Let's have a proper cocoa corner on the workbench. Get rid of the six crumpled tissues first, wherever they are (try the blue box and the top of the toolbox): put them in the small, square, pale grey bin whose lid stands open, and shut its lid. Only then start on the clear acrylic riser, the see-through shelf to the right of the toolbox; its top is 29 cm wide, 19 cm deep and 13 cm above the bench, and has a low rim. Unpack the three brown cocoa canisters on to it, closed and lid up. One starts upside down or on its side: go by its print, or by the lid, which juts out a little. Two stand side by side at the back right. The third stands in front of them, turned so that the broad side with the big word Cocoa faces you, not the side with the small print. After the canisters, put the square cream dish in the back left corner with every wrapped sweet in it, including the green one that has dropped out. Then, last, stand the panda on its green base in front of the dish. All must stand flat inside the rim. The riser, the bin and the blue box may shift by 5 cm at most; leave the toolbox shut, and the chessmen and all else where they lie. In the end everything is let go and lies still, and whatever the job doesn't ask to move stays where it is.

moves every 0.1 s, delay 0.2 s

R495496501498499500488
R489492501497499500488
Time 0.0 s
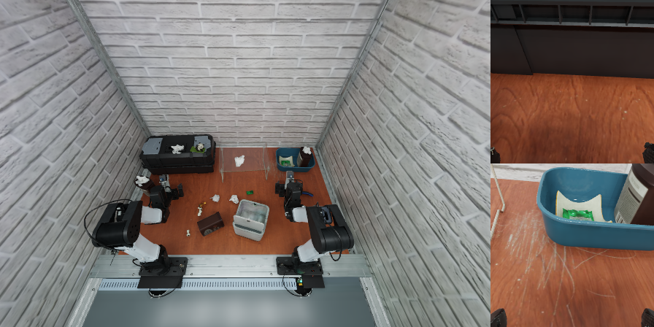C551 R563697377512539591599489492094 L399702375485543589599502515094

R480484503494497501493
R474476505494497502500
R473474504492498502500
R474480501489498502500
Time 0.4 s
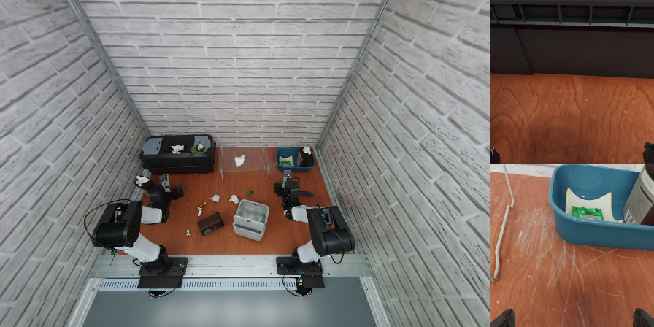C551 R556692380507543590599489497082 L399702375485543589599502515094

R475485498487499501500
R476486497486499501500
R476485496486499501500
R476483496487499501500
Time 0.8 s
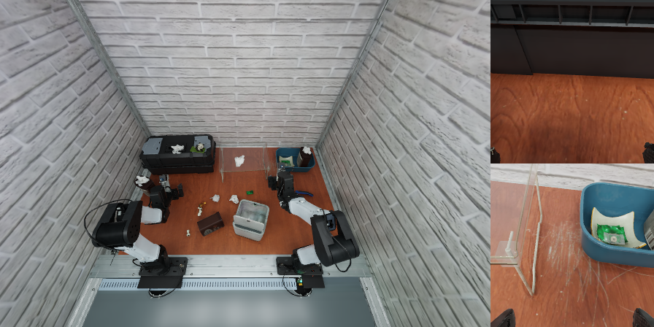C551 R547686382503550587600491502082 L399702375485543589599502515094

R476483495487499501500
R476485495486499501500
R476488496485499500500
R476491496485499500500
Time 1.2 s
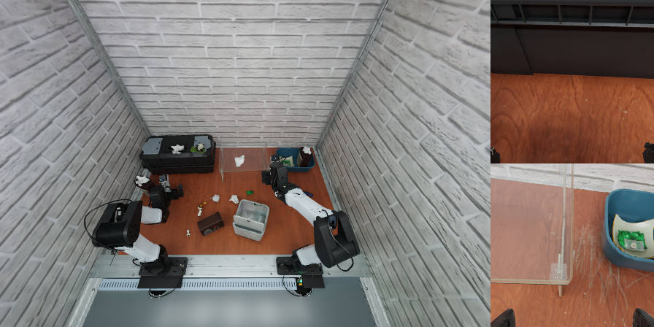C551 R537677383498557582599493507082 L399702375485543589599502515094

R475492495484498499500
R476491494485498499500
R475490495485498500500
R474491495485498500500
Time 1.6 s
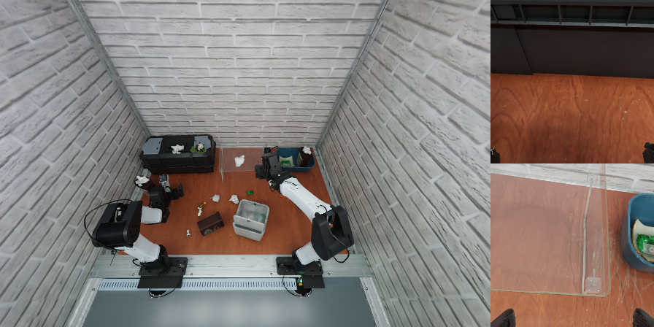C551 R528670385495565576599495512082 L399702375485543589599502515094

R473493496485497500500
R471495497484497500500
R471499499484497500500
R470501500485497499500
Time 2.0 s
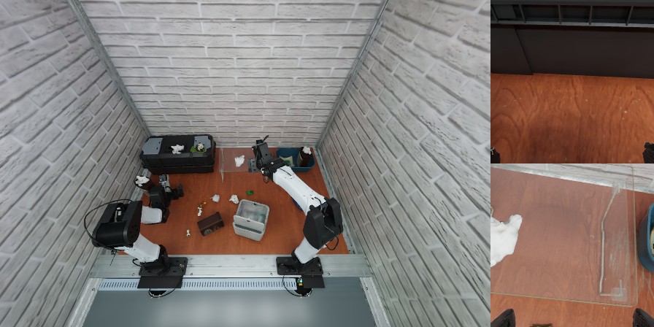C551 R518664387491572569599497516082 L399702375485543589599502515094

R471507501485497499500
R471510502485497499500
R482511498488498499500
R485512498489499498500
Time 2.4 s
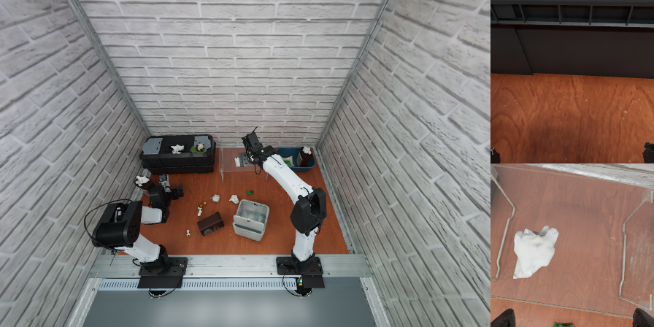C551 R507662392488578561598499520082 L399702375485543589599502515094

R487512498490499498500
R484509503492499499500
R488511499493499499500
R491512497493500498500
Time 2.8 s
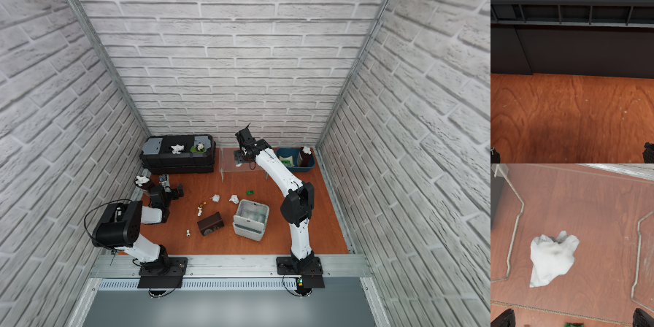C551 R502664395488582556598500521082 L399702375485543589599502515094

R493510497494500498500
R492508500495500499500
R493509499495500499500
R493510499495500499500
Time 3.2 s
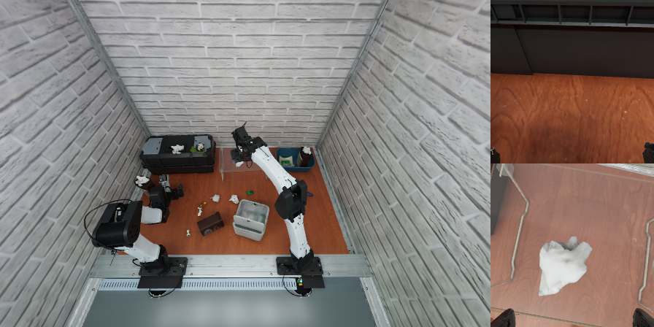C551 R500665396488584553598500522082 L399702375485543589599502515094

R492510498495500499500
R493509497495499499500
R495508496496500499500
R498507495496500499500
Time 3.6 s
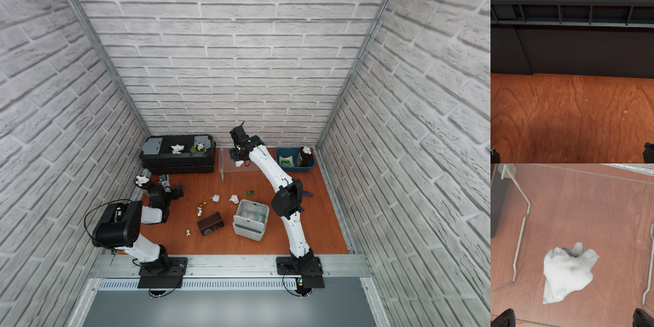C551 R498667397488585552597500522082 L399702375485543589599502515094

R498506494496500499500
R498505495497500499500
R498506495497500499500
R498506495497500499500
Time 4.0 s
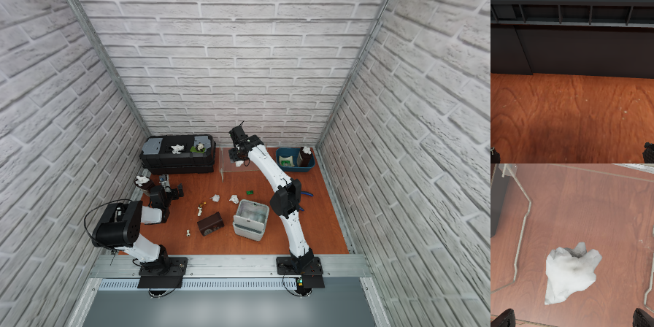C551 R497667397488585551597500522082 L399702375485543589599502515094

R498506496
R499504498
hold
hold
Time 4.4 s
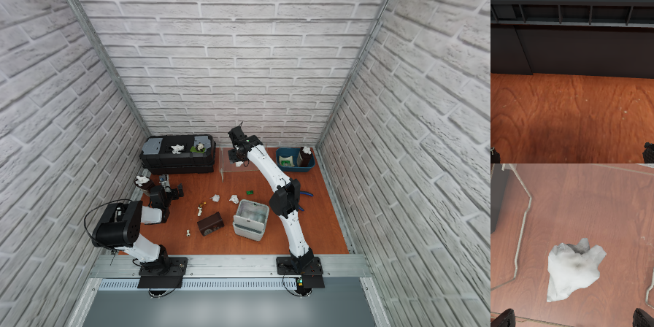C551 R497669396489587549597499523082 L399702375485543589599502515094

hold
hold
hold
R500503503
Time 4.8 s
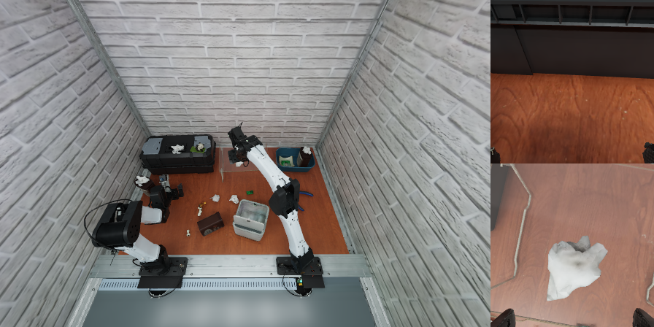C551 R497669396489587549597499523082 L399702375485543589599502515094

R500508506
R499515510
R499523514
R499530516
R500530516
R500524515
R502515512
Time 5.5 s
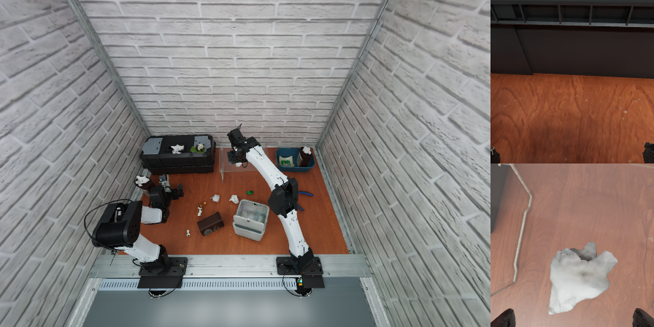C551 R495675398489587548597500523082 L399702375485543589599502515094

R503512512
R504512510
R504515510
R505517510
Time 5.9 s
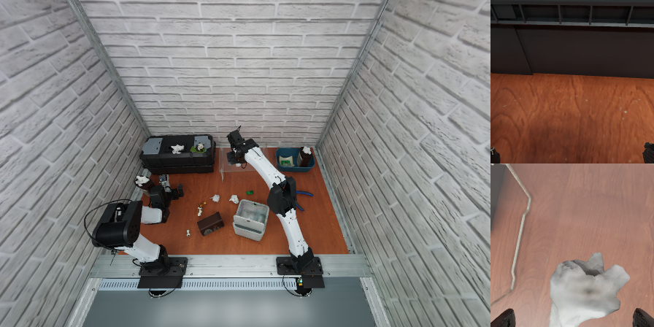C551 R494677401488586549597501522082 L399702375485543589599502515094

R504517510
R504517509
R504514507
R505510506
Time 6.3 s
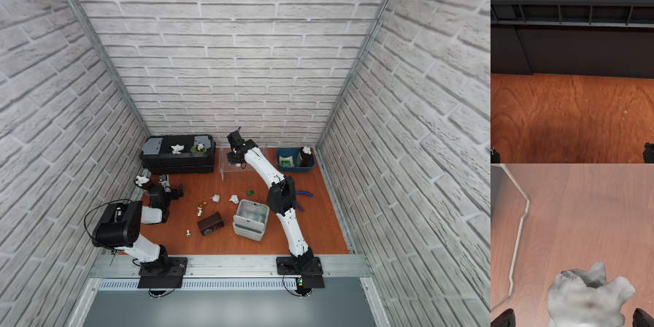C551 R494680402488586549598501522082 L399702375485543589599502515094

R506508505
R506508505
R506508505
R506508504
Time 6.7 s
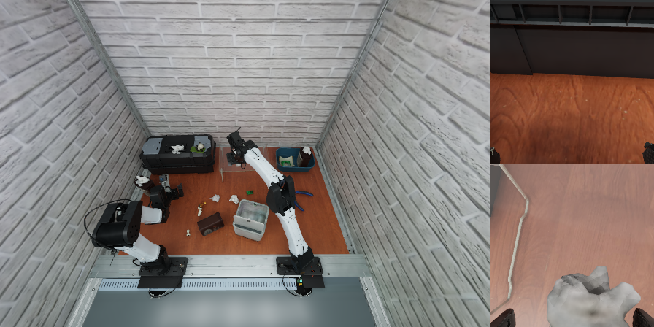C551 R493680403488586549597501522082 L399702375485543589599502515094

R505507504
R503505502
R500502501
hold
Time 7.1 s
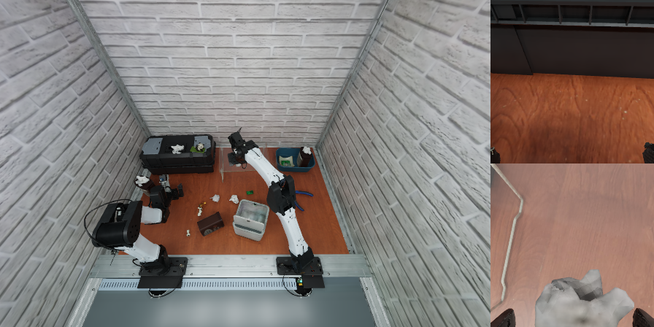C551 R495683404489587549597500523082 L399702375485543589599502515094

hold
hold
R499500499500500501494
R499500499500500501494
R500499499500500501487
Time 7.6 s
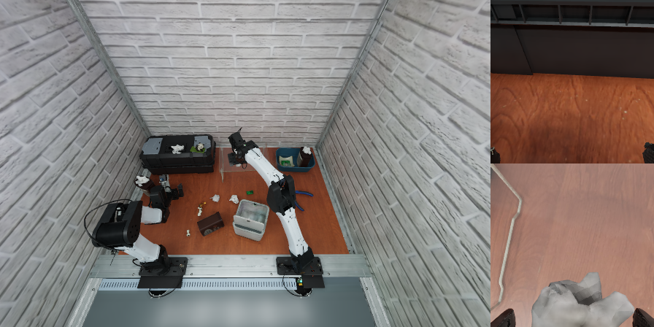C551 R495683404489587549597500523078 L399702375485543589599502515094

R500497499500500500487
R501497499500500500487
R501497499500500500487
R501497499500500500487
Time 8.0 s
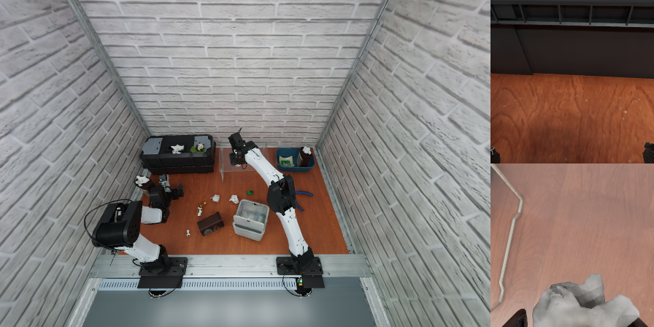C551 R495683404488586549597500523062 L399702375485543589599502515094

R501497499500500500487
R501497499500500500487
R501497499500500500487
R501497499500500500487
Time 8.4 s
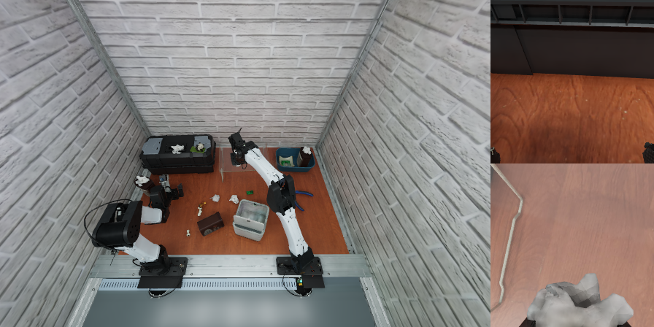C551 R495683404488586549597500523047 L399702375485543589599502515094

R501498499500500500494
R501498499500500500494
R501498499500500500494
R501498499500500500504
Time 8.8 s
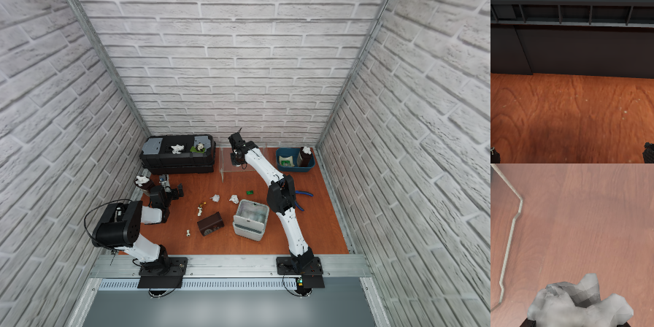C551 R495683404488586549597500523047 L399702375485543589599502515094

R501498499
R501498499
R501498499
R501498499
R501498499
R501498499
R501498500
R500498500
R500498501
R500498501
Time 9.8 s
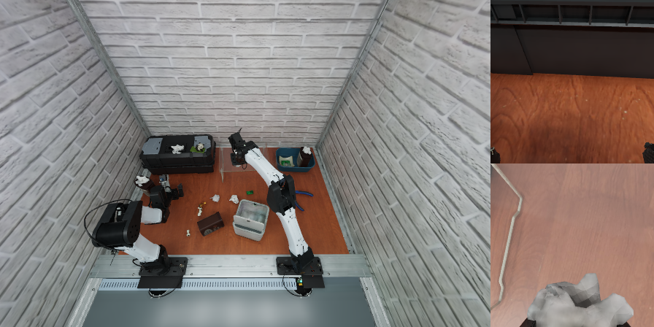C551 R495683404489587548597500523047 L399702375485543589599502515094

R500498501
R500491501502500501500 L498497496499499499490
R499485501504500502500 L496494492497497499490
R499473502506500503500 L494488485495494497494
R498463503509500505500 L490484479493492496500
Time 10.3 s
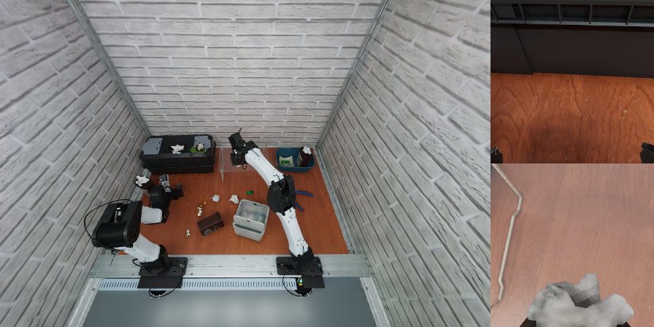C551 R495682403488587549597500523047 L399701374485543589599501516085

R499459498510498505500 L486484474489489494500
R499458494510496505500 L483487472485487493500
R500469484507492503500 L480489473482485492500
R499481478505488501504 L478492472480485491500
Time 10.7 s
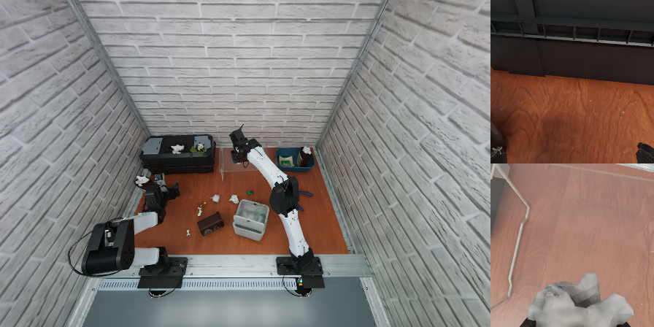C551 R497672401485583553597501524041 L397692370481546587597499522085

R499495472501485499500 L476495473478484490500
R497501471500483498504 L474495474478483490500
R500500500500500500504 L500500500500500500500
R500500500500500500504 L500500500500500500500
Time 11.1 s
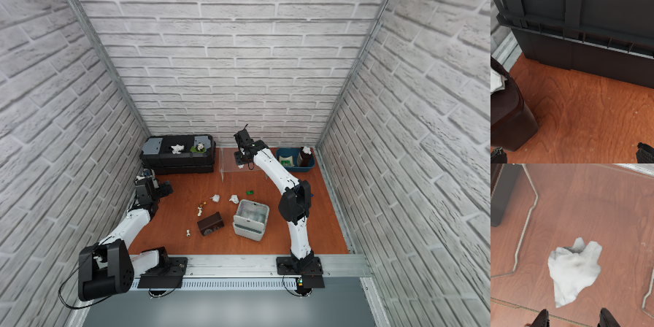C551 R500668391481584551593500536033 L389684365472559576593495537085

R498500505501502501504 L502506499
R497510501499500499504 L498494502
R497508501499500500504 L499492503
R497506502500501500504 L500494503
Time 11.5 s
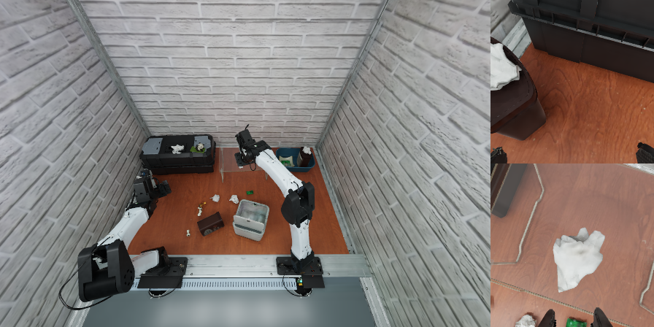C551 R500666390480584551593500536024 L389686365473559576593495537085

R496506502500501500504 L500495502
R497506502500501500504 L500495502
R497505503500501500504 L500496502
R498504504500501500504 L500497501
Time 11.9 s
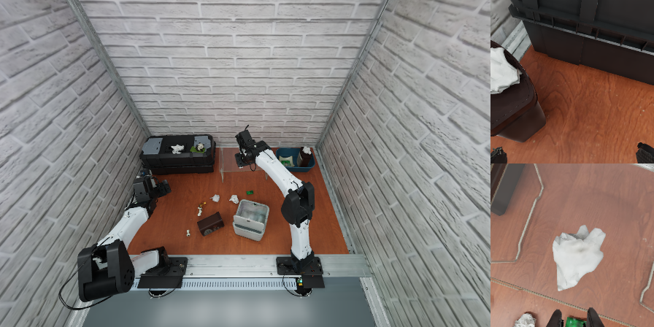C551 R500667390480584551593500536015 L389685365473559576593495537085

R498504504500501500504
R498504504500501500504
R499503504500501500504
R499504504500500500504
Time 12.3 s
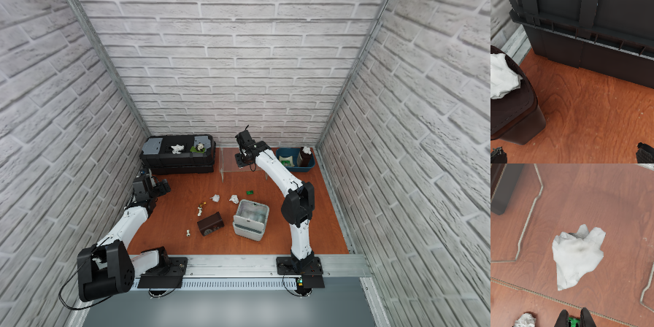C551 R500667390480584551593500536008 L389684365473559576593495537085

R499503503500500500504
R499501502500500500504
R499499500501500500504
R500498500
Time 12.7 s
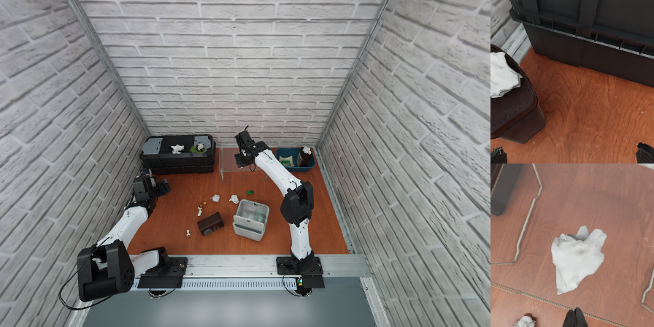C551 R500668391481584550594500535000 L389684365473559576593495537085

R500498501
hold
hold
hold
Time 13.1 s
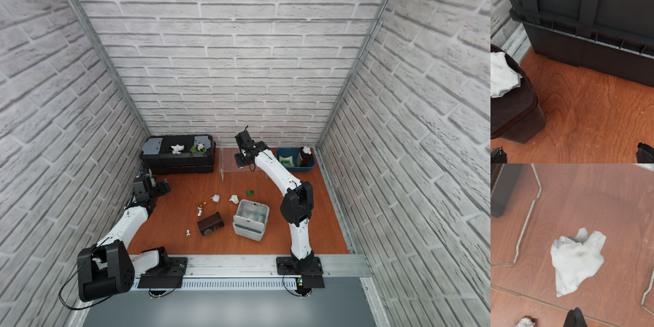C551 R500668391481584551594500535000 L389684365473559576593495537085

R499502502499502500540
R497505505498503500540
R495510511497506499540
R494517513495509498540
R494525513494510498537
R495529511493509497518
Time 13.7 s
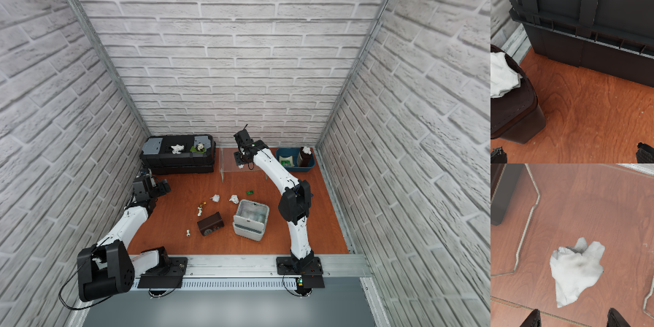C551 R498669396483583552595501530066 L389684365473559576593495537085

R497522504494506497500
R498519503496503498500
R498516501497502499500
R497516503
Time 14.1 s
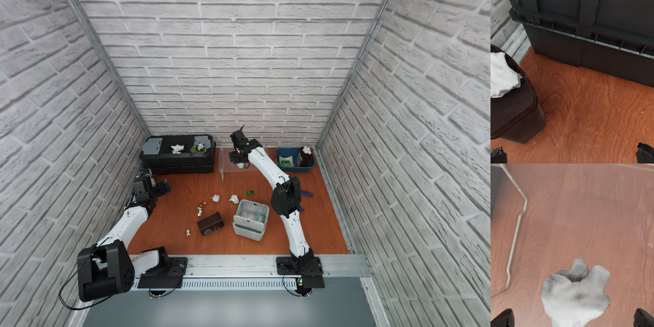C551 R497676400488586550597500523084 L389684365473559576593495537085

R497516503
R498517504
R498515504
R498515504
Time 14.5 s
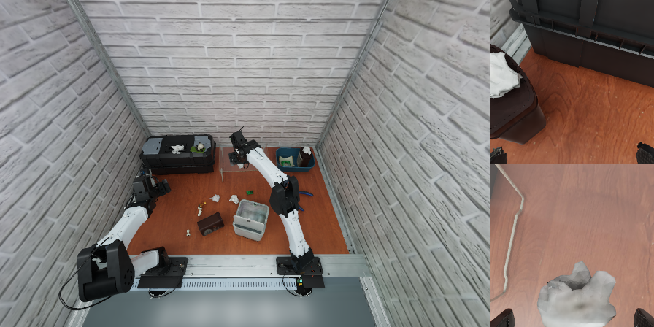C551 R497679401488586549598501522084 L389684365473559576593495537085

R499516504
R500517504
R500517504
R500516503
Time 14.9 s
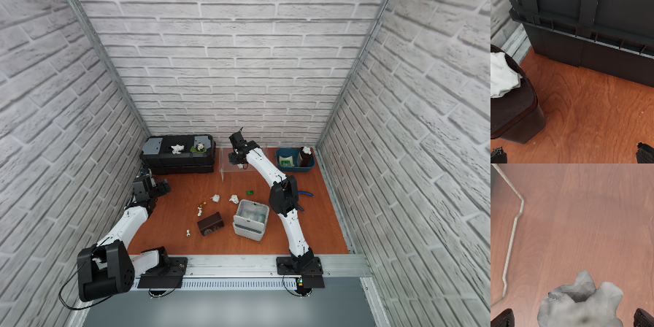C551 R496681403488586550598501522084 L389684365473559576593495537085

R500514501498500498500
R500511500
R501509499
R501508500
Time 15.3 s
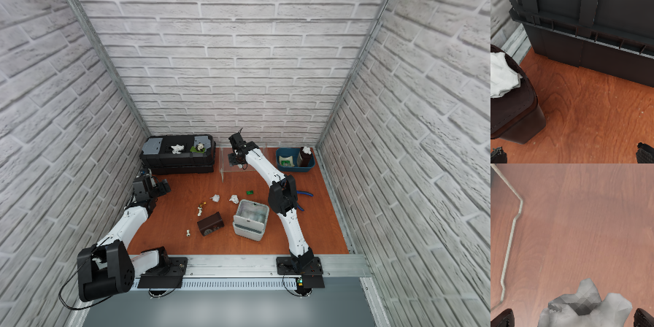C551 R495683403488586550598501522084 L389684365473559576593495537085

R501507500
R501507499
R501506499
R501506499
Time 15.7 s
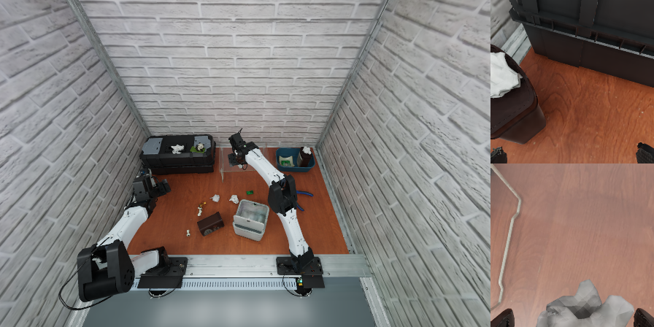C551 R495683403489586550598500522084 L389684365473559576593495537085

R501506499
R500506498
R500505498
R500505498
R501505499
R501505499
R500505498
R500505498
R501505498
R501505498498499500493
R500505498498499500493
R500505497498499499486
R500505497498499499486
R501505497498499499486
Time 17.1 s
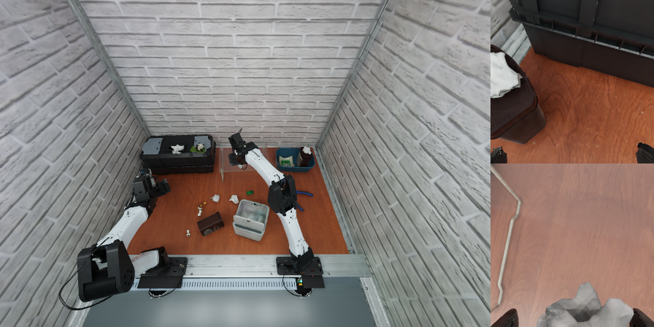C551 R495683404489586550598500522070 L389684365473559576593495537085

R501504497498500499486
R501504497498500499486
R501504497498500499486
R502504497498500499486
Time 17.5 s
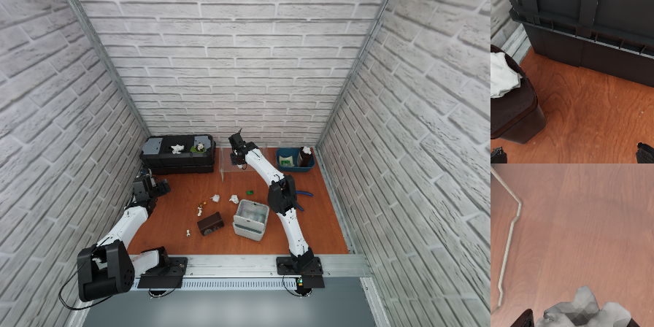C551 R495683404489585551598500522051 L389684365473559576593495537085

R502504496498500499486
R502504496498500499486
R502504496498500499493
R502504496498500499493
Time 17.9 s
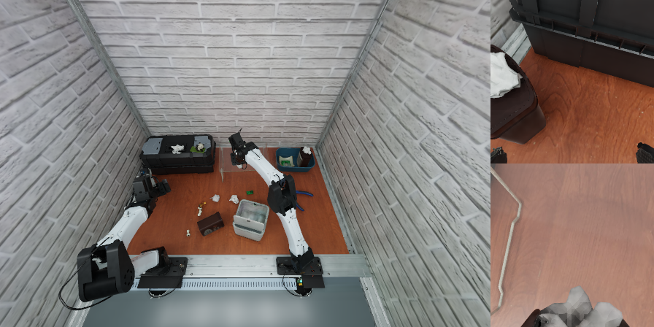C551 R495683405489585551598500522045 L389684365473559576593495537085

R502504496498500499493
R502503497
R502504497
R502504497
R501503496
R501503497
R502503497
R502503497
R502503497
R501503497
R502503497
R502503497
R502503497
R501497497499500500490 L496498496497497498500
R501490497501500501490 L492495491494494497500
R501477497503500502490 L485491486488490494500
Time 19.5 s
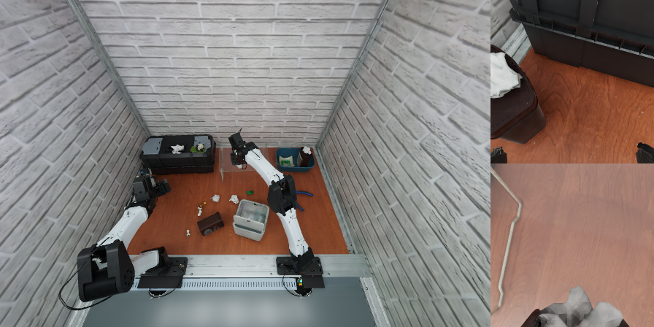C551 R495683405489585551598500522045 L389683365473559576593495537085

R501465497506500503490 L478492481483485491500
R502454493508498504490 L472496482478482489500
R503444490510496505490 L471505484474481488500
R505442481509492505490 L472515489473482487500
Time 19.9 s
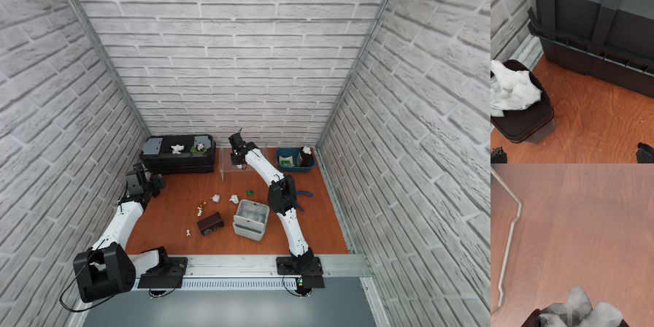C551 R495683404489586550598500522045 L383673366468563571589493546085

R503441477511488505490 L473518492474483488500
R501443474511485506490 L474517496476484489500
R499445475512483506490 L475514500478485490500
R495446478513482507490 L484515494482489492500
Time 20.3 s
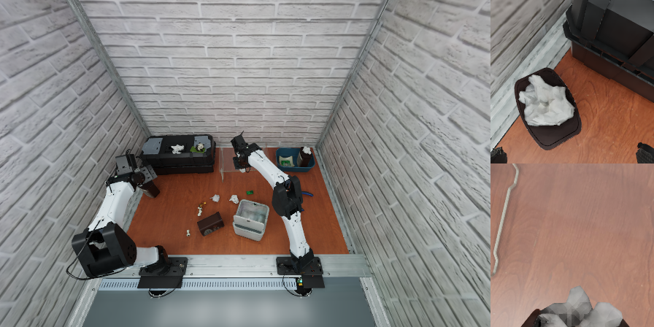C551 R500683392489590542595498530045 L373671369465578553580495560085

R493447479514481507490 L493517487486492494500
R492449479514481507490 L500520481489495495500
R491450478514480507490 L500518484491496496500
R490450478514480508490 L499515487493496497500
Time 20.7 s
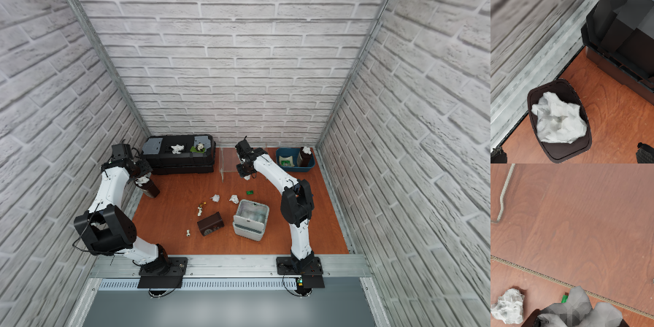C551 R504683380485593534589498545045 L369671371466583543576497565085

R490449478514480508490 L499514489493496498500
R490450478514480508490 L499513491494497498500
R491452478513480508490 L499511494495498499500
R491455477512480508490 L500508496497499499500
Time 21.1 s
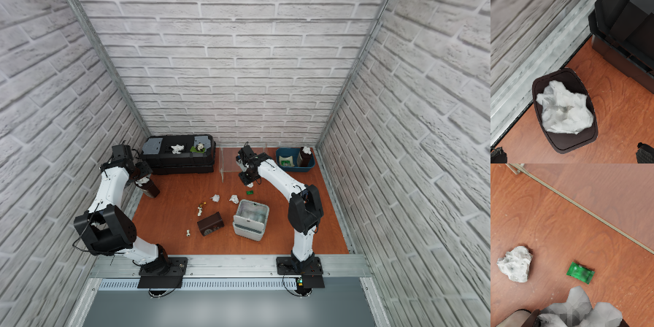C551 R506683368482595527580499560045 L369673369466586539574498567085

R492457476512481507490 L500504498
R492459475512480507490
R492460474512480507490
R493461475511480508490
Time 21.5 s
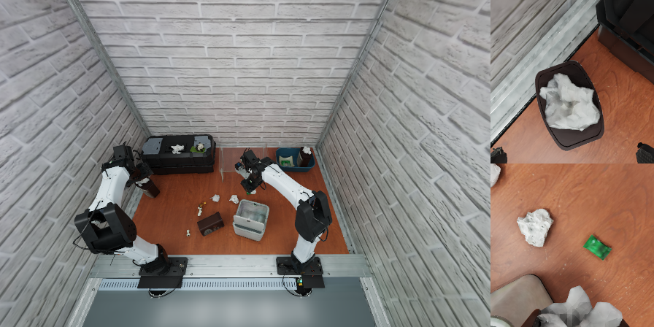C551 R508682356480596519569500573045 L369674368467587537574499568085

R493463475511481508490
R493465475511481508490
R493466474510481508490
R492467476510481508490
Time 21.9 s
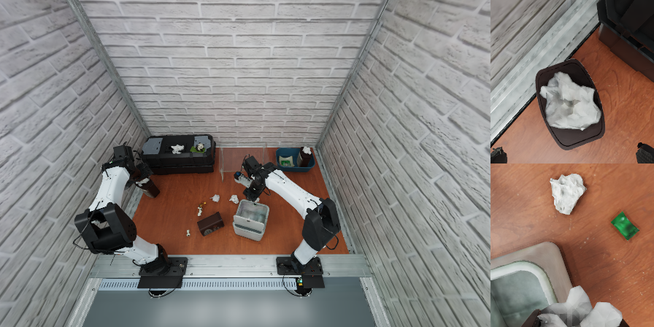C551 R510682343479597511553502585045 L369674368467587536574500568085

R492468481510483508490
R491469485511486509490
R489469495512490510490
R489469498512491510490
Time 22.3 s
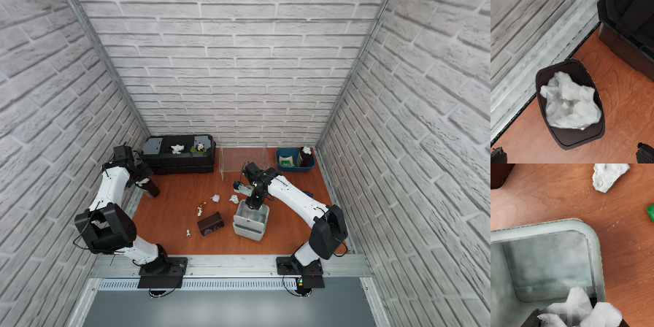C551 R512682335480598505542504591045 L369675368467587536574500568085

R488469500512492511490
R488470499511492511490
R488470499511493511490
R488470501512493511490
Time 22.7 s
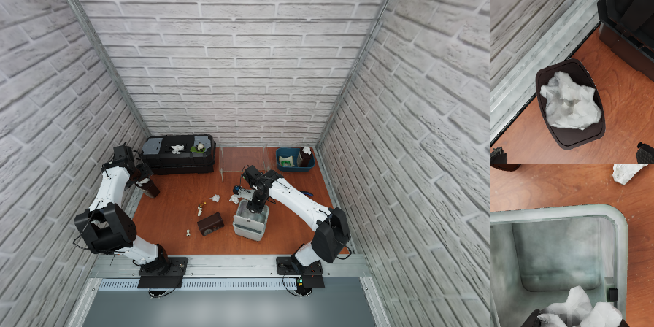C551 R513682330481598501535505593045 L369675368467587536574500568085

R488471500512494511490
R488471500512494511490
R487471503512495511490
R487471507512496512490
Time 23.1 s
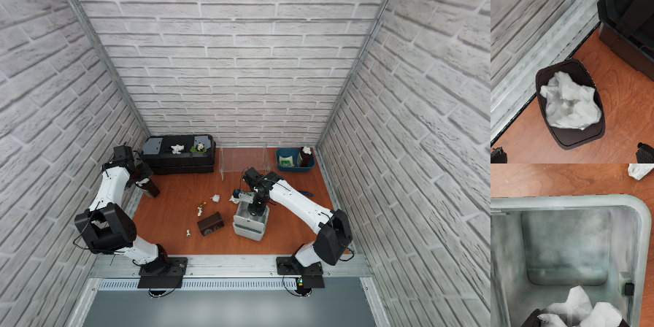C551 R513682327482598500531506595045 L369675368467587536574500568085

R486471509512497512490
R486471510512497512490
R486471511512498512490
R486471511512498512490
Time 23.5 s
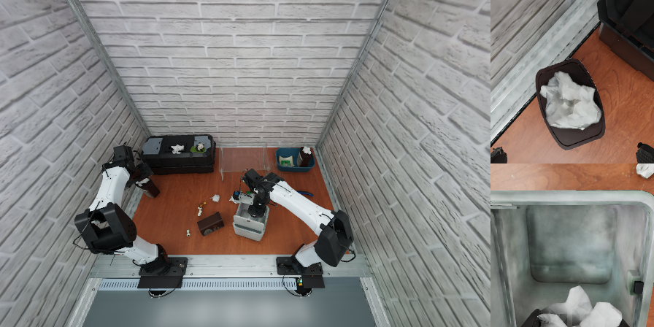C551 R513682326482598499530506595045 L369675368467587536574500568085

R486472511512498512490
R487477510510498510490
R490485508507499507490
R494494506503500503490
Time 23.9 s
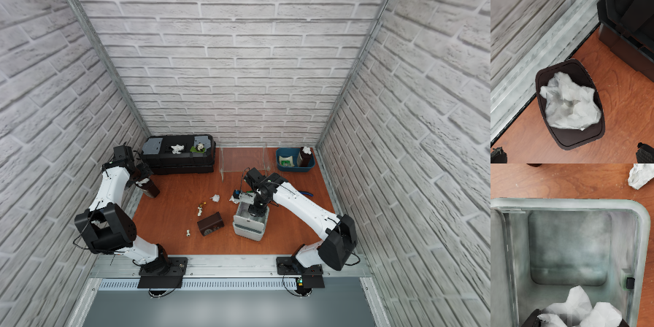C551 R511676327475597506528501596045 L369674368467587537574500568085

R498500503
hold
hold
hold
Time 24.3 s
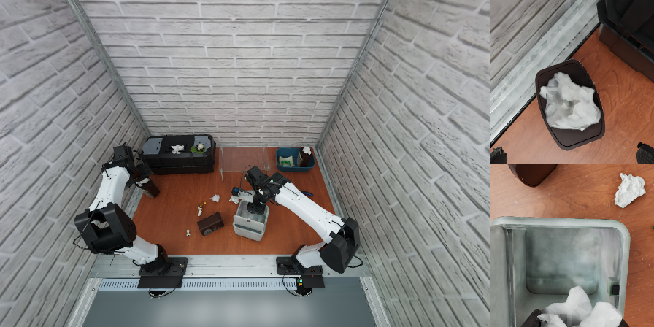C551 R510674329471595509528499596045 L369674368467587537574500568085

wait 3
R499507499
R497513499
R494523498
R493533496
R493539496
R492539499499503500490
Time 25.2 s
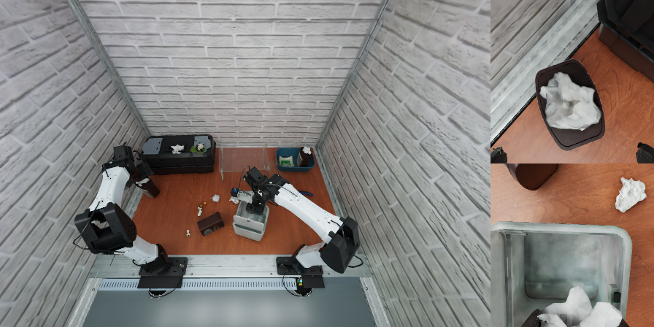C551 R508680328471595508526500597045 L369674368467587537574500568085

R493537502500504500490
R494537504501503501490
R495535504501503500490
R496531504
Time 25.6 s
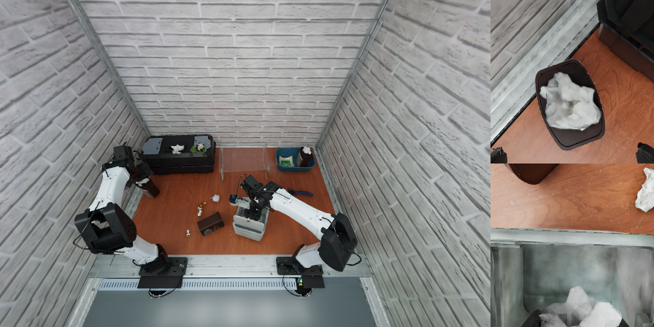C551 R506690327472596507527501596045 L369674368467587537574500568085

R496526503
R498518503
R500517502
R501516501
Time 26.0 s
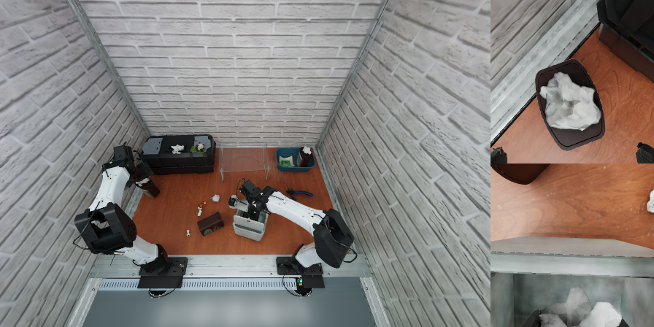C551 R505697328471595507527501596045 L369674368467587537574500568085

R503518499
R503518499
R503518499
R503517499
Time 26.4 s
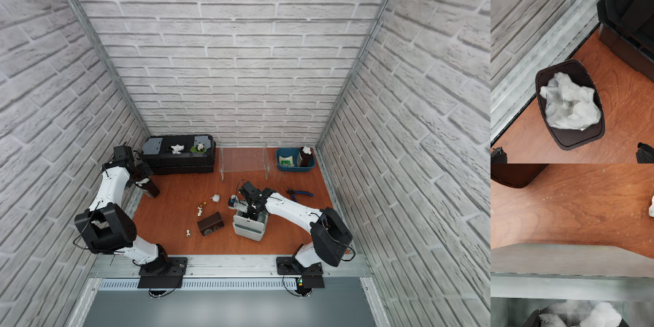C551 R504700328470595508527500596045 L369674368467587537574500568085

R504516498
R504513498
R505511498
R505509498
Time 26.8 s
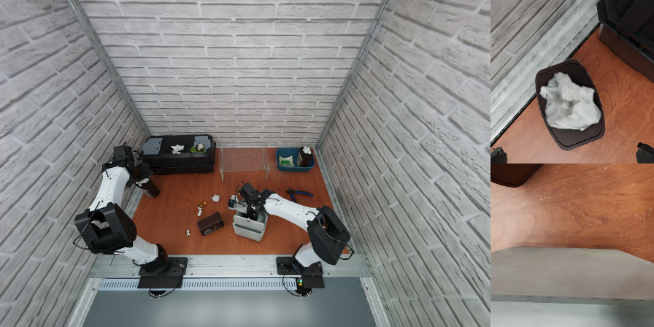C551 R503702329470595508527500596045 L369674368467587537574500568085

R506509497499502498490
R506509497499502497490
R506509497499502497490
R505507497
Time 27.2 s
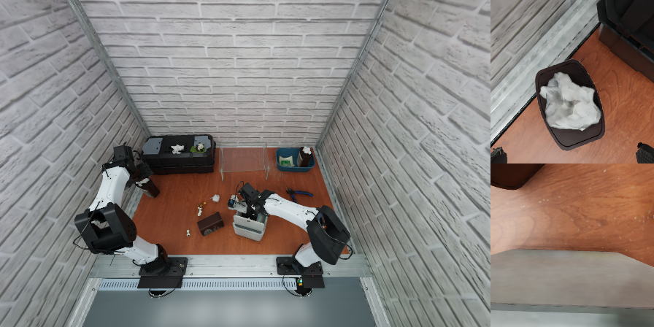C551 R503703329470595509528500596045 L369674368467587537574500568085

R504505498
R502503499
hold
hold
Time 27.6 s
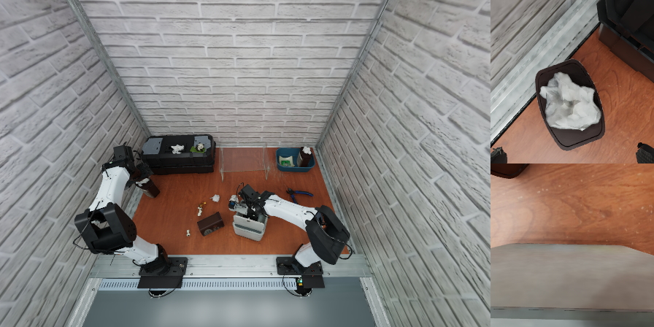C551 R505705328472596509529500596045 L369674368467587537574500568085

hold
hold
R500500500500499500514
R500500500500499500509
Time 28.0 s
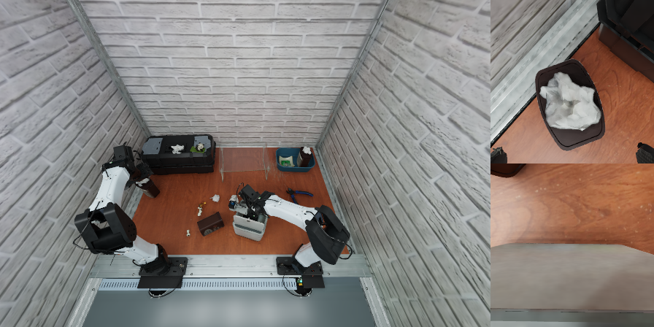C551 R505705328472596509529500596045 L369674368467587537574500568085

R500500500500499500506
hold
hold
hold
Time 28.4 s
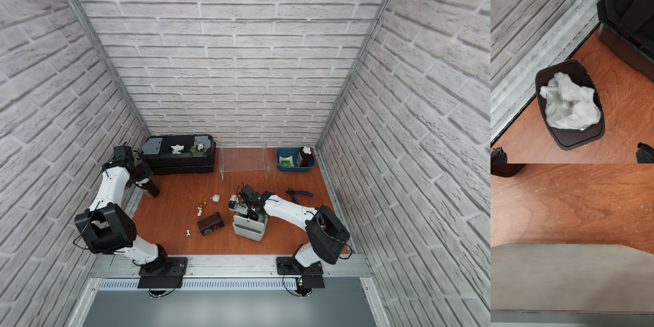C551 R505705328472596509529500596054 L369674368467587537574500568085

hold
hold
hold
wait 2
L498504502500498500500
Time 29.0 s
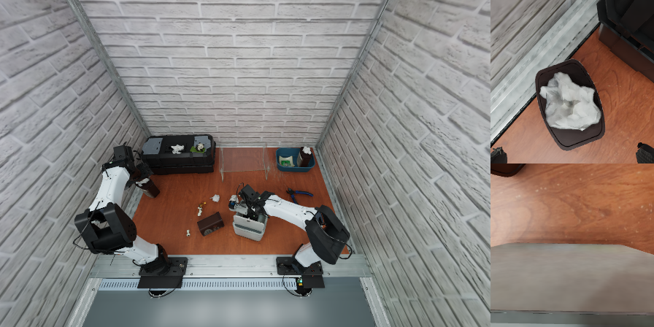C551 R505705328472596509529500596054 L369674368467587537574500568085

L496508504500496500500
L493516508500494500500
L491523510500492500500
L492519507500494501500
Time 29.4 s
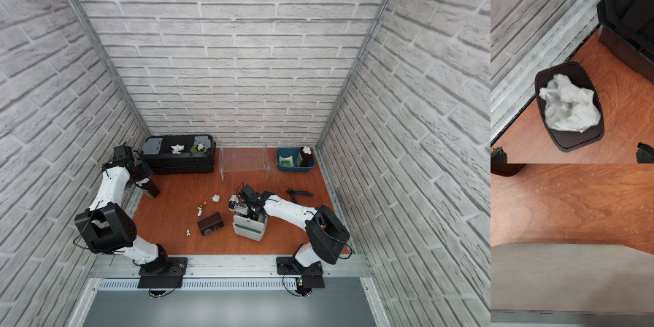C551 R505705328472596509528500596054 L369676369467587537573499569085

L491516507500495501500
L491511507501496502500
L490512508501496502500
L491510505500496502500
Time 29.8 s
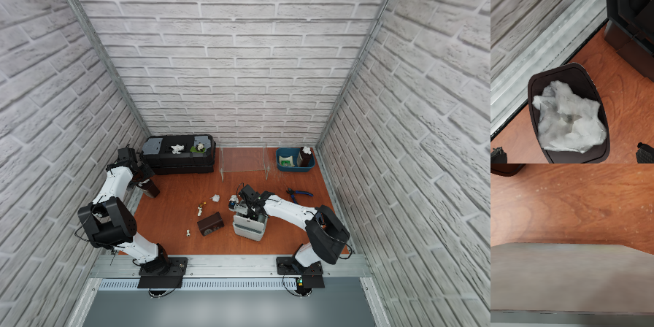C551 R505705328472596509528500596054 L367682371466587535570499571084

L492510503500497502500
L492508503500497502500
L492509503
L492510503
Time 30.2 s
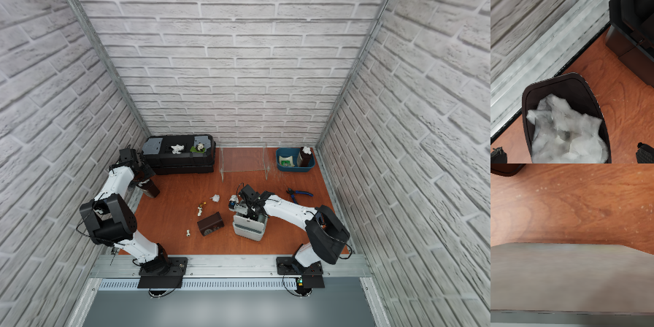C551 R505705328472596509528500596054 L366685373465587535569499572084

L492511503
L493511502
L494508501
L495505500
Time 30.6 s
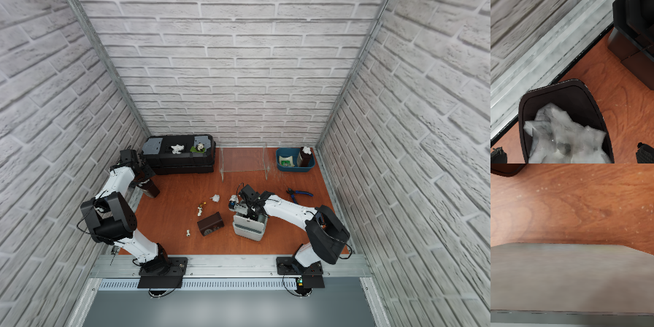C551 R504705328472596509528500596054 L365687374465587535569499573085

L496503500
L496502500
L496503499
L497503499
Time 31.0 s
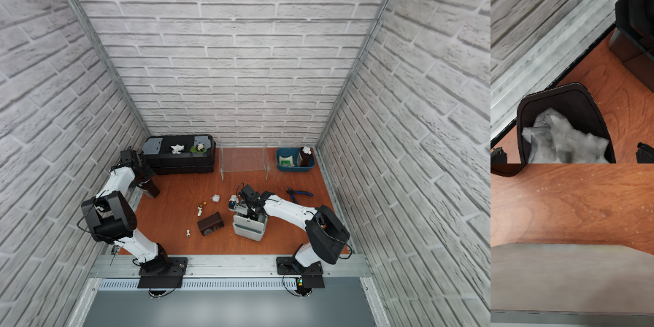C551 R504705328472596509528500596054 L364688374465587535568499573084

L497503499
L498502499
hold
hold
hold
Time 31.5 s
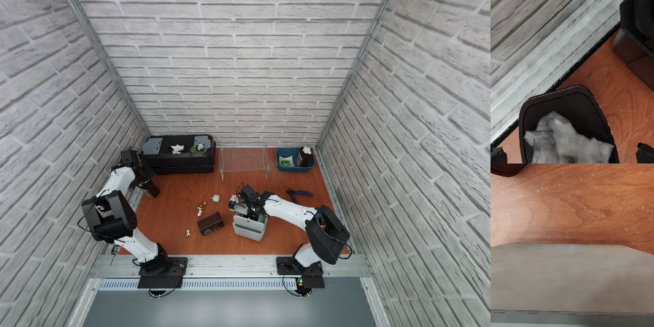C551 R504705328472596509528500596054 L363688374463587534568500574084

hold
L500500500500500499494
L500500500500500499494
L500500500500500500487
L501499501500501500487
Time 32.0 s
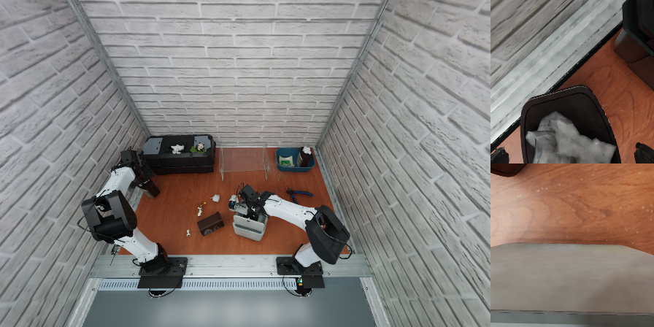C551 R505705328472596509528500596054 L363688373463587533567500574077

L502499501500501500487
L502499501500501500487
L501499501500501500487
L501499501500501500487
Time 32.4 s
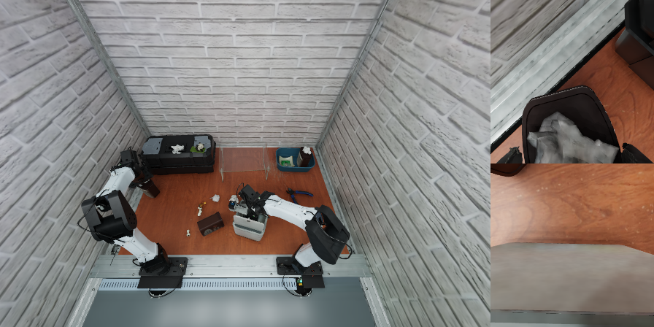C551 R505705328472596508528500596054 L363688373463587533567500574060

L501499501500501500487
L501499501500501500487
L501499501500500500487
L501499501500500500487
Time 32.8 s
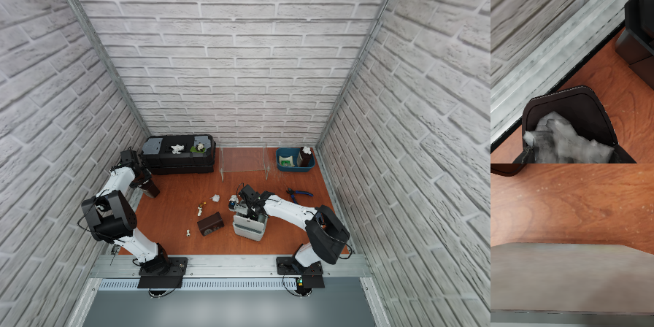C551 R505705328472596508528500596054 L363688373463587533567500574048

L501499500500500500494
L500499500500500500494
L500499500500500500494
L500499500500500500504
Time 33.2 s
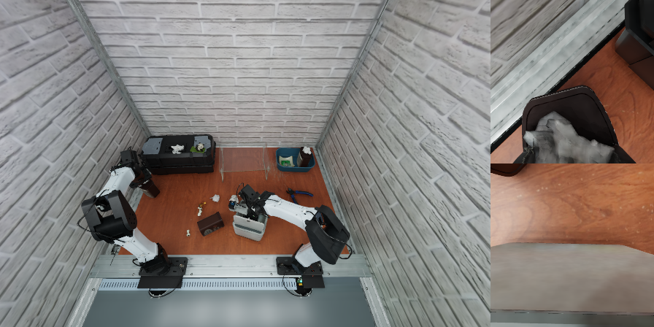C551 R505705328472596509528500596054 L363688373463587533567500574048

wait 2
R501493500 L500493500
R501487500 L500486500
R502476499 L500475500
R504467498 L500467500
R506461497 L505465497500502500500
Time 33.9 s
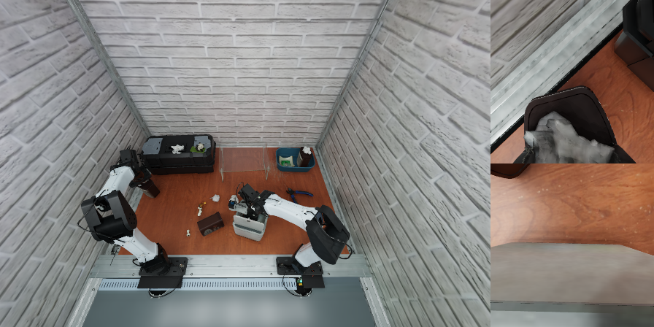C551 R504702328472596508528500596054 L363685374463587533567500574048

R507458495 L510465494499504499500
R510460495 L522475489497509499500
R513462495 L532480487497514500500
R518462499499501499500 L543486486498520501500
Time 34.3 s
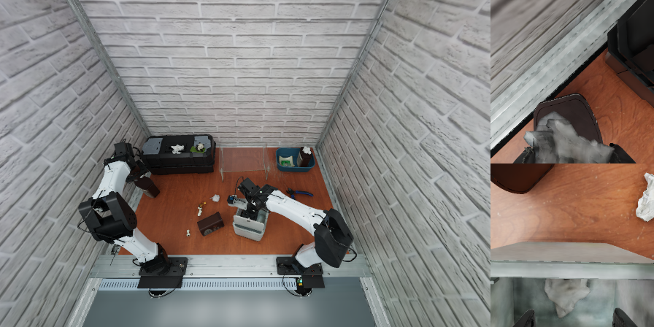C551 R504690329471595509528499596054 L363676374464587534568500573048

R522461502500502500500 L548490486499523501500
R521467502 L541496486498520501500
R525475507501503500500 L540499488498520501500
R529483513501506501500 L541500488498521501500
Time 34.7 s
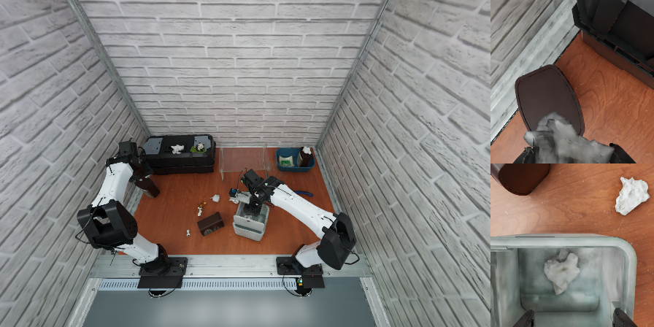C551 R508678332471595511532499595054 L376672371470587539581502559048

R528488514501506501500 L538500488498519501500
R528490518503507502500 L540498488499521501500
R527490522505507503500 L541497488499522502500
R524491520505507503500 L537499488499519501500
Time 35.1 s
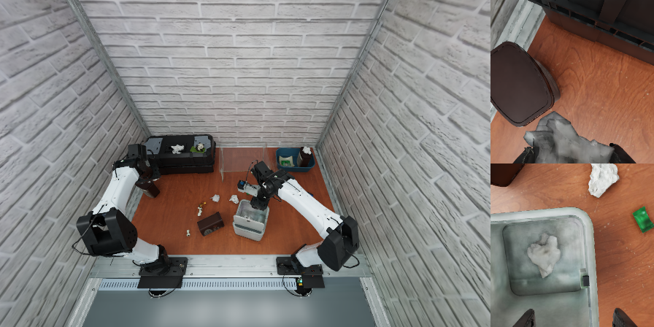C551 R517676337472595513540499592054 L388673369477588542590504543048

R526492524506508504500 L539499488499520501500
R525491527507508505500 L541500487499521501500
R522491525507507505500 L537500487499519501500
R523492527507508504500 L539500486499520501500
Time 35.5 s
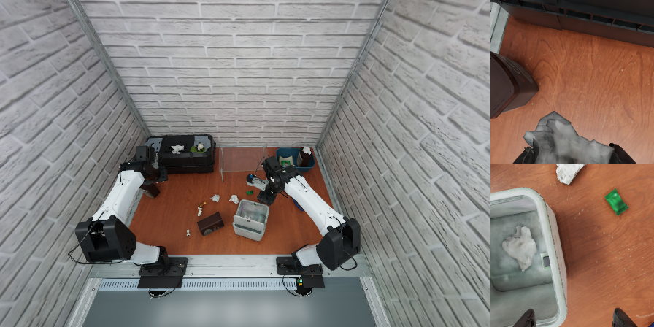C551 R526675344473595517550499586054 L400673367484588544597506524048

R523492529508508504500 L540500486499521501500
R520493528507507504500 L536501486498519501500
R523495531507508503500 L538500486498520501500
R523496532506508503500 L539501485498520501500
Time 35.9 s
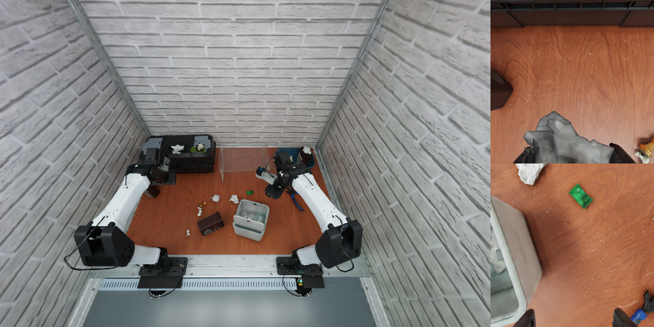C551 R535674352472593525561497580054 L413673364492589546600507503048

R521496529506508503500 L536500486499519501500
R523495531506509503500 L538500485499520500500
R524495532507509503500 L538500485499520500500
R522495530506508503500 L535501486498518500500
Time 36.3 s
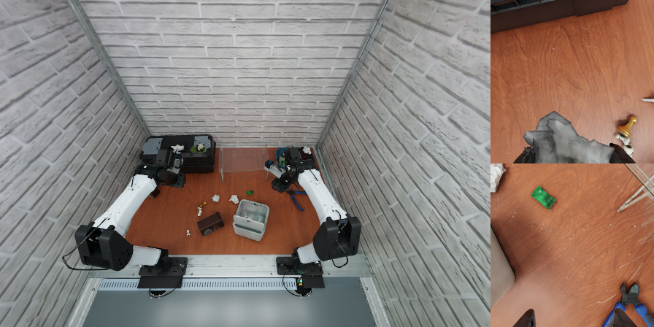C551 R544674361474591531570496572054 L426673362501589545598508482047

R524496531506509503500 L537501485498520500500
R525496533506510503500 L539500486498521501500
R523495530506509503500 L535500488499519501500
R525495532507510503500 L538499489499520500500
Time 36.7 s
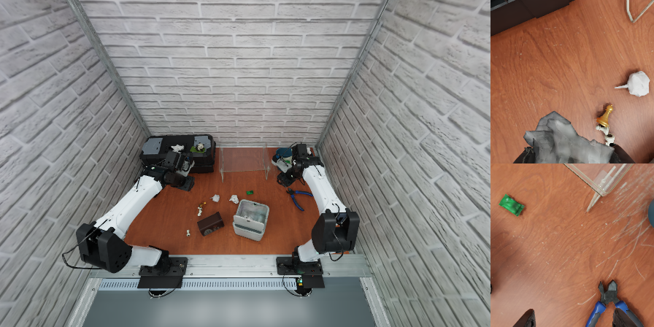C551 R551674369475590536576495565054 L436673358507590542593509466047

R526495533507511504500 L539499490498520500500
R523495530506510503500 L536498491499518500500
R526495532506511503500 L539499490498520500500
R527495533506512504500 L540499489498521500500
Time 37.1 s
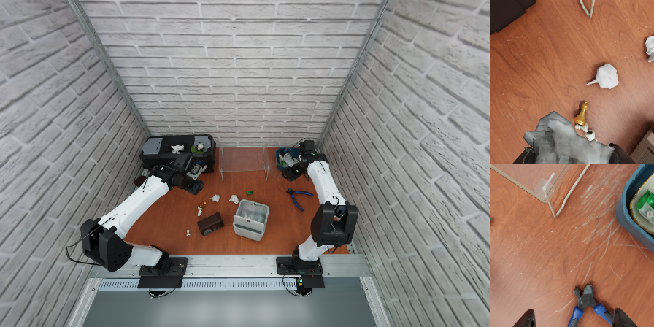C551 R560674377478588542583494556054 L448674356514591539585509448047

R525495530506511503500 L536499490498519500500
R525496529506512503500 L536499490499519500500
R523495529506511503500 L534499489498518500500
R525494531506512503500 L537499489498519500500
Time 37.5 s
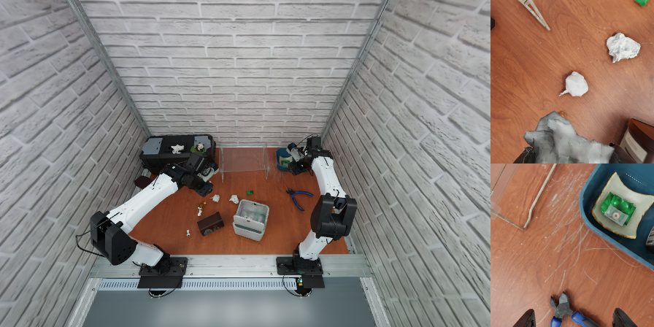C551 R568674386481586547589495546054 L460674353520592533572509431047

R528495533506512503500 L539499489498520500500
R529496532506512503500 L538499488498520500500
R529496531506512503500 L537499487498520500500
R528496531506513503500 L537499487497520500500
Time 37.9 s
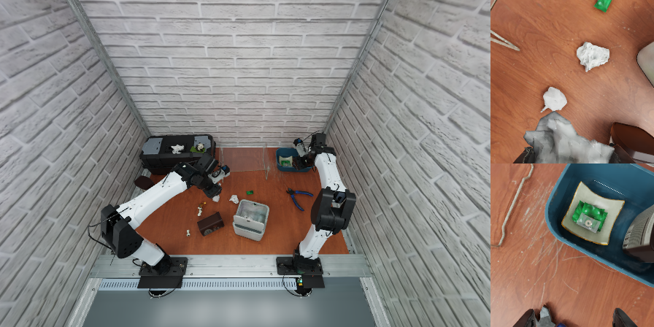C551 R576673394484584551593495537054 L471674351524593529560509420047

R528495531506513503500 L537500487497521500500
R529495532506513503500 L537501486497521500500
R531496531506513502500 L537501485497521501500
R532497531506513502500 L536501482497522501500
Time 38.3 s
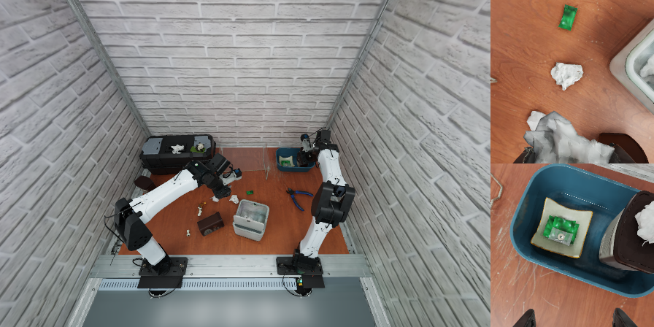C551 R583673402487582556597497526054 L483674349528593522544508410047

R532497530505514502500 L536500481496523501500
R532497530505514502500 L533501478496523501500
R533497530505514501500 L532501477496524501500
R524499519503511501500 L531503473495525501500
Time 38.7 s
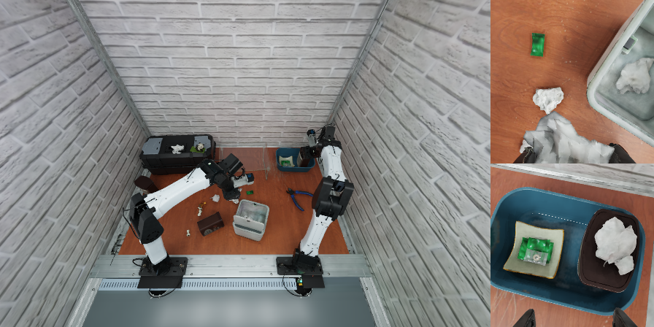C551 R592672411491579560599499515054 L495674346531594515524507403047

R516501510502508500500 L530502471495526501500
R509501503500505500500 L519502477495519501500
R507500502501504499500 L516502477495518501500
R506500502501503499500 L513502477496517502500
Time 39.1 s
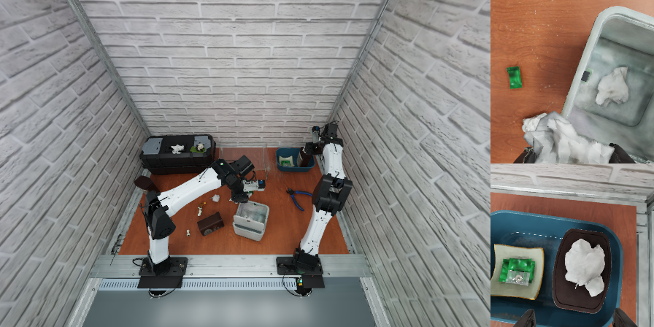C551 R596672416495578563600500508054 L505674339532595505501505400047

R506501502501503499500 L515502477496517501500
R506501502 L511503480496513501500
R505501502 L508503481496512501500
R504502502 L506502484496510501500
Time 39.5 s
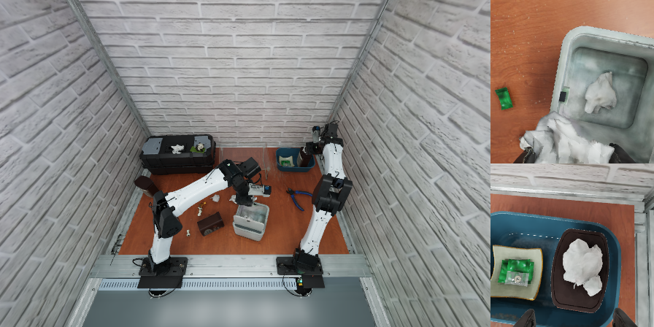C551 R597672416496578563600500506054 L509675335531595500488504401047

R502502501 L508501484496510500500
R500503500 L508502484496510500500
R499504499 L507502484496510501500
R499503499 L507502484496509501500
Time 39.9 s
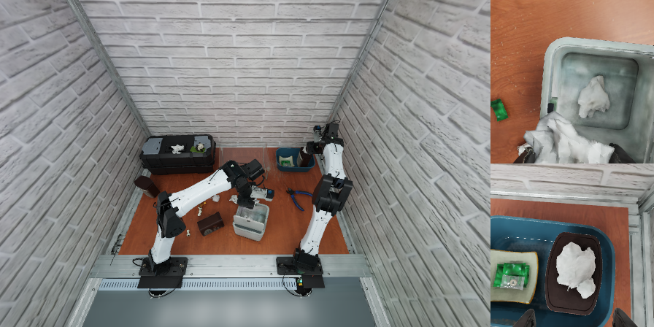C551 R598672416497577564600499505054 L512674333531595498480504402047

L507502484496509501500
L504503486496507500500
L502503488496505500500
L500502491496504500500
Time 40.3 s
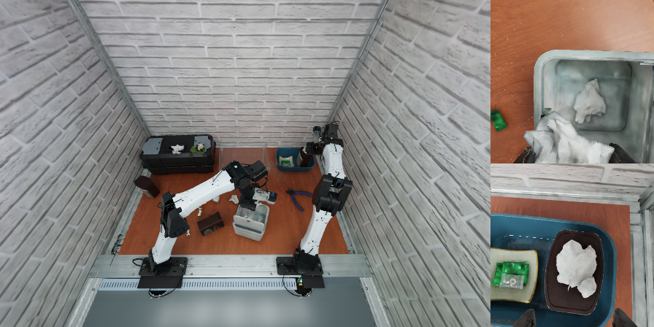C551 R598672416497577563600499505054 L514674331530595496475503403047

L500503491496503500500
L500502491496503500500
L500502492496503500500
L500502493497502501500
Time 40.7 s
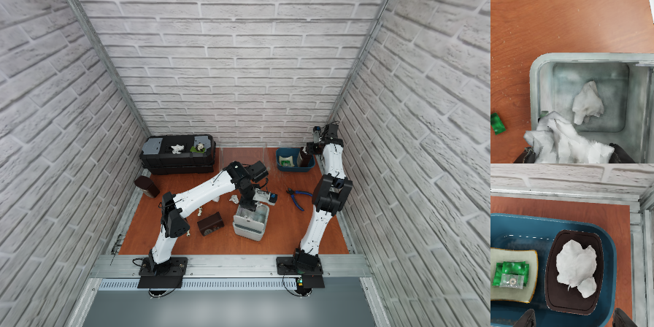C551 R598672416497577563600499505054 L514674330530595495474503404047

L500503495497502501500
L501502497
hold
L501498500
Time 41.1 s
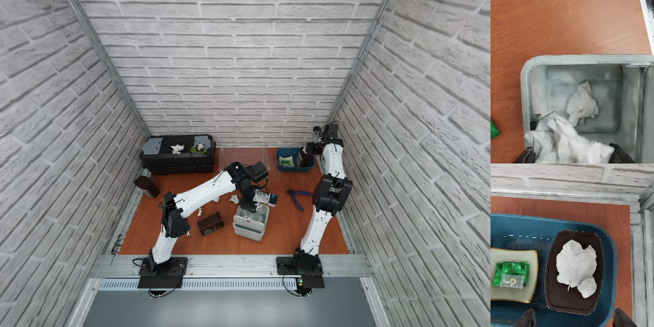C551 R598672416497577563600499505054 L514675329530595491472500404047

L500498501
L500498501
hold
hold
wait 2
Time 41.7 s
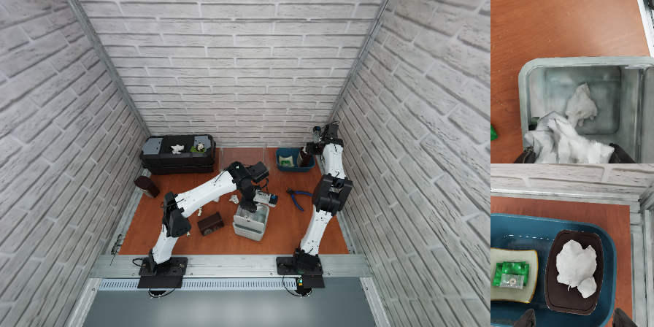C551 R598672416497577563600499505054 L514675329530595491471500404047

hold
L500505499
L501511497
L502521494
L503526491
L506524492503500497500
L508519494504499494500
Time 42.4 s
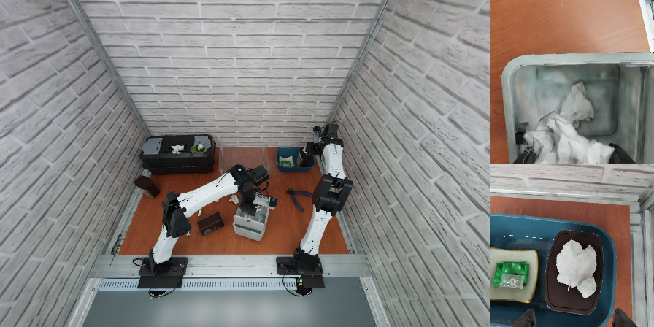C551 R598672416497577563600499505054 L513684326525596487470495405047

L511516499505498493500
L511516503505497493500
L511517505505497494500
L509516505504497495500
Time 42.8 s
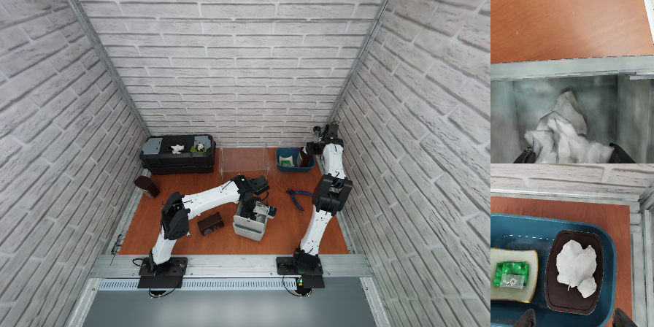C551 R598672416497577563600499505054 L514694323525596487469495405047

L508512504504497495500
L506507504503497496500
L505506504503497497500
L504506503503498497500
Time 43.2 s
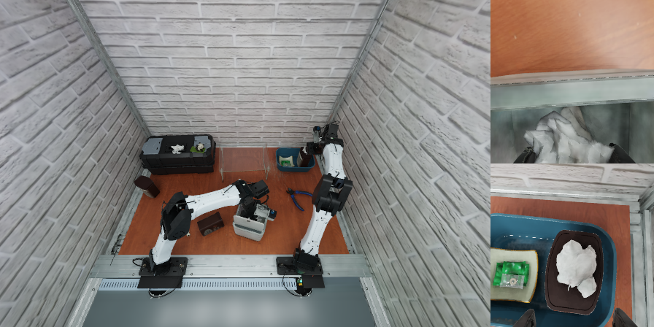C551 R598672416497577563600499505054 L515700323527595488469497405047

L503508502502498498500
L501509501502498499500
L502508502502498499500
L502510502
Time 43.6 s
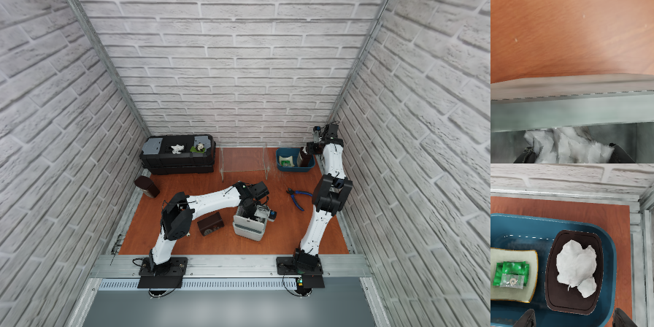C551 R598672416497577563600499505054 L516702324529595489469499405047

L501511501
L500509501
L499508501
L499506501501497501500
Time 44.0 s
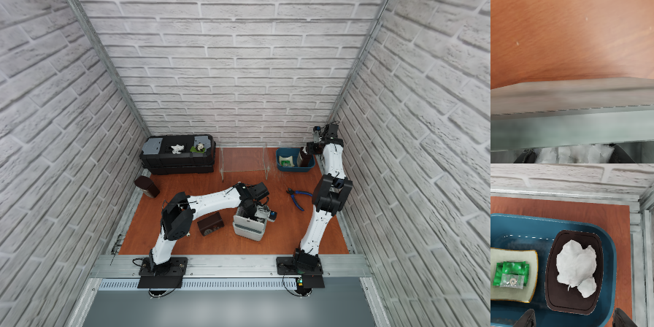C551 R598672416497577563600499505054 L517703324530595490468500405047

L499506501501497501500
L498507501501497501500
L498505501
L499503502
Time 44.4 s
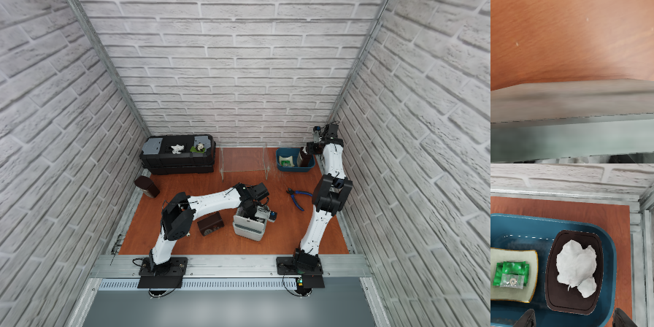C551 R598672416497577563600499505054 L517704323530595490470500405047

L501499502
L501499501
hold
hold
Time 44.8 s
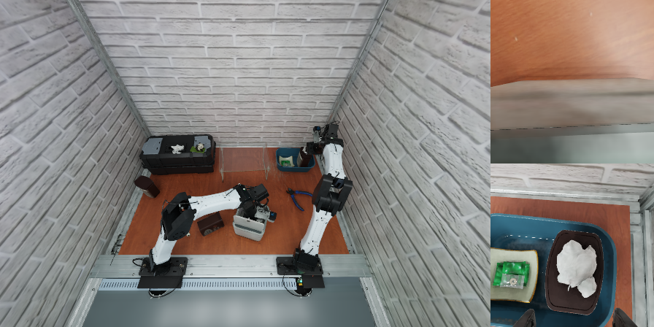C551 R598672416497577563600500505054 L517705324530595492471500404047

hold
L500499500499501500514
L500499500499500500508
hold
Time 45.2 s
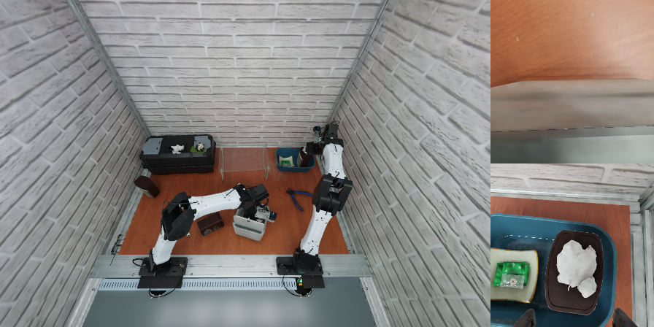C551 R598672416497577563600500505054 L517705324530595492471501404050

hold
hold
hold
hold
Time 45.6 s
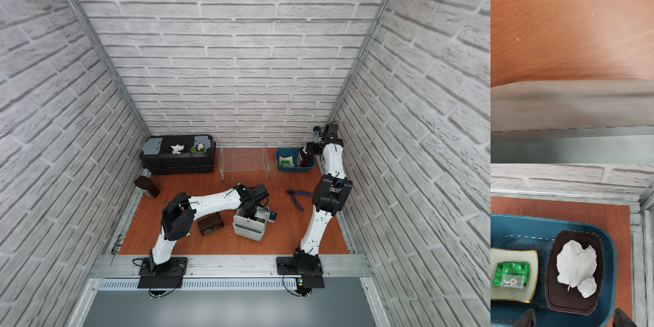C551 R598672416497577563600500505054 L517705324530595492471501404055

hold
hold
hold
hold
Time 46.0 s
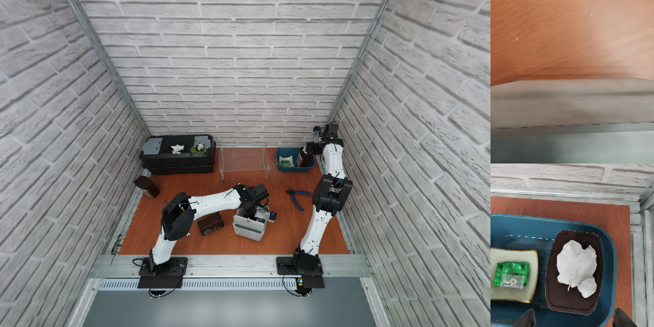C551 R598672416497577563600500505054 L517704324530595491471500404055

hold
hold
R501504504500500500515
R501508508500500500515
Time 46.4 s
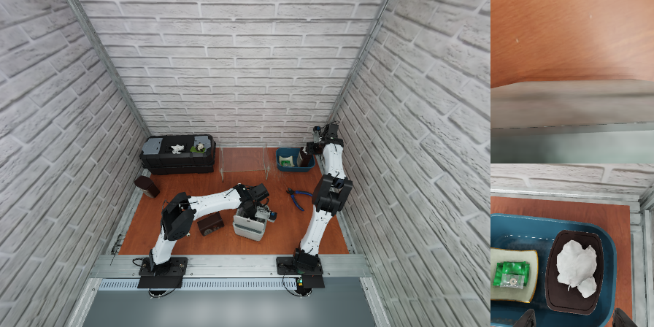C551 R598672416497577563600500505057 L517704324530595491471500404055

R502516514500500500508
R502525518
R502523515
R502522515
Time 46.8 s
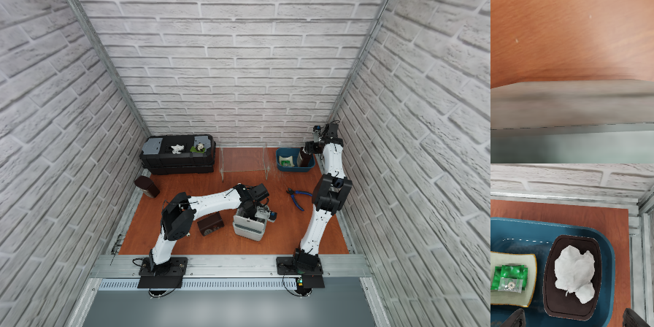C551 R599674419497577564600499505068 L517704324530595491471500404055

R500516515
R500513517
R499511513
R498512512
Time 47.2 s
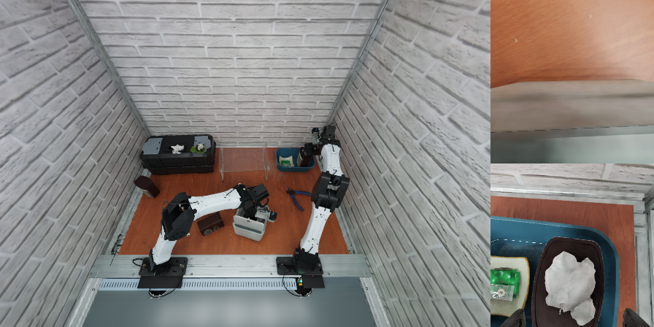C551 R599680422497578563600500505068 L517704324530595491471500404055

R498511511
R499511511
R499513511
R499513510
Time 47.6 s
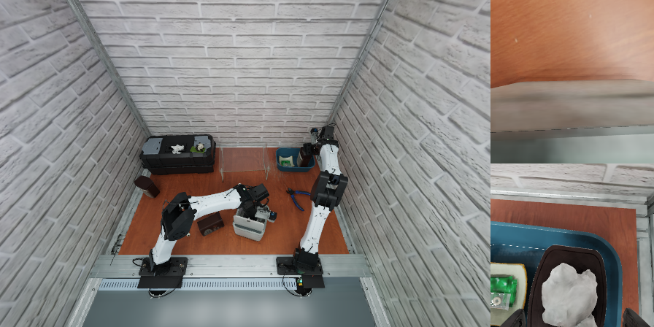C551 R599682424496578563600500506068 L517704324530595491471500404055

R499513510
R499511509
R499508507
R499506506
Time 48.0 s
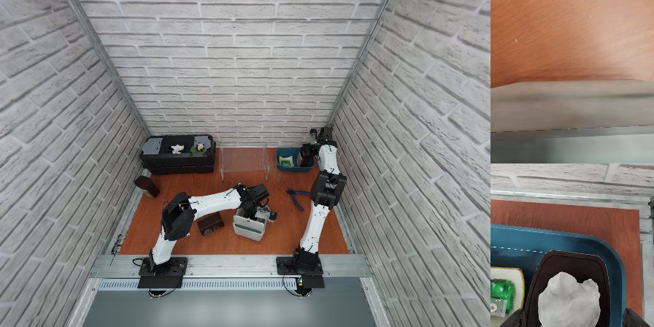C551 R599685425496578563600500506068 L517704324530595491471500404055

R499504505
R499505505
R499505505
R499505504
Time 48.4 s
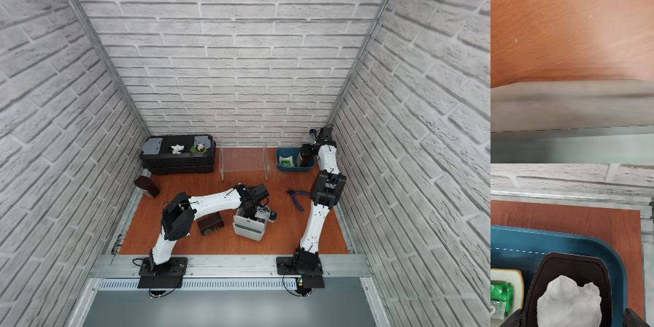C551 R599685426496577563600500506068 L517704324530595491471500404055

R501504502
R502502501
R502500500
hold
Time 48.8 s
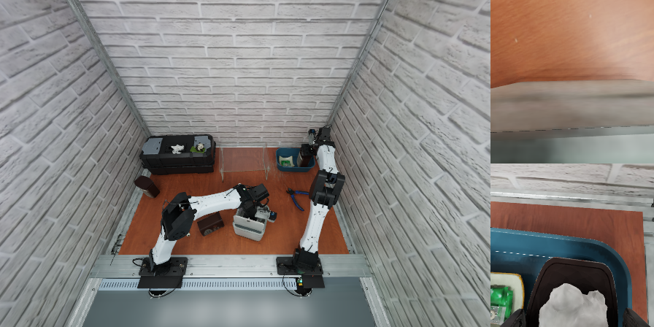C551 R598686427497577563600500505068 L517704324530595491471500404055

hold
hold
R500500500500500500494
R500500500500500500494
R500500500500500500487
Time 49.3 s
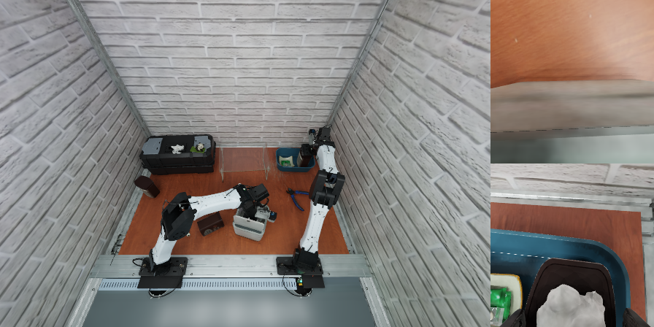C551 R599686427497577563600499505065 L517704324530595491471500404055

R501500500500500500487
R500500500500500500487
R500500500500500500487
R500500500500500500487
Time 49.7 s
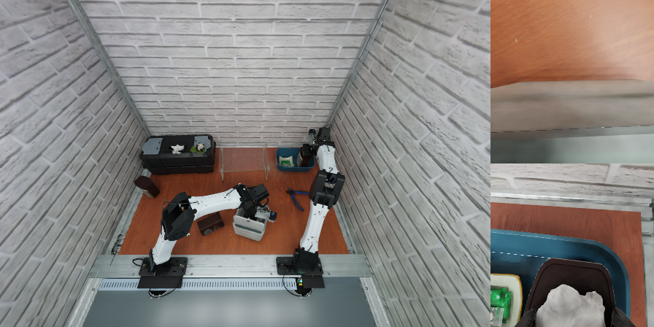C551 R599686427497577563600499505049 L517704324530595491471500404055

R500500500500500500487
R500500500500500500487
R500500500500500500487
R500500500500500500487
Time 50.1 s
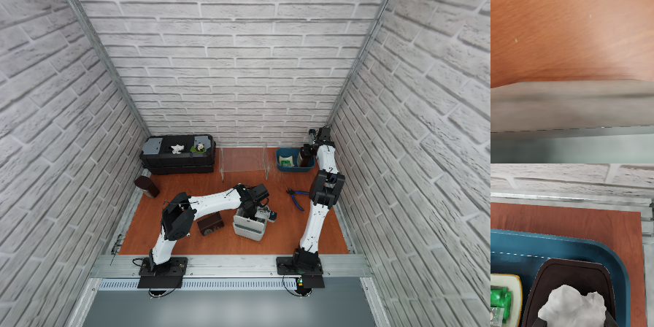C551 R599686427497577563600499505032 L517704324530595491471500404055

R500500500500500500494
R500500500500500500494
R500500500500500500494
R501500500500500500504
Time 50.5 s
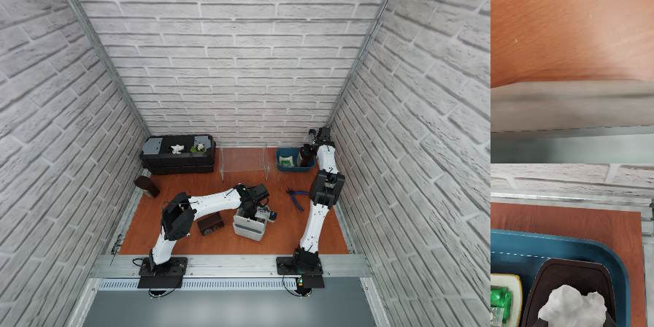C551 R599686427497577563600499505032 L517704324530595491471500404055

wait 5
R500494499 L499493500
R500486499501500500500 L498487500
R500476499503500499500 L497475501
R499469497503500499500 L495466500
R495465492502499499500 L493459500
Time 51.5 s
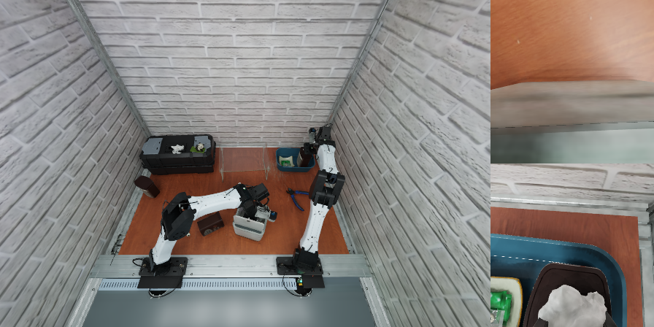C551 R599683428498576565600498505032 L517702324530595491471500404055

R492459488503498499500 L490456499
R485465479501495498500 L487455500
R477468471500492498500 L485454502
R468471464499488497500 L483451506500500500500
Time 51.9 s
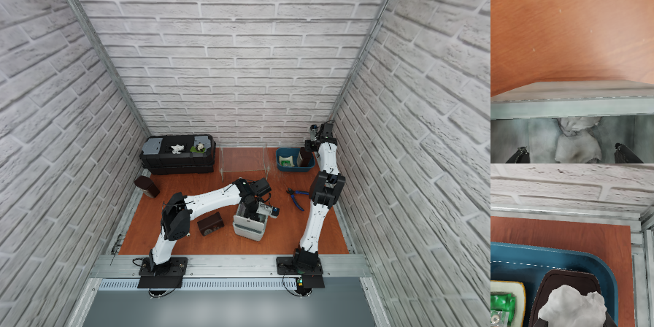C551 R599678428498575566600498505032 L518692325530595491471500404055

R462477462499485497500 L482449509501499499500
R464483467499486497500 L482458507
R465487467499485497500 L481461509501496498500
R465488466499485497500 L480462511502493497500
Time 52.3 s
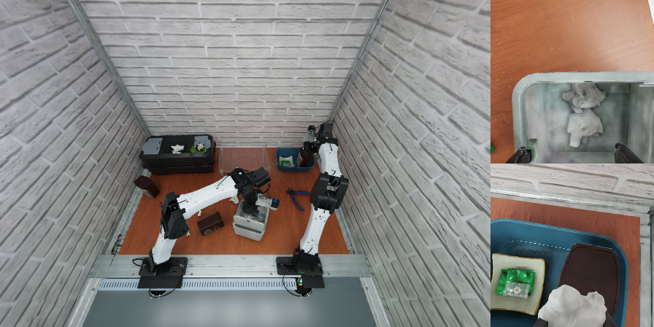C551 R591674418494577563599496514032 L516678330533594494473503404055

R468487468500486497500 L482464511502493496500
R466485467500486497500 L483456516505490492500
R465484466500485497500 L483450519506488489500
R468487468500486498500 L484453517506488490500
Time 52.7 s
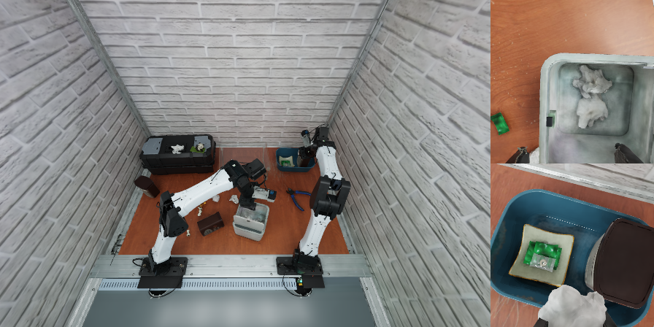C551 R583674409489580559597495525032 L513672334535594497479505402055

R467489465499486498500 L484452521507487489500
R465492461498485498500 L485452523508486488500
R468493463498486498500 L485458521507487490500
R466492461497485498500 L482456525508485489500
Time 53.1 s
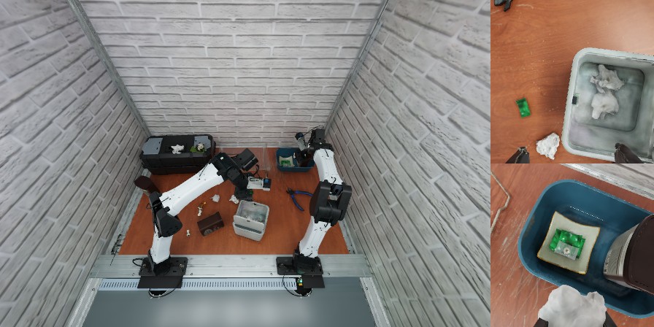C551 R573673400484582556593492537032 L508660341543590506493510401055

R466493460497485498500 L480455528509483488500
R469495462497487498500 L481459525508484489500
R467496459496486498500 L477460527508482489500
R466496458496486498500 L474463528508481490500
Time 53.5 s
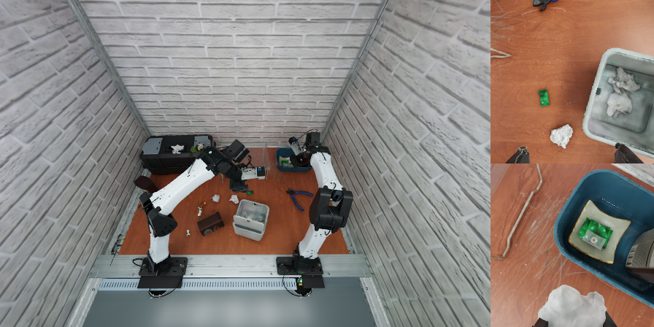C551 R565672392480583551587491548032 L503652349549586517508515401055

R470497460496487498500 L476468525507483491500
R470497458496487498500 L471472526506481492500
R470498457496487498500 L468476527506480492500
R474499459495488498500 L470479524505482493500
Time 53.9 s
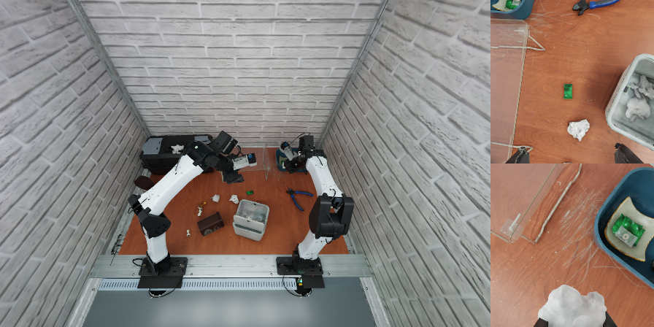C551 R557672385477585547582491557032 L497646356551582527523517404055

R472499458495487497500 L467479526505481493500
R472500457495487497500 L466479527506480493500
R476501458495488497500 L469481523505482493500
R475501456495488497500 L466482524505481494500
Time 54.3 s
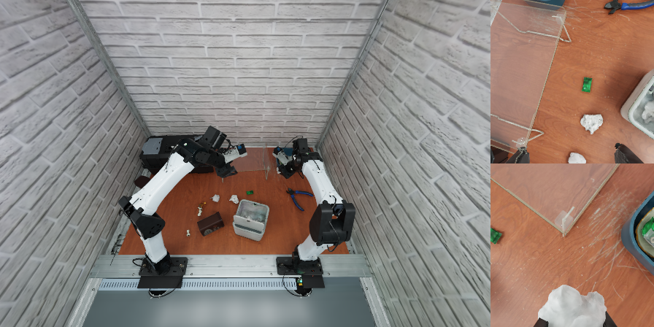C551 R546672374472587540573492568032 L486643365548580537542517411055

R476501456495488496500 L465481525506481493500
R478502458495489496500 L467482522506482494500
R477502457495488496500 L465482523505481494500
R477502455494488496500 L464480525506480494500
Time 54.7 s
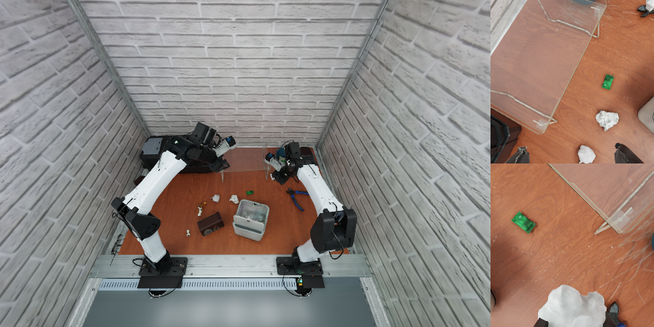C551 R538672366470589535566492575032 L477643371544578544556515418055

R480502458494489496500 L468481522506482494500
R479502457494489496500 L465480524506481494500
R480503455494489496500 L464480524506480494500
R483504457494490496500 L466480521506482495500
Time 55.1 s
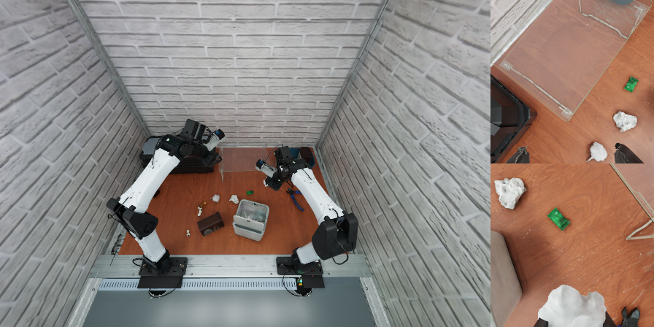C551 R530672358469591529556493582032 L468641379538577552569514429055

R482503456494490496500 L464479524506481495500
R482503456494491496500 L464479526506480494500
R484504459494492496500 L468480524506482495500
R486504459494493496500 L468489524504481496500
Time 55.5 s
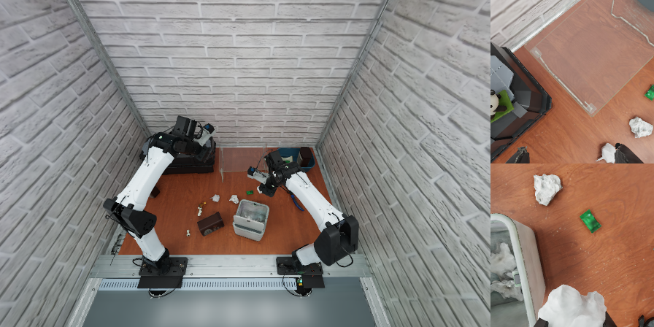C551 R519672347469593521543494590032 L456638386530574560582511444055

R487503461494493496500 L469495524502482497500
R486505460494492496500 L466497525502480497500
R485506459494492496500 L463497525501479497500
R488514464495494496500 L461499522500479497500
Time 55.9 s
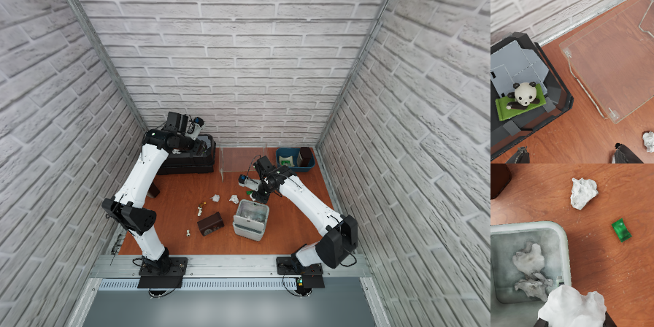C551 R512673340469594516535496594032 L448638392524574563590508456055

R491522468495496496500 L462500520499479497500
R495531476496499497500 L461505517498479497500
R496533484 L461509515496479498500
R496534490 L461512513495479498500
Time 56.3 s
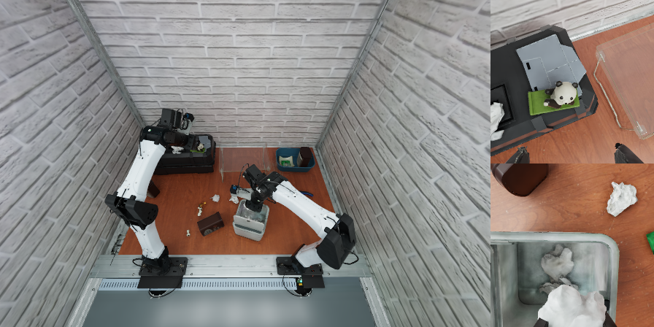C551 R507680330472596509528500596032 L436639399513575565597504476055

R496534494 L462513512495479498500
R496534497 L462516508494479498500
R496537498 L462517507493479499500
R496536498 L465517505493481499500
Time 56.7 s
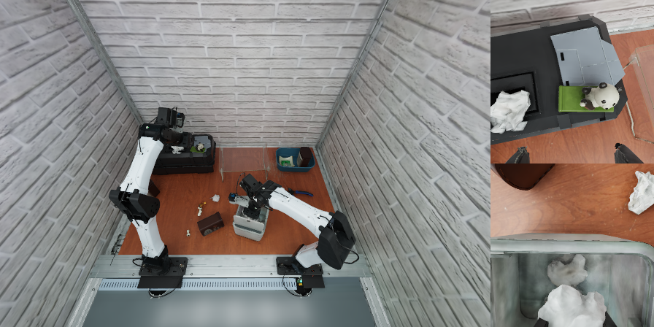C551 R505691329472596509529500596032 L426645403503579561600501494055

R497532498 L468515504493483499500
R498526498 L473514500494485500500
R499517497 L481508499496489501500
R501510496 L484507498497491501500
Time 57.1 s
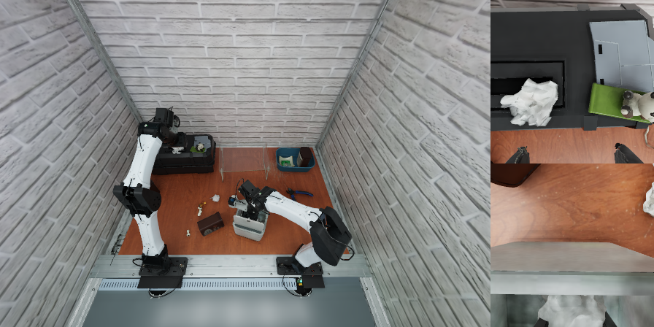C551 R504700330471595509530499596032 L418650405496583555600499508055

R502506494 L485505499497492501500
R504505492 L484505500498492501500
R506506491498499498500 L484506500497492501500
R507506490498499498500 L485507499497492502500
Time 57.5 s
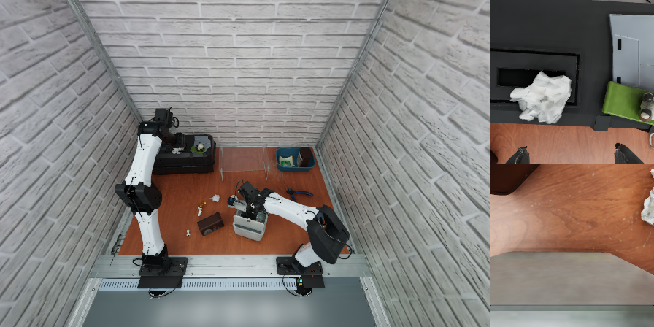C551 R503701331470595511530498595032 L416652405495585552599498513055

R506505492498499498500 L485506499497492502500
R504501494 L485507499497493502500
R502498497 L486504499498494502500
R502498498 L488502499499495502500
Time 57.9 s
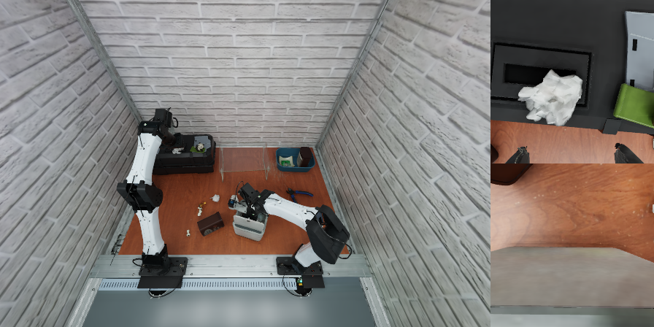C551 R504703329472595509529500596032 L413655405493587549598498518055

R502498498 L491500499500496502500
R501498499 L492499499501496502500
L493499500501496502500
L493499500501496502500
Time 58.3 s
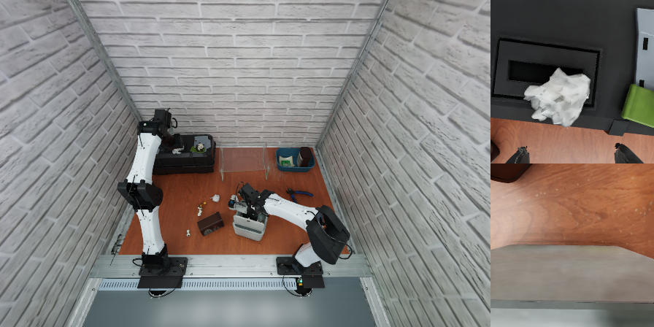C551 R504703329472596509529500596032 L412655405492587548598498519055

L494495500502497502500
L495495500
L497496500
L498495500
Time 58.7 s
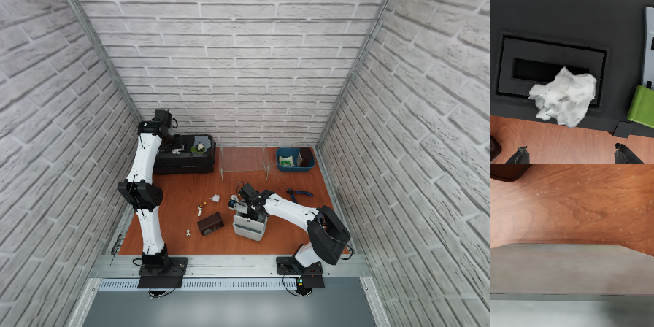C551 R504702329472596509529500596032 L411656405490588547598500521055

L500494500
L500493499
L501494499
L501494499
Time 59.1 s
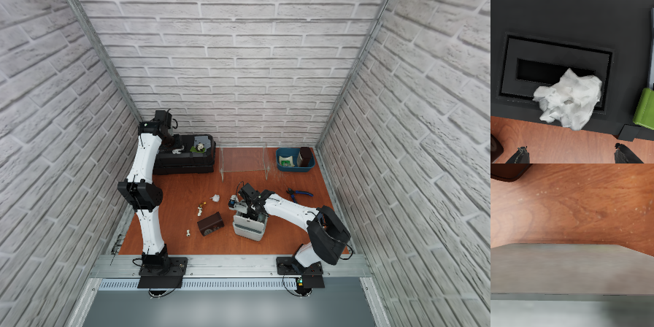C551 R504702329472596509529500596032 L410656405489587547598500522055

L501495499
hold
hold
hold
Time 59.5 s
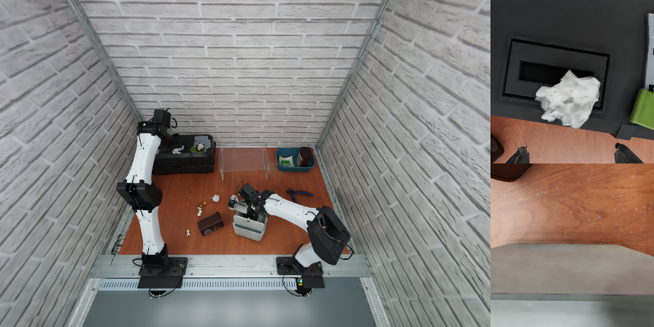C551 R504702329472596509529500596032 L410655405489587549598500522055

R500500500500500500523
R500499500500500500523
R500500500500500500514
hold
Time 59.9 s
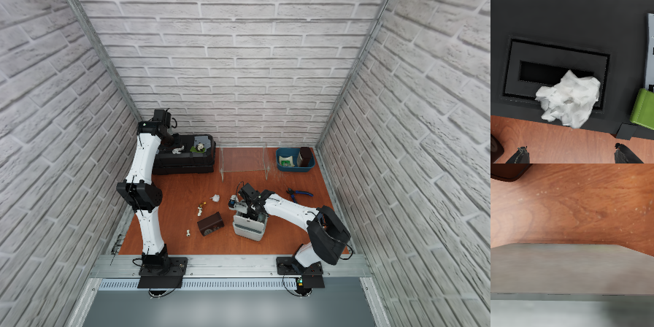C551 R504702329472596509529500596053 L410655405489587549598500522055

L500502500
L500503499
L500503499
L500503499
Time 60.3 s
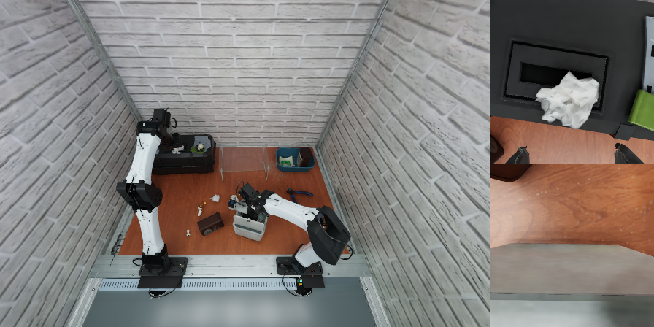C551 R504702329472596509529500596053 L410654405489586549598500522055

L500503499
L500503499
L500503500
L500503500
L500503500
L500503500
L500503500
L500503500
L500502500
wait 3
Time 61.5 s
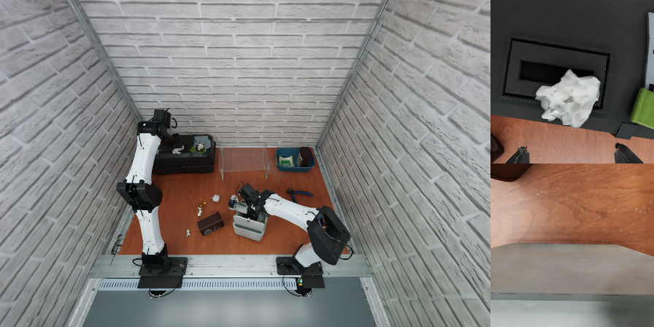C551 R504702329472596509529500596053 L410655404489587548598500522055

L499500501501505500526
L498501501501509500526
L496500503504517500515
L496492505508523500500
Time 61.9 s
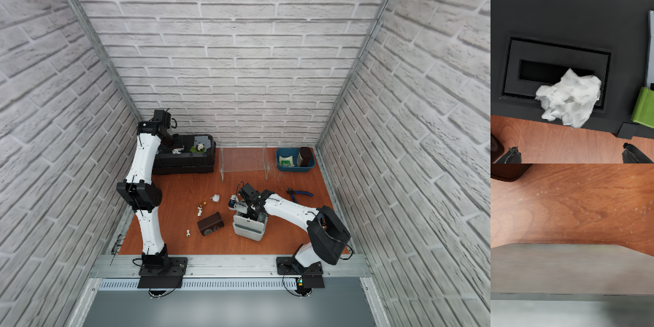C551 R504702329472596509529500596053 L410658404490588546598500520080

L497484506512527499500
L500479509514530499500
L502481510514532499500
L503485510513533499500
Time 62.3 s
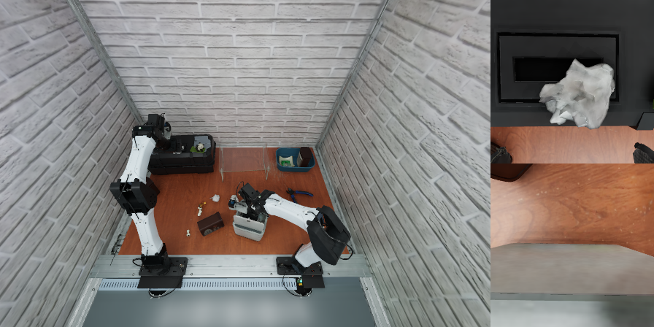C551 R504702329472596509529500596053 L406660404501588548600498501081

L504488509512533499500
L504489507511533499500
L505492508511534499500
L505496508510534499500
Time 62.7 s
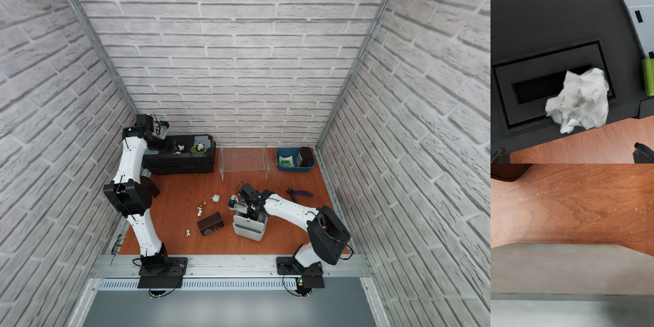C551 R504702329472596509529500596053 L404658405517583553596497474081

L509509510507531499500
L513520511504527498500
L517525512503520498500
L518522511502513498500
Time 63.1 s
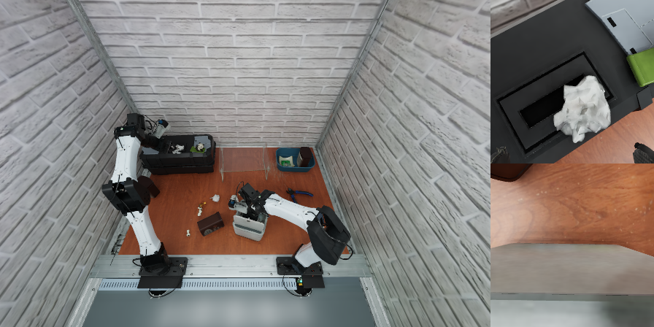C551 R504702329472596509529500596053 L403659408533579553585500447081

L516517511503508498500
L512509511503505499500
L512507511503505499500
L513506511503504499500
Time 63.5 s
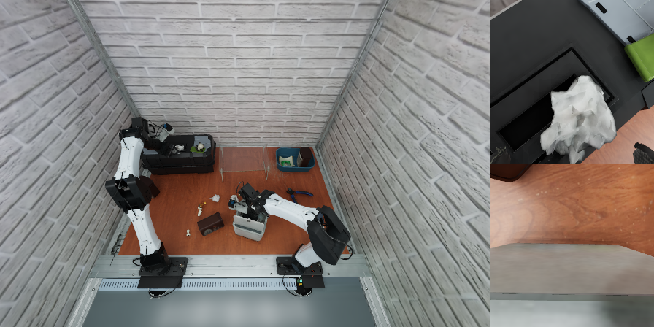C551 R504702329472596509529500596053 L404665409536579550582499443081

L513509512503504499500
L512512511502504499500
L512513510501503498500
L512513511501503498500
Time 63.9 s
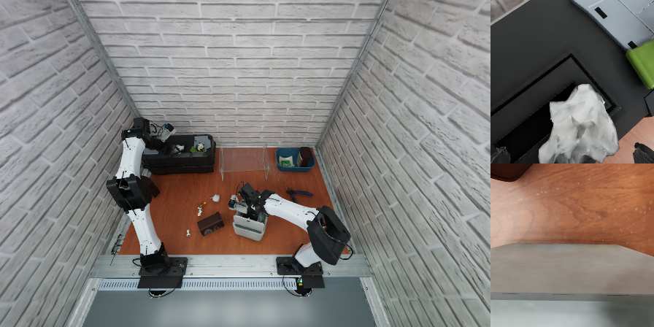C551 R504702329472596509529500596053 L406665411536578551582500442081

L511512510501503498500
L510511508501503498500
L509509507
L509508506
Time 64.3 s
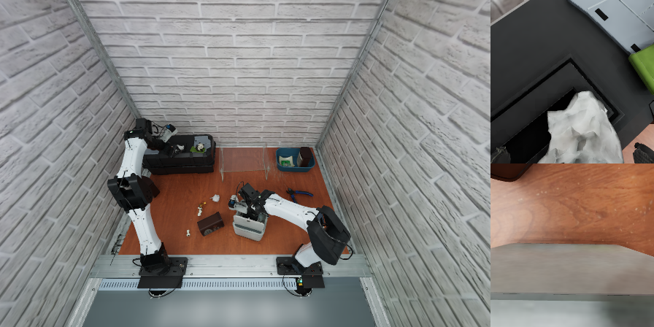C551 R504702329472596509529500596053 L407667412536578552581501442081

L509505506
L509506505
L508506504
L506504503
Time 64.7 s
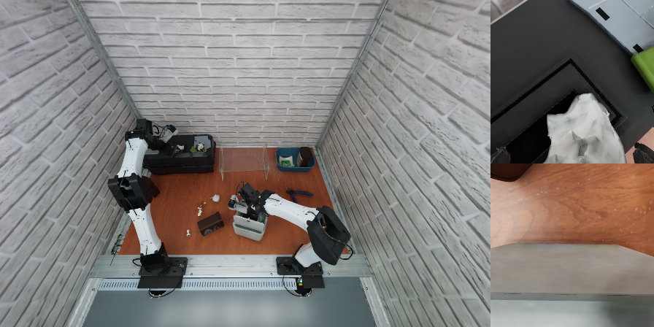C551 R504702329472596509529500596053 L408668413537577552580501441081

L503502501
L500501500
hold
hold
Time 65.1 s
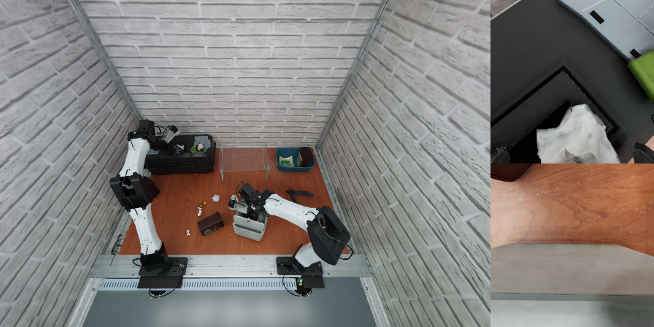C551 R504702329472596509529500596053 L409669414539577551580500440081

hold
L499499499499499501493
L499499499500499501493
L499499499500499501486
L499499499500499501486
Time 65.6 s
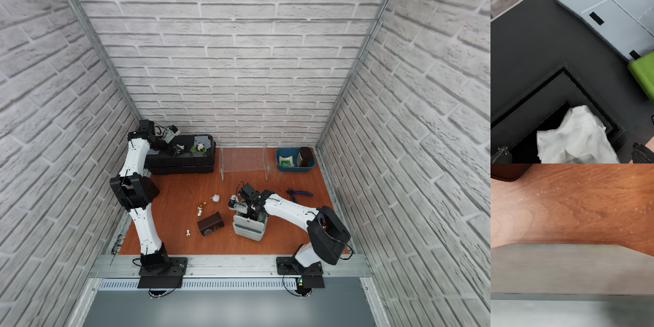C551 R504702329472596509529500596053 L409669414539577551580500440075

L499499499499499501486
L499499498499499501486
L499499498499499501486
L500499498499500500486
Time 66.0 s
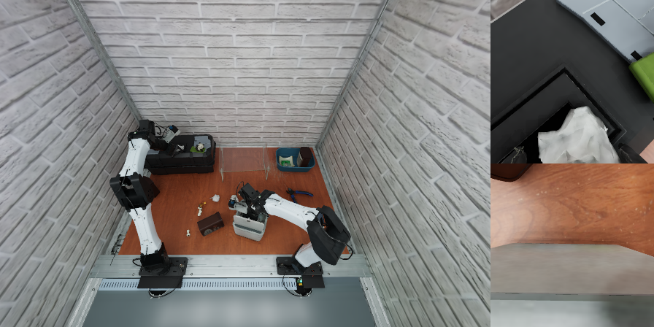C551 R504702329472596509529500596053 L409669414539576552580500440051

L500499498499500500486
L500498498499500500486
L500499499499500500486
L500499500500500500486
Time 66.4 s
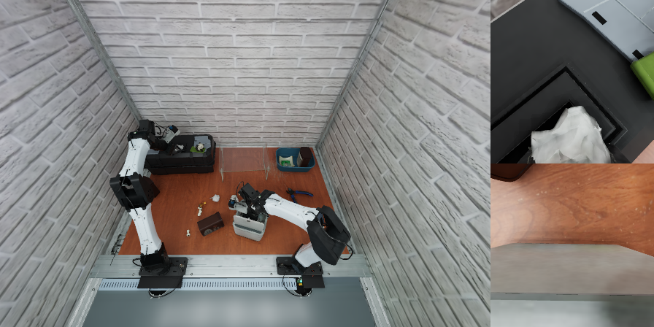C551 R504702329472596509529500596053 L409669414539577551580500440041

L500499502501500500486
L500499503501500500493
L500499503501500500493
L500499503501500500493
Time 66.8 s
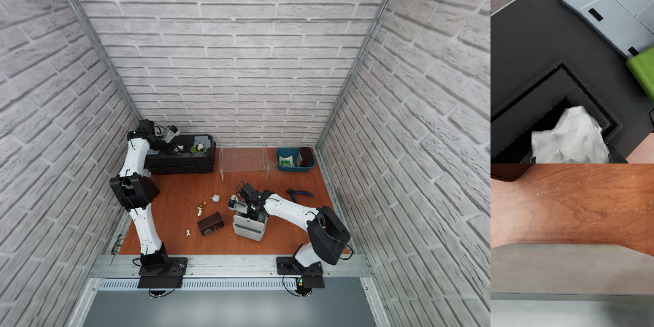C551 R504702329472596509529500596053 L409669413538577550580499440040

L500501502
L500502501
L500502501
L500502501
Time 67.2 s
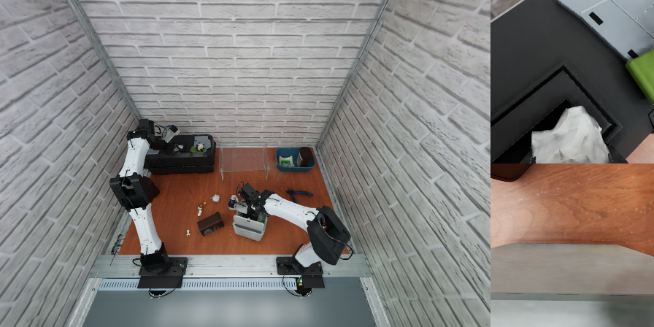C551 R504702329472596509529500596053 L409668413538577551580500440040

L500502501
L500502501
L500502501
L500502501
L500503500
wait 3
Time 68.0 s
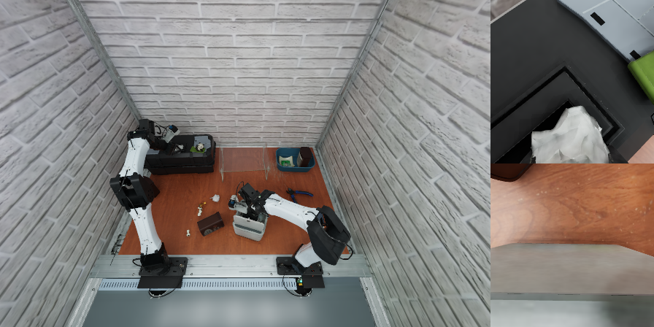C551 R504702329472596509529500596053 L409669414538577551580500440040

hold
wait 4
R500493500 L500492500502500500490
R501487500 L500485500504500500490
R502475500 L500473500507500500490
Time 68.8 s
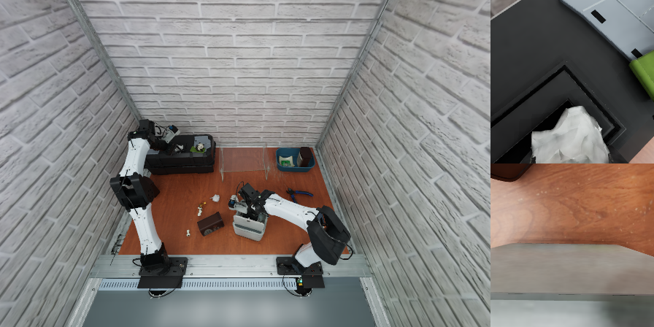C551 R504702328472596509529500596053 L409669414538577551580500440040

R502464501 L500461500510500500490
R503459501 L501452495512500500490
R505459499 L501442491515500500490
R509463498 L502445479514501501490
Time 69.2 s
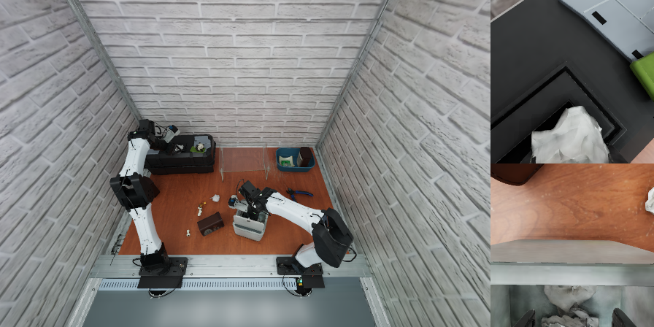C551 R504692329470595510529499596053 L409667414538576553580501440040

R511464499 L503456469511501500490
R517464504499501499500 L512473464507505501490
R521464508499503500500 L521483465505508502490
R520470507 L520487474505509503490
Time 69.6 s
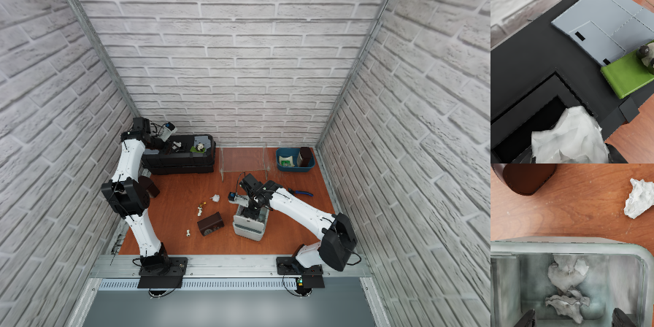C551 R507681330471595511530498595053 L411658404538573557580505440040

R523478512501505501500 L526489475505511504490
R527484517503507503500 L531489474505513505490
R525488518503508503500 L527489476504512505490
R526491522505509504500 L528488475504513505490
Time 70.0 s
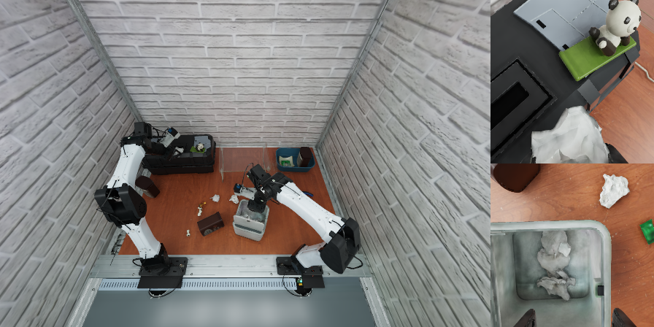C551 R515674335470594516538496593053 L419660396542575551573506432040

R526495524505509505500 L527491472503513506490
R523498523505508505500 L524494472502511506490
R524500526506509505500 L526495469501512506490
R523502528507509506500 L526495468501512506490
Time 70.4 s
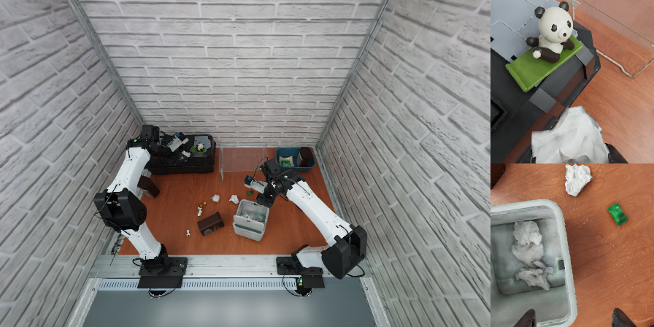C551 R524672341470593523548494588053 L428660390545576547565508425040

R520502526507508506500 L522496471501511506490
R523501529508509506500 L524497469501511506490
R522500531509509507500 L525497468501512507490
R520500529508508506500 L521497471500510506490
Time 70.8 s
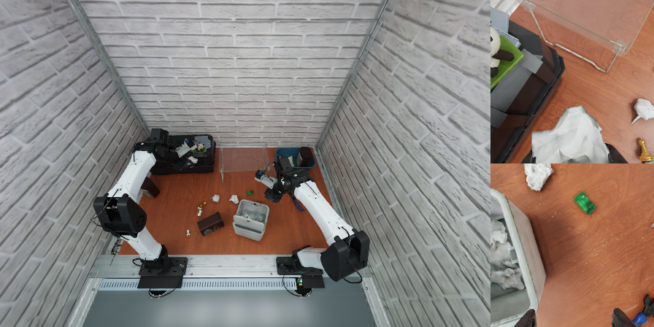C551 R532673348469590530557492581053 L437661382547578541556510417040

R522501531509509506500 L523497470500511506490
R523501532509509506500 L523499469500511506490
R522502530508508506500 L520499471500510506490
R524503532508509506500 L522499469500511506490
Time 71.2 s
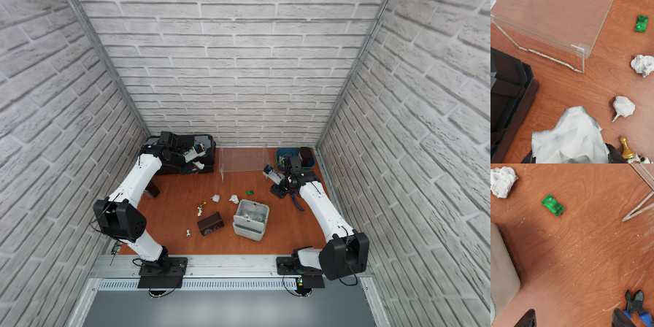C551 R541674356469586540567490573053 L446663374548581534545510411040

R524505534508509506500 L522498469500511506490
R522507531507509506500 L519498471500510506490
R524507533507510506500 L521499470500511506490
R525506535508510506500 L522500469499511506490
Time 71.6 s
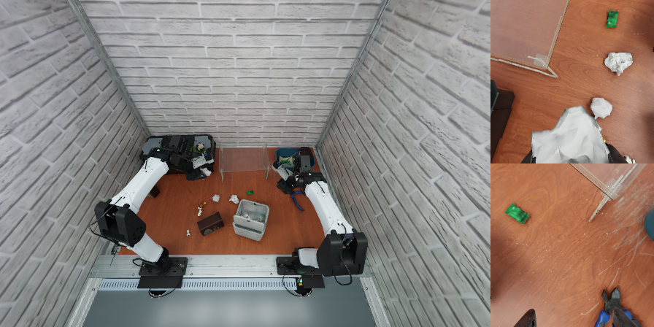C551 R550675363471582549576488564053 L456665366548584526534510406040

R523505533508510506500 L519500472499510506490
R525506534508511507500 L521499471499510506490
R527505535508512507500 L522500471499510506490
R525504533507511507500 L519500474499509505490
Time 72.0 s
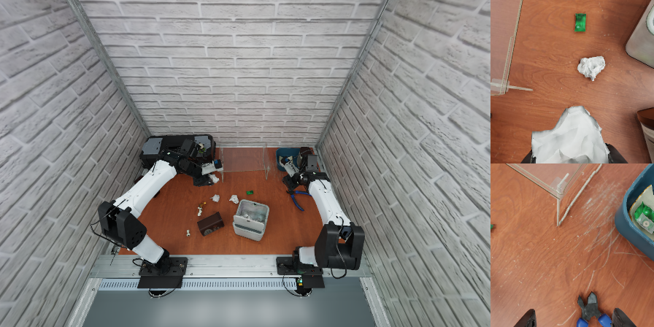C551 R557677371474578557582487555053 L465667358547586519522510403040

R527505534508512507500 L521501474499510505490
R528504536509513507500 L523503475498509506490
R526503533508512507500 L520503479498508506490
R529505534508512507500 L525504479498508506490
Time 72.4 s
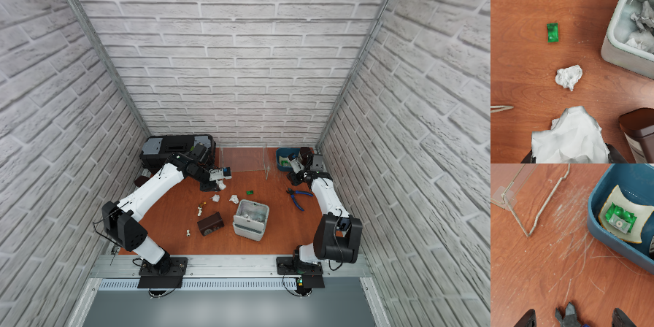C551 R566678379477573565589488544053 L474668350545588513509510401040

R530504535509513507500 L526503482498508506490
R528502533509512506500 L523501485499506505490
R530500535510513506500 L527501483498507505490
R533498538511513506500 L527502483498507506490
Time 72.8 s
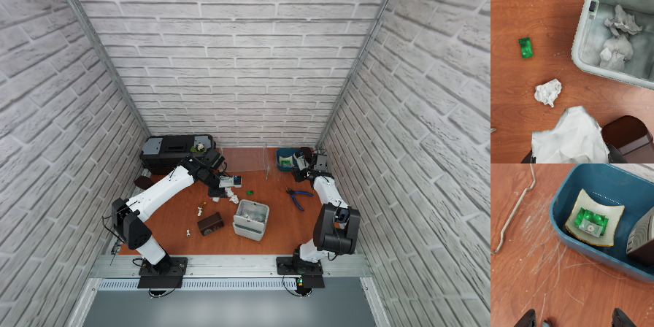C551 R574681387482569570594491533053 L485670343542591506497508400040

R531497536510512506500 L524500486498507505490
R532495536510512506500 L524501485498507505490
R531491536511512505500 L521502486498506506490
R533491537512513505500 L524502485498506506490
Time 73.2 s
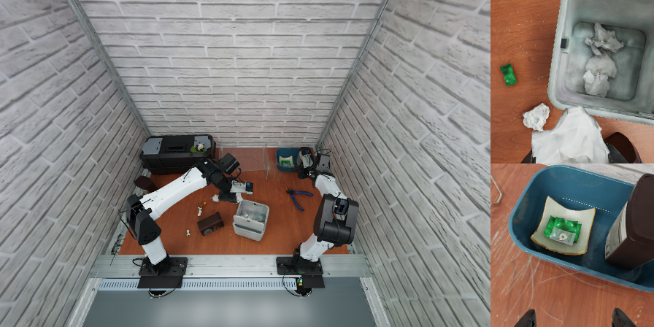C551 R583684395488564576598495520053 L496672337538592500486506401040

R535494537511514505500 L526503484498507506490
R537496536511515505500 L525504483497507506490
R538496537511515504500 L524505484497507506490
R529494528509512503500 L520511484497506506490
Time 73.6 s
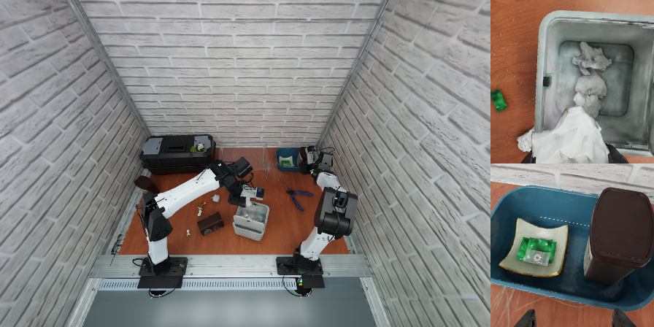C551 R590685402492559580599498511053 L505674333535594496478504403040

R521492520507508501500 L516517484498505506490
R514491513506505500500 L508525486498503505490
R512492511505504500500 L505529489499501503490
R511494510504504500500 L503534493
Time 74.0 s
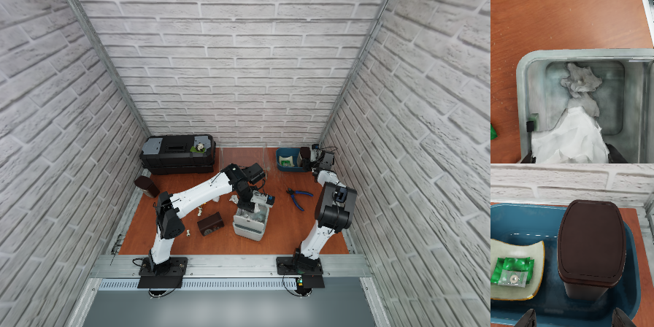C551 R594685407497556583600500504053 L513679328531595491470501405040

R511495510504504500500 L504533496
R509496508504503499500 L506517501503499498490
R506499505502502499500 L508512503503499497490
R503501502 L508511504503499497490
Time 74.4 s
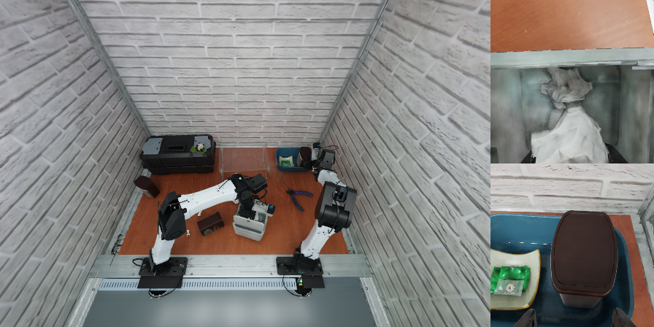C551 R597683409499553585600500501053 L513692324527596489470497405040

L505515503
L502511501
L503510501
L503509501
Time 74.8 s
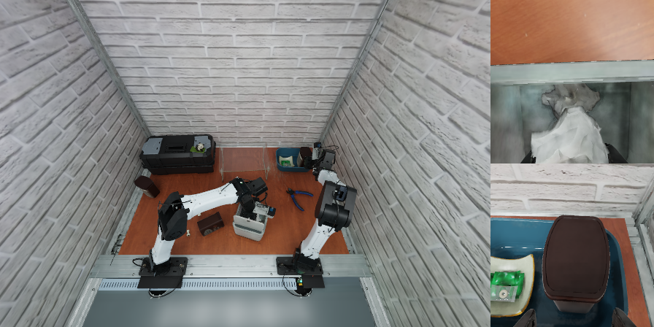C551 R597684409500552585600500500053 L514696325529595490470499404040

L501511501
L500512501
L500513501
L500513501
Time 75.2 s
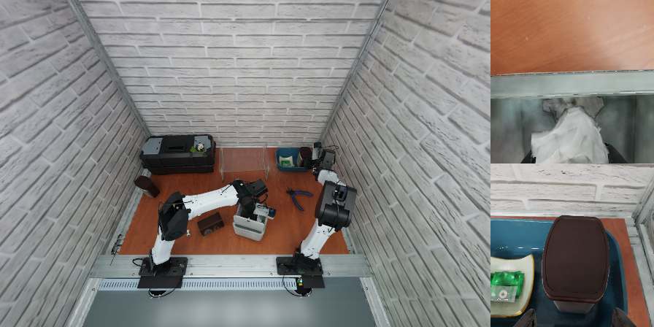C551 R597683409500552585600500500053 L515698325531595491470500404040

L500513500
L499510500
L499507500
L498504500
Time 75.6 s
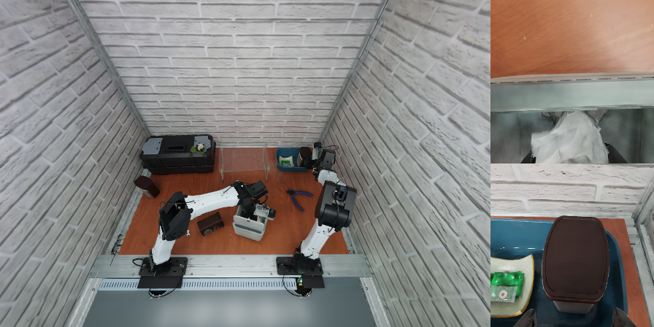C551 R597683409500552585600500500053 L516701325531595491470500404040

L498504500
L497504500
L497504500
L497504500
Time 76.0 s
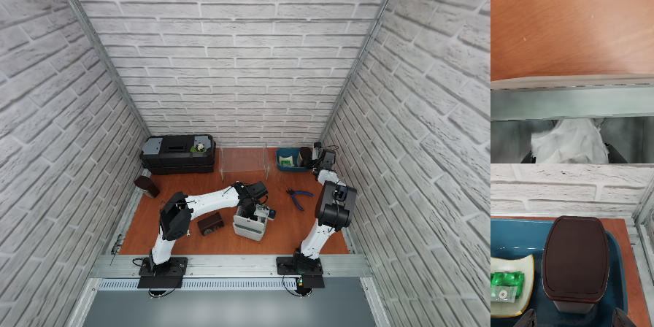C551 R597683409500552585600500500053 L516701325531595491471501404040

L497503499
L498502499
L498500499
L498500499
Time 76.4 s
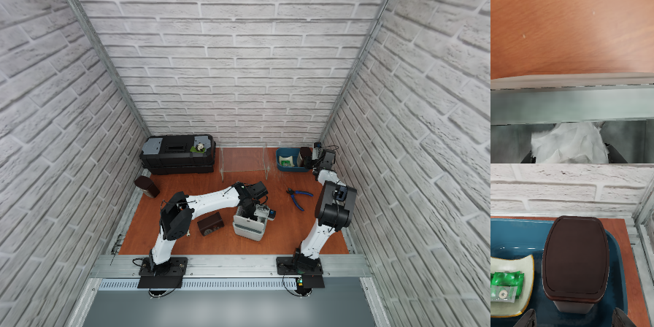C551 R597683409500552585600500500053 L516702325530595492471501404040

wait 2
L500500500500500500515
L500500500500500500515
L500500500500500500512
hold
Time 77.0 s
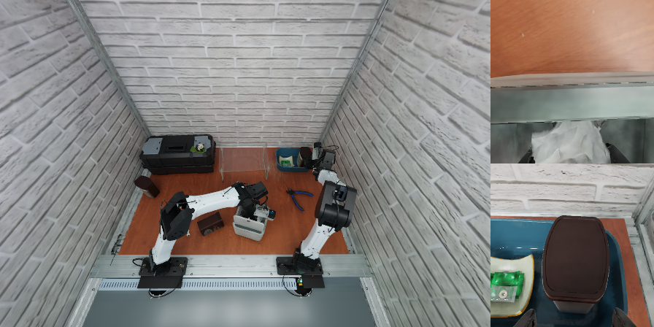C551 R597683409500552585600500500053 L515702325530595491471500404053

hold
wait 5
L500493500
L499487500
L498475501
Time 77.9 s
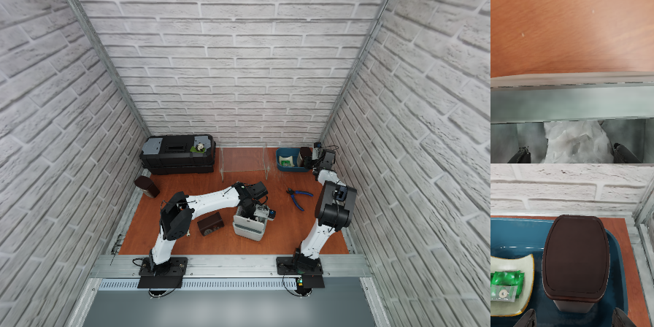C551 R597684409500552585600500500053 L515702325529595491471500404054

L499464503
L498456504
L495454504
L492453505
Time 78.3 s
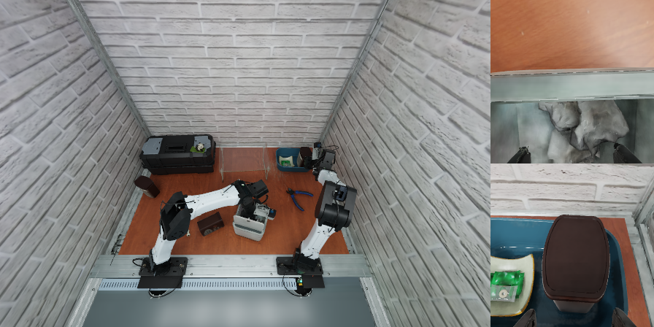C551 R597684409500552585600500500053 L515696325528595491471499404054

L491452507
L488452510
L485456512
L476467514
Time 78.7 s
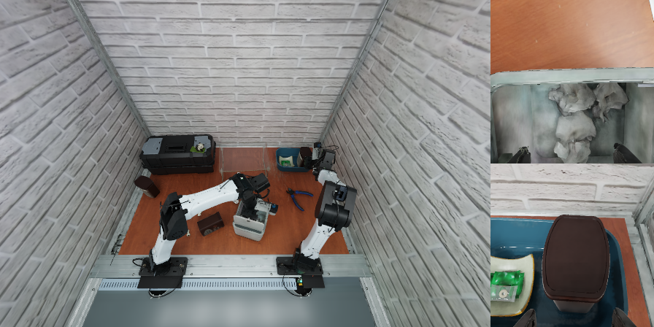C551 R597684409500552585600500500053 L515684326530595492471501404054

L471475515500502502500
L466485516500502503500
L466486517501503501500
L466487518502503500500
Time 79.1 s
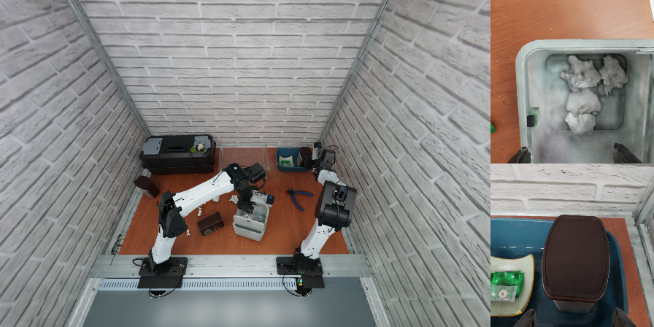C551 R597684409500552585600500500053 L508678332527596491473499404054

L465486517502503499500
L465486517503503499500
L465486517503504499500
L466489516503504499500
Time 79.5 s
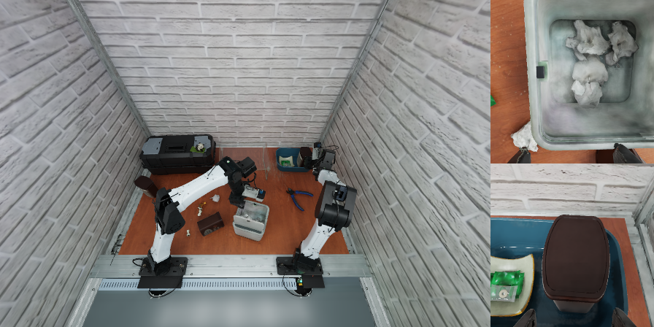C551 R597684409500552585600500500053 L498679338523597491474497404054

L466492516504504499500
L466496515504504499500
L468497516504504499500
L471499519505503498500
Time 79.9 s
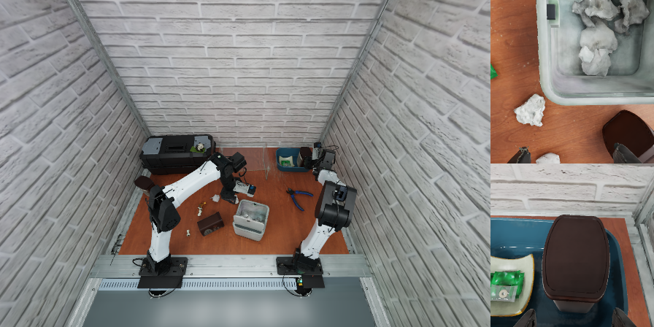C551 R597684409500552585600500500053 L488681343520597490473495404054

L473502520506503498500
L474505519506503498500
L475505519507504498500
L476506520507504498500
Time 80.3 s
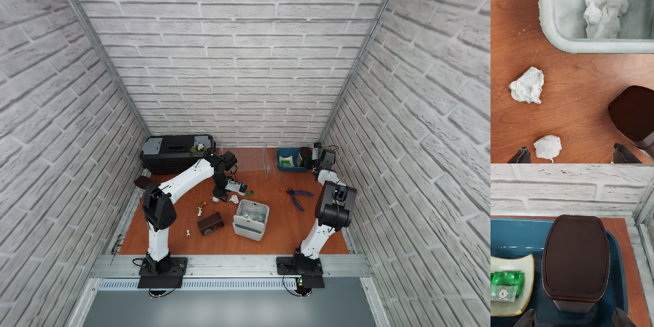C551 R597684409500552585600500500053 L479686348518598489474494404054

L477507520507504498500
L477507520507503497500
L477508520507503498500
L478507519507503498500
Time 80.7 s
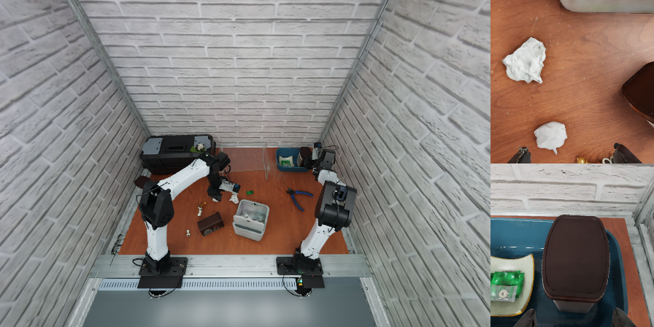C551 R597684409500552585600500500053 L471693353516598489473494404054

L481504518507503498500
L485503516506503498500
L490499512505503498500
L492498510505503498500
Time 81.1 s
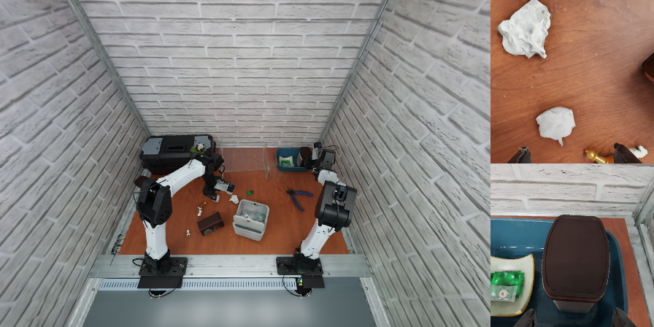C551 R597684409500552585600500500053 L464698357516598491473496404054

L492500508504503498500
L491501507503502499500
L490500508503502499500
L491500508503502499500
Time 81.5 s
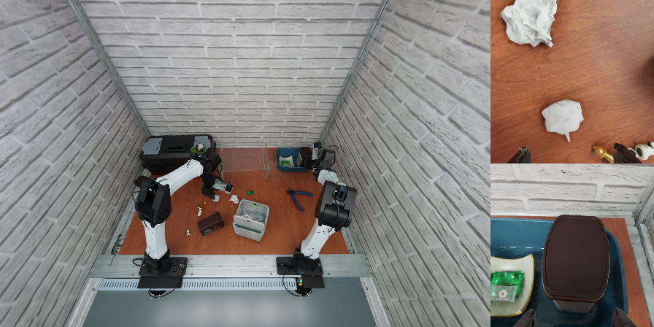C551 R597684409500552585600500500053 L462700358516598493472498404054

L491502507502502499500
L491503506
L493502505
L495501504
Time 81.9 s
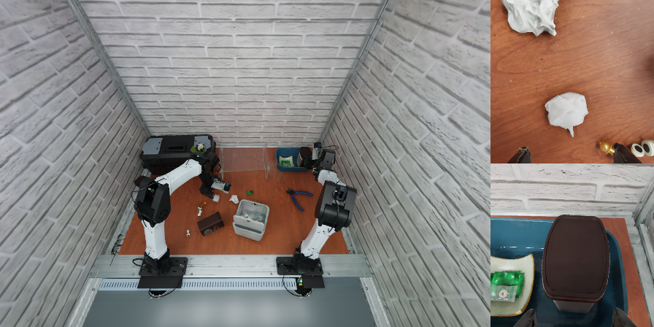C551 R597684409500552585600500500053 L460700360517598494472499404054

L496500503
L497500502
L497500502
L497500502
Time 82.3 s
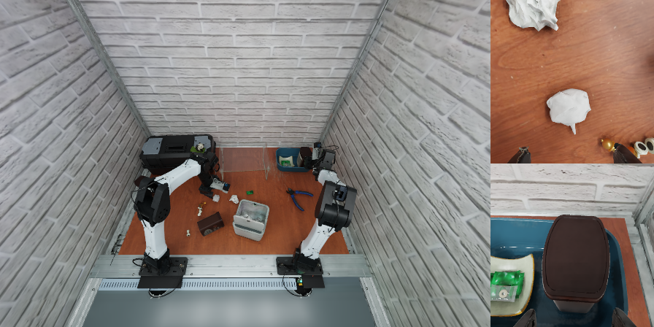C551 R597684409500552585600500500053 L460701360517598494471499404054

L497500502
L498500501
hold
hold
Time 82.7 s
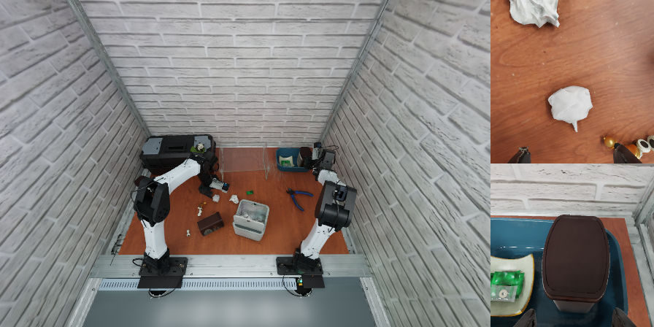C551 R597684409500552585600500500053 L459701361517598495471500404054

hold
L501505500500500500516
L502510500500500500516
L503518499500500500509
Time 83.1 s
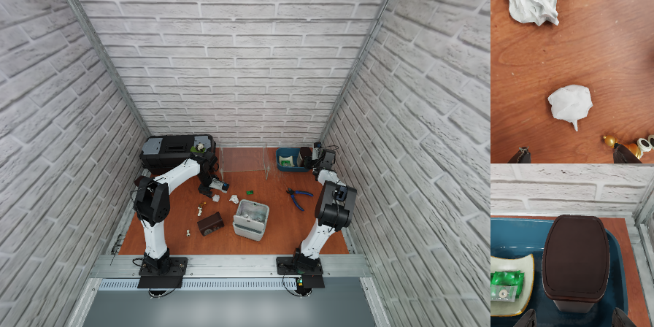C551 R597684409500552585600500500053 L459701361517598495470500405061

L505524500
L506526501
L507523502
L507518503
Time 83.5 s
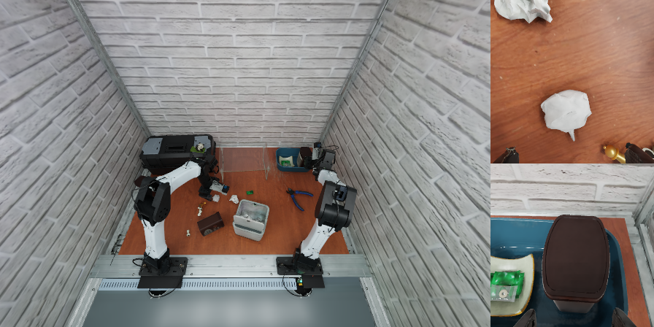C551 R597684409500552585600500500053 L458708360516598493470499405069

L507510503
L507509503
L507509501
L506511499
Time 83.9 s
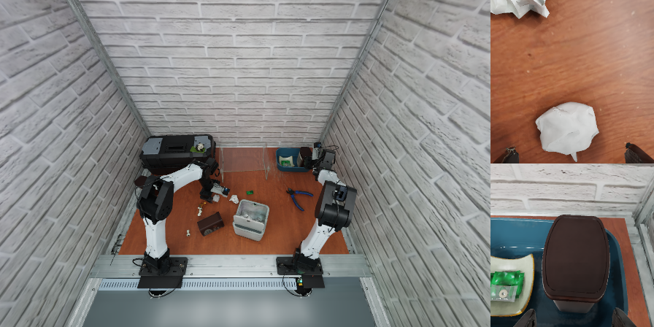C551 R597684409500552585600500500053 L459712361517598495470500405069

L506511498
L506511499
L506510499
L505507499
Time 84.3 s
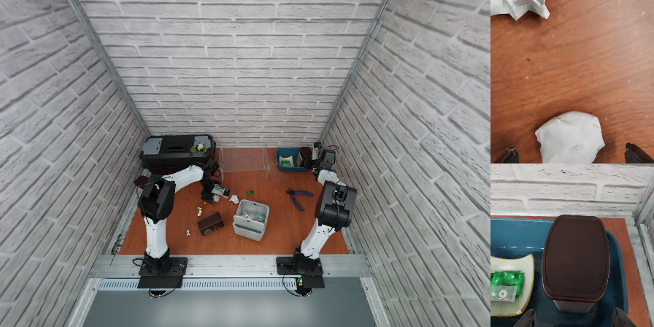C551 R597684409500552585600500500053 L460715361517598495470500405069

L505504499
L505502499
L505502499
L504502498
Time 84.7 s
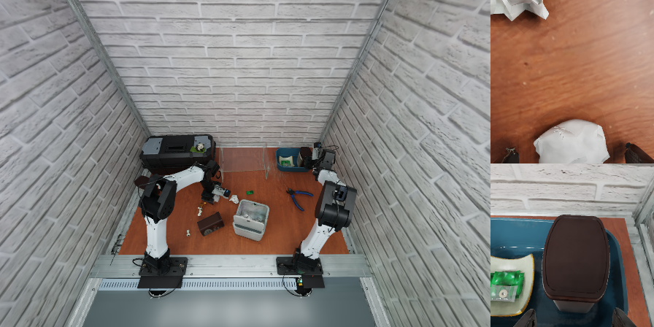C551 R597684409500552585600500500053 L460716361517598495469501405069

L504502498
L503501498
L502501499
hold
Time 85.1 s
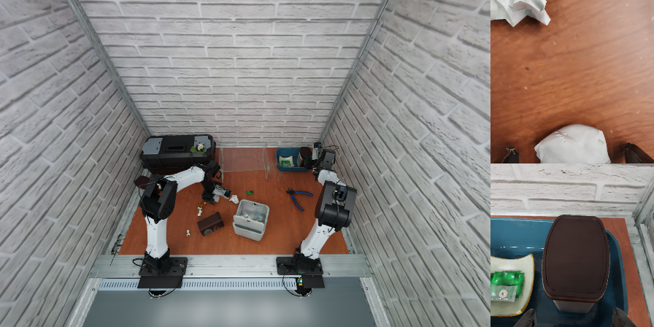C551 R597684409500552585600500500053 L461717361517598495470500405069

hold
hold
hold
hold
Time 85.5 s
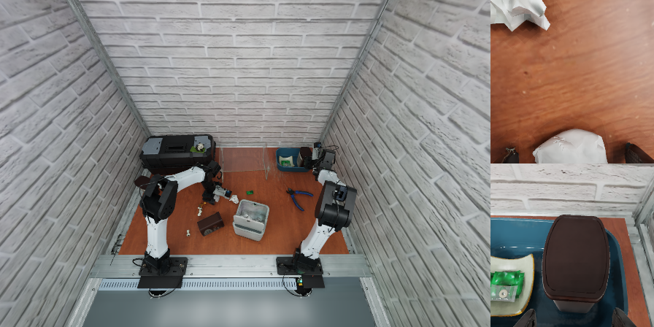C551 R597684409500552585600500500053 L461717361517598495471500404068

L500499501501500500494
L500499501501500500494
L500499501501500500487
L499499500500500500487
L499499499500500500487
L499499499500500500487
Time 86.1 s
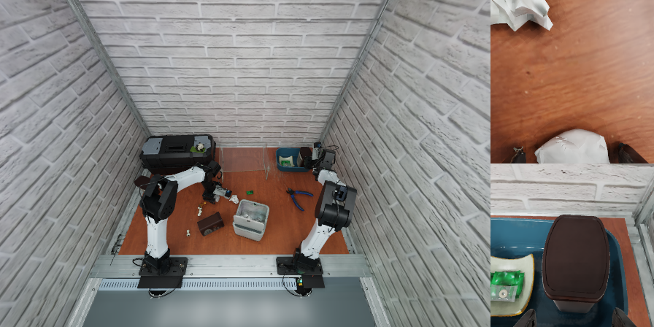C551 R597684409500552585600500500053 L461717361517598495471500404054

L499499499500500500487
L500499500500500500487
L500499500500500500487
L500499500500500500487
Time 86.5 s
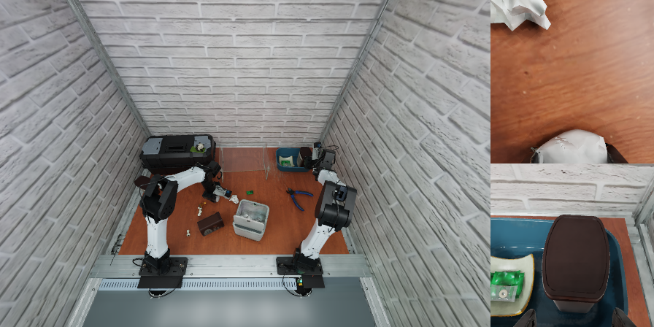C551 R597684409500552585600500500053 L461717361517598495471500404036

L500499500500500500494
L500499500500500500494
L500499500500500500494
L500499500500500500504
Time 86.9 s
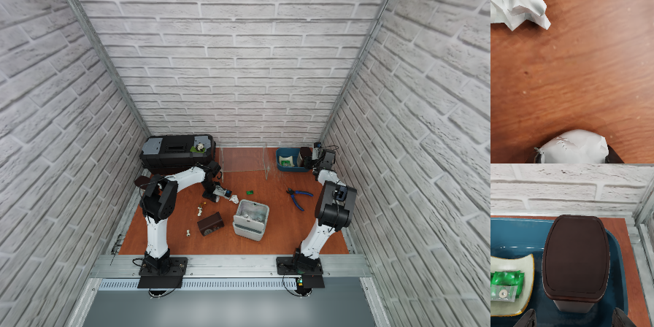C551 R597684409500552585600500500053 L461717361517598495471500404036

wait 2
L500492500
L500485500
L500473500
L501462502
L503454501
L503451499
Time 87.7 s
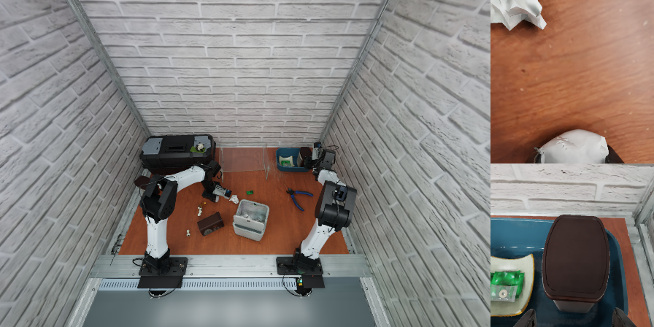C551 R597684409500552585600500500053 L461714360516598493471498404036

L506453493
L509456489
L513459485499500499500
L515460484
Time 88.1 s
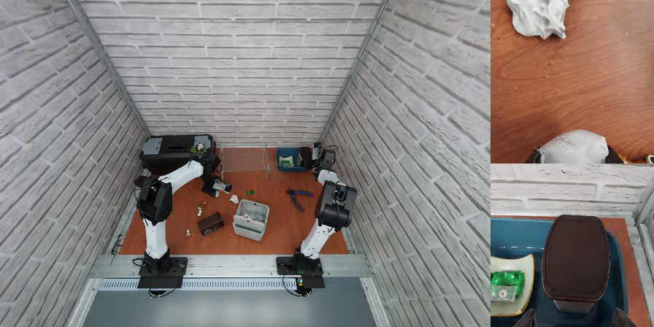C551 R597684409500552585600500500053 L464700360517598495470501405036

L516460483499499498500
L517460483499498497500
L519461482499498496500
L521463481499498496500
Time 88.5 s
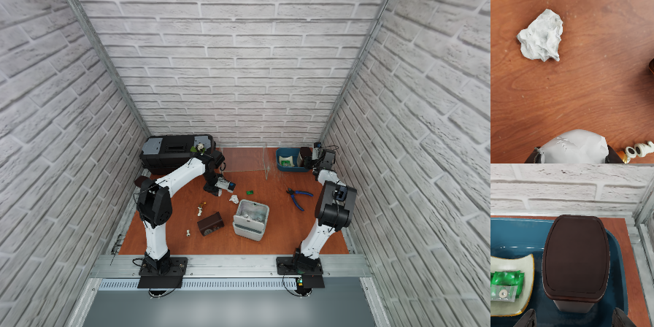C551 R597684409500552585600500500053 L469691357517598495469500405036

L524465479499499495500
L525467478499499494500
L526469477499498494500
L527470478499498493500
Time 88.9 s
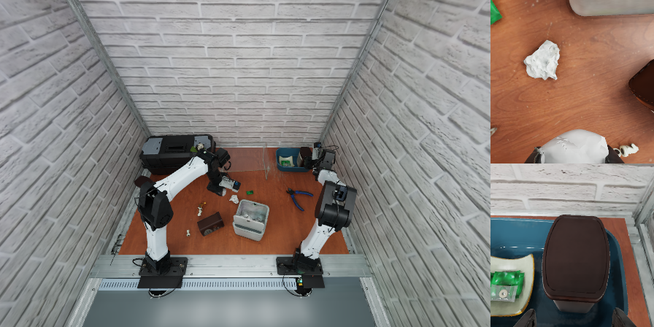C551 R597684409500552585600500500053 L476684352519598495469501405036

L530472478499498492500
L531473477500498492500
L531475477500498492500
L531474478500498491500
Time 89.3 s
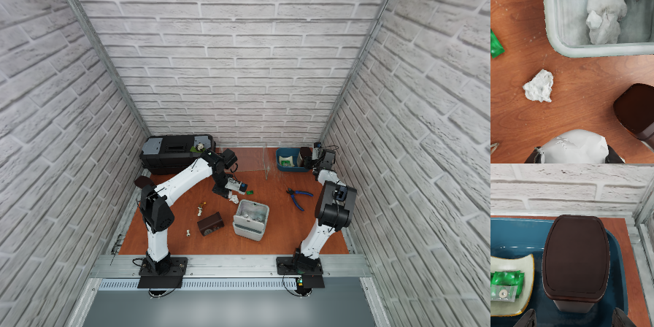C551 R597684409500552585600500500053 L484679346522597494469501405036

L532474479500498491500
L532473480500497490500
L533474479500498491500
L533476479500498491500
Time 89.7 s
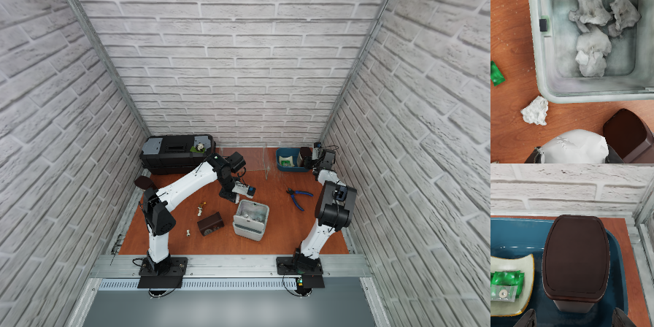C551 R597684409500552585600500500053 L494674339526596494469503405036

L530487482499498493500
L526500484497498496500
L518516490496498499500
L514528495496498501500
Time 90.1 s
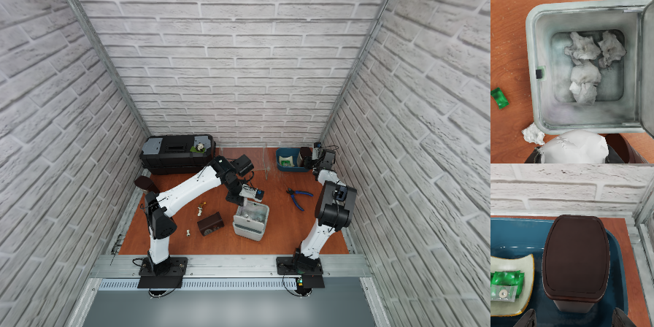C551 R597684409500552585600500500053 L502670332530595494469504405036

L512538496496498501500
L513542496
L515540496
L518536497501500496500
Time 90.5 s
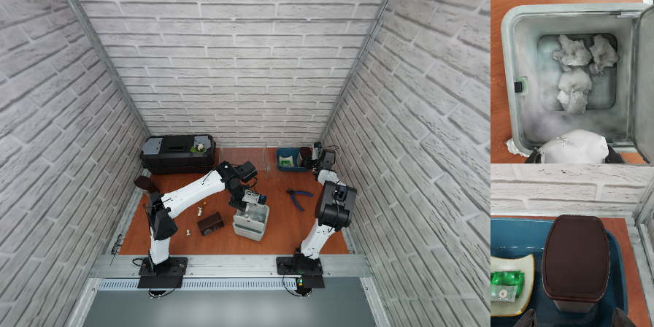C551 R597684409500552585600500500053 L502680329526596490471498404036

L517522501502500494500
L517519503502499494500
L516518505502499494500
L514520503502499495500
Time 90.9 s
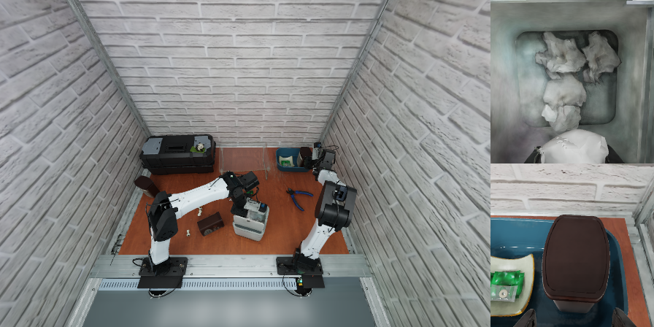C551 R597684409500552585600500500053 L504690327525596490471498404036

L512515502501500496500
L512513502501500497500
L511512503501500497500
L509516502
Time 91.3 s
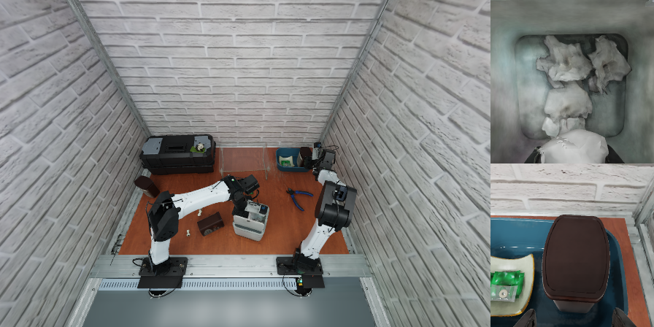C551 R597684409500552585600500500053 L505694327527596491471499404036

L508517501
L508517501
L508515501
L508515501
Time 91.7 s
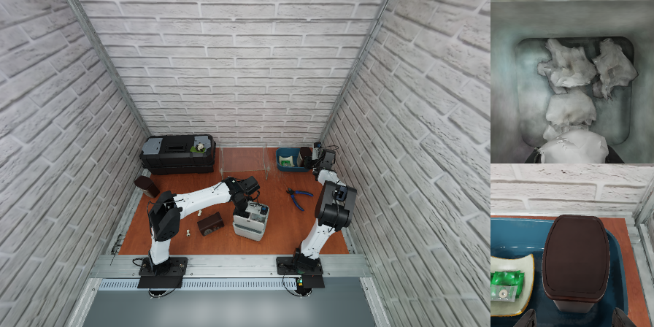C551 R597684409500552585600500500053 L506697327528596491471499404036

L507512501
L507510502
L506507501
L506506501
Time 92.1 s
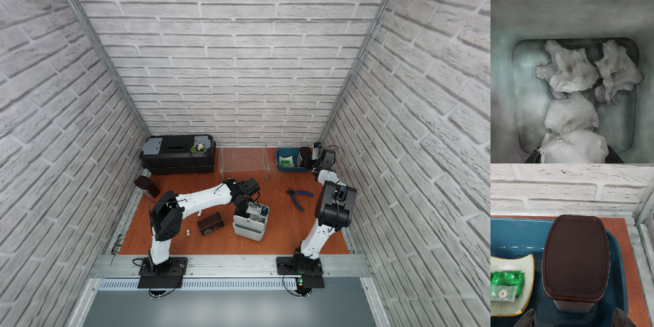C551 R597684409500552585600500500053 L507699327528596491471500404036

L505507501
L505507501
L504506500
L503503500
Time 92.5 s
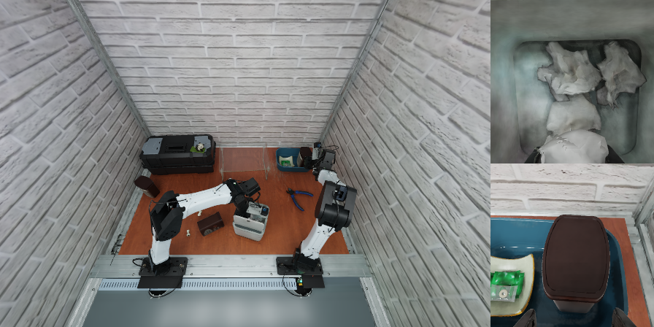C551 R597684409500552585600500500053 L507700327529595492471500404036

hold
hold
hold
hold
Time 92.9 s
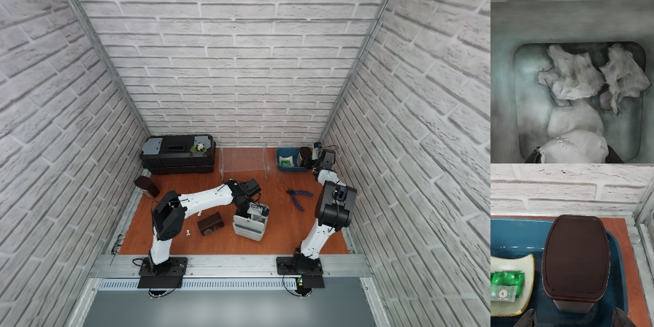C551 R597684409500552585600500500053 L508701327529595492471500404036

hold
L500500500500500500519
L500500500500500500519
L500499500500500499513
hold
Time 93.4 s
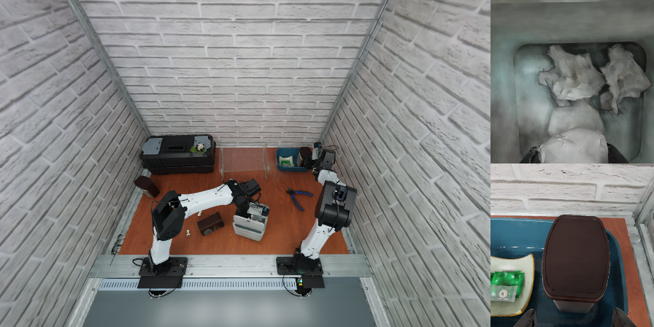C551 R597684409500552585600500500053 L508701327529595492471500404053

hold
hold
hold
hold
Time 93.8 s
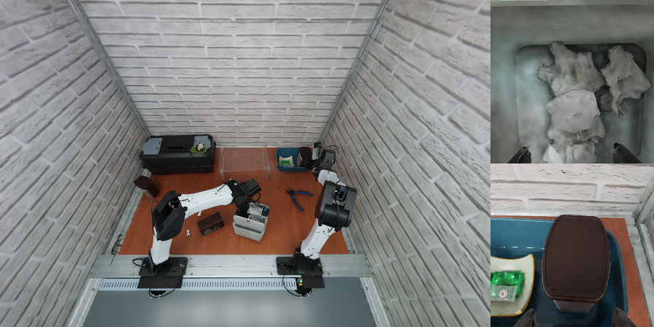C551 R597684409500552585600500500053 L508701327529595491471500404053

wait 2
L500498500
hold
L500498500
L500497501
L500497501
L500497501
L501497500
L501498500
L501498500
L499491501
L499484501
L497473502
L497462502
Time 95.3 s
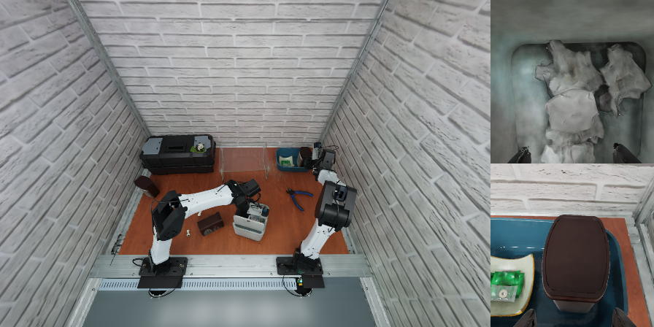C551 R597684409500552585600500500053 L508701327529595491471500404053

L495456502
L492456502
L489459504
L487462506498501503500
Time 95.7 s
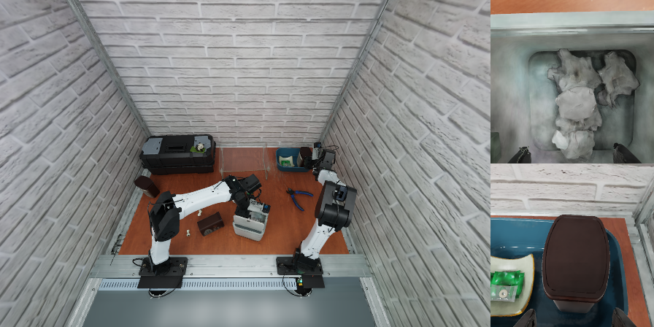C551 R597684409500552585600500500053 L509689328532594493471503404053

L481467508498501503500
L476473509498502504500
L467488510497502505500
L462495510497503504500
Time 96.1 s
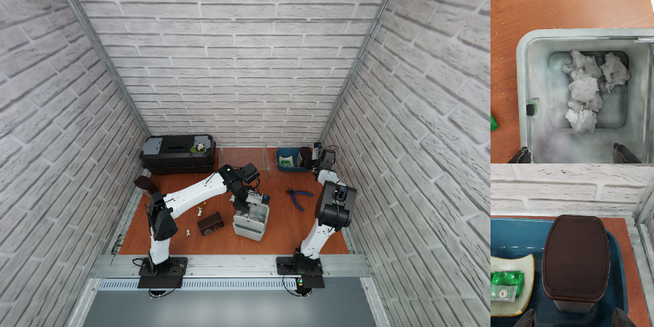C551 R597684409500552585600500500053 L507676332534594494473504404053

L461500512498503503500
L461502512499504501500
L466507514499504501500
L471512516499504500500
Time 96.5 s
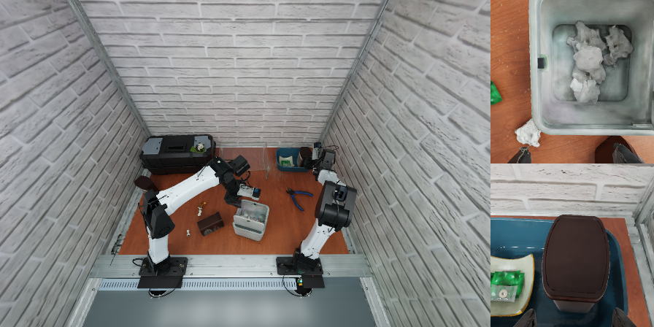C551 R597684409500552585600500500053 L495675337531595493474501403053

L479519519499505500500
L484524520500505499500
L492527522500505499500
L496532524500504499500
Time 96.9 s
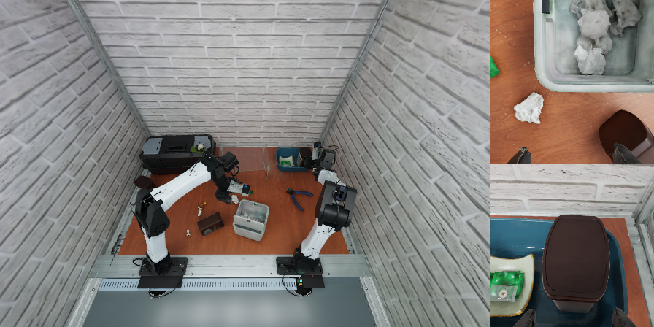C551 R597684409500552585600500500053 L486679343531595492474500403053

L499536525499504499500
L499542525498504500500
L498541523498503501500
L498536521499503501500
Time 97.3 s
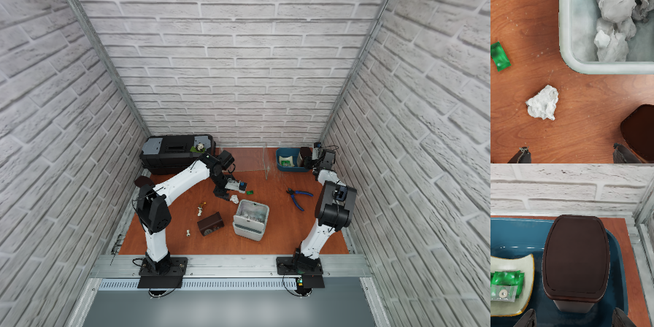C551 R597684409500553585600500500053 L484686350533594492473501404053

L499531517499503500500
L499524511498503500500
L499522508498503501500
L499522506497503501500
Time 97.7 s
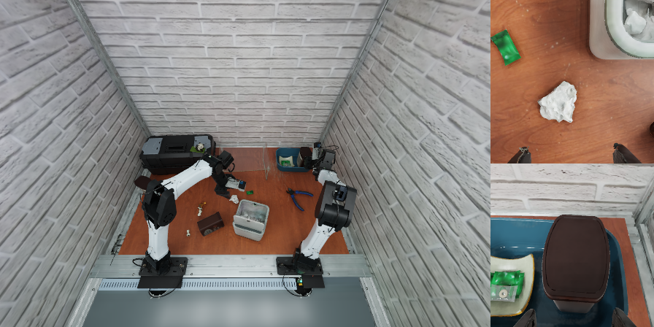C551 R597684409500553585600500500053 L484693357534594493473503404053

L499522507497502501500
L498522507497502501500
L498520507498502501500
L498519507498502501500
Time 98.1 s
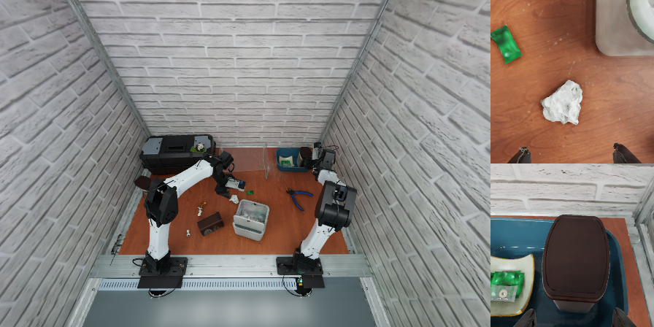C551 R597684409500553585600500500053 L484696359533594493472502404053

L498519507498502501500
L498519505497502501500
L499516503497502501500
L500513502497502501500
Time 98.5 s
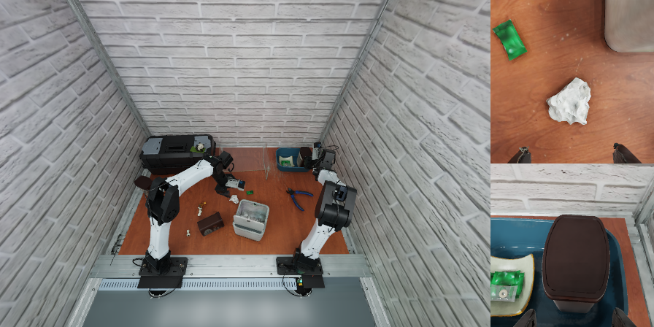C551 R597684409500553585600500500053 L483698360534594493472503404053

L500511501498502501500
L500511501
L500511501
L500510501
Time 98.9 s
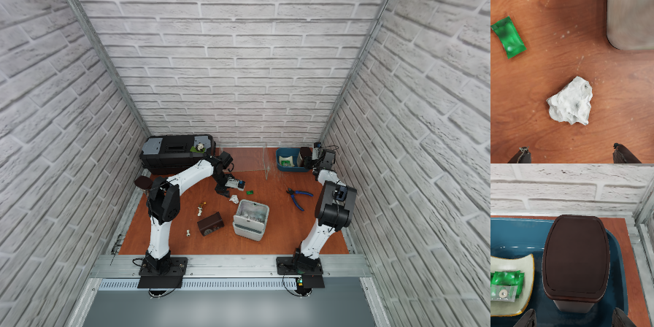C551 R597684409500553585600500500053 L483699360533594492471502404053

L500506501
hold
L500498501
L500498501
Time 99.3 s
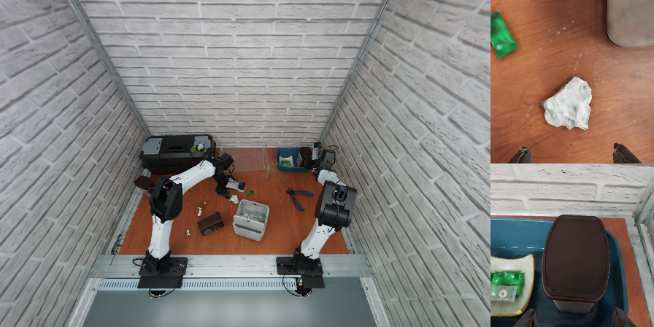C551 R597684409500553585600500500053 L483702360532594490470500405053

hold
hold
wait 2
L501504499499500500521
L503509499499500500521
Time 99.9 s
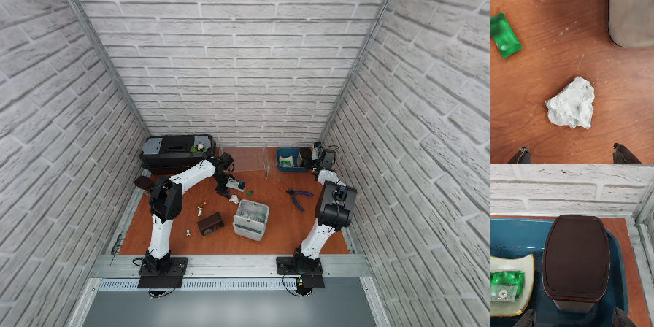C551 R597684409500553585600500500053 L483701361533594491470501405058

L505518499499500500512
L508526499
L508531496
L507530495
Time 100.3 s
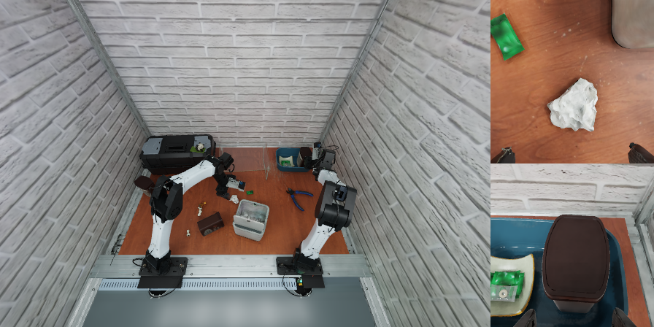C551 R597684409500553585600500500053 L484703362534594491470502405074

L507525495
L508517495
L507515494
L506515493
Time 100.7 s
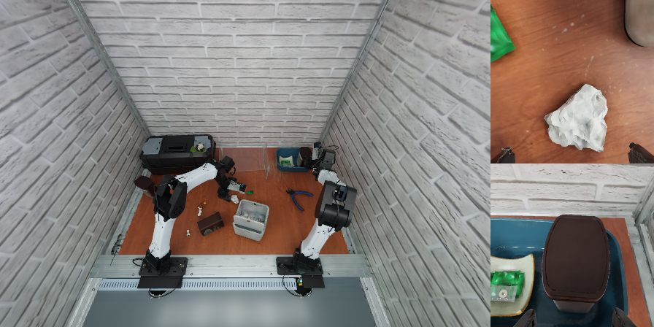C551 R597684409500553585600500500053 L485710362534594491470502405074

L505517493
L504518492498498502500
L504519492498498502500
L504518492498499502500
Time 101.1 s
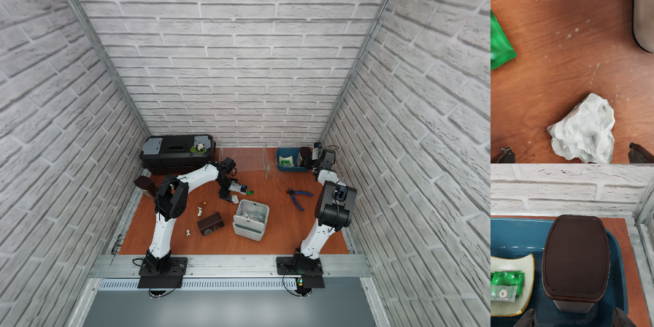C551 R597684409500553585600500500053 L487712362534594492470503405074

L503514493
L502512494
L500510493498499502500
L500509493498499502500
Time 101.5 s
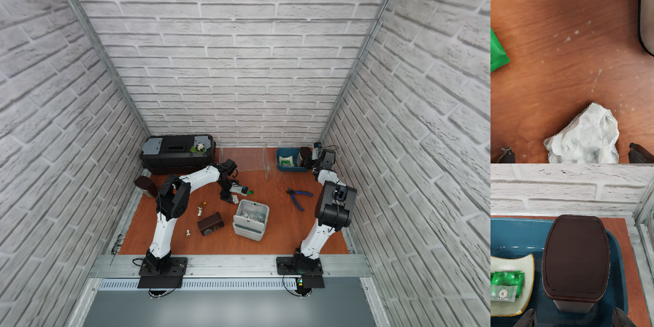C551 R597684409500553585600500500053 L488714362534594492470503405074

L500509493498499502500
L500509493498499502500
L500508493498499502500
L500505496
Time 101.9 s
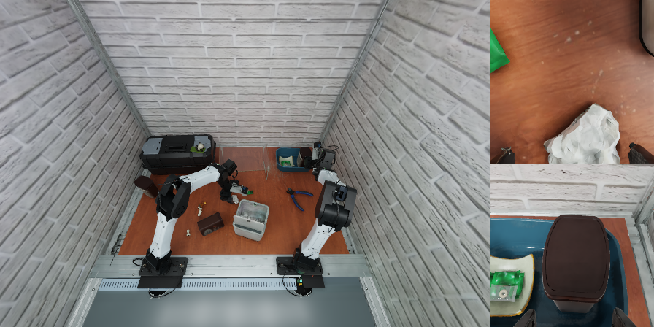C551 R597684409500553585600500500053 L488715361534594491470502405074

L499502499
hold
hold
hold
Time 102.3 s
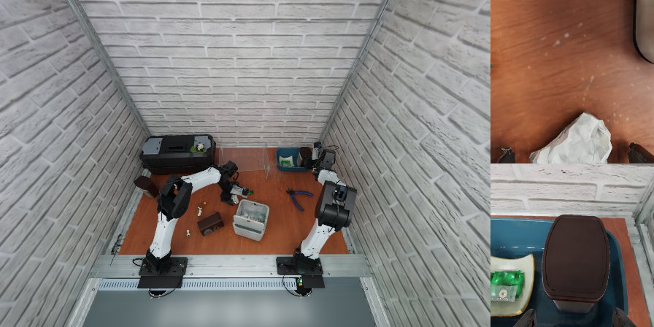C551 R597684409500553585600500500053 L488716360533594490471500404074

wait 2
L499500501500500501494
L499500500500500500494
L499500500500500500487
L500500500500500500487
L500500500500500500487
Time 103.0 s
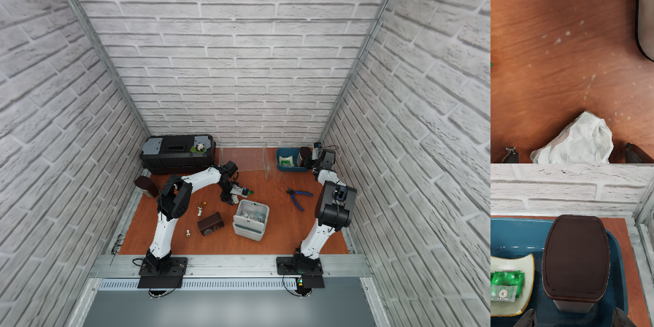C551 R597684409500553585600500500053 L488717360533594490471500404065

L500499501500500500487
L500499500500500500487
L500499501500500500487
L500499500500500500487
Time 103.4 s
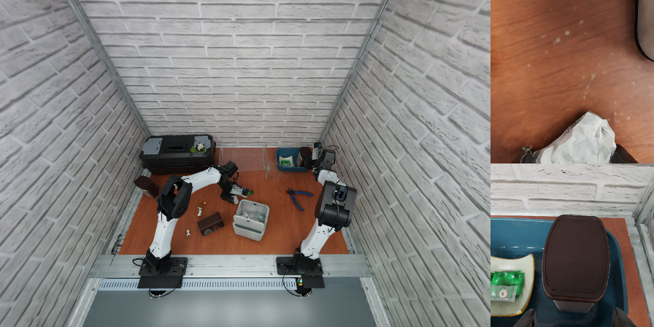C551 R597684409500553585600500500053 L488717360533594490471500404047

L500499500500500500494
L500500500500500500494
L500499501500500500494
L500499500500500500504
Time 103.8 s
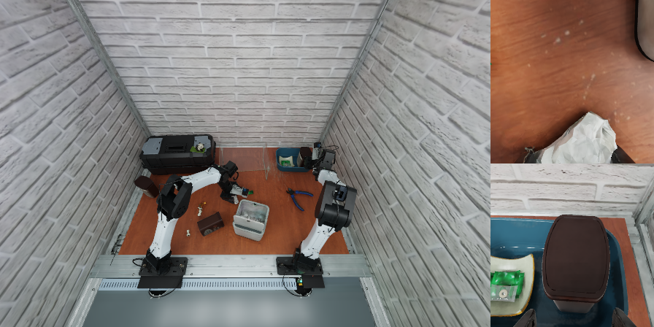C551 R597684409500553585600500500053 L488717360533594490471500404047

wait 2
L500493500
L500487501
L500475501
L501465502
L500458500
L500453499
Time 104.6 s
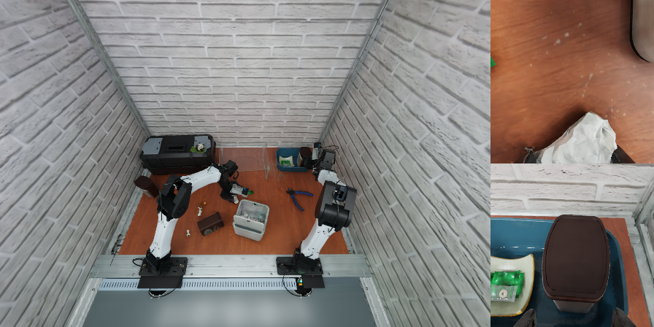C551 R597684409500553585600500500053 L488712360532594489471499404047

L499450498502500499500
L498446497503500498500
L497445497504500497500
L498445496504500497500
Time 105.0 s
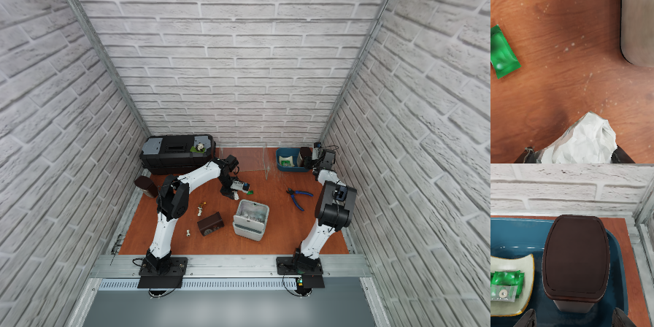C551 R597684409500553585600500500053 L488704361532594489471499404047

L499446496504500497500
L499448496503500497500
L501449492503500497500
L503450487503500497500
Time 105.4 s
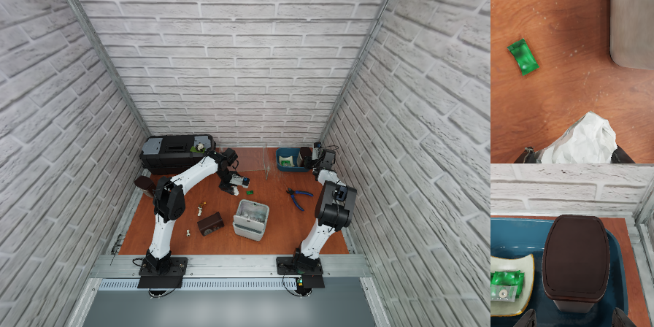C551 R597684409500553585600500500053 L489691362534594492471503404047

L507454480502500497500
L512456474502500498500
L516461470502500498500
L518467469502499498500
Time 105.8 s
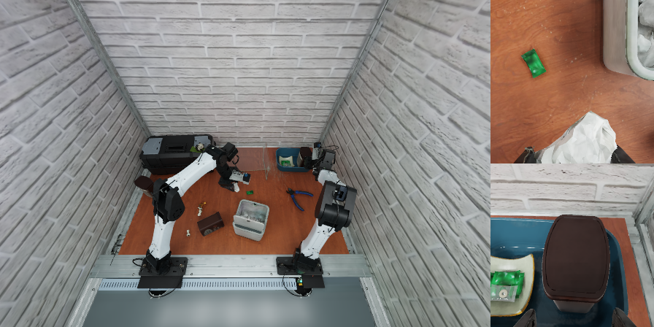C551 R597684409500553585600500500053 L492680358535593493470504405047

L518472469502498498500
L519475470502498498500
L519477470502498498500
L520479470502498498500
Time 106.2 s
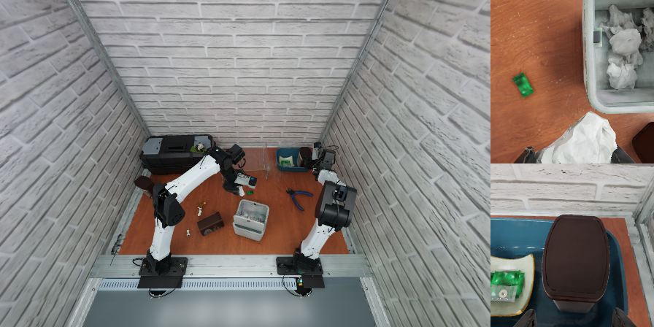C551 R597684409500553585600500500053 L498676349534594492469503405047

L520482471502497499500
L519484471502497499500
L519488472501497500500
L519492473501497500500
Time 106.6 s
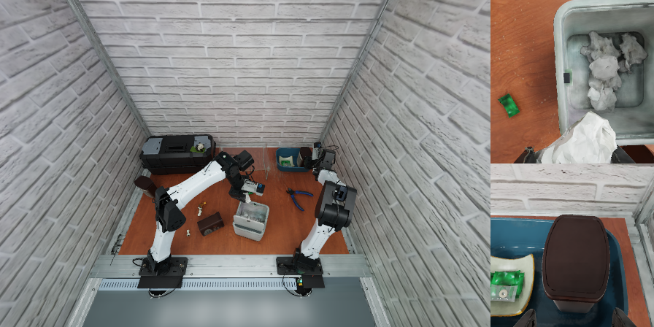C551 R597684409500553585600500500053 L505675339532594491469502405047

L518499476501497501500
L517507479500497501500
L514517484
L511527488
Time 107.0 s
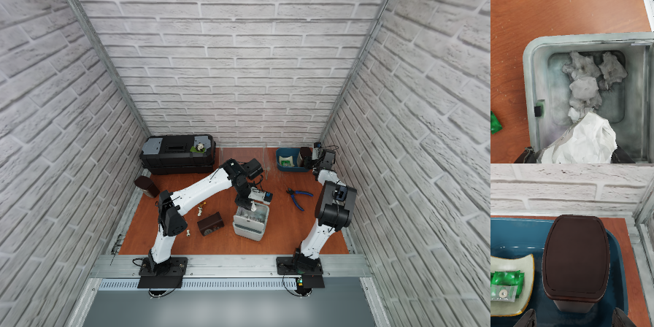C551 R597684409500553585600500500053 L511675330530595490469500405047

L510531493
L512527495503498496500
L515520499505499494500
L515514501505499493500
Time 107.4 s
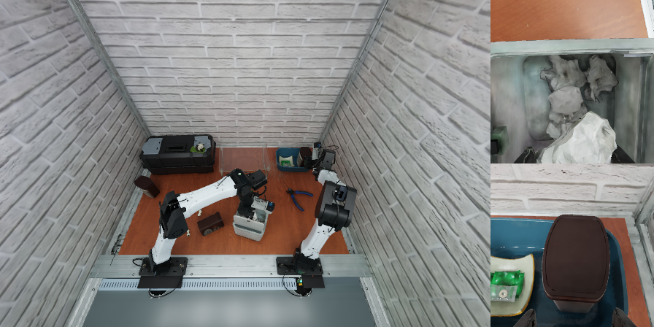C551 R597684409500553585600500500053 L511689325523596487471494405047

L515508503505499492500
L512501503505499493500
L511500503504500494500
L510499502504500494500
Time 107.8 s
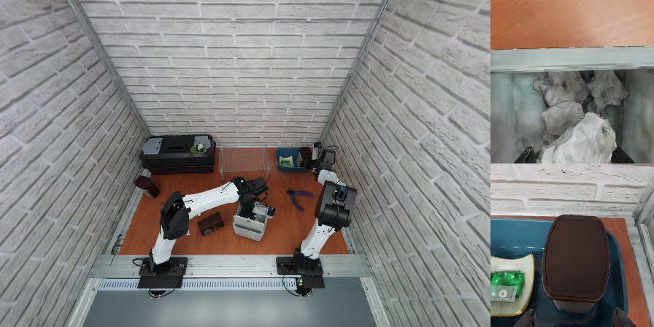C551 R597684409500553585600500500053 L512696324524596488471495404047

L509501501503500495500
L507503499502500496500
L507502500502500496500
L507503500502500496500
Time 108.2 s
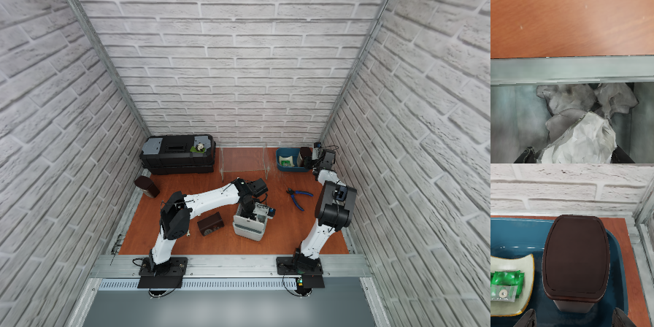C551 R597684409500553585600500500053 L514698325526596489471497404047

L507504499502500497500
L507502499502500497500
L506500499502500497500
L505500499
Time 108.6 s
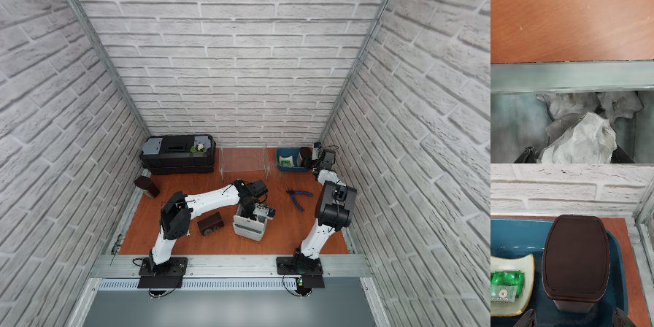C551 R597684409500553585600500500053 L514700325527596490471498404047

L504500499
L504498500
L504498500
L503498499
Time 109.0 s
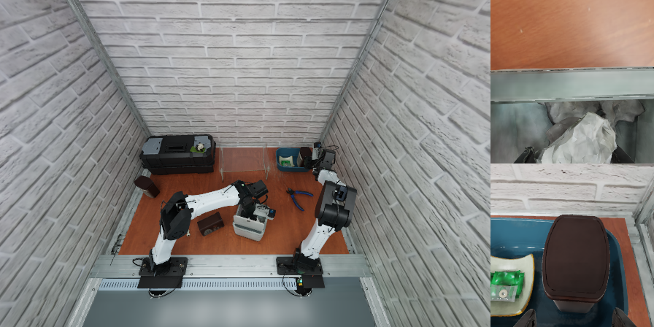C551 R597684409500553585600500500053 L515700325528596490472498404047

L502498500
L501497500
L501495501
L501495501
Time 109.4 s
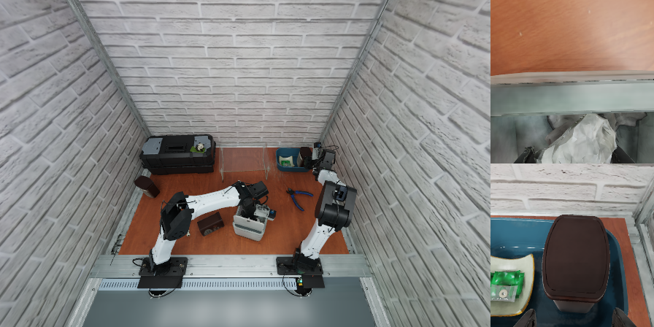C551 R597684409500553585600500500053 L515701325528595491471499404047

L500495500
L500496500
L500496500
L500496500
L500497500
hold
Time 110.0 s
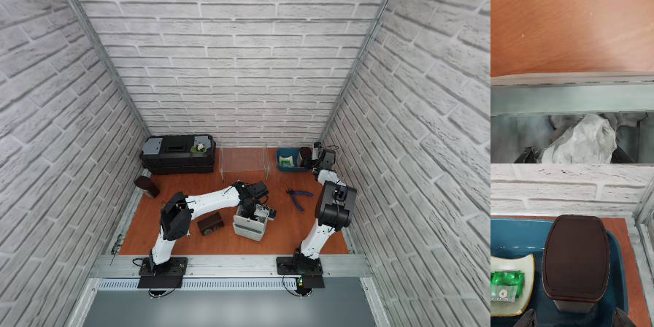C551 R597684409500553585600500500053 L515700325529595491471500404047

L500500500500500500514
L500500500500500500508
hold
hold
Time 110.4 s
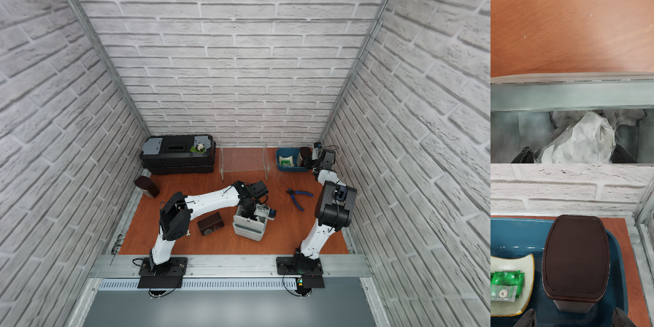C551 R597684409500553585600500500053 L515700325529595491471500404057

hold
hold
hold
hold
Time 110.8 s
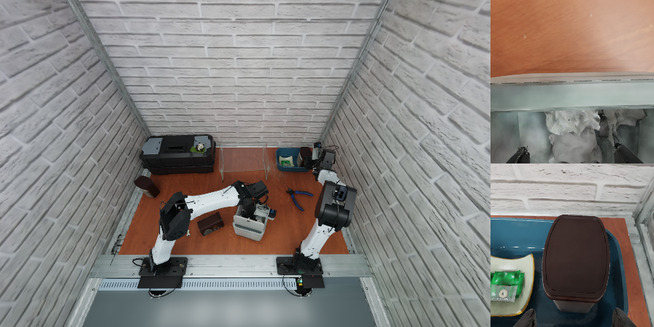C551 R597684409500553585600500500053 L515700325529595491471500404055

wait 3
L499494500500500500494
L498487501500500500494
L496476501500500500487
L496465503500500500487
L494459504500500500487
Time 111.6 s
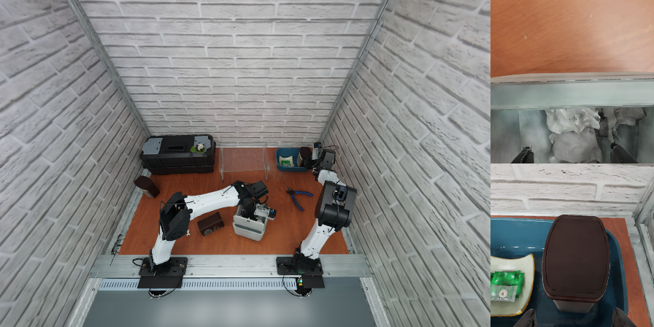C551 R597684409500553585600500500053 L515698325529595491471500404045

L492458505500500501487
L489462505499501502487
L487464506498501503487
L484467506498501502487
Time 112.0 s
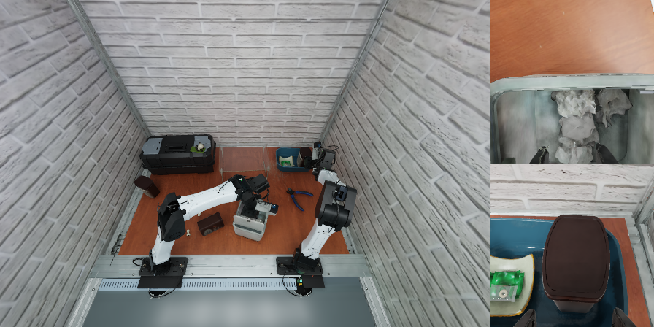C551 R597684409500553585600500500053 L516684325532594493472502404025

L483470503497501502489
L482475496495502501491
L483472492495502498493
L484469489494503495495
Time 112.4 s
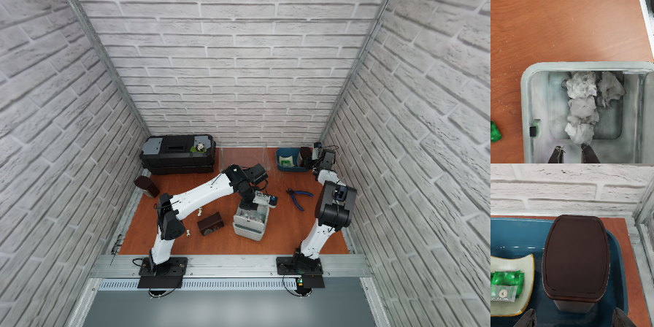C551 R597684409500553585600500500053 L513673328533594494473503404006

L485464487495503492500
L486461486495502491500
L487462486495502490500
L487467482495502491500
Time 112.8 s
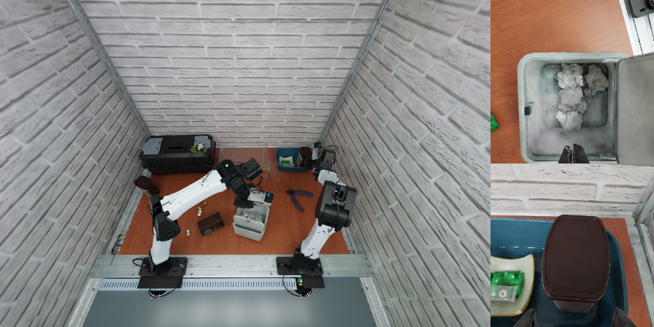C551 R597684409500553585600500500053 L509663325538592491473502404000

L487471479495502492500
L487482472495502494500
L487493467495502497500
L490503465495501499500
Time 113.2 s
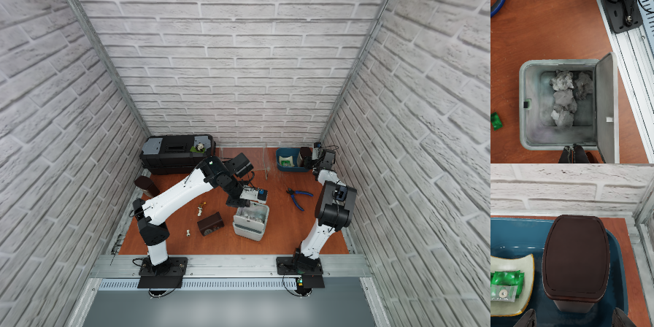C551 R597684409500553585600500500053 L503652318546588489472503404000

L496507465496501498500
L500517473497500498500
L502524482498499497500
L507531494499499497500
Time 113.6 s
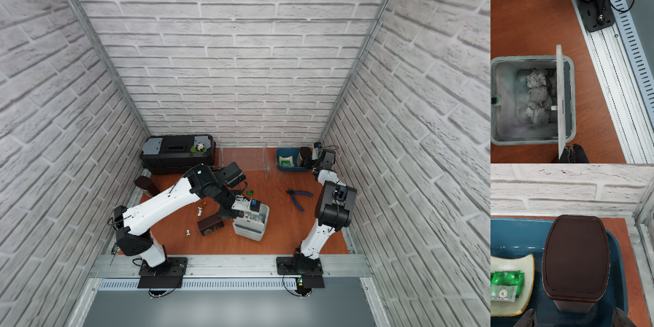C551 R597684409500553585600500500053 L498654307545588485470499405000

L510534502500499497500
L515530512501499496500
L516527518501499496500
L518515529502500495500
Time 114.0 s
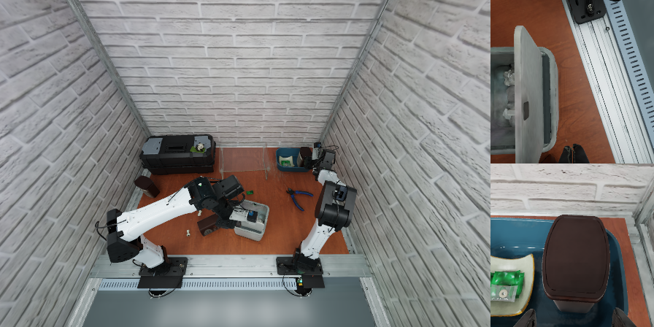C551 R597684409500553585600500500053 L497665304544589484471497404000

L519511536501500496500
L520512540
L521512539500503498500
L519515536500504498500
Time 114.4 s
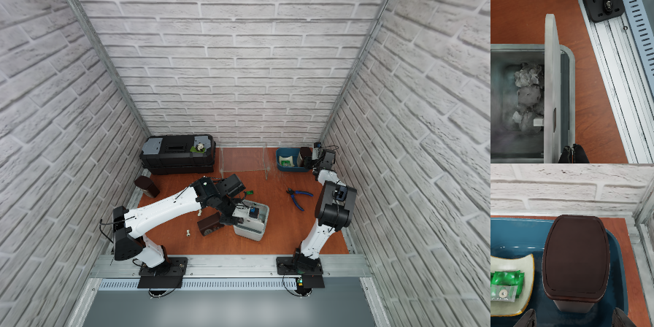C551 R597684409500553585600500500053 L500669313546588487474499403000

L518518533500504498500
L516524530500504498500
L515527527500504498500
L513522520500503498500
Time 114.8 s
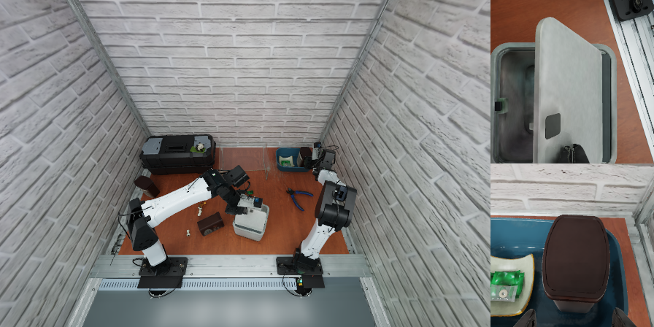C551 R597684409500553585600500500053 L504673323546588487474500404000

L511522516499503497500
L510521513499503497500
L508524512499503498500
L506525509498502500500
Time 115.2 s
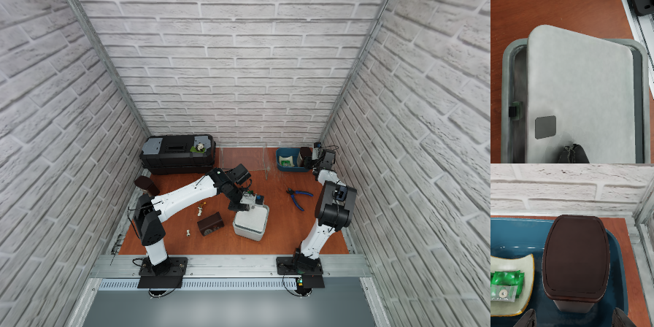C551 R597684409500553585600500500053 L506677327547587488473501404000

L506525507498502500500
L505523506497502500500
L504523506497502500500
L504524506497502500500
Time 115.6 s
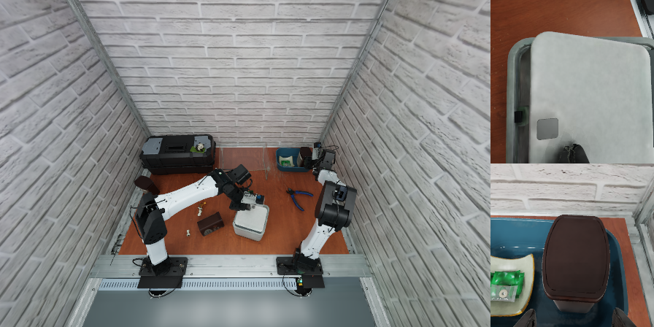C551 R597684409500553585600500500053 L507681329548587488473502404000

L504524506497502500500
L504524506497502500500
L503521505498502500500
L503518504498502500500
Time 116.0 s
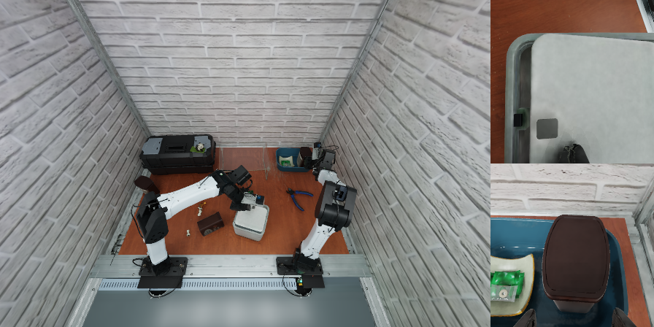C551 R597684409500553585600500500053 L508683330548587488473502404000

L502515503497502501500
L502514503497502501500
L502514503497502501500
L502513503497502501500
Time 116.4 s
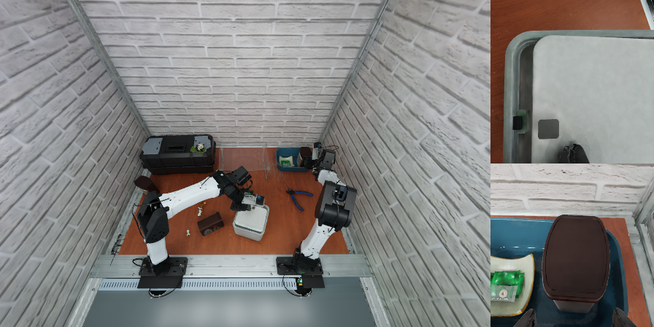C551 R597684409500553585600500500053 L508685330548587488473502404000

L502510503
L502504502
L502504501
L501504500
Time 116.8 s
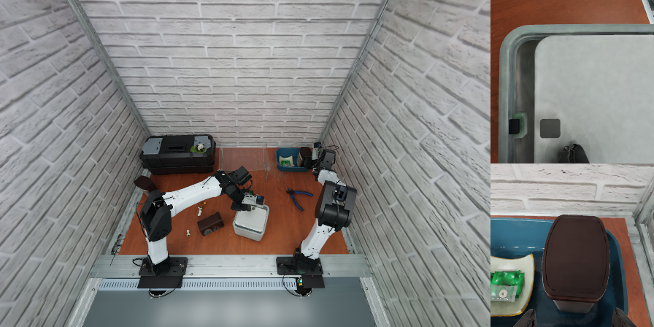C551 R597684409500553585600500500053 L508687331548587485471500404000

L500504500
L499504500
L499504500
L499504500
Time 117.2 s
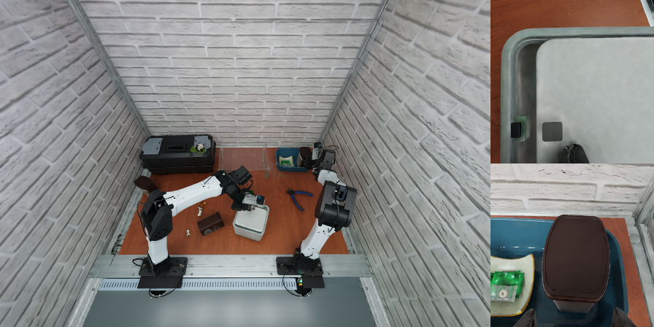C551 R597684409500553585600500500053 L509687331548586485471500404007

L499503500
L499503500
L499503500
L499503500
L499497500500500501540
L499490500500500501540
L498479501501500501540
L497467499501500501540
L493457497501498501540
L489451495501496501525
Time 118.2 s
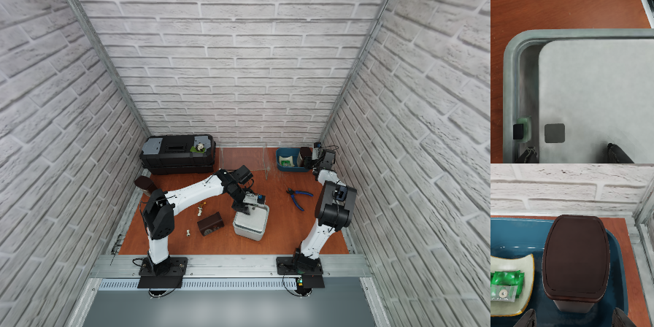C551 R597684409500553585600500500053 L509684332546587485471499404073

L477461492499491505509
L466469489498486508500
L459475487499482510500
L455477486500480510500
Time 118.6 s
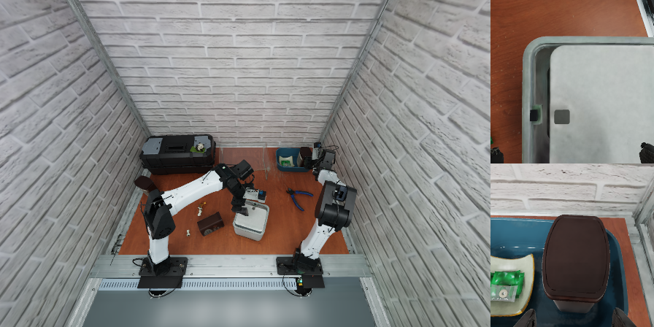C551 R597684409500553585600500500053 L506679332542590486475497403089

L454481487500479510500
L455486489500479510500
L457490490500478511500
L457492491501478511500
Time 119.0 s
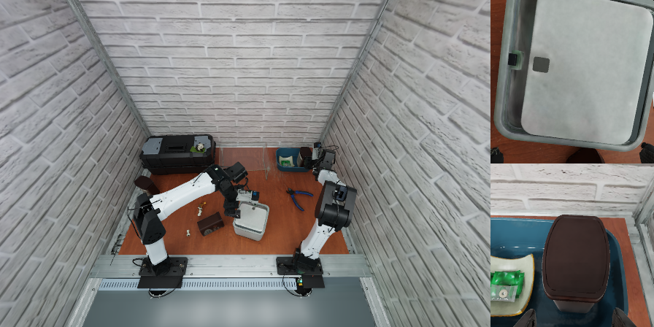C551 R597684409500553585600500500053 L494678328532594492492494400089

L456493492501478510500
L456493492501478510500
L457494492502478510500
L458496492502478510500
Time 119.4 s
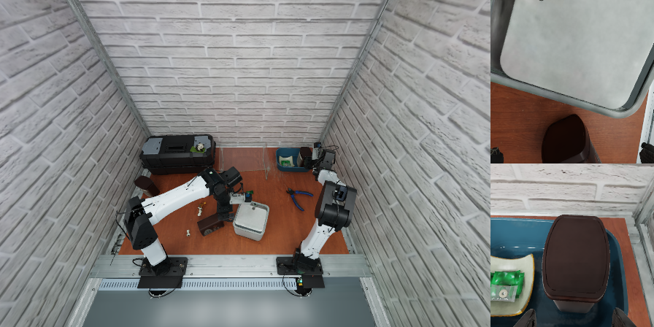C551 R597684409500553585600500500053 L483681326519598495511493401089

L469493493502484506500
L471493494502485505500
L473492495503486504500
L472494493502486505500
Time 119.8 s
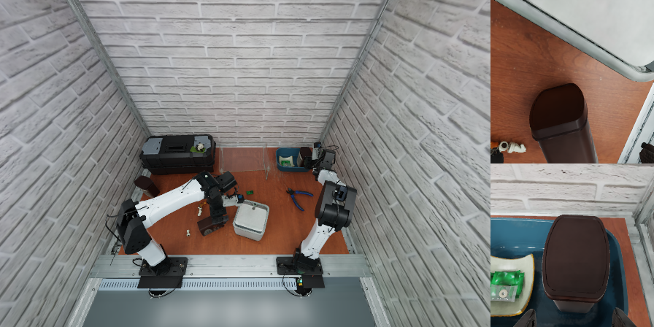C551 R597684409500553585600500500053 L474684325509600497527494404089

L478490495503489503500
L481490496503490502500
L482490495503491501500
L482490495502491501500
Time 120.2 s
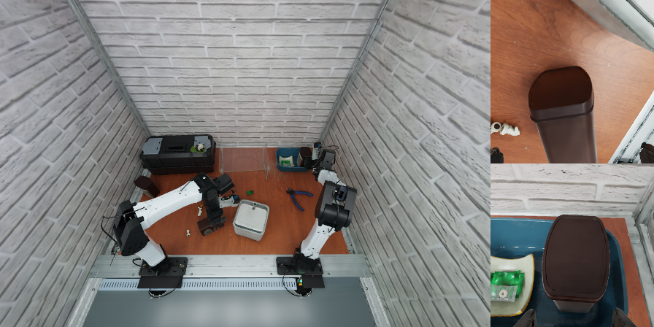C551 R597684409500553585600500500053 L469687324503600498535497406089

L483489495502491501500
L484489496502492501500
L483490494502492501500
L483490494502492501500
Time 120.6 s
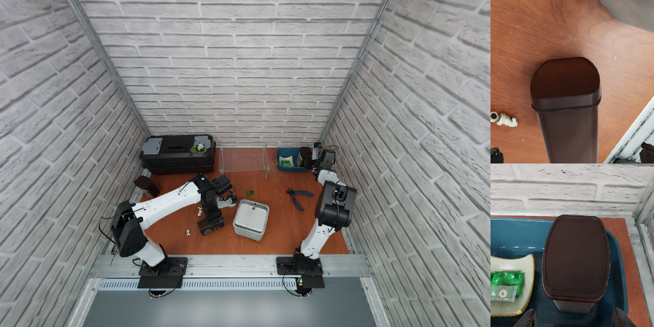C551 R597684409500553585600500500053 L466688323500600497541498409089

L486488494503494500500
L489487496503495499500
L491486496503496499500
L491486496502496499500
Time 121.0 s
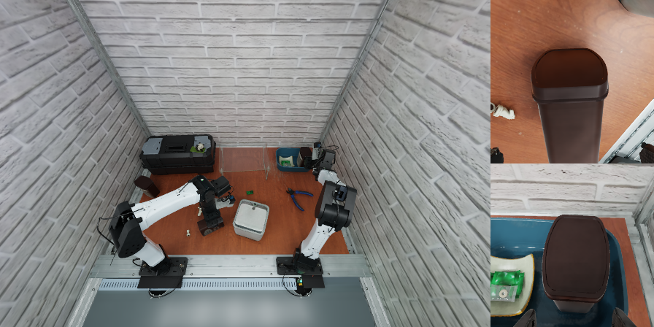C551 R597684409500553585600500500053 L464689323498600497544499410089

L492486496502497499500
L492486496502497498500
L493487497502497498500
L495492498
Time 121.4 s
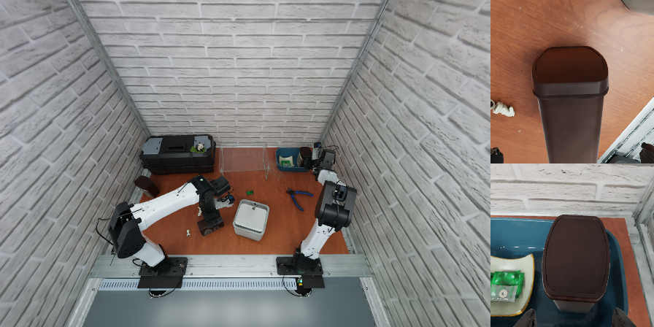C551 R597684409500553585600500500053 L463687322498600498545499411089

L497498498
L499502499
L500502500
hold
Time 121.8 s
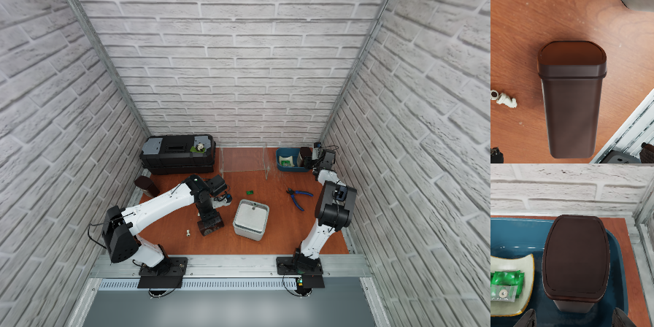C551 R597684409500553585600500500053 L462685322500600499547500412089

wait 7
L501507500
L501512500500501500500
L501521500
L503526501502502499500
L505529503503502498500
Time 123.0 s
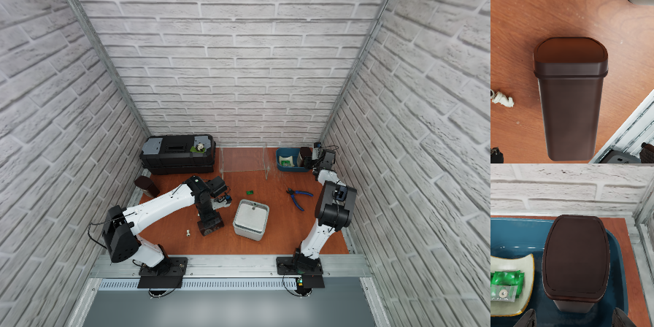C551 R597684409500553585600500500053 L461688321498600498547499412089

L507529505503502497500
L509518506504501496500
L509516507503501496500
L509515506503501497500
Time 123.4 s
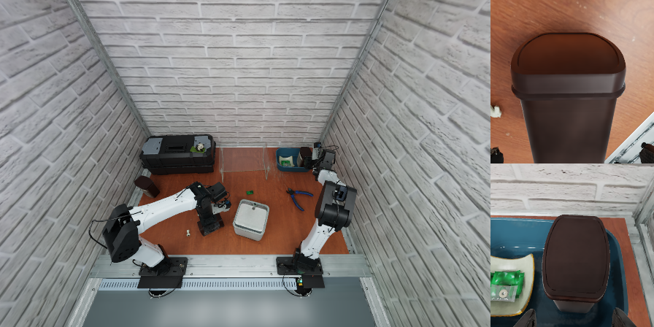C551 R597684409500553585600500500053 L459698320497600497547499412089

L507517505503501497500
L506513503502501498500
L506510504502502498500
L507508504502502498500
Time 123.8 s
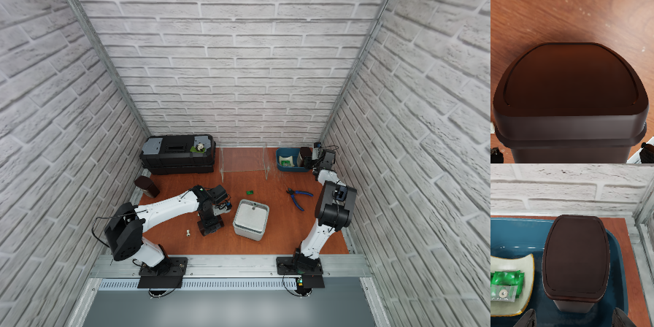C551 R597684409500553585600500500053 L460702320498600498547499412089

L505510503502501498500
L504510502
L505510502
L505509503
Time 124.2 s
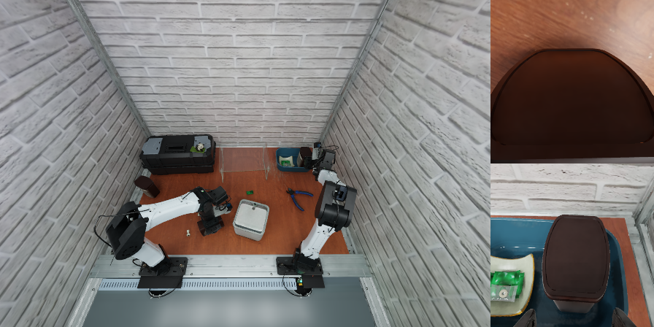C551 R597684409500553585600500500053 L460705321498600498547500412089

L505507503
L505504503
L505502502
L504501502
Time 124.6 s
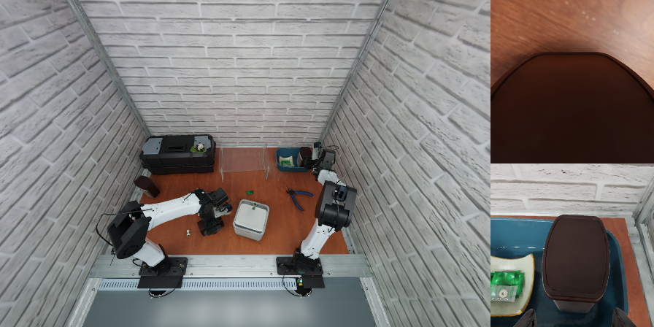C551 R597684409500553585600500500053 L461707321499600499547500412089

L503501501
L503501501
L502500501
hold
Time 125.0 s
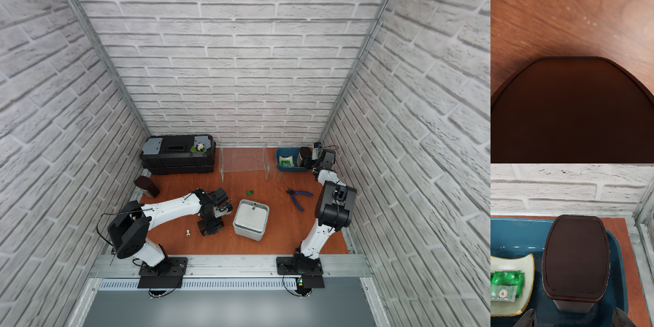C551 R597684409500553585600500500053 L461708321499600500547500412089

hold
hold
L500500500500501500492
L500500500500501500492
L500500500500501500484
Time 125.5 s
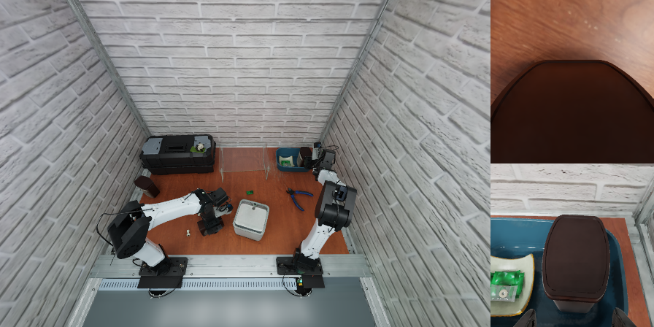C551 R597684409500553585600500500053 L461708322500600500547500412087

L500500500500501500484
L500500500500500500484
L500500500500500500484
L500500500500500500484
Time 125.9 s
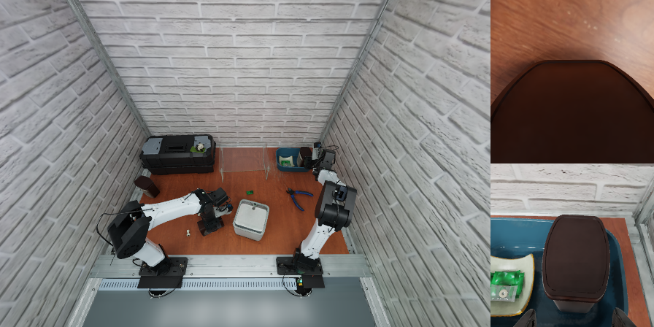C551 R597684409500553585600500500053 L461708322500600500547500411066

L500500500500500500492
L500500499500500500492
L500500500500500500492
hold
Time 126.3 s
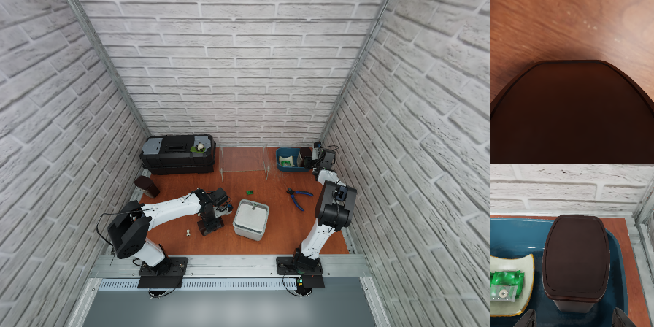C551 R597684409500553585600500500053 L461708322500600500547500411066

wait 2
L500493499
L499487499
L498475499
L498463499
L501454503502499498490
L502449506504498497490
L502451510506497496490
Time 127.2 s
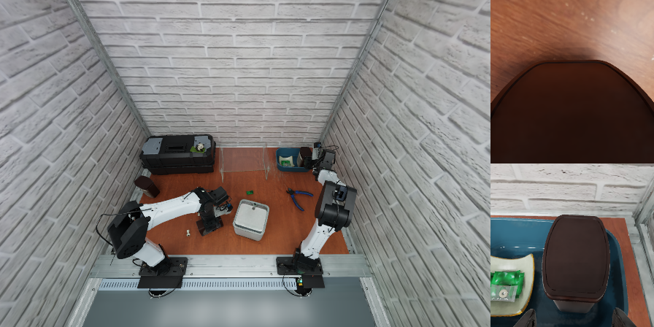C551 R597684409500553585600500500053 L461703322498600499546500411066

L503454512507496496490
L507453521511493494490
L510450529514490492490
L513446536516487490490
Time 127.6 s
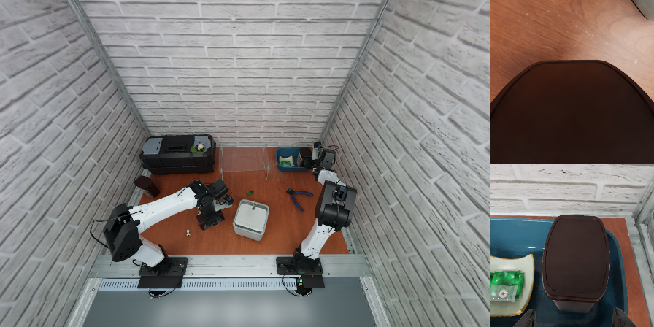C551 R597684409500553585600500500053 L464692325502600505547503412066

L514445539518486489490
L514446539518486488490
L514448539518486489490
L514449540518486489490
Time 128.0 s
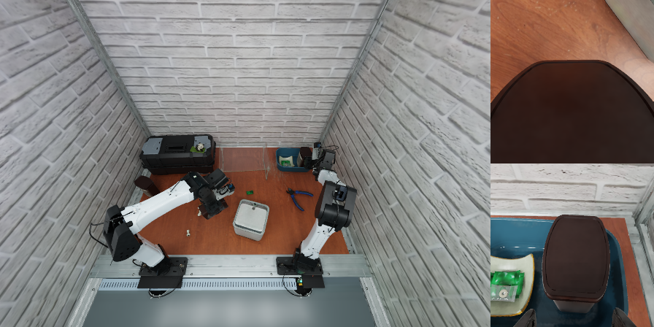C551 R597684409500553585600500500053 L469678336509597520556512418066

L517448543518486489490
L517448544519485488490
L518448546520485487490
L518448548521485486490
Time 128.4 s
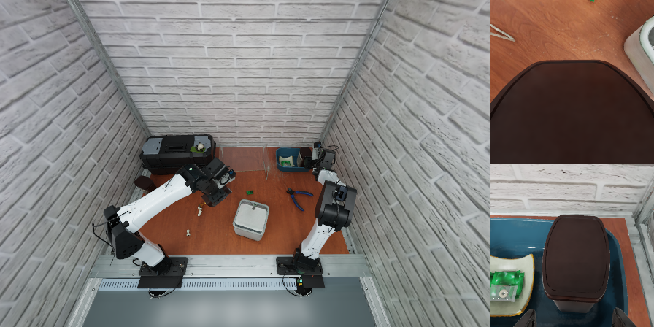C551 R597684409500553585600500500053 L473666346514593535565518426066

L520446551523484485490
L520450551523485485490
L519454548523485485490
L518458547523486484490
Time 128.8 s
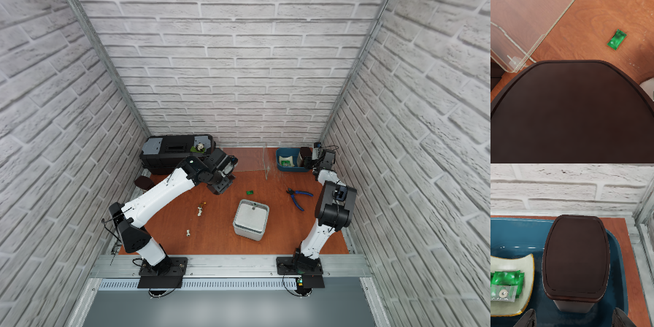C551 R597684409500553585600500500053 L478657358516585550574523437066

L518459547523486484490
L520459549525486483490
L520458551526485482490
L521458551527485481490
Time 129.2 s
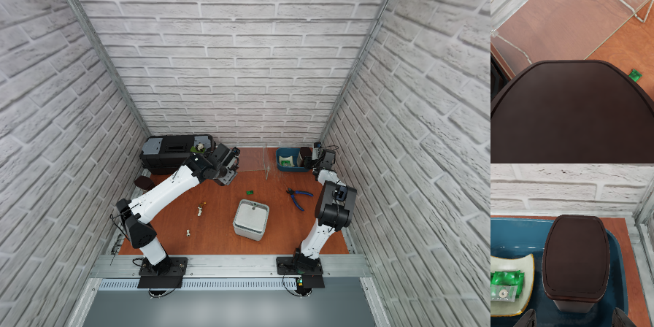C551 R597684409500553585600500500053 L483654369515576563581527449066

L520459551527485480490
L520462551527485480490
L519466550527485480490
L518470550527485481490
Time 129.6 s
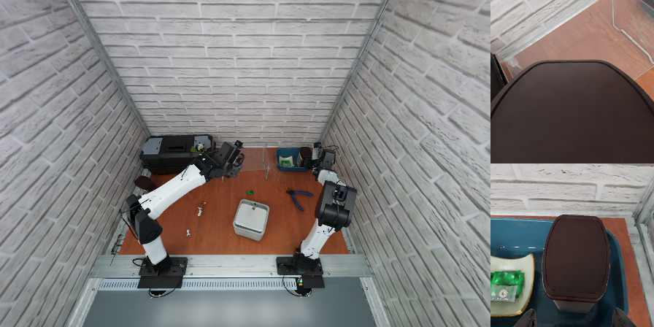C551 R597684409500553585600500500053 L488652379514565575587527460066

L517472549527485481490
L517470548528485480490
L516468547528485479490
L515466546528485478490
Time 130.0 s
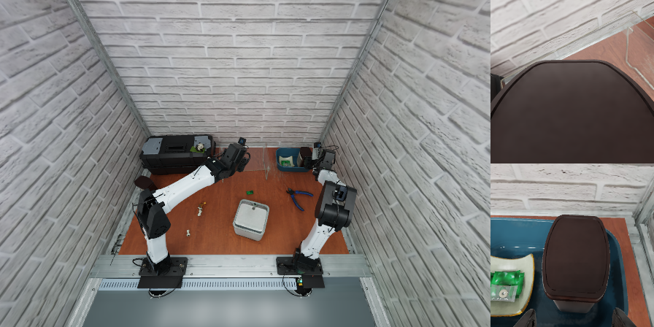C551 R597684409500553585600500500053 L494656391511551585592526472066

L514465545529485478490
L513462544529485478490
L512458544530485477490
L511452543530486477490
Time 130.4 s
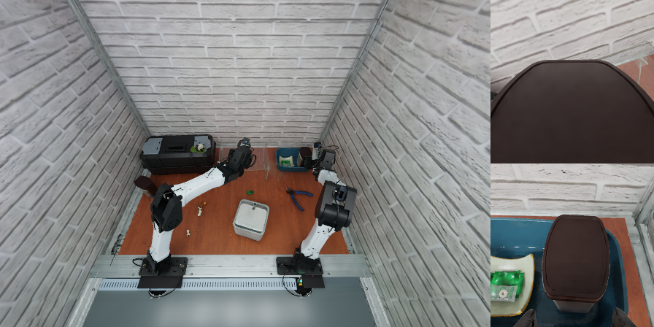C551 R597684409500553585600500500053 L499663402505538592596523485066

L509449542531486476490
L505455537529487478490
L502463532526489480490
L498474524521492484490
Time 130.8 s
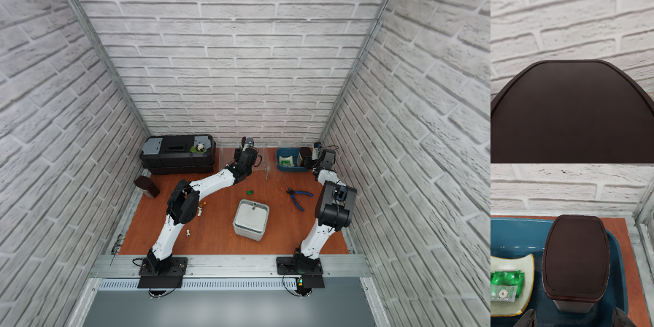C551 R597684409500553585600500500053 L505666415498520598599514500066

L496477518517494486490
L495477512514496488490
L495481512511497490490
L495485512510498491490
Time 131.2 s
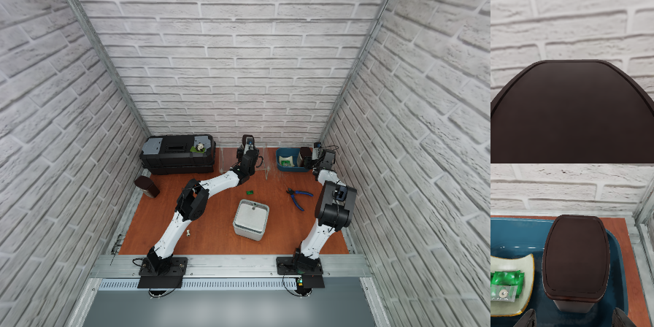C551 R597684409500553585600500500053 L505668419494511599600508505066

L496488512508498492490
L496490512507498493490
L497490510506499494490
L497493509505499495490
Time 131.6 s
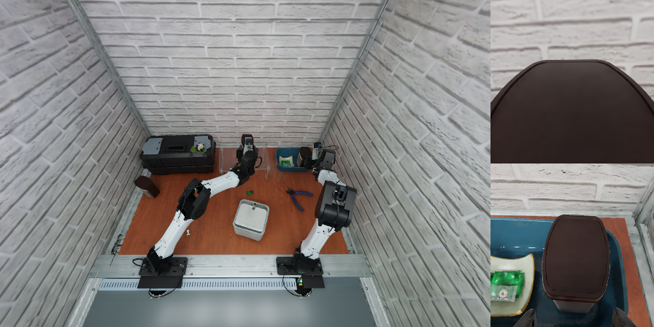C551 R597684409500553585600500500053 L505668422494508599600504506066

L498495509505499496490
L498498509505499496490
L498500509504500496490
L498500508503500497490
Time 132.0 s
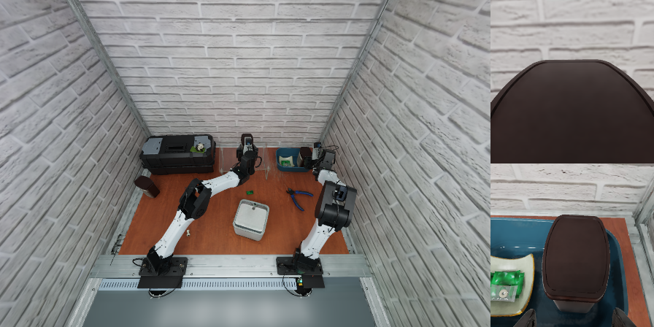C551 R597684409500553585600500500053 L505669422493506600600502507066

L498500507502500498490
L497499507
L497500507
L497499507
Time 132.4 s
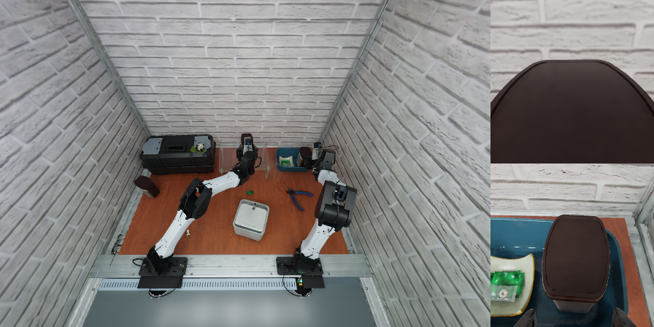C551 R597684409500553585600500500053 L504669423493505600600501507066

L498500507
L498499506
L498499503
hold
hold
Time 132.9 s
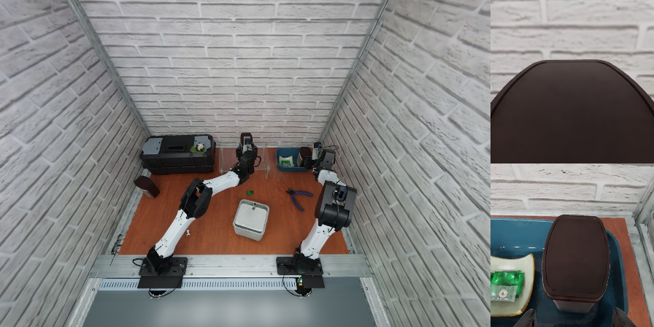C551 R597684409500553585600500500053 L504669425493504600600500507066

hold
hold
L501499499501500500522
L501499499501500500522
L501499499501500500516
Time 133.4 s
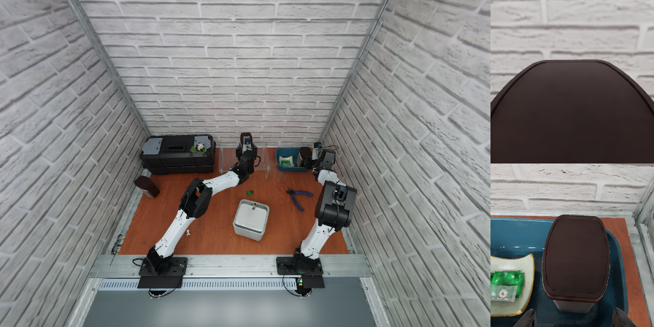C551 R597684409500553585600500500053 L504669425493504600600500507071

hold
hold
hold
hold
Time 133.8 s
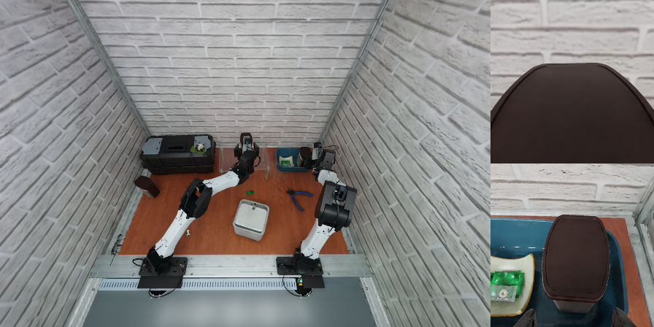C551 R597684409500553585600500500053 L504668425493503600600500507086

L501502499
L501502499
L501502499
hold
R500500500500500500536
R500500500500500500536
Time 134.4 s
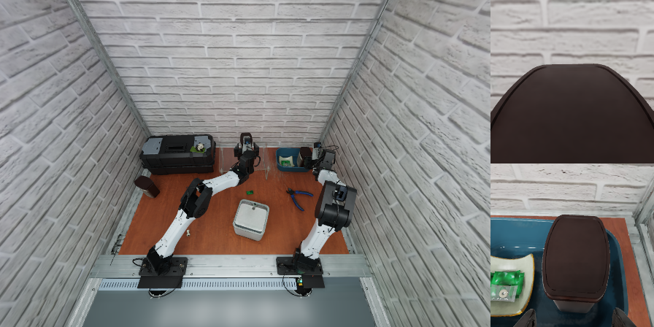C551 R597684409500553585600500500053 L504668425493503600600500507086

R500500500500500500519
hold
hold
hold
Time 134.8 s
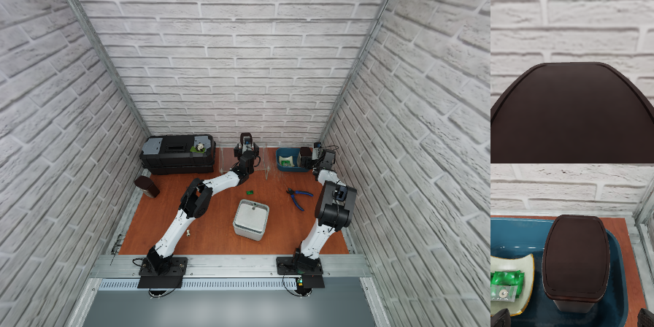C551 R597684409500552585600500500089 L504669425493503600600500507086

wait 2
R501504504500501500500
R501508507501502500500
R501514514501503500500
R503521520502505500500
R502522525502505500500
R502517529503504500500
R503507530504504499500
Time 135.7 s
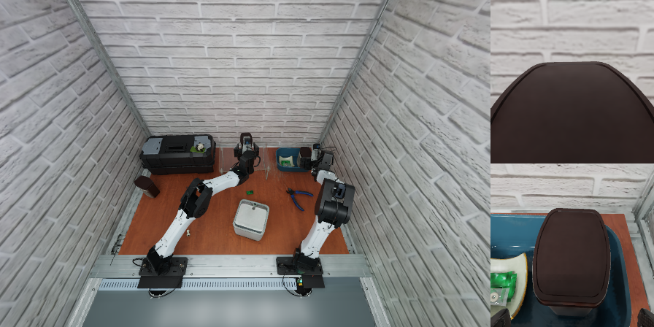C551 R598692413502554584600500497089 L504669425493503600600500507086

R504502529504503499500
R503501524504502499500
R502501517503502500500
R501503514
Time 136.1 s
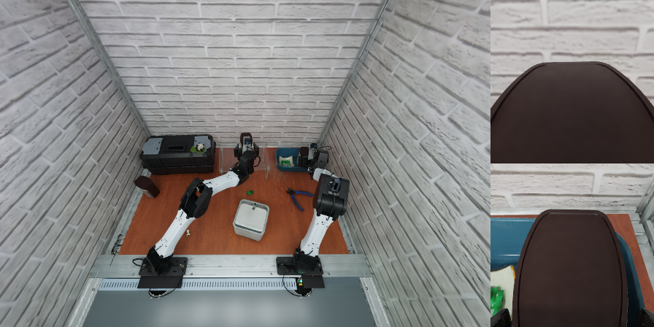C551 R598694420504552585600499496089 L504669425493503600600500507086

R500503513
R500502515
R499503514
R500504514
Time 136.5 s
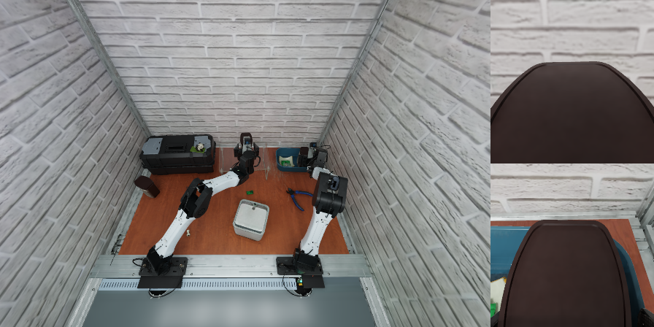C551 R599696423505552585600500495089 L504669425493503600600500507086

R500505513
R500504511
R499502509
R499500507
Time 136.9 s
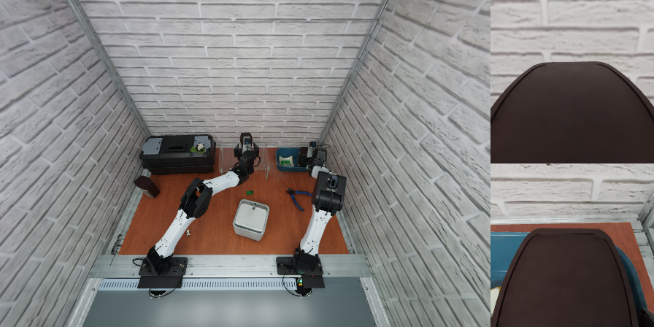C551 R599697425505552585600500495089 L504669425493503600600500507086

R499500506
R498501506
R498501505
R499501505
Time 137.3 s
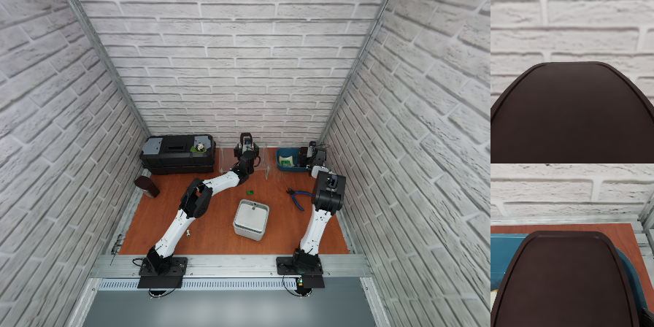C551 R599697426505551586600500495089 L504669425493503600600500507086

R500500503
R501499502
hold
hold
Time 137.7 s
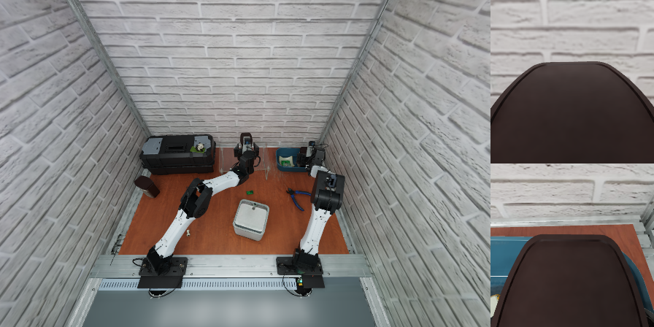C551 R599697427505551586600500494089 L504669425493503600600500507086

hold
hold
R500500500500499500492
R500500500500499500492
R500500500500500500484
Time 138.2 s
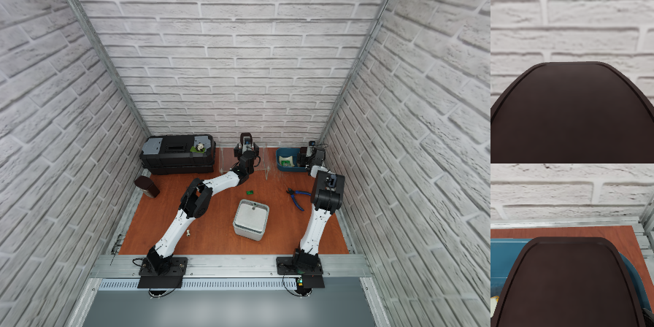C551 R599697427505551586600500494086 L504669425493503600600500507086

R500501499499500500484
R500501499499500500484
R501501499499500500484
R500501499499500500484
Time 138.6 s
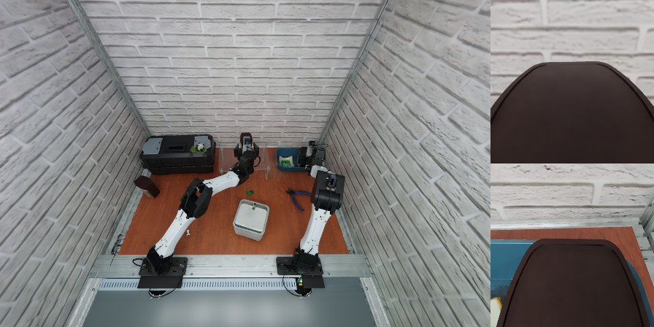C551 R599697427505550586600500494067 L504669425493503600600500507086

R501501499499500500492
R501501499499500500492
R500501499499500500492
hold
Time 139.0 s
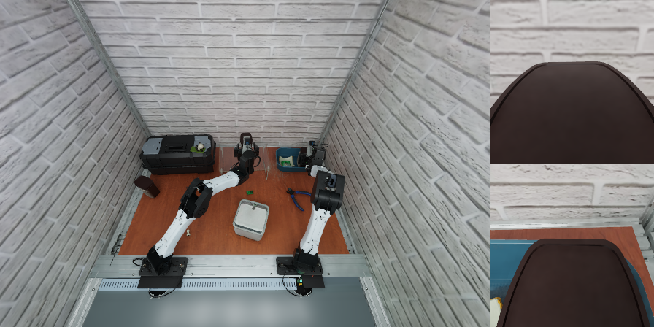C551 R599697427505551586600500494067 L504669425493503600600500507086

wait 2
R500494499 L500499496
R500487499 L500498492
R500476499 L500494484
R500464499 L499483479
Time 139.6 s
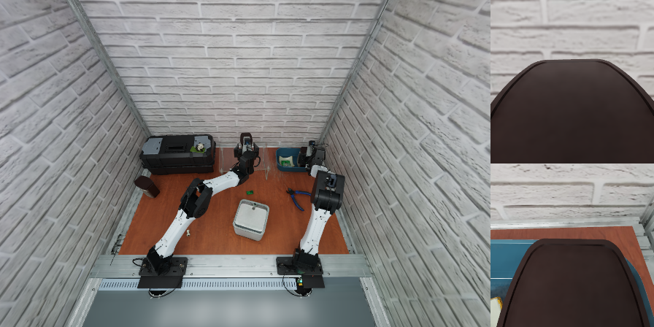C551 R599697427505552586600500494067 L503671424493505600600502507086

R500452499 L501469473504500496500
R500441499504500498490 L503459470505500495500
R499430500506500498490 L503457470505500495500
R499420502509500497490 L500456471506499494500
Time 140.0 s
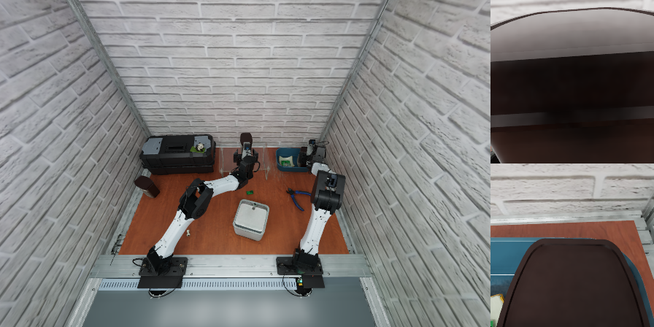C551 R598695426504559581600502494067 L504676417493508599600506506086

R499424505511499496490 L497459480506498494500
R489423503512499496490 L491460478506497493500
R479425501511498497490 L487462474505496494500
R476430501510498497490 L486464473504496494500
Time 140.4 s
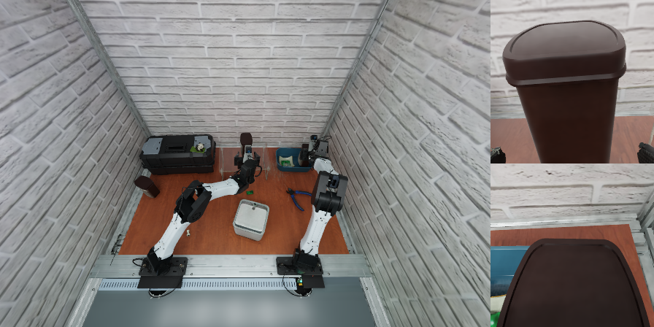C551 R599687426504559581600502494067 L504673411493507599600505507086

R468428502511498497490 L478462476504495493500
R464427501512498498490 L469464479504493491500
R468432499512499498490 L466469482504492491500
R467431499513499498490 L462471485504490491500
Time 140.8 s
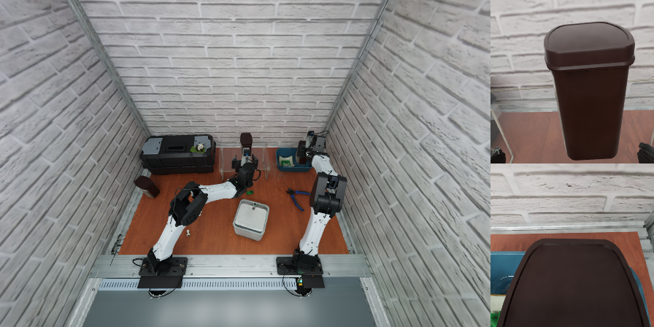C551 R589680425502561579600501497067 L499671404490509599599507510086

R467430499513500499490 L459474485503490491500
R471433499513501499490 L460476487503490492500
R468430499513500499490 L456475488503489492500
R466429498513500499490 L454476488502489492500
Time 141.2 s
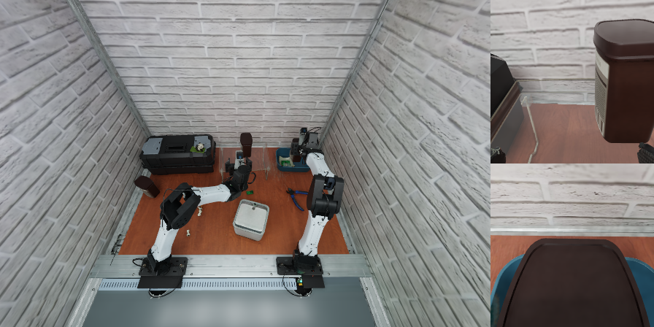C551 R578674424500561579600500500067 L489671398483511598598506517086

R471431497513500500490 L459479488502490493500
R469431496514500500490 L457481488501489493500
R467431495513501500490 L456484487501489494500
R471433496513501500490 L459486487500490495500
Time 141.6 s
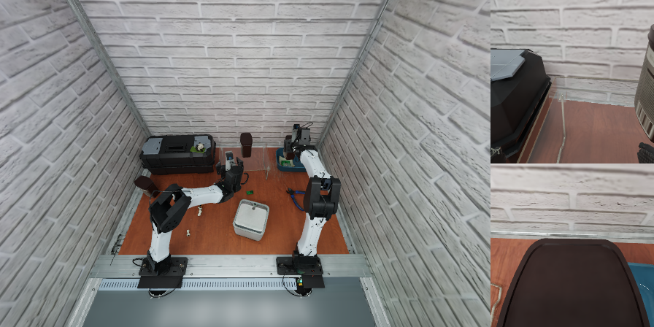C551 R566667424498561579600499503067 L476669395473512596596502526086

R468431496513501501490 L456487486500490495500
R467431495513501501490 L456487486500489494500
R473434494513501501490 L459488486500490495500
R472435494513501502490 L460489487501490495500
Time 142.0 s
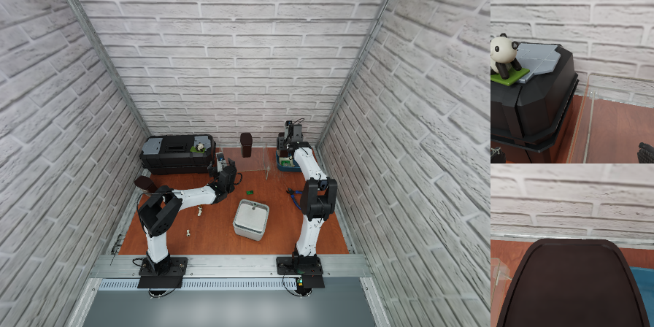C551 R556662423497561579600499504067 L465669392467515593594501534086

R473438493512501502490 L461491486501490496500
R472438493512502502490 L459493485500490496500
R469440494512501502490 L458492485500490496500
R467452494511501502490 L458491485500490496500
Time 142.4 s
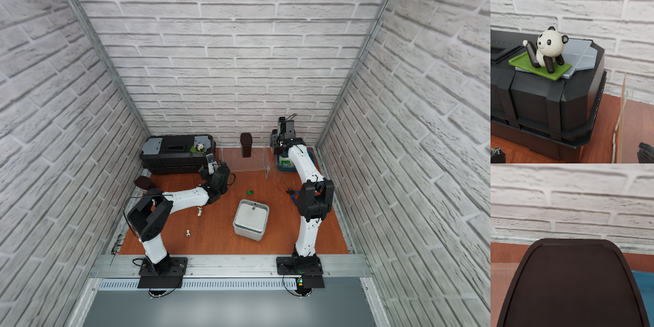C551 R546654422496559580600498506067 L454670388459518590591501541086

R467465495509501502490 L458492485500489496500
R471482496508501502490 L459495485500489496500
R474491498508502503490 L459497484500490497500
R479501502509502503490 L458498483500490497500
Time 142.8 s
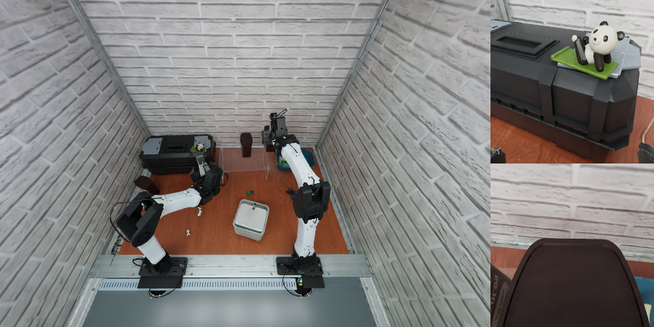C551 R533650419493558581600498510067 L441671385451521585587500550086

R483508505509503503490 L459497484500490497500
R489507510511503503490 L460496485500490497500
R493502515513503504490 L461497485500490497500
R496500520513503504490 L461500484500491497500
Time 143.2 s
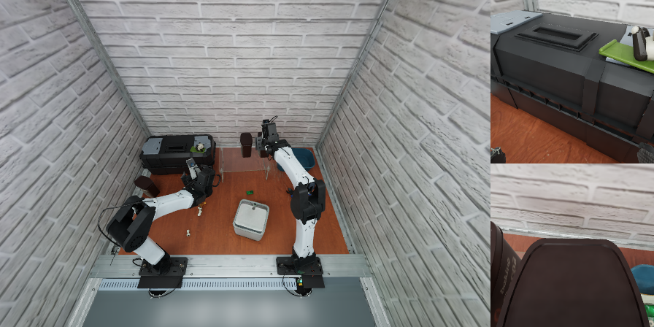C551 R528660418494561579599497510067 L430673381445523580582500557086

R497503523512503503490 L462501484500491497500
R497501522511503503490 L463501484500491497500
R498503518510502503490 L464501486500492496500
R499502511507502502490 L464502486500492496500
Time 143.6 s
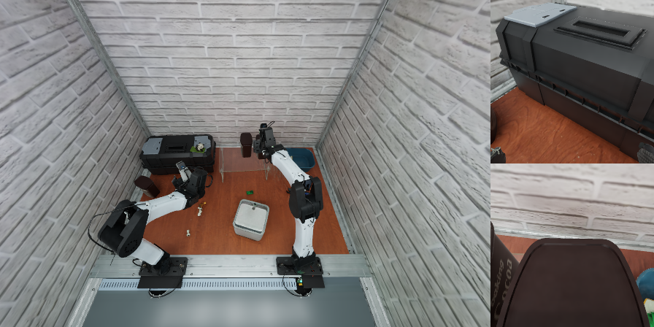C551 R526665422493556582600498509067 L418676377438526574576501564086

R500501507505502502490 L464503486500493497500
R501501504503502501490 L466503486500493497500
R502501503503502501490 L467503486500493497500
R502500502503502501490 L467500488501493496500
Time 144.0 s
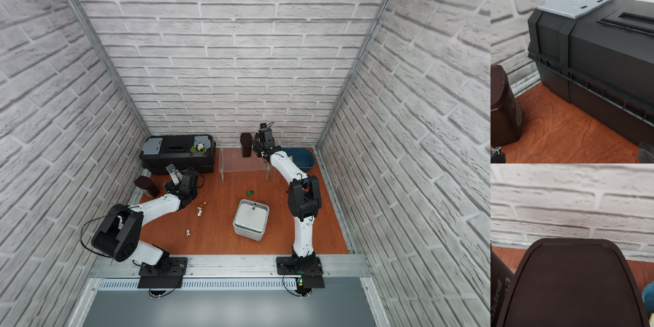C551 R526665425493553585600499509067 L405680372431530566570502572086

R502500502503502501490 L467501488501493496500
R502500502 L466501488501493497500
R501500501 L467502488501493497500
L470501489501494497500
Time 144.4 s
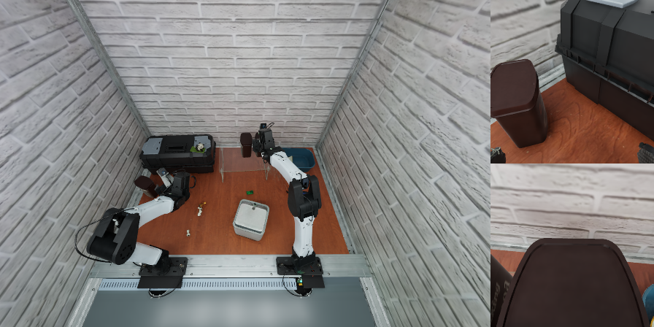C551 R526665425494551586600500508067 L394683368426533559563503577086

L475498491502495498500
L480496494503496498500
L488494497503498499500
L489493497503499499500
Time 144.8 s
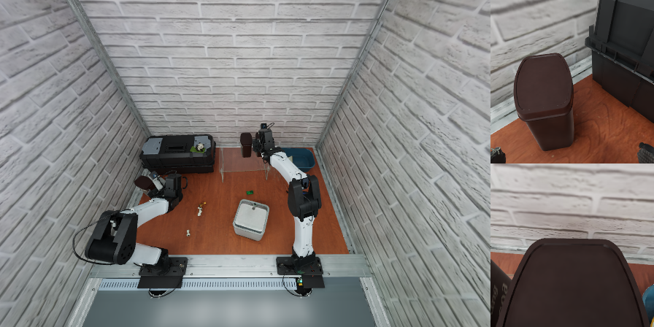C551 R526665425494550586600500507067 L386686365423535553558503581086

L490493497503499499500
L489493496503498500500
L490492497503498500500
L491492498503498500500
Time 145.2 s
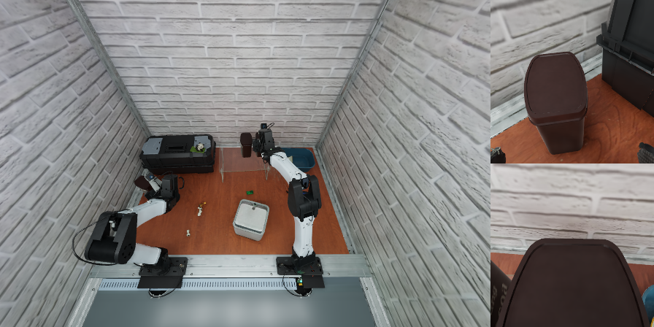C551 R526665425494550586600500507067 L382687364423536552557503582086

L490492498502498500500
L490493497
L493493498
L496493499
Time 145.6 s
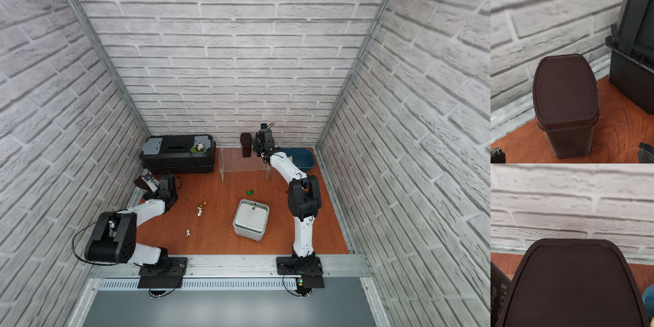C551 R526665425494550586600500507067 L380687364422537550555503584086

L498491500503500500500
L498491500503500500500
L498491499503499500500
L498491499503499500500
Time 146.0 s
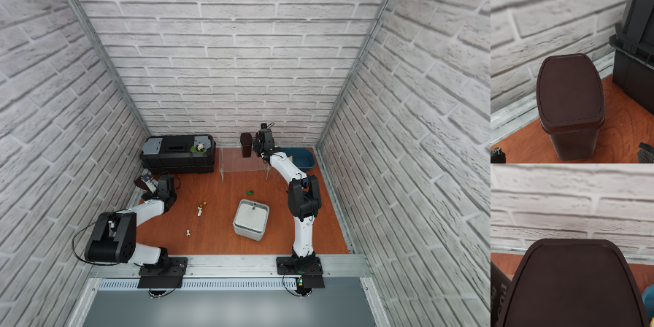C551 R526665425494550586600500507067 L379688363422537550555504583086

L499492499
L499493500
L499496500
hold
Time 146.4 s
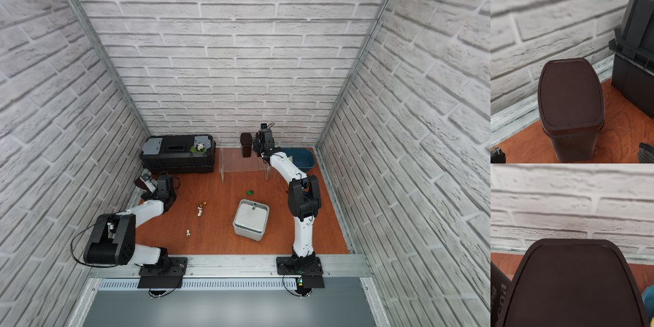C551 R526665425494550586600500507067 L379686363422536551555501584086

hold
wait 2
R500500499499499500514
R500500499499499500513
R500500499499499500510
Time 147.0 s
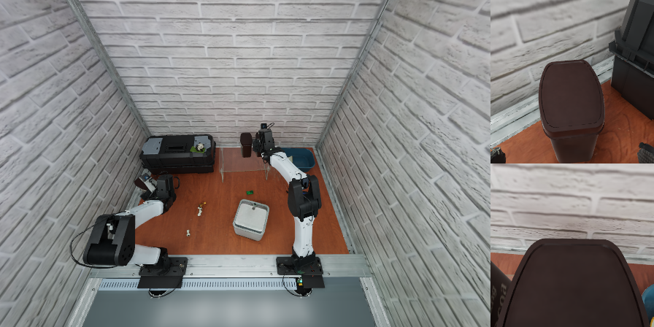C551 R526665425494550586600500507069 L379686363422536551555502584086

hold
R499498500
R499498500
R500498500
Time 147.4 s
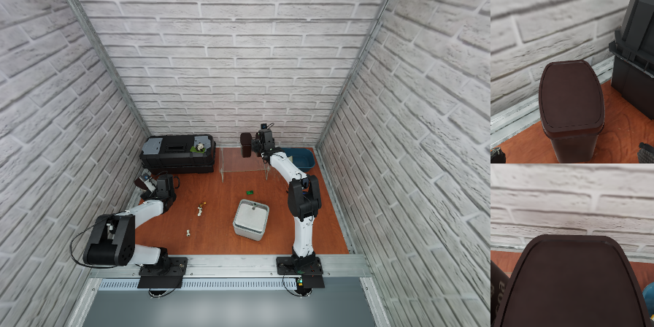C551 R526666425495551586600499507079 L379686363421536550555502584086

R500497501
R500497501
R500497501
R500497501
R500497501
R500497501
R500497501
R500497501
R500497501
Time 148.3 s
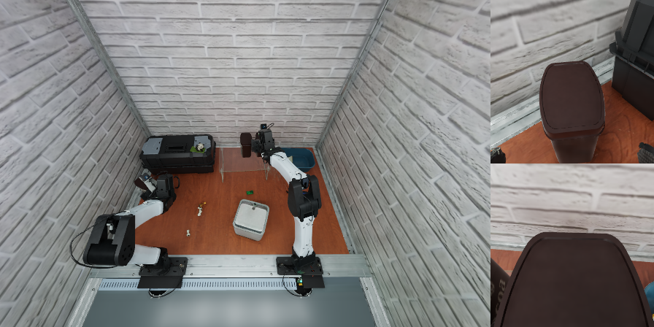C551 R526666425494552585600499507079 L379686363421536550554502584087

R500498501
hold
hold
hold
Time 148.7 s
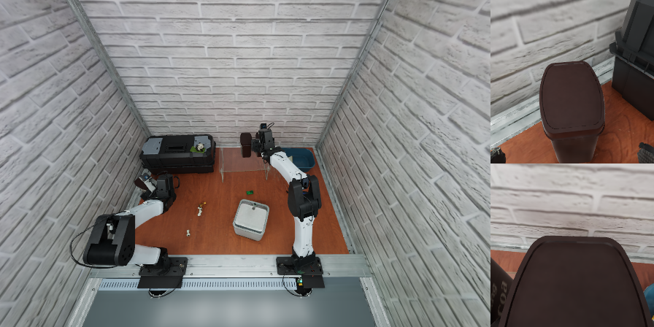C551 R526666425494551586600499508079 L379686363421536550554502584087

L498505502500499500500
L495510505501497500500
L490517509501495500500
L486524513501493500500
L482523515502493500500
L480520516504494500500
L479513516505496500500
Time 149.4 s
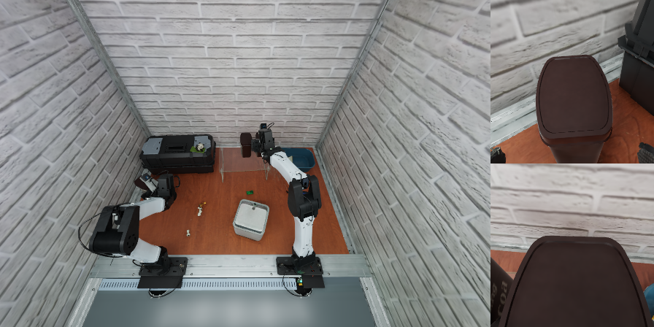C551 R526666425494551586600499508079 L375692366418537544549504587087

L481510515504498500500
L484507515503501500500
L492506512501503500500
L494507511500504500500
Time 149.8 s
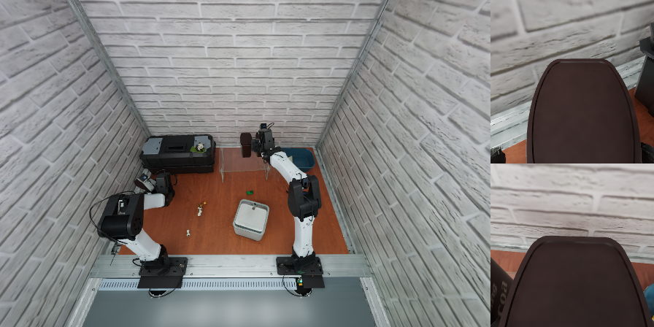C551 R526666425494551586600499508079 L367695369415535540543500590087

L496509510499504500500
L494510510499503500500
L494511509498503500500
L495510509499504500500
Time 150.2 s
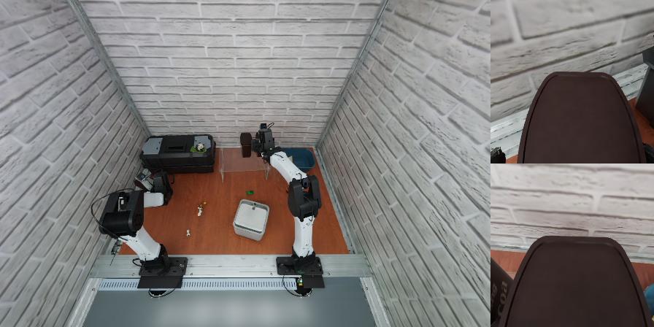C551 R526666425494551586600499508079 L364696371415534541543499590087

L495509509499504500500
L496509508499504499500
L499508507498504499500
L501508506498504499500
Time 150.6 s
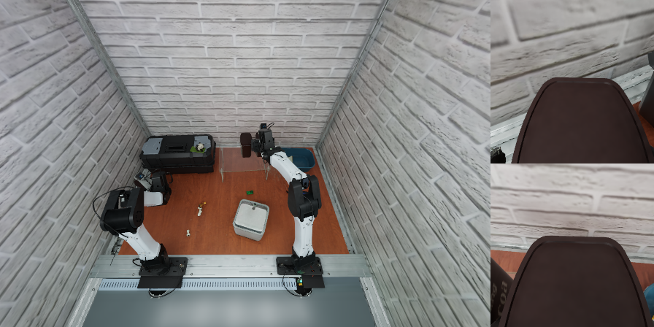C551 R526666425494551586600499508079 L362697372415534541543499590087

L502508505498503500500
L502509504498503500500
L502509504498503500500
L502508504498503500500
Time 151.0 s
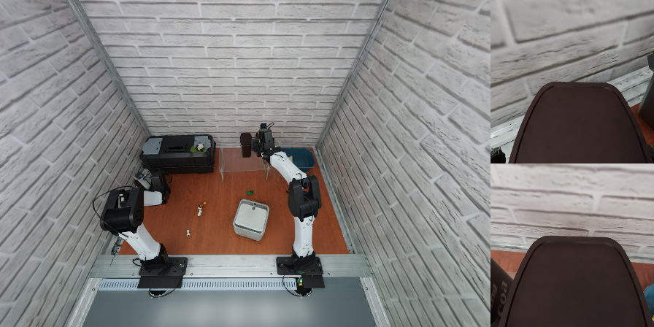C551 R526666425494551586600499508079 L362697372416534541544499590087

L502507503498503500500
L502504502
L501502501
L501502500
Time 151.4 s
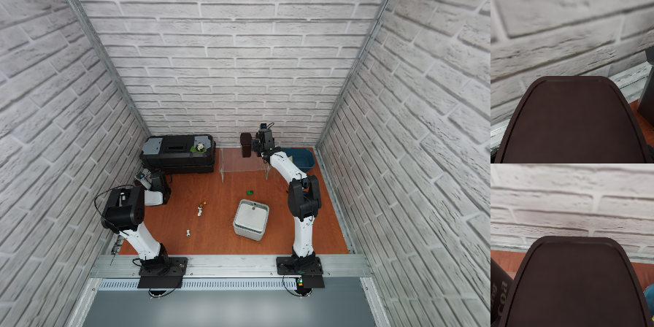C551 R526665425494551586600499508079 L362698374416534543546500589087

L500502499
L500502498
L500502498
L500502498
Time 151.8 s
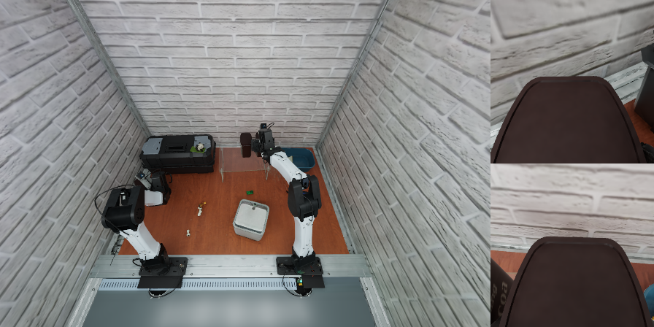C551 R526665425494551586600499508079 L363698374417534544546500589087

L500502498
L500502498
L500502498
L500501498
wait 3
L500500500500499500492
L500500500500499500492
L500500500500499500484
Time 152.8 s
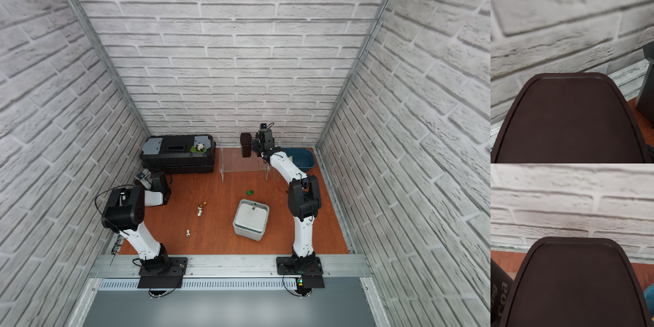C551 R526665425494551586600499508079 L363699373417535543546500589084

L500500500500499500484
L500500500500499500484
L500500500500500500484
L500500500500500500484
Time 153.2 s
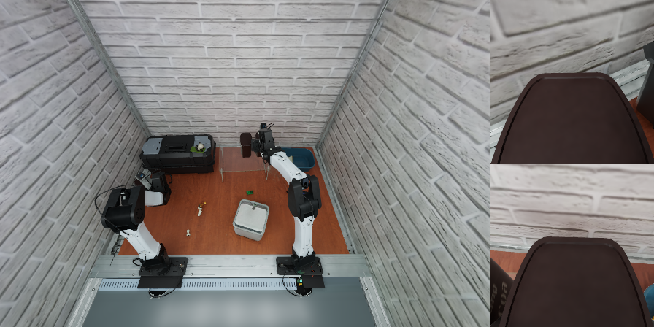C551 R526665425494551586600499508079 L363699373417535543546500589067

L500500500500500500492
L500500500500500500492
L500500500500500500492
hold
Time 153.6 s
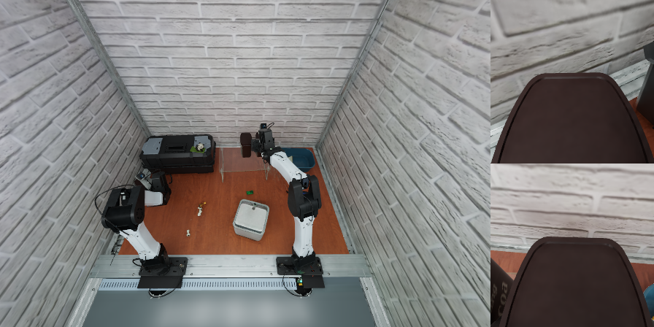C551 R526665425494551586600499508079 L363699373417535543546500589067

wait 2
R500494496 L500493500
R501489493 L500486500
R502479487 L501475500
R504469482 L501463500
R504459477 L506454502502503500490
R504450473 L511445505505505501490
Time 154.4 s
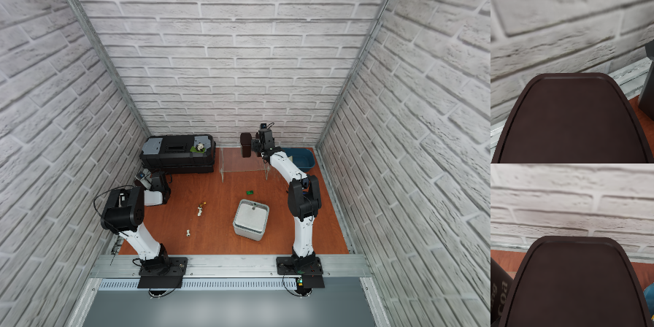C551 R526665424494553585600499508079 L363698372417538541546505589067

R505449469 L519446507507510501490
R505456466 L527451508507513501490
R511467464498500500500 L535455509506518501490
R517476463495501500500 L539459507505520501490
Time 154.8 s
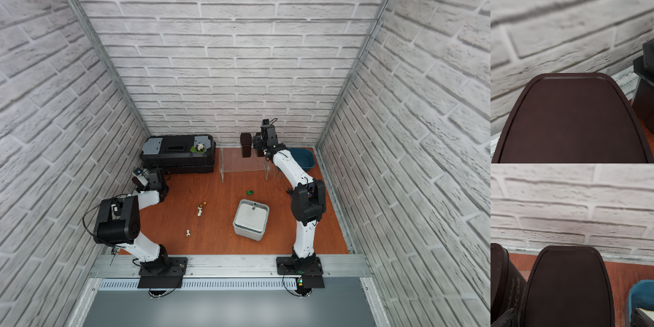C551 R528651418493550586600500508079 L368686372421538548553503585067

R519486466493501500500 L534465505504518501490
R527500472489500500500 L535466504504519501490
R537512479485500501500 L537466504504520501490
R537516483484500501500 L535467504505518501490
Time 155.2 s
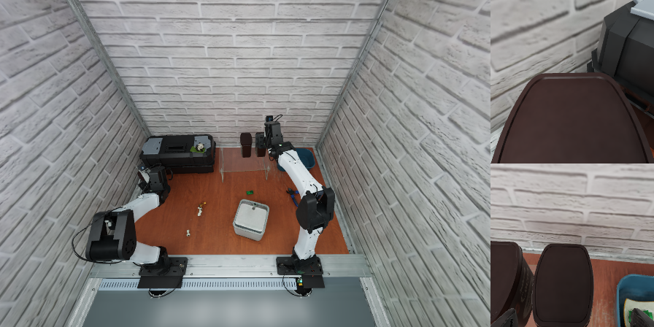C551 R531644411493551586600500508079 L377679373429538560565503576067

R536516486484499501500 L537464504506519501490
R531517488484497501500 L538462504506520500490
R526521490484496501500 L535464504505518500490
R527532492482497501500 L537461504506519500490
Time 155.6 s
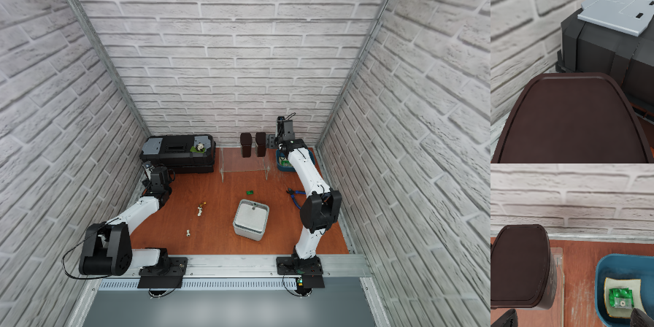C551 R544646410494561579600503505079 L388674373441539571578503563067

R528539492481497501500 L539458505507520500490
R523535492483496501500 L536455507508519500490
R523537493484496501500 L539448508510520500490
R521537495485496501500 L541445508511520499490
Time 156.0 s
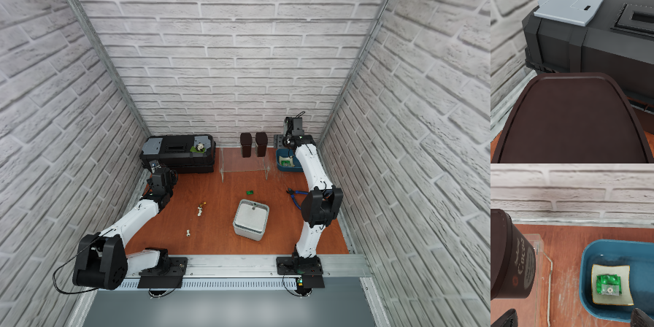C551 R555654411493571570600505504079 L399671373455542579588505548067

R517534496487496501500 L538449506511519499490
R516538498487497501500 L539449506510520499490
R515540499488497501500 L541448505510521499490
R512535500490497501500 L538450505510519498490
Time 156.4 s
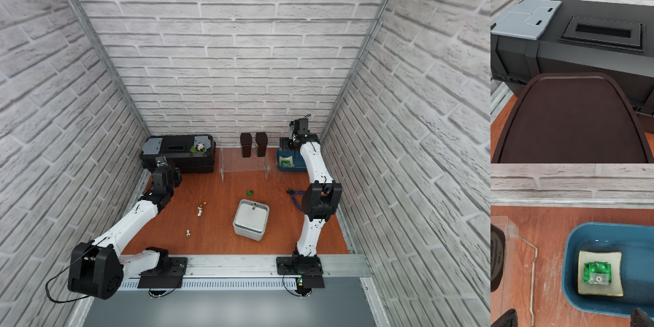C551 R563664412492578562600507504079 L411664374471543586595504530066

R513537501490497501500 L542448505511521498490
R513538503491497501500 L544448505511522497490
R511534502492497501500 L541450505511520498490
R510538503491497502500 L544450505512521497490
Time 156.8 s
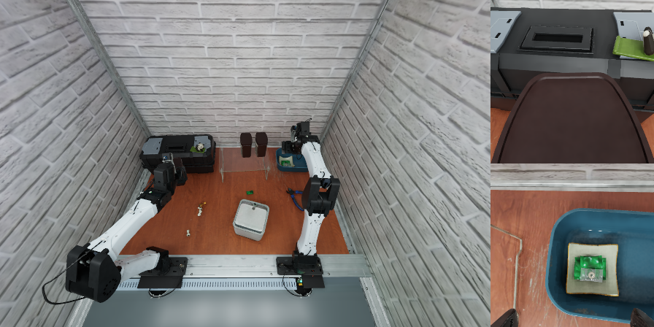C551 R567673415491582557600508504079 L420660375485544589599503515066

R510539505491498502500 L547452506511523497490
R508534505492498501500 L543457506511521497490
R505536503491498501500 L546458508510522497490
R502536502490497501500 L549459508510523497490
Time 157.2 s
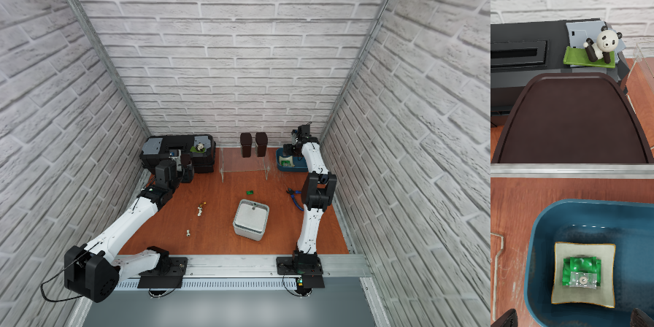C551 R571684419490585552600509504079 L432655376502543590600502497066

R500531501490497501500 L545459508511522497490
R499532499489497501500 L548458508512523496490
R498532496488498501500 L550459508512524495490
R497529494489498501500 L547458508512522495490
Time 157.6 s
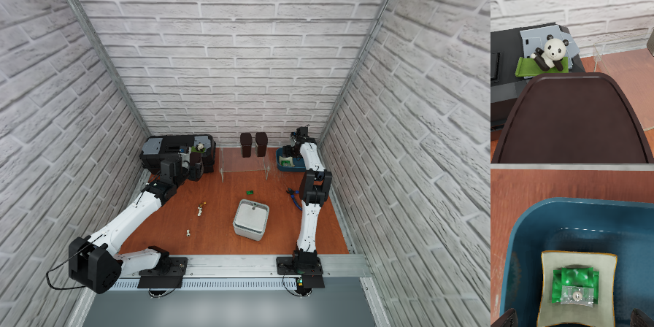C551 R571693423490587548600509505079 L443654377518545587598501479066

R497522490491498501500 L550458508513524495490
R497516487492498501500 L552458509513525494490
R498509488493498501500 L547457508514523494490
R497509488494498501500 L550458509514524493490
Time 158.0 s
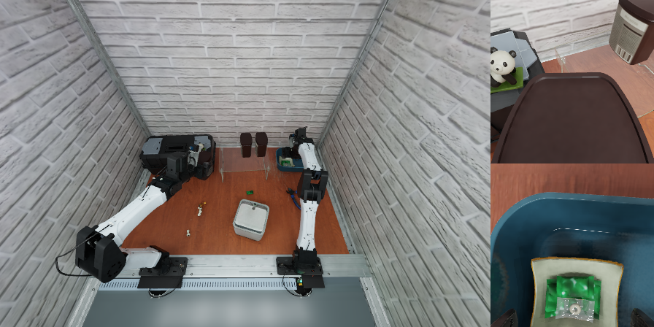C551 R572698424490589544599509505079 L456655380535547581592499461066

R497509489494498501500 L553457509515525493490
R497510488494499501500 L549455509515523493490
R497510489494499501500 L552455509515524492490
R498509491495499501500 L553456508515525492490
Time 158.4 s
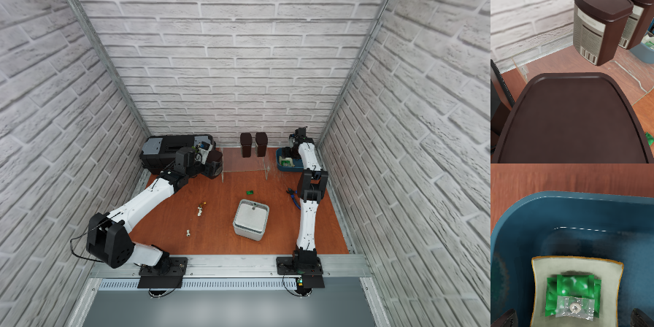C551 R571698424489590543599509505079 L468656383549549572583497445066

R498507494496499500500 L549456508515523492490
R499506496 L551458507515524492490
R499504498 L552459505514526491490
R500501500 L548458505514524491490
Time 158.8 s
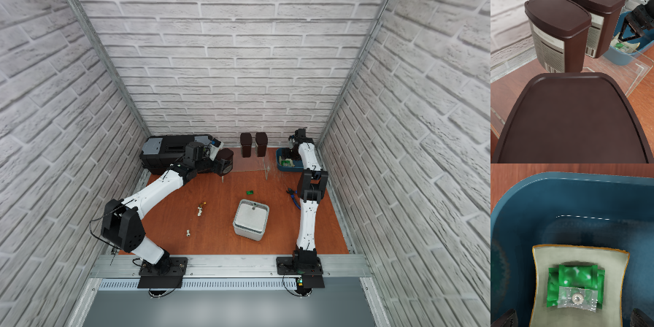C551 R571699421489591539599510506079 L480657386562548562572495431066

R501500501 L547460503513524492490
L545462500512524492490
L547464500512524492490
L548466499511525493490
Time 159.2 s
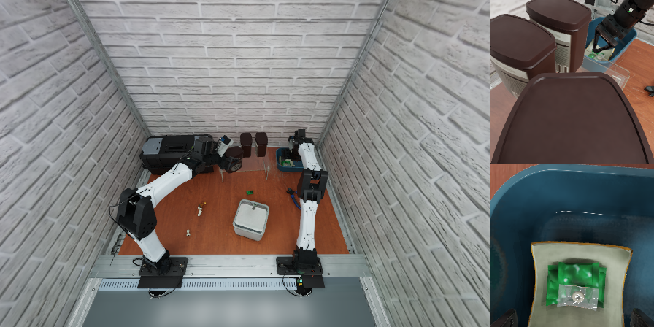C551 R571700421489591539599510506079 L492656390573545551559495420066

L547469498510525493490
L547470497509526493490
L544474496509525493490
L542478496508524493490
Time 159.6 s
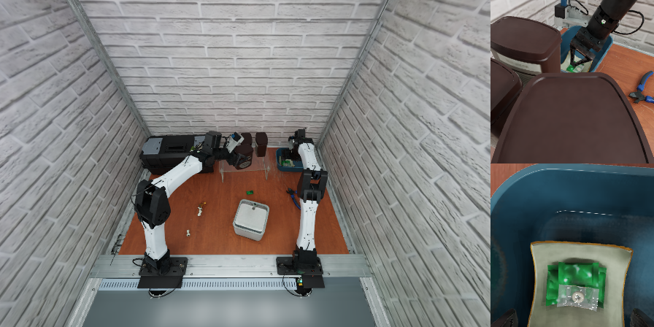C551 R571700421489592539599510506079 L505656394582542538544495410066

L534486496507521494490
L526490495507517494490
L519491494507514494490
L513483493507511493490
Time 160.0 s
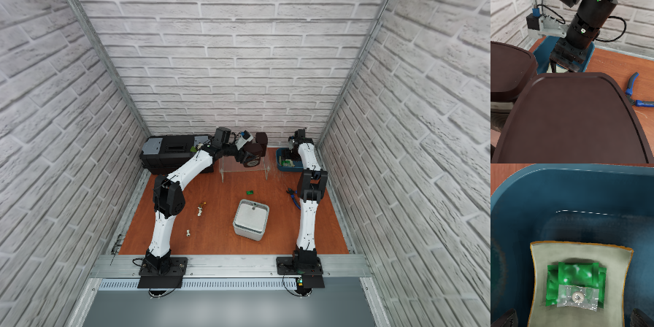C551 R571700421489592539599510506079 L515659397587542525530495405066

L512478495509510492490
L511474495509509492490
L511475496509508492490
L511478498509508492490
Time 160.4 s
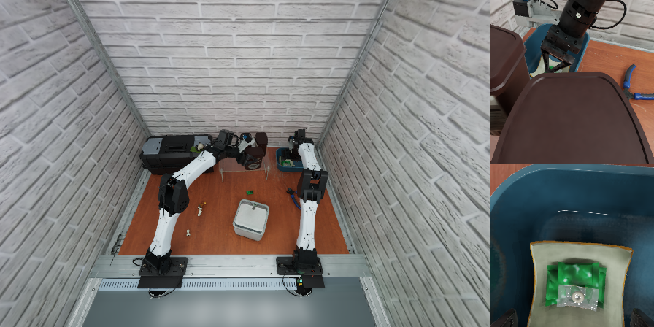C551 R571700421489592539599510506079 L516664397588543522527493404066

L510481498509507492490
L510483499509507492490
L510485499508507493490
L509485498508507493490
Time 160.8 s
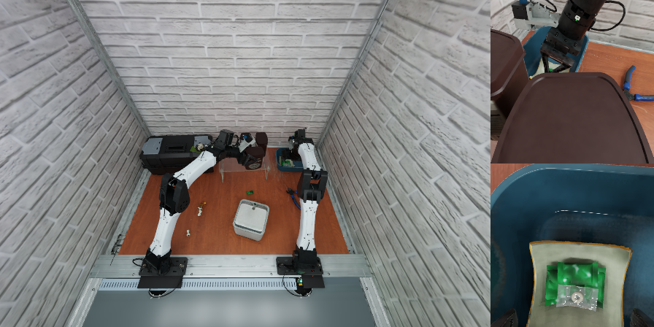C551 R571700421489592538599510506079 L517665398588542522526494404066

L508484497507506494490
L507484496507506494490
L507484496506506494490
L507484496506506494490
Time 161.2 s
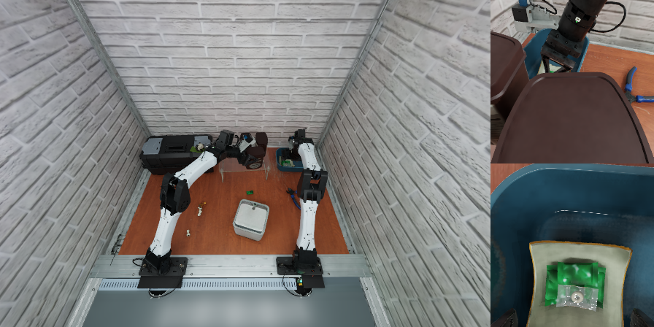C551 R571700421489592538599510506079 L517665398589541521526495403066

L507484496506506494490
L506484496506505495490
L505485497506504495490
L504487498505503496490
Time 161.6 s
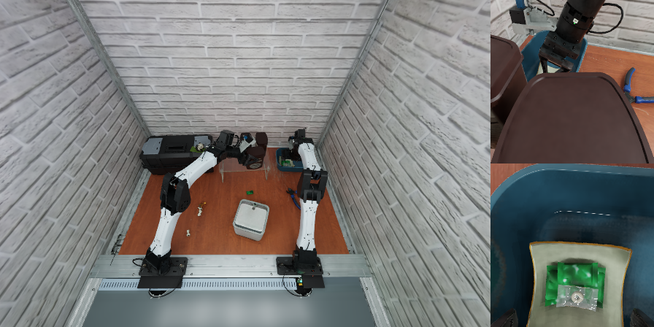C551 R571700421489592539599510506079 L518664398590538520523496403066

L502490498503502498490
L501493498
L500495498
L500495499
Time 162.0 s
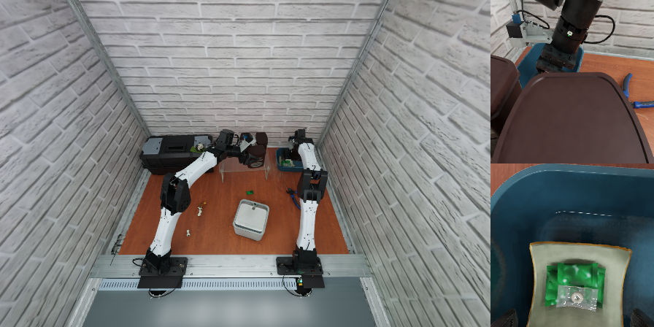C551 R571700421489591539599510506079 L519662398592535519520499402066

L500496499
L499495500
L499496500
L499496500
L499496500
L499496500
L499496501
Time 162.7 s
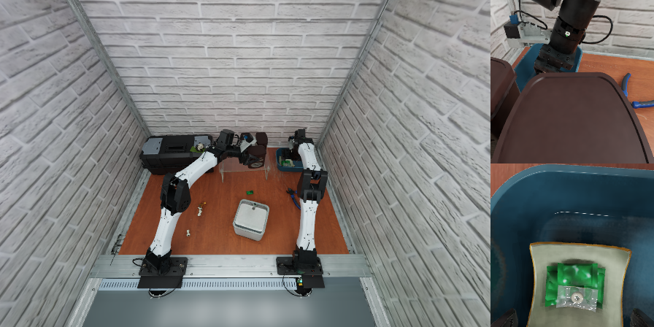C551 R571700421489591539599510506079 L519662397592535518520499402066

L499497501
L499497501
hold
hold
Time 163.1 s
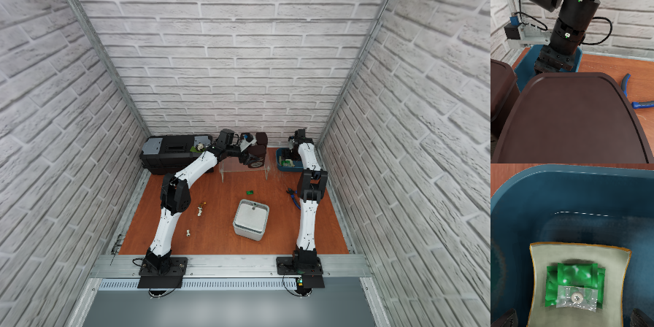C551 R571700421489591539599510506079 L519661397592535518520499402066

hold
L499501502
L499504503
L499507505
L499509506
L498511507
L499514507
L499517506
L500519505
L500519505
L500519504
L500517504
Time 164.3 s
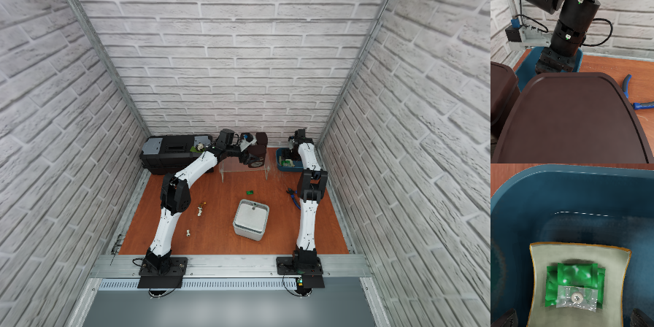C551 R571700421489591539599510506079 L519662397592535518520500402066

L500517504
L500518504
L500517504
L500514503
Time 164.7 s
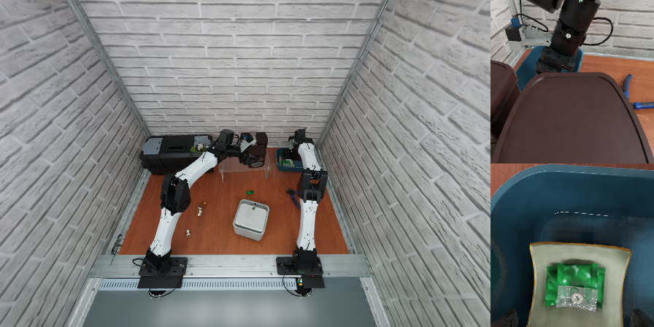C551 R571700421489591539599510506079 L519663398592534519520500402066

L500511502
L499507501
L499502501
hold
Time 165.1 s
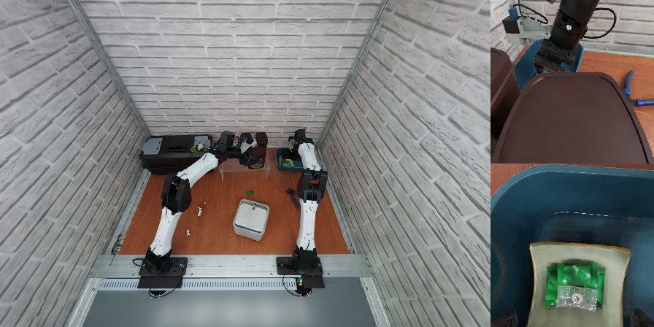C551 R571700421489591539599510506079 L520665398592535518520499402066

L499502500
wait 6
L500501500499500500514
L500502500499500500510
L500501500499500500507
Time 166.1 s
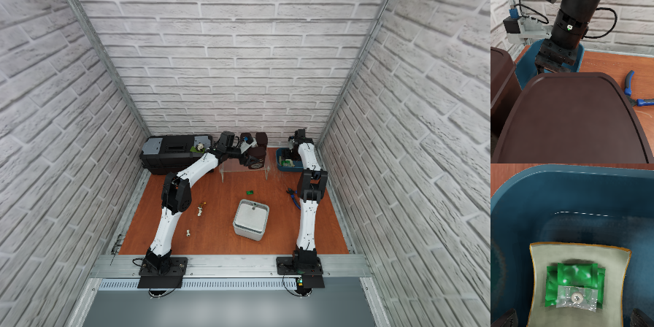C551 R571700421489591539599510506079 L519665398592535519520500402068

L499503499
L499504499
L499504499
L499504499
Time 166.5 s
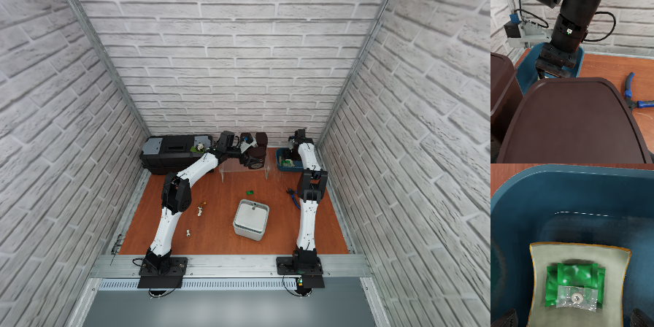C551 R571700421489591539599510506079 L520665398592534518519501402076

L499504499
L499504499
L499504499
L499504500
L499503500
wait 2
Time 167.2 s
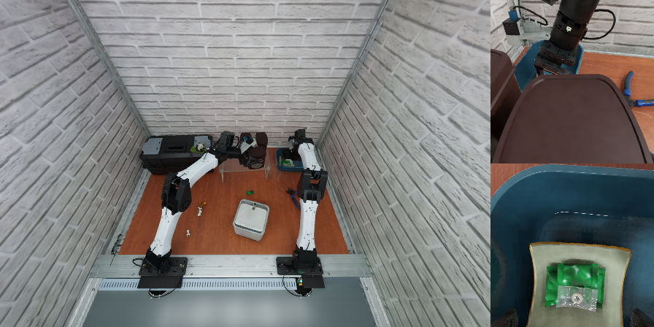C551 R571700421489591539599510506079 L519665398592534518519499402076

hold
hold
hold
R500504501500500500514
R500507502499500500514
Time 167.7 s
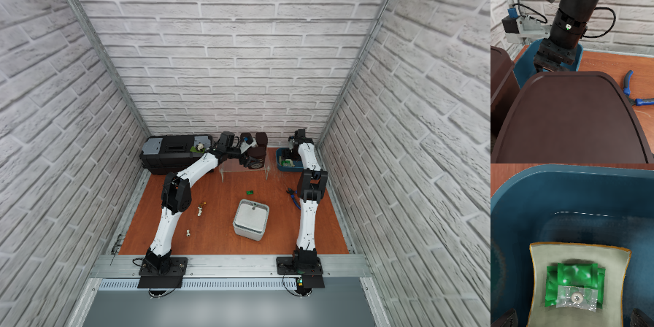C551 R571700421489591539599510506082 L519666398592535518519499402076

R500514504498500500508
R501519505496501500500
R501521503495501500500
R500520500495501500500
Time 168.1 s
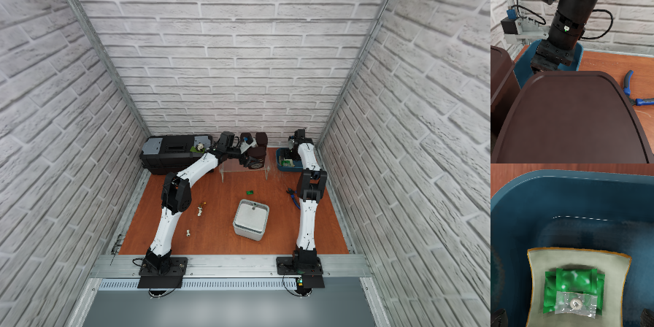C551 R571702424489591539599510506093 L519666398592535518520499402076

R499517497495501500500
R499514498496501500500
R499512499497501500500
R499512498497501500500
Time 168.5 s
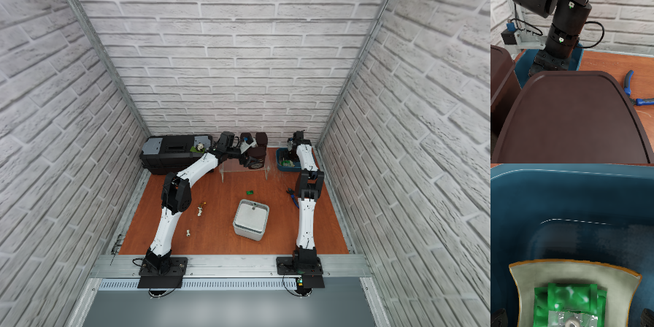C551 R572708425489592537599510505093 L519666398592535518520499402076

R498511497497501500500
R498511498497501500500
R498511499497500500500
R497511500
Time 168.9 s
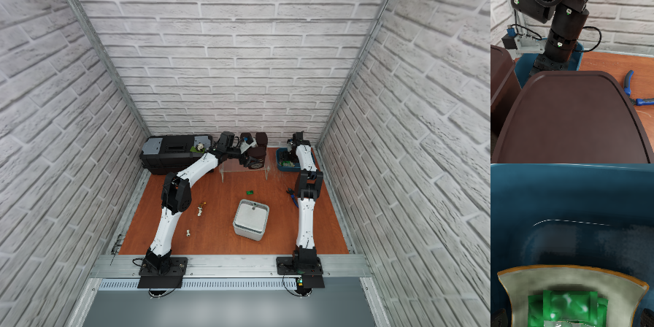C551 R572710425489593536599510505093 L519666398592535518520499402076

R497509498497500500500
R497506496497500500500
R497503495
R497503496
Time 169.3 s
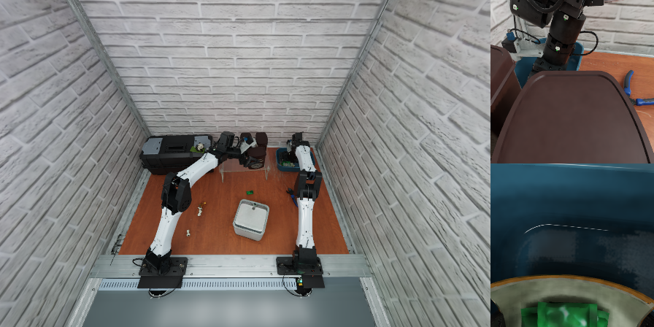C551 R572712426489593535599510505093 L519666398592535518520499402076

R497502496
R497502496
R497502497
R498502498
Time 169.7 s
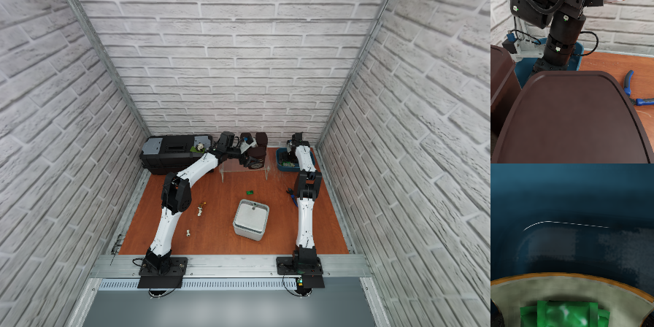C551 R572712425489593534599510505093 L519666398592535518520499402076

hold
hold
hold
hold
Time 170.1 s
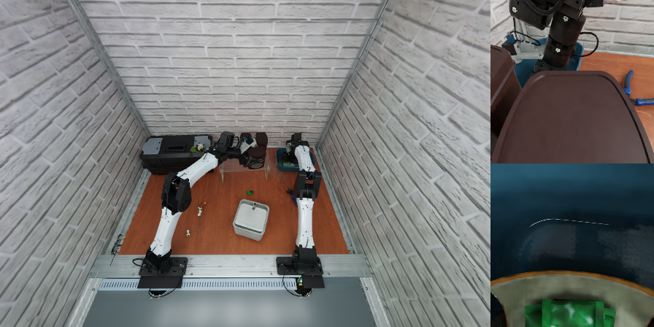C551 R571713425489594533599509505093 L519666398592535518520499402076

hold
hold
hold
R501498500
R500497500
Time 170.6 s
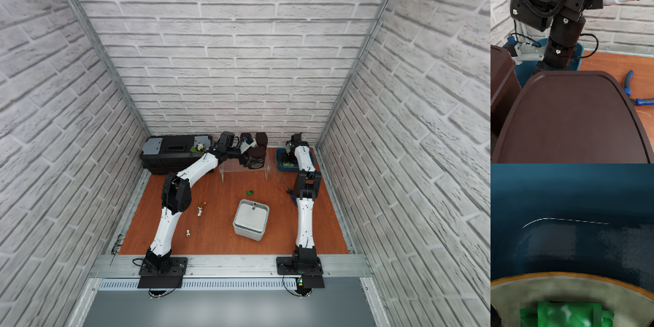C551 R571714425489594533599510505093 L519666398592535518520499402076

R500497500
R501497500500500500494
R501497500500501500494
R500497501500500500488
R501496502501500500488
R501497503501500500488
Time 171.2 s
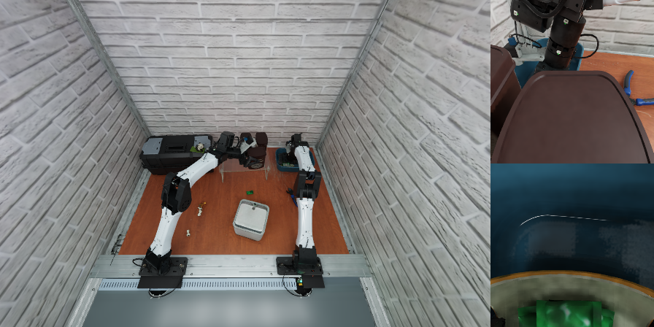C551 R571714424489594532599510505084 L519666398592535518520499402076

R501500503501500500488
R500499503501500500494
R501501502501500500494
R500502502501500500494
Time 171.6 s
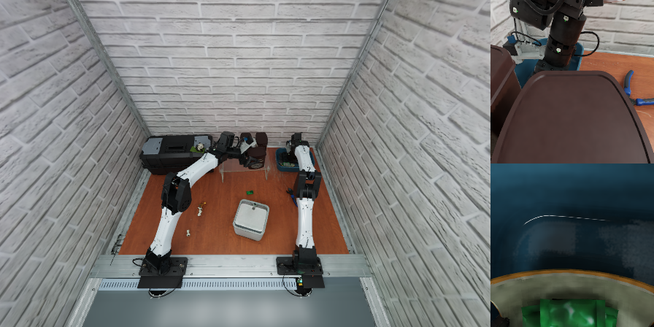C551 R571712424489594533599510505083 L519666398592535518520499402076

R500502501501500500504
R500503501
R500502500
hold
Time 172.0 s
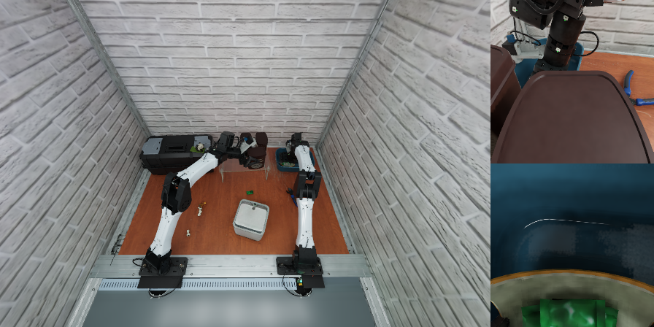C551 R571713425489594533599510505083 L519666398592535518520499402076

R500497500
R500497500
R500497499
R500498499
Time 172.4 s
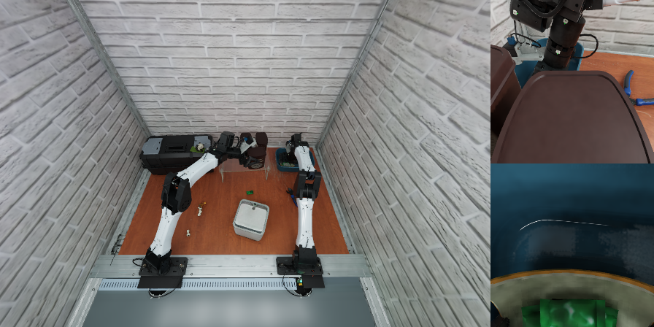C551 R571714425489594533599510505083 L519666398592535518520499402076

R500498499
R500498499
R500498499
R500498499
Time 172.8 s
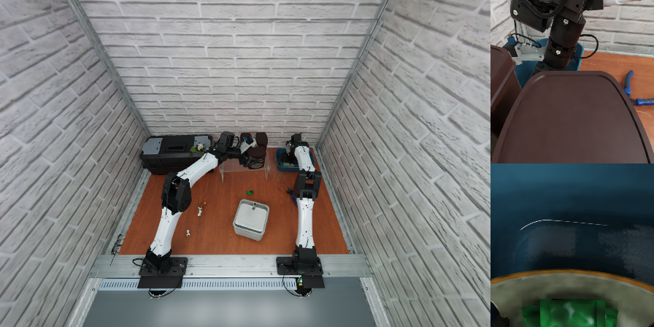C551 R571714425489594534599509505083 L519666398592535518520499402076

R501493499 L496499499
R503488498501500500500 L492498498
R505477498503500501500 L485496496
R506467497504500501500 L479489494
R506456498506500501500 L475478492504501498500
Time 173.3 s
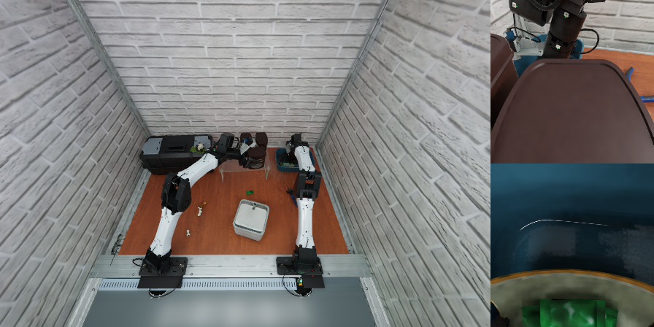C551 R571714424489594533599510505083 L518670398591537518520496402076

R507447499509500501500 L475466491506501497500
R505444498509499501500 L477460489508503496500
R503445498509499501500 L479462487508504496500
R501449497509499501500 L479467486507504496500
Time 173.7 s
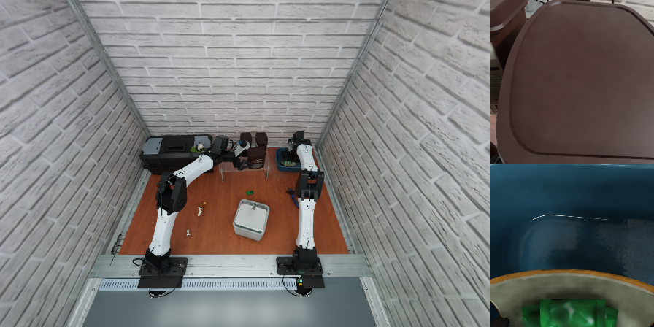C551 R573702423490592537599510504083 L508670397590539519524494403076

R499452493507498501500 L478473486506504497500
R496456485505498501500 L479480482505504500500
R494459481504498500500 L482485477505504502500
R490468474 L490493470504505506500
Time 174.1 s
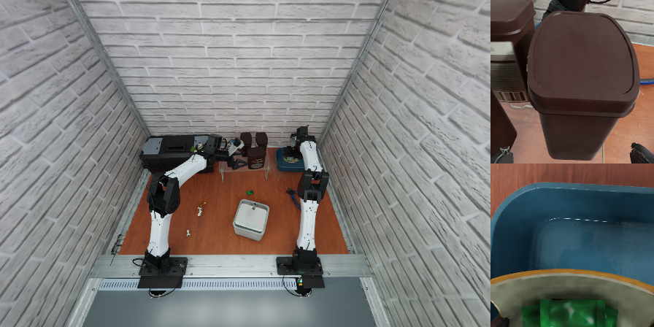C551 R573692421489590541599510505083 L502669396590538520524495403076

R487472473503499500500 L497500466502505509500
R487479473503499500500 L500502463501504513500
R484482476504499499500 L502503460500503516500
R483487478504499499500 L504499455500504518500
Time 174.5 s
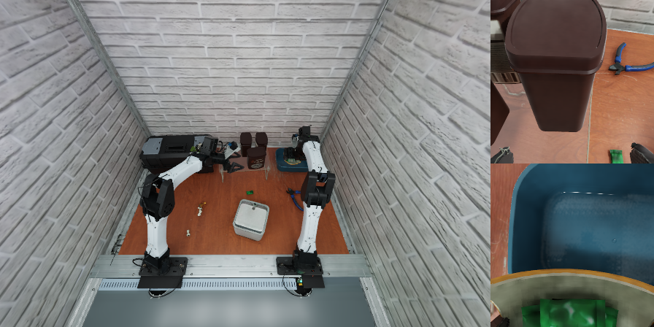C551 R571687409489592538599510504083 L498671389588544518522496403076

R483491479504500499500 L502495454500504519500
R485493479504501499500 L499498456499503519500
R486493479504501499500 L497503458498502519500
R486493479504501499500 L496512466499501516500
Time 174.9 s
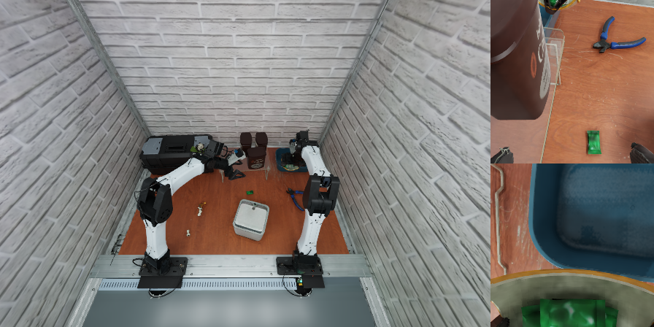C551 R565687398489593535599510506083 L501673377580559514519498402076

R486493480505501499500 L495520471499501514500
R486494479504501498500 L494527480500501510500
R486495479504501499500 L495528488501501506500
R486496479503501499500 L497525494503502502500
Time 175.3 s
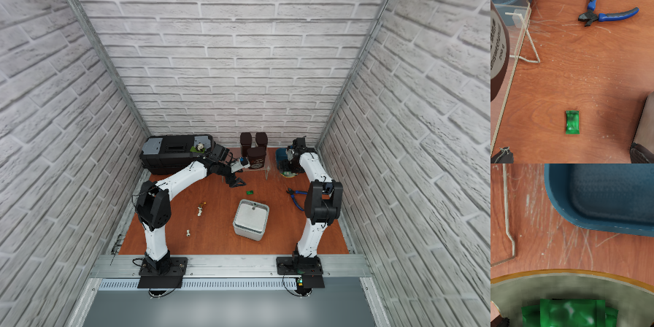C551 R561689387489594533599509505083 L500681369570570512519497402076

R486498479503501499500 L501522498505502499500
R487502480503501499500 L504522500505502498500
R487506480503501499500 L505524501505502498500
R488510482503501499500 L505527502504502499500
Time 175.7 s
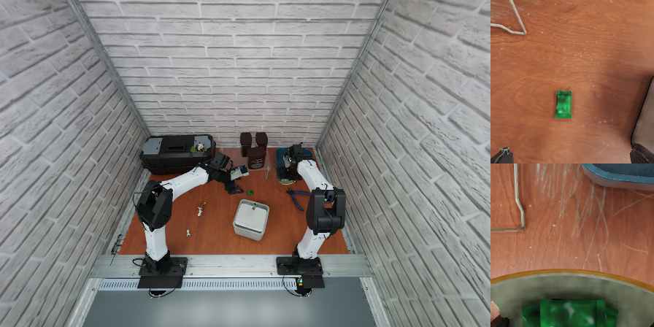C551 R556692376490594531599509506083 L498693366568572511520497402076

R488511484503501499500 L505532502503502499500
R488514488503502499500 L505523501503502500500
R488516492504502499500 L504511501503502500500
R488520500505502500500 L505500501503503499500
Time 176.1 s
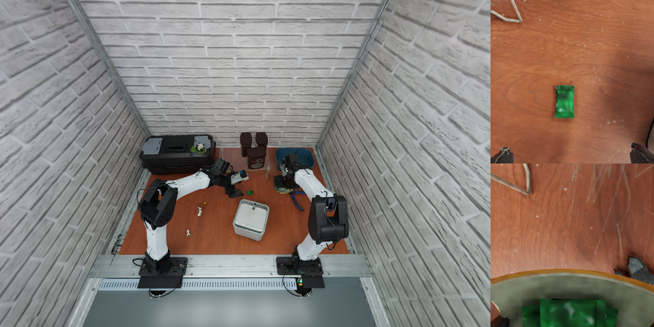C551 R552699366490595529599508506083 L498702367568572512520497402076

R488521506505502500500 L505496500503503499500
R492511512506502500500 L504498499502503500500
R493511515505501500500 L503498498
R494514514504501500500 L503498498
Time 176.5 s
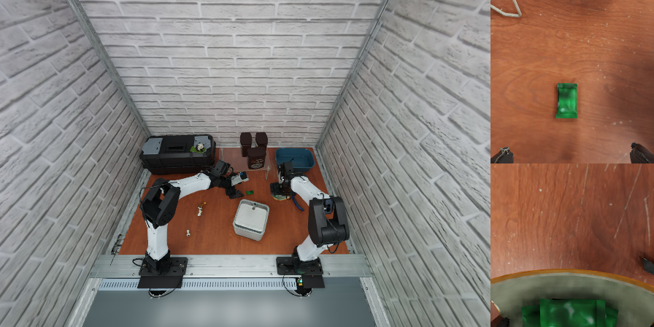C551 R549705364491595530600508506083 L499702367569571513520499402076

R494518510 L503498498
R495519507 L503498498
R497515507 L502498499
R498513508
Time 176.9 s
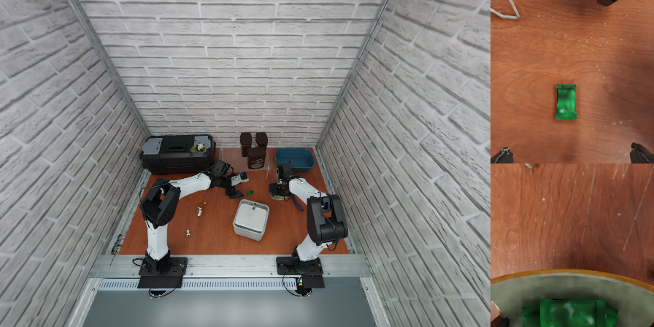C551 R548709365490594532599508505083 L499702367569571513518500402076

R498510508
R498510507 L499502498
R498511507 L499502499
R498513505
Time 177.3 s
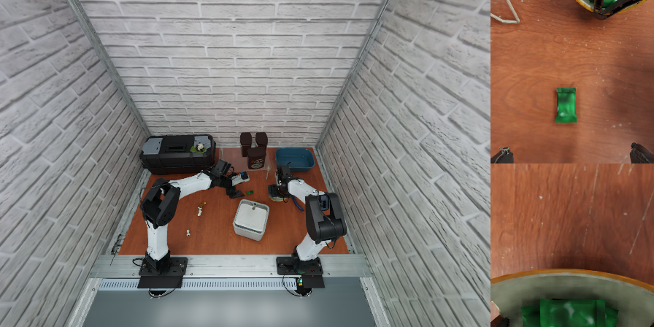C551 R548711366490594533599509505083 L500701367569571513518500402076

R498512505
R498509505
R498506506
R498505505
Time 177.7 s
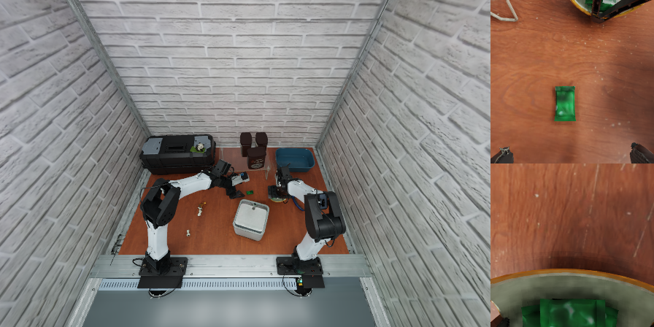C551 R548714366490594533600509505083 L499702367569572512518500402076

R498505504
R499504504
R500501503
R500500503
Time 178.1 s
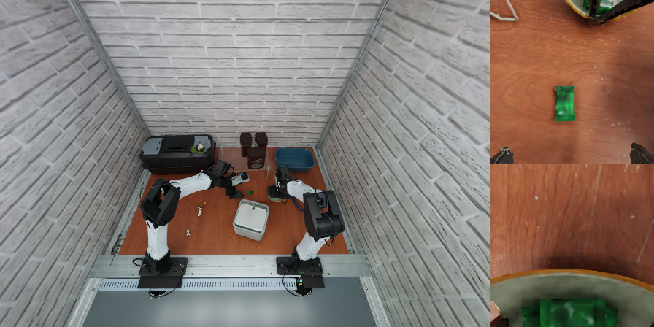C551 R548715366491594533600508505083 L499702367569572512518500402076

R500500502
hold
hold
hold
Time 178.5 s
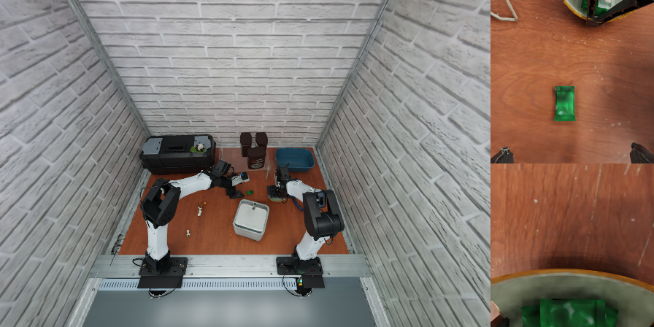C551 R548715367491594533600508505083 L499702367569572512518500402076

hold
hold
hold
R500500499500500500514
R500500499500500500511
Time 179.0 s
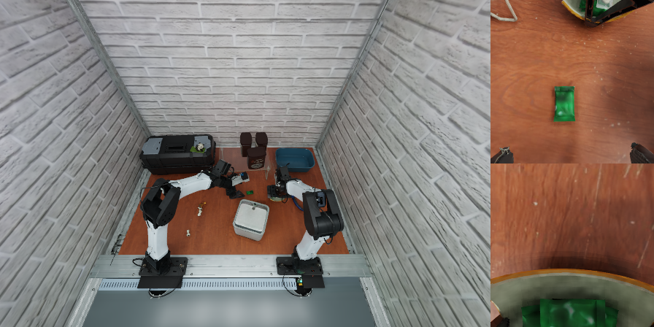C551 R548715367491594533600508505084 L500702367569571512518500402076

R500500499500500500508
hold
hold
hold
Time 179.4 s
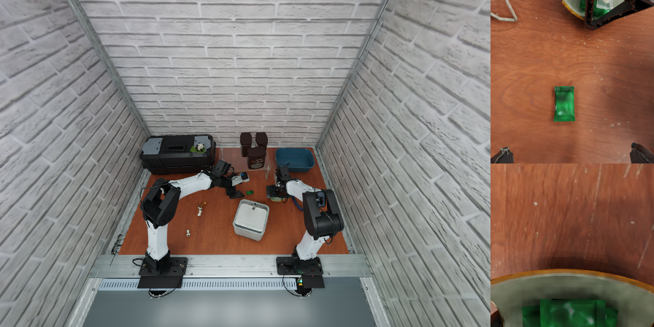C551 R548715367491594533600508505093 L500702367569571512518500402076

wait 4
R500495499 L502502501500500500492
R501489498 L504504502500500500492
R502480497 L508508503500500500484
R502471498 L511508505501500499484
R503462500 L514507507502500499487
R503459500 L515506507502500498495
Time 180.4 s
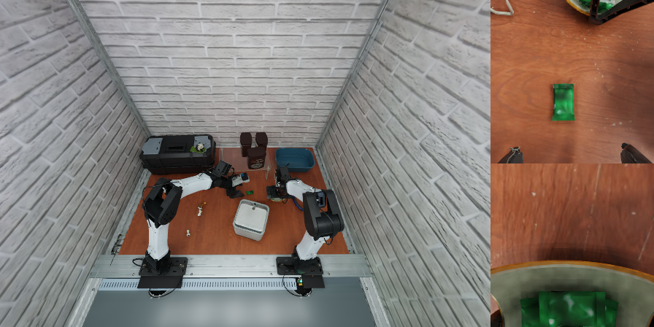C551 R548713366491595531600508505093 L500705367568572511517498402056

R510462496 L515506508
R516464494501500499500 L514506507
R525470493 L514506507
R532474494502499498500 L514506506
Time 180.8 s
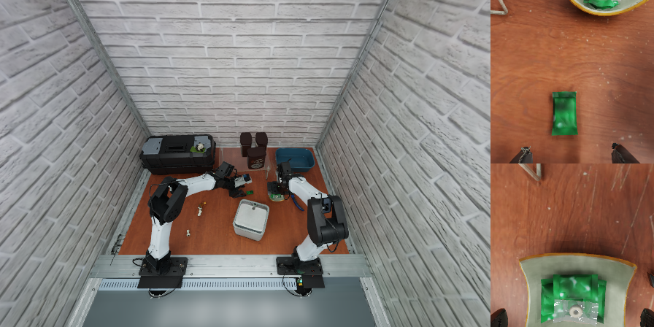C551 R549703366491594534600508505093 L503709368569572510517498401052

R535477495503498498500 L514506507
R533478496504497498500 L513507507
R531477497504496498500 L512507507
R531477498505496499500 L512507507
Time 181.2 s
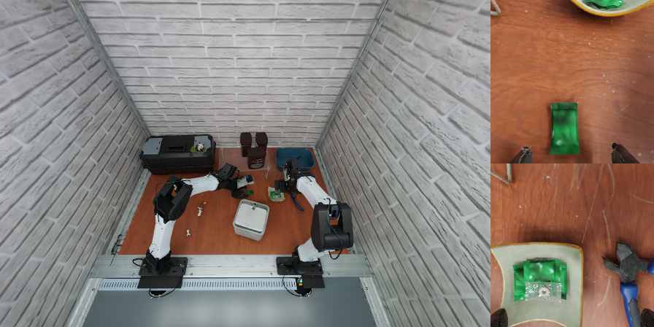C551 R560697365495594535600505502093 L507712369569572510516498401052

R531476499505496499500 L512507507
R531475499506496499500 L512507508503499500500
R530475499506495499500 L509504507503498500500
R530475499506495499500 L506501506503498500500
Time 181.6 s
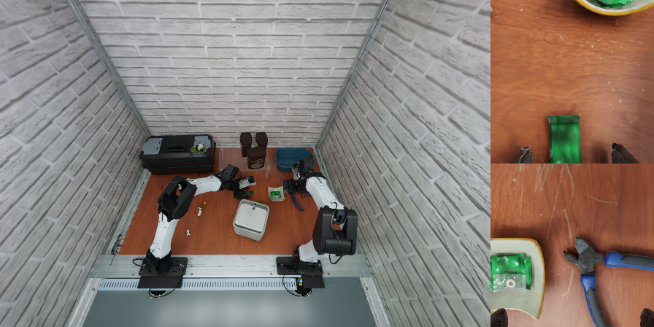C551 R572693364497593537600503501093 L510716370570571509515498401052

R528476499506495499500 L504498505503498500500
R524478499505495499500 L503498504
R518480499505495499500 L502499504
R510483500505495499500 L502499504
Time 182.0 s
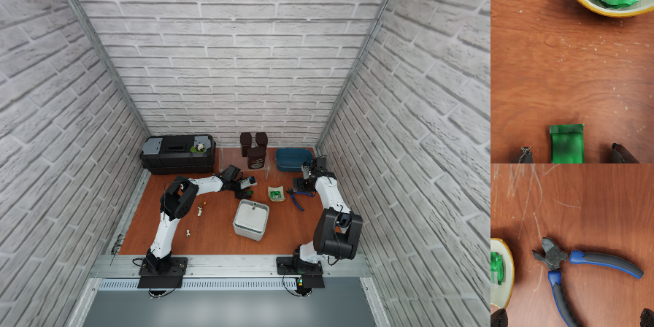C551 R581689364498592540600502501093 L510716370570571510515498401052

R508484500504495500500 L502499503
R508484500504496500500 L502499502
R510483500505497500500
R510485501504498500500
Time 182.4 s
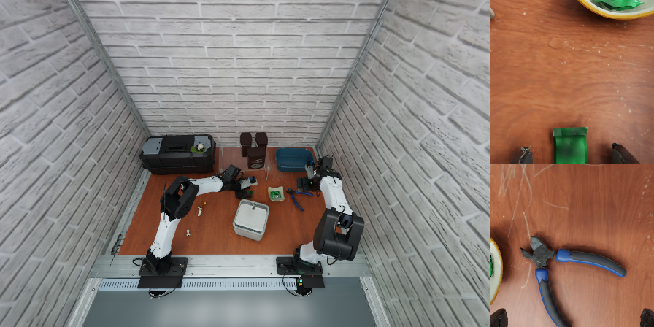C551 R585687363498591541600501503093 L511716371569571512517500401052

R509486500504497500500
R508485501504497500500
R508486501504497500500
R505488501504498500500
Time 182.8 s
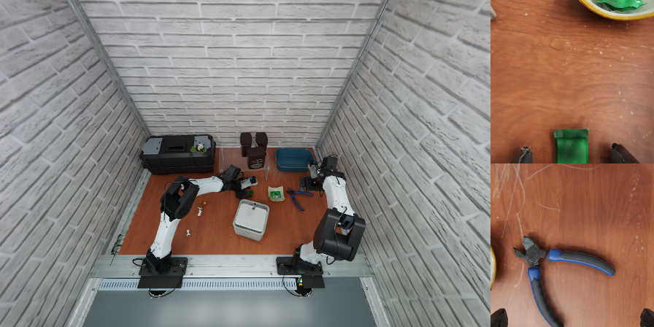C551 R588685363498591542600500503093 L511716371569571512517500401052

R503490501503498500500
R501491501503498500500
R501491501503498500500
R501491501503498500500
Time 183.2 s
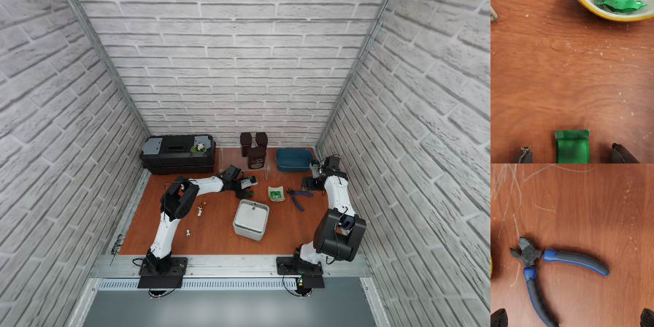C551 R588685363499591543600500503093 L511716371569571512517500401052

R501491501503498500500
R501491501503498500500
R501492501
R500494500
R500497500
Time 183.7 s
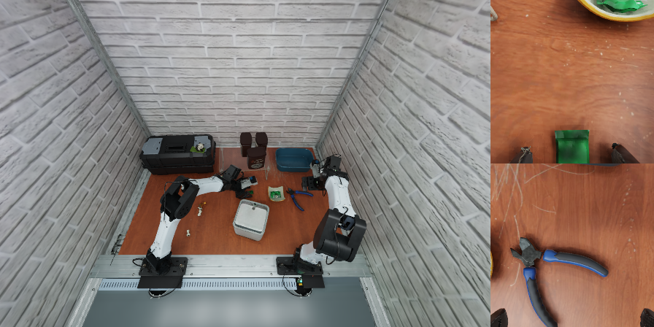C551 R589683363498590544600500505093 L511716371569571512517500401052

hold
hold
hold
L500500500499500500495
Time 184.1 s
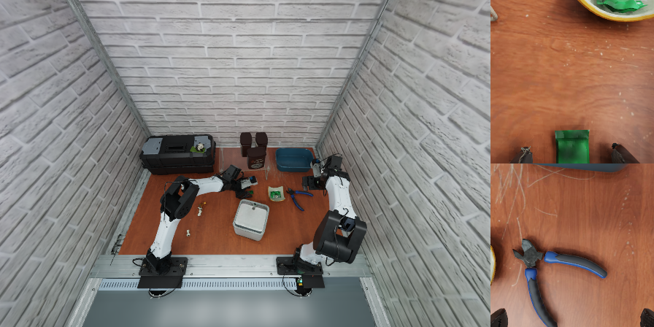C551 R589682363497589545600500506093 L511716371569571512517500401051

L499500500499500500495
L499500500499500500490
L498502499499500501490
L498502498499500501490
L498503498499500501490
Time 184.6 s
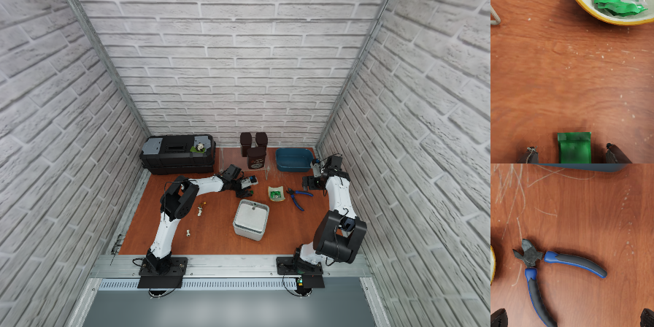C551 R589682363497589545600500506093 L511716371570571513517501401039

L499502499499500501490
L499502499499500500490
L499502499499500500490
L500501500500500500490
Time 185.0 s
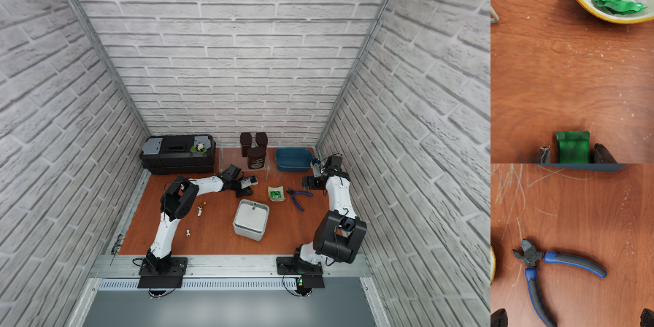C551 R589682363497589545600500506093 L511716371569571512517500401025

L500500499500500500490
L500500500500500500491
L499500500500500500495
L500500500500500500495
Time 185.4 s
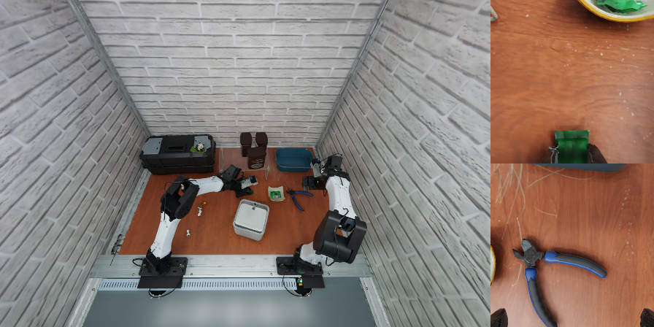C551 R589682363497589545600500506093 L511716371569571512517500401019

L500500499500500500495
L500500499500500500505
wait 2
L500494500
L500487500
L500476500
L501464500
L507454498501501499500
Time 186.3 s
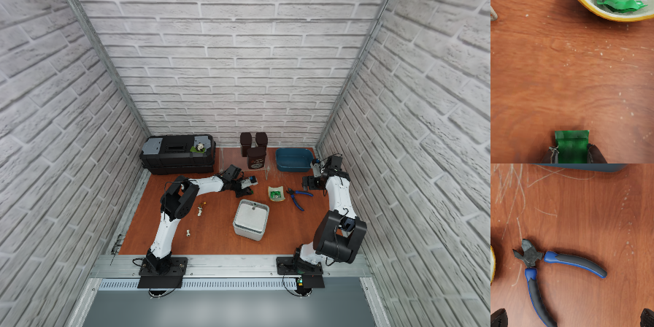C551 R589682363497589545600500506093 L511716371569572511517499401019

L513446497503501497500
L523447493504502495500
L530454488503503495500
L534465485502504495500
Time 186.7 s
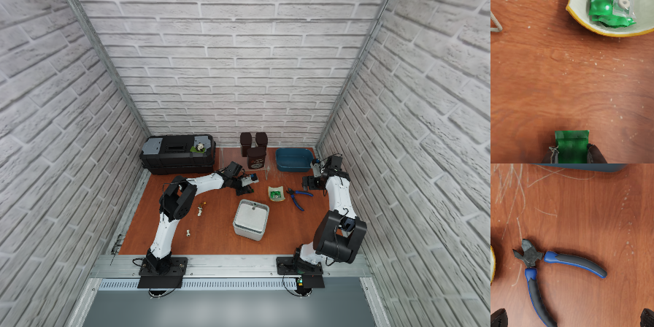C551 R589682363497589545600500506093 L515707370569572510516498401019

L535472485502503495500
L534478486502503496500
L534483487501502496500
L536488492501502497500
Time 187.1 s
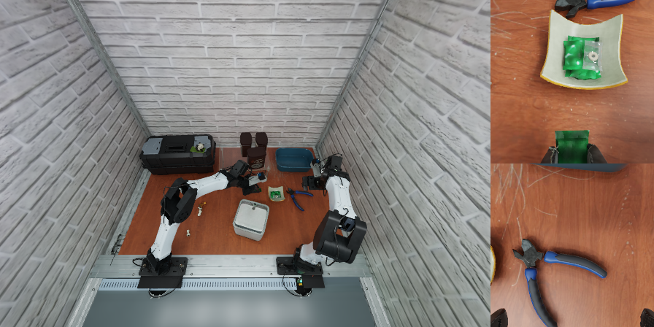C551 R589682363497589545600500506093 L526699364573568507510499401019

L536493495500501497500
L536497501500501498500
L535497504
L534501509
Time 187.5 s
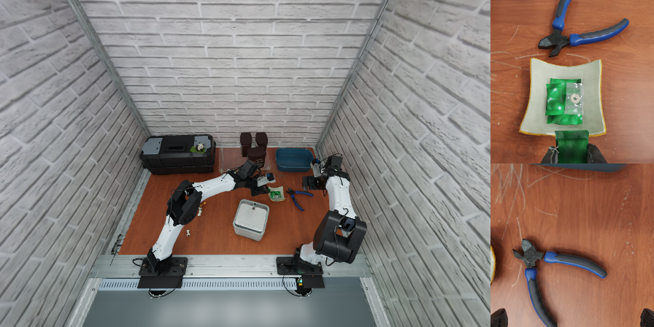C551 R589682363497589545600500506093 L536697362576565505507499400019

L532505510501500500500
L522516508
L512523504
L505525502
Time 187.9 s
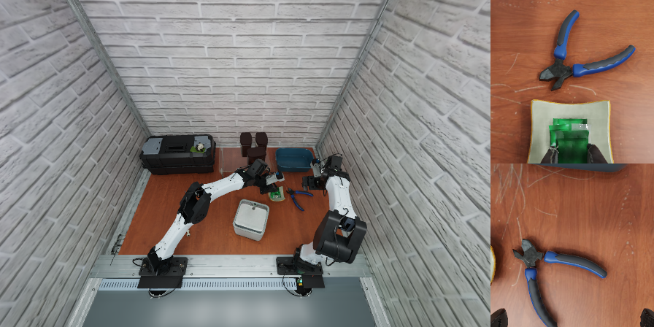C551 R589682363497589545600500506093 L548698366578563504505500400019

L504514502
L505509503
L505507503502499499500
L505508503503499499500
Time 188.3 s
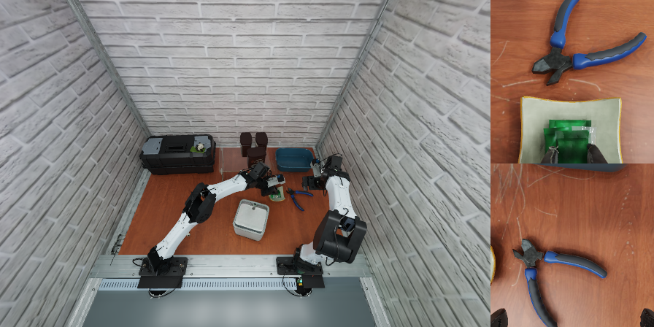C551 R589682363497589545600500506093 L547705365575566503506498400019

L505510503503499499500
L504512502
L503514501
L503515501
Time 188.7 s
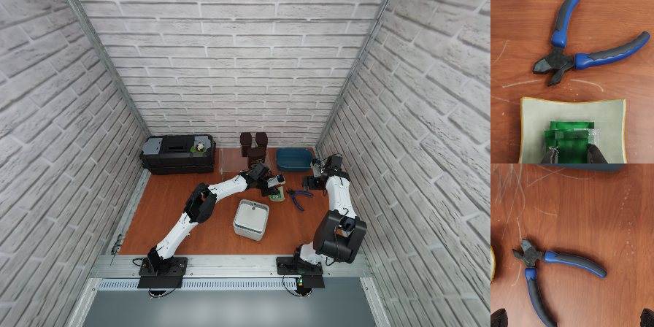C551 R589682363497589545600500506093 L548707366576565503506498400019

L503511501
L503508501
L503505501
L503504501
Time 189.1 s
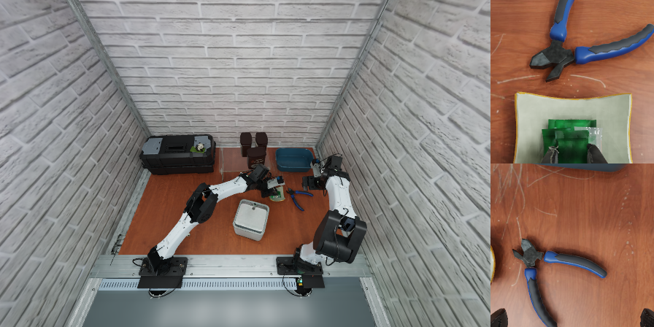C551 R589682363497589545600500506093 L548709366576565503506498400019

L503504501
L503504501
L502504501
L501503501
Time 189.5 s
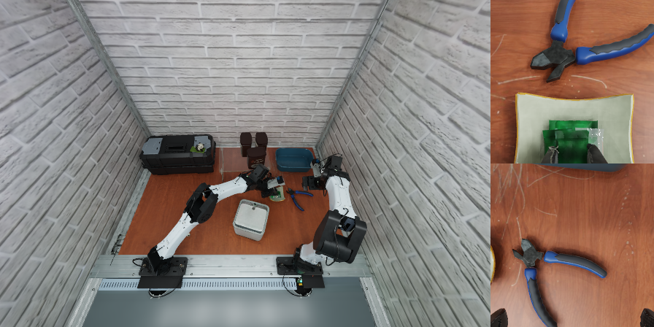C551 R589682363497589545600500506093 L548709366576565504506499400019

L500502501
hold
hold
hold
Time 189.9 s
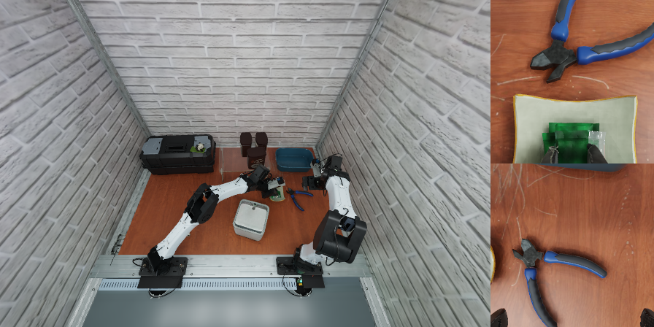C551 R589682363497589545600500506093 L549710366576565505506501400019

hold
L500500500499500500514
L500500500499500500512
L500500500499500500508
hold
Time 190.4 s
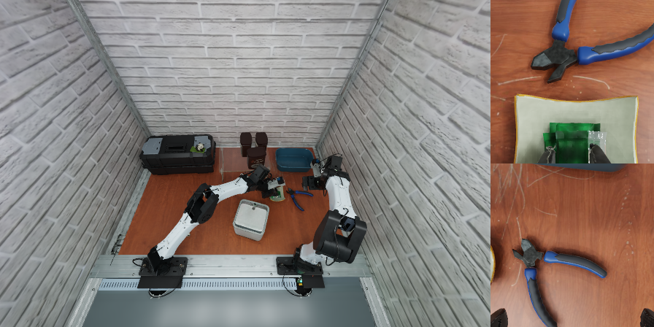C551 R589682363497589545600500506093 L549710366576565505507500400030

hold
L500498500
L500498500
L500498500
L500498500
hold
L500498500
L500498500
L500498500
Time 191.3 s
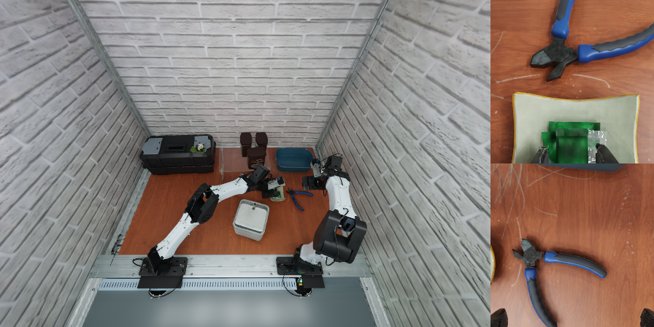C551 R589682363497589545600500506093 L549711366576565505507500400030

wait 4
L500493500
L500488500
L496480500501500499500
L492474500501500498500
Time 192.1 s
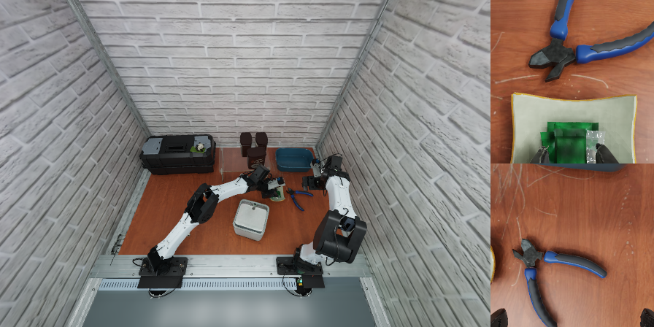C551 R589682363497589545600500506093 L549710366576565504506499400030

L485475499501501496500
L481474498502502494500
L480472501503502492500
L488471505505501492500
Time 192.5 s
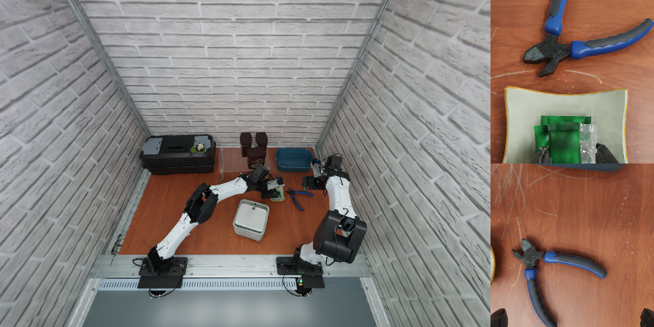C551 R589682363497589545600500506093 L545710364575566501506496400030

L493471505506502491500
L495472503506503492500
L493474501506503492500
L492474502506503492500
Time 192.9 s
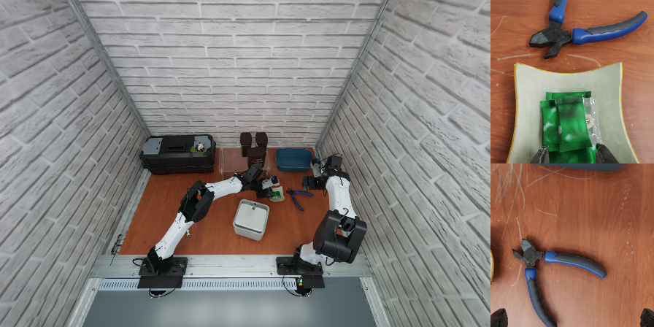C551 R589682363497589545600500506093 L541709364577563501506494400030

L491474504507502492500
L492473504507502492500
L495473503507502493500
L498474503507502494500
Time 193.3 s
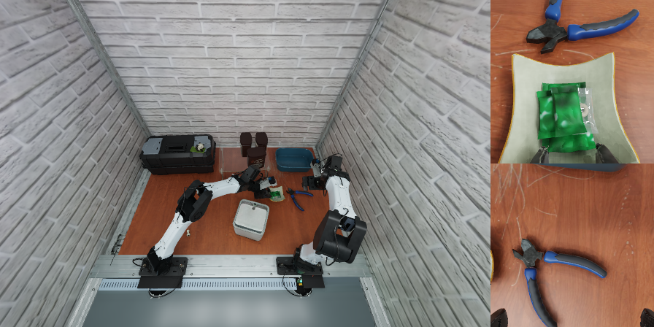C551 R589682363497589545600500506093 L538709364579561500505494400030

L500474503507502495500
L500476502506502495500
L499477502506501496500
L499477502506501496500
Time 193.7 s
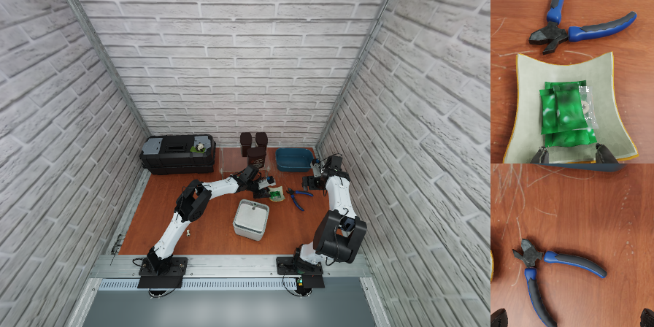C551 R589682363497589545600500506093 L538709364580560500504494400030

L499479503505501496500
L500485503504500497500
L500496502
L499504499
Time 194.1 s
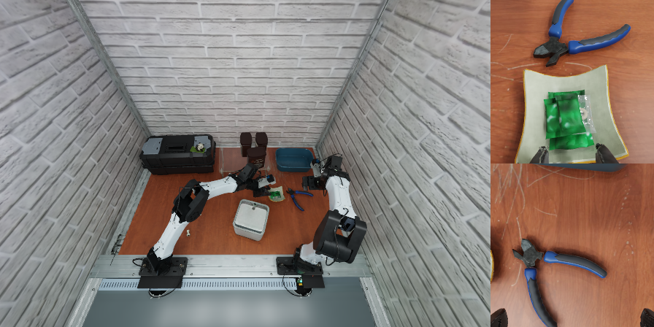C551 R589682363497589545600500506093 L538701365583556502503500400030

L499508498
L499507499
L500505500
L500504500
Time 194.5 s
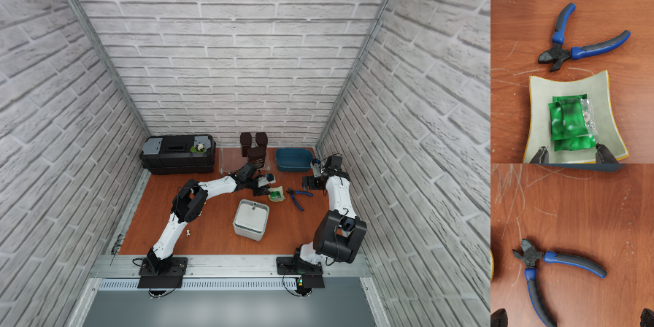C551 R589682363497589545600500506093 L538702365583556502503500400030

L500504500
L500504500
L500503500
L500504500
L500503500
L500503500
L500503500
L500503500
L500503500
L500503500499500501540
L500503500499500501540
L500503500499500500540
L500502500499500500525
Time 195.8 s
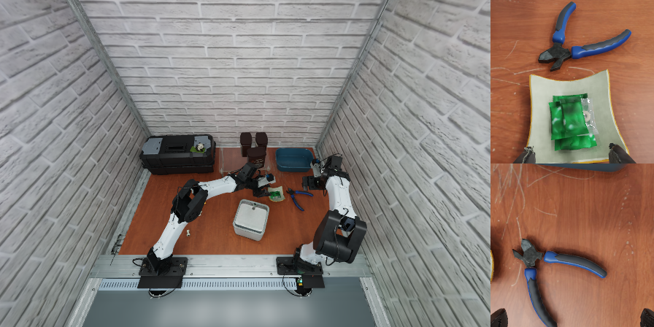C551 R589682363497589545600500506093 L538702365583556502503500400069

L500502500500500500516
L501502500
L501502500
hold
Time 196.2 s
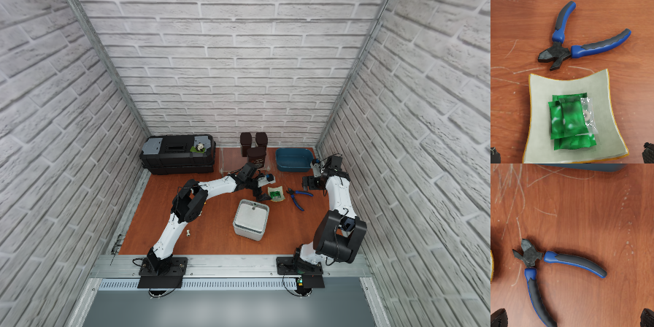C551 R589682363498589545600500506093 L538702365583556502503500400093

hold
L503504500500498500500
L506508499500495499500
L510513500500495499500
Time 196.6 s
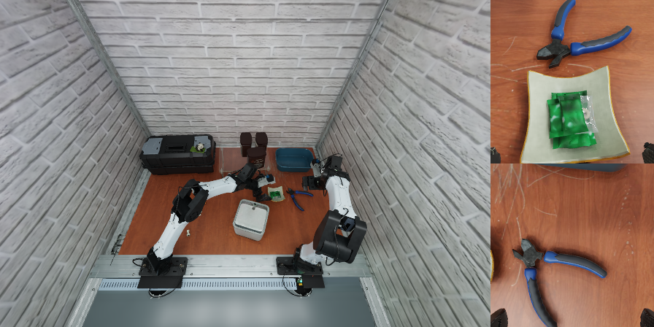C551 R589682363498589545600500506093 L538703365582557502503499400093

L512517499500495500500
L513518497499497500500
L511513498
L510504501
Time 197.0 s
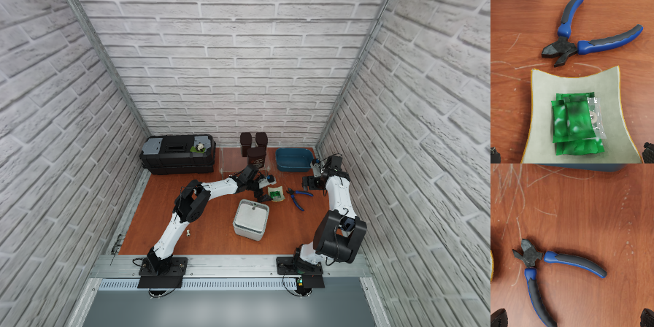C551 R589682363498589545600500506093 L540709365581558505507499400093

L511498503502498498500
L512496503502499497500
L512498502502499497500
L512502500
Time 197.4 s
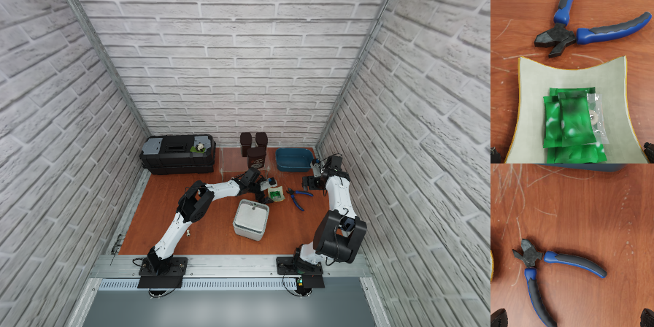C551 R589682363498589545600500506093 L542711366581558506508499400093

L510502500
L508499500
L506495500
L506493501
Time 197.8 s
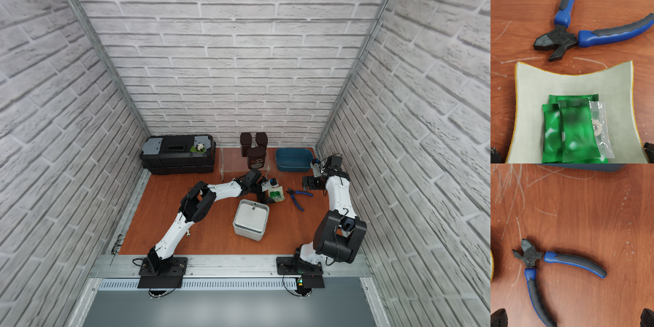C551 R589682363498589545600500506093 L543713365581558506509499400093

L505494501
L505494500
L504496500
L503497499
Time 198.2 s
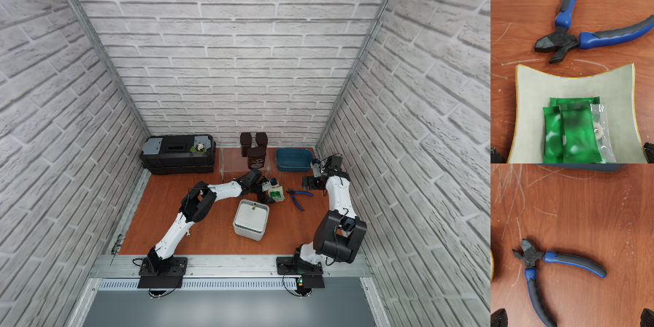C551 R589682363498589545600500506093 L544712366582557507509499400093

L502498500
hold
hold
hold
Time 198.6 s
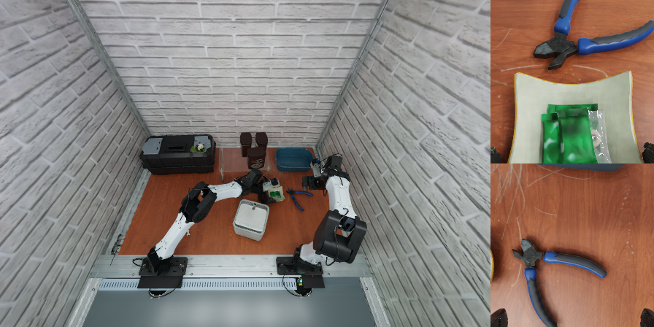C551 R589682363498589545600500506093 L545712366582556507509500400093

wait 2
L499501500500500501494
L499501500500500501494
L499501500500500501488
L499501499500500501488
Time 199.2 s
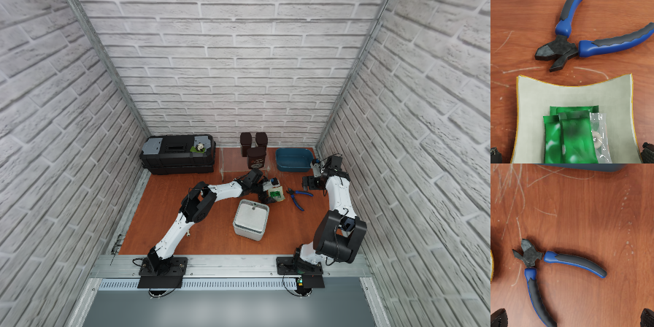C551 R589682363498589545600500506093 L545711366583556508509500400088

L499502499499500501488
L499502499499500501488
L499501499500500501494
L499501499500500501494
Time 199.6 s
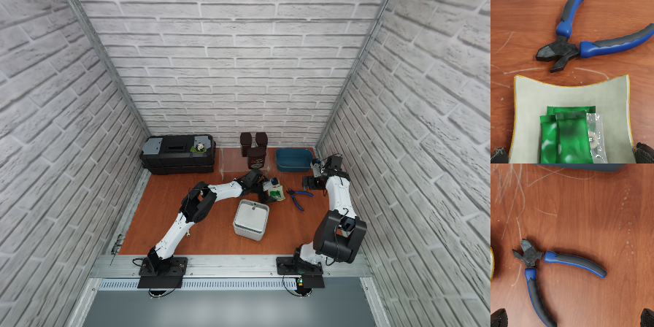C551 R589682363498589545600500506093 L545711366582556508509500400083

L499502499500500500494
L499502499499500501504
L499501499
L499501499
L499502499
hold
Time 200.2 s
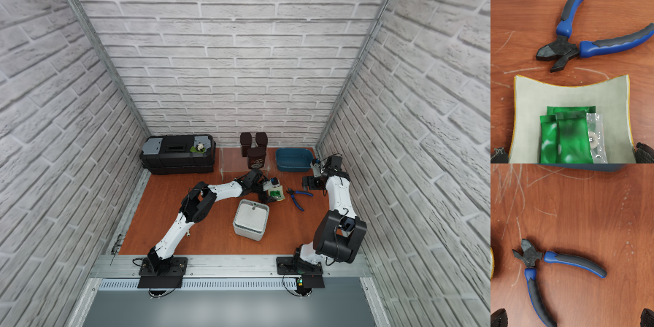C551 R589682363498589545600500506093 L545711366582556508509500400083

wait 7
L499494499
L499488499
L499476499
L499465499
L497453499
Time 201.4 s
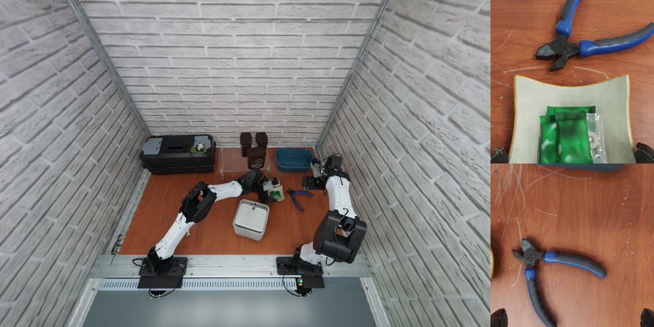C551 R589682363498589545600500506093 L544711366581558507509498400083

L496443499502499497500
L493433499504498495500
L492425501506497493500
L485418499507495492500
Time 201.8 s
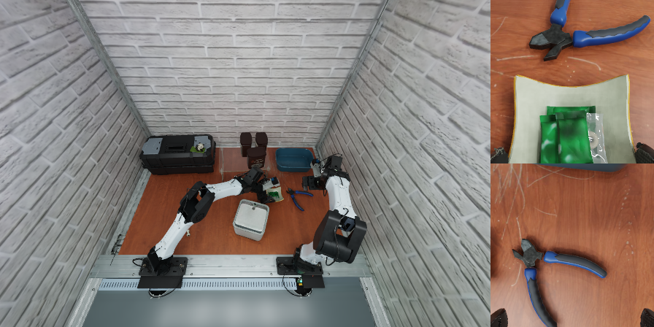C551 R589682363498589545600500506093 L541706364578563505510495401083

L478419497506494492500
L472421496505493492500
L471423496505492493500
L470425497505491493500
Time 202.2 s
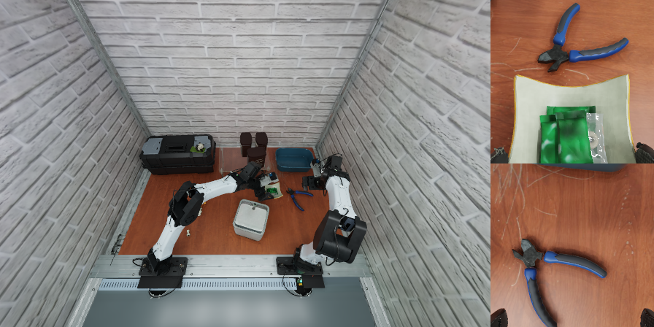C551 R589682363498589545600500506093 L535689360578562509514497401083

L468426498505491493500
L467428498504490493500
L466429497504491494500
L465430496504490494500
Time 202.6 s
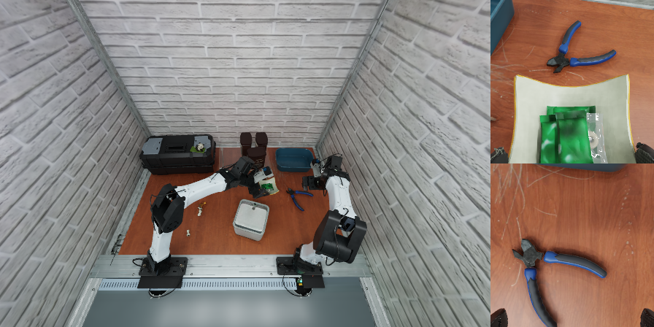C551 R589682363498589545600500506093 L527675358578561515521498402083

L465432494503491495500
L463434495503489495500
L461435497503487495500
L458435504504482494500
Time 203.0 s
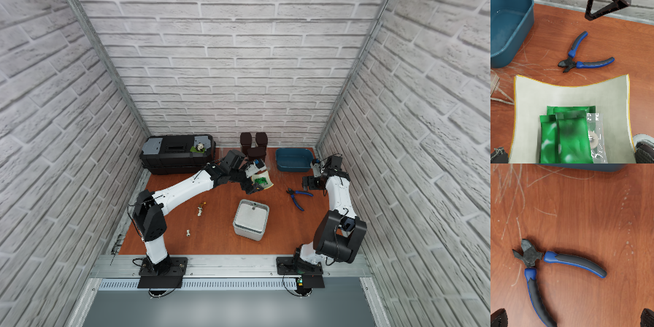C551 R589682363498589545600500506093 L516659355576562522530498405083

L455435510505477494500
L455439516506473493500
L455444520507471493500
L458452524507469493500
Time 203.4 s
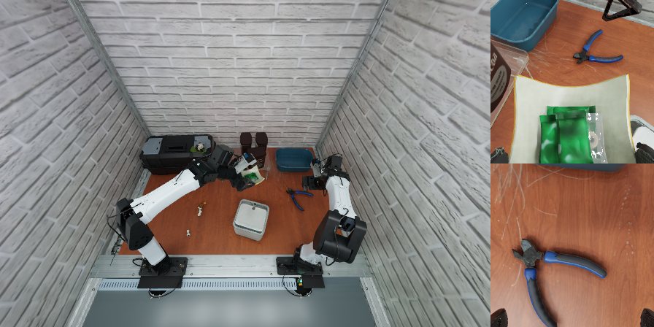C551 R589682363498589545600500506093 L503648357568563537549498413083

L459458526507468493500
L461462529507468493500
L461462530507467493500
L461463533508467493500
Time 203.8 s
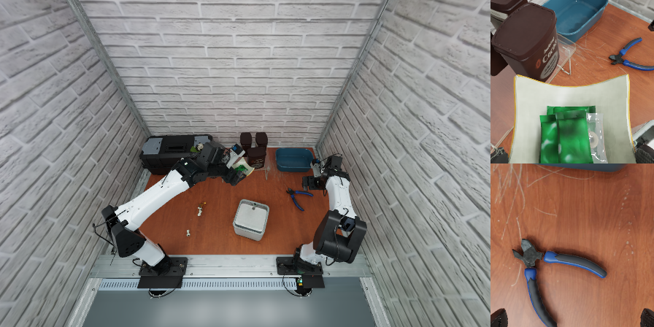C551 R589682363498589545600500506093 L493645363554564554571500429083

L462463535509467492500
L464469539509467492500
L467477543509467493500
L474487548508469494500
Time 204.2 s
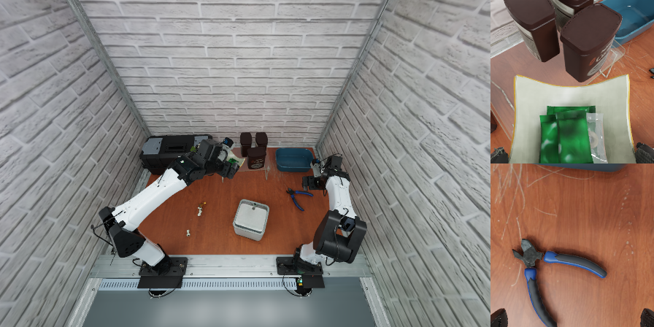C551 R589682363498589545600500506093 L484642370538563567586502449083

L480495550507471495500
L484494543508477494500
L489493542509481494500
L493491543510483493500
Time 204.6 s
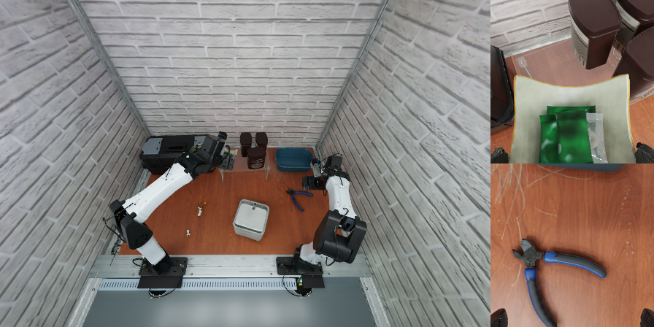C551 R589682363498589545600500506093 L478647382518564574596504473083

L497486541512486492500
L500490544512486492500
L501492544511487493500
L501487542512488492500
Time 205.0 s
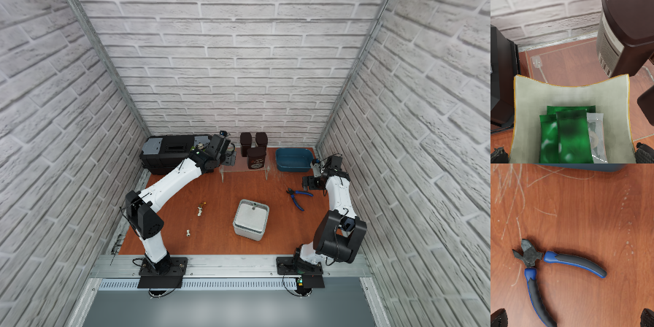C551 R589682363498589545600500506093 L478655392508565576599505485083

L501490544512488493500
L500492544511488493500
L500488542512488493500
L499494541511489493500
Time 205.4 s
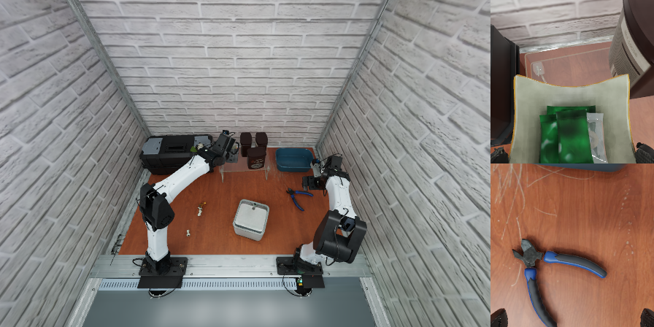C551 R589682363498589545600500506093 L479661401503564576600506492083

L498499540511489494500
L498496537511490494500
L497500535511492494500
L496500530511494494500
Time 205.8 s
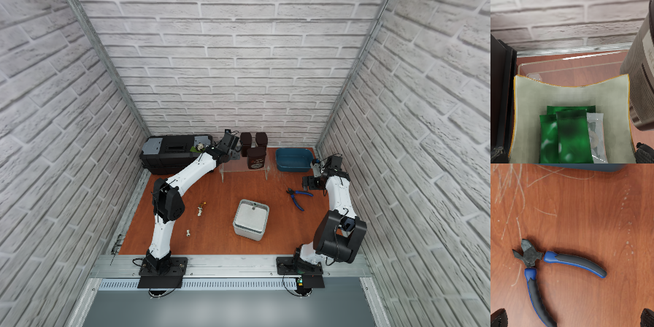C551 R589682363498589545600500506093 L480668410497564577600505499083

L496498528511495494500
L497495524511495494500
L497498520510496495500
L498500516509496496500
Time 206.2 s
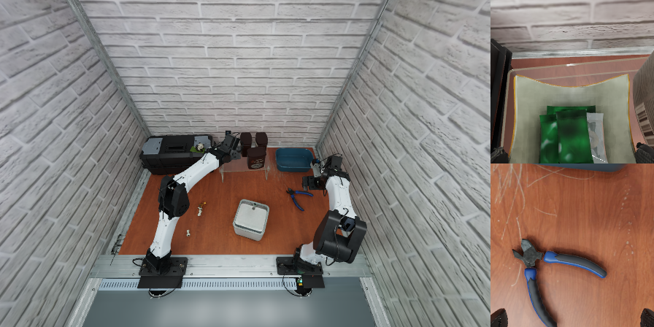C551 R589682363498589545600500506093 L480674416496562578600504502083

L497499514508497496500
L497496514508497496500
L497494514509496496500
L496497512508497496500
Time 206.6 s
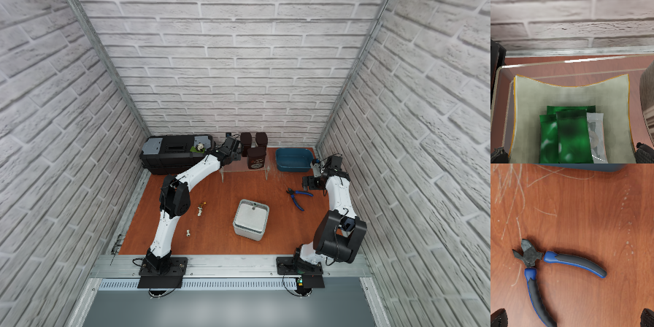C551 R589682363498589545600500506093 L480678417496562579600504502083

L495499512507497497500
L495502510505497497500
L494503508504497498500
L494503507503497498500
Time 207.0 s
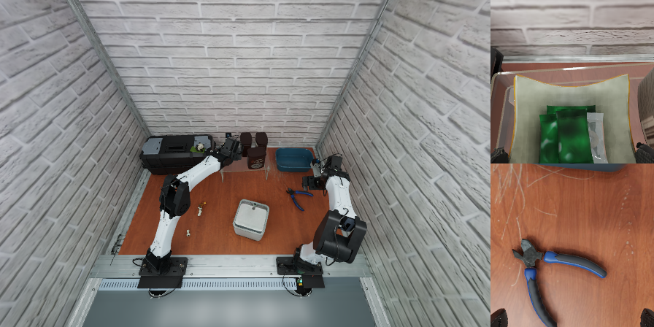C551 R589682363498589545600500506093 L481678418497559581600501503083

L494502507503497499500
L494502506502497499500
L494502506502497499500
L494502506502498499500
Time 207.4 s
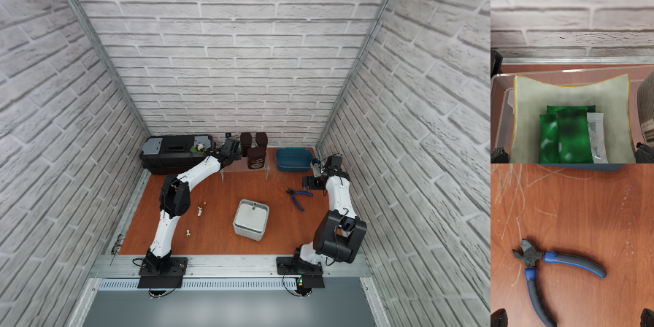C551 R589682363498589545600500506093 L481678419497558581600501503083

L494502506502498499500
L494502505
L496502502
L499502500
L500502499
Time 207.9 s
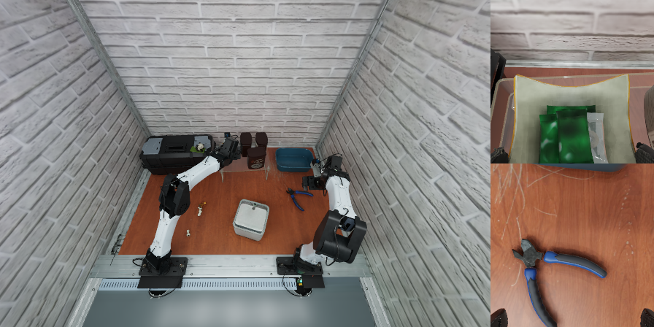C551 R589682363498589545600500506093 L479678420496556583600500505083

L501502499
L501502499
L501502499
L501502499
L501501499
L501501499
L501502499
L501502499
L501501499500500500514
L501501499500500500512
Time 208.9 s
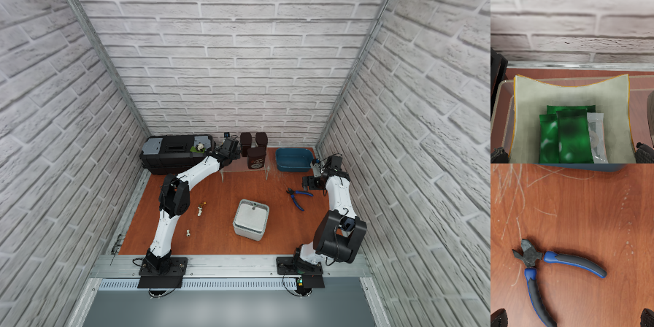C551 R589682363498589545600500506093 L479678420496556583600500505084

L500501499500500500509
L500497500
L500497499
L500497499
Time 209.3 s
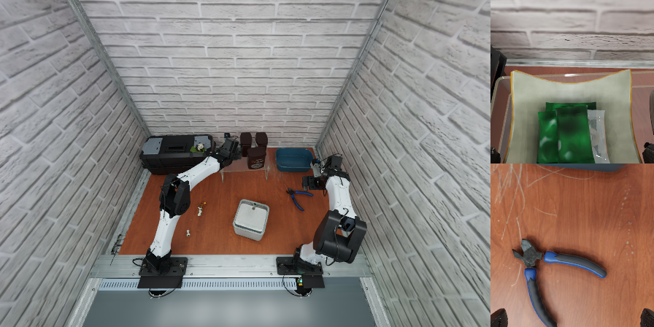C551 R589682363498589545600500506093 L479679420496557582600500505093

L500497499
L499496499
L499496499
L499497499
L499496499
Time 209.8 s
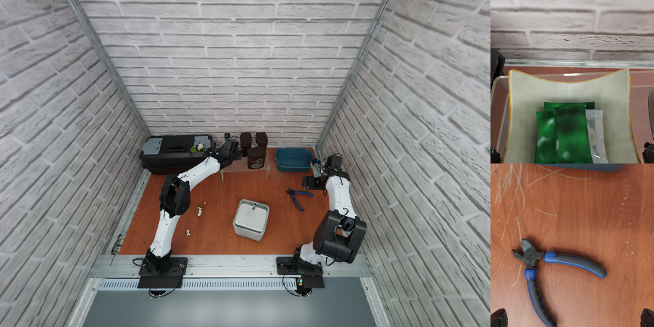C551 R589682363498589545600500506093 L479680420496556582600500505093

L499496499
L499496499
L499496499
L499497499
L499497499
L499497499
L499497500
L499497500
L498491497
L498486493
L497476488
L497467484
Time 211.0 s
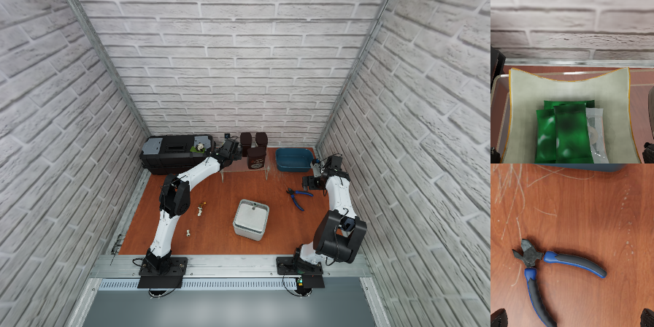C551 R589682363498589545600500506093 L479679419496558582600500505093

L497460483
L497456483503500499500
L499456482504500499500
L500459481503501499500
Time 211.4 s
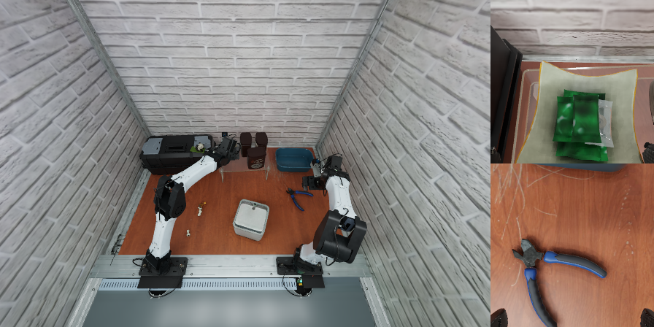C551 R589682363498589545600500506093 L475670413494559581600502506093

L493467481503502498500
L484474481502503498500
L477481482502505499500
L477483486503506498500
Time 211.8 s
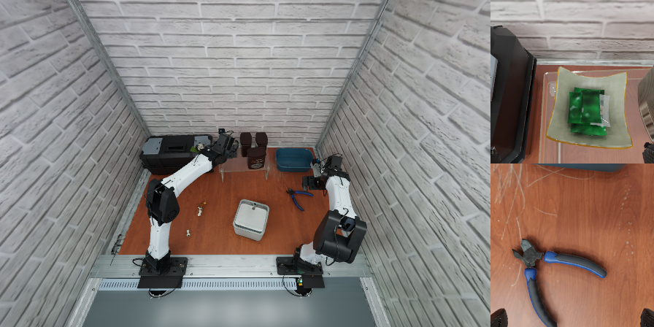C551 R589682363498589545600500506093 L472662406494559581600502506093

L475483490503507498500
L477481494505508497500
L479479497505510497500
L479478499506511497500
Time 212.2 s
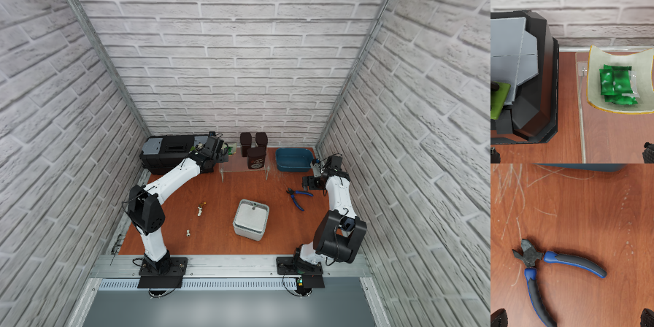C551 R589682363498589545600500506093 L460661399495562578600503504093

L478478504506512497500
L478479506506512497500
L481479510505512498500
L487480512505512498500
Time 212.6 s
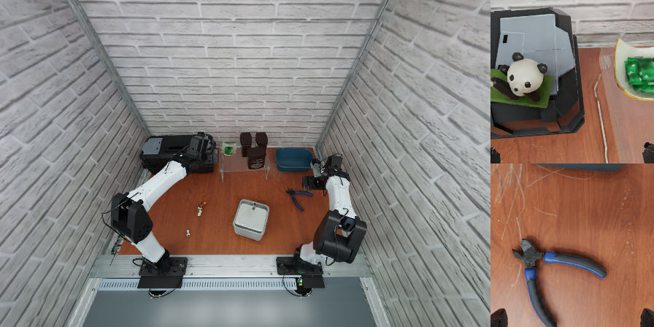C551 R589682363498589545600500506093 L448659397500563578600502499093

L492482512505512498500
L500483511506511498500
L502481510506510499500
L502480510506509499500
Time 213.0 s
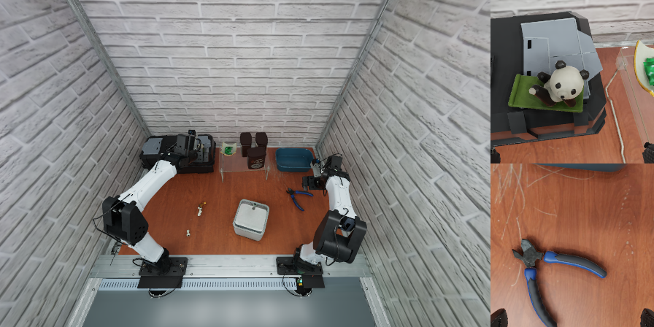C551 R589682363498589545600500506093 L441658398504564577600501494093

L500480511506508499500
L499479512507507499500
L499478512507507498500
L501477512507507498500
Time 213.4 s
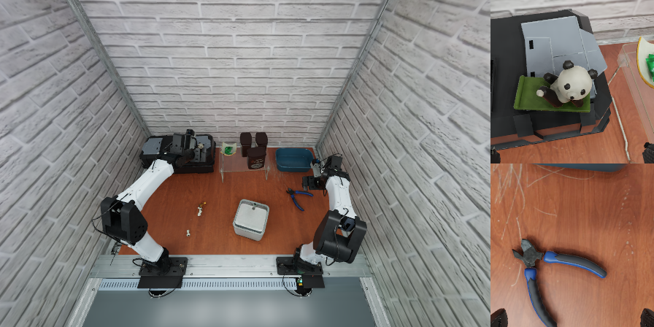C551 R589682363498589545600500506093 L438658399507565576600501490093

L500476513507507498500
L502477512507506499500
L505480511507506499500
L507483510507505499500
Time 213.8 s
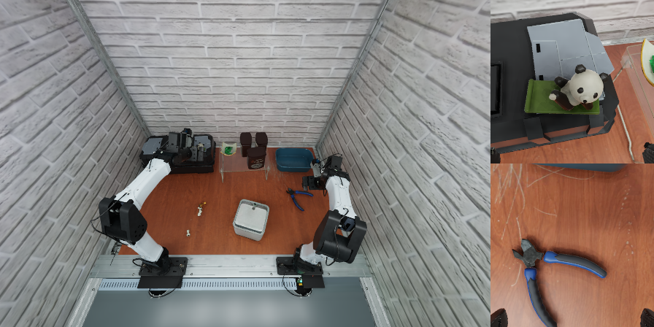C551 R589682363498589545600500506093 L436657400509564576599500489093

L507484510506505499500
L507484510506505499500
L507483510507504499500
L505485509506503499500
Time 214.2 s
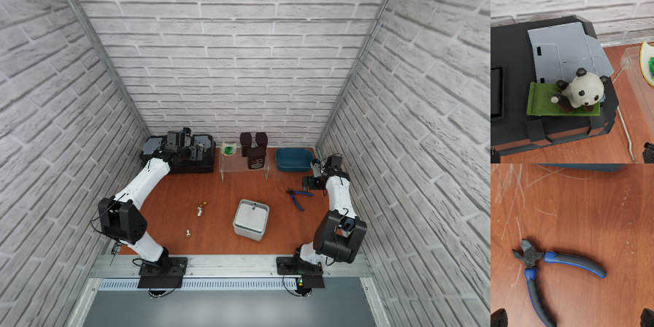C551 R589682363498589545600500506093 L437656400510564576599500487093

L504490508505502499500
L503494507503501500500
L501498505
L500501503
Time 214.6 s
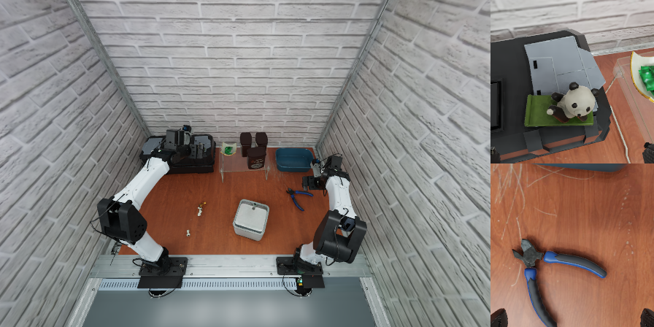C551 R589682363498589545600500506093 L438652402513560579599500484093

L500505502
L500506501
L500505500
L499502500
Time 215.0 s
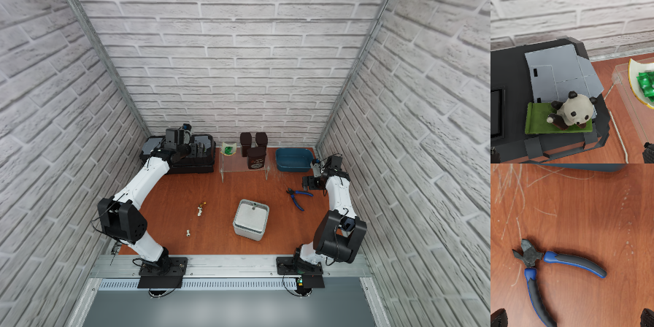C551 R589682363498589545600500506093 L438652402513559579599500484093

hold
hold
L500505502500500500494
L501509505500499500494
L502516512500499500488
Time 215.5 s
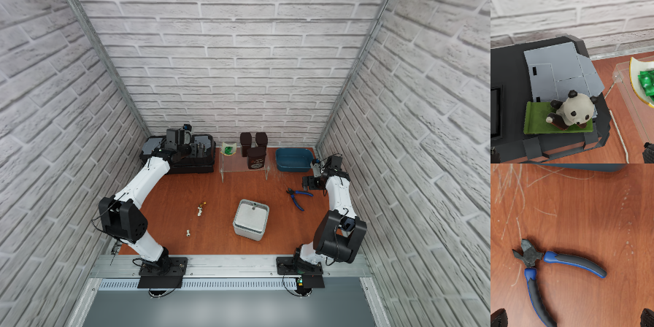C551 R589682363498589545600500506093 L438652402513559579599500484092

L503522517500499500488
L504524519499500500488
L503521518499500500491
L502515515500500499495
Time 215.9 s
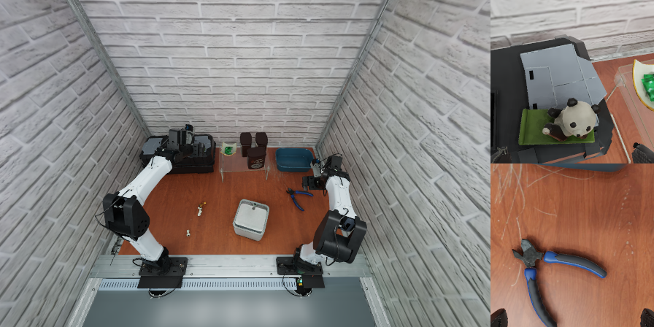C551 R589682363498589545600500506093 L439657407513560579599500484076

L501505511
L501499510503499499500
L501497509503499499500
L501500510
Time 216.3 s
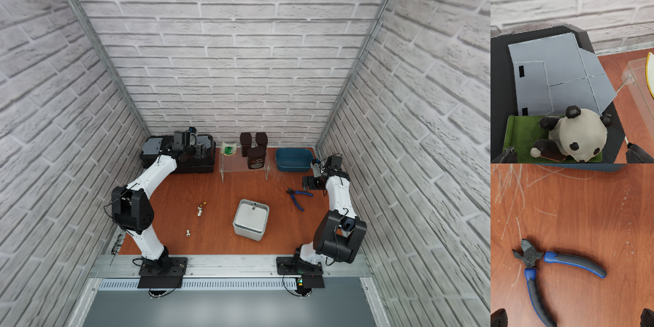C551 R589682363498589545600500506093 L439663410512561578599500484071

L501503509
L501505509
L501504509
L501501507
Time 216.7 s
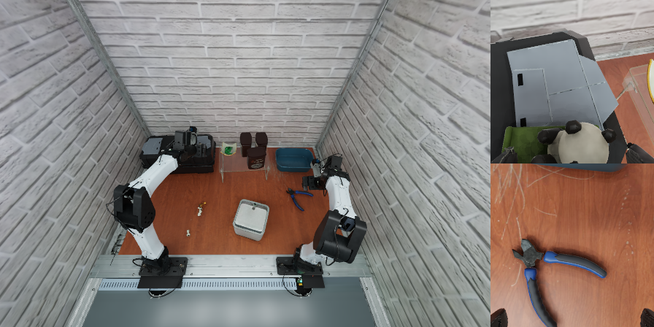C551 R589682363498589545600500506093 L440664412513561579599500484071

L500499505
L500498503
L500497503
L500498502
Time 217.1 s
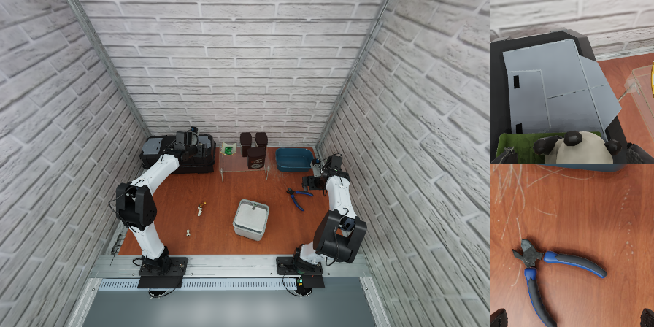C551 R589682363498589545600500506093 L440665414513560579599500484071

L500498502
L500499502
hold
hold
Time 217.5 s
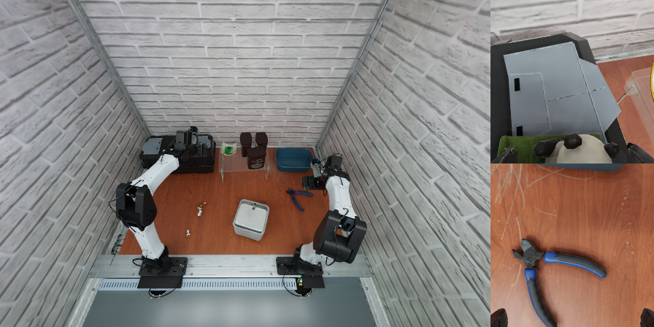C551 R589682363498589545600500506093 L440664414513560579599500484071

hold
hold
L499500500500500500495
L500500500500500500495
L500500500500500500490
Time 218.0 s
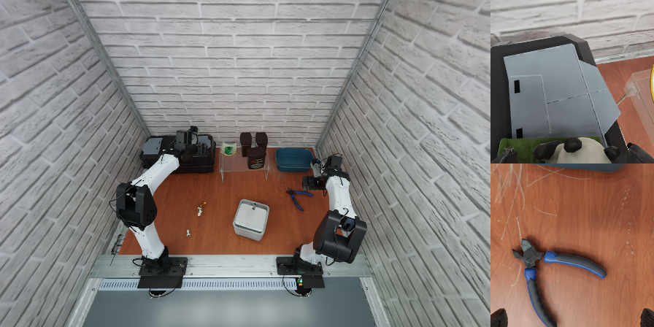C551 R589682363498589545600500506093 L440664414513560579599500484069

L500500500500500500490
L500500500500500500490
L500500500500500500490
L500500500500500500490
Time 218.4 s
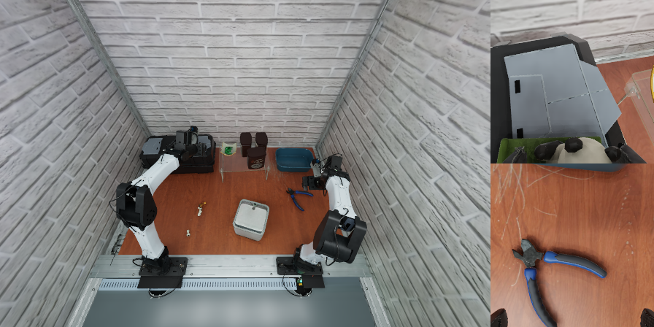C551 R589682363498589545600500506093 L440664414513560579599500484054

L500500500500500500490
L500500500500500500490
L500500500500500500490
L500500500500500500490
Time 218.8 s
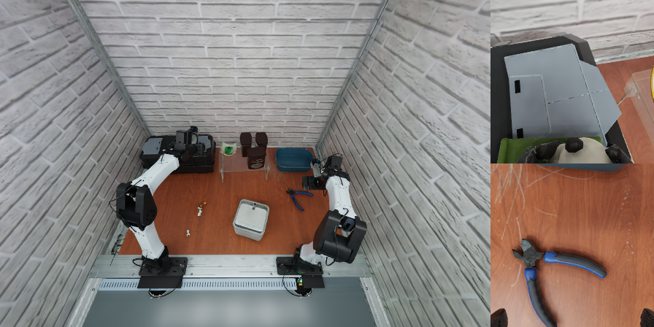C551 R589682363498589545600500506093 L440664414513560579599500484042

L500501500500500500495
L500500500500500500495
L500500500500500500495
L500500500500500500505
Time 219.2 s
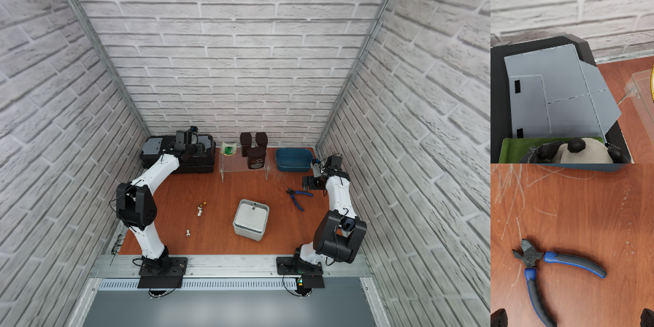C551 R589682363498589545600500506093 L440664414513560579599500484042

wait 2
L500494500
L500487500
L500476499
L500469497
L506470493
L511476489496498500500
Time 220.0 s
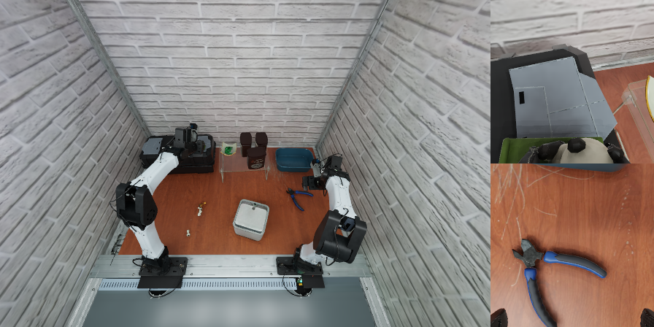C551 R589682363498589545600500506093 L441655416513556582599500484042

L521493484494497501500
L529507480493496501500
L535516478493495501500
L533516479495494501500
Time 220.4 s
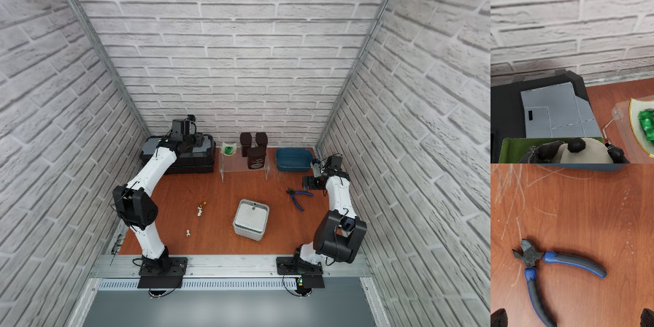C551 R589682363498589545600500506093 L445648414512555582599499486042

L528516480496492501500
L525517481496491502500
L525516481496491502500
L526515481496491502500
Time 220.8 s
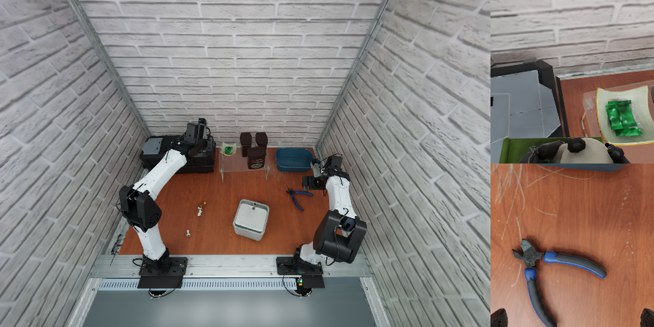C551 R589682363498589545600500506093 L457650409510557582599498490042

L526516482496492502500
L526514482497491502500
L526509483498491502500
L526506483499491501500
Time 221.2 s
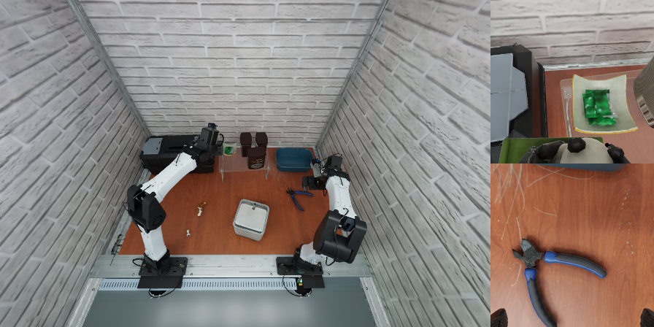C551 R589682363498589545600500506093 L469654404505559581600499495042

L525508483499491501500
L523512482499491502500
L520519483498491503500
L519523484498492503500
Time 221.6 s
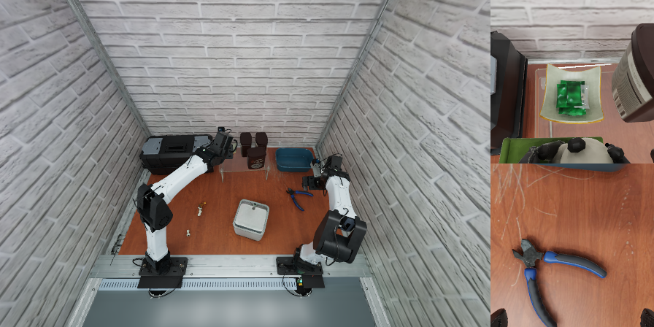C551 R589682363498589545600500506093 L480656400501558581600497501042

L512529490499493503500
L506532495499494503500
L499535501500495503500
L496536504500496503500
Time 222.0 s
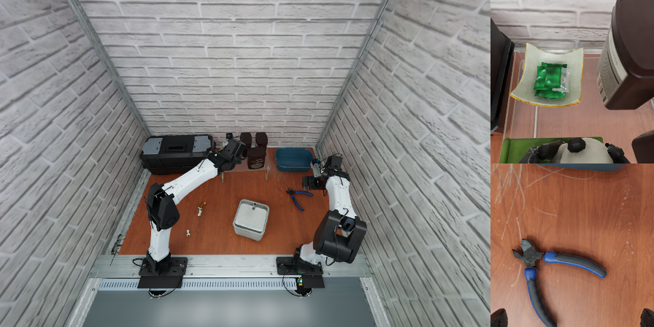C551 R589682363498589545600500506093 L486663397497559580600498505042

L497530503500498502500
L497524504
L498517505
L497516505
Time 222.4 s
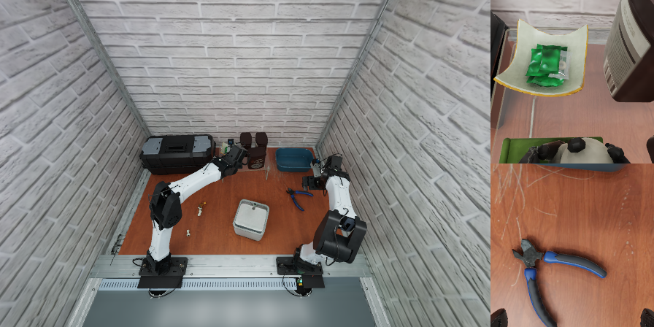C551 R589682363498589545600500506093 L486672398496560580600499506042

L496517505
L496519502499499503500
L496518500498499504500
L496519499498500504500
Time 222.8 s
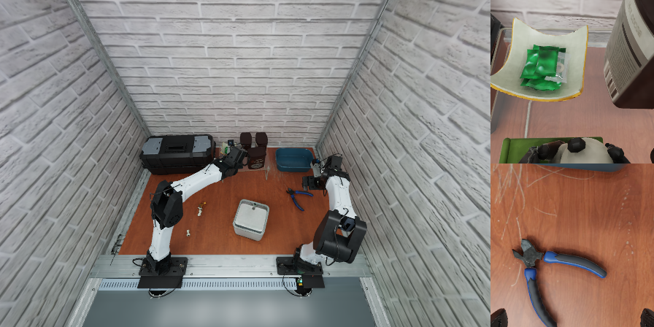C551 R589682363498589545600500506093 L486674401496558581600497507042

L496519498498500504500
L495517498498500503500
L495514498498500504500
L495512497498500504500
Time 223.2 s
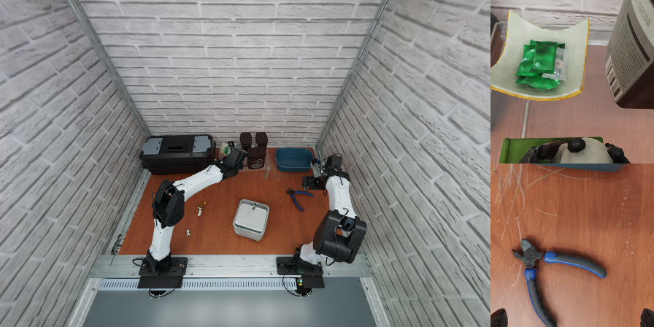C551 R589682363498589545600500506093 L486677401496558581600497507042

L496511497498500504500
L496511496498500504500
L496511496498500504500
L496510497498500504500
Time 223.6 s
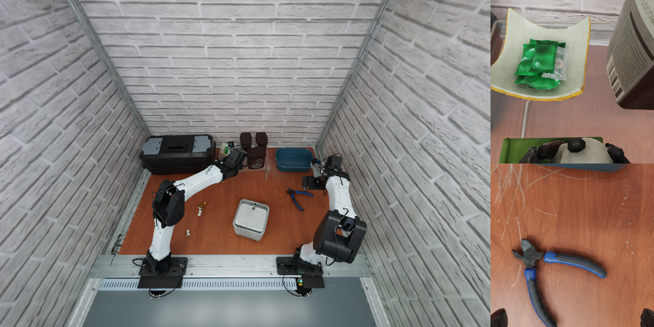C551 R589682363498589545600500506093 L486677401496558581600497507042

L497506498499500503500
L498503498
L498503498
L498503498
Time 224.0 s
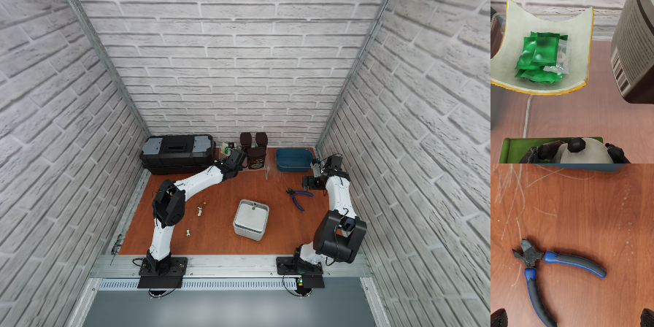C551 R589682363498589545600500506093 L486679401495559581600499507042

L499503498
L500503498
L500503498
L500502498
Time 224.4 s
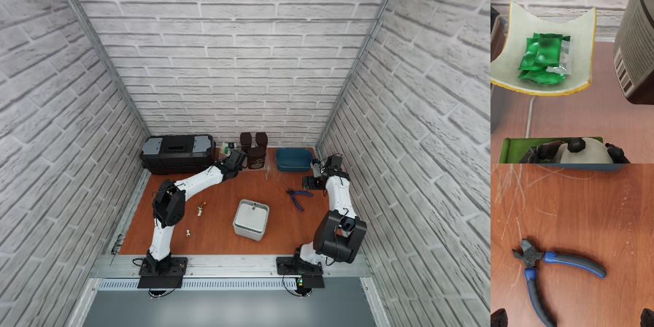C551 R589682363498589545600500506093 L485679401494558581600500507042

L500502498
L500502498
L500502498
L499502499
L500502498
L499502498
L500502498499500500526
L499502499499500500526
L500500500500500500517
L503493503
L503492504503500497500
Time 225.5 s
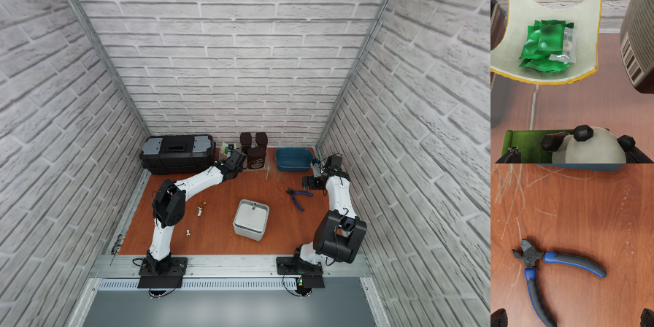C551 R589682363498589545600500506093 L484681399493561579600502507067

L503492504503500497500
L503492504503500497500
L503492503502500498500
L502493503
L502494503
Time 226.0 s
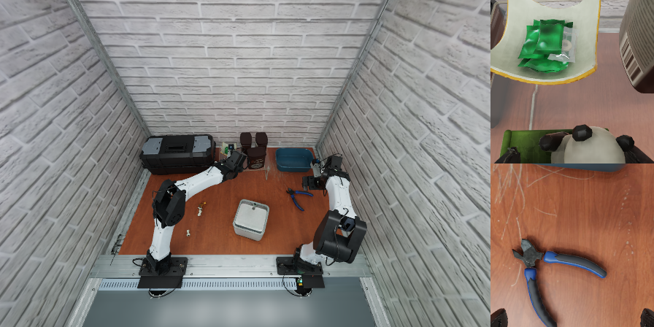C551 R589682363498589545600500506093 L485681400494560579600502507067

L502494502
L502495502
L501498501
hold
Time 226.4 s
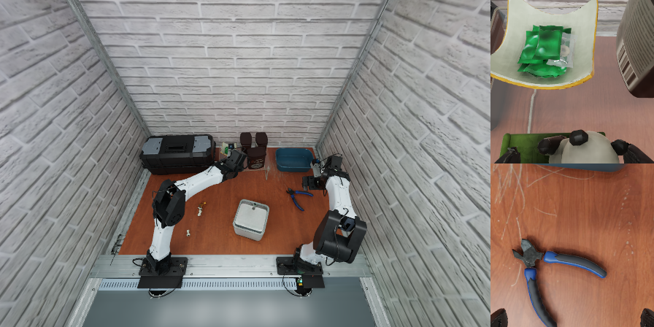C551 R589682363498589545600500506093 L485680400494560580600500507067

hold
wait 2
L499495499
L498489498
L497479496
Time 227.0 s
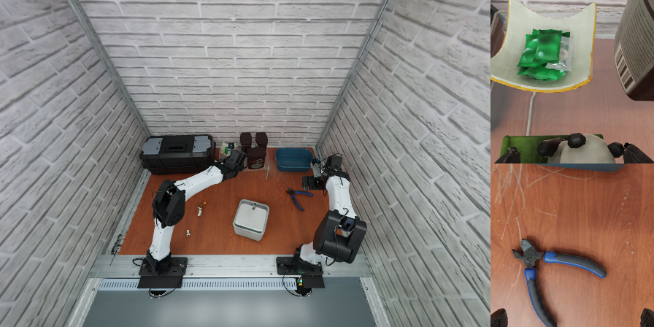C551 R589682363498589545600500506093 L485679401494559580600500507067

L495473494
L492467492
L490463490
L489460488
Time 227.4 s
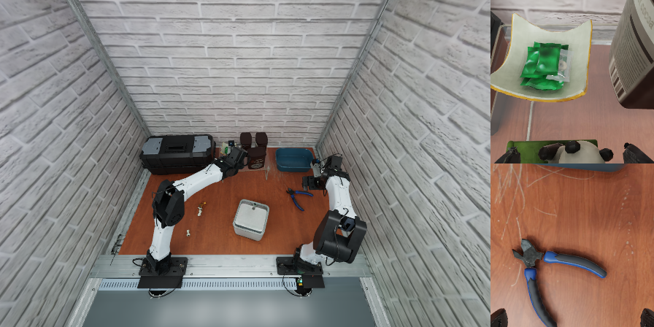C551 R589682363498589545600500506093 L486673401495559581600499507067

L489456487
L485458480
L481464474
L478475469
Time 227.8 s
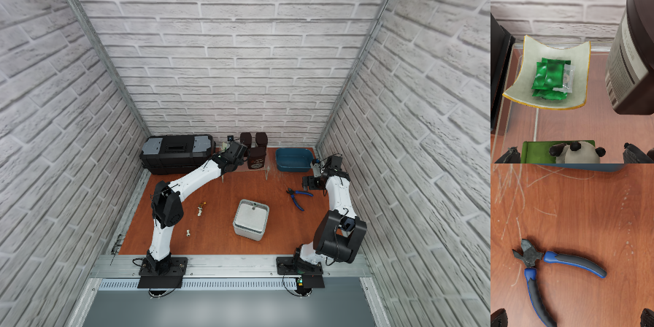C551 R589682363498589545600500506093 L485664400495559581600499507067

L478484470
L481493473
L488498480
L490499482
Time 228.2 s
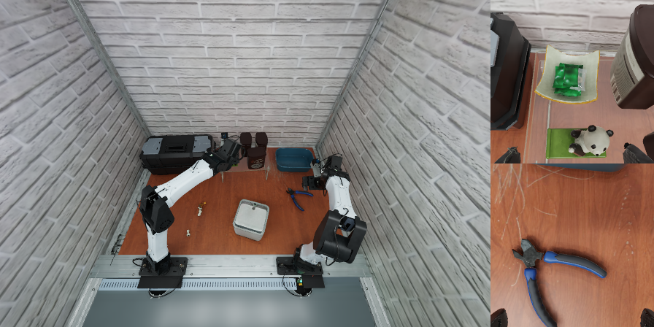C551 R589682363498589545600500506093 L479657393495559581600498507067

L490497483
L489495482
L489492483
L489491483
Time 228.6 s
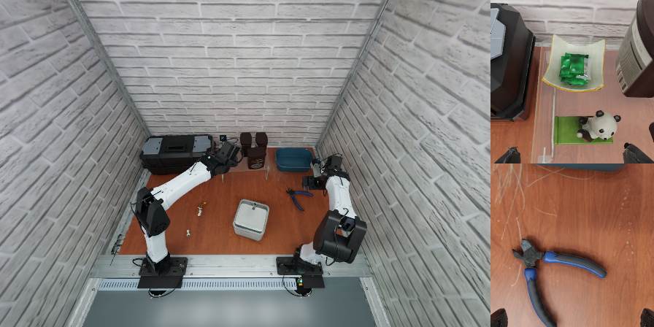C551 R589682363498589545600500506093 L478658390495560580600500507067

L489493484
L489494485
L491495488
L492496490
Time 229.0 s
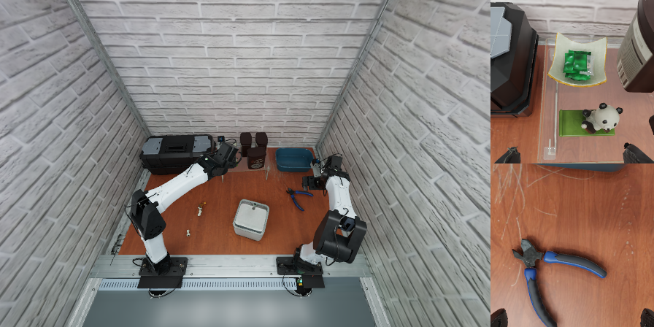C551 R589682363498589545600500506093 L476657388495560580600499507067

L493496491
L493497491
L493496491
L493496491
L493496493
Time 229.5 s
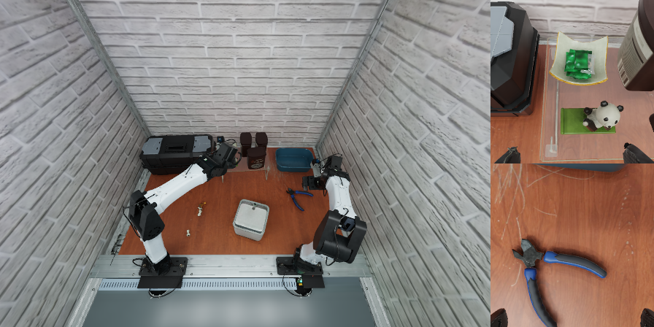C551 R589682363498589545600500506093 L476656387495560580600499507067

L495497496
L497500498
L499502499
L500503500
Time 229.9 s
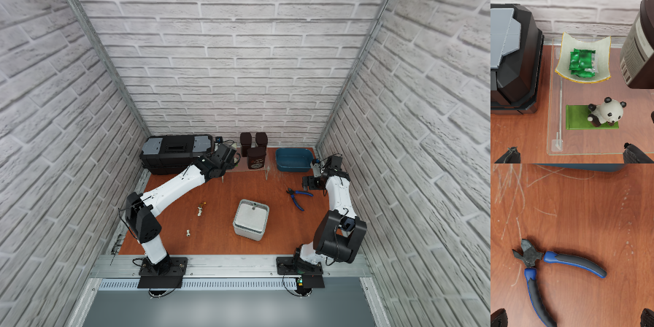C551 R589682363498589545600500506093 L474655385494559581600500507067

L500502500
hold
hold
hold
hold
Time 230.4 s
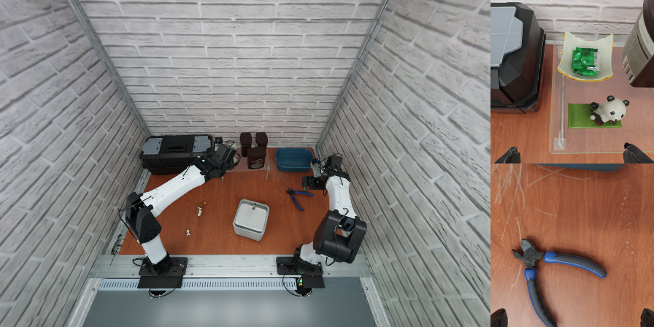C551 R589682363498589545600500506093 L474655385494559580600500508067

hold
hold
hold
hold
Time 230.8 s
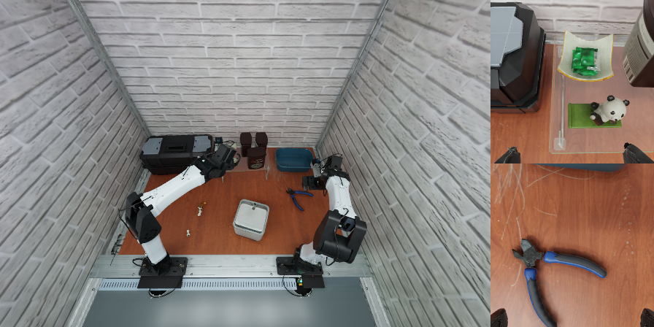C551 R589682363498589545600500506093 L474655385494559580600500508067

hold
hold
hold
hold
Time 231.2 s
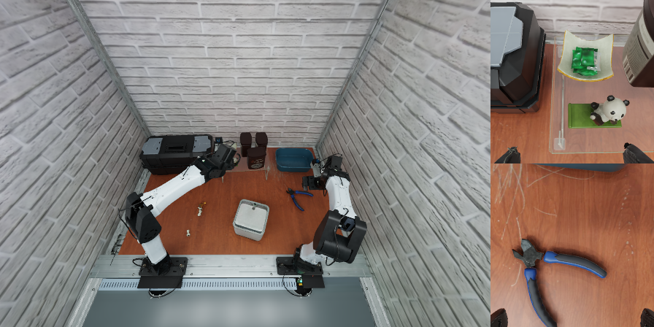C551 R589682363498589545600500506093 L474655385494559580600500508067

hold
hold
hold
hold
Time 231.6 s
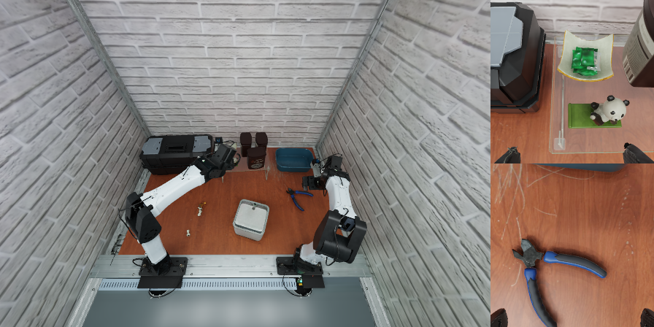C551 R589682363498589545600500506093 L474655385494559580600500508067

done
